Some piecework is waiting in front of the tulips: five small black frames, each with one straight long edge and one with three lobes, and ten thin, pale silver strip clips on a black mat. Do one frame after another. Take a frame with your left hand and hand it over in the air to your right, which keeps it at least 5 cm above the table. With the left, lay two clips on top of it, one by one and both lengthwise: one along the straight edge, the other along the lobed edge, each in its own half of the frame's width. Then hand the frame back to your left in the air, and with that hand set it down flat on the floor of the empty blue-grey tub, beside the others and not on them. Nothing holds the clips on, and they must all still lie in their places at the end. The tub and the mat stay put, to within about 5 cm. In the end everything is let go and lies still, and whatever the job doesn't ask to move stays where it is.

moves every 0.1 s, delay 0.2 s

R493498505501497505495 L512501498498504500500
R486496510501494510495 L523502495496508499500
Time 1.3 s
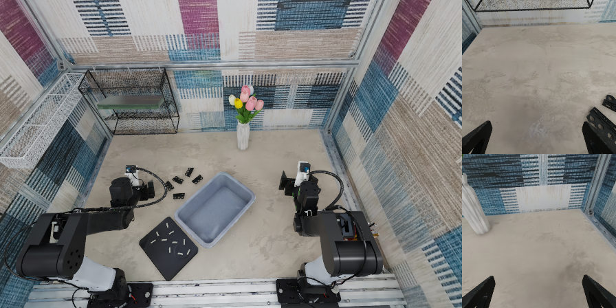C551 R559688378504525597600506495091 L401700375490549587599507507092

R477492516502490517491 L529502494491520500500
R471487522503488522491 L530499494488530500500
R464484524503485527491 L530495496487537501500
R459484523501482531491 L531494496486541501500
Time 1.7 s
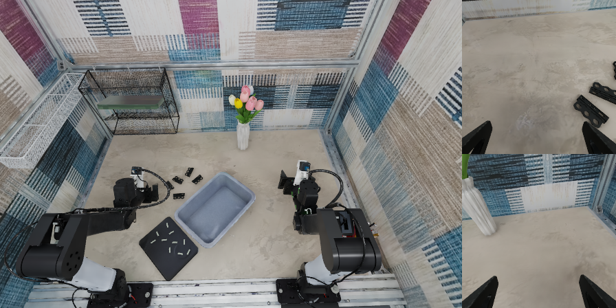C551 R556688381495524597599517500081 L408703373502557582599507493092

R453482521500479534491 L535498492484545503495
R450479520499477536491 L536502487482546504495
R447478517496475537491 L535508483480546507491
R446478515494473537491 L534512478480546508491
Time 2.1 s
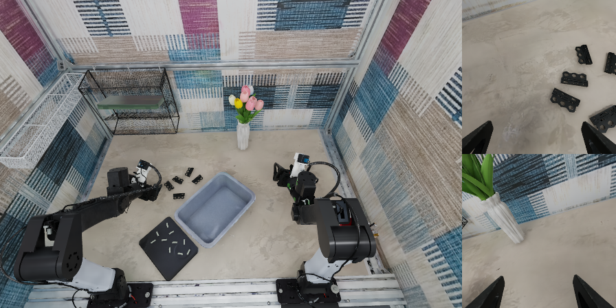C551 R545685388473521594588546515068 L415700375529567568589508455088

R446478510491472536491 L532512476481546510491
R447480506488470535491 L532510474482546511491
R449482500485470533491 L532509474484546512491
R452483497483469532491 L530508473485546513491
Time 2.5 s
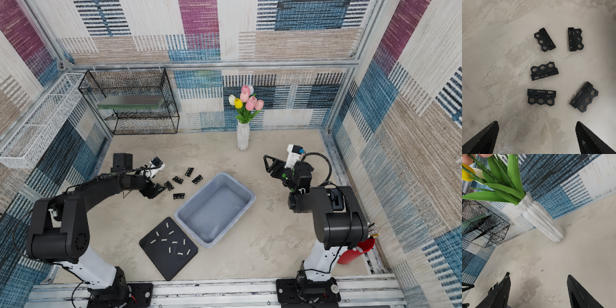C551 R531681393446513583561575528055 L422702374543581540562506422075

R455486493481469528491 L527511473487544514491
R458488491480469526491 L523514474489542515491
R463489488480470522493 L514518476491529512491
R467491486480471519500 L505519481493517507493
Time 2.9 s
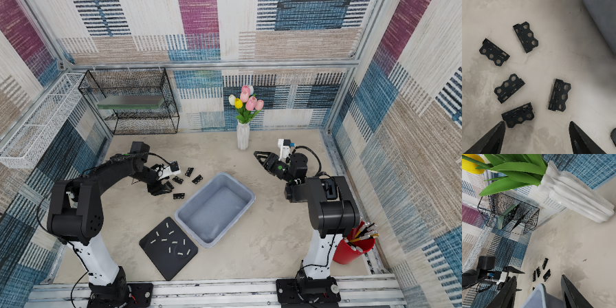C551 R518678394422507563528593525042 L432704371543589513522504402062

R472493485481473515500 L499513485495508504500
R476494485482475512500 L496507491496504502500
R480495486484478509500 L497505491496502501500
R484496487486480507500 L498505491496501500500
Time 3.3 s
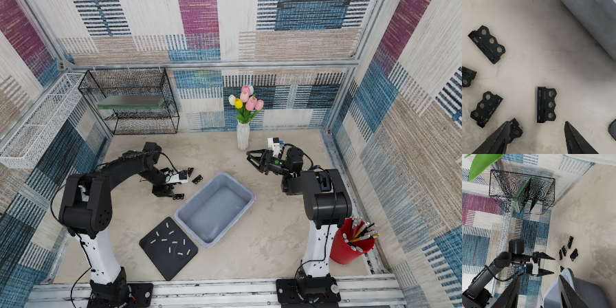C551 R510677391409502541507599510039 L435708368538592505507503400055

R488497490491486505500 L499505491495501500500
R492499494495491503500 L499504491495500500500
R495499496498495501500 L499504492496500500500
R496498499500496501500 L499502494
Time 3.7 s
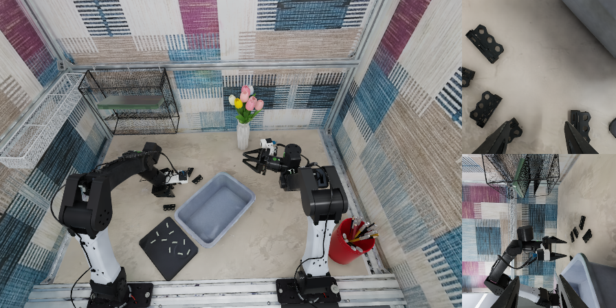C551 R507676389404500528500600498039 L434708368538592504506502400055

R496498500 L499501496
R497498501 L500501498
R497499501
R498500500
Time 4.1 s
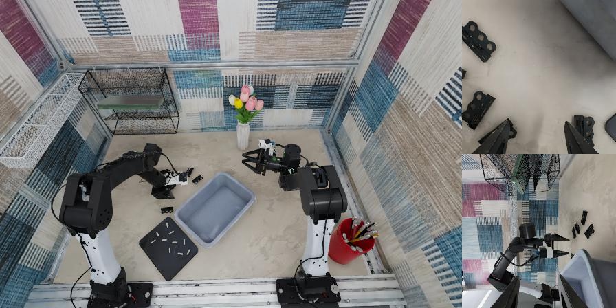C551 R506676388403500525499600497039 L434709367538593502506500400055

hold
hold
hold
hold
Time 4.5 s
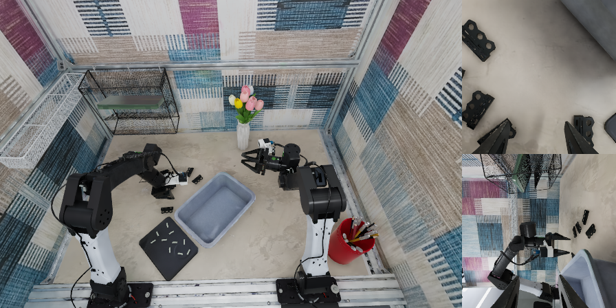C551 R506676388403500524499600498039 L434709366538593502506500400055

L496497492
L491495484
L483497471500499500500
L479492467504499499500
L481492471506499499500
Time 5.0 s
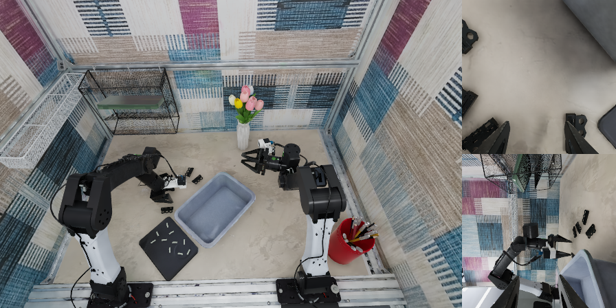C551 R506676388403500524499600498039 L431712360537593497507494400055

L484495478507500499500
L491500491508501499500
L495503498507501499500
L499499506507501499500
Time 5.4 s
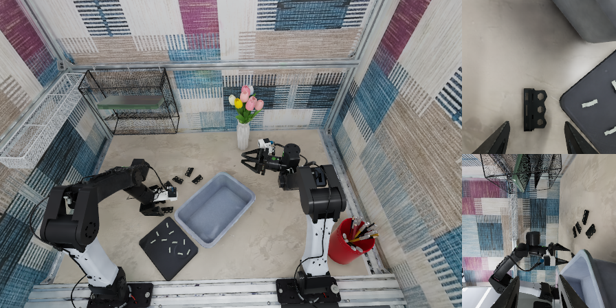C551 R506676388403500524499600498039 L424713348537593497510493401055

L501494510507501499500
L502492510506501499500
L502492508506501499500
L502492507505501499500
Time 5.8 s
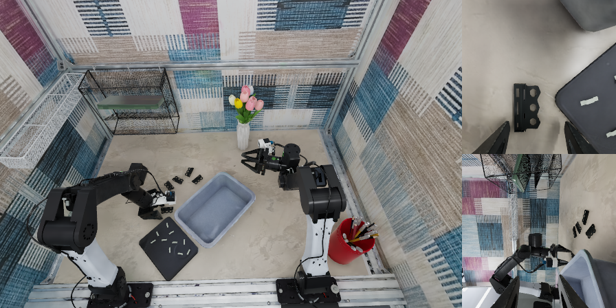C551 R506676388403500524499600498039 L424715348537593499509495401055

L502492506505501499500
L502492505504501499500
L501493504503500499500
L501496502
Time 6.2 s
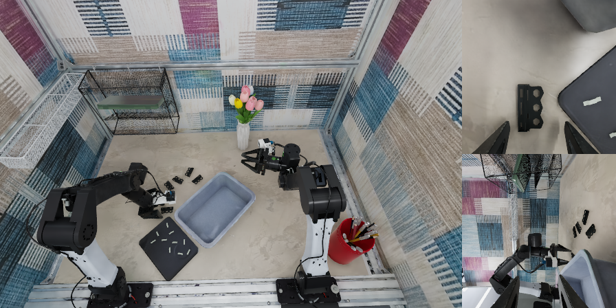C551 R506676388403500524499600498039 L424714349538593501509498400055

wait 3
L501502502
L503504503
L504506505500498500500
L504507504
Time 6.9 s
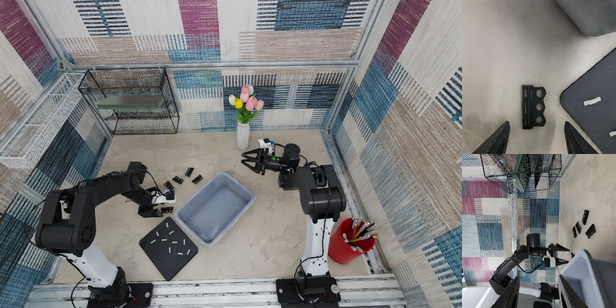C551 R506676388403500524499600498039 L424713349538592503509499400055

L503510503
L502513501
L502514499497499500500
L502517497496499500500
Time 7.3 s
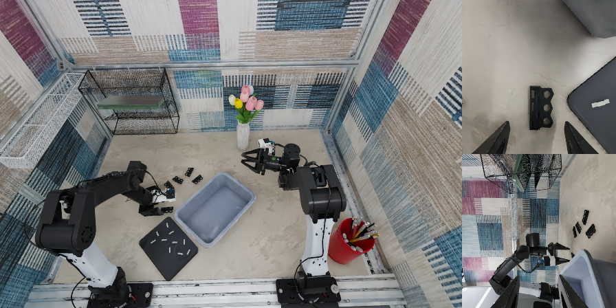C551 R506676388403500524499600498039 L424713351538592506510502401055

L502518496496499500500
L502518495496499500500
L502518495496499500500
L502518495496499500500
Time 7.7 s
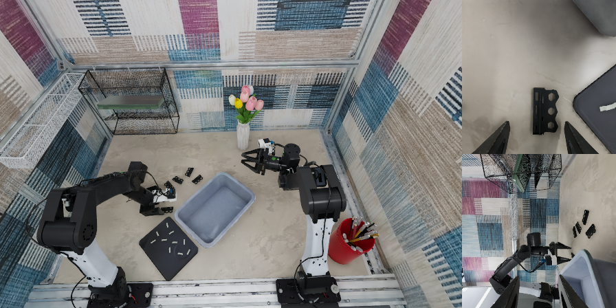C551 R506676388403500524499600498039 L424715352538592506510503401055

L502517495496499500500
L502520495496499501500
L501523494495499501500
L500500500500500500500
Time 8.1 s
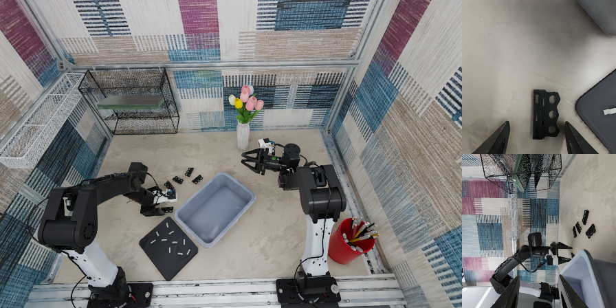C551 R506676388403500524499600498039 L425716352539592507510503401055

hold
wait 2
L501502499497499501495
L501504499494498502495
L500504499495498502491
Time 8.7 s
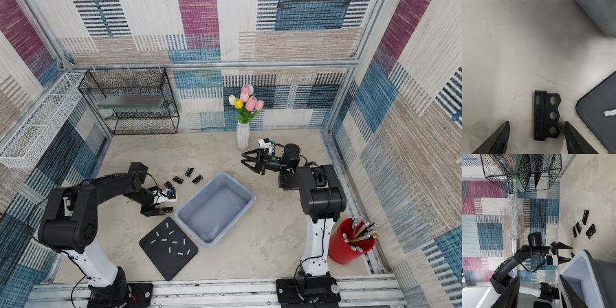C551 R506676388403500524499600498039 L425716352540592507510503401053

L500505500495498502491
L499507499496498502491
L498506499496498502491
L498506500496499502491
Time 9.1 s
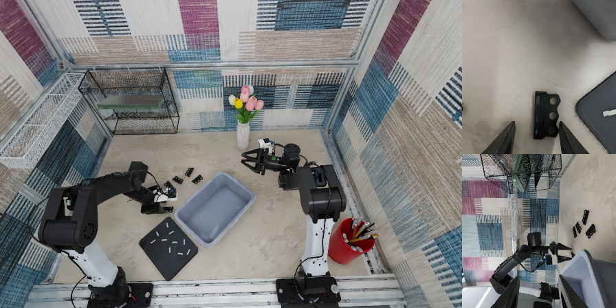C551 R506676388403500524499600498039 L425715353540592506511502401041

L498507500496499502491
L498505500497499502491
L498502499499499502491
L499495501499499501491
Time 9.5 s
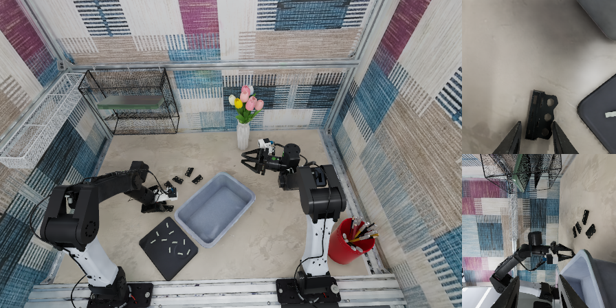C551 R506676388403500524499600498039 L425716353539592505511500401028

L500489503499500501491
L505471506499494501495
L510457508500488500495
R485500497500497500500 L519448510500475500495
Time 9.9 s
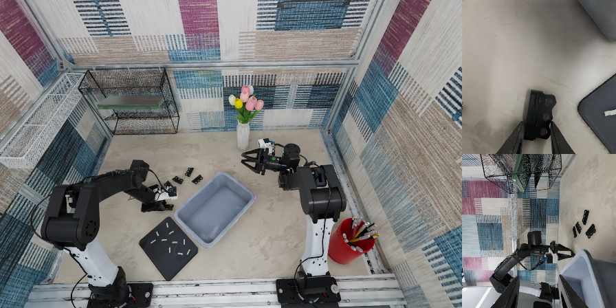C551 R506676388403500524499600498039 L425714354538592504513499401027

R470501494500494500500 L524443513501463500506
R444502489500486500500 L528445515501454500500
R428504486499481499500 L527449518500449500500
R423505486499479499500 L525451521500446500500
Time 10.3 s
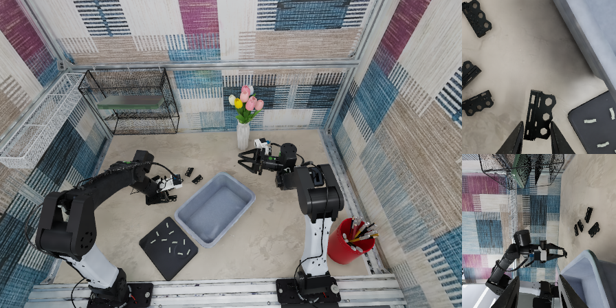C551 R497676386401499517499600499039 L434699357535593513537499407027

R426505485498479499500 L523451523500444500500
R439507486497482499500 L520454523501449500500
R450508487497484498500 L517460523501454500500
R465507490497489498500 L509478521499467501500
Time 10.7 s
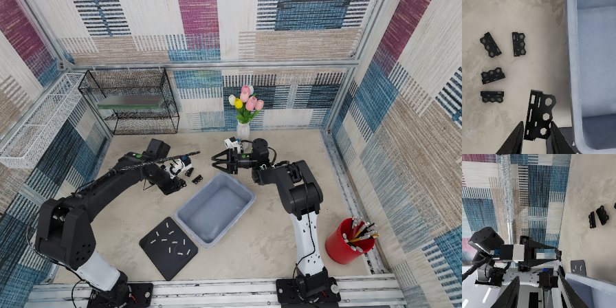C551 R471676382400499493499600501039 L446683363525593528575500434027

R475506493497493498500 L503491518498478502500
R488505495497496499500 L497499511499488502500
R495505498497498499500 L495499507500493502500
R499504499 L495497505502496501500
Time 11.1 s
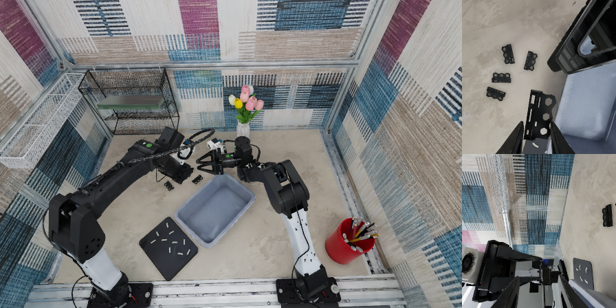C551 R461677380401499484499600500039 L451678368517593531589499454027

R500502499 L497496506503497500500
L498495507503498500500
L498495507503499500500
L499495506503499500500
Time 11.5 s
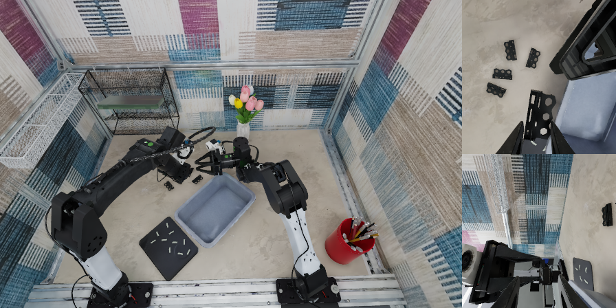C551 R460677380401500484500600499039 L451678368516594531590499457027

L499497505
L499498504
L500498504
L500498503
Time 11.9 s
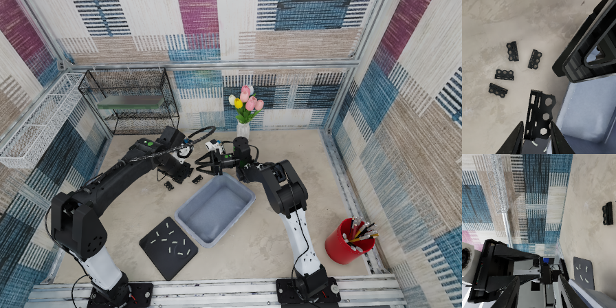C551 R460677380401500483500600498039 L451678369515594532590500457027

L500499502
hold
hold
hold
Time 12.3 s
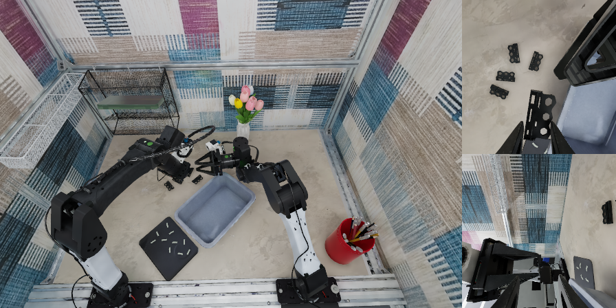C551 R460678380401500483500600497039 L451678369515593533590500457027

hold
R493501499
R485501498
R480501497
R479501496
R483501498
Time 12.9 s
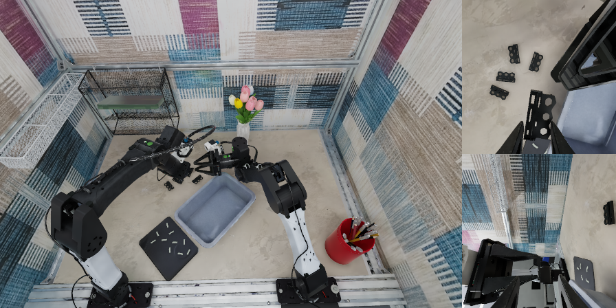C551 R457678379402500481500600498039 L451677369515593533590500457027

R487500502500503500500
R493500504500503500500
R496500504500503500500
R498501503500503500495
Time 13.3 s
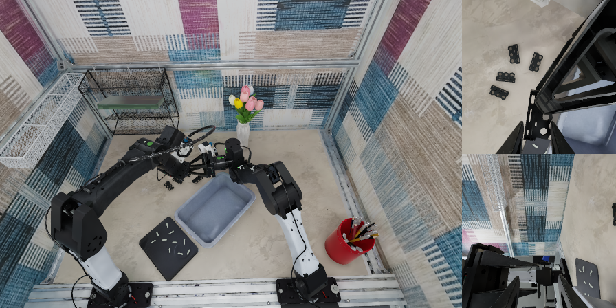C551 R453678377402500480500600498039 L451677369515593533590500457027

R498501503500503500495
R498501503500503500491
R498501503500502500491
R499501502500502500491
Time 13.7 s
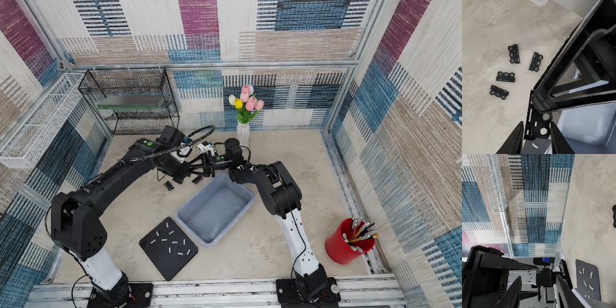C551 R453678378402500481500600498032 L451677369515593533590500457027

R499500501500501500491
R499500500500501500491
R500500499500500500491
R500500499500500500491
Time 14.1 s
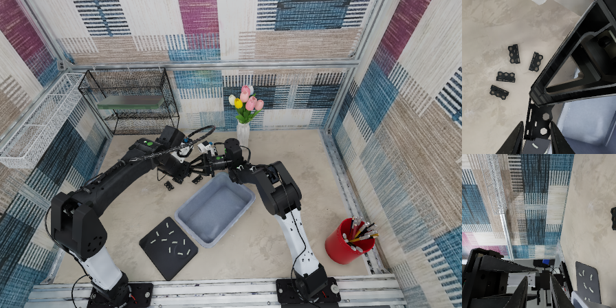C551 R452678378402500483500600498019 L451677369515593533590500457027

R501500499500500500493
R501500499500500500495
R501500499500500500495
R501500499500500500495
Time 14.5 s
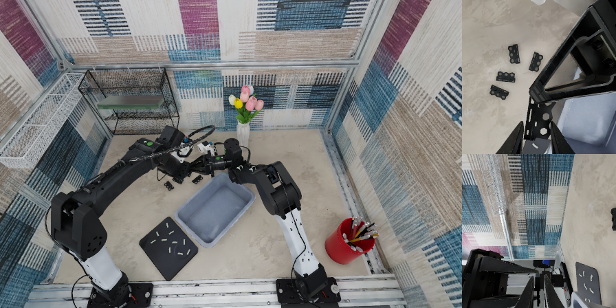C551 R452678378401500483500600498007 L451677369515593533590500457027

hold
hold
hold
R501500499500500499506
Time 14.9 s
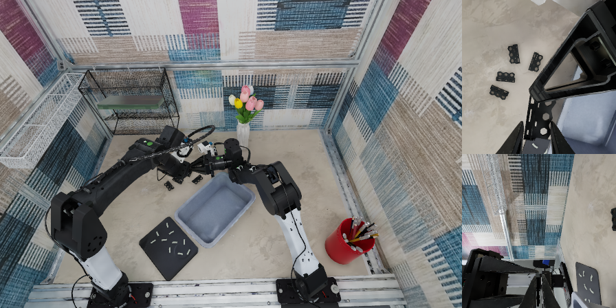C551 R452678378401500483500600498004 L451677369516593533590500457027

hold
hold
hold
L500500500500500500520
L499499500500500501520
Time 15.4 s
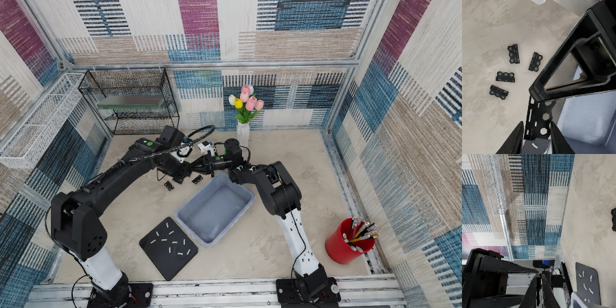C551 R452678378401500483500600498004 L451677369516593533590500457027

L499493500500500501512
R499492501 L500486500
R499491501503500502500 L494485486
R499491501503500502500 L487490471499501500500
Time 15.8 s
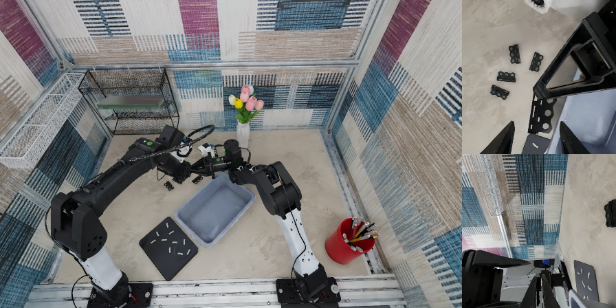C551 R452681378401502483503600495004 L450675370515593534591501458046

R499491501503500502500 L475508447498508501500
R499491501503500502500 L467519433498514500500
R499491501503500502500 L464533433499520500495
R499492501502500502500 L468541441501525498495
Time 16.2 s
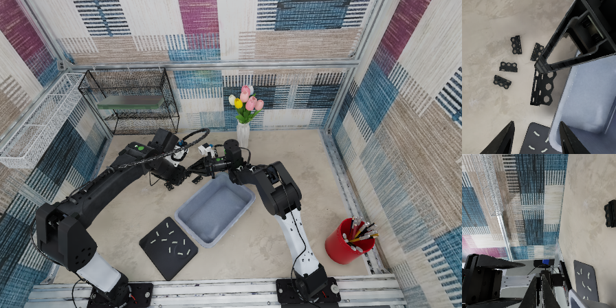C551 R452680378401501483502600496004 L443676357515594532589501455046

R499494501 L473548446502528498491
R499496501 L476551447502530497491
R500498501 L479547450503531496491
L480545452504530496491
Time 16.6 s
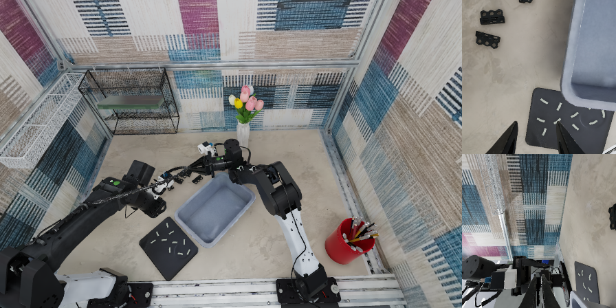C551 R452678378401500483500600498004 L429692335519595526579501438035

L487540461504526496492
L492538468503521496500
L500530481503516496500
L503525490503511496500
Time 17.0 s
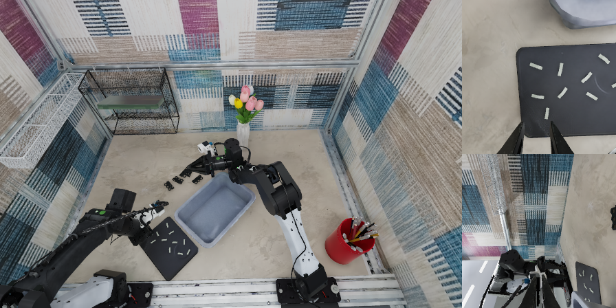C551 R452678378401500483500600498004 L420706321525594522565500424025

L506514497503508496500
L507507500502506496500
L507503499501504496500
L506504496499503496500
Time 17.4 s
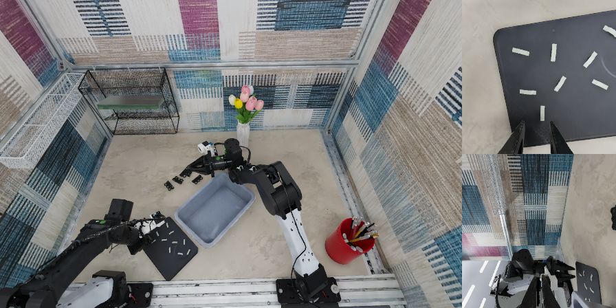C551 R452678378401500483500600498004 L419711320527594523559502420025

L506504494498503496500
L506504493498503496500
L505504493498502497500
L503504495498501498500
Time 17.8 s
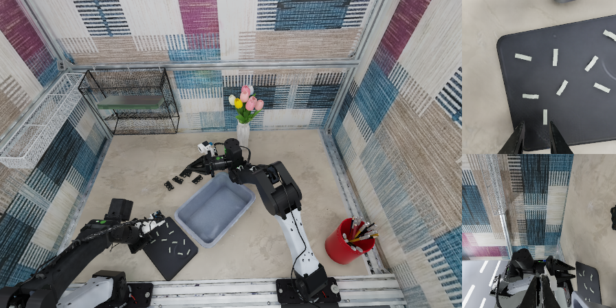C551 R452678378401500483500600498004 L420711320529593523558502419025

L501502498
L501500499
hold
hold
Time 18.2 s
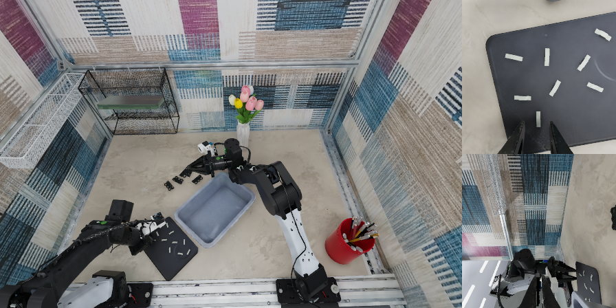C551 R452678378401500483500600498004 L421712319531593521557500418025

L501503500500498500500
L502506501500497500500
L502507501500496500500
L501507503500496500500
L500507504500497501500
L500507504
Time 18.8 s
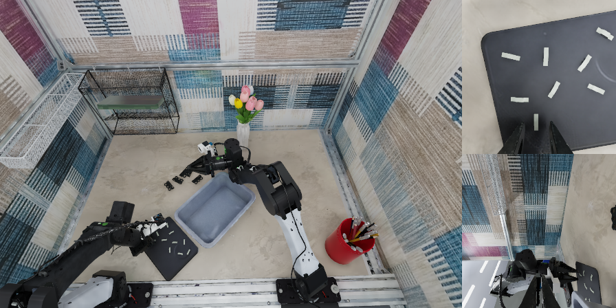C551 R452678378401500483500600498004 L421714318531593521559499419025

L500507504
L499508503
L500500500500500500500
L500500500
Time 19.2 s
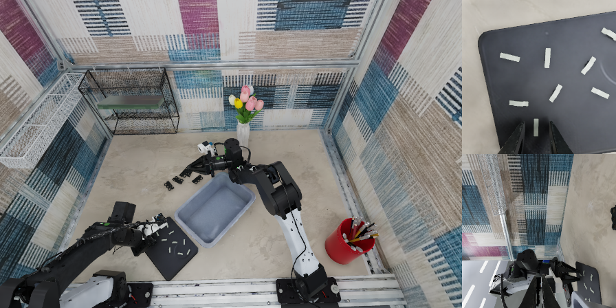C551 R452678378401500483500600498004 L422715319531593521559498420024

L500500499
L500499499
hold
L500501499500501501495
L500502499501501501495
L500502499500501501491
L500502498500501501491
L500502498500501501492
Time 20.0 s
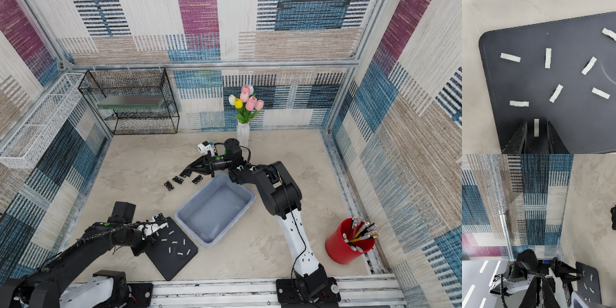C551 R452678378401500483500600498004 L422715319531593522559499420017

L500502497499500501494
L500501497499500501495
L500500496499500501495
L501493498
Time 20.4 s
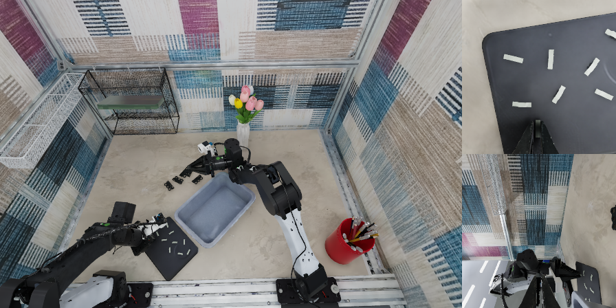C551 R452678378401500483500600498004 L421715319531592523559500419004

L501487501
L504471511
L508455521
L516444537501493500506
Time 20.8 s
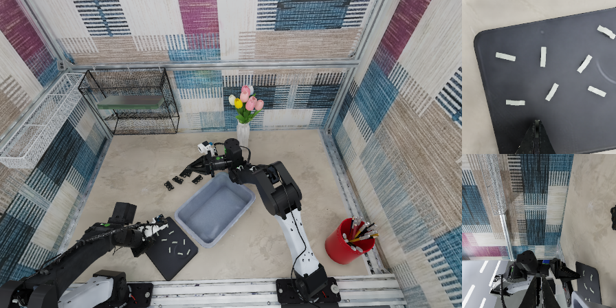C551 R452678378401500483500600498004 L422713318531593520558498418003

L520444543499487501500
L522448547497482501500
L521449551498479502500
L521448553498477502500
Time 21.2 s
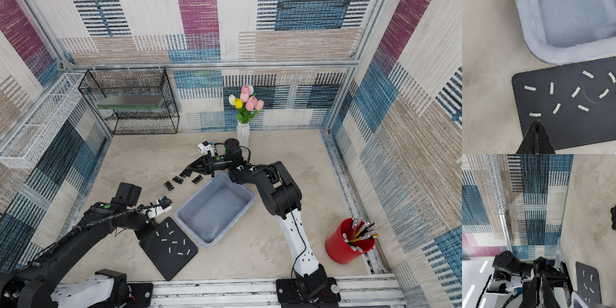C551 R452678378401500483500600497004 L430696331532592523560499420003

L521448553499477502500
L521450554499476502500
L521453554499476503500
L520461553498480503500
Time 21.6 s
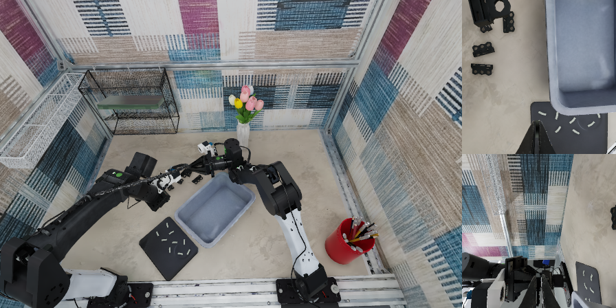C551 R452678378401500483500600497004 L441679349528592528573499432003

L520468551498484503500
L516481543498489503500
L515491537498492503500
L508504520499494503500
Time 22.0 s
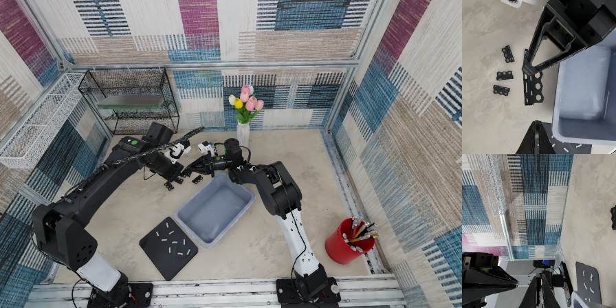C551 R452678378401500483500600497004 L450668368524592531581499442003

L503512509499495503500
L500512501501496503500
L501511502502497502500
L502505504504497501500
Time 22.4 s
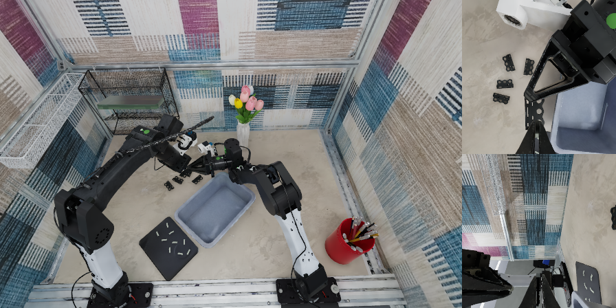C551 R452678378401500483500600497004 L453671370521594527583498444003

L503499506505497500500
L502494508506496500500
L500491509506497500500
L499491509506497500500
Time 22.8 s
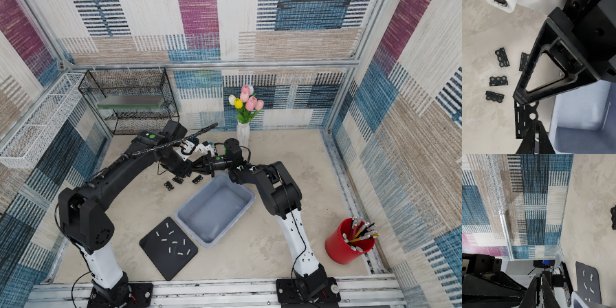C551 R452678378401500483500600497004 L454675369520595525583497444003

L498491508506497500500
L498491508505497500500
L497491507505497500500
L498490506505497500500
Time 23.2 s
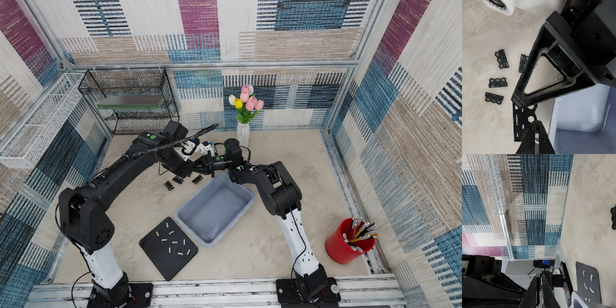C551 R452678378401500483500600497004 L455675369520594526583498444003

L498491505504498500500
L499492503503499500500
L500496502
L501498501
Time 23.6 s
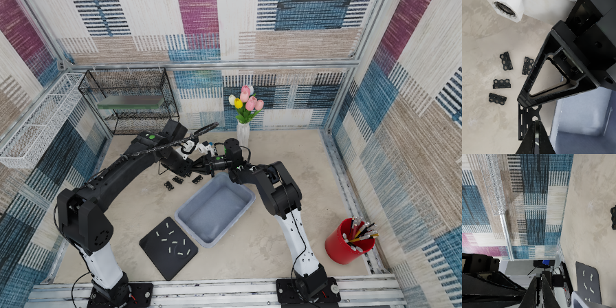C551 R452678378401500483500600497004 L454674370519593530584500446003

L501498501
L501498501
L501498501
L501498501
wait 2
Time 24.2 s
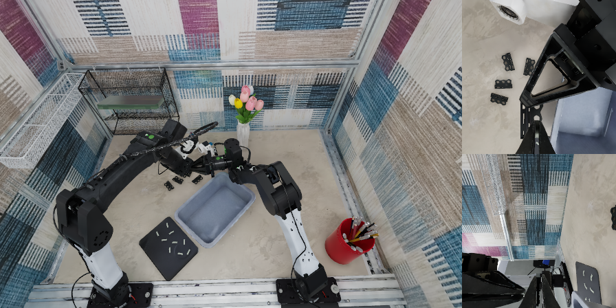C551 R452678378401500483500600498004 L454673371519593531584500446003

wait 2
L500506499
L500510498
L500513498
L499515497
L499512497
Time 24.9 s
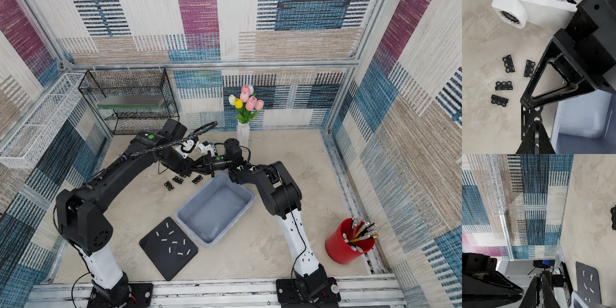C551 R452678378401500483500600498004 L454674371520593531584500446003

L499508498
L499506497500500500514
L499505497499500500506
L499503496
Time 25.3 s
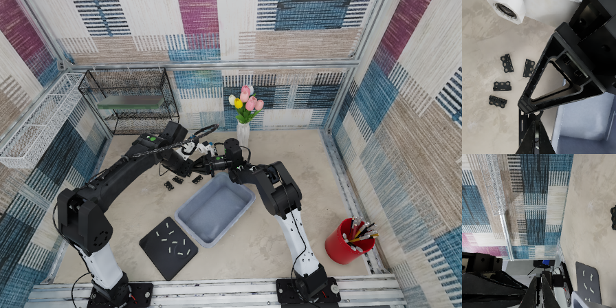C551 R452678378401500483500600498004 L455675371520593531584500446007

L498501496
L498493497
L498486497
L491485486
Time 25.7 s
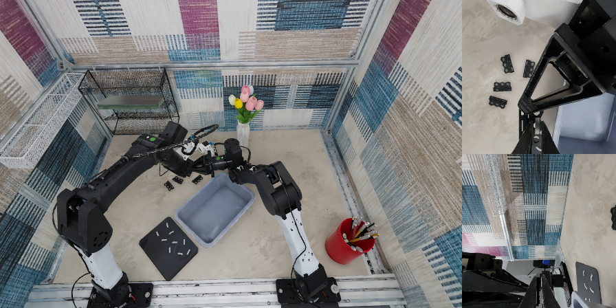C551 R452678378401500483500600498004 L454675371520593531584500446008

L484489476
L467509460497490502500
L456524453497481502500
L451544458497471501516
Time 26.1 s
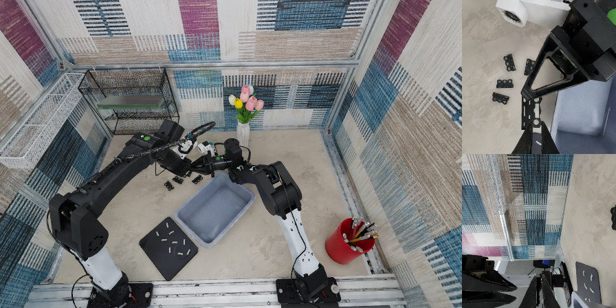C551 R452678378401500483500600498004 L452670366520592533585500447008

L452553470500465500516
L462560474502461500509
L471561472503460500500
L483555471504461500500
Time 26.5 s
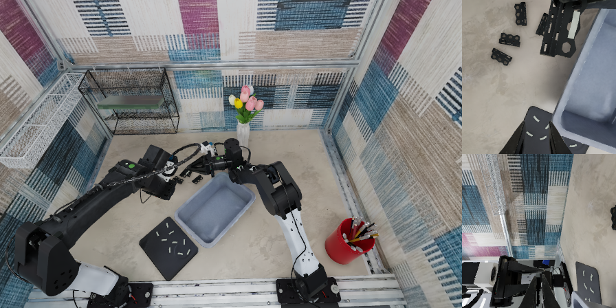C551 R452678378401500483500600498004 L436686349508594532596501473023

L492549471505463499500
L495542478506470499500
L494538483505476499500
L494530493505483499500
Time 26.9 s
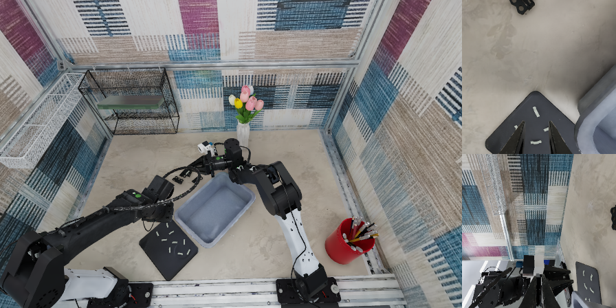C551 R452678378401500483500600498004 L433704336496594533600503504023

L495524499504489500500
L496516502503493501500
L496512501501496502500
L494510498499497503500
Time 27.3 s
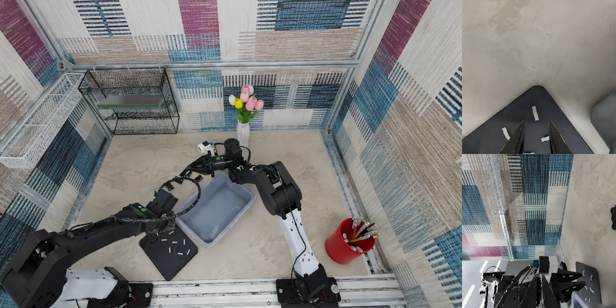C551 R452678378401500483500600498004 L433710335495593537599499516023

L492510496498498504500
L492511495497498504500
L492511494497499504500
L492510494497499504500
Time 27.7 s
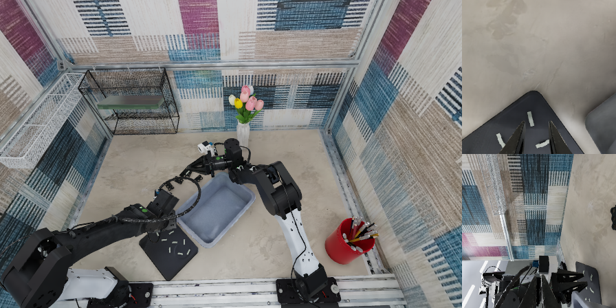C551 R452678378401500483500600498004 L434710336495592538598498517023

L494506496498499503500
L497502499
hold
hold
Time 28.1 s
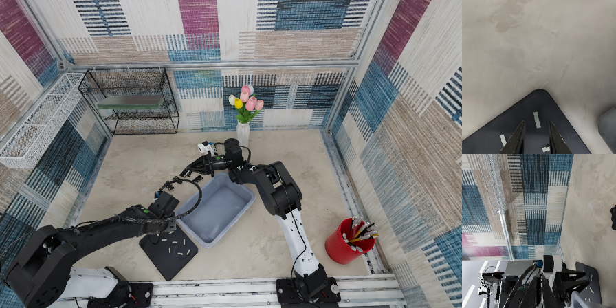C551 R452678378401500483500600498004 L432713335492593536598502518023

hold
L500500500500487500500
L500500501500473500500
L501498502500476500500
L501495505502483499500
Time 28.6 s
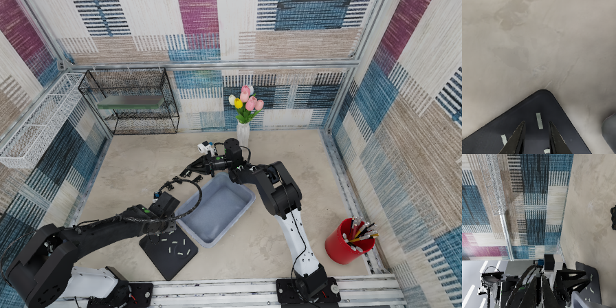C551 R452678378401500483500600498004 L431714334487593534596503527023

L499494503502491499500
L499495502501495499500
L501495503
L501495503
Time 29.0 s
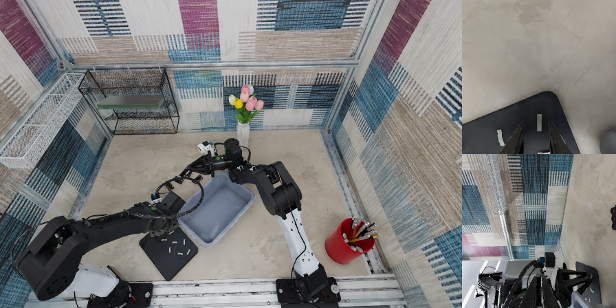C551 R452678378401500483500600498004 L432714335483593532592503540023

L502495503
L501497502
L501498501
hold
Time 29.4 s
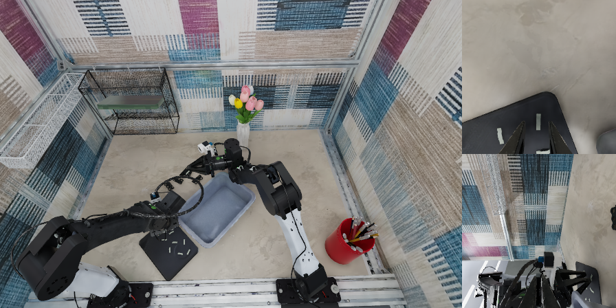C551 R452678378401500483500600498004 L432713335483593532591502541023

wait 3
L500502501
L500505501501501500500
L501508501
L501511500
L499515498
L497518496
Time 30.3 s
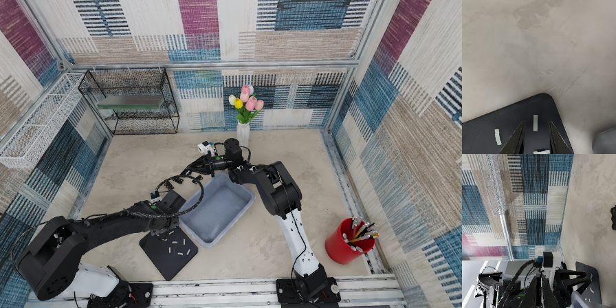C551 R452678378401500483500600498004 L433713336484593534591500541023

L496514496498501502495
L497509496498501501495
L498505497499501501491
L498504496499501501491
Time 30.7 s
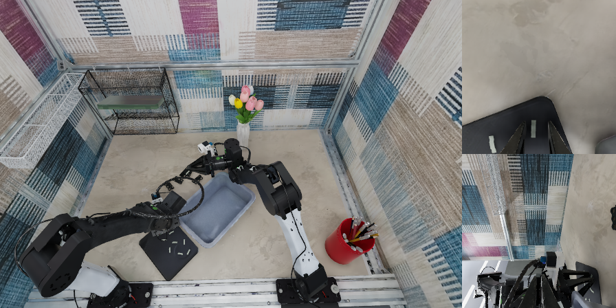C551 R452678378401500483500600498004 L433715336484593534591501541019

L498503496499501501493
L497503496499501501495
L497503496499501501495
L497503496499501501495
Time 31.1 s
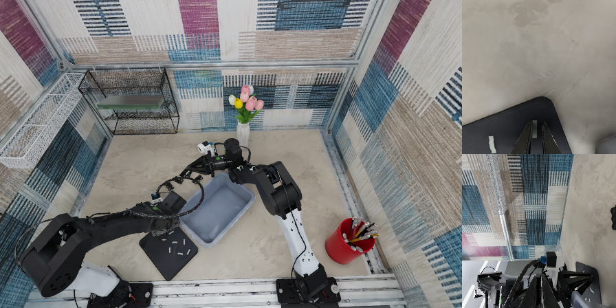C551 R452678378401500483500600498004 L433715336484593534591501541007

L498496499
L499488501
L503469507499504501500
L507453515500507500506
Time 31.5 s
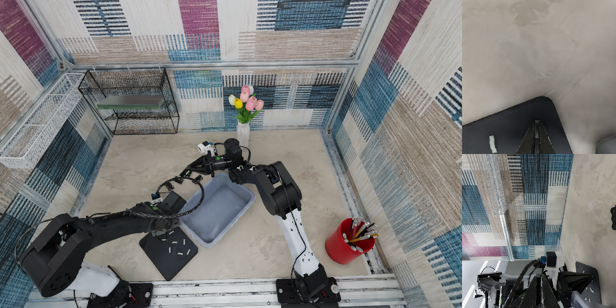C551 R452678378401500483500600498004 L432715336483593533591502541003

L511443524500521500500
L511444526498533501500
L512448527495544503500
L517450528495550503500
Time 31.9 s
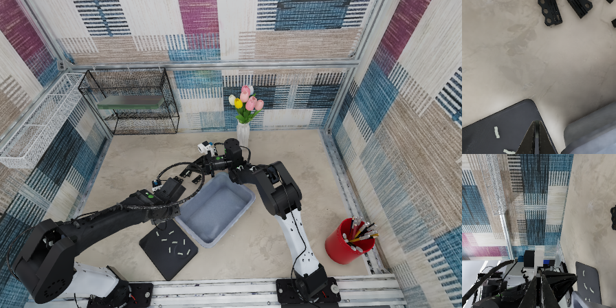C551 R452678378401500483500600498004 L436697345489591540596499529003

L520451529495553503500
L523456529494555503500
L525462530493552503500
L526464531494548502500
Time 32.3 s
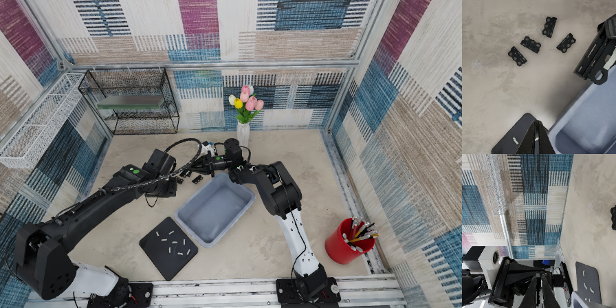C551 R452678378401500483500600498004 L440677358505591542599501486003

L526476529494535501500
L525487526494523500500
L519507511493513500500
L513520500494508499500
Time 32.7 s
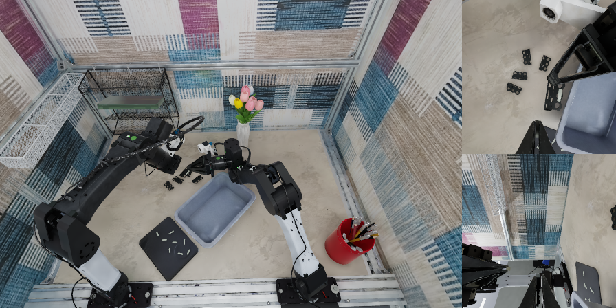C551 R452678378401500483500600498004 L447664372516591538588504453003

L510524492495506499500
L511521493497504498500
L513513496500504496500
L514507499502503495500
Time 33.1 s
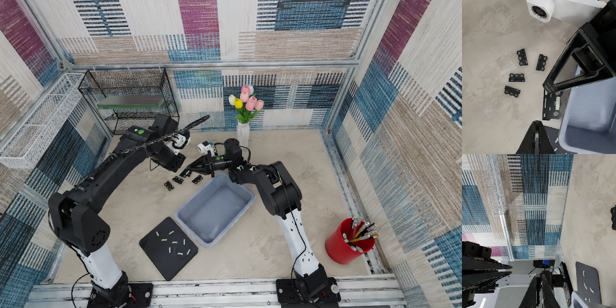C551 R452678378401500483500600498004 L447670371514594530586503449003

L512502500502502495500
L510496502503502495500
L509494502503502495500
L508495501502502495500
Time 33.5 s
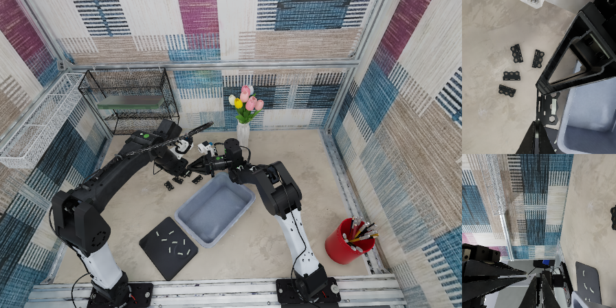C551 R452678378401500483500600498004 L449673370514594529585503448003

L508495501502502495500
L508495501502502495500
L507495501502501496500
L505497500501501497500
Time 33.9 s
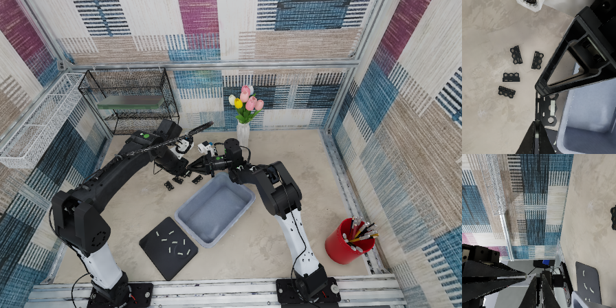C551 R452678378401500483500600498004 L449673370516594530585502448003

L504500500
L502502499
L501502499
hold
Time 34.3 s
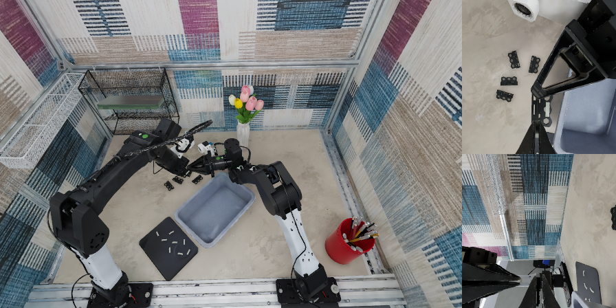C551 R452678378401500483500600498004 L451672371519593531585501447003

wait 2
L498501501
L498501501
L497500501500501500500
L497500501
L498501501
hold
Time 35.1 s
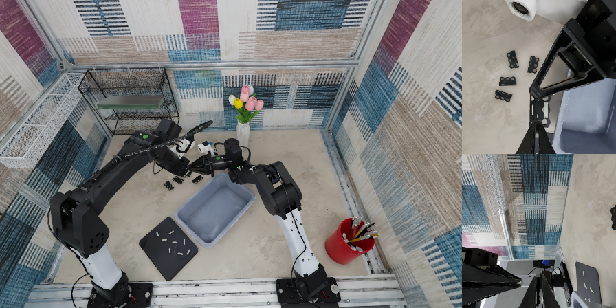C551 R452678378401500483500600498004 L451672370519593531585500447003

L498501501
L498500501
L498500501
L498500501
L498500501
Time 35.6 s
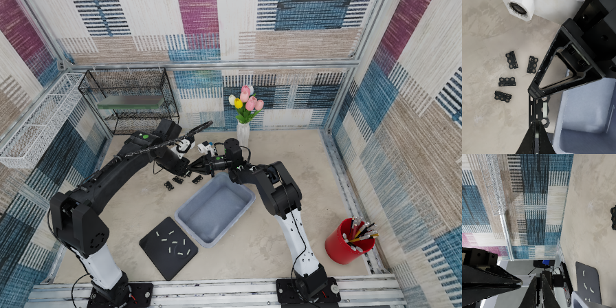C551 R452678378401500483500600498004 L451672370520593531584500446003

hold
hold
hold
hold
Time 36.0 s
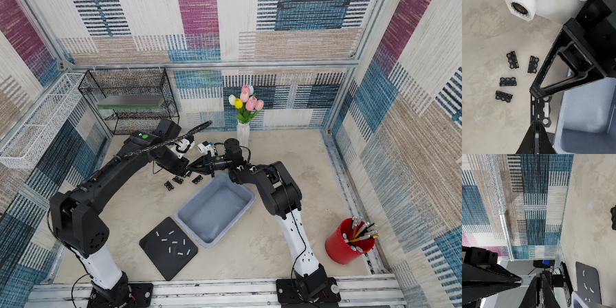C551 R452678378401500483500600498004 L451672371520593531584500446003

L500505500
L499510500
L499512500
L500510500
L501503502
L501500502
L501499501502500500514
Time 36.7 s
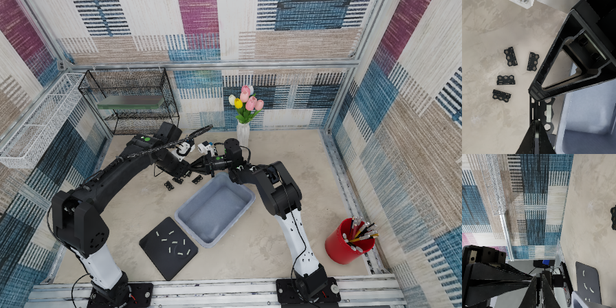C551 R452678378401500483501600497004 L450676370519594530584500446003

L501498500501500500506
L501497500
L501494500
L500487500
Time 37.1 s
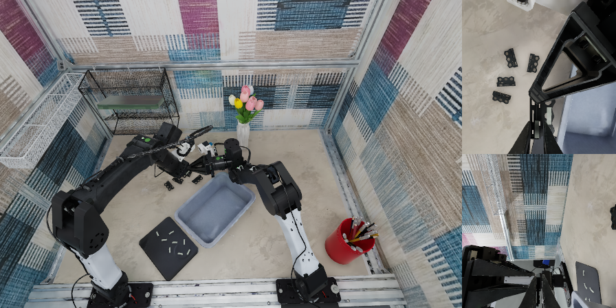C551 R452678378401500483501600497004 L450676370519593530584500446008

L501479500
L501476501
L500478500
L499488497
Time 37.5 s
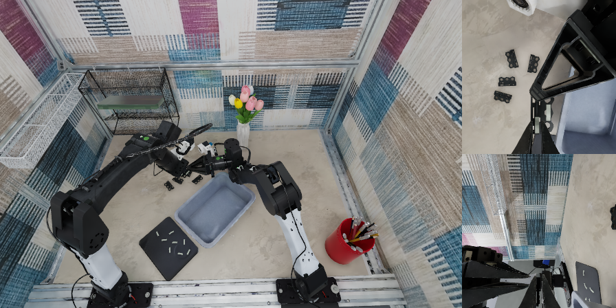C551 R452678378401500483501600497004 L451671371520593532584500446008

L499494496
L502500495498500501538
L504503494498500501538
L505513495499500501520
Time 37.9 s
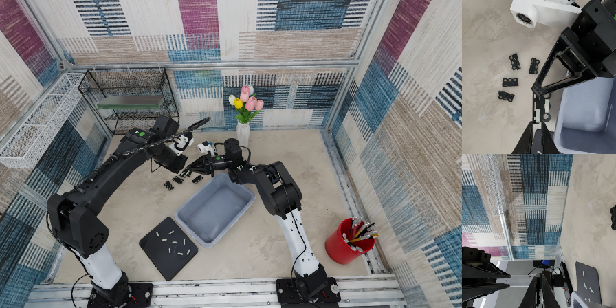C551 R452678378401500483500600497004 L450668371520593532584500446026

L503523496
L502526497
L503520501
L504510504503499499500
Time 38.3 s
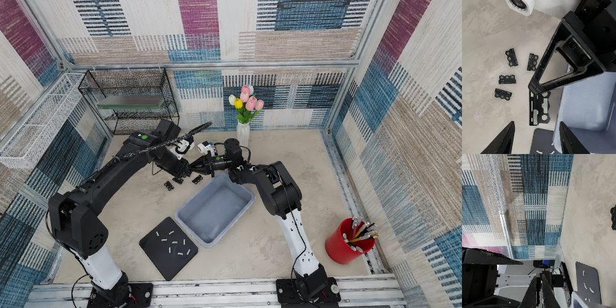C551 R452678378401500483500600498004 L450675368519594528584500445045

L504504505504499499500
L503500504503499499500
L503500502
L502499501
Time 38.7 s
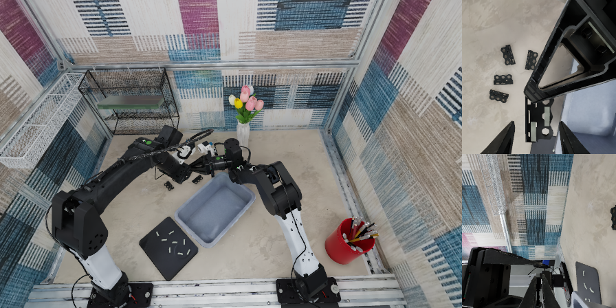C551 R452678378401500483500600498004 L450679369519594529584500445045

hold
L502499500
L502498500
L501499499
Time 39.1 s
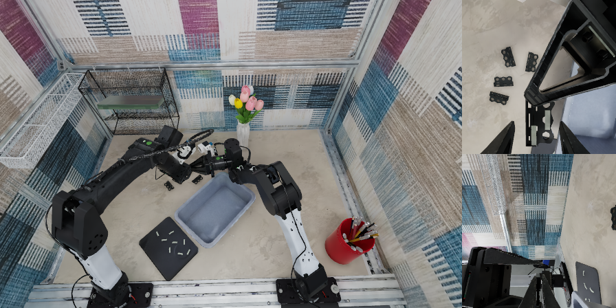C551 R452678378401500483500600498004 L451679370520593530584500446045

hold
hold
hold
hold
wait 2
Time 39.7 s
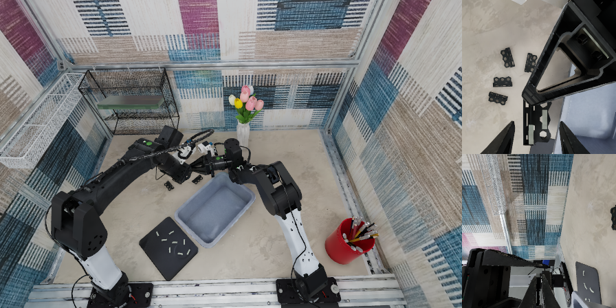C551 R452678378401500483500600498004 L451679369520593531584500446045

L500500500500500500495
L500500500500501500495
L500500500500500500491
L500500500500501500491
L500500500500501500491
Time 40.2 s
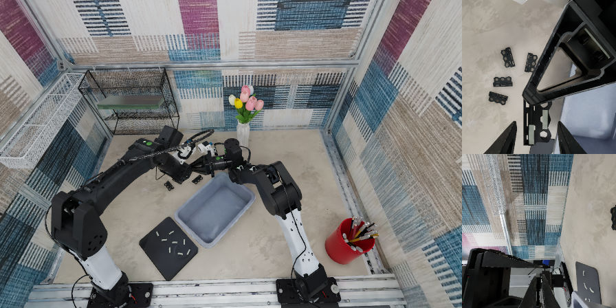C551 R452678378401500483500600498004 L451679369520593531584500446038

L500500500500500500491
L500500500500500500491
L500500500500500500491
L500500500500500500491
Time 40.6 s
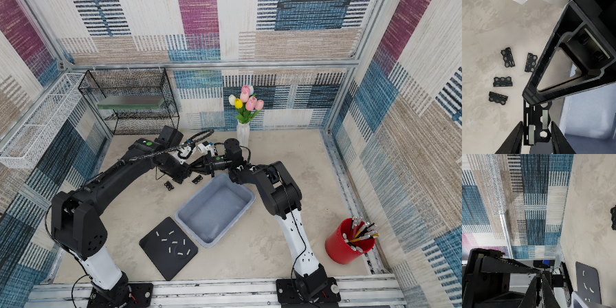C551 R452678378401500483500600498004 L451679369520593531584500446026

L500500500500500500495
L500500500500500500495
L500500500500500500495
L500500500500500500506
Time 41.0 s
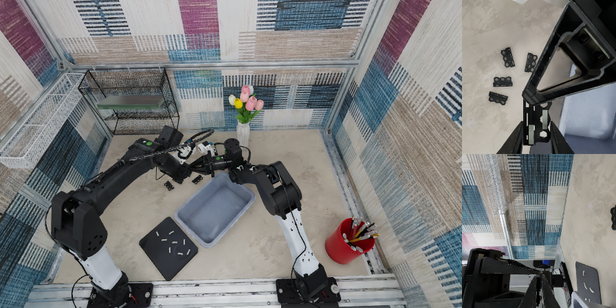C551 R452678378401500483500600498004 L451679369520593531584500446026

hold
hold
R500500500500500500535
R500500500500500500535
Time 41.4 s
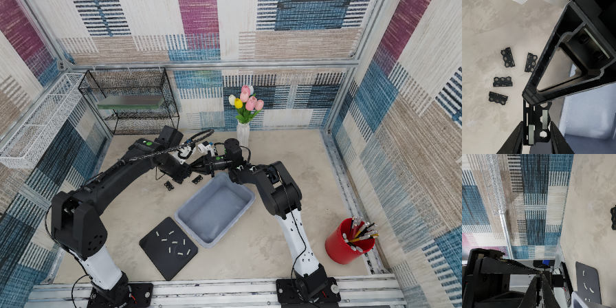C551 R452678378401500483500600498004 L451679369520593531584500446026

R500500500500500500520
hold
hold
hold
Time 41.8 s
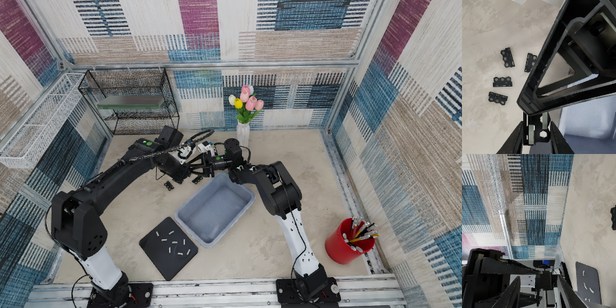C551 R452678378401500483500600498038 L451679369520593531584500446026

R511500502
R522500504
R541500506500502500500
R559498509500504500500
R575491511502512501500 L509503498
R581484511504518502500 L517506497
R578482509505520502500 L534512493500502500500
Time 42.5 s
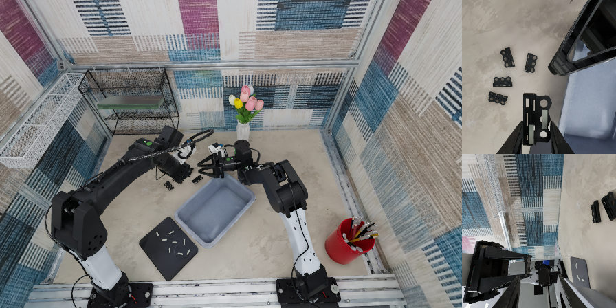C551 R468682382400501490502600493038 L451679369520593531584500446026

R572483510506521502500 L545518492500503500500
R559486509506519501500 L553528491499504500500
R551489508504517501500 L556538493498504501500
R536490507504512501500 L553548495498504501500
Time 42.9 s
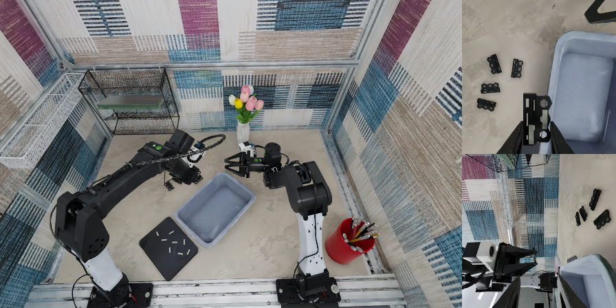C551 R494680385401501513500600495038 L464680365523592531580500440026

R527491505503508500500 L550552496499504501500
R515492502503504500500 L540555499500503500500
R507493500 L533558501500503500500
R503494498 L522555503
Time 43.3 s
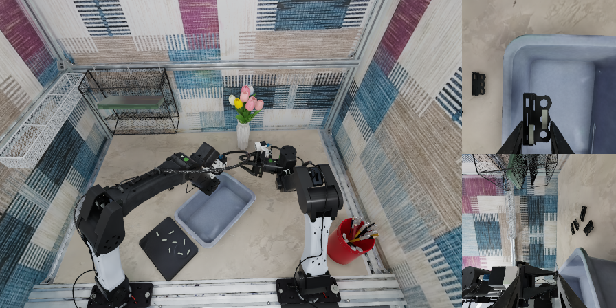C551 R504679387403500523499600496038 L481693361524593528575500434026

R502495498 L517550505500501500500
R502495498 L510540506
R502495498 L507532506
R502495498 L505523504
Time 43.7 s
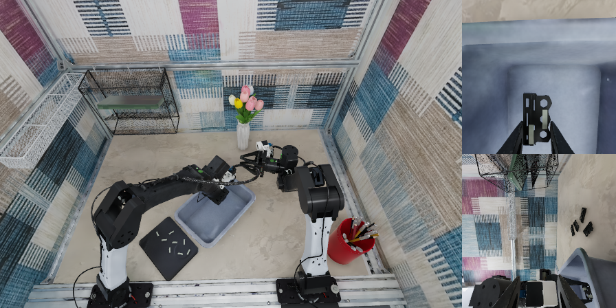C551 R504679387403500523499600497038 L485707360524593527573500432026

R502496499 L503518502
R502499500 L502515501
L501516500
L500516499
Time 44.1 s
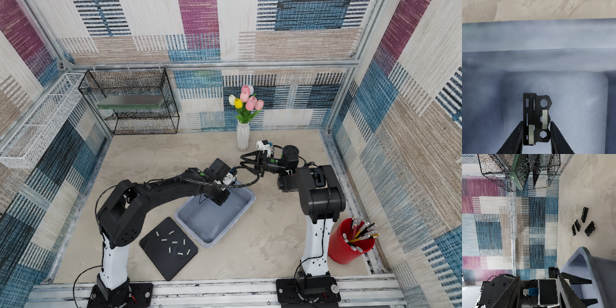C551 R505677387403500523499600498038 L487709362526592528574500432026

L500516499
L499514498
L500508499
L500502500
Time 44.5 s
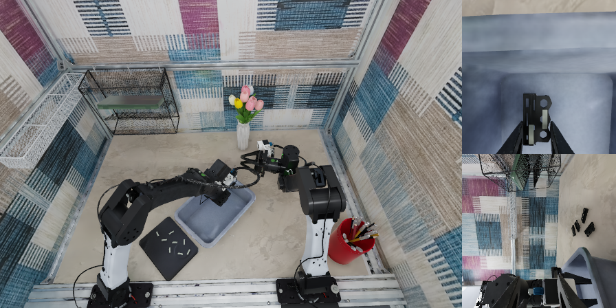C551 R505677387403500523500600499038 L486712361525593527574500432026

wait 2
L500503500
L500506500
L500510499
L498513498
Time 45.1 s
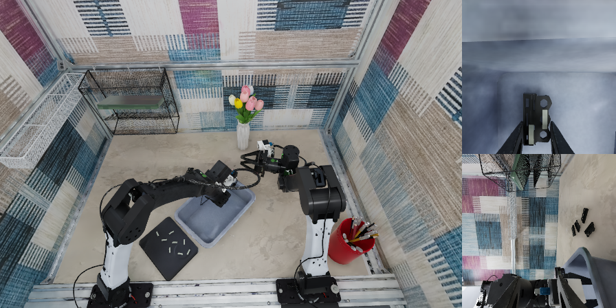C551 R505677387403500523500600499038 L487713362525593527574500433026

L498513498
L499512499
L500509499
L498509498
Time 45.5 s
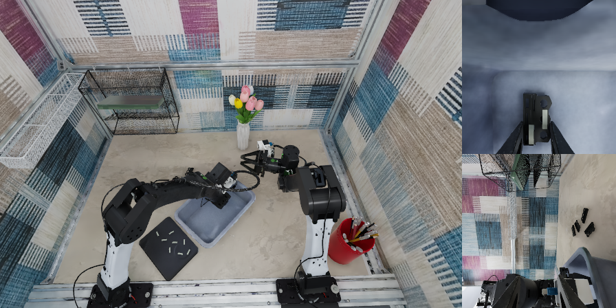C551 R505677387403500523500600499038 L487716361525593528574500433026

L497509497499500501514
L497509497499500501510
L496504497499500501505
L495500496
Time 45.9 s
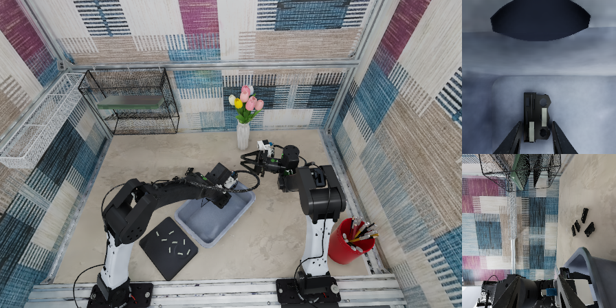C551 R505677387403500523500600499038 L488716362526592529574501432037

L495492496
L495484496
L494469496
L495455497
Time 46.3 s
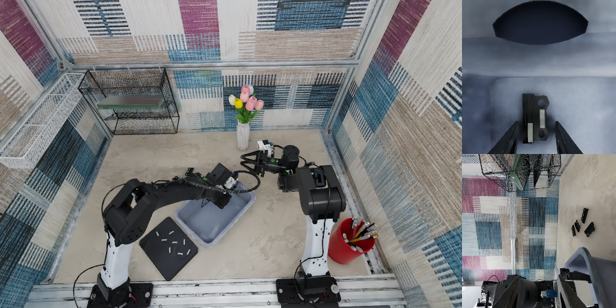C551 R505677387403500523500600499038 L488716362526592529574500432036

L490432504
L486412512502501498500
L464422525502502498518
L442443536501503498518
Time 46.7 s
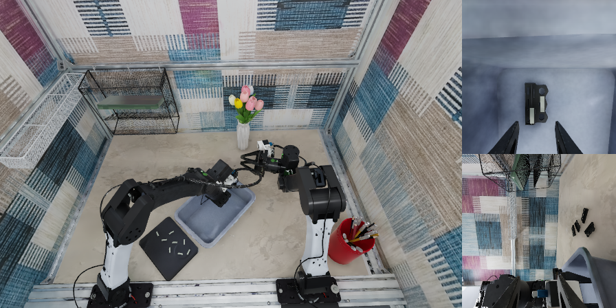C551 R505677387403500523500600499038 L486705362523594526574501433036

L426475538499504501510
L426494537498506501500
L447512529500509499500
L464529522501511498500
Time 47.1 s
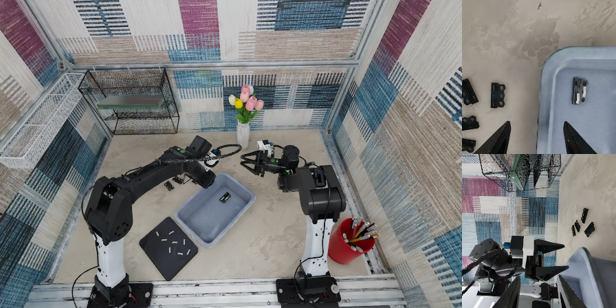C551 R505677387403500523500600499038 L464695377521594528577501436054

L482542513500510498500
L493547507500509498500
L501533507502507497500
L505519508504506496500
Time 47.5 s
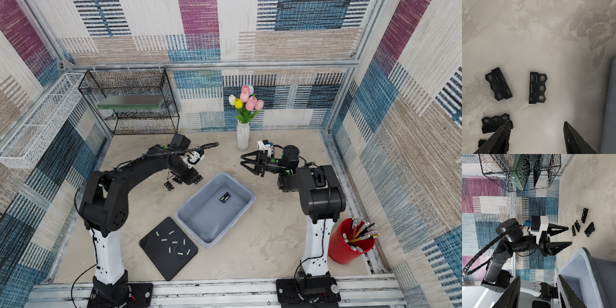C551 R505677387403500523500600499038 L452708381521595524574500433054

L505504510505504495500
L504498508504503496500
L503496505502503497500
L502496503501502497500
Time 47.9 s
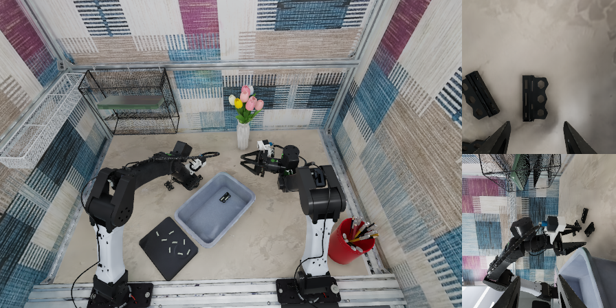C551 R505677387403500523500600499038 L453714382523594525572501431054

L501496502501502497500
L501496502501502497500
L501497501
L501498500
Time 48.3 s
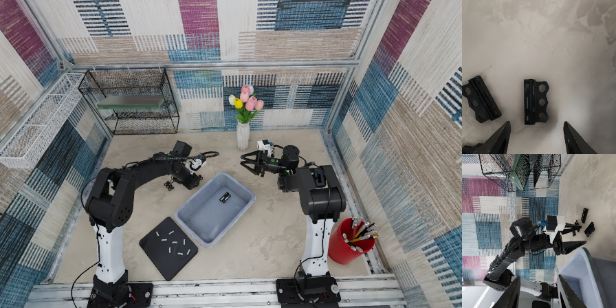C551 R505677387403500523500600499038 L453714383525593526572501430054

L501498499
hold
L500498500
L500497501
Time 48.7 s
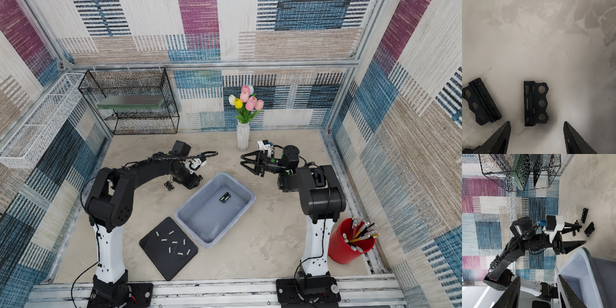C551 R505677387403500523500600499038 L454714383526593526571500429054

L499497501
L499497501
L499497501
L500497501
L500497501
L500497501
L500498501
L500498501
L500498500
L500498501
L500498500
L500498500
L500498500
L501501501500498500500
L501504501500497500500
L501507501
L501510501
L500513500
L500515499
L500518499
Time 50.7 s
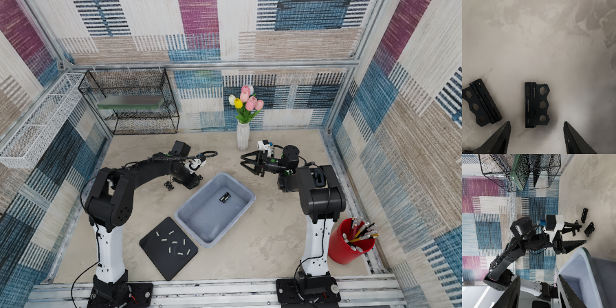C551 R505677387403500523500600499038 L454714384527593527571500430054

L500520499
L500521499498498502495
L500524498498498502495
L499524497497498502491
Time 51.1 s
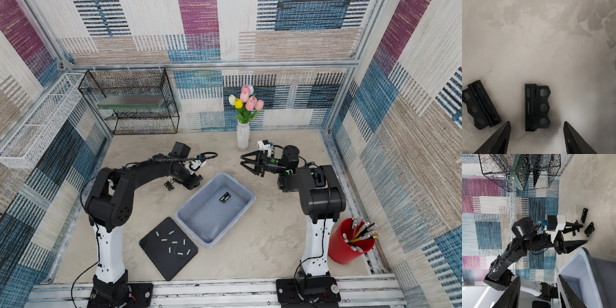C551 R505677387403500523500600499038 L454715384527592529571501430052

L499525496497498502491
L499523496496499502491
L499522496496499502491
L499521496496499502491
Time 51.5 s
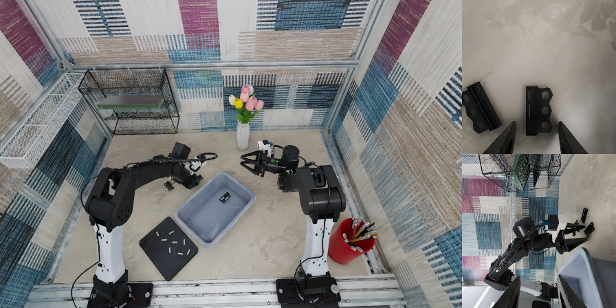C551 R505677387403500523500600499038 L454716384527592529572501430040

L499520496496499502491
L499519496496499502491
L499517496496499502491
L499502498496499503491
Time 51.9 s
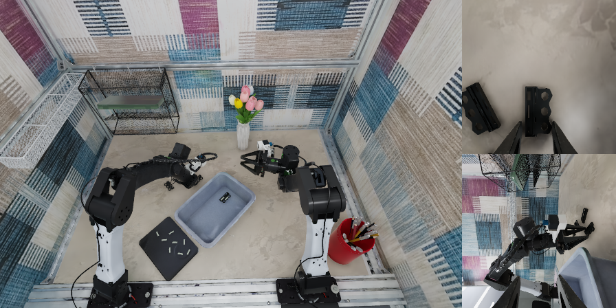C551 R505677387403500523500600499038 L454716384528591529572501430027

L500487500496499503491
R485500497499497500500 L499470497497496503495
R470500495499494500500 L498455494498494502495
R444499490500486500500 L493443477498487501495
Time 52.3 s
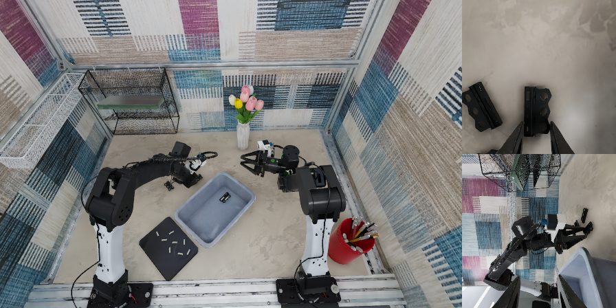C551 R505677387403500523500600498038 L454713385527592528572501431026

R423497487500479500500 L490428467499481500506
R417495486501477500500 L489425462500478500500
R420496485500477500500 L487435458499477501500
R435499486499480500500 L485456462495480502500
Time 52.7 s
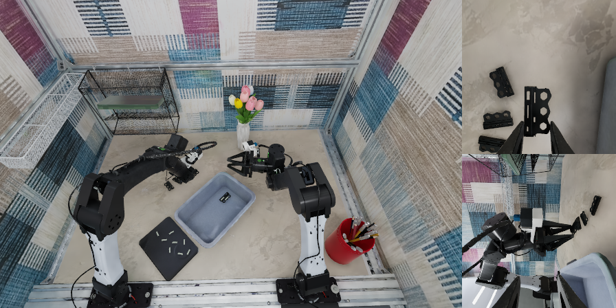C551 R484678383400499506499600499038 L452693379523591533581501441026

R445500488499482499500 L485469467494483503500
R460500490498487499500 L490481481494488503500
R470498492499491499500 L496482493497492502500
R482497493499495499500 L500484500499495501500
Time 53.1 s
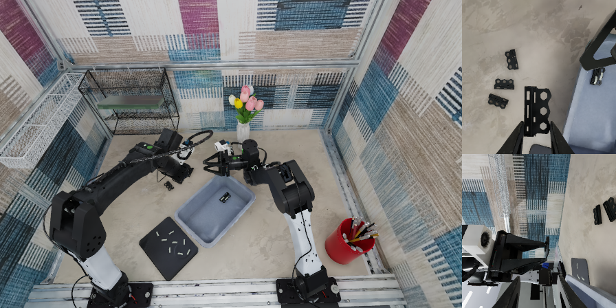C551 R465678380401499488500600498038 L450681370518593533589500454026

R490497495500497500500 L500491500500497501500
R494497497 L499498498
R495496498 L500500498
R495496498
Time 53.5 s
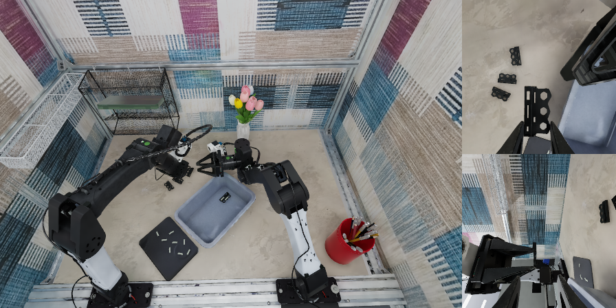C551 R462678379401500485500600497038 L450677370517592534590499457026

R495496498
R495496498
R496496498
R497498498 L500499502
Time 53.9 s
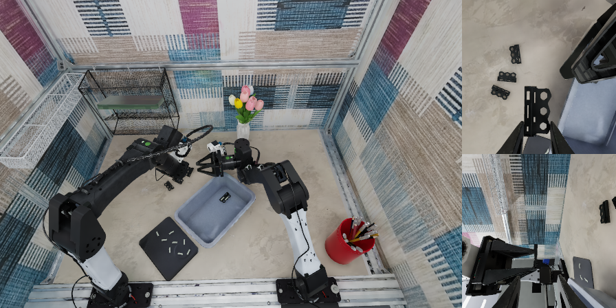C551 R461678379401500485500600498038 L450677369516593533591500458026

L500499502
hold
hold
hold
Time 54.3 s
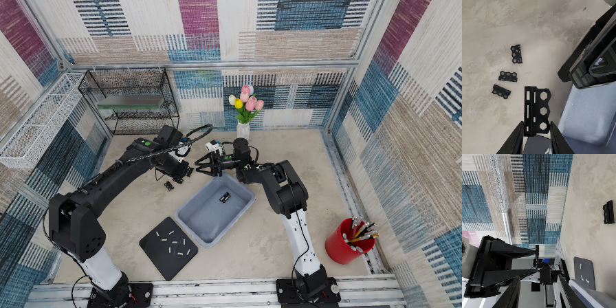C551 R460677379401499484500600498038 L449677370515593534591500458026

hold
R491499502
R482499505499499499500
R476499505
R476500503
R482503502
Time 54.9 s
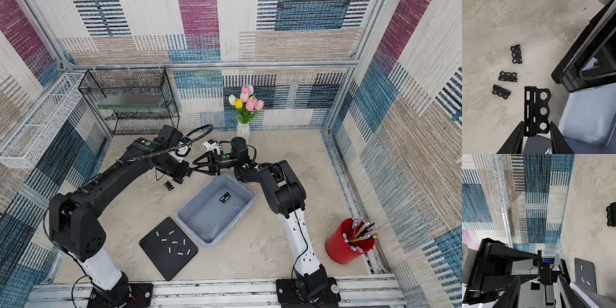C551 R456676379402499481499600499038 L449677370515593534591500458026

R486504503499503499500
R492504505499504499500
R496503505500504499500
R499502505500504500495
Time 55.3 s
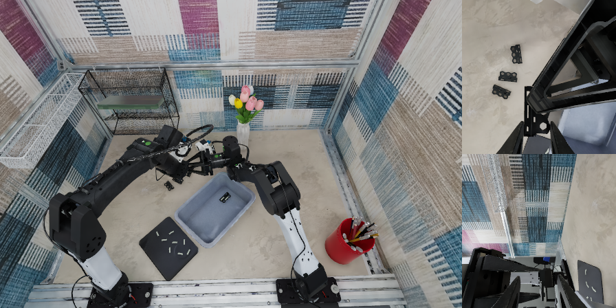C551 R450677378402500479500600497038 L449677370515593534591500458026

R500501505500503500495
R500501505501503500491
R500501505501503500491
R500500504501502500491
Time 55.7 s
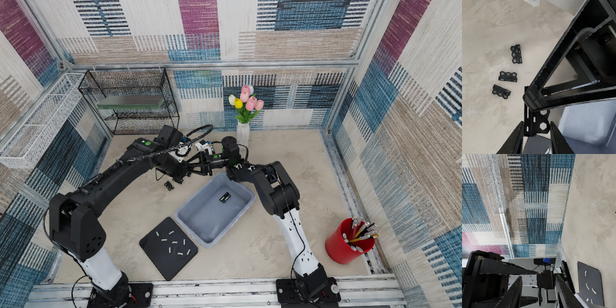C551 R450677379402500480500600497031 L449677370515593534591500458026

R500500503500502500491
R500500502500501500491
R500500501500500500491
R501500500500500500492
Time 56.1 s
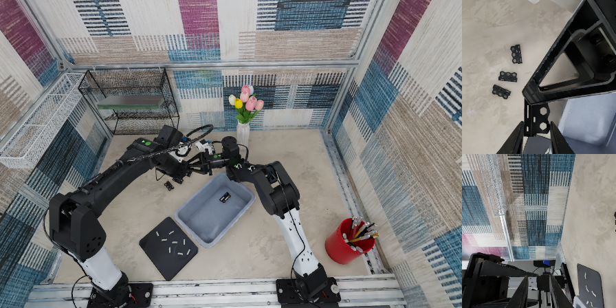C551 R450677380402500482500600497018 L449677370515593534591500458026

R501500500500500500493
R501500500500500500495
R501500500500500500495
R501499500500500500495
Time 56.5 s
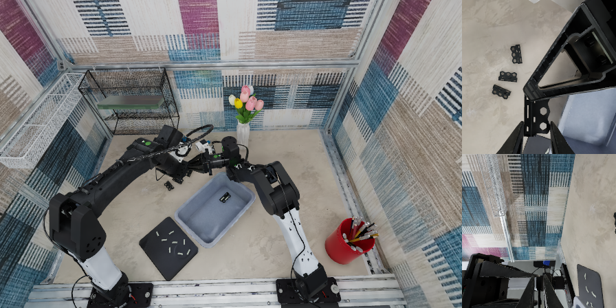C551 R450677380402500483501600497005 L450677370515593534591500458026

hold
hold
hold
R500500499500500500506
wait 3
L500500500499500500520
L500500500499500500520
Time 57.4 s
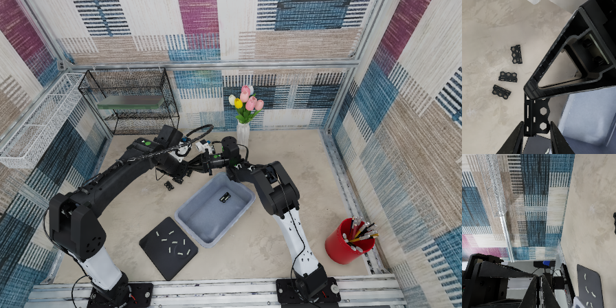C551 R450677380402500483500600497004 L450677370515593534591500458026

L500493500500500500513
L500485499
L494484487
L488488475
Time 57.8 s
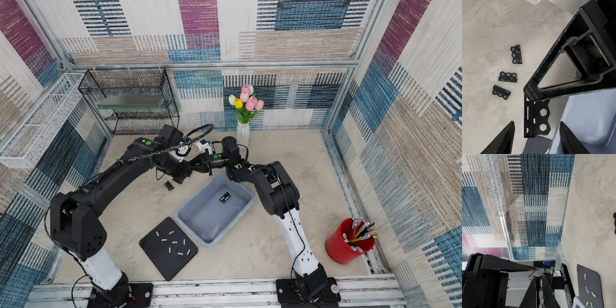C551 R450677380402500483500600497004 L450675370515593534591500458046

L475504455500508501500
L465512442502516499500
L464526443504525497495
L468535454507530495495
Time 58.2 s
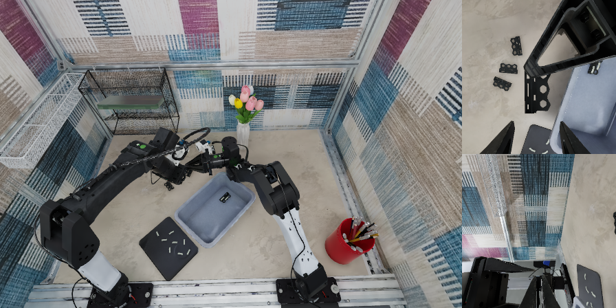C551 R450678380402500483501600497004 L444678358515594531588501453046

L485544458508534494491
L497549456509537493491
L510543458510536492491
L516537463510533491491
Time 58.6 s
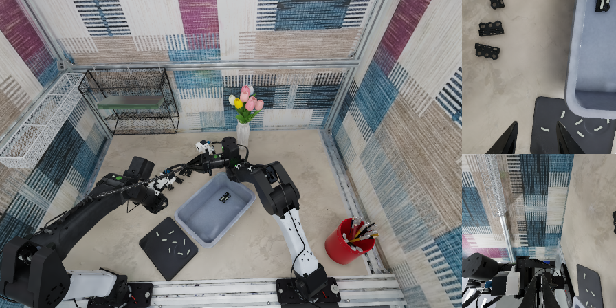C551 R450678380402500483501600497004 L432694340525594525573498432035

L518530474510526492492
L517528480509519493500
L514521490507512494500
L511516497506507494500
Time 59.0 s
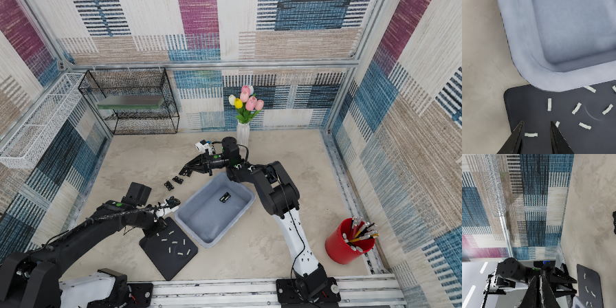C551 R450678380402500483501600497004 L434707328535592520554498416025

L509507503506504495500
L507504501504503496500
L506501499502503496500
L504501497501502497500
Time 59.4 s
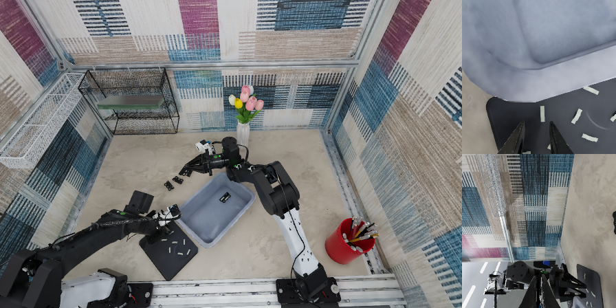C551 R450678380402500483501600497004 L435711328538590523550501413025

L504502495500502497500
L503502494499502497500
L503502494
L502500497
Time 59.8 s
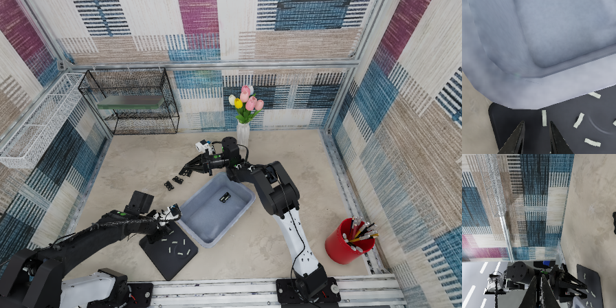C551 R450678380402500483501600497004 L436712328540589523549501413025

L501499498
hold
hold
hold
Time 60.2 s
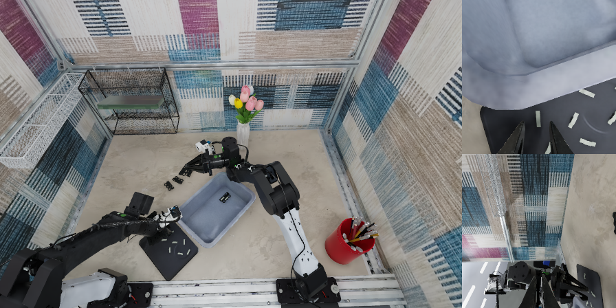C551 R450678380402500483501600497004 L437712327542588522548499412025

hold
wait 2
L501504500500495501500
L502508500500489501500
L500511501500489501500
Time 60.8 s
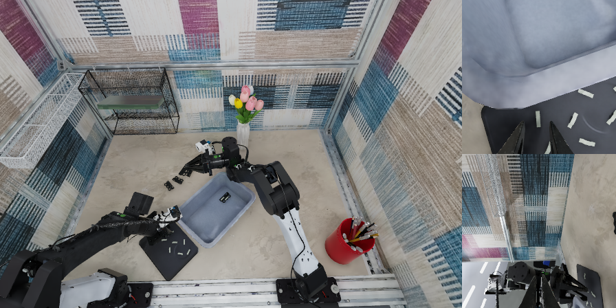C551 R450678380402500483501600497004 L437712327542588522548499412025

L498510505501491501500
L497509509502493501500
L498510508502495501500
L497508506501496501495
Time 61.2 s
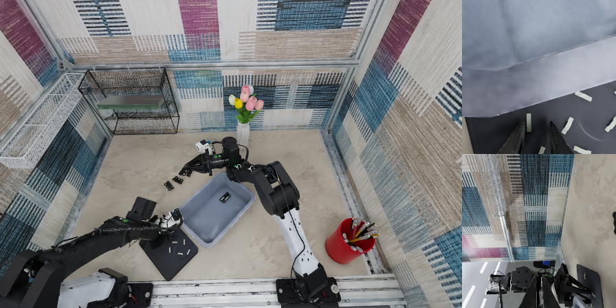C551 R450678380402500483501600497004 L438715325541588524553499415025

L497505506501496502495
L498504505500497501491
L498502504500497501491
L498502503499497501492
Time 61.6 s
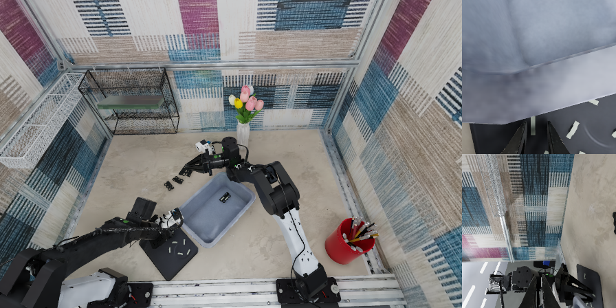C551 R450678380401500483501600497004 L437715326540588526554500416017

L499502501499498501494
L499502501499498501495
L498502501499498501495
L499495504
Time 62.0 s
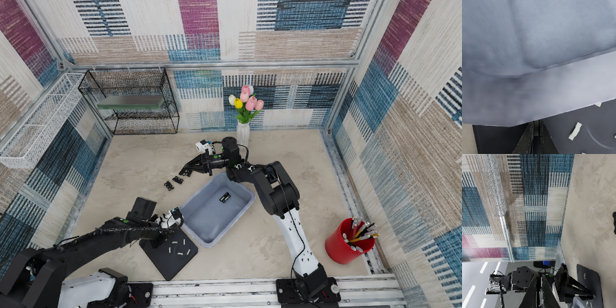C551 R450678380402500483501600497004 L437715326540588526554500416004

L501487506
L500467512499497501500
L498449518500495501500
L493432529501487501506
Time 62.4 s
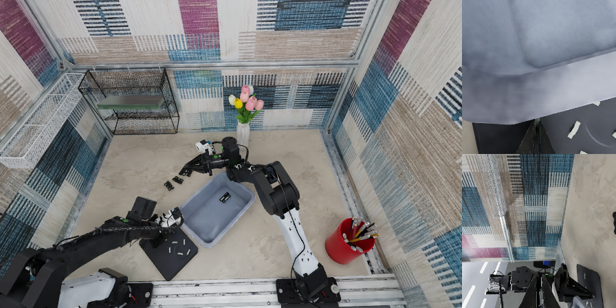C551 R450678380401500483501600497004 L438713327540588525554499416003

L487429532498480501500
L486433538495474502500
L489438541494471502500
L501451547492469503500
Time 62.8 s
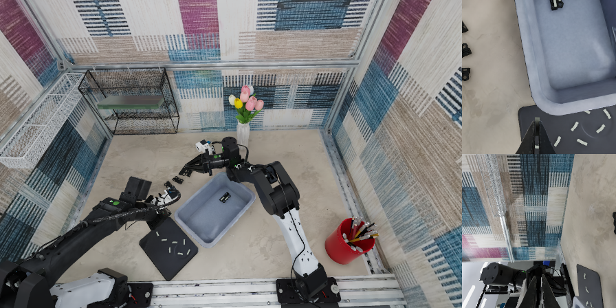C551 R450678380401500483501600497004 L438688340538585536565503424003

L510459553493468503500
L519468556494471503500
L522473557496473503500
L519480551497480503500
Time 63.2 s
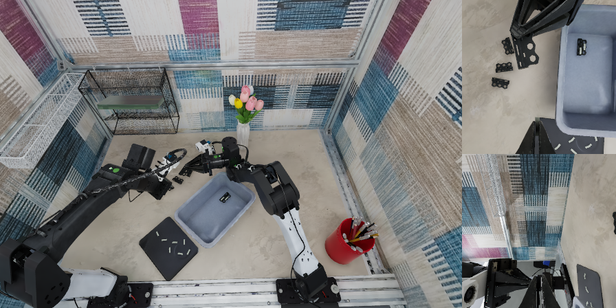C551 R450678380401500483501600497004 L444672359528587541582500443003

L518486544498486503500
L510501526498491503500
L504512512498493503500
L501517501498495503500
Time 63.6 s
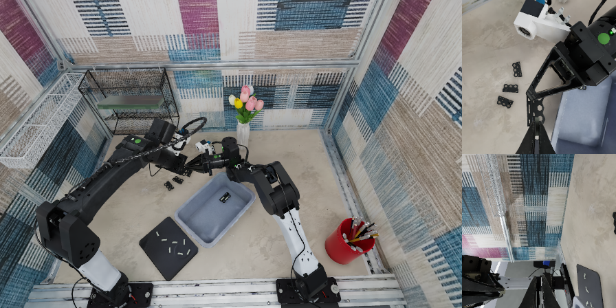C551 R450678380401500483501600497004 L453666374523587543589499454003

L501516500499496503500
L502514501500497502500
L503510503502497502500
L501505505503497501500
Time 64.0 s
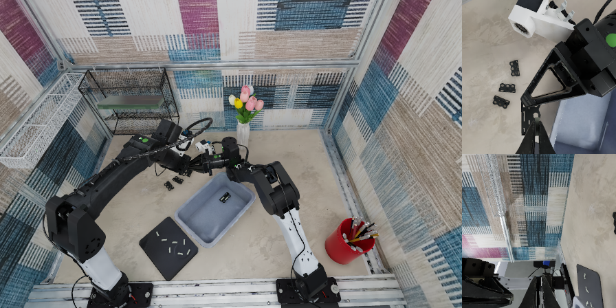C551 R450678380401500483501600497004 L454671372521589540590499456003

L500502506503497501500
L499499507503497501500
L498498507503497501500
L498498506503497501500
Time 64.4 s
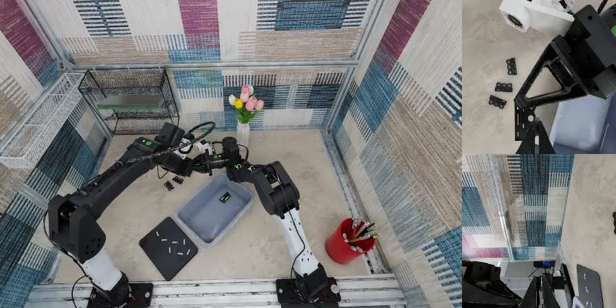C551 R450678380401500483501600497004 L454672372521589540590498456003

L498498506503497501500
L498499505502498501500
L499499503
hold
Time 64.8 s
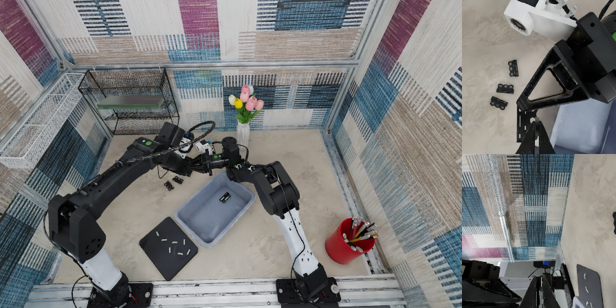C551 R450678380401500483501600497004 L454672373520589542590500457003

hold
hold
hold
L500504500
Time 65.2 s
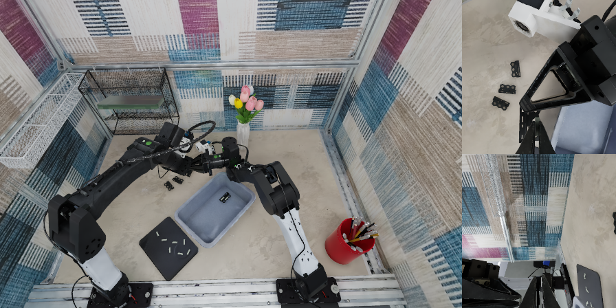C551 R450678380401500483501600497004 L454672373519589542591501458003

L500509500
L500511499
L500511499
L500506499
L500504500
L500503499500500500514
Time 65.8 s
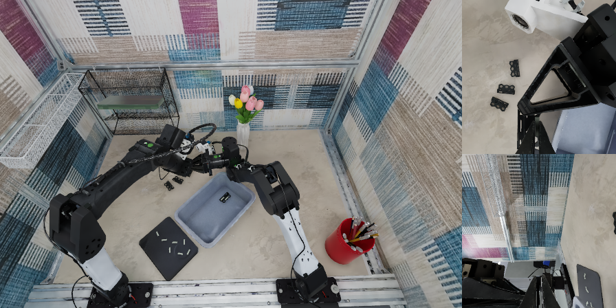C551 R450678380401500483501600497004 L454675374519589542591501458003

L500502499500500500506
L499500498
L499499498
L499491498
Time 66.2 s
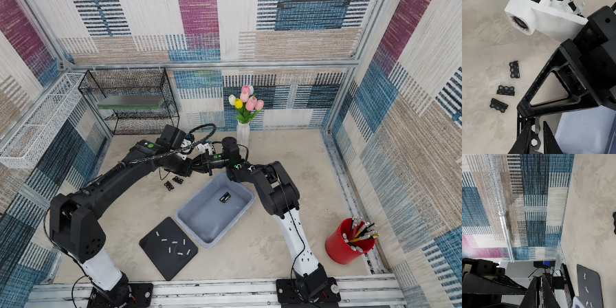C551 R450678380401500483501600497004 L454675374519588543591501458008

L499483498
L493481485
L487483472
L477494447500495500500
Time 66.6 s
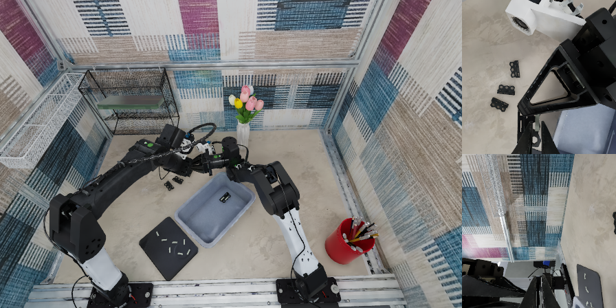C551 R450678380401500483501600497004 L454673374519588543591501458008

L469501429501490500500
L468510423503484499516
L469515429505480498516
L470523435506476498509
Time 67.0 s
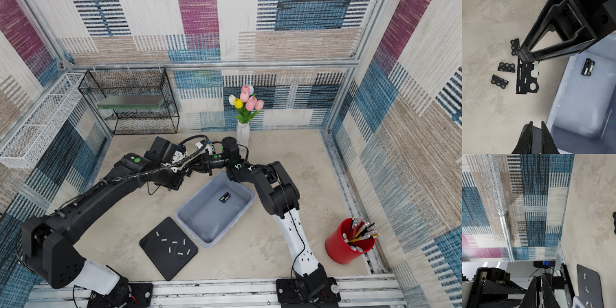C551 R450678380401500483501600497004 L446674352516589543593501463015

L470528437506474498500
L484538445507473499500
L497547452507471499500
L514554470507470499500
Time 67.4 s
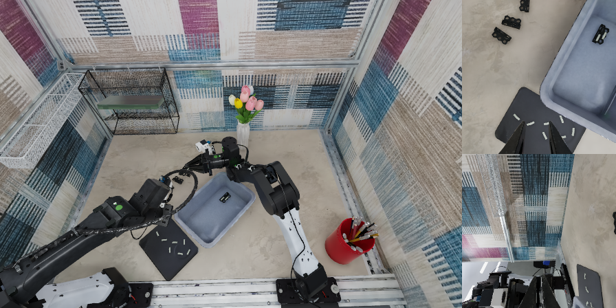C551 R450678380401500483501600497004 L440684328509587549598502479023

L523554486508469499500
L524545500509473497500
L522539504509479495500
L513526506508485493500
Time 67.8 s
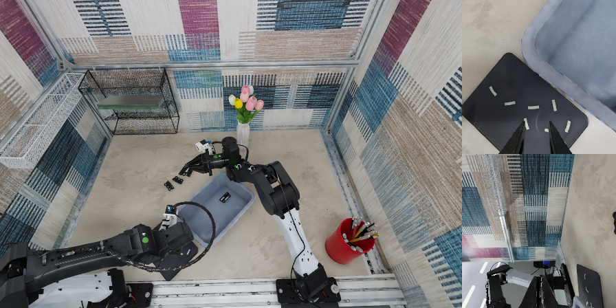C551 R450678380401500483501600497004 L447704317493586550600509498023

L507520507507490495500
L501511505505494497500
L497505504504497500500
L495501503503498501500
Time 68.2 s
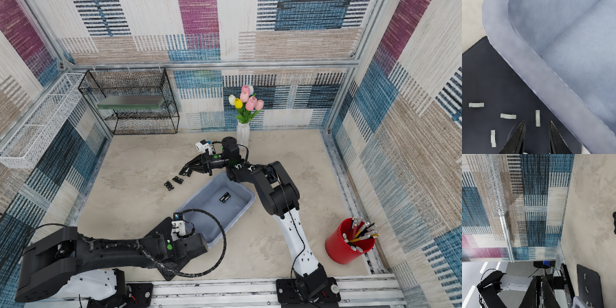C551 R450678380401500483501600497004 L452712318493584554599502510023

L493500502502499503500
L491501501501499504500
L490501500501499505500
L490502500501499505500
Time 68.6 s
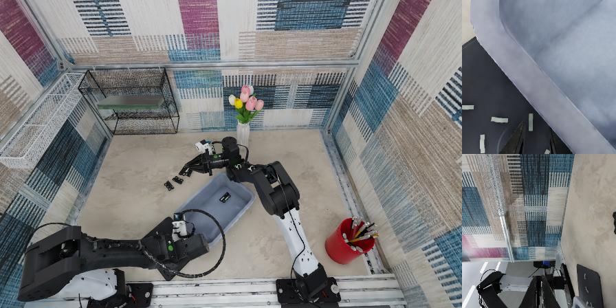C551 R450678380401500483501600497004 L453712319495583555599499511023

L491502499500500504500
L494502499500500503500
L497501499
hold
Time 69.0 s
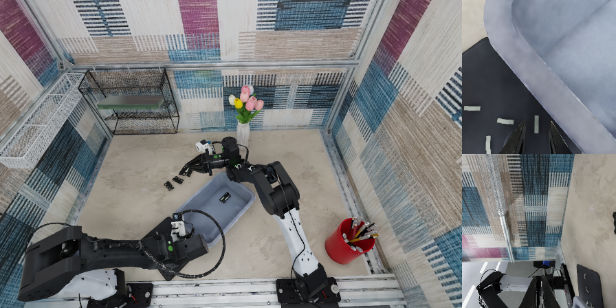C551 R450678380401500483501600497004 L451713319492583556599502512023

hold
hold
hold
hold
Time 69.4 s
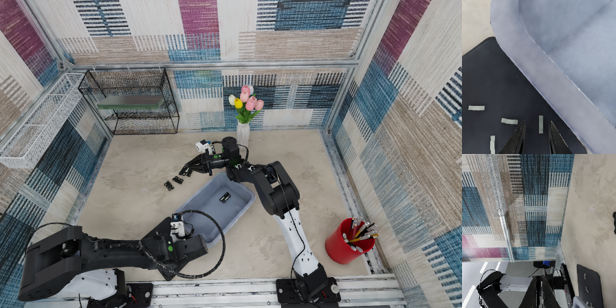C551 R450678380401500483501600497004 L450713319491582556599503512023

L503502501
L504504501
L505506502
L507506503
L507507503
L506506503
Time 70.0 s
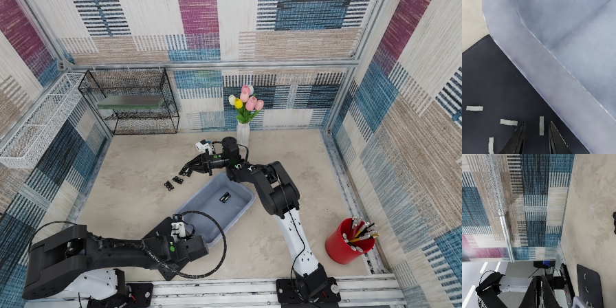C551 R450678380401500483501600497004 L450715319490583555599505512023

L505508502
L500500500500500500500
hold
L500499500
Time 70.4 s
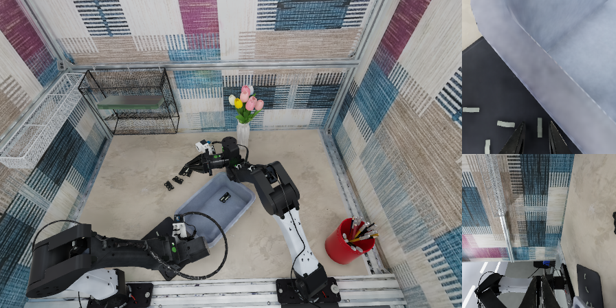C551 R450678380401500483501600497004 L451715319489582556599506511023

hold
L500501499499499498495
L500503500499499496495
L500502499498499496491
L500502499498499496491
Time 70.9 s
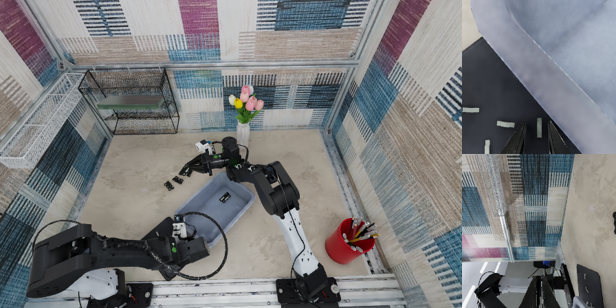C551 R450678380401500483501600497004 L451715319489582557599505511019

L499502499498499498493
L498502499498499498495
L497501498498499499495
L497500498498499499495
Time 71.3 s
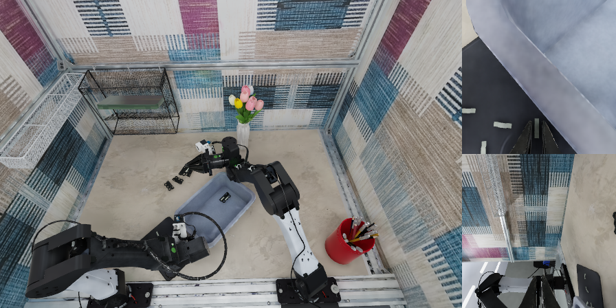C551 R450678380401500483501600497004 L452715319491582557599503511007

L499493500
L502486502
L497467505499501499500
L495450507
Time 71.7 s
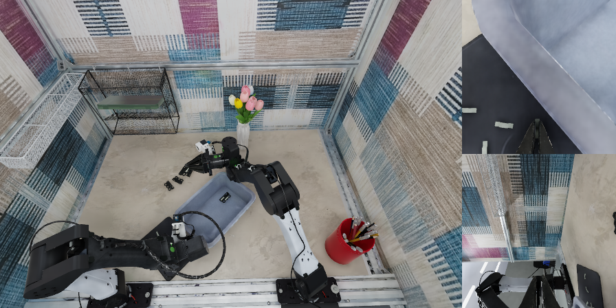C551 R450678380401500483501600497004 L449715319490583555599504513003

L482434511501509498506
L468430512500517501500
L463432521499523504500
L469434529498528506500
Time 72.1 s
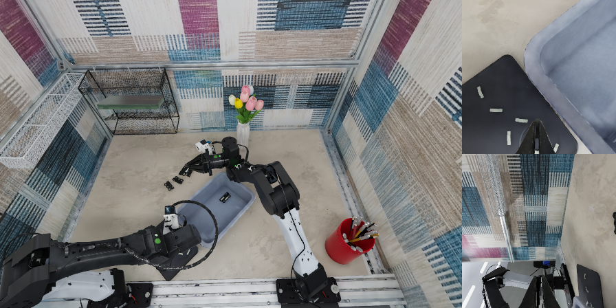C551 R450678380401500483501600497004 L444697323496582557599497512003

L493445546498533507500
L513456557498537506500
L530463567499539503500
L538466574501538501500
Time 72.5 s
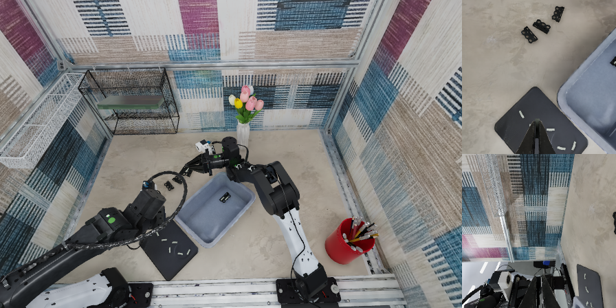C551 R450678380401500483501600497004 L433678336502583556600500496003

L540462575504533498500
L539457575507527496500
L534465566507519496500
L529475556505513497500
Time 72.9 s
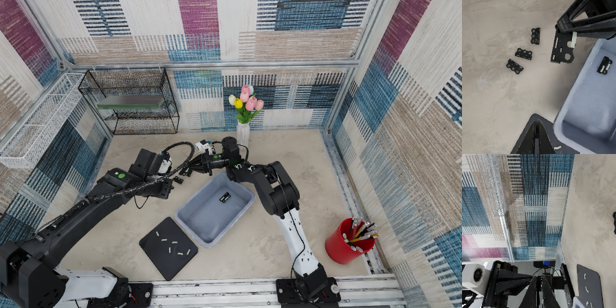C551 R450678380401500483501600497004 L440671360514586549595502470003

L522492534503508498500
L518503519503506498500
L514506507503504498500
L516505505504504497500
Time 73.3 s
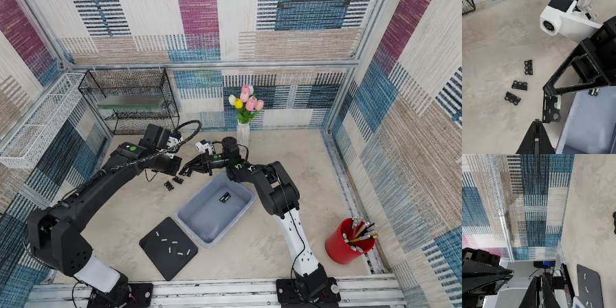C551 R450678380401500483501600497004 L445669372518586548593502463003

L516503506505504497500
L517499506505503496500
L516495508506503496500
L514492509506503496500
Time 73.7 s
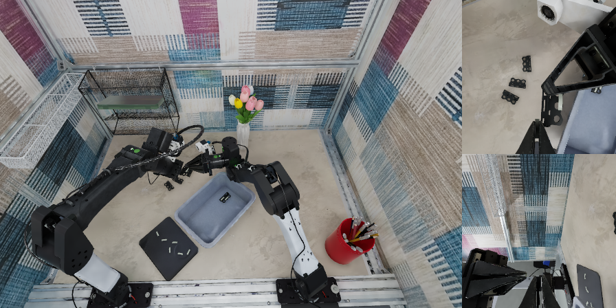C551 R450678380401500483501600497004 L446673371518587547593502462003

L512491509506502496500
L512491508505502496500
L511491508505502497500
L511491508505502497500
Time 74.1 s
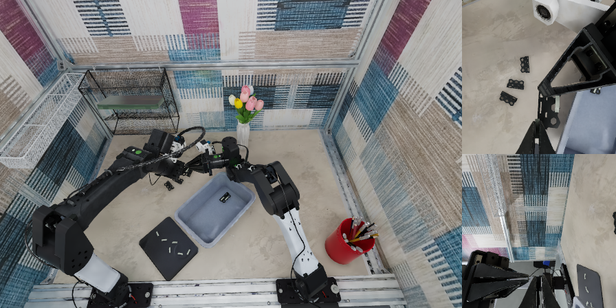C551 R450678380401500483501600497004 L447673371518586547592502462003

L510492507505502497500
L507493506504501497500
L505495504502501498500
L502497502
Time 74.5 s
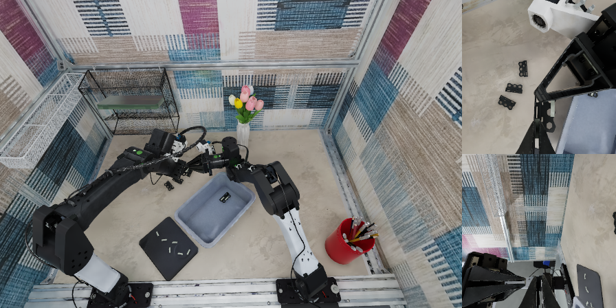C551 R450678380401500483501600497004 L449672373521584550592501460003

L501498500
L501498500
hold
hold
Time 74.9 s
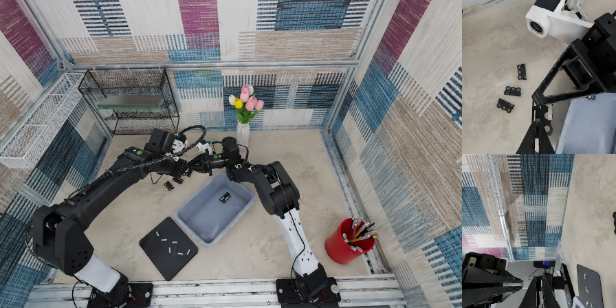C551 R450678380401500483501600497004 L450672373522584551592500460003

hold
hold
hold
hold
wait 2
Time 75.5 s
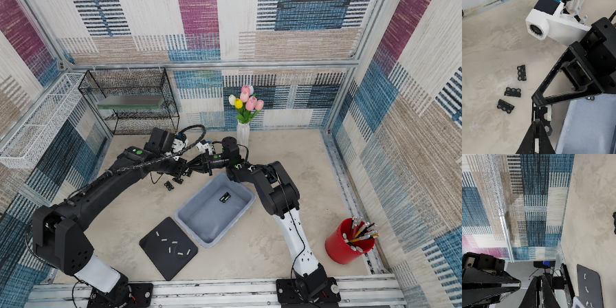C551 R450678380401500483501600497004 L450671373522583551592500460003

L499505498
L498510497
L498512497
L498513497
L498510497
L499507498
L499506498501500500514
L499505498501500500506
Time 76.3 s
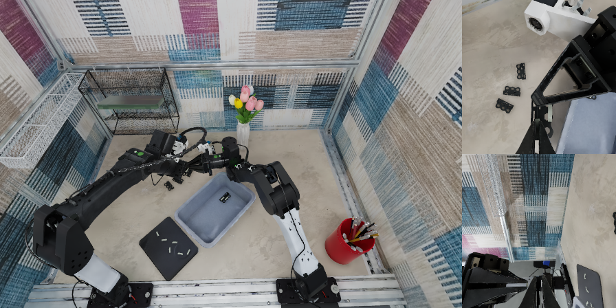C551 R450678380401500483501600497004 L450674373522584550592500460003

L498502498
L498499498
L498492498
L498484498
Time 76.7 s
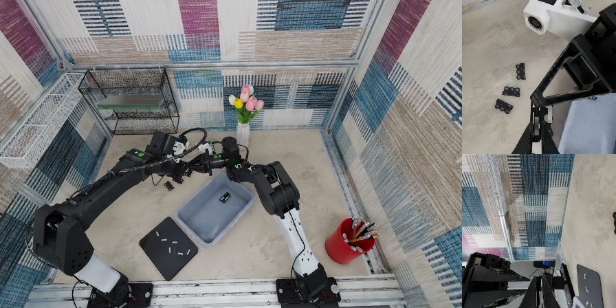C551 R450678380401500483501600497004 L450674373522584550592500460008

L498480497493500503500
L498480497486500507500
L497491495482500508500
L493509487479500510500
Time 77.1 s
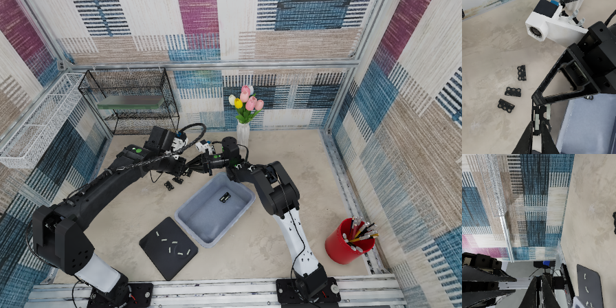C551 R450678380401500483501600497004 L451665375522584550592500460008

L492521480481500509538
L495519481486500506538
L497524485491500504520
L498529490495499503500
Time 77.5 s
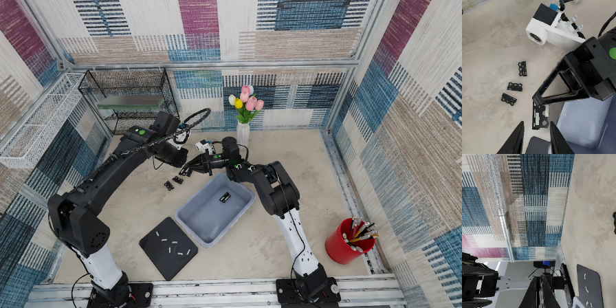C551 R450678380401500483501600497004 L451665374516591538591501459045

L497534493496499502500
L497530496498498501500
L498517501
L499510502
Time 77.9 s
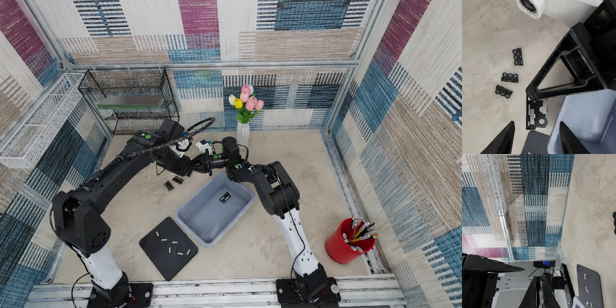C551 R450678380401500483501600497004 L450675371514594532591501459045

L498506501
L497504499
L497502498
L496501498
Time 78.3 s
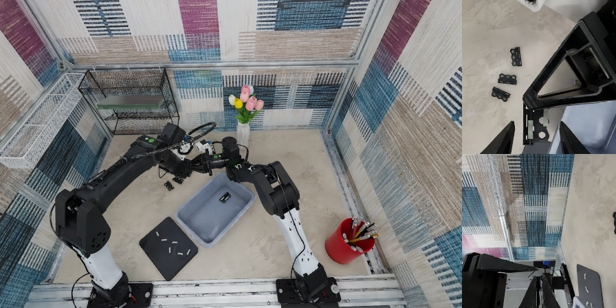C551 R450678380401500483501600497004 L451677372514593533591501459045

L496501497
L496501497
L496501496
L496500497
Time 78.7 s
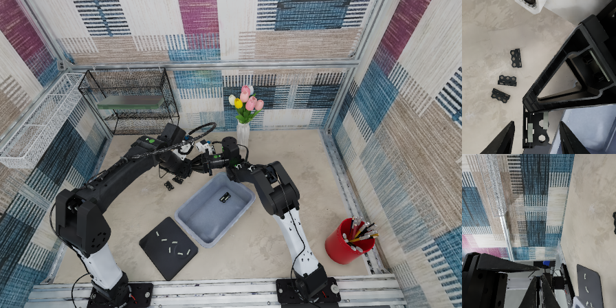C551 R450678380401500483501600497004 L451678372515593534591500459045

L497497498
L498497500
hold
hold
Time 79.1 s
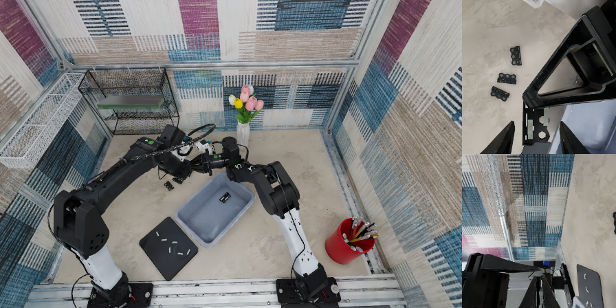C551 R450678380401500483501600497004 L451677371515593534592500460045

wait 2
L500501500499501501495
L500501500499500500495
L500501500499501500491
L500501500499501501491
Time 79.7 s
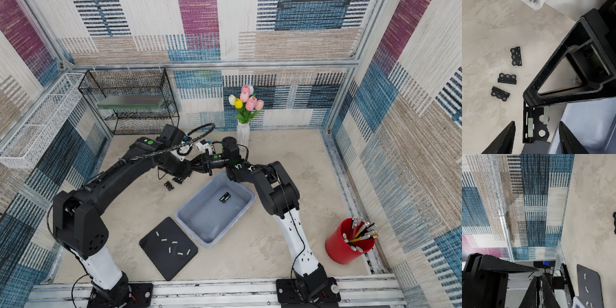C551 R450678380401500483501600497004 L451677371515593534592500460041

L501501499499501501491
L500501500499500501491
L500501500500500500491
L500501501500500500491
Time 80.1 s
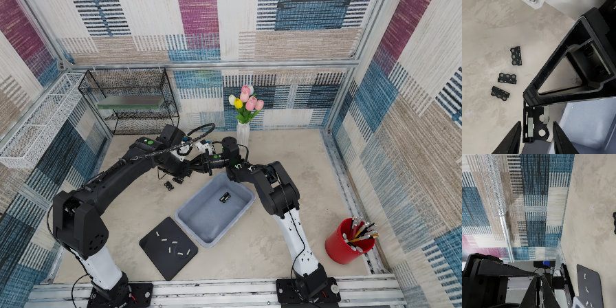C551 R450678380401500483501600497004 L450677371514593534592501460028

L501501501500500500491
L501501501500500500495
L501501501500500500495
L500501501500500500495
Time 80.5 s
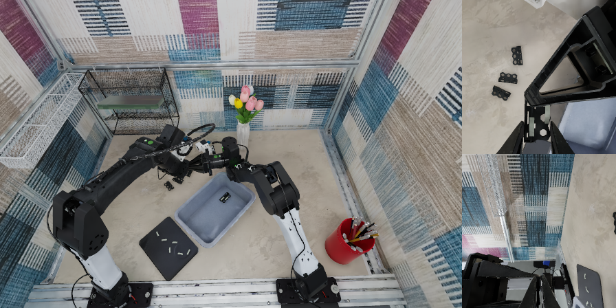C551 R450678380401500483501600497004 L450677371514593534592501460026

L500501501500500500506
hold
hold
R500500500500500500535
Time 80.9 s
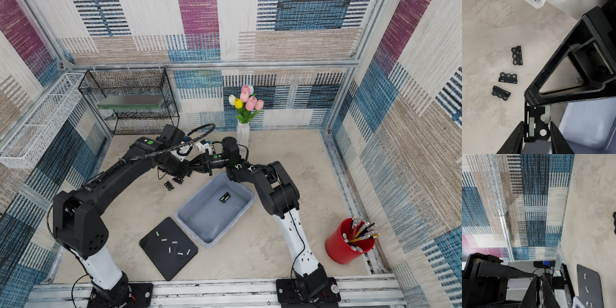C551 R450678380401500483501600497004 L450677371514593534592501460026

R500500500500500500535
R500500500500500500520
hold
hold
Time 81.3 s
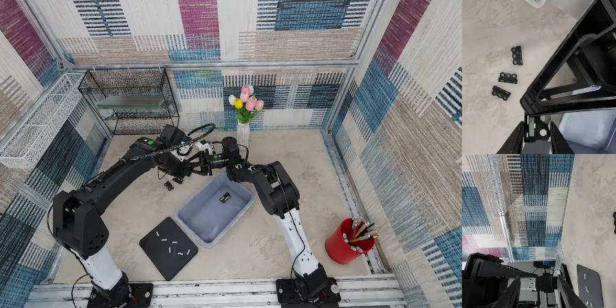C551 R450678380401500483501600497038 L450678371514593534592501460026

hold
R511500502
R523500504
R543499506500502500500
R561497510501504501500
R576495512502512501500 L510503497
R581494510503517501500 L520507493
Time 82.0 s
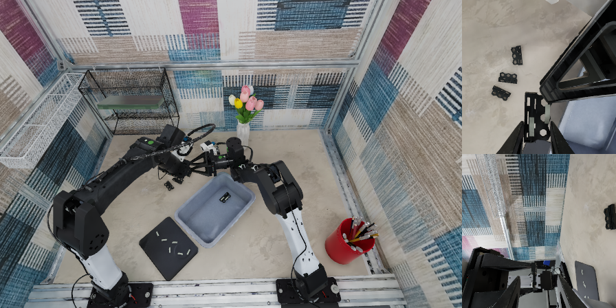C551 R460679381401501487502600494038 L450678371514593534592501460026

R579494507503520501500 L536516487500504500500
R574493509505521501500 L546526482500506500500
R562494509505519501500 L551536479499508501500
R552496509504516501500 L553542479499509501500
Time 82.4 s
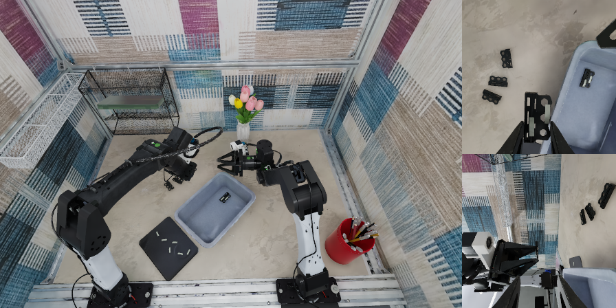C551 R488678384400501508501600494038 L461680368517592534589500454026

R537497507503511501500 L554542481500510501500
R527498505502507501500 L554541481500511500500
R515499503501503501500 L551541482501511500500
R507499501 L548542483501511500500
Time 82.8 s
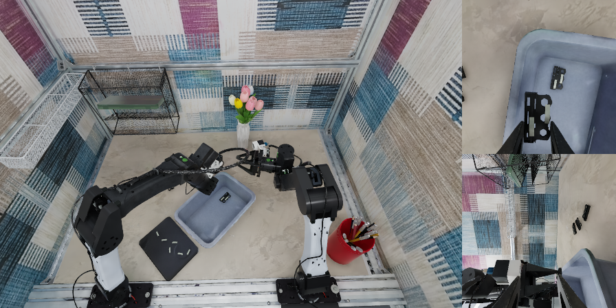C551 R502678387402500522500600497038 L480692360521593529581500442026

R503499499 L536542488501508500500
L526542492501505500500
R502501499 L512534497
R502501499 L503528499
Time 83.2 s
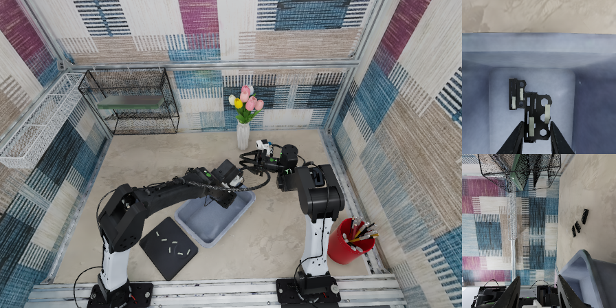C551 R504677387403500523499600498038 L494705354524593526574500432026

L499517500
L498511500
L497507500
L495508499
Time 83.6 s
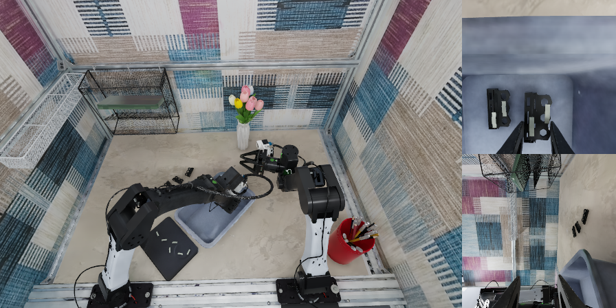C551 R504677387403500524499600498038 L496710354526593527573500432026

L494509497
L493509497
L494508497
L496504499
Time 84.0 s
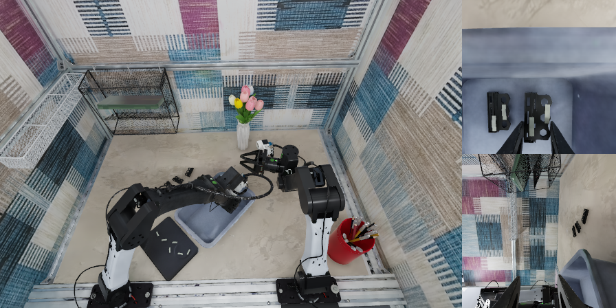C551 R504677387403500524499600498038 L496711354526593528573500432026

L498502499
hold
hold
hold
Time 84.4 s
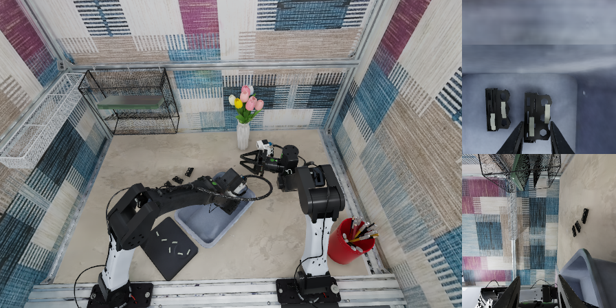C551 R504677387403500523499600498038 L495712354524593527573501432026

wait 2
L500503500
L500506500
L500509500
L500511500
L500512500
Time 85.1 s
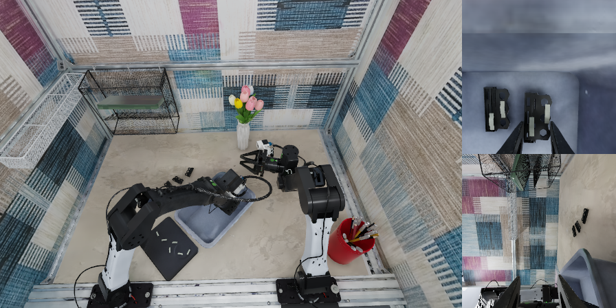C551 R504677387403500523499600498038 L495714354524593527574501432026

L500512500
L501508500
L500509500
L499508499499500500514
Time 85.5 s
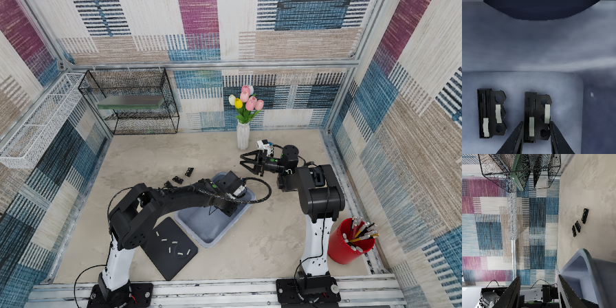C551 R504677387403500523499600498038 L495715354525593528574501432026

L498508498499500501509
L497503497
L496499497
L497491497
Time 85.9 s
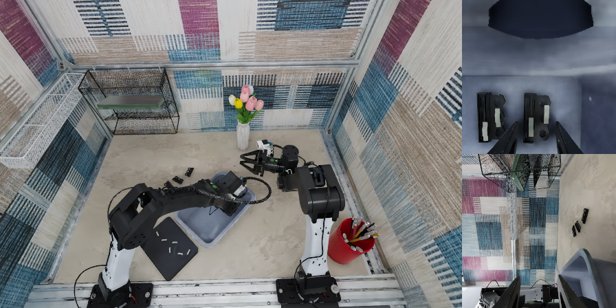C551 R504677387403500523499600498038 L496715354526592529574501432036

L496483497
L494469499
L492455503
L481434516501496499500
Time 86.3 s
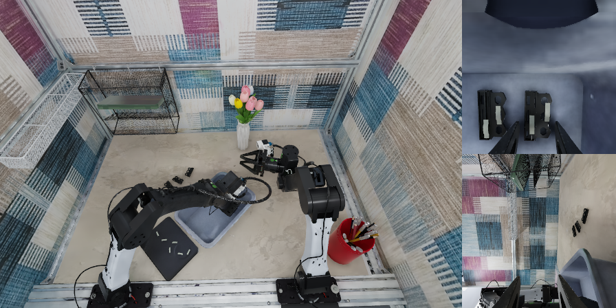C551 R504677387403500523499600498038 L494715353523594527574501432036

L470417527502492497500
L452424540503488497519
L440440545502487497519
L431465545500487499510
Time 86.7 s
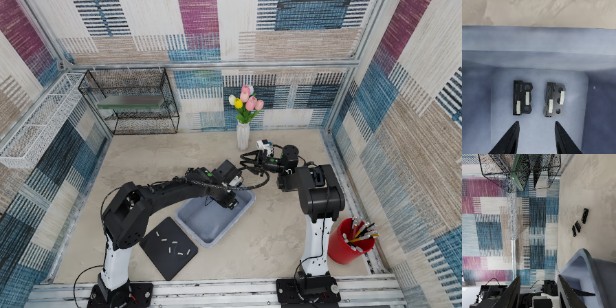C551 R504677387403500523499600498038 L487699362521593530580501439044

L430480544499488500500
L434487545500489499500
L439491547501489498500
L451512542501490498500
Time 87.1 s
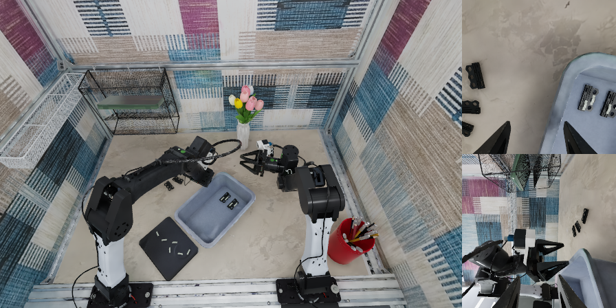C551 R504677387403500523499600498038 L462695378513594532590502457054

L460533535500491498500
L476543524500496498500
L486544517501499498500
L498531512503502498500
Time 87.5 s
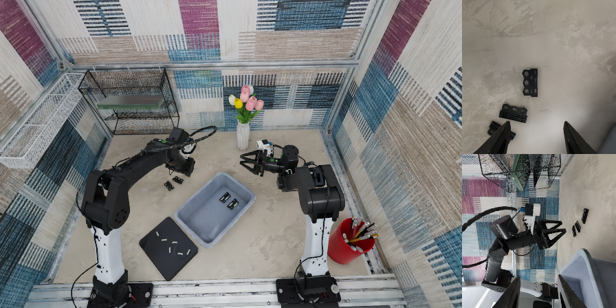C551 R504677387403500523499600498038 L445704390508594533596502471054

L503519511505502497500
L504505511505502497500
L504498510504502497500
L503496508503502497500
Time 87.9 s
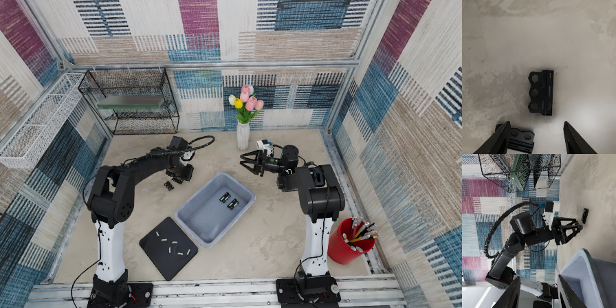C551 R504677387403500523499600498038 L443714391508594533596502472054

L503496505502502498500
L502496504502502498500
L502497503
L501497502
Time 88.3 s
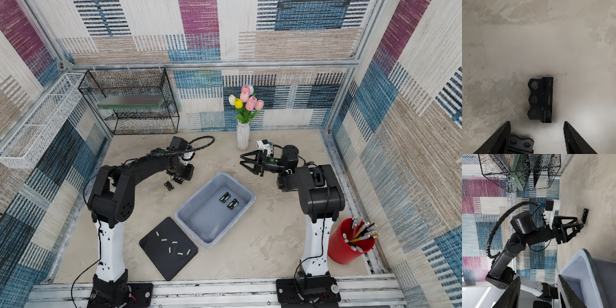C551 R504677387403500523499600498038 L444714392509593535596502471054

L501497501
L500498501
L501498500
L500498500
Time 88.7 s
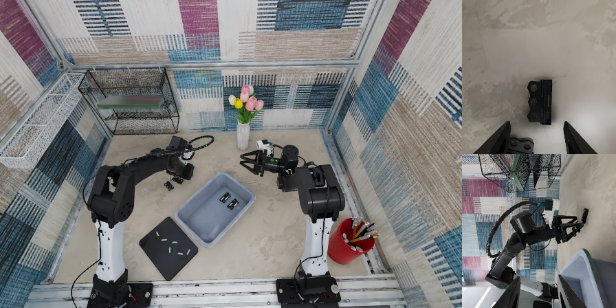C551 R504677387403500523499600498038 L444714393510593535595501470054

L500498500
L500498500
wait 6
L500498500
L500498501
L500498501
L500498501
L500498501
L500498501
L501501501
L501504501
L501507501
L501511501
L501513500
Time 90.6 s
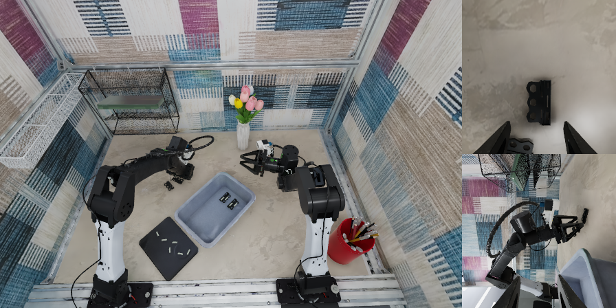C551 R504677387403500523499600498038 L444714393511593536595501470054

L500516500
L500518499
L500521498
L500523498498499501495
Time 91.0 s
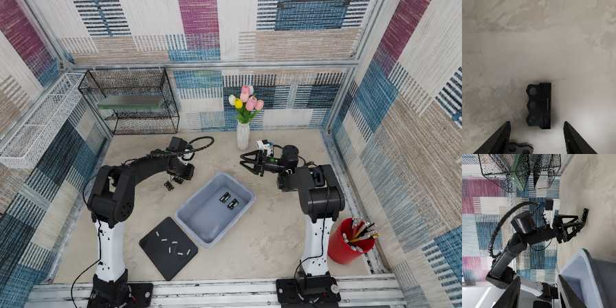C551 R504677387403500523499600498038 L445715394511592537595501470054

L500525498497499501495
L500524498497499501491
L500522497497500501491
L499521496496499502491
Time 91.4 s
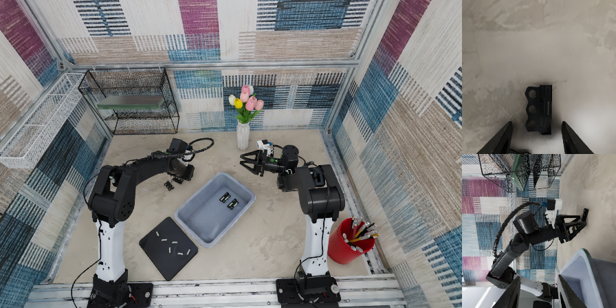C551 R504677387403500523499600498038 L445716394512592538595501470047

L499522494496499502491
L498522493495499502491
L499521493495500502491
L498519492495500502491
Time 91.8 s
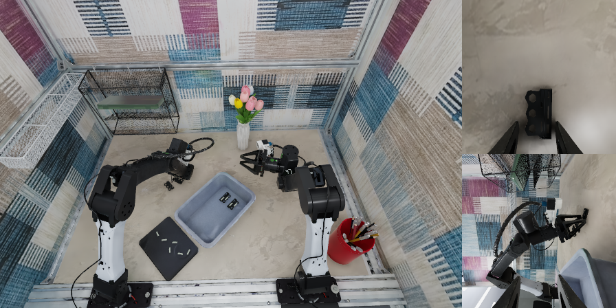C551 R504677387403500523499600498038 L445716395512591540595501470033

L498518491494500502491
L499502492494500502491
L500487494494500502491
R485500497500497500500 L500468488494501502495
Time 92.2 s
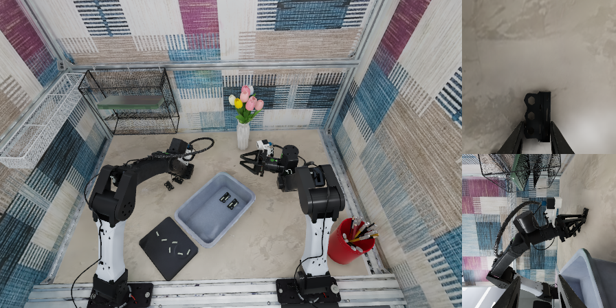C551 R504677387403500523499600498038 L445716396512591540595501470026

R470500494500494500500 L500450482495502501495
R445500490500487500500 L503432468499504500495
R423499487500480500500 L507414456502507499506
R417500488500477500500 L510406450505509498500
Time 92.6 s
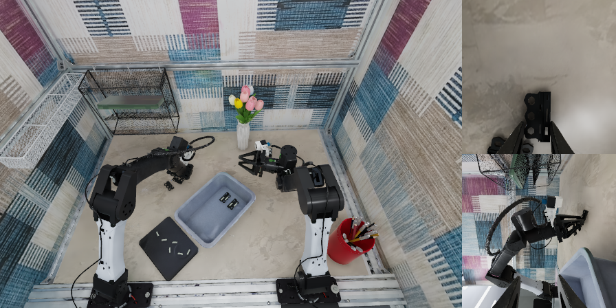C551 R498677385402500518499600497038 L444713390509595530595501470026

R421502487499478499500 L510413446505510498500
R435504489498481499500 L507433451502508499500
R445505489498483499500 L504448455499507500500
R460505491498488499500 L505462472499505500500
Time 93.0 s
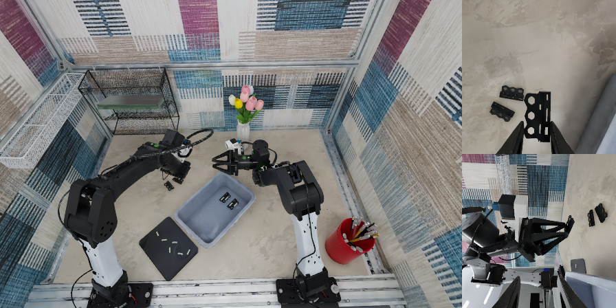C551 R471676381400499494499600499038 L447687377513593535593501462026

R470505493498492499500 L506468485500503500500
R483504495498496499500 L505471495503502499500
R490503498 L504473500504501498500
R494502499 L502479499504501498500
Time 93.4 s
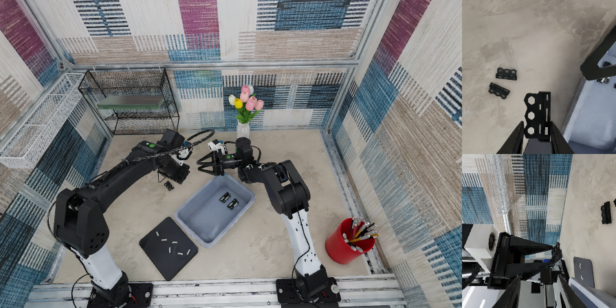C551 R461677379401500485500600498038 L449682370513594531591501459026

R494502500 L502479500504501498500
R494501500 L502479501505501498500
R494501500 L502479502505501498500
R495501499 L502480502505501498500
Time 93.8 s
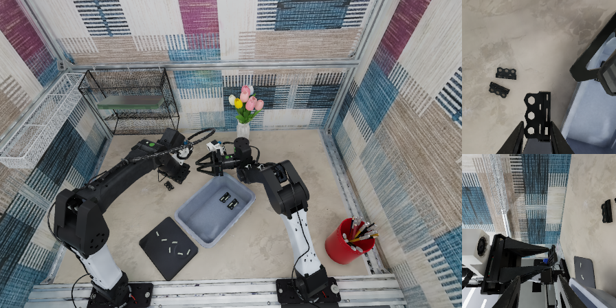C551 R461677379401500484500600497038 L449682370513595530591501459026

R496501498 L502483501504501498500
R498500499 L501487500503500499500
L500494499
hold
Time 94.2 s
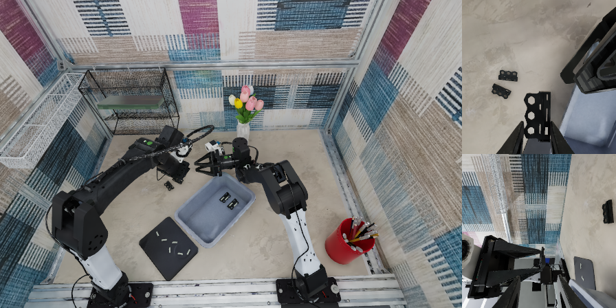C551 R460678379401500483500600497038 L449677370514593534591501459026

L499502500
L499502500
L500502500
L500502500
L500502500
hold
hold
hold
L500502500
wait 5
R493499499
R486498498
R481498498
R479498497
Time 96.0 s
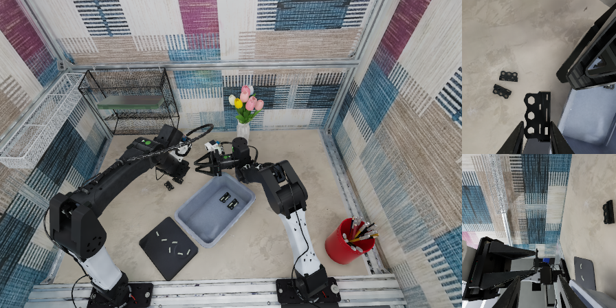C551 R459678379402500483500600497038 L449676370515593534591501458026

R482499499
R487500501
R492500503
R496500503
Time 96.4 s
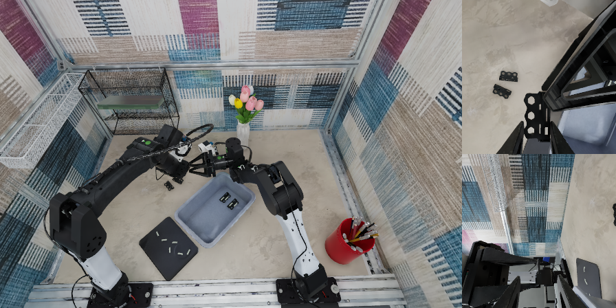C551 R453677377402500481500600498038 L449676370515593534591501458026

R497500503500502500495
R498500502500502500495
R498499502500502500491
R498499502500502500491
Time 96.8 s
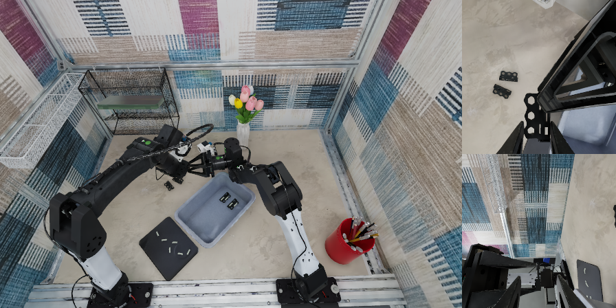C551 R452677377402500481500600497034 L449676370515593534591501458026

R498499502500501500491
R498499501500501500491
R499499500500500500491
R500500500500500500491
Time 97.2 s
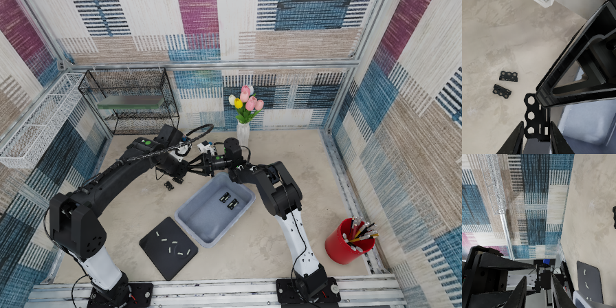C551 R452677378402500483500600497021 L449676370515593534591501458026

R500500500500500500492
R500500500500500500493
R500500500500500500495
R500500500500500500495
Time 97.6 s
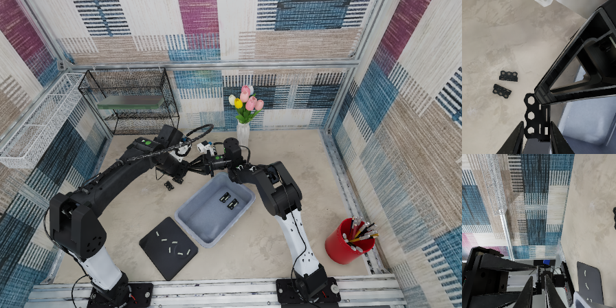C551 R452677378401500483501600497008 L449677370515593534591501458026

R500498500501500500495
hold
hold
hold
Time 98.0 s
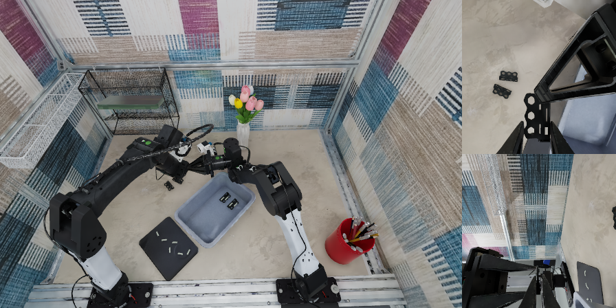C551 R452678378401500483501600497004 L449677370515593534591501458026

R500498500501500500506
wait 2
R500498499
R500498499
R500498499
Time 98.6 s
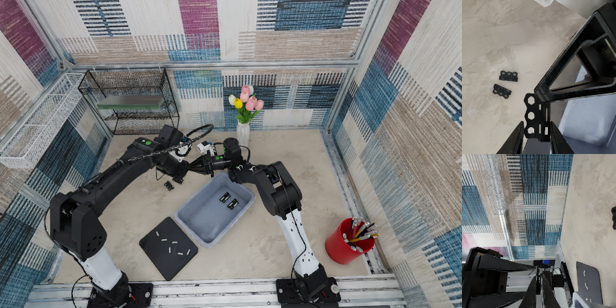C551 R452678378401501483501600497004 L449677370514593534591501459026

R500498499
R500498499
hold
R500498499
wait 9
L500499500500500500521
L500499500500500500521
L500492500500500500512
R502500501 L500485500
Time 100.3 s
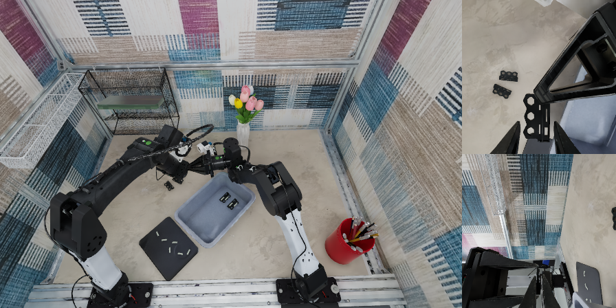C551 R451677378401501483501600498004 L449677370514593533591501459046

R503501502 L494483487500501500500
R503501502 L489484474
R502501502 L479495449500514500500
R502501501 L474499432501526499500
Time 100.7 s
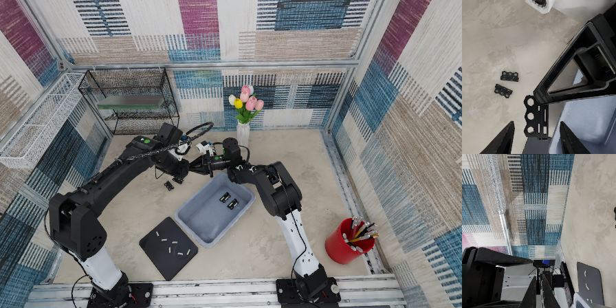C551 R451677377402501483501600498004 L448675368514593533591501459046

L476515429502539498495
L481528438503546497495
L487544445503551497491
L491551448503554497491
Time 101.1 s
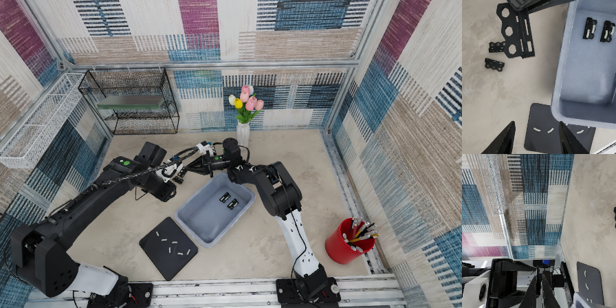C551 R451677377402500483501600498004 L438681345522594525577500436042

L493548453505554495491
L495544458506553494491
L498537468507542493492
L500533475507532493500
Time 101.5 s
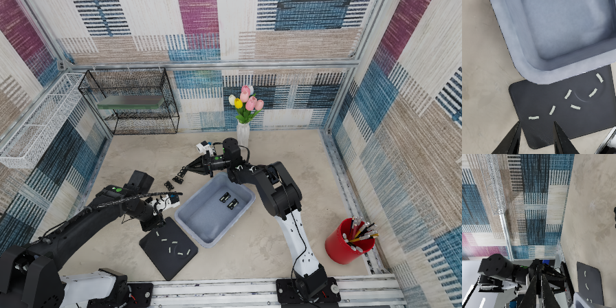C551 R451677377402500483501600498004 L432700326530595507539495408028

L503523487507520494500
L505516496507512494500
L506506503506507495500
L506501503504504495500
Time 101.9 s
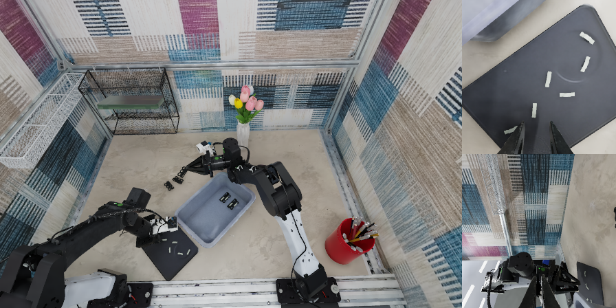C551 R451677377402500483501600498004 L430711319534594502516496401025

L505499502502503496500
L504499498500502496500
L503499496499502496500
L503499495498502497500
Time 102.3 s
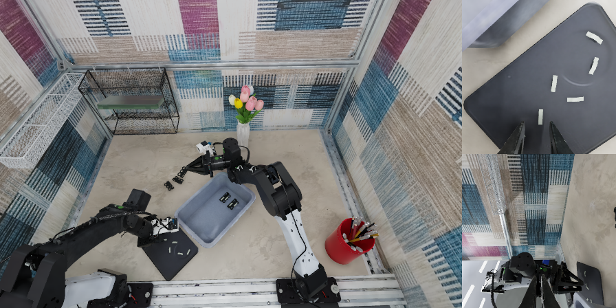C551 R451677377402500483501600498004 L430712321535594506514501401025

L503500495498502497500
L502500496
L501500496
L500500497
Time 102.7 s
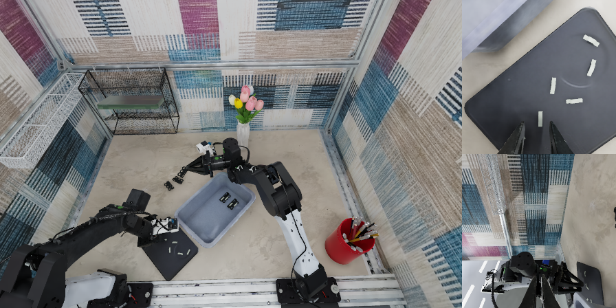C551 R451677377402500483501600498004 L431711321538592505512500401025

L499501497
hold
hold
hold
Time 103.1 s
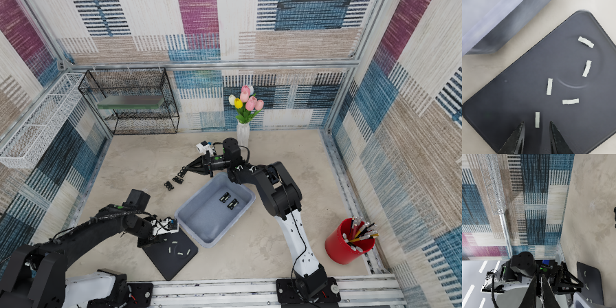C551 R451677377402500483501600498004 L431711320538592504512499401025

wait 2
L501503501
L502505502
L503506503
L503507505
L503507506
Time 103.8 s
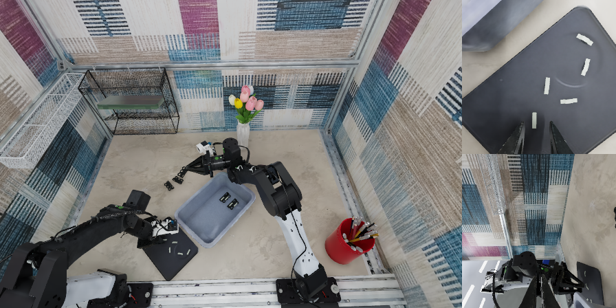C551 R451677377402500483501600498004 L431713319538592502512497401025

L503506506
L503506506503500500500
L503507506503500500500
L503507506503500500500
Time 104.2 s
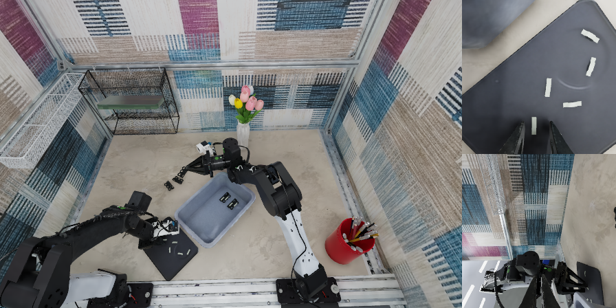C551 R451677377402500483501600498004 L431715319538593501512497401025

L500500500500500500500
hold
L500499500
L501498499
L500498499
L500498500
L500499500502501500495
L501501501504502500495
L501500500504502500491
L500500499502501500491
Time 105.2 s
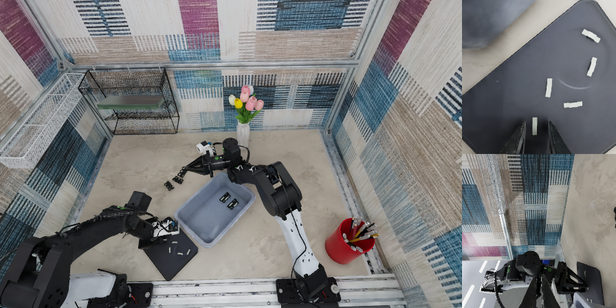C551 R451677377402500483501600498004 L431715319538592502511498401020

L500500499501501501492
L500500499501501501494
L500499499500501501495
L499498499500500501495
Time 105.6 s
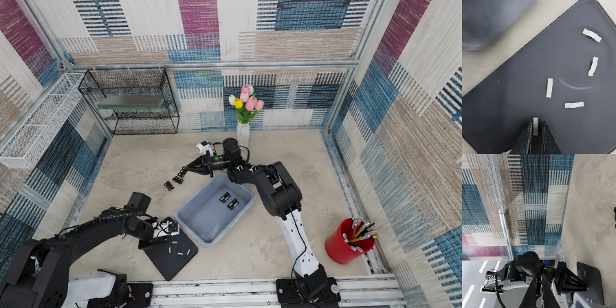C551 R451677377402500483501600498004 L431715319538592504511499401007

L501492501
L502485505
L504468514502499500500
L505453523503497500500
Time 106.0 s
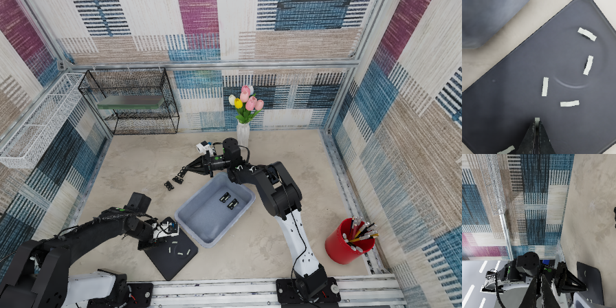C551 R451677377402500483501600498004 L431715318538593501510497401003

L508441536503484500506
L509439540501472501500
L509440543498461501500
L508442546497454501500
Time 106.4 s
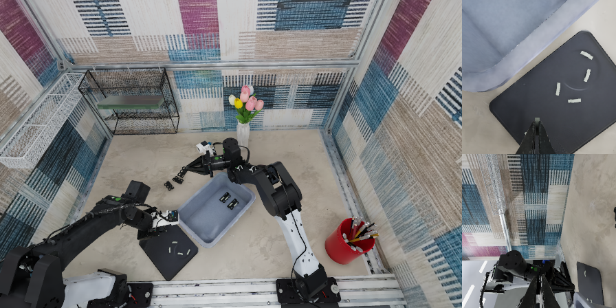C551 R451677377402500483501600498004 L434699327539592509518501402003

L507446549496450501500
L506449552496448501500
L506455558497448501500
L507458563498447501500
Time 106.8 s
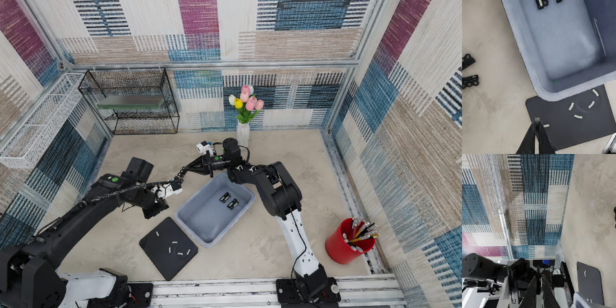C551 R451677377402500483501600498004 L439680342532592522556500417003

L507466564499456501500
L507472564500464502500
L505481556500476502500
L506488549501485502500
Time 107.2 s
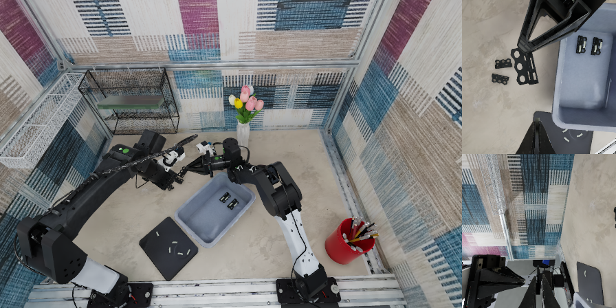C551 R451677377402500483501600498004 L445668362521593531584499446003

L503500530501491502500
L501508517501494502500
L501511507502495501500
L502512506503496501500
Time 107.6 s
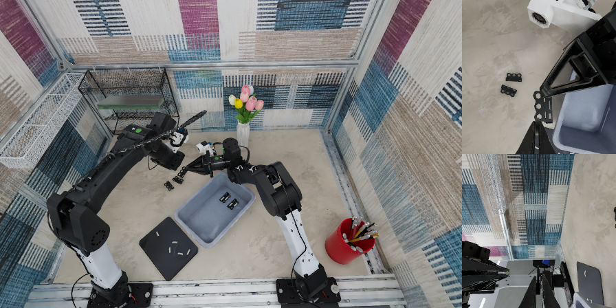C551 R451677377402500483501600498004 L447667372517593531589498455003

L504509507504496501500
L506500510506497500500
L504494512508497499500
L502494512507497499500
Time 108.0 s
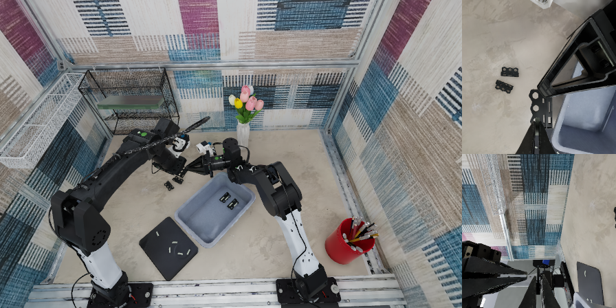C551 R451677377402500483501600498004 L448673370516595527589498455003

L500493511507497500500
L500490512507497500500
L500490511507497500500
L500490511507497500500
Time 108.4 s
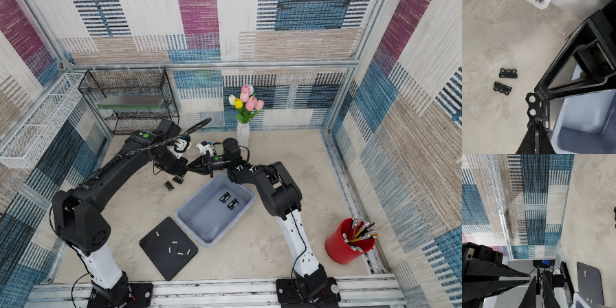C551 R451677377402500483501600498004 L449674370516595528589498455003

L500490510506497499500
L500491507505498499500
L500493504503499499500
L500494502
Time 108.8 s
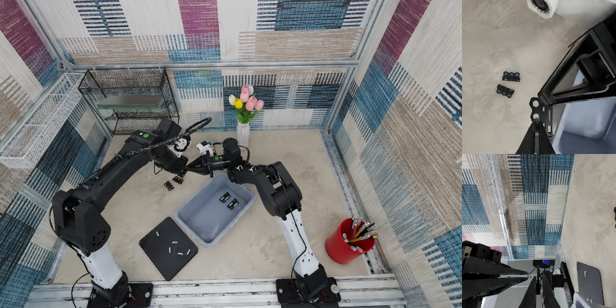C551 R451677377402500483501600498004 L449673372515594532590500457003

L500497501
L501498501
L501498501
L501498501
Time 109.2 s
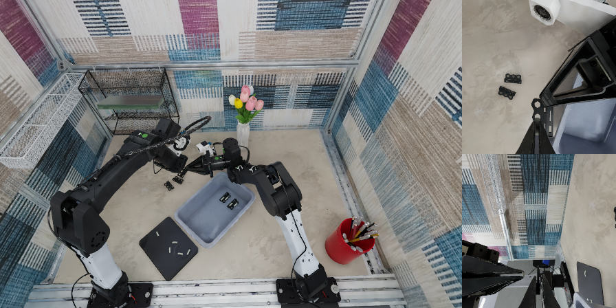C551 R451677377402500483501600498004 L448672372515593533591500458003

hold
hold
L500502499
L500502499
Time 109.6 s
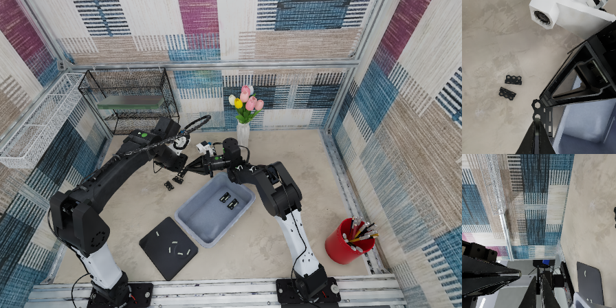C551 R451677377402500483501600498004 L449671373516593534591500458003

L500502499
L499502499
L499502499
L500502499
L500502499
hold
L500502500
L499502500
L499502501
L498502501
L499502501
hold
hold
hold
L499502501
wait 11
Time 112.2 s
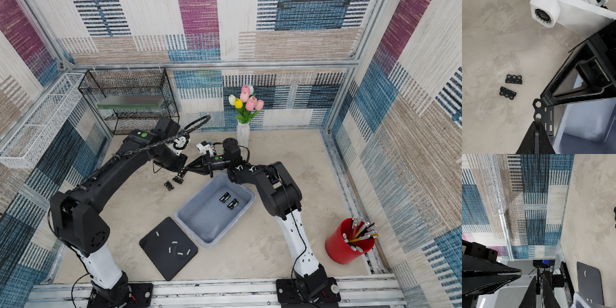C551 R451677377402500483501600498004 L448671373515593534590501457003

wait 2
L500505500
L500511500
L500514500
L500514499
L500508500
L500504501
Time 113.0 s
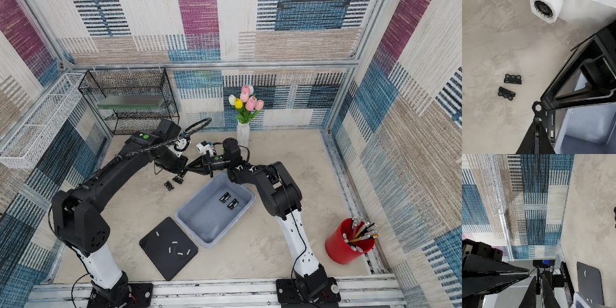C551 R451677377402500483501600498004 L448675373515593533590501457003

L500502500501500500514
L500500499501500500506
L500499498
L499498498
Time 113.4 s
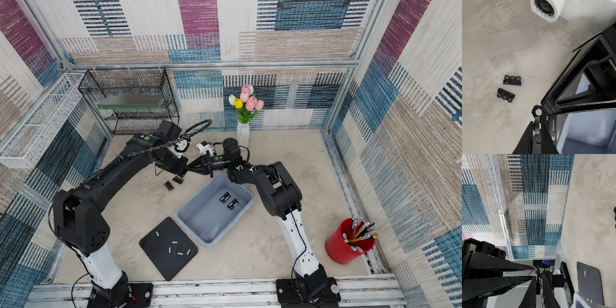C551 R451677377402500483501600498004 L448675373515593534591501457012

L500490498
L500482498
L494480484
L489483471
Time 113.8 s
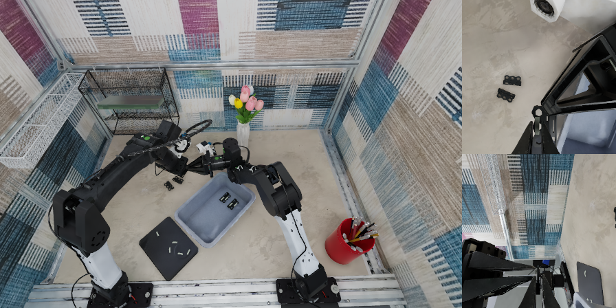C551 R451677377402500483501600498004 L448674373515593534591501457008

L485494443
L484497424502499499500
L490504416505498498516
L499509420507497497516
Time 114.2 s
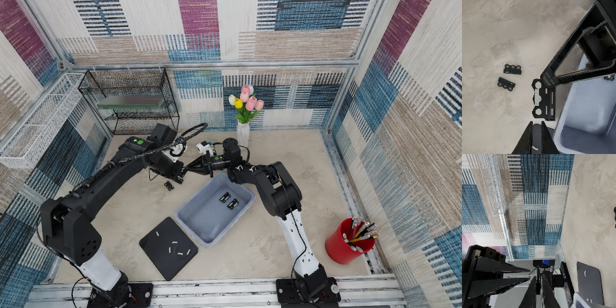C551 R451677377402500483501600498004 L444674359514594531590501457008

L505518428508496496509
L506526432507494496500
L511538441507492496500
L517545449507490496500
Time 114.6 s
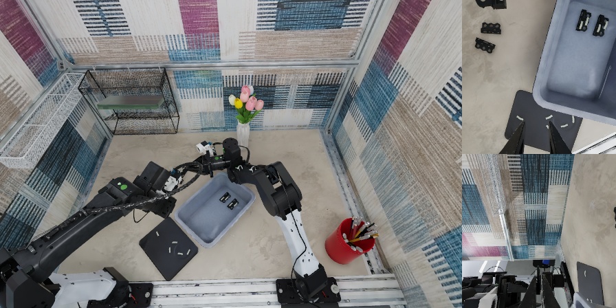C551 R451677377402500483501600498004 L444681330517593534588501453023

L522551464507489496500
L525552474508488495500
L523545487508487493500
L521539494508488493500
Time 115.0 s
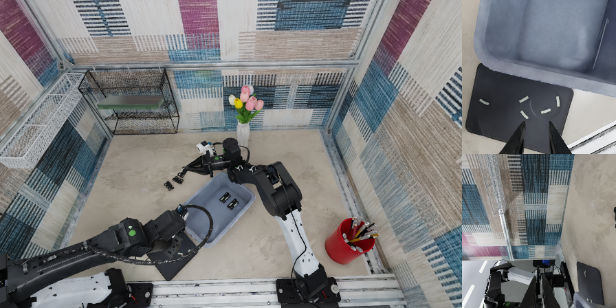C551 R451677377402500483501600498004 L450700311515592536587504451023

L517527501507489492500
L513519505507491492500
L508508507506493493500
L505501506505495495500
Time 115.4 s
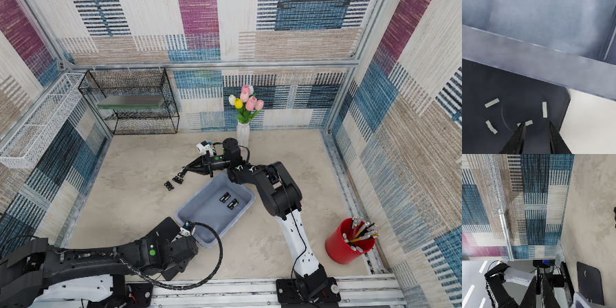C551 R451677377402500483501600498004 L454712308514591540591504458023

L503498505504497497500
L500499503503498499500
L498499502
L496500501
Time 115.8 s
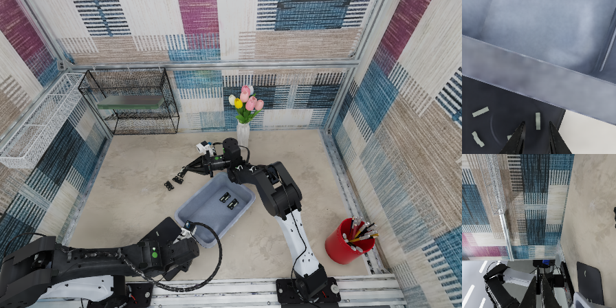C551 R451677377402500483501600498004 L456713309518589542592501460023

L496500500
L497500500
hold
hold
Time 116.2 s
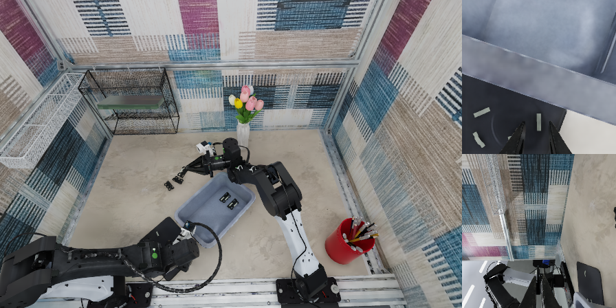C551 R451677377402500483501600498004 L455713309517588544592502461023

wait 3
L501502500499499500500
L503505500499498500500
L504507501500497500500
L505509502
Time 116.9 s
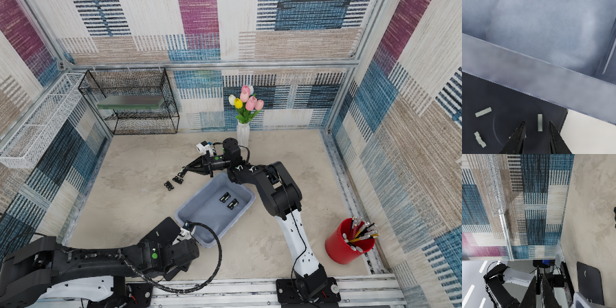C551 R451677377402500483501600498004 L455713309516588544593502462023

L506509503
L505508503
L500500500500500500500
hold
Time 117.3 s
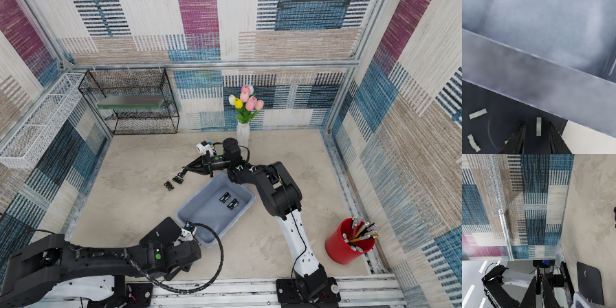C551 R451677377402500483501600498004 L456715309514588545593503464023

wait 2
L500502500499500499495
L500504500499500499495
L500503499499500499491
L500503499499500499491
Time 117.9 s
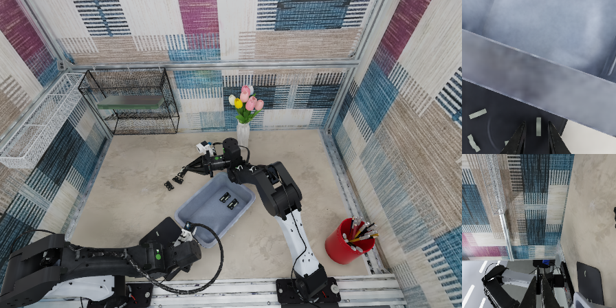C551 R451677377402500483501600498004 L456715309515588545593502464019

L499503500499500500493
L498503500499500501495
L498502500499500501495
L498501499499500501495
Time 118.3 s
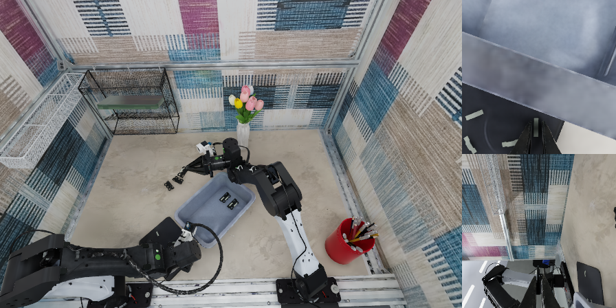C551 R451677377402500483501600498004 L456715309516588545593501464007

L501494500
L504487502
L500468504
L498448507
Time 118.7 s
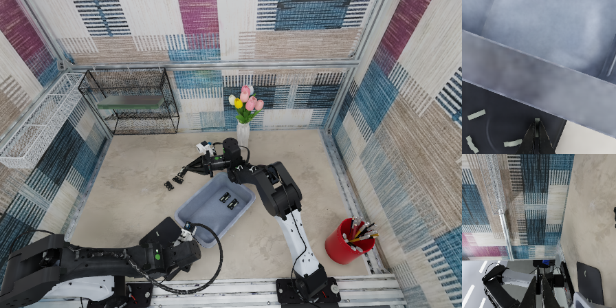C551 R451677377402500483501600498004 L455715309514588545593503464003

L489430513500502498506
L478424516499504501500
L472432527498506504500
L474440536496509507500
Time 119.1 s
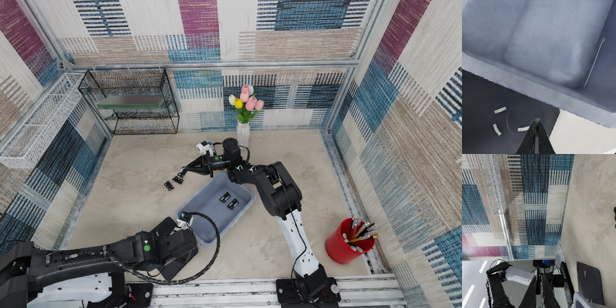C551 R451677377402500483501600498004 L454695315519586547594497467003

L483456550496511507500
L495465558496514505500
L504472565496515503500
L510471569498516501500
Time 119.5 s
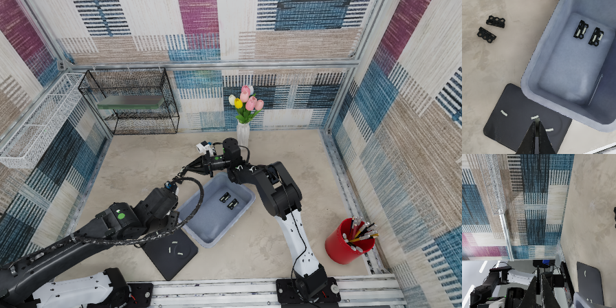C551 R451677377402500483501600498004 L446678333514588546595501470003

L512469571500514499500
L512469569501513498500
L511477560501511498500
L510484551500509498500
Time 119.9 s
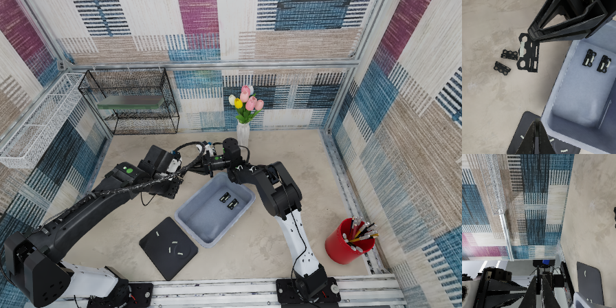C551 R451677377402500483501600498004 L446670358515589544593502464003

L509498529499507499500
L509508515499506499500
L510511502500505498500
L512511500500504498500
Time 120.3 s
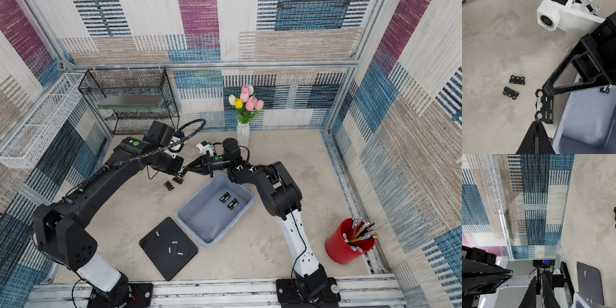C551 R451677377402500483501600498004 L447668370516589542592502460003

L513509501501504497500
L513503503503503497500
L513500504503503497500
L511497504503502497500
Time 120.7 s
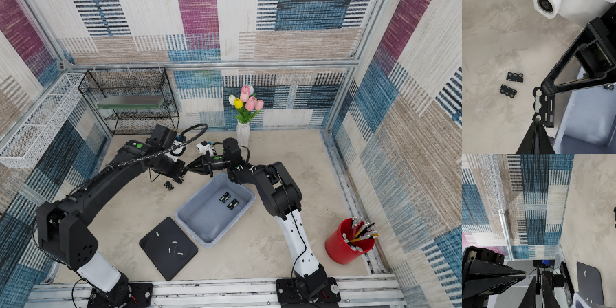C551 R451677377402500483501600498004 L447673369516590540591502459003

L509494505503502497500
L508494505503502497500
L508495505503502497500
L508495505503502497500
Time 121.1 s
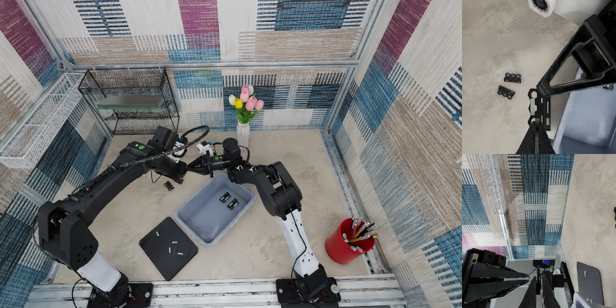C551 R451677377402500483501600498004 L448673369516590540591502458003

L508495504502502497500
L506496502501501498500
L504497501
L503497501
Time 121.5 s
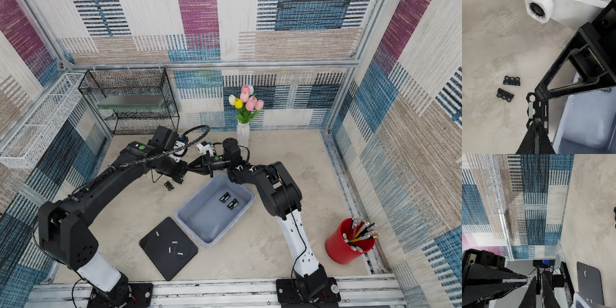C551 R451677377402500483501600498004 L449673369518589541590501457003

L501497502
L501497502
L500498502
hold
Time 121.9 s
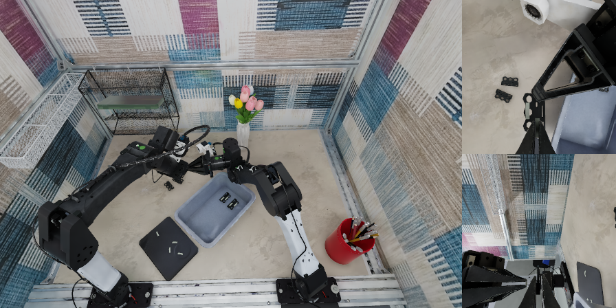C551 R451677377402500483501600498004 L450672369519589542590501457003

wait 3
L500501500500498500500
hold
L500501500500497500500
hold
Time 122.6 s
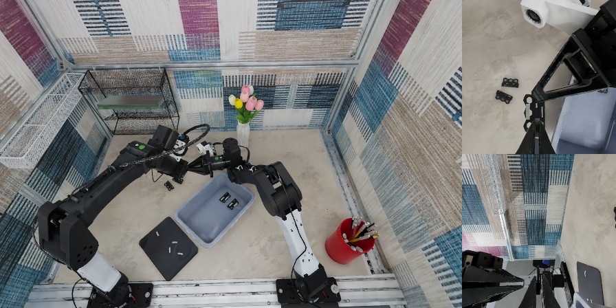C551 R451677377402500483501600498004 L450672370519589542591501458003

hold
hold
hold
hold
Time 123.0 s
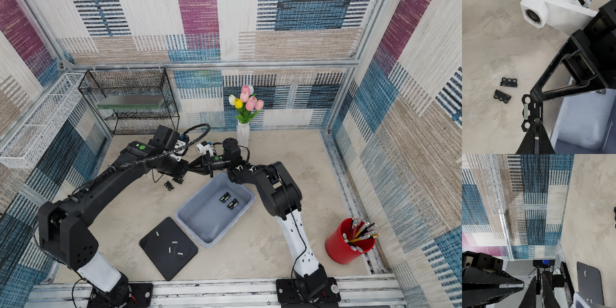C551 R451677377402500483501600498004 L451672370519589542591500459003

hold
hold
hold
hold
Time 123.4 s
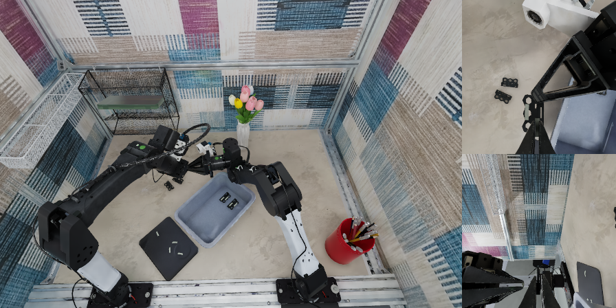C551 R451677377402500483501600498004 L450672370519589543591500459003

hold
hold
L500502499
L500502499
L500502499
hold
L500502499
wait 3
L500504500
L500508500
L500509500
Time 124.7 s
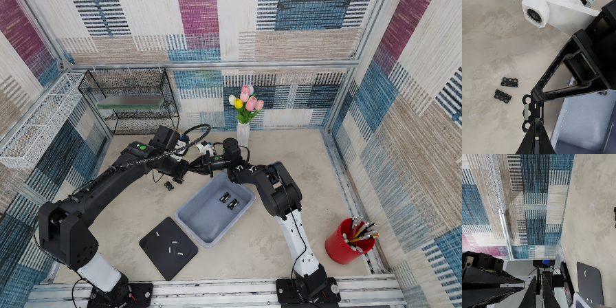C551 R451677377402500483501600498004 L450672370518589542591501459003

L500506501
L501502502
L501500502
L500499502501500500514
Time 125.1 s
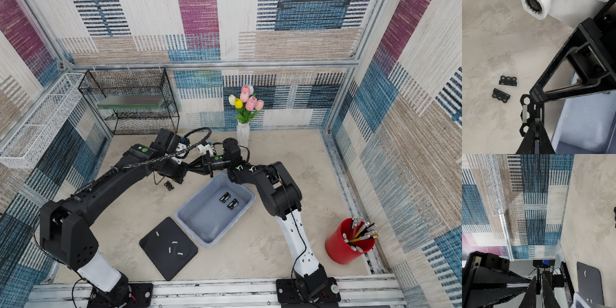C551 R451677377402500483501600498004 L450675369518589542591501459003

L500499501501500500506
L500497500
L500496500
L500488500
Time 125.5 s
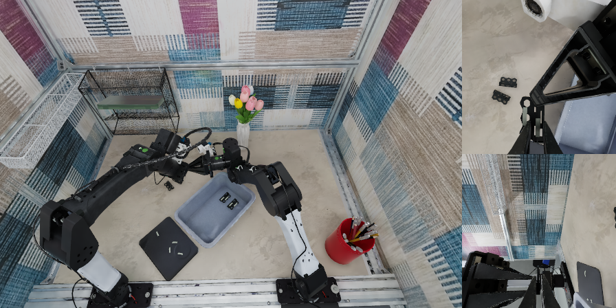C551 R451677377402500483501600498004 L450675370518589542591501459008

L500481500
L499477500495500502500
L499476500489500504500
L498484498489500504500
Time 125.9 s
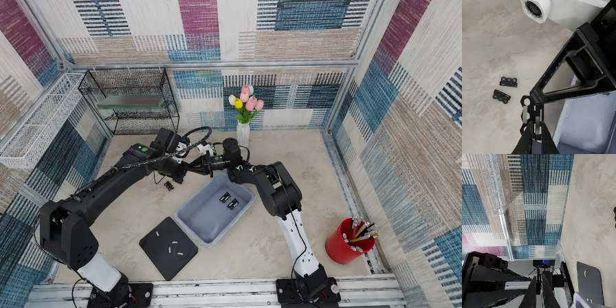C551 R451677377402500483501600498004 L451672370518589542591501459008

L495494491490500504500
L490501485492500503538
L488500489495500502538
L491507494498500500520
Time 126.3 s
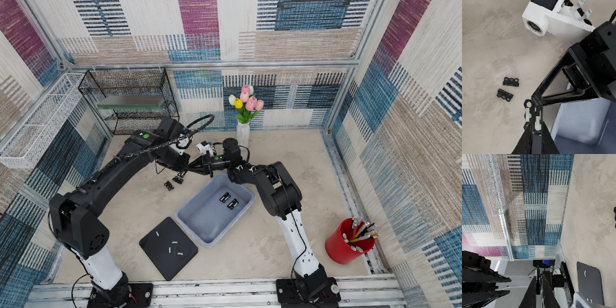C551 R451677377402500483501600498004 L451669371515592535591501459026

L493516496
L494519497
L497510500503500498500
L499500504505500497500
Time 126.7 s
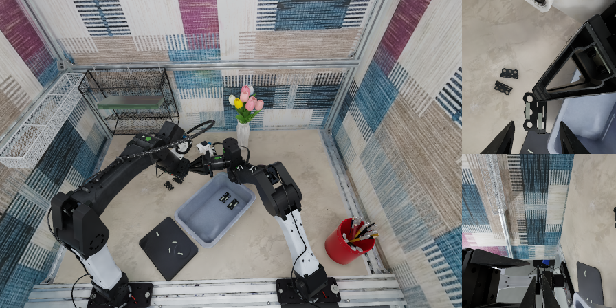C551 R451677377402500483501600498004 L449677368512595530591501460045

L499495504505500497500
L499489504505500497500
L498488502504500497500
L497487501504500498500
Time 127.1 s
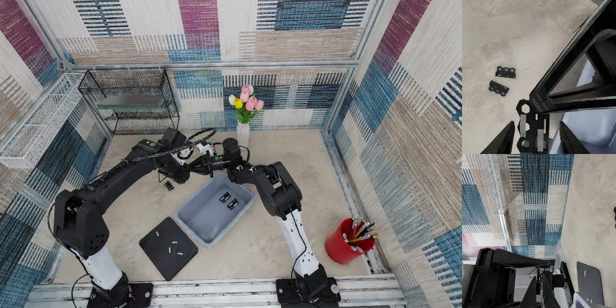C551 R451677377402500483501600498004 L450681369512594531591501460045

L497487500503500498500
L497487499503500498500
L497487499503501498500
L497488499
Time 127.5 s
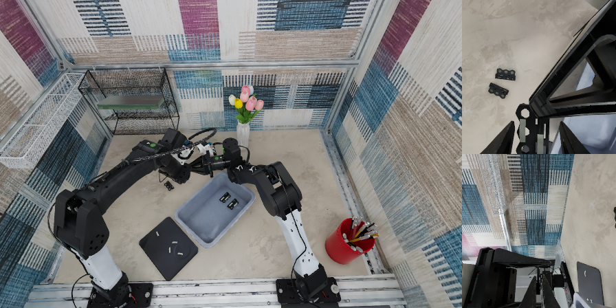C551 R451677377402500483501600498004 L450681370513594532591501460045

L498493500
hold
L501502499
L501502499
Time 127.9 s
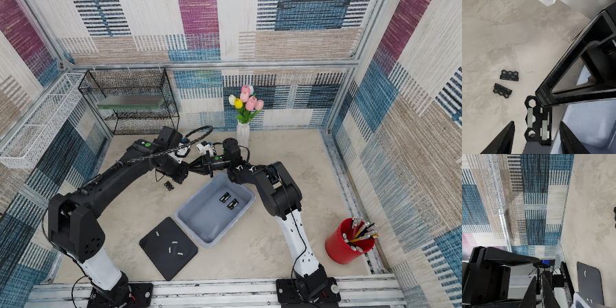C551 R451677377402500483501600498004 L449678370514593535591501460045

L501502499
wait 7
L500501500499500500495
L500502500499500500495
L500502500499500500491
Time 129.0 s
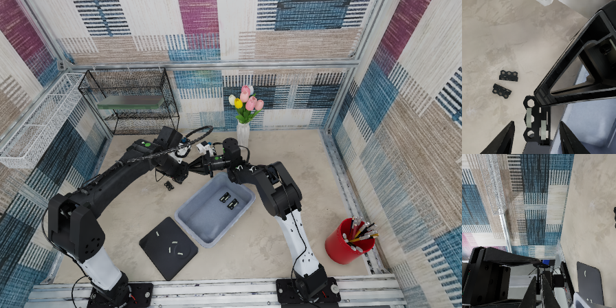C551 R451677377402500483501600498004 L449678369515593534591501459044

L500501500500499500491
L500501500500499501491
L500501500500500501491
L499501500500500501491
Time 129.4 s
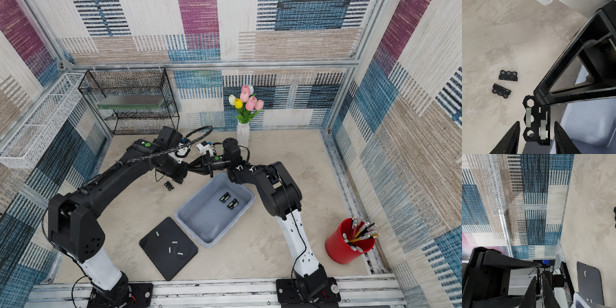C551 R451677377402500483501600498004 L449678369515593534591501459032

L499501501500499500491
L500501500500499500491
L500501500500500500495
L500501500500500500495
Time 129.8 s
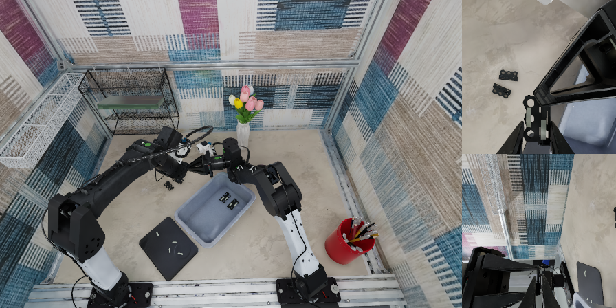C551 R451677377402500483501600498004 L449678369515593534591501459026

L499501500500500500495
L500501500500500500506
hold
hold
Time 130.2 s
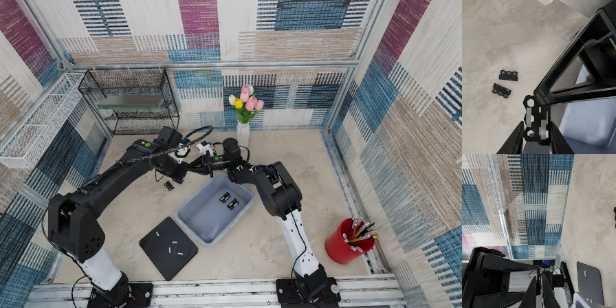C551 R451677377402500483501600498004 L449678369515593534591501459026

R500500500500500500534
R500500500500500500534
R500500500500500500521
L501499502
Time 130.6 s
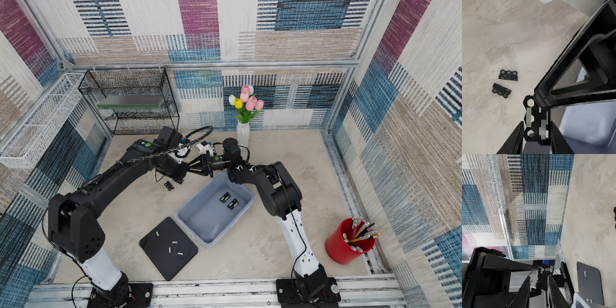C551 R451677377402500483501600498037 L449678369514593534591501459026

L501499502
L501499502
R511500502 L501499502
R522500504 L500499501
R543500508500502500500
R559497510501504501500
R573490511502511502500 L507503496
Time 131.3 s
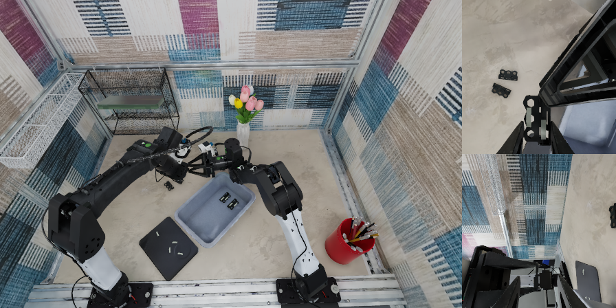C551 R456680379401501484502600495038 L449678369515593534591501459026

R579482511505517502500 L515506491
R576480509506520502500 L526512482499503500500
R571481510506521502500 L536516475500506500500
R559485511506519502500 L542521472500509500500
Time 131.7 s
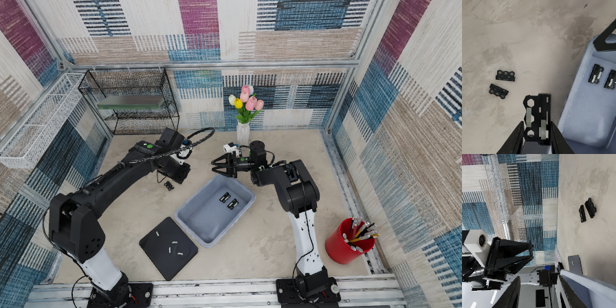C551 R482681383400502502502600492038 L453680367515593533590500457026

R550489510504517501500 L543524472501510500500
R536489508504512501500 L541530477502511499500
R526488505503507501500 L538538480503511499500
R514488503503504501500 L530546486502511499500
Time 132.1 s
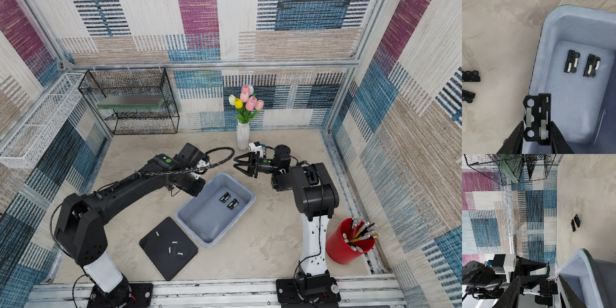C551 R501680386402501520500600495038 L467688356519594529583500445026

R506490500 L525548491502511499500
R502491498 L518541498503509498500
R501491498 L515535501504508497500
R501491498 L510524503504505497500
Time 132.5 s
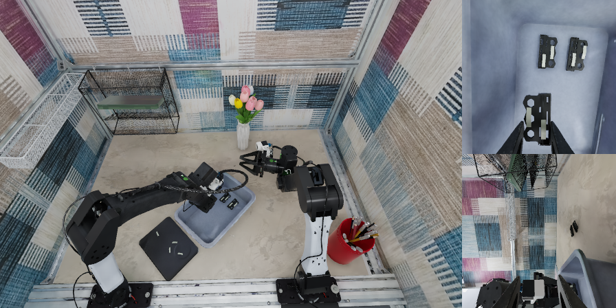C551 R504679388403500523499600496038 L474705350520595525577501436026

R501493499 L508518504503503497500
R501496500 L507509503502502497500
L506504501502502498500
L504502499
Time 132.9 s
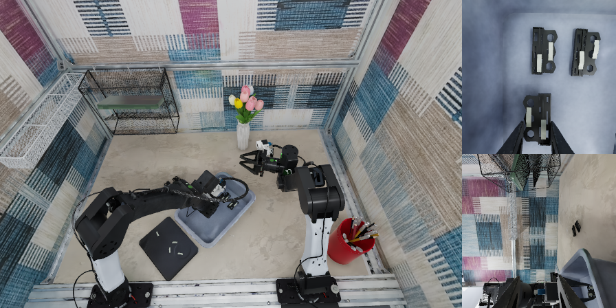C551 R504677387403500523499600498038 L476712351523593528576501435026

L502502498
L501502497
L500502497
L500502497
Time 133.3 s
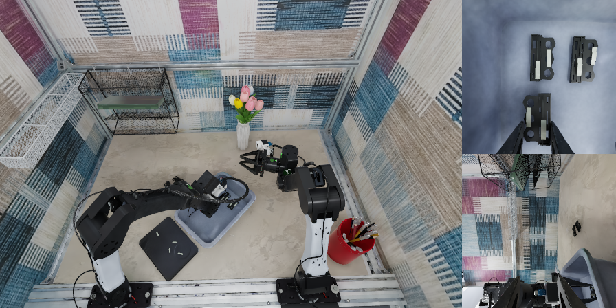C551 R504677387403500523499600498038 L476712351524593529575501434026

L500501498
hold
hold
hold
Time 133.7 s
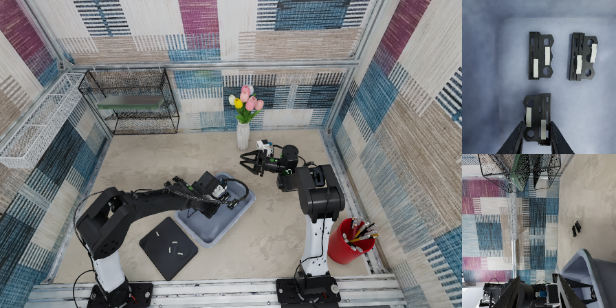C551 R504677387403500524499600498038 L476713351524593528575501433026

L500503499
L499506499
L499509499
L499510500
L500511501
L500510501
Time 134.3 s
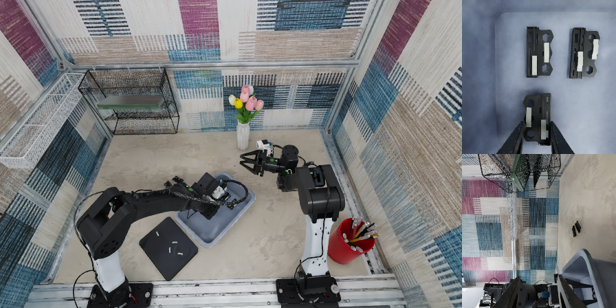C551 R504677387403500524499600498038 L476715350524593528574501433026

L501507501
L499508500
L498507499499500501514
L498507499499500501510
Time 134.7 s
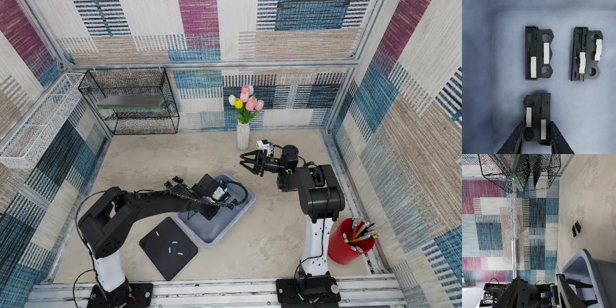C551 R504677387403500524499600498038 L477715351525592529574501433026

L497503498498500501505
L497499497
L497491497
L497483497
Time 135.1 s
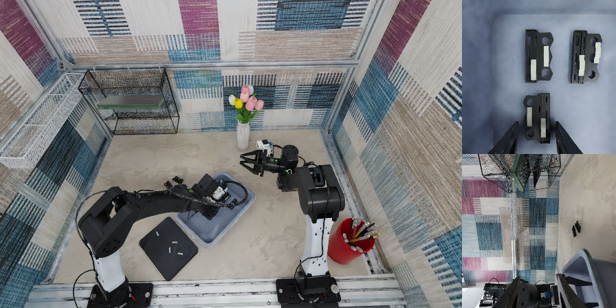C551 R504677387403500524499600498038 L477715351526592529574501433036

L497470498
L498456499
L498436505501486499500
L496422508503474498500
L483432517503461499518
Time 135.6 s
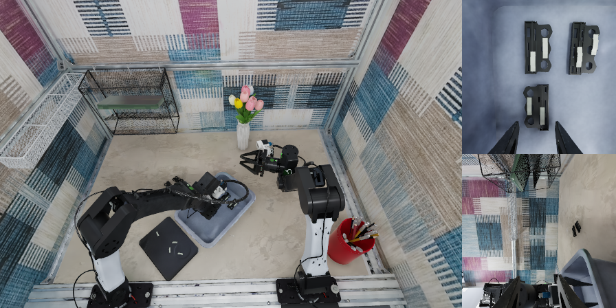C551 R504677387403500524499600497038 L476710350523594526575500434036

L467448524501453501518
L452471529499449502510
L445483534499446503500
L444492537499446503500
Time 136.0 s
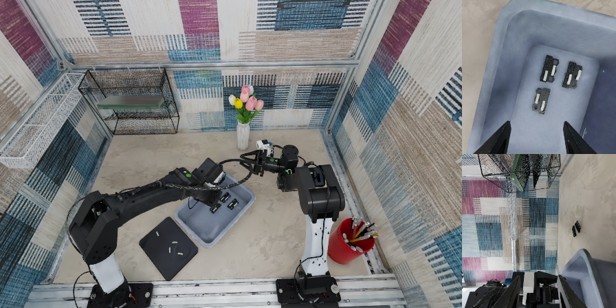C551 R504677387403500524499600497038 L474693356515593534593499464053

L448496537500446503500
L449499536501447503500
L449500535501447503500
L451507532501447503500
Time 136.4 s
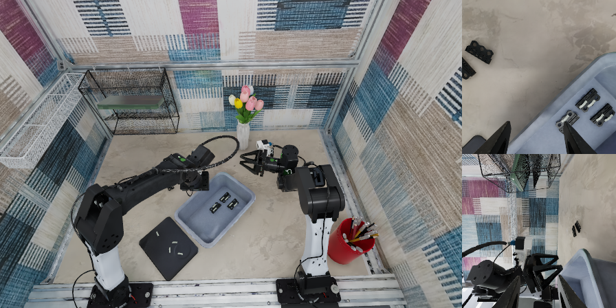C551 R504677387403500524499600497038 L460693369495594535599500514053

L452513530501446503500
L455522525501447504500
L457528522501448504500
L462529517501459504500
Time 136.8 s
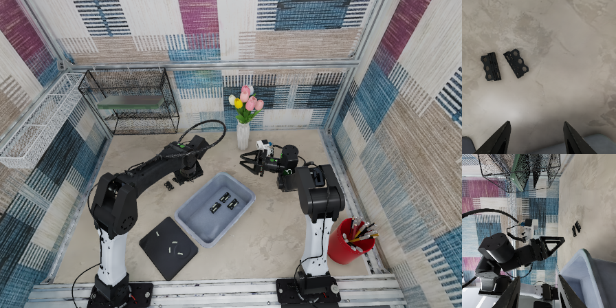C551 R504677387403500524499600497038 L449700380479594527580501560053

L467528513502469504500
L476520508503481504500
L484513507504488504500
L489505505503493503500
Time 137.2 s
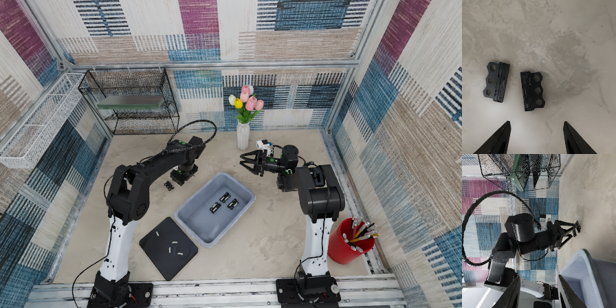C551 R504677387403500524499600497038 L441712385470594516556504583053

L489502502502495504500
L489501499500496504500
L488500498500496505500
L488500498499497505500
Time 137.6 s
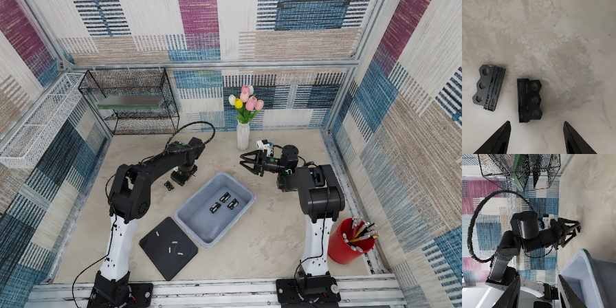C551 R504677387403500524499600497038 L441713387471594518553500585053

L488500498499497505500
L489500498499497504500
L492499499500498503500
L495498498
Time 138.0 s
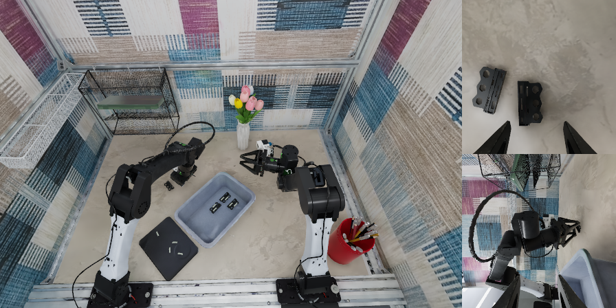C551 R504677387403500524499600497038 L439714387468593518552501586053

L498498498
L499499498
L500498498
L501498499
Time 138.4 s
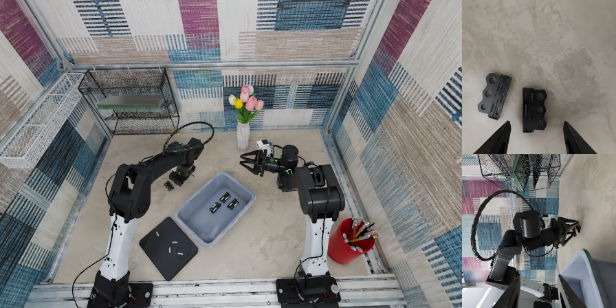C551 R504677387403500524499600497038 L438714387466592518551502586053

L501498500
L501498500
L501497500
L502497501
L502496502
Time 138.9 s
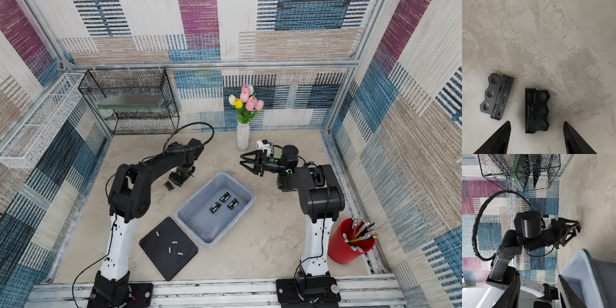C551 R504677387403500524499600497038 L438714386466592517551503586053

L502497502
L502497502
L502497502
L502497502
L502497502
L501497502
L502497502
L502500501
L502503501501499499500
L501506501
L501509500
L500512499
L500515498
L499516498
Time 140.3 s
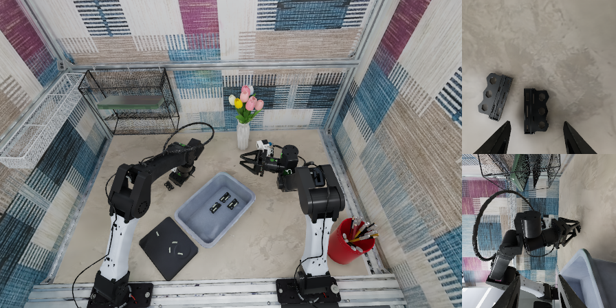C551 R504677387403500524499600497038 L438715387466592518551502586053

L500517498
L499519496498499500495
L499521495498499501495
L499521495497499501491
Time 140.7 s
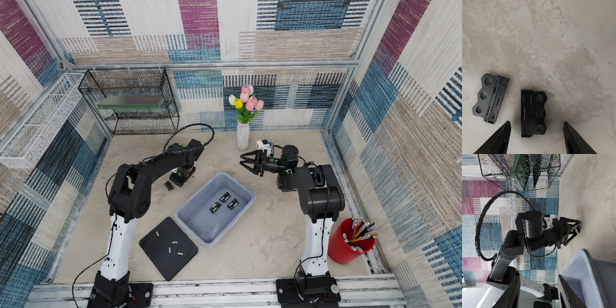C551 R504677387403500524499600497038 L438716387467592519551500586052

L499520495497499501491
L498520495497499501491
L498520495497499501491
L498520494497499501491
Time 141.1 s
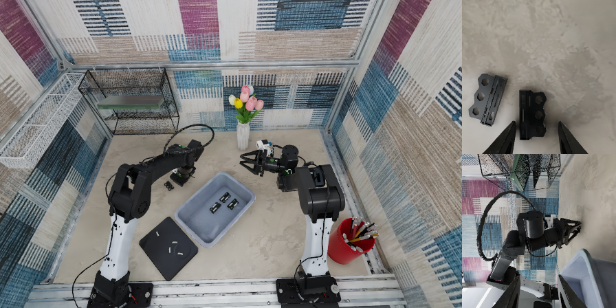C551 R504677387403500524499600497038 L438716387467592520550500586040

L499520494497499501491
L499518495497499501491
L500516496497499500491
L501501499497499499491
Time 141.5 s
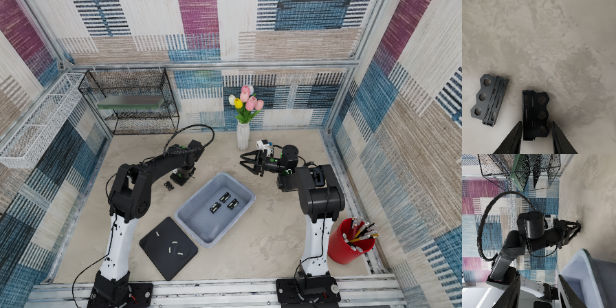C551 R504677387403500524499600497038 L438716387465592519551501586027

L502487502497499499491
L503472500498506499495
L502462496498512500495
L503464485496525501495
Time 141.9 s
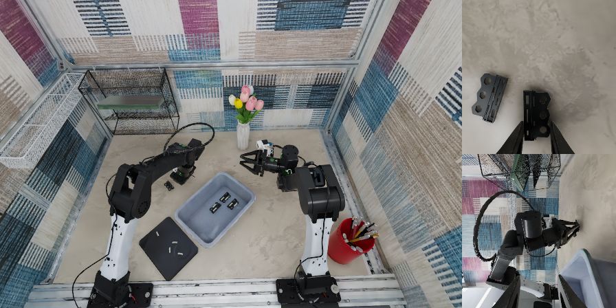C551 R504677387403500524499600497038 L439712389467592521551499586026

L506460482497536500506
L508461480499544500500
L513465484500548499500
R485500497500496500500 L517468487501550499500
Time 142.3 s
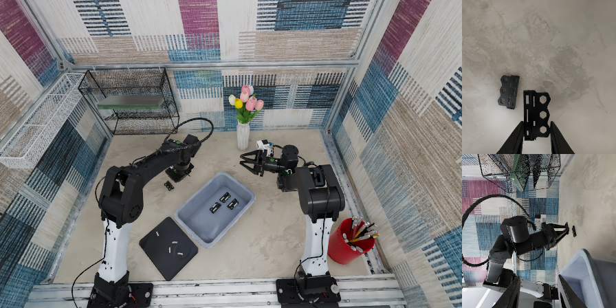C551 R504677387403500524499600497038 L438702383471593524571504570026

R470500494500493500500 L519470489501550499500
R444500489501486500500 L519470488501551499500
R423501486501479500500 L519470487501551498500
R417505485500477499500 L519469486501552498500
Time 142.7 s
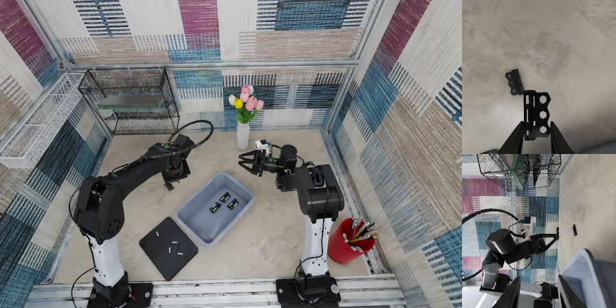C551 R498676386402499519499600498038 L441693376486593533595504531026

R421510485497477498500 L518469485502552498500
R435511487496480498500 L519469484502548498500
R445512488496482498500 L518469483501544499500
R460513489496487498500 L516476490500531499500
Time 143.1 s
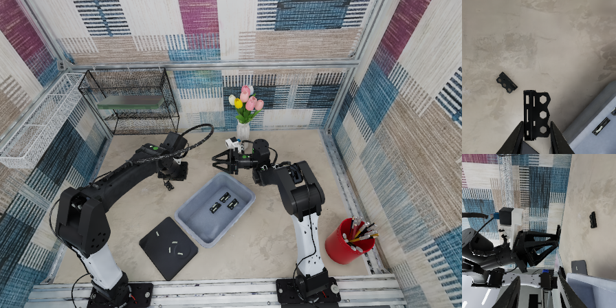C551 R471674382400499495499600501038 L446684371505593536599502483026

R470512491496491498500 L515479499500520498500
R482511493497494498500 L512484504501511497500
R489510496498496499500 L509491504501506498500
R494509497498497499500 L507499501500504499500
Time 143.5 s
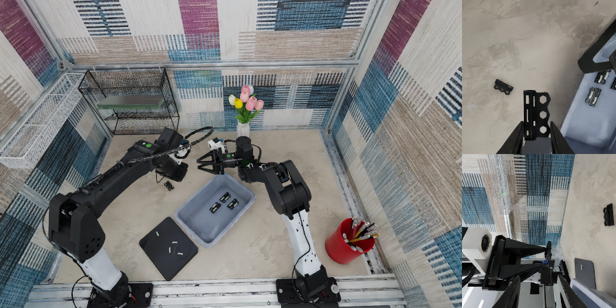C551 R461675380401500485500600499038 L448677369513593535592502461026

R495509497498497499500 L506501502500503498500
R495509497499497499500 L506500503500503498500
R495508497 L505500504
R495507497 L506500503
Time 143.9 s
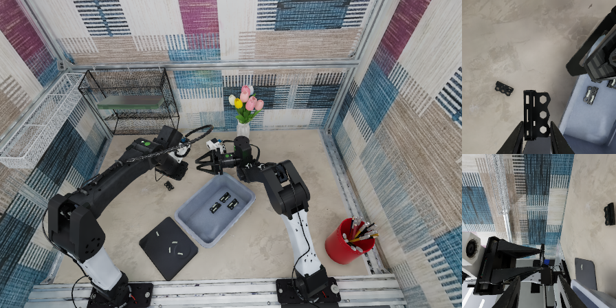C551 R461676380401500485500600499038 L448677369513593534591502460026

R496504497 L504500503
R498502498 L503499503
L502498503
L502498503
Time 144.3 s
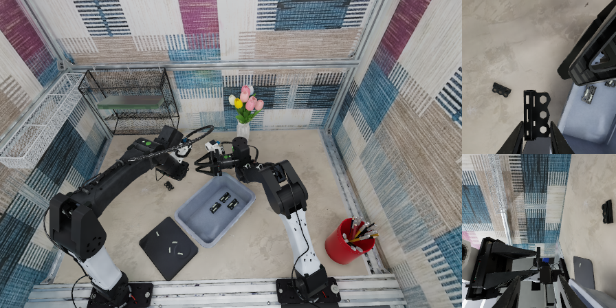C551 R460678379402500483501600497038 L449677369515593533591501458026

L501499502
hold
hold
hold
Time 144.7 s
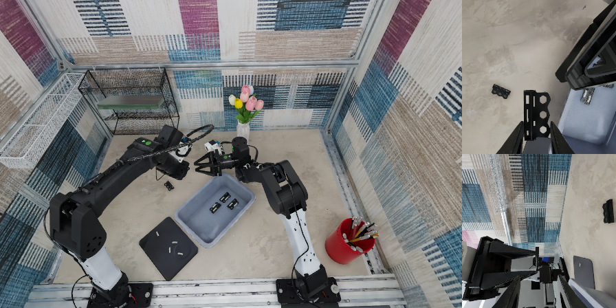C551 R460678379402500482501600498038 L450677370515593533590500457026

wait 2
R491499502
R482498502
R477499501
R476500499
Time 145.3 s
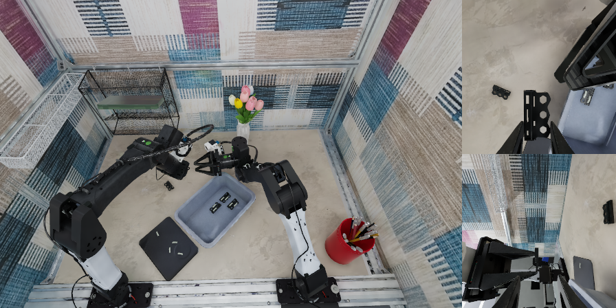C551 R458677379402500482500600499038 L450677370515593534590500457026

R481502499498502500500
R485502502498503499500
R492502503498504499500
R495500504498504500500
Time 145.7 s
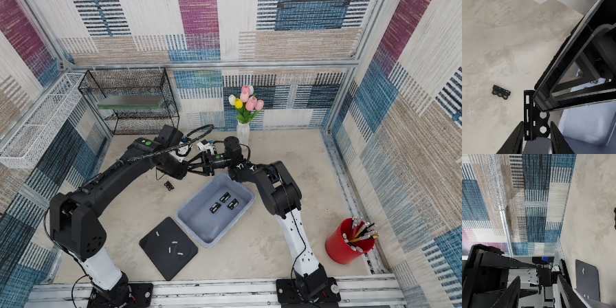C551 R451677378402500479500600499038 L450677370515593534590500457026

R497500504498503500495
R498500503498502500495
R498499502499502500491
R498498502499502500491
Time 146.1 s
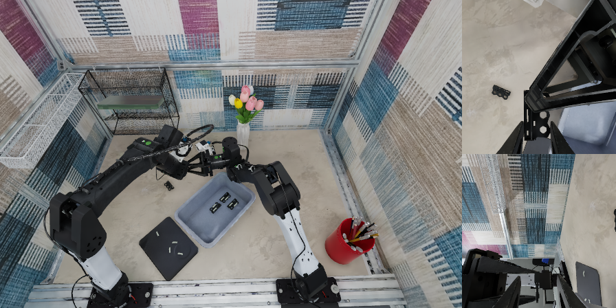C551 R451678378402500481500600498034 L450677370515593534590500457026

R498498502499502500491
R499498501500501500491
R499498500500501500491
R500498500500500500491
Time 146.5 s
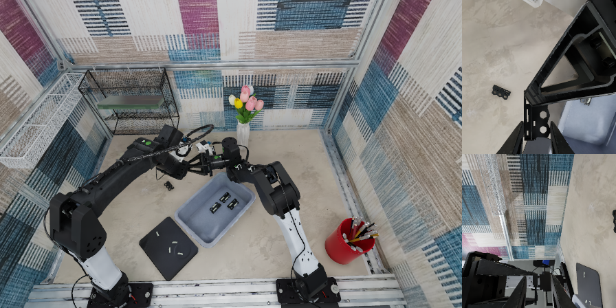C551 R450678379402500482501600497021 L450677370515593534590500457026

R500498499500500500492
R500498499500500500493
R501498499500500500495
R500498499500500500495
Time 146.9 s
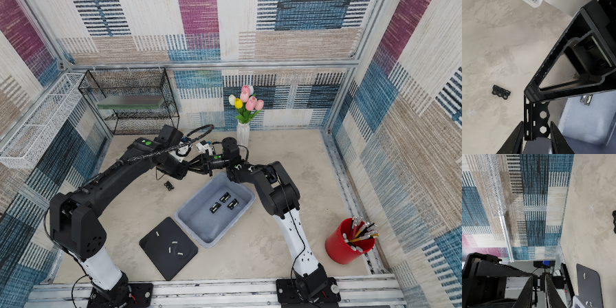C551 R450678379401500483501600497009 L450677370515593534590500457026

R500499499500500500495
hold
hold
hold
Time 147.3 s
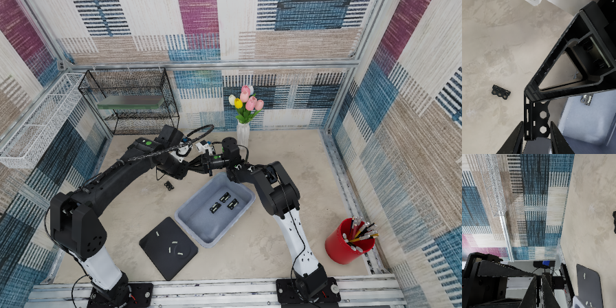C551 R450678379401500483500600498004 L450677370515593533591500458026

R500499499500500500506
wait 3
L500499500500500500520
L500499500500500500520
L500492500500500500513
L500485500
R502499501 L494484486
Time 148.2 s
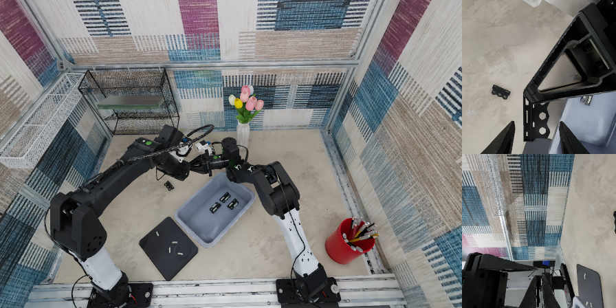C551 R450678379402500483501600497004 L450677370515593533591500458045

R502499501 L488488471
R502499501 L486498445498513501500
L487502428499525501500
R501498501 L495510422500538500495
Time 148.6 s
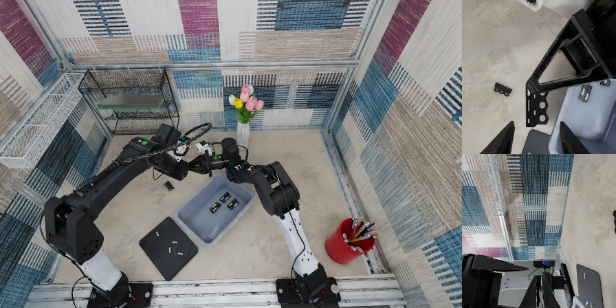C551 R450678379402500483501600497004 L447674364516593534590501456046

R501498501 L505516424500546499495
L510524428500551499491
L513529430500553498491
L512537434500553498491
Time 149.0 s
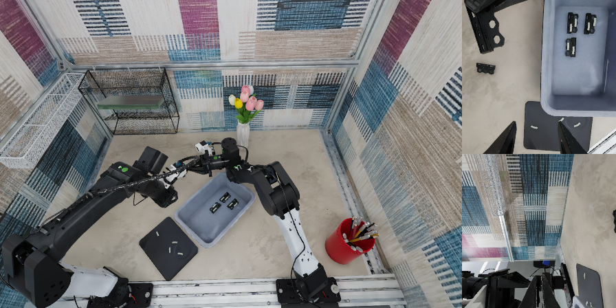C551 R450678379402500483501600497004 L444678339526594524567501426039

L512543438501554497491
L511550446501552497492
L510554452501551496500
L510549465501540495500
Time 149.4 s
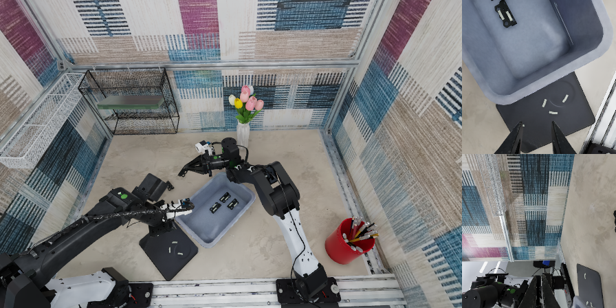C551 R450678379402500483501600497004 L445692318533594506522499402026

L510544473502529494500
L510534485502517494500
L508527491501510495500
L508514497500505495500
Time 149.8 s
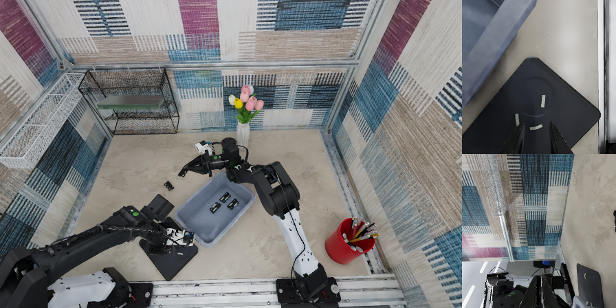C551 R450678379402500483501600497004 L446708308534594495489498401025

L506507497499503496500
L504503495498502497500
L502503493497502498500
L501504491496502499500
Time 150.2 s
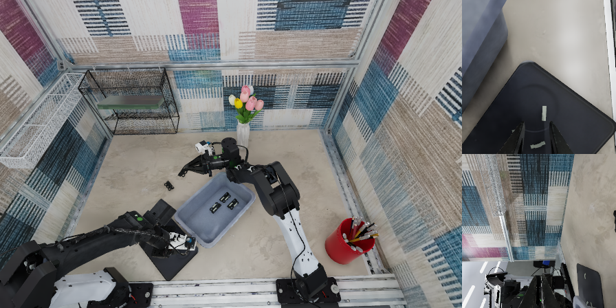C551 R450678379402500483501600497004 L447710310536593497486502401025

L500504490496502499500
L500504491496502499500
L499503493
L500501496
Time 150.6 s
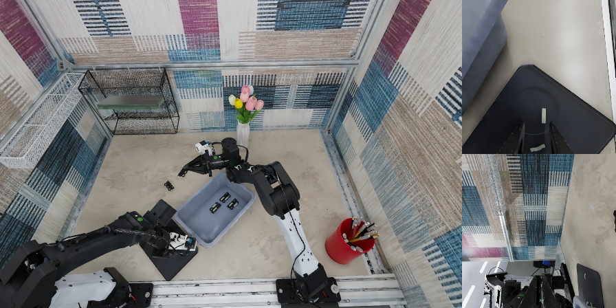C551 R450678379402500483501600497004 L448711309537593495485501401025

L500500498
hold
hold
L500504499
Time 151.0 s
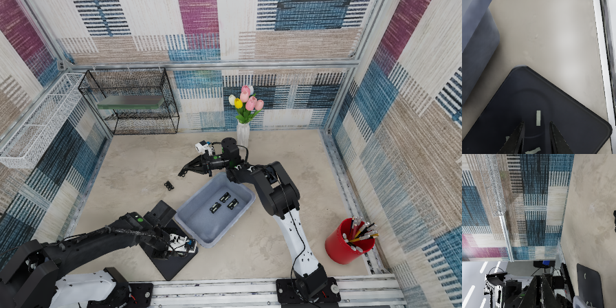C551 R450678379402500483501600497004 L448711308538592493484499401025

L502508498
L502511499
L503511501
L503509504
L503509505502498499500
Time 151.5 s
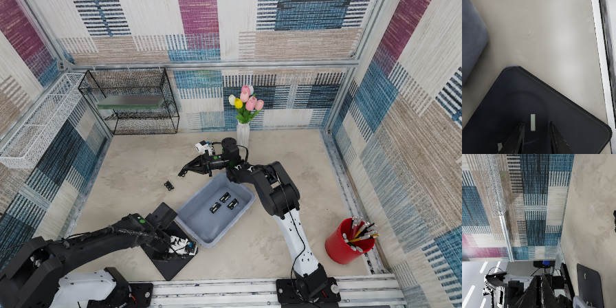C551 R450678379402500483501600497004 L448714306537593491483497402025

L503505504502498499495
L503504504502498499495
L503503504502498499491
L502502502501498500491
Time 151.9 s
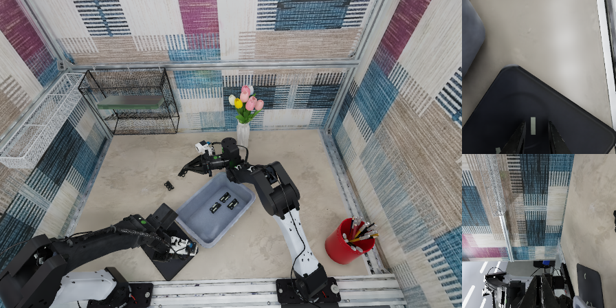C551 R450678379402500483501600497004 L448715307537593492483498401020

L502502501501499500492
L501501499500499500494
L501501498499499500495
L500502498499499500495
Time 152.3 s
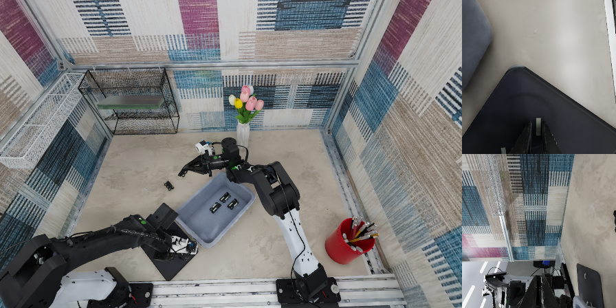C551 R450678379402500483501600497004 L448715308537593494483501401007

L502494499
L504486501
L501468507499497500500
L499451515500496499500
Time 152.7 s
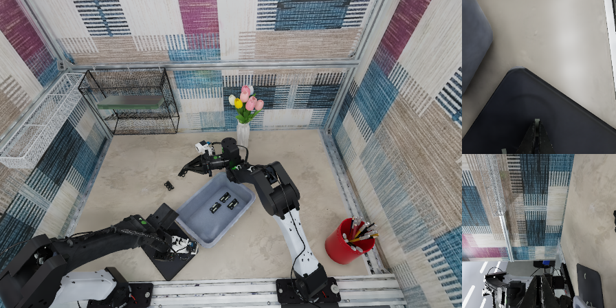C551 R450678379402500483501600497004 L448715307537593493483499401003

L493437528501483499506
L485435534500472500500
L480439535498462501500
L478443536497457502500
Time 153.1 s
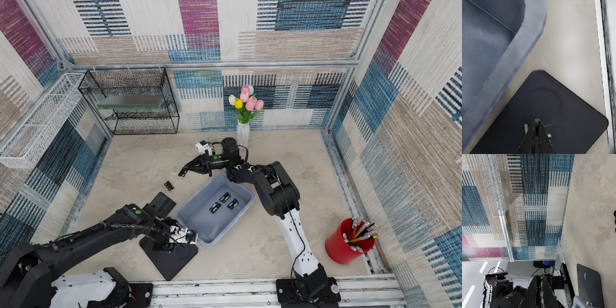C551 R450678379402500483501600497004 L449698315540592500495502400003

L480448542497453503500
L483451549498451503500
L490461557498449503500
L495469563498448503500
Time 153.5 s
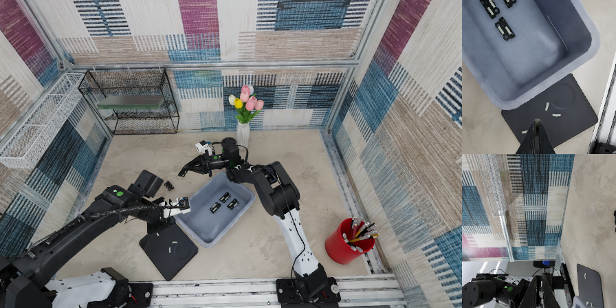C551 R450678379402500483501600497004 L446681328538591514536500407003

L498473568499447503500
L500473571501446503500
L501472572502456502500
L501473571503466502500
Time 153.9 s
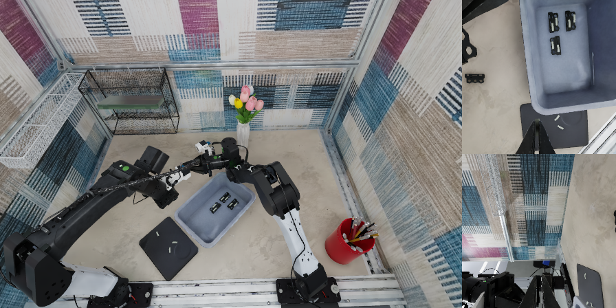C551 R450678379402500483501600497004 L448673348526593525575498433003

L501479562503478502500
L498486553502486503500
L494498533502491503500
L493507518502494503500
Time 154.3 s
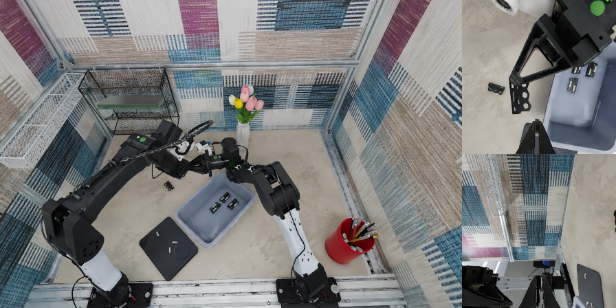C551 R450678379402500483501600497004 L454668368520593531588497453003

L494509506502495503500
L497509505503496503500
L499504506505496502500
L500501507506496502500
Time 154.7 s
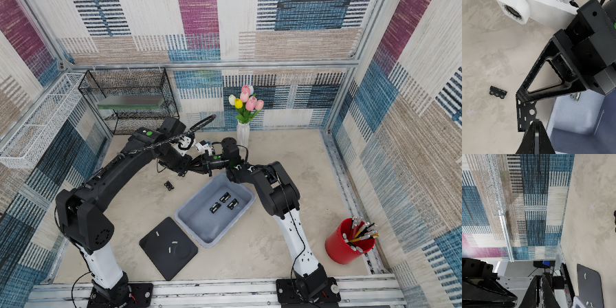C551 R450678379402500483501600497004 L453672370517594528589497455003

L499496508506496501500
L498492509507496501500
L496490510507496501500
L495491509506497501500
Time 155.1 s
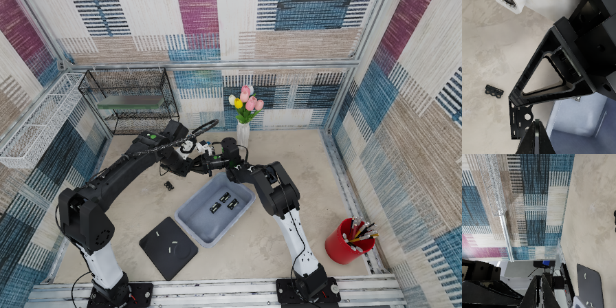C551 R450678379402500483501600497004 L454674370517595528590497456003

L495490509506497501500
L495490508506497501500
L496491507506497501500
L497491505505498501500
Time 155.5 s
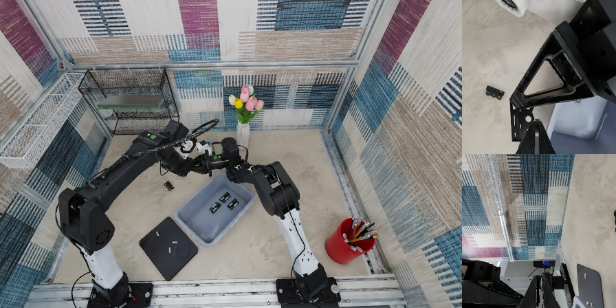C551 R450678379402500483501600497004 L454674371516594529590498456003

L498493503503499500500
L498495501
L500498500
hold
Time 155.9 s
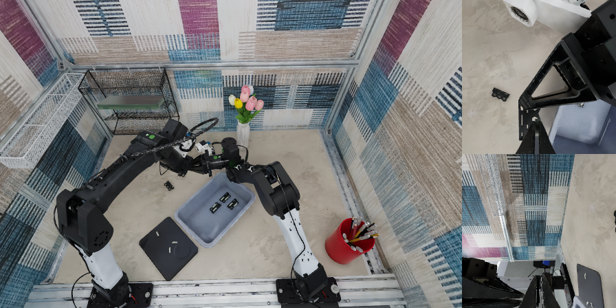C551 R450678379402500483501600497004 L453673372515593533591501458003

hold
L500503500
L499507499
L499509499
L500510499
L501507500
L501505500
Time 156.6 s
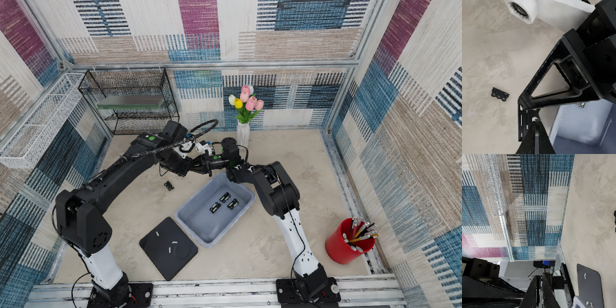C551 R450678379402500483501600497004 L453674371515593533591501458003

L501504500500500500514
L501502499500501500506
L500500499
L500499499
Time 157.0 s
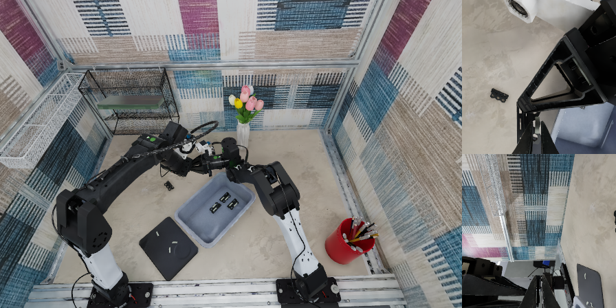C551 R450678379402500483501600497004 L453675372515593534591501458012

L500492499
L500485499
L495483487
L490486475
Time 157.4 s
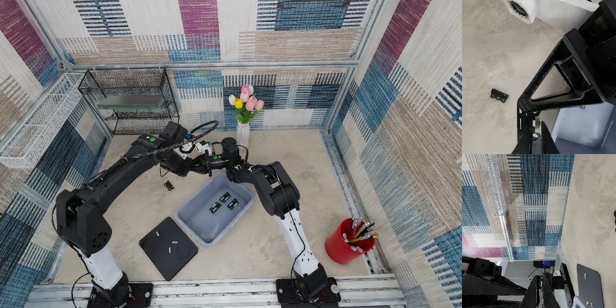C551 R450678379402500483501600497004 L453673372515593534591501458008

L480498452499511501500
L473507437499521501500
L473518431500533499516
L476523436502541497516
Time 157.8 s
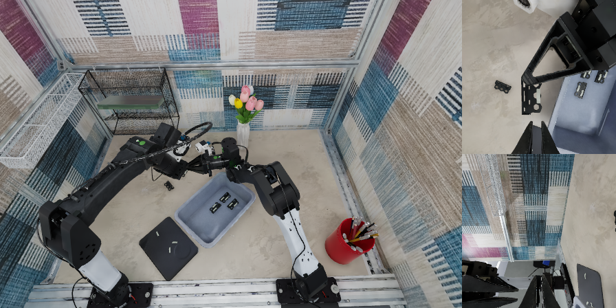C551 R450678379402500483501600497004 L447671359516593534588502453008

L485533440503547496509
L492540441503551495500
L505549446503553494500
L514555451503554493500
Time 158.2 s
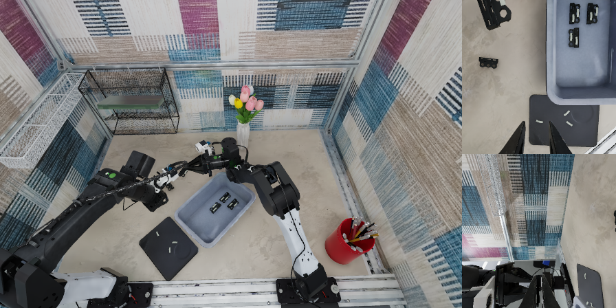C551 R450678379402500483501600497004 L436680337529592525565501424023

L522556460503551492500
L525554467503547491500
L524545478504535491500
L522540484503525492500
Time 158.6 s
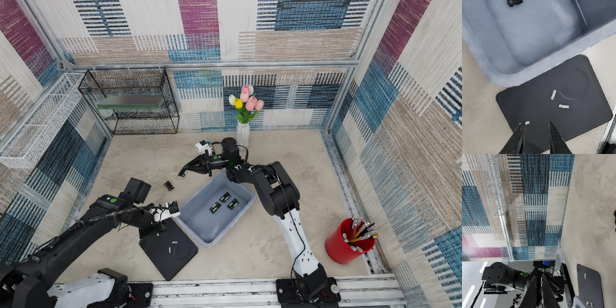C551 R450678379402500483501600497004 L437699321540591508524498403023

L517530492502515493500
L513523497501509494500
L510513499500505495500
L508507498499504496500
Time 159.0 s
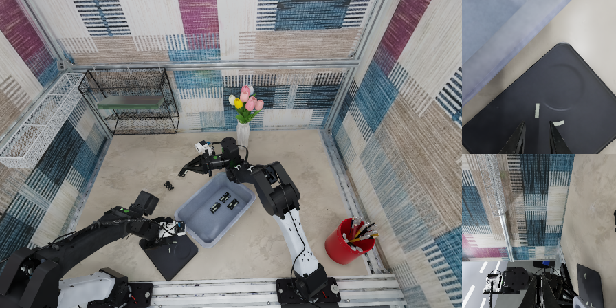C551 R450678379402500483501600497004 L440710318544590503506500400023

L507504496498503496500
L506504493496503497500
L505504491495503497500
L504505490495503497500
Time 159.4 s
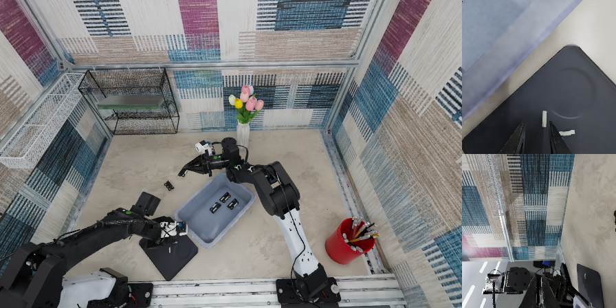C551 R450678379402500483501600497004 L441711320545589506505504400023

L503504491495503498500
L502503493497502499500
L501501496
L500500498
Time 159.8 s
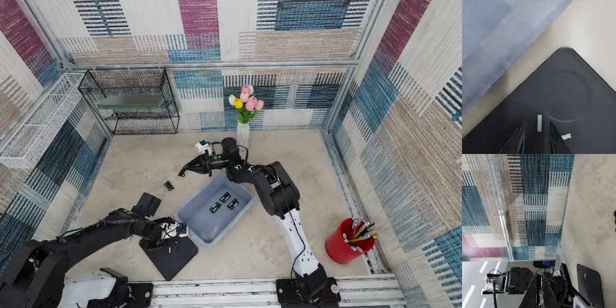C551 R450678379402500483501600497004 L442712318547588502503500400023

hold
hold
hold
hold
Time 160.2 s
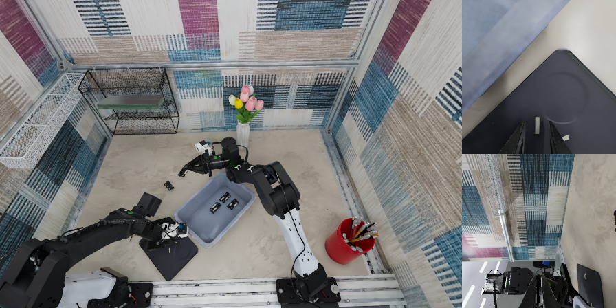C551 R450678379402500483501600497004 L442712317548588501502500400023

hold
hold
hold
L499503501
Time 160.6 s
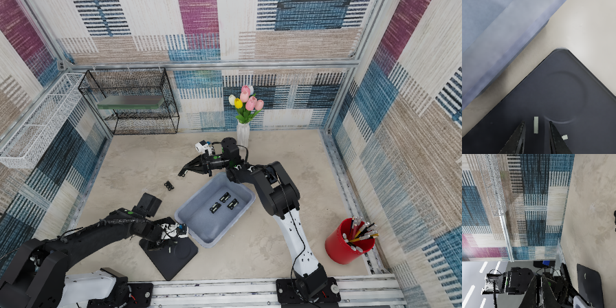C551 R450678379402500483501600497004 L442712317547588501502499400023

L498506501
L498509501
L499509502
L500509504
L501508506
L501506506502500499495
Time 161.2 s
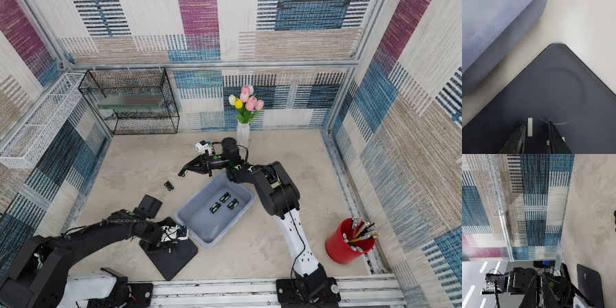C551 R450678379402500483501600497004 L442715316547588498502497400023

L501504506502500499495
L501503505502500500491
L501502504502500500491
L500502503501500500493
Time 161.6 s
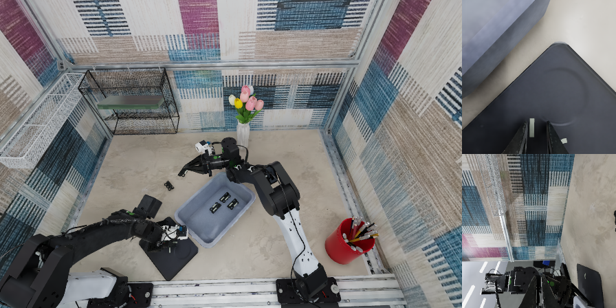C551 R450678379402500483501600497004 L442715317547588499502498400016

L500501501500500500495
L500502500500500500495
L500502499500500500495
L501494501
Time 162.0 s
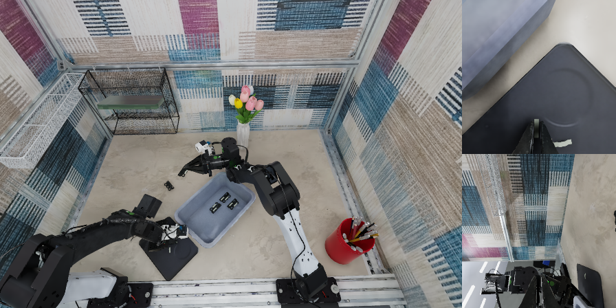C551 R450678379402500483501600497004 L442715317548588501502500400004

L503486503
L500467509500498500500
L498449517501496500506
L493435529502483500500
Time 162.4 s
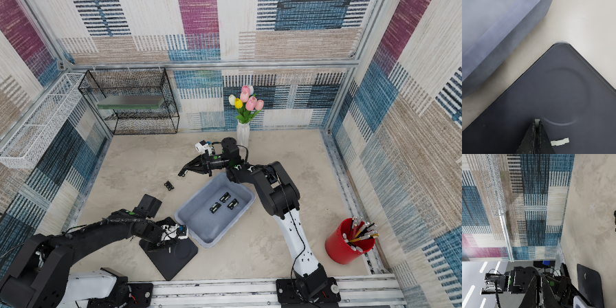C551 R450678379402500483501600497004 L442713317547588498502497400003

L486433531500470500500
L482436532497459501500
L481439535496453502500
L486445545496450502500
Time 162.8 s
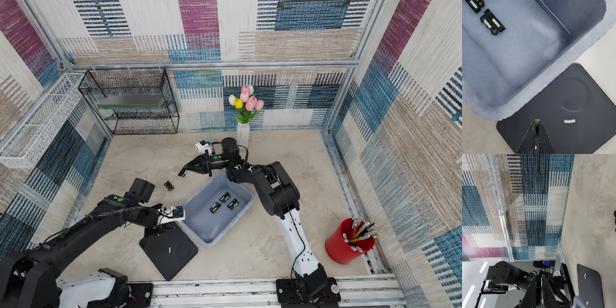C551 R450678379402500483501600497004 L441693328548587512522502402003

L490450553497447502500
L497460561497446501500
L503466566498445501500
L507469569500452501500
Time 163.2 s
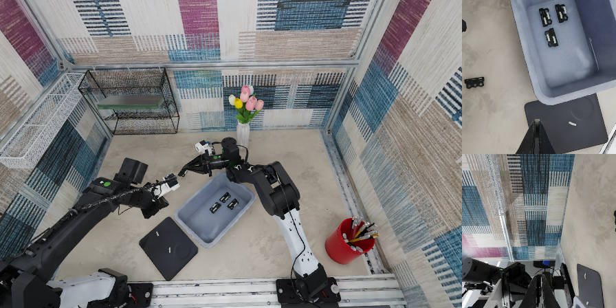C551 R450678379402500483501600497004 L440676343537588529563499422003

L507469571502458501500
L506474565503470501500
L505480557503480501500
L503493535503488502500
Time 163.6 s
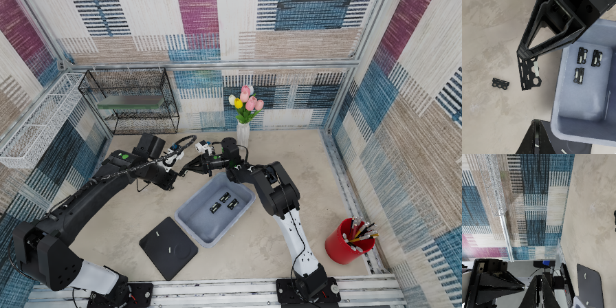C551 R450678379402500483501600497004 L446669364523589539587498451003

L501503519503492502500
L499507507503495502500
L502507505504496501500
L503505506505496501500
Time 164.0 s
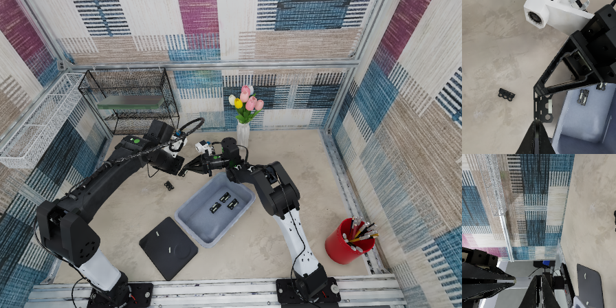C551 R450678379402500483501600497004 L448670370520590538590498457003

L504500507506496500500
L502494509507496500500
L500492510507496500500
L498490511507496500500
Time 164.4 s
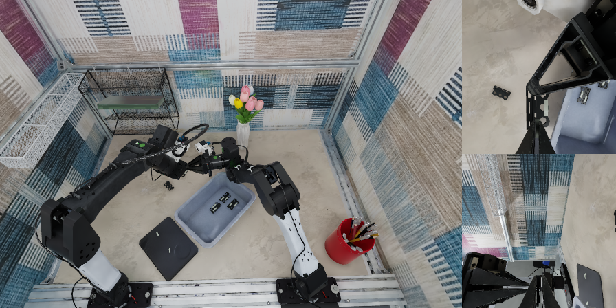C551 R450678379402500483501600497004 L449674369519591537590498457003

L498490510506496500500
L498490509506497500500
L498491509506497500500
L498491508505497500500
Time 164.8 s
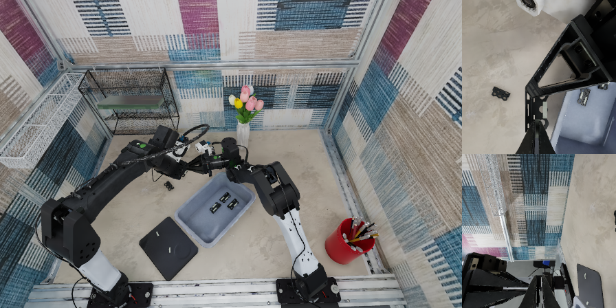C551 R450678379402500483501600497004 L449674369519591538591498458003

L499492506504498500500
L499493503503499500500
L500494502
L500494501
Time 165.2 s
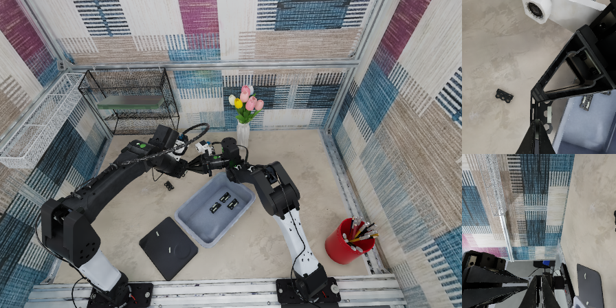C551 R450678379402500483501600497004 L449673371517590541592500460003

L501495500
L501497500
hold
hold
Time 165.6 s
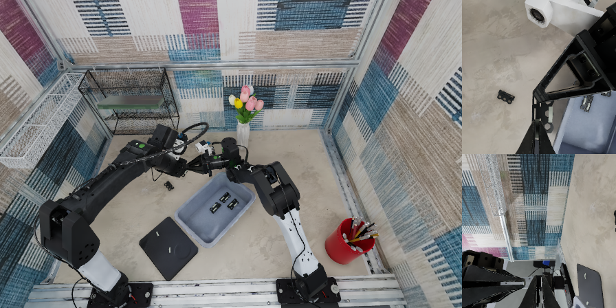C551 R450678379402500483501600497004 L449672371518589542592501460003

L500503499
L500507498
L500510498
L499513497
L499513497
L499511498
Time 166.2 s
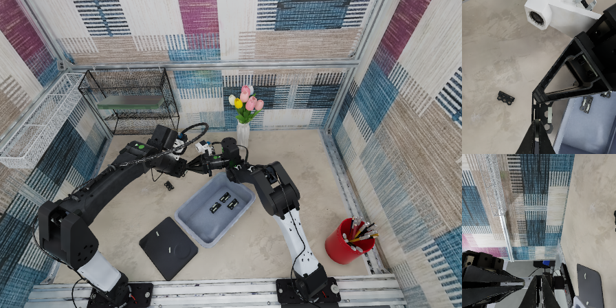C551 R450678379402500483501600497004 L449673371518588543592501460003

L499508498499500500514
L499507498499500500506
L499505497
L499503497
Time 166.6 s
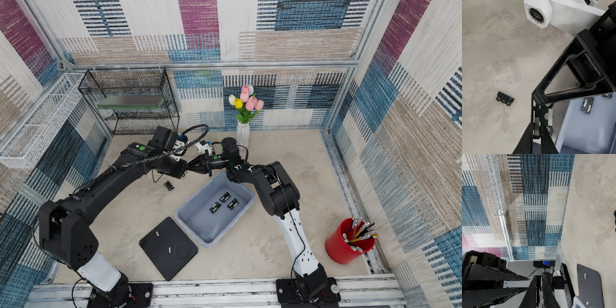C551 R450678379402500483501600497004 L449674372518588544592501460012

L499495497
L499487497
L499483497493500503500
L499483497487500505500
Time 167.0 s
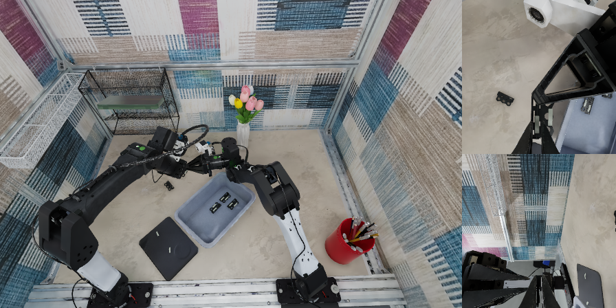C551 R450678379402500483501600497004 L449673371518588544592501460008

L498494496487500505500
L496513491486500506500
L496524484486500506538
L500521488490500504538
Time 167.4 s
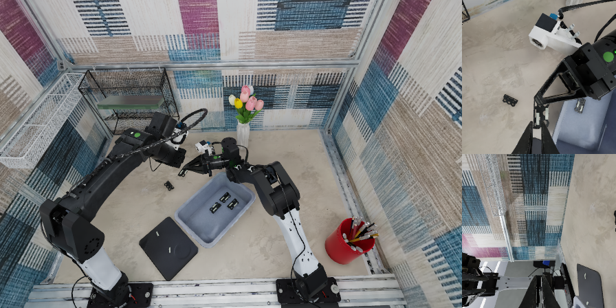C551 R450678379402500483501600497004 L450663373517589542592501460008

L502526493493500503520
L501534496494500502500
L499539498495499502500
L499534500496499501500
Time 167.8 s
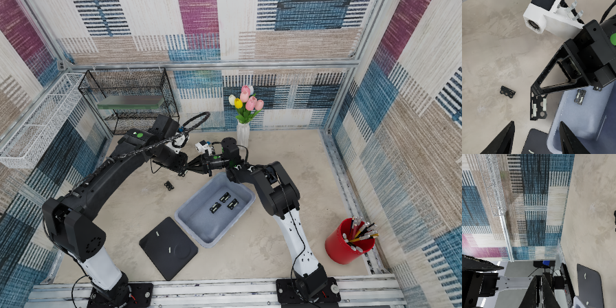C551 R450678379402500483501600497004 L450667370516592537591501460045

L500523503
L501517503
L501515502
L500513500
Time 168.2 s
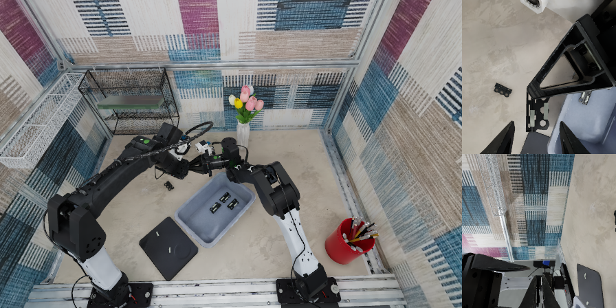C551 R450678379402500483501600497004 L450674370515593535592501460045

L499510500
L499510499
L499510498
L499510497
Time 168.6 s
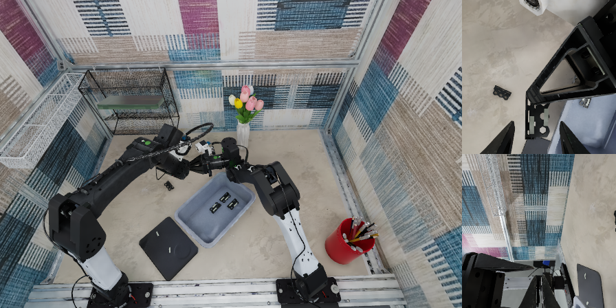C551 R450678379402500483501600497004 L450675371515592536592500460045

L499509497
L499507498
L499505499
L500504500
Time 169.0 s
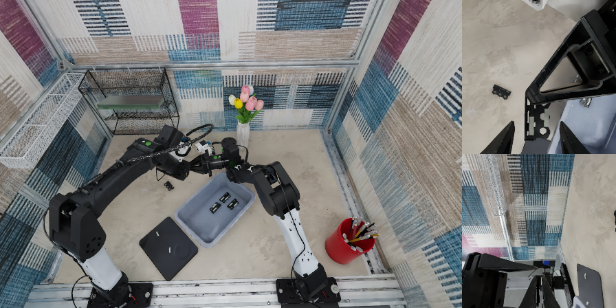C551 R450678379402500483501600497004 L450677370515593535592500460045

L500504500
L500504500
L500503500
L500503500
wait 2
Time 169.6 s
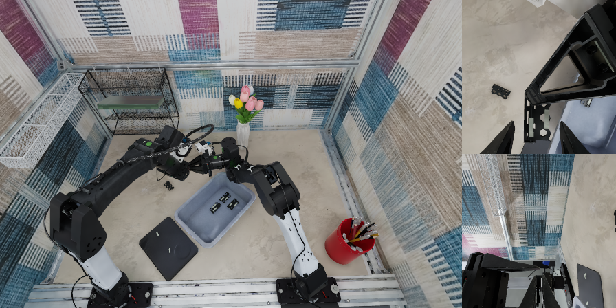C551 R450678379402500483501600497004 L450678370514593534592500460045

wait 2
L500500500500500501495
L500500500500500500495
L500500500500500500491
L500499500500500500491
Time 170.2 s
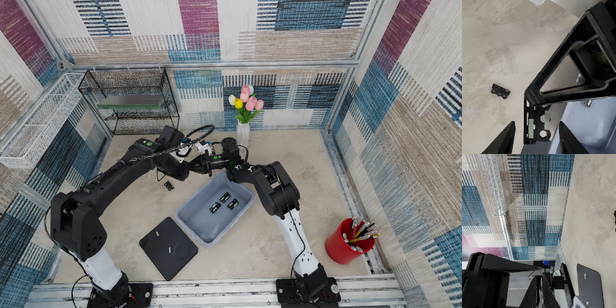C551 R450678379402500483501600497004 L450678370514593534592500460041

L500499500500500500491
L500499500500500500491
L500499500500500500491
L500499500500500500491
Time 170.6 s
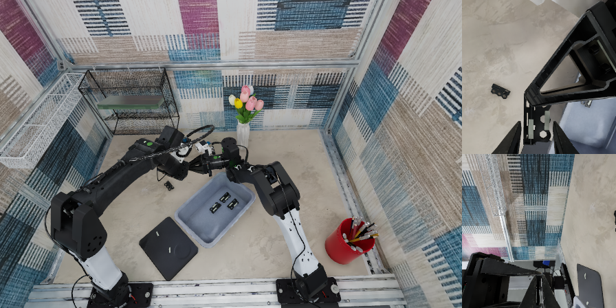C551 R450678379402500483501600497004 L450678370514593534592500460028

L500499500500500500491
L500499500500500500495
L500499500500500500495
L500499500500500500495
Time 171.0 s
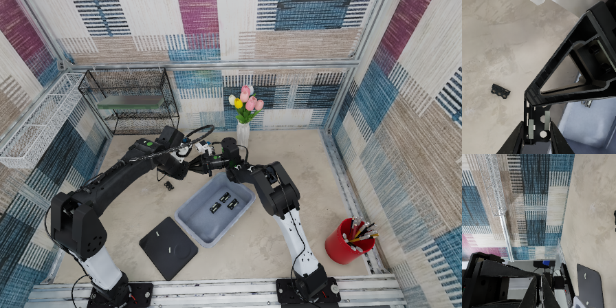C551 R450678379402500483501600497004 L450678370514593534592500460026

L500499500500500500506
hold
hold
R500501500500500500535
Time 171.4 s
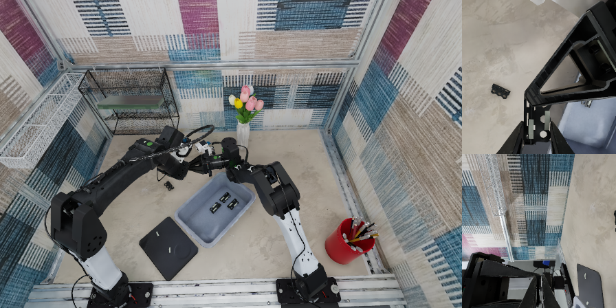C551 R450678379402500483501600497004 L450678370514593534592500460026

R500500500500500500535
R500500500500500500520
hold
hold
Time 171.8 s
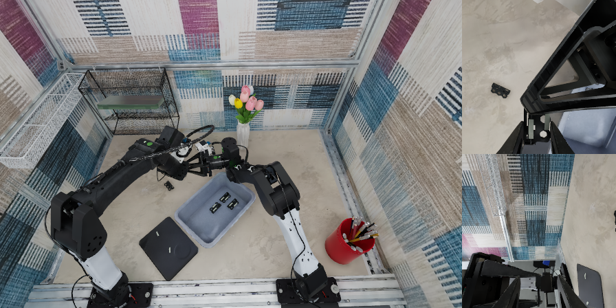C551 R450678379402500483501600497038 L449678370514593533592500460026

hold
R511500502
R523500504
R544501507500502500500 L508503495
R562500509500504500500 L516507489
R577497510501512501500 L529517480501504500500
R583494509503518501500 L537526472501507500500
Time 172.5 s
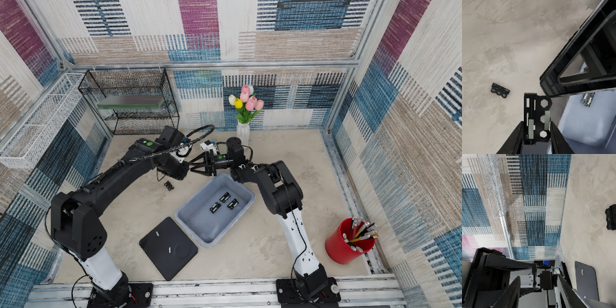C551 R460679381401501486502600495038 L451678369514593533592500460026

R580493506503520501500 L541532467501510500500
R574493508504521501500 L543530469503511499500
R562494508504519501500 L545529471505512498500
R553498508503517501500 L547530472505512497500
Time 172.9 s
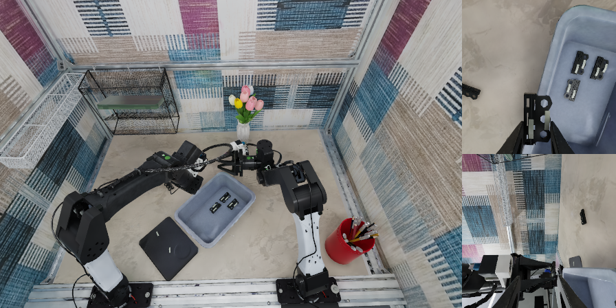C551 R488678385400501507501600495038 L465689357516595528586500449026

R538499506502512501500 L544533474504512497500
R528499503501508500500 L541538476503511498500
R515499501501504500500 L530541483503508499500
R507499499 L521541489503505499500
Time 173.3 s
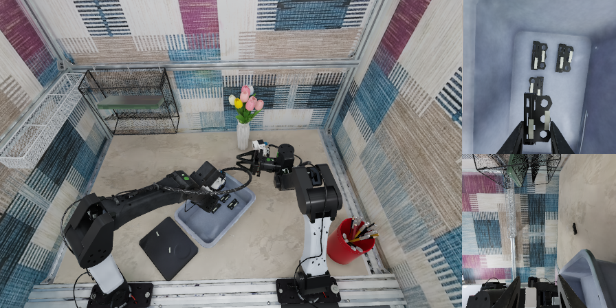C551 R503678387402500522500600497038 L480699346522594526577500436026

R503501498 L511533497503502499500
R502502497 L505525502503500498500
R502502497 L501514504503499498500
R502501498 L500508503
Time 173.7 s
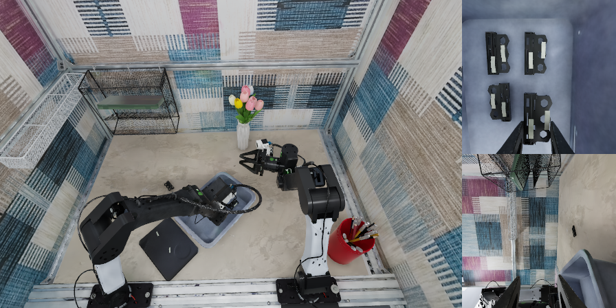C551 R504677387403500523500600498038 L485710342524594525573500432026

R502500499 L499505502
R502499500 L497506500
L495506499
L495507499
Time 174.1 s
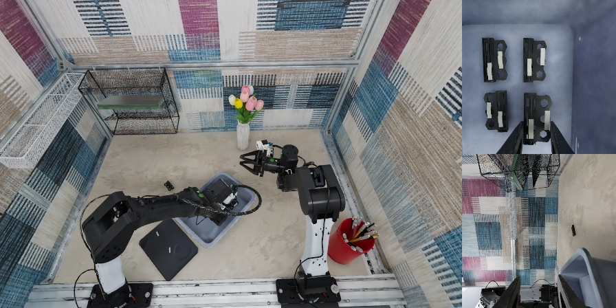C551 R504677387403500523500600498038 L486711343526593527573499432026

L495505499
L497503500
hold
hold
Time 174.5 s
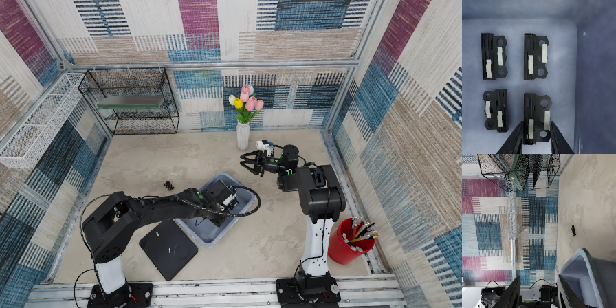C551 R504677387403500523500600498038 L485712343525593527574500432026

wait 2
L499503500
L499506500
L499509499
L499511500
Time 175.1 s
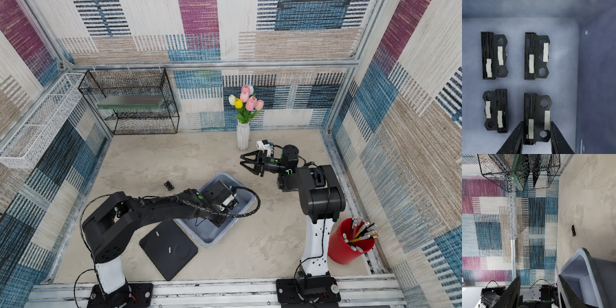C551 R504677387403500523500600498038 L485713343525593528574500432026

L499511500
L500510501
L500507501
L499507500
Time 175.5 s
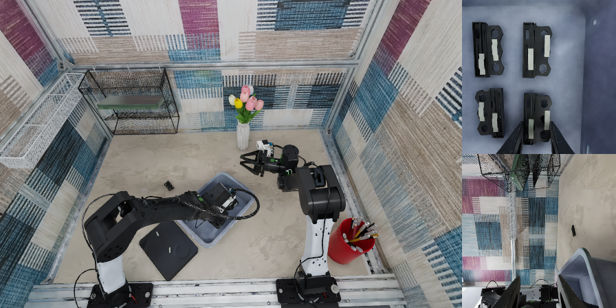C551 R504677387403500523500600498038 L485715342525593528574500432026

L498507499499500501514
L498507498499500502509
L497502498498500502505
L496498497
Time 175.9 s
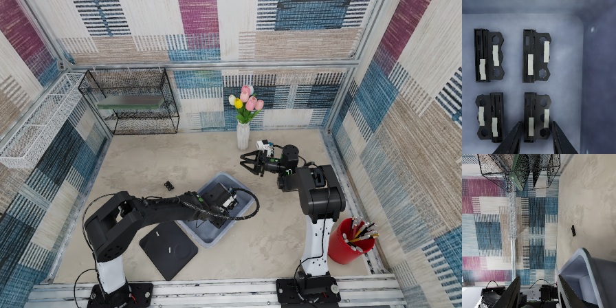C551 R504677387403500523500600498038 L486715343526592529574500432037

L497490497
L497482497
L494469499
L493456503
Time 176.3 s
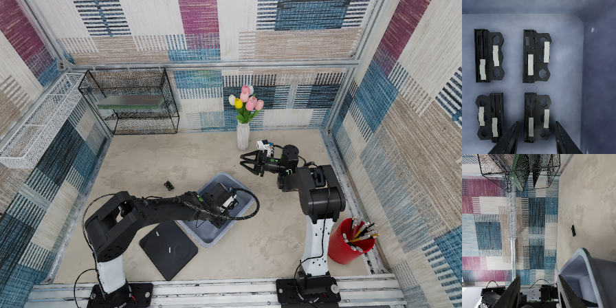C551 R504677387403500523500600498038 L485715343525593528574501432036

L484436513501490498500
L475421520503479497500
L459427528503467497518
L445443531502459499518
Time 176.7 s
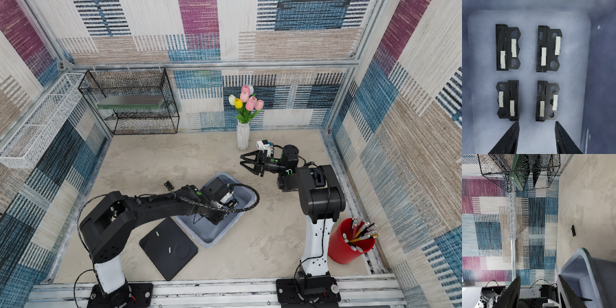C551 R504677387403500523500600498038 L481705345520594528579501439036

L434467531500454500510
L431479531500452501500
L432482532501452500500
L435480535503452499500
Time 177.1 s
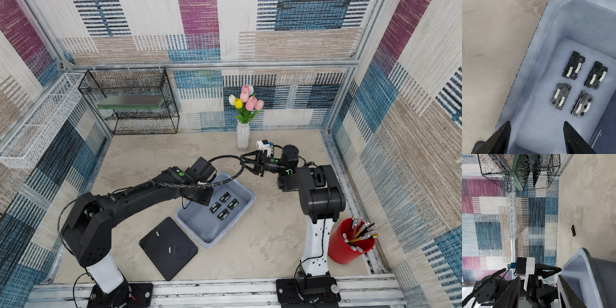C551 R504677387403500523500600498038 L462695357505594534598502479054

L437488537504451499500
L438500535503451500500
L447522527501454501500
L455534522501456501500
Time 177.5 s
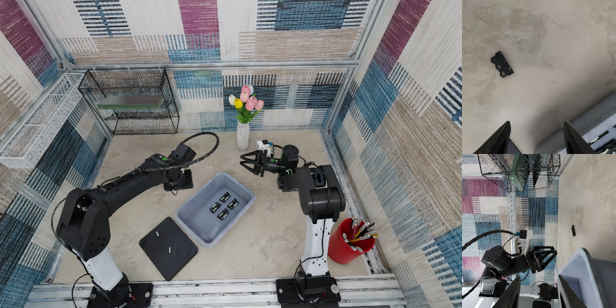C551 R504677387403500523500600498038 L442694370488593534596501529054

L470536517502468500500
L481533516504478500500
L490522513506488500500
L495517508505494500500
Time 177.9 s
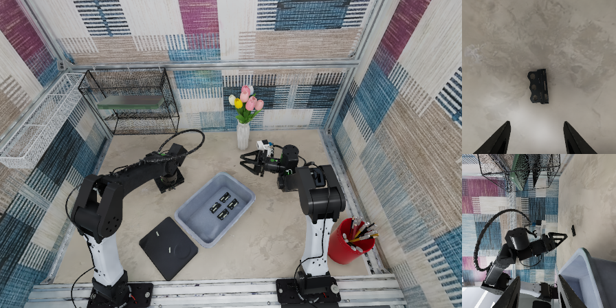C551 R504677387403500523500600498038 L429709375475594524579505561054

L498507505504497500500
L499500505503498500500
L498495505
L497495503
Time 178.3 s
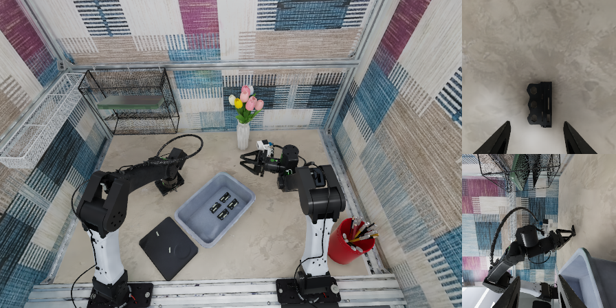C551 R504677387403500523500600498038 L429714376475593526576502565054

L497495501
L498496501
L498496501
L499496501
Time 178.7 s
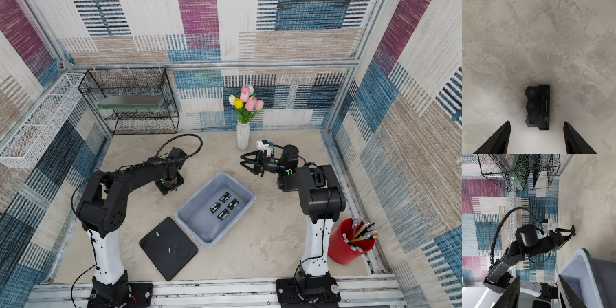C551 R504677387403500523500600498038 L429714377475593526576502565054

L499496501
L500496501
L501496501
L501497501
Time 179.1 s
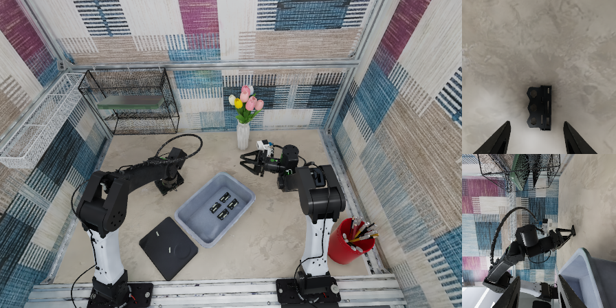C551 R504677387403500523500600498038 L428714377474593526575503566054

L501498501
hold
hold
hold
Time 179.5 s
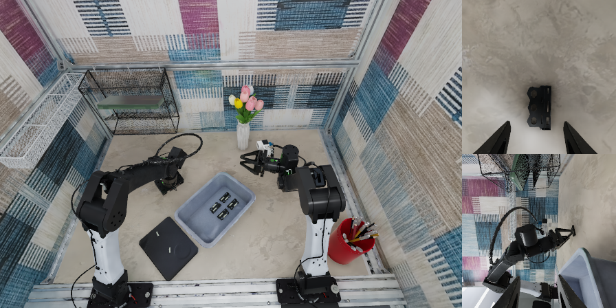C551 R504677387403500523500600498038 L428713377474593526575503566054

hold
L501503500
L501506501
L501510501
L501513501
L500517500
L500519498
L499521496499500501495
L499521495499500501495
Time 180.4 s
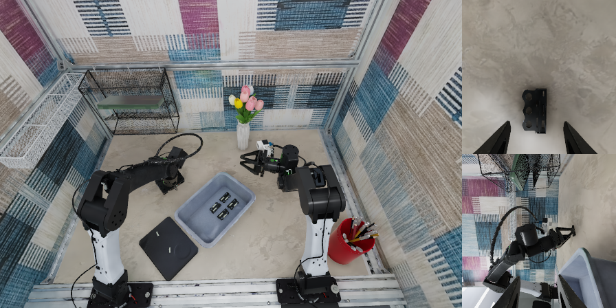C551 R504677387403500523500600498038 L429715378474593528575501566054

L499519495499500501491
L499516495498500501491
L499517494498500500491
L500517494497500500491
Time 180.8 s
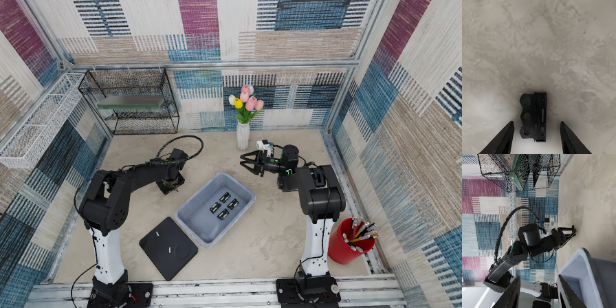C551 R504677387403500523500600498038 L428716379473592529575501566043

L501517493497500500491
L501516493497500499491
L501515493497501499491
L502513492496501499491
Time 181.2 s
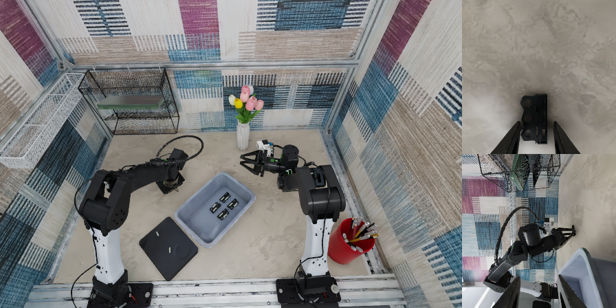C551 R504677387403500523500600498038 L428716379472591530575501567030

L503500494496501498491
L503487497496501498491
L507471495496506498495
L510457494497512499495
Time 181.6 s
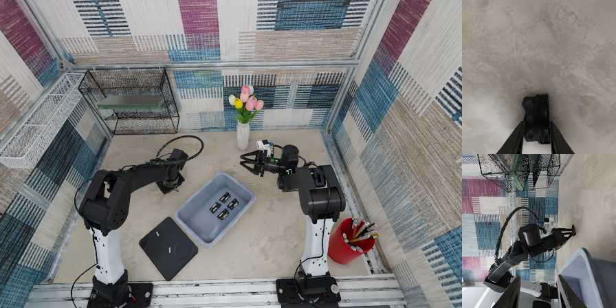C551 R504677387403500523500600498038 L428716379472592529575502567026

L515452490498524499495
L520447488500535499506
R485500497500497500500 L526447487500543498500
R470500494500494500500 L527454484499547499500
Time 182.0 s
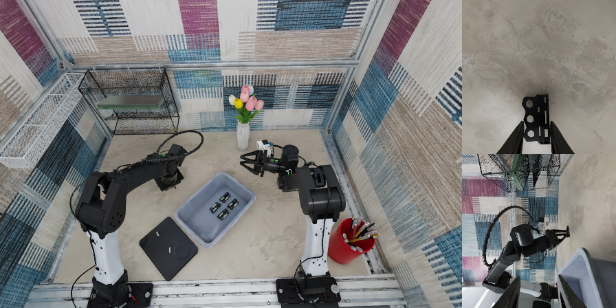C551 R504677387403500523500600498038 L430705378477592530583503555026

R445499490500486500500 L527461480498549500500
R423499487500479500500 L527466478497550500500
R417501487500477500500 L529464479498551500500
R420508486498477500500 L530462480499551500500
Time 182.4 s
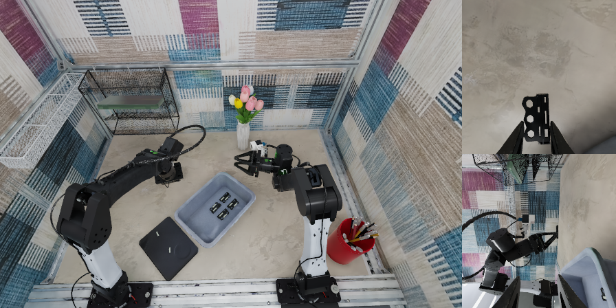C551 R491675384401499513499600499038 L437692374492593537599502515026

R434512487497480499500 L532459484500546499500
R444512489497482499500 L533455488502541497500
R460510490497487498500 L528462495502528497500
R470508492497491499500 L522472499501518497500
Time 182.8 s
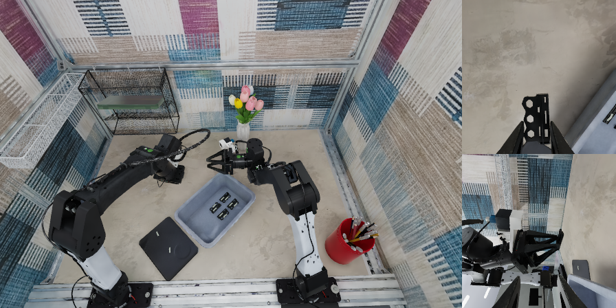C551 R467675381400499491499600500038 L444684370506594534596503473026

R482509494497494499500 L514482499501510498500
R489509497498496499500 L510492498500507498500
R493509498497497499500 L507499496499505498500
R494508498498497499500 L507499497499505498500
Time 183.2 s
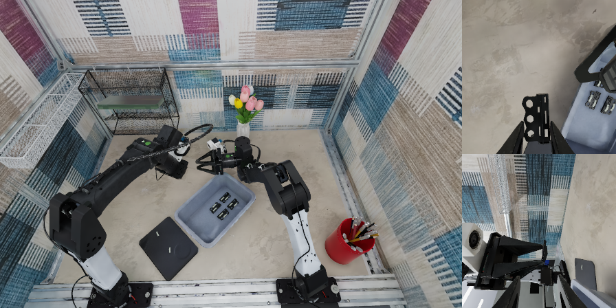C551 R461676379401499485499600499038 L448677371511593535592503462026

R494507498499497499500 L507498498499504498500
R494507498 L507498498500504498500
R495506497 L506497500500503498500
R497505497 L505496501501502498500
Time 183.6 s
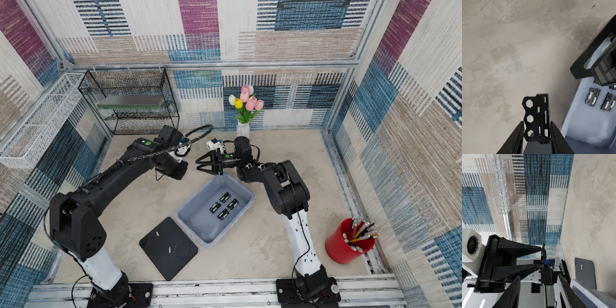C551 R461676380401500485500600498038 L448678370512593533592502460026

R498502498 L503497501
L502498501
L501498501
L501498502
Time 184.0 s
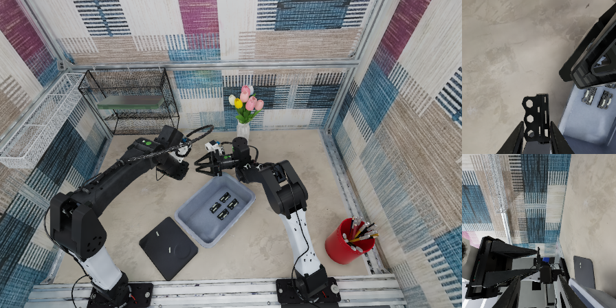C551 R460678379402500483501600497038 L449677369514593533591501458026

L500498502
L500498502
L500498502
L500498501
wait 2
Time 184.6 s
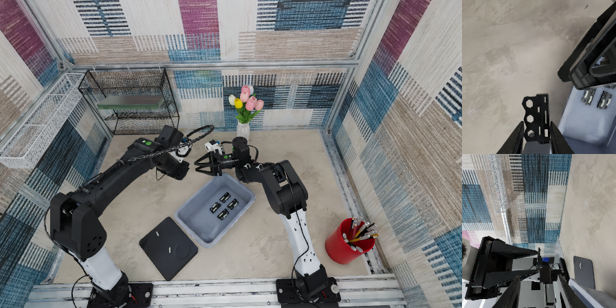C551 R460677379402500483501600498038 L449677370514593533591501458026

hold
R492500498
R484500496
R480501495
R479502497
R484503501499503500500
R489503504498504500500
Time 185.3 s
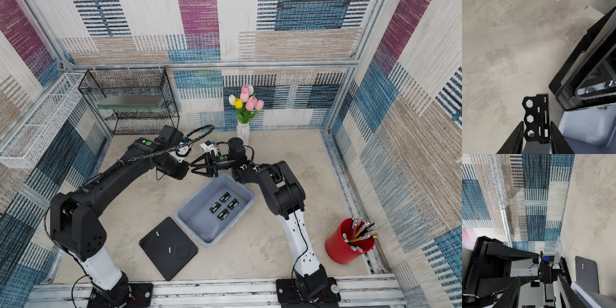C551 R454677376402500479500600499038 L449677370514593534591501458026

R494502506498504500500
R497501506499504500500
R499499506499503500495
R499499505499503500495
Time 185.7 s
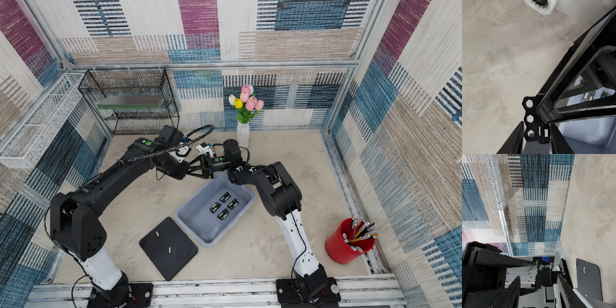C551 R451678376402500480500600498038 L449677370514593534591501458026

R499499505499503500491
R499500504499502500491
R500500503499502500491
R500500502499501500491
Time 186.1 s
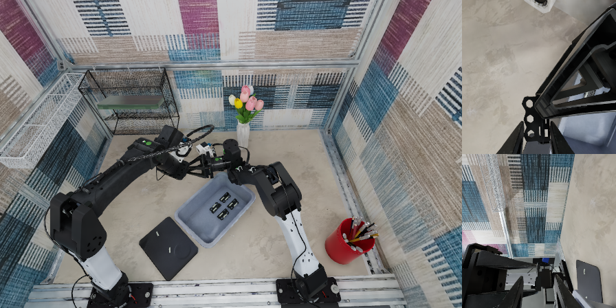C551 R451678376402500481500600498027 L449677370514593534591501458026

R500500502500501500491
R500500501500500500491
R500500500500500500492
R500500500500500500493
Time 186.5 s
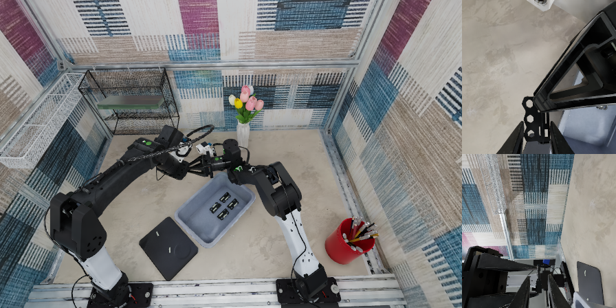C551 R451678377402500483500600497015 L449677370514593534591501458026

R501500500500500500495
R501500500500500500495
R500500500500500500495
R501500500
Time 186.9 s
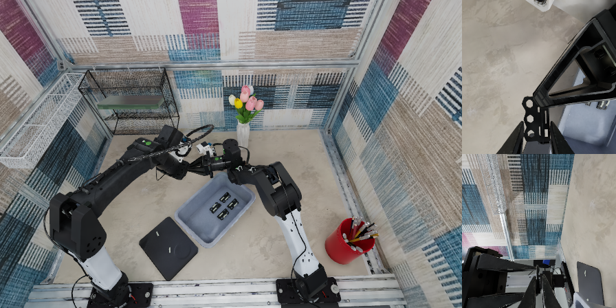C551 R451678377402500483500600497005 L449677370515593534591501458026

R501500500
hold
R501501500500500500506
R500501500
R500501500
hold
L500501500500500500521
L500501500500500500521
L500494500500500500512
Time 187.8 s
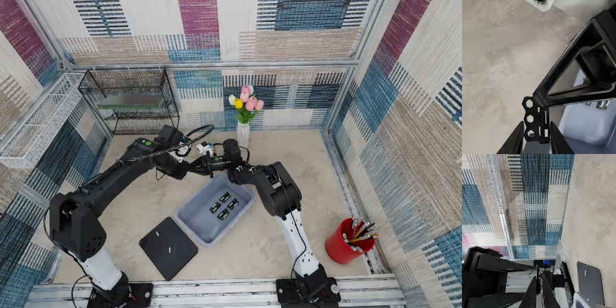C551 R451678377402500483500600497004 L449677370515593534591501458034

L500487500
L494485487
L487490473
L476508453497486501500
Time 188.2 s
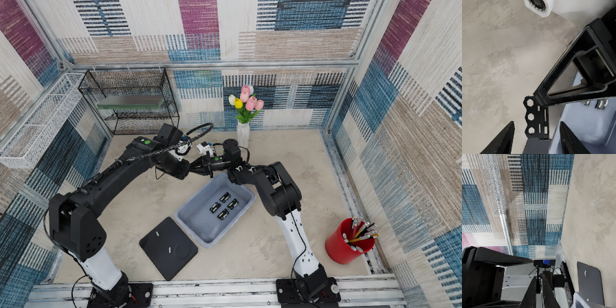C551 R451678377402500483500600497004 L450673370516592536591501458046

L468525441496474501500
L466543442496462501495
L466551452498454501495
L466555460500449500491
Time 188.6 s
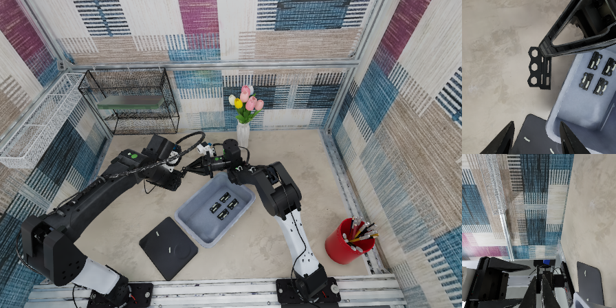C551 R451678377402500483500600497004 L442676352510593535596500473044

L465557463502446500491
L465554464503446501491
L466551465504447501491
L471545472504458501492
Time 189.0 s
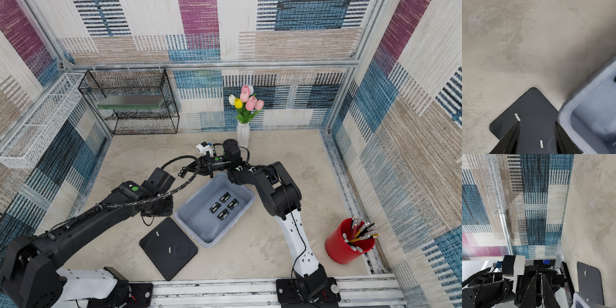C551 R451678377402500483500600497004 L432694336492594533598502519032

L475542477504468501500
L482533488504479501500
L488527494503487502500
L492517499503493502500
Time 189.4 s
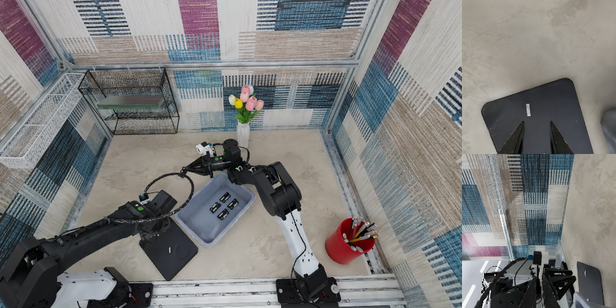C551 R451678377402500483500600497004 L426707328481594529586502550025

L493512498501496503500
L492510496499497505500
L491510494498498505500
L489510493497498506500
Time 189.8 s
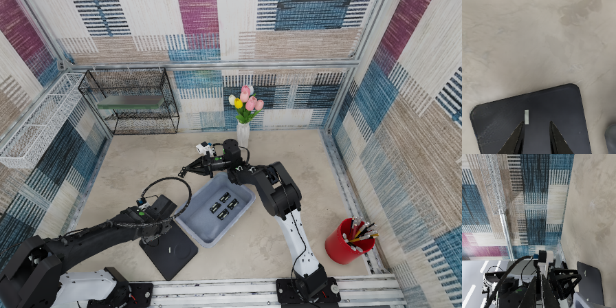C551 R451678377402500483500600497004 L427709329483593533584496554025

L489510492496498506500
L490509493496498505500
L493505494497499504500
L495503496498500503500
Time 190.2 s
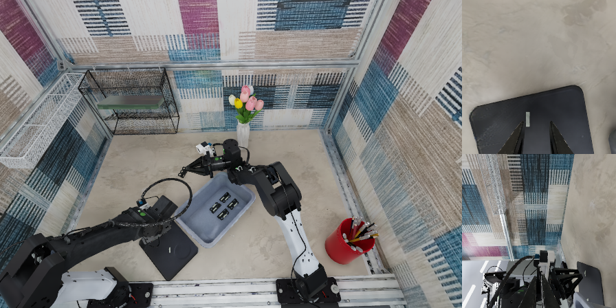C551 R451678377402500483500600497004 L425711329480593532583499555025

L497501497
L498501498
L499500498
hold
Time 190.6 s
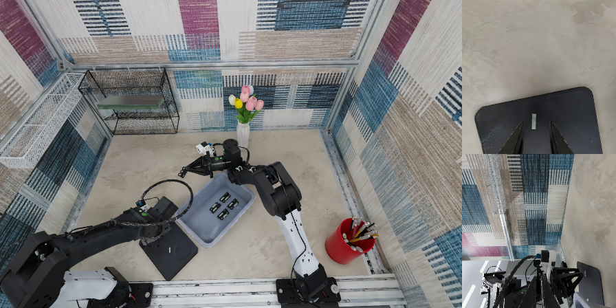C551 R451678377402500483500600497004 L424711328477592530583502556025

hold
hold
hold
L500504500
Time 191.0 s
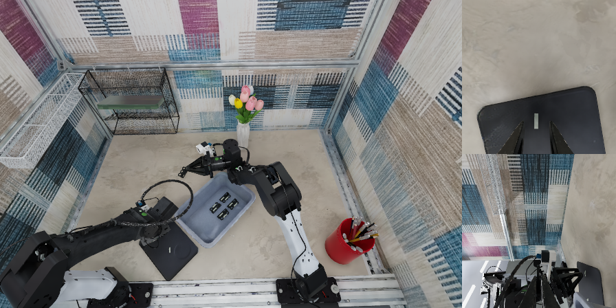C551 R451678377402500483500600497004 L424712327477593530583503556025

L499508499500501499500
L500511499
L502510502
L504510504
L505509505502501498500
L505506505502502498495
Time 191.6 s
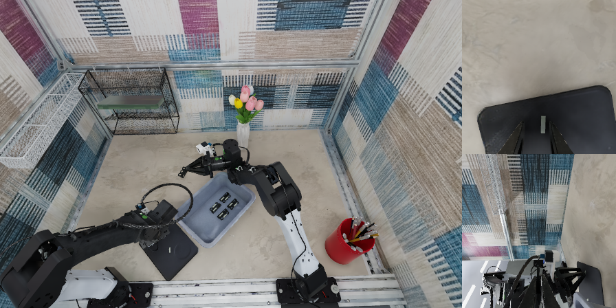C551 R451678377402500483500600497004 L423715326476593529583504556025

L504504505502501498495
L504503504501501498491
L503502503501501498491
L502502502501501499492
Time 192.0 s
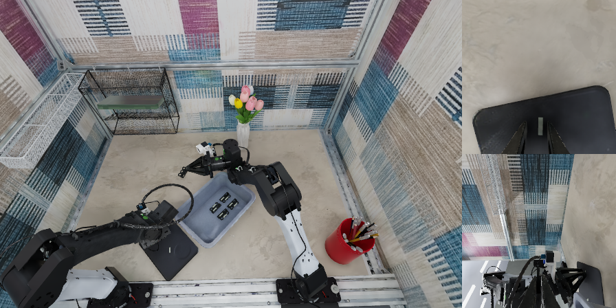C551 R451678377402500483500600497004 L424715327477593530583503555017

L500502501500501500494
L499502500500501500495
L499502500500501500495
L501494503
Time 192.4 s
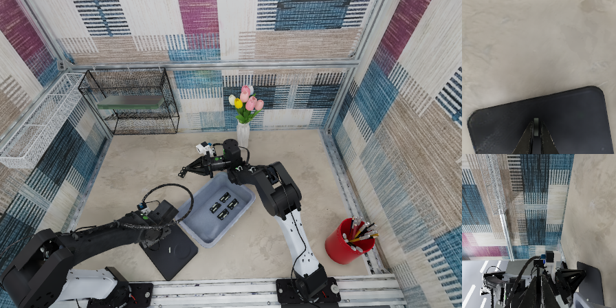C551 R451678377402500483500600497004 L424715327478592531584502555004

L502486505
L506468513500503500500
L511449523501505499500
L519436538502519498506
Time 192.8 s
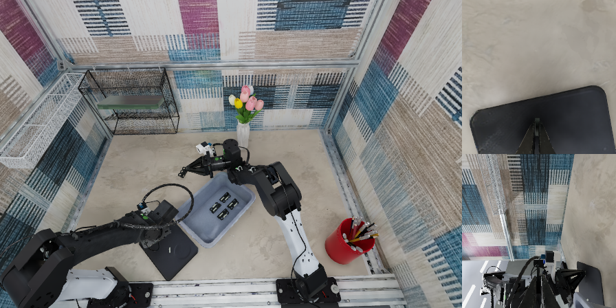C551 R451678377402500483500600497004 L424714327476593529584505554003

L521433544500532498500
L522436545498544500500
L525438546497551501500
L529442547496555502500
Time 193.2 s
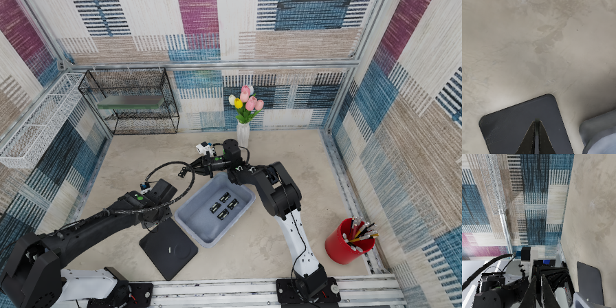C551 R451678377402500483500600497004 L429693342485592538593500536003

L532444547496556501500
L533448548497552500500
L534452548497547499500
L532465543498533499500
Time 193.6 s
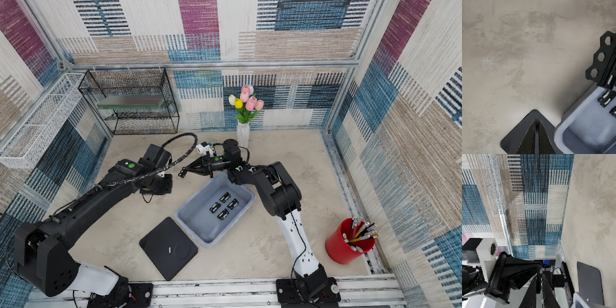C551 R451678377402500483500600497004 L437674360502592539599502489003

L530477538498521499500
L522496519497512498500
L517508507498507498500
L513511497499505497500
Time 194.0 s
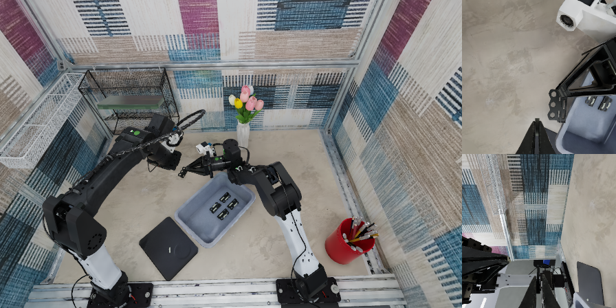C551 R451678377402500483500600497004 L444667375510593536594504465003

L513509497500504496500
L515503500503503495500
L515497503505502494500
L514492504505502494500
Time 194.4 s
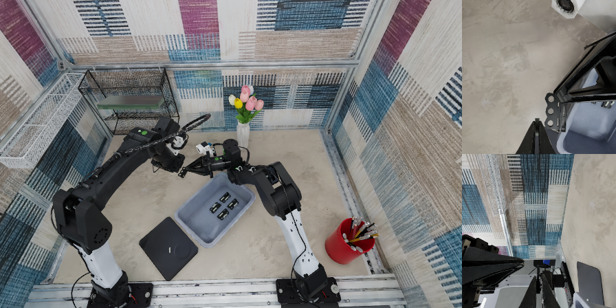C551 R451678377402500483500600497004 L445673372508595530593504463003

L512487506506501494500
L510485506506501494500
L509485506505501494500
L509486505505501494500
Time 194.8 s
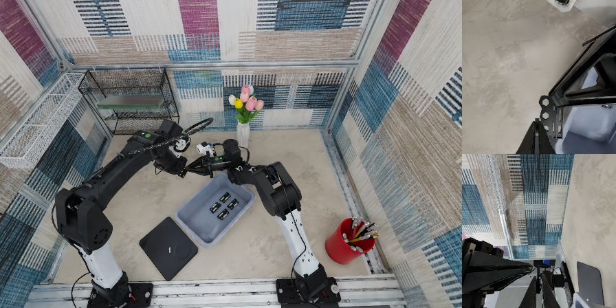C551 R451678377402500483500600497004 L446675372508595530592504462003

L509486505505501494500
L508486505505501495500
L506487503504501496500
L504490502503500497500
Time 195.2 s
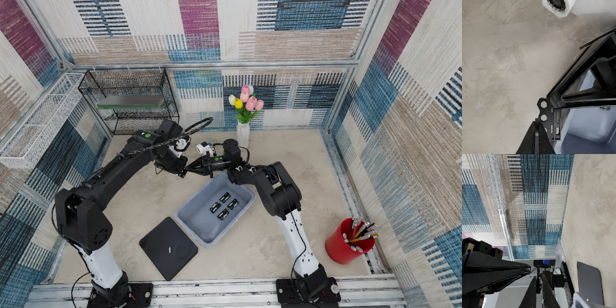C551 R451678377402500483500600497004 L447674373511594532592502462003

L503493502
L501496502
L501498502
hold
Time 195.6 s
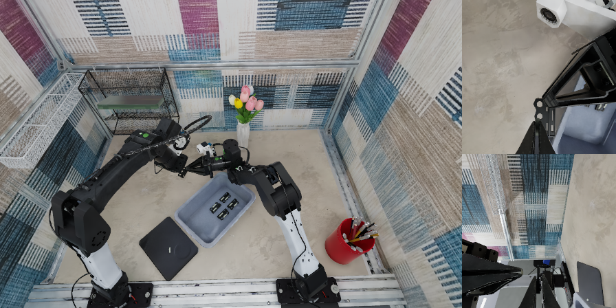C551 R451678377402500483500600497004 L448672373513593534592501461003

hold
hold
hold
L499502500
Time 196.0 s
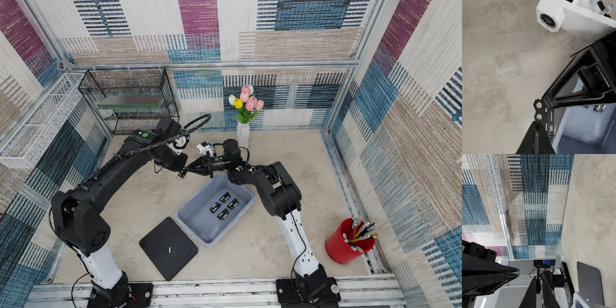C551 R451678377402500483500600497004 L448671373514593535592501462003

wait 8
L500505499
L500508499
L500512499
L499515498
L499514498
L500512499
L500509499
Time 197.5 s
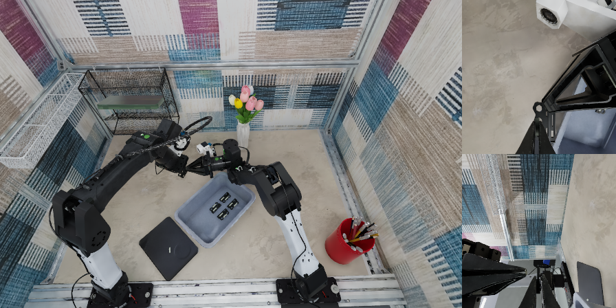C551 R451678377402500483500600497004 L448674373513593534592501462003

L499506499
L499503499500500500514
L499502498500500500506
L499499497
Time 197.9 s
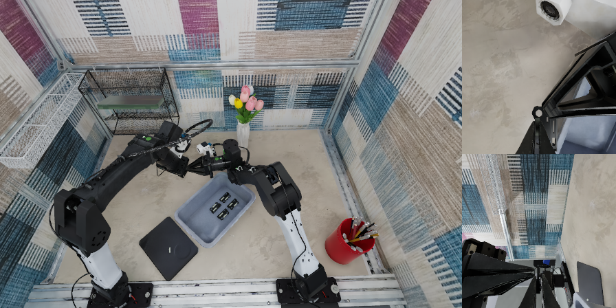C551 R451678377402500483500600497004 L449676374514593535592501462007

L499496497
L499489497
L499481497
L494479485
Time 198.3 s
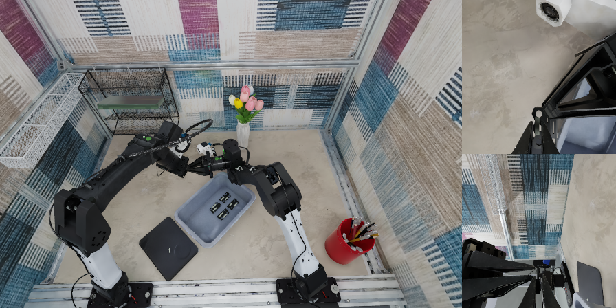C551 R451678377402500483500600497004 L449676374514593534592501462008

L489484472
L483496447498495501500
L481504430497489501500
L485520425498482501516
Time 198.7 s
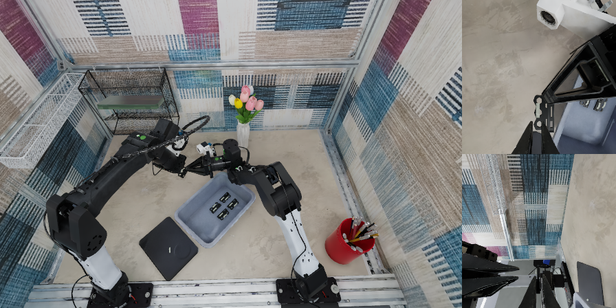C551 R451678377402500483500600497004 L447670367514592536593500462008

L489530431500477501516
L490544439500473501509
L489550446501470501500
L489552450503468500500
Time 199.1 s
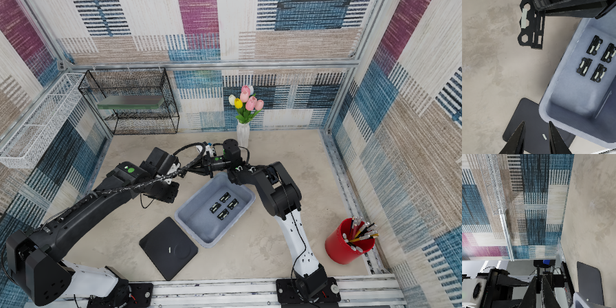C551 R451678377402500483500600497004 L444679340508594534597501475023

L489551452504467500500
L489548457505468499500
L489546461505469499500
L489541470505475499500
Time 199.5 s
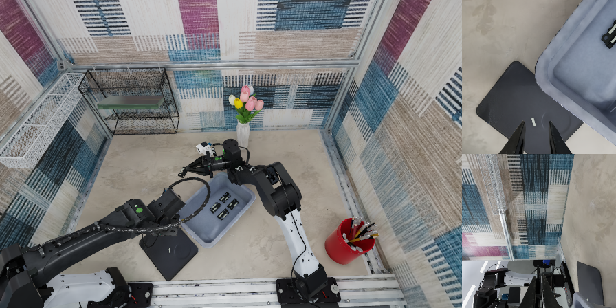C551 R451678377402500483500600497004 L442696321498594533600503498023

L491536478505480500500
L492528490505486500500
L493524497504490501500
L493516501503493502500
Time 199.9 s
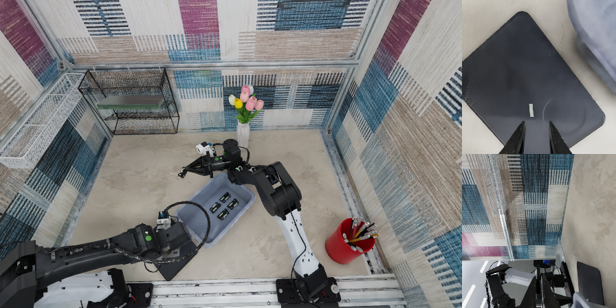C551 R451678377402500483500600497004 L441708311493594534599501516023

L493509502502496503500
L493505502502498503500
L491504500501499505500
L489505499501499506500
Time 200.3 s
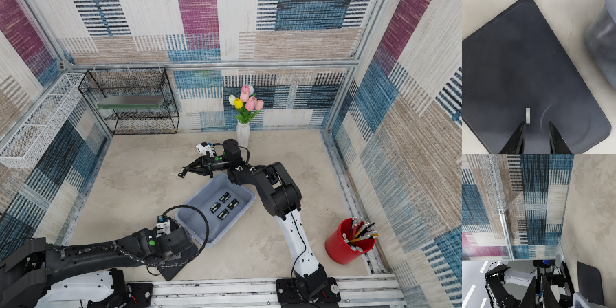C551 R451678377402500483500600497004 L442711311495593536598498520023

L488505499500499506500
L488505498500499506500
L491503498500500504500
L494501499
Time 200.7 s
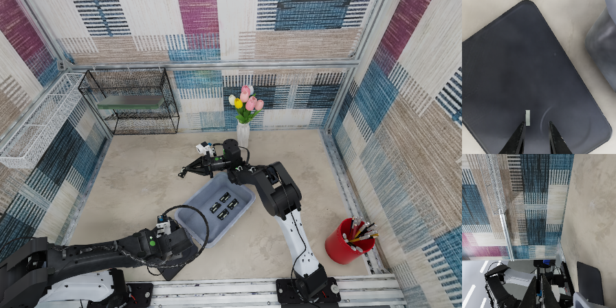C551 R451678377402500483500600497004 L441712312492593537598500521023

L496500499
hold
hold
hold
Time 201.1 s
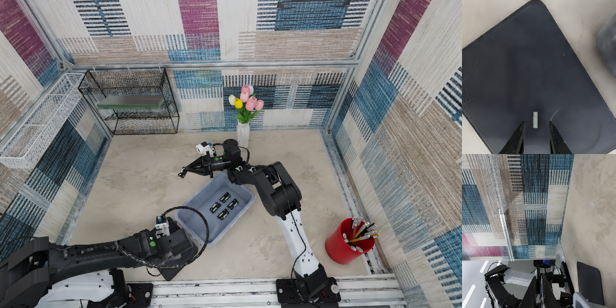C551 R451678377402500483500600497004 L439712311490592537598502521023

L499502501
L498505503500499500500
L499507502
L501508503
L502509502
L502509503
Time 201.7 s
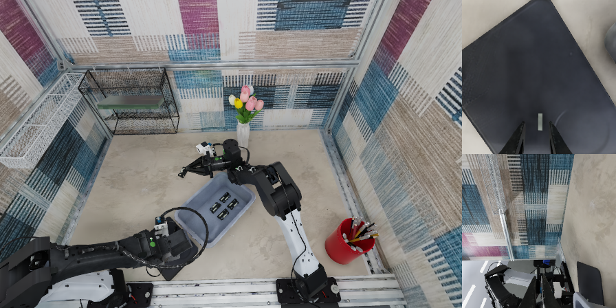C551 R451678377402500483500600497004 L438714311489593536598503522023

L503505503500500498495
L503504503500500498495
L503503503500500499491
L501502502500500499491
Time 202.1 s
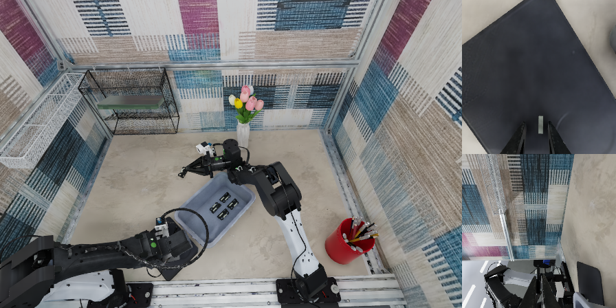C551 R451678377402500483500600497004 L438715311489593536598503521019

L500501502500500500493
L499501501500500500495
L498501501500500501495
L498501501500500501495
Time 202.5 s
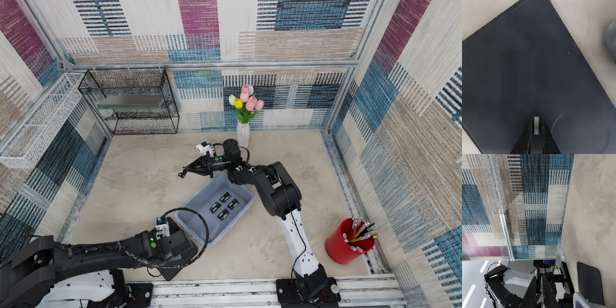C551 R451678377402500483500600497004 L439715311491593537598501522007

L500494503
L502486505
L504469512
L508453519501501499500
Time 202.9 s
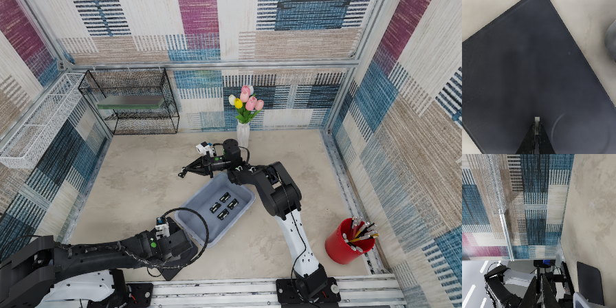C551 R451678377402500483500600497004 L438715311489593536598503522003

L510441532501509498506
L508438540499518500500
L507439545498525501500
L511440545497531502500
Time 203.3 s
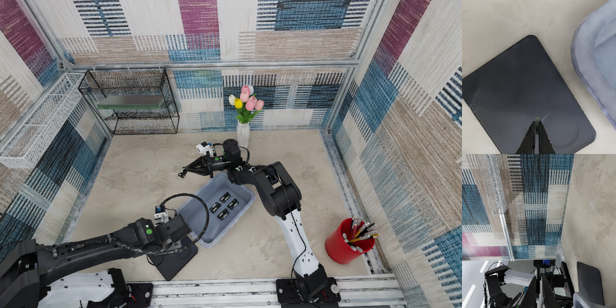C551 R451678377402500483500600497004 L440699322491592539598501521003

L514445546496535502500
L516449548496537502500
L518455553496537501500
L520459557497537500500
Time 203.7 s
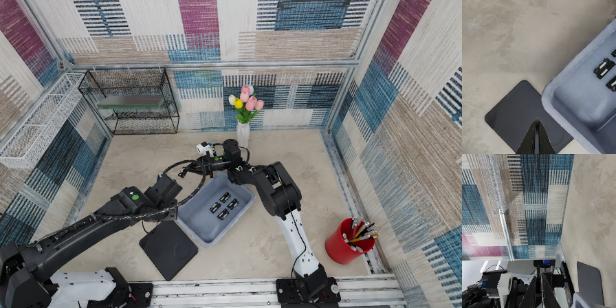C551 R451678377402500483500600497004 L441679339499592540600502497003

L521467558497531499500
L521473557498525498500
L520482549498518497500
L518488542499512497500
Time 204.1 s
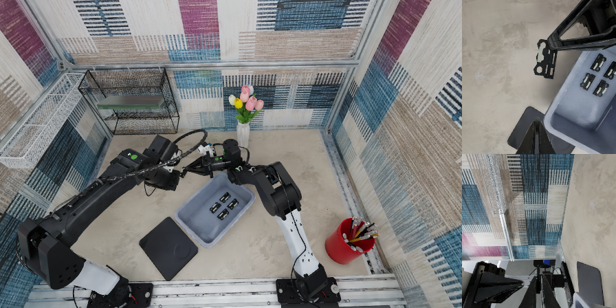C551 R451678377402500483500600497004 L445668360507593537596504472003

L515500524499508497500
L513508511499506496500
L513510502500504496500
L514511501501503496500
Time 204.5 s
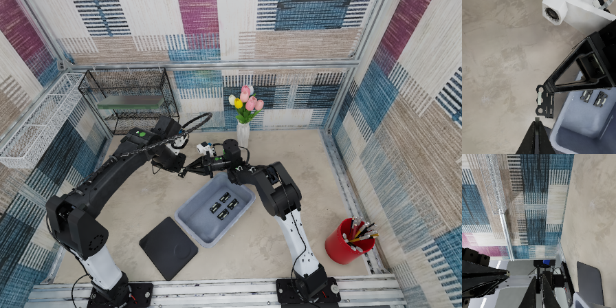C551 R451678377402500483500600497004 L447668370509594534593504464003

L516507503502503495500
L516502505503502494500
L516497506504502494500
L514495506504502494500
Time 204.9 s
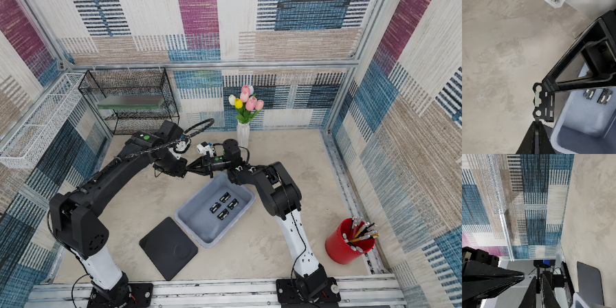C551 R451678377402500483500600497004 L447672368508595531593505463003

L512494505504501494500
L511494505503501494500
L511494505503501494500
L511492505503501494500
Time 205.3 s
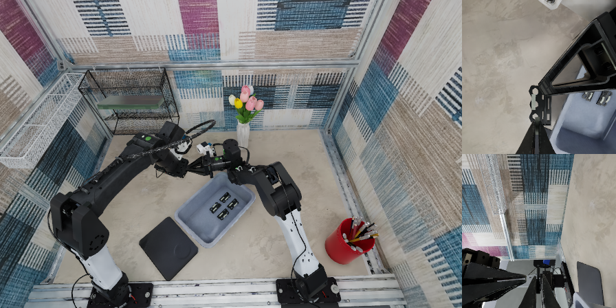C551 R451678377402500483500600497004 L448673368508595532593505463003

L510493505503501495500
L508494503503501496500
L505494502502500497500
L503495501
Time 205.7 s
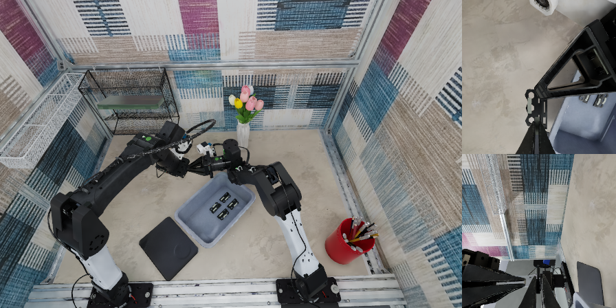C551 R451678377402500483500600497004 L450673369512594533592502462003

L500496500
L499496500
L499496500
L499497500
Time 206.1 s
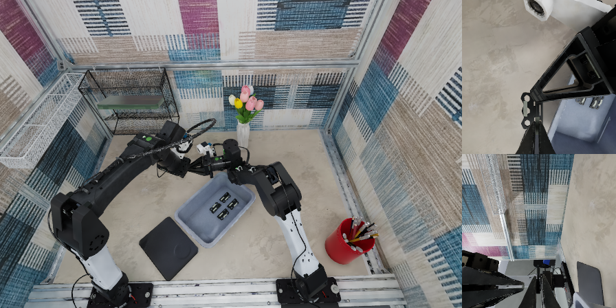C551 R451678377402500483500600497004 L451672370513593534593501462003

L499498501
hold
hold
hold
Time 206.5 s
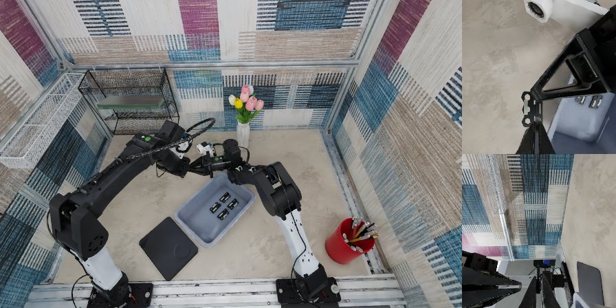C551 R451678377402500483500600497004 L451671370514593534593501462003

hold
L499500501
L499501502
L499502502500499501500
L499503501
L499504500
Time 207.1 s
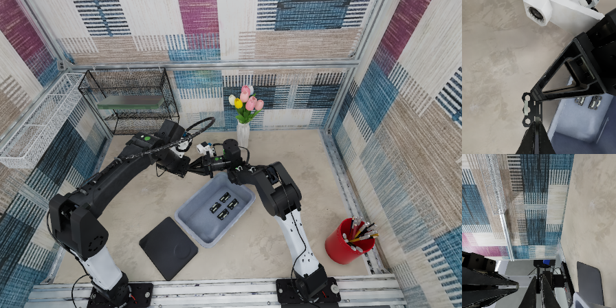C551 R451678377402500483500600497004 L451670370514593535593500462003

L499504500
L499504500
L499504500
L499504500
L499504500
L499504500
L499504500
L499504500
L499504500
L500504500
L500504500
L500504500
L500503500
L500503500
L500502500
hold
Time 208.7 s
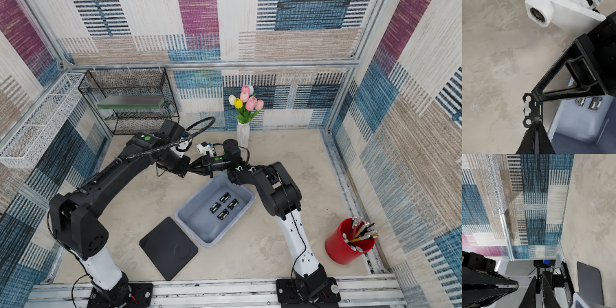C551 R451678377402500483500600497004 L451671370513593535593501463003

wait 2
L500505500
L500510500
L500512500
L501509501
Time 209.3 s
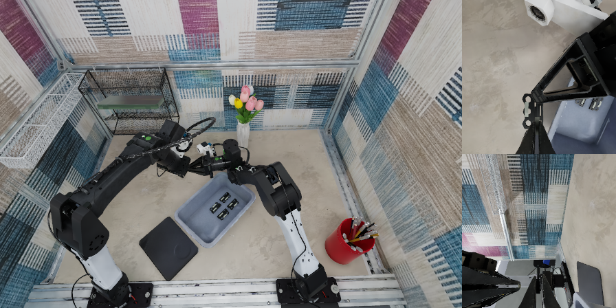C551 R451678377402500483500600497004 L451673370513593534593501463003

L501503503
L501500503
L501499503502500499514
L501498502501500499506
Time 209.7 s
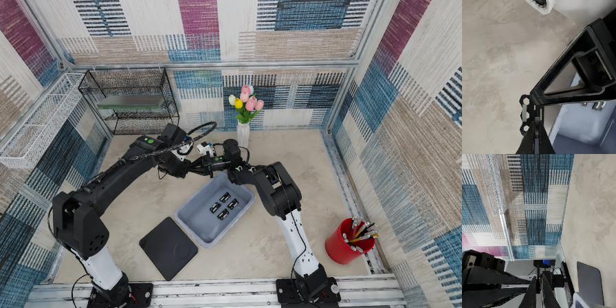C551 R451678377402500483500600497004 L451676370512594533593501463003

L501496501
L501494501
L502486501
L501479501
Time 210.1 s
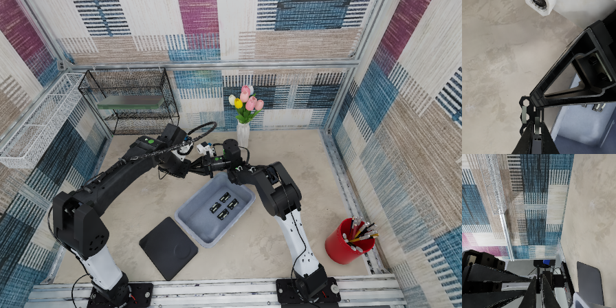C551 R451678377402500483500600497004 L451676370513593533593501463008

L501476501
L500478500
L500486497
L500491497
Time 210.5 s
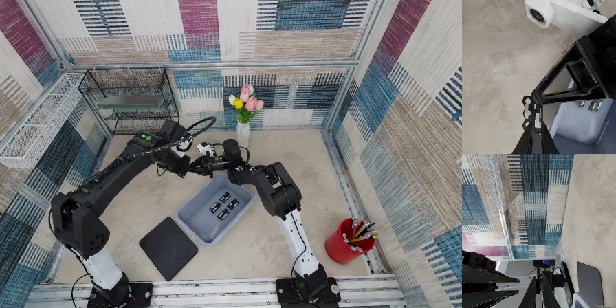C551 R451678377402500483500600497004 L451670371514593535593501463008

L496497496499500501538
L493499496499500500538
L494509497500500500520
L494518497
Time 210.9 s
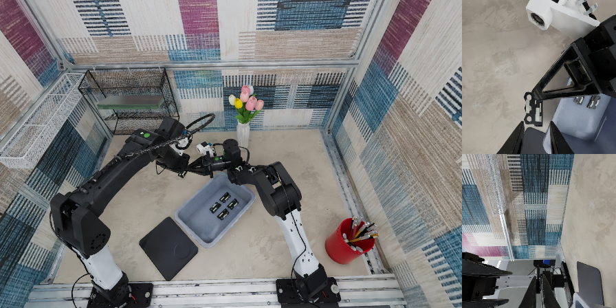C551 R451678377402500483500600497004 L451669370513593534593501463045

L496517499
L499508502504501498500
L500498505506501497500
L500495505506501497500
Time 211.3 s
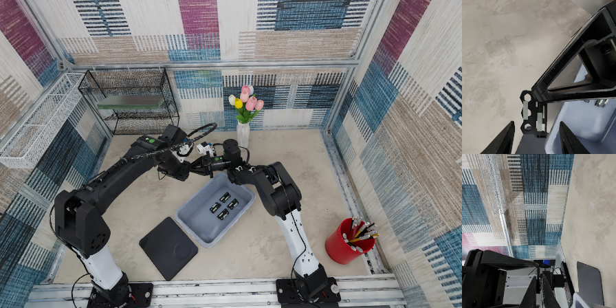C551 R451678377402500483500600497004 L450679368510595529593501463045

L500491504506501497500
L499489503505501497500
L499487503505501497500
L499487502504501498500
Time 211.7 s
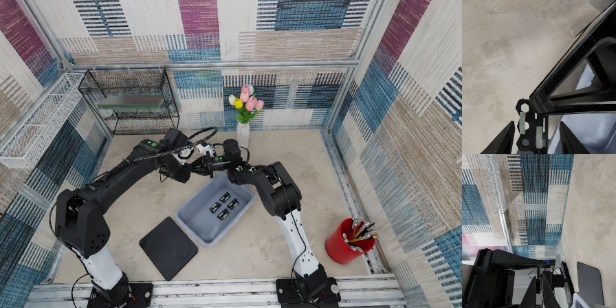C551 R451678377402500483500600497004 L450681369511595531593501463045

L499487501504501498500
L499487500504501498500
L498489500503501498500
L499493500
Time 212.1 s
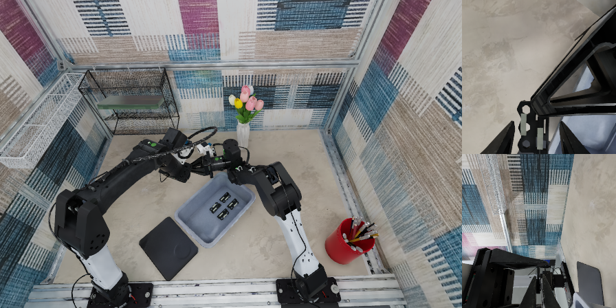C551 R451678377402500483500600497004 L450680369512594533593501463045

hold
hold
L501502500
L501502500
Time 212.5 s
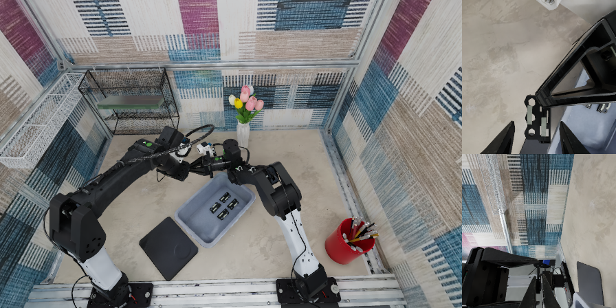C551 R451678377402500483500600497004 L449677370513593535593501463045

L501502500
L501502500
hold
hold
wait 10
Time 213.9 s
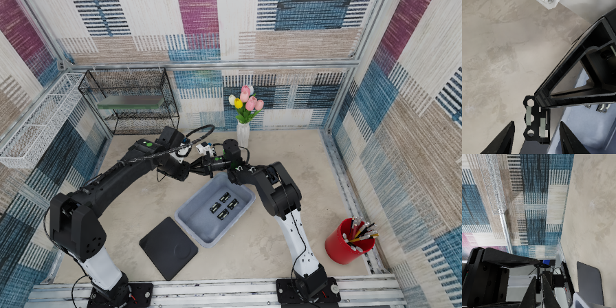C551 R451678377402500483500600497004 L449678370513593534593501463045

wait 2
L500499500500500500495
L500499500500500500495
L500499500500500500491
L500499500500500500491
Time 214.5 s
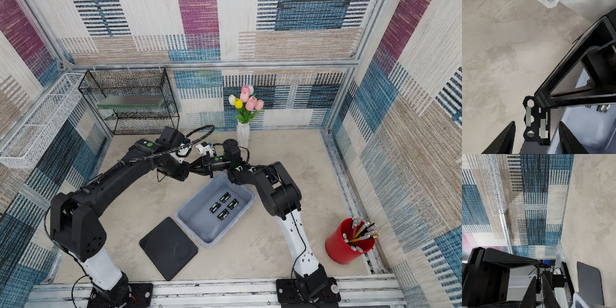C551 R451678377402500483500600497004 L449678370513593534593501463041

L500499500500500500491
L500499500501500500491
L500499500501500500491
L500500500500500500491
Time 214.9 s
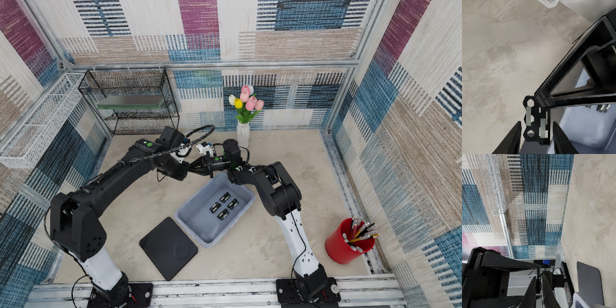C551 R451678377402500483500600497004 L449678370513593534593501463028

L500500500500500500491
L500500500500500500495
L500500500500500500495
L500500500500500500495
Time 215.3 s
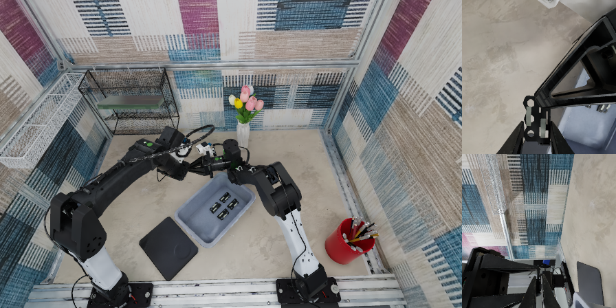C551 R451678377402500483500600497004 L449678370513593534593501463026

L500500500500500500506
hold
hold
R500500500500500500534
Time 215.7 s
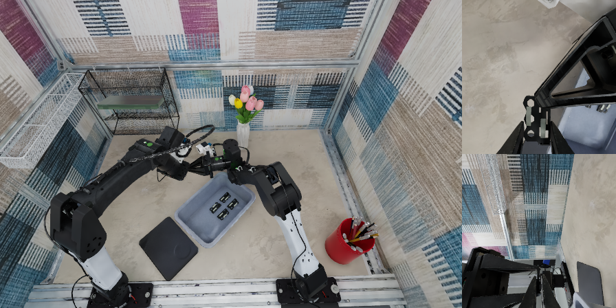C551 R451678377402500483500600497004 L449678370513593534593501463026

R500500500500500500534
R500500500500500500521
hold
hold
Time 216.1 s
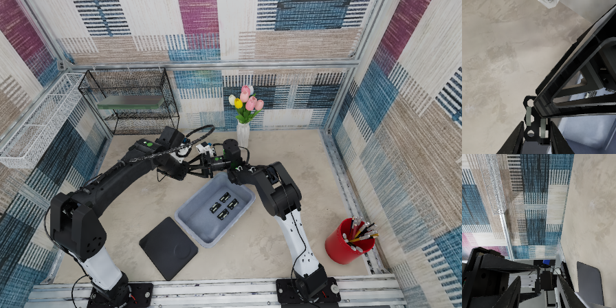C551 R451678377402500483500600497037 L449678370513593534593501463026

hold
R512500502
R523500504
R542500506500502500500 L505503492
R560495511501505501500 L511506484
R575487514503512502500 L519513471500503500500
R580478514506518502500 L525515460501506499500
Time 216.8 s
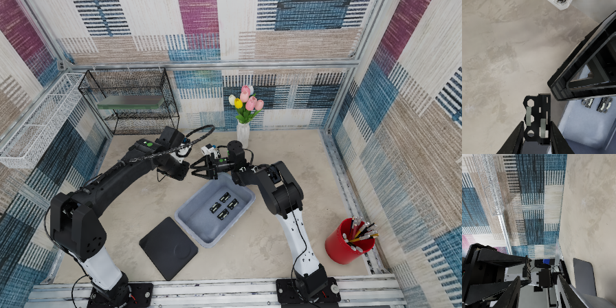C551 R461684379401502486503600492038 L450679368513593533593501462026

R577475512507520502500 L528516455503510499500
R572476513508521502500 L530518457505512498500
R560481513507519502500 L530526460505513497500
R552486512506517501500 L529533463505513497500
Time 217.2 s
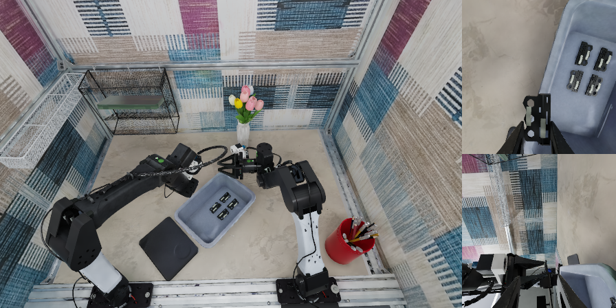C551 R488681383400502507501600493038 L460687352516595528587500450026

R537486509505512501500 L525537470505512497500
R528485506504508501500 L525537475506512496500
R515485503504504501500 L520532486506509495500
R508487501503502501500 L516530493506506496500
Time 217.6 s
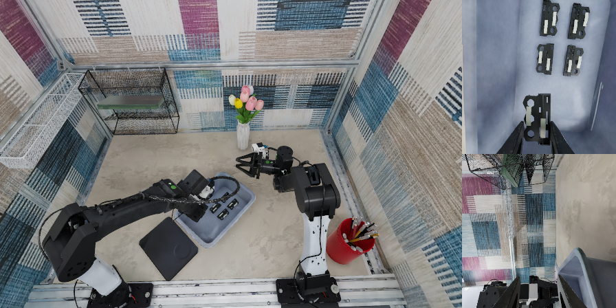C551 R502681387402501522500600495038 L467702338519595524578500437026

R503488499 L511525501505503496500
R502488499 L506524503504502498500
R502489499 L503515503503501498500
R502489499 L502508503503501499500
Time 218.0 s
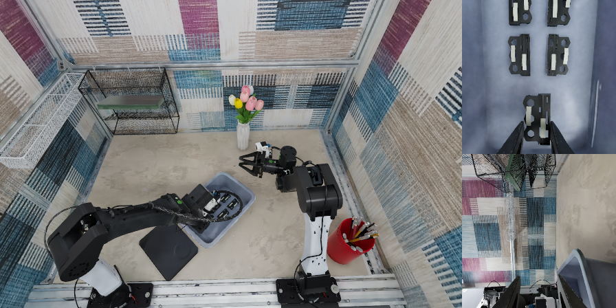C551 R503680387403501523500600496038 L471710335523594526575500433026

R502490499 L501504501
R502493499 L499504500
R502497500 L497505499
L497505498
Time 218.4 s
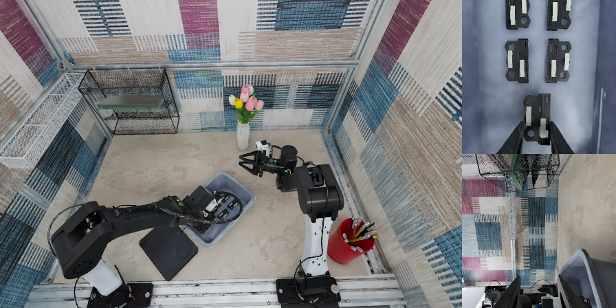C551 R503677387403500523499600498038 L472711336525593527574500433026

L497505498
L498503499
L499501500
hold
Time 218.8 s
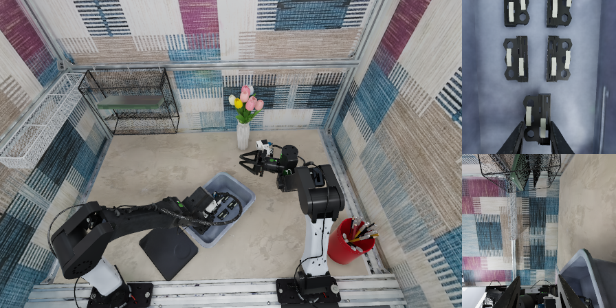C551 R504677387403500523499600498038 L471712336525593528574500433026

hold
hold
L499504499
L499507499
L499509499
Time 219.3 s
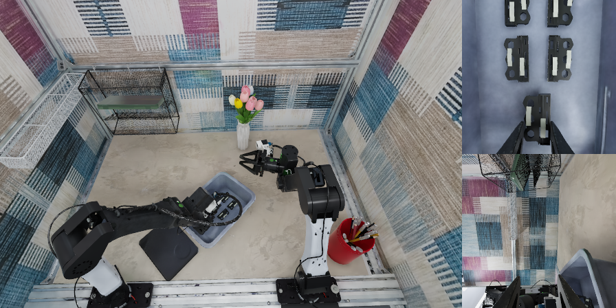C551 R504677387403500523499600498038 L471712336524593528574501433026

L499509500
L500508501
L501508501
L500506501
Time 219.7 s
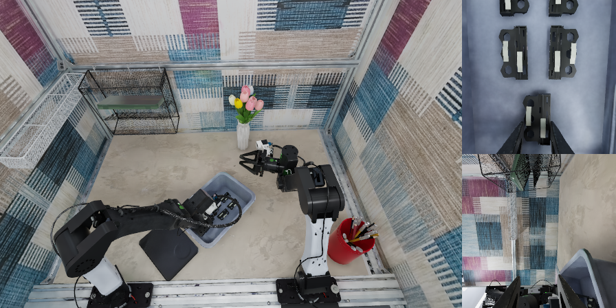C551 R504677387403500523499600498038 L470715335524593528574501433026

L499506500
L498505499499500500514
L498505498498500501510
L497502497498500501505
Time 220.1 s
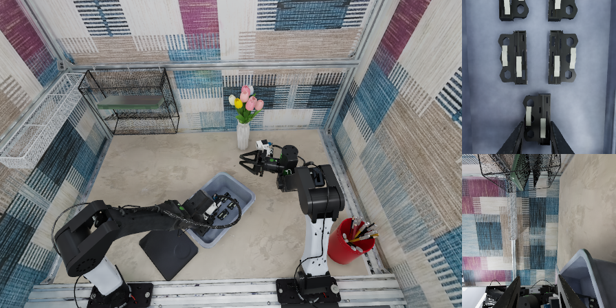C551 R504677387403500523499600498038 L471715336525592529574501433030

L497498496
L497490496
L497482496
L497471497
L499459499
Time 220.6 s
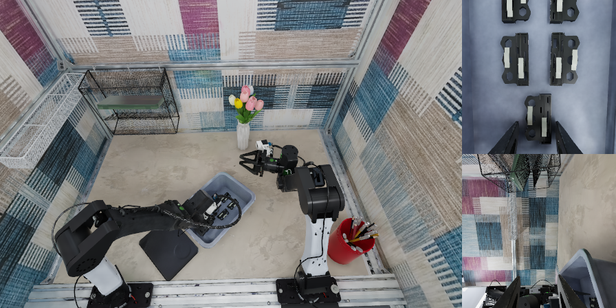C551 R504677387403500523499600497038 L471715336524593529574502433036

L504443503
L505434504
L504438504500500498524
L502446502499500499524
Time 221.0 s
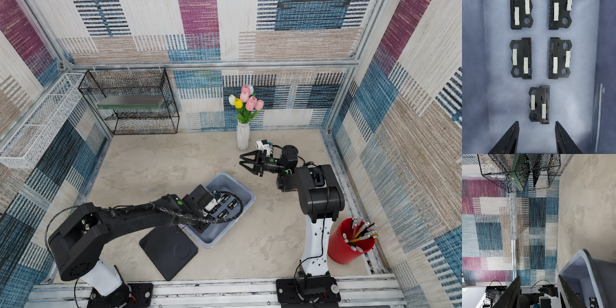C551 R504677387403500523499600497038 L472704337523593528574502433036

L499460499498500500513
L498468497
L498477496
L498482497
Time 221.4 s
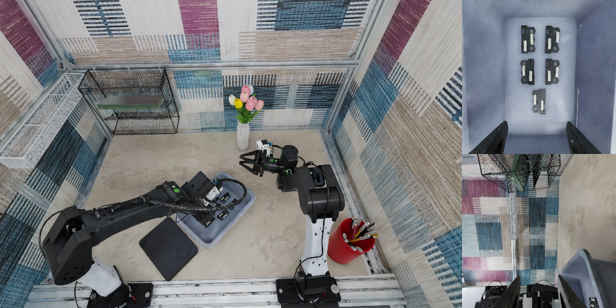C551 R504677387403500523499600497038 L473692339523593528574502433059

L499484498
L501484499
L502483500501500497500
L503483501502500497500
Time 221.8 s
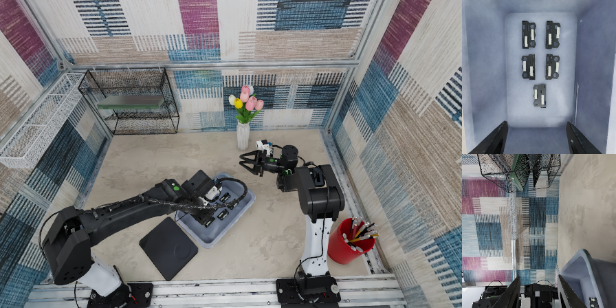C551 R504677387403500523499600497038 L472692338521594527574502433059

L503484501502500497500
L502488500501500497500
L501494500
hold
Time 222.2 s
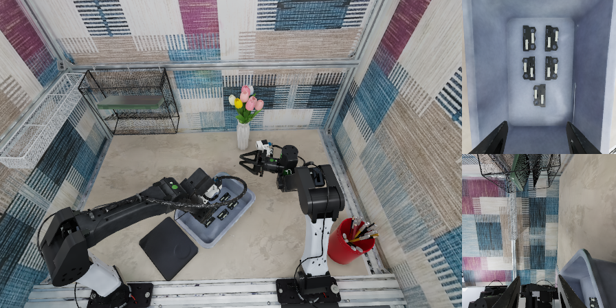C551 R504677387403500523499600497038 L473688338524593528574502432059

hold
hold
hold
hold
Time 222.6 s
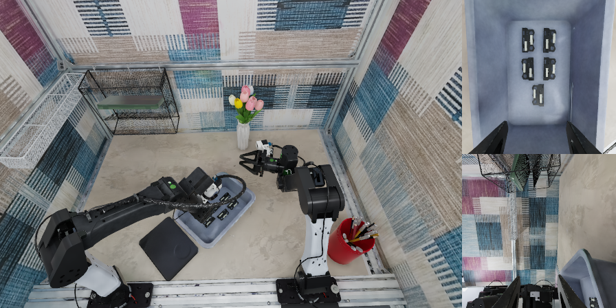C551 R504677387403500523499600497038 L473687338524593527574501432059

hold
hold
hold
hold
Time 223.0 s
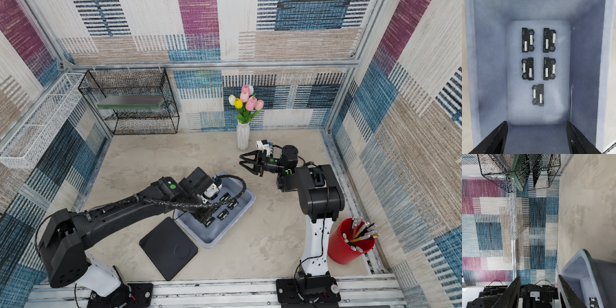C551 R504677387403500523499600497038 L473687338524593527574501432059

hold
hold
hold
hold
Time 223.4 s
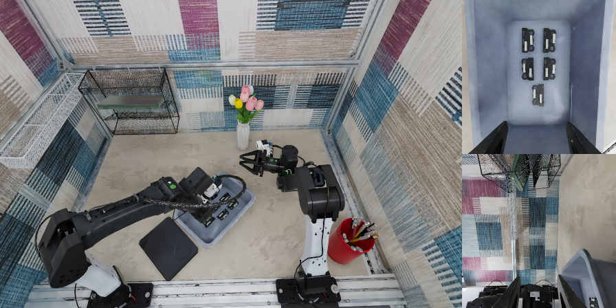C551 R504677387403500523499600497038 L473687338524593527574501432059

hold
hold
hold
hold
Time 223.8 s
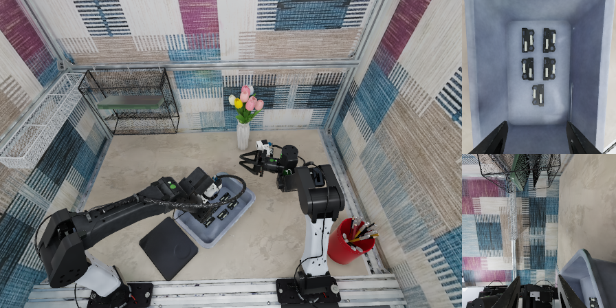C551 R504677387403500523499600497038 L473687338524593527574501432059

done
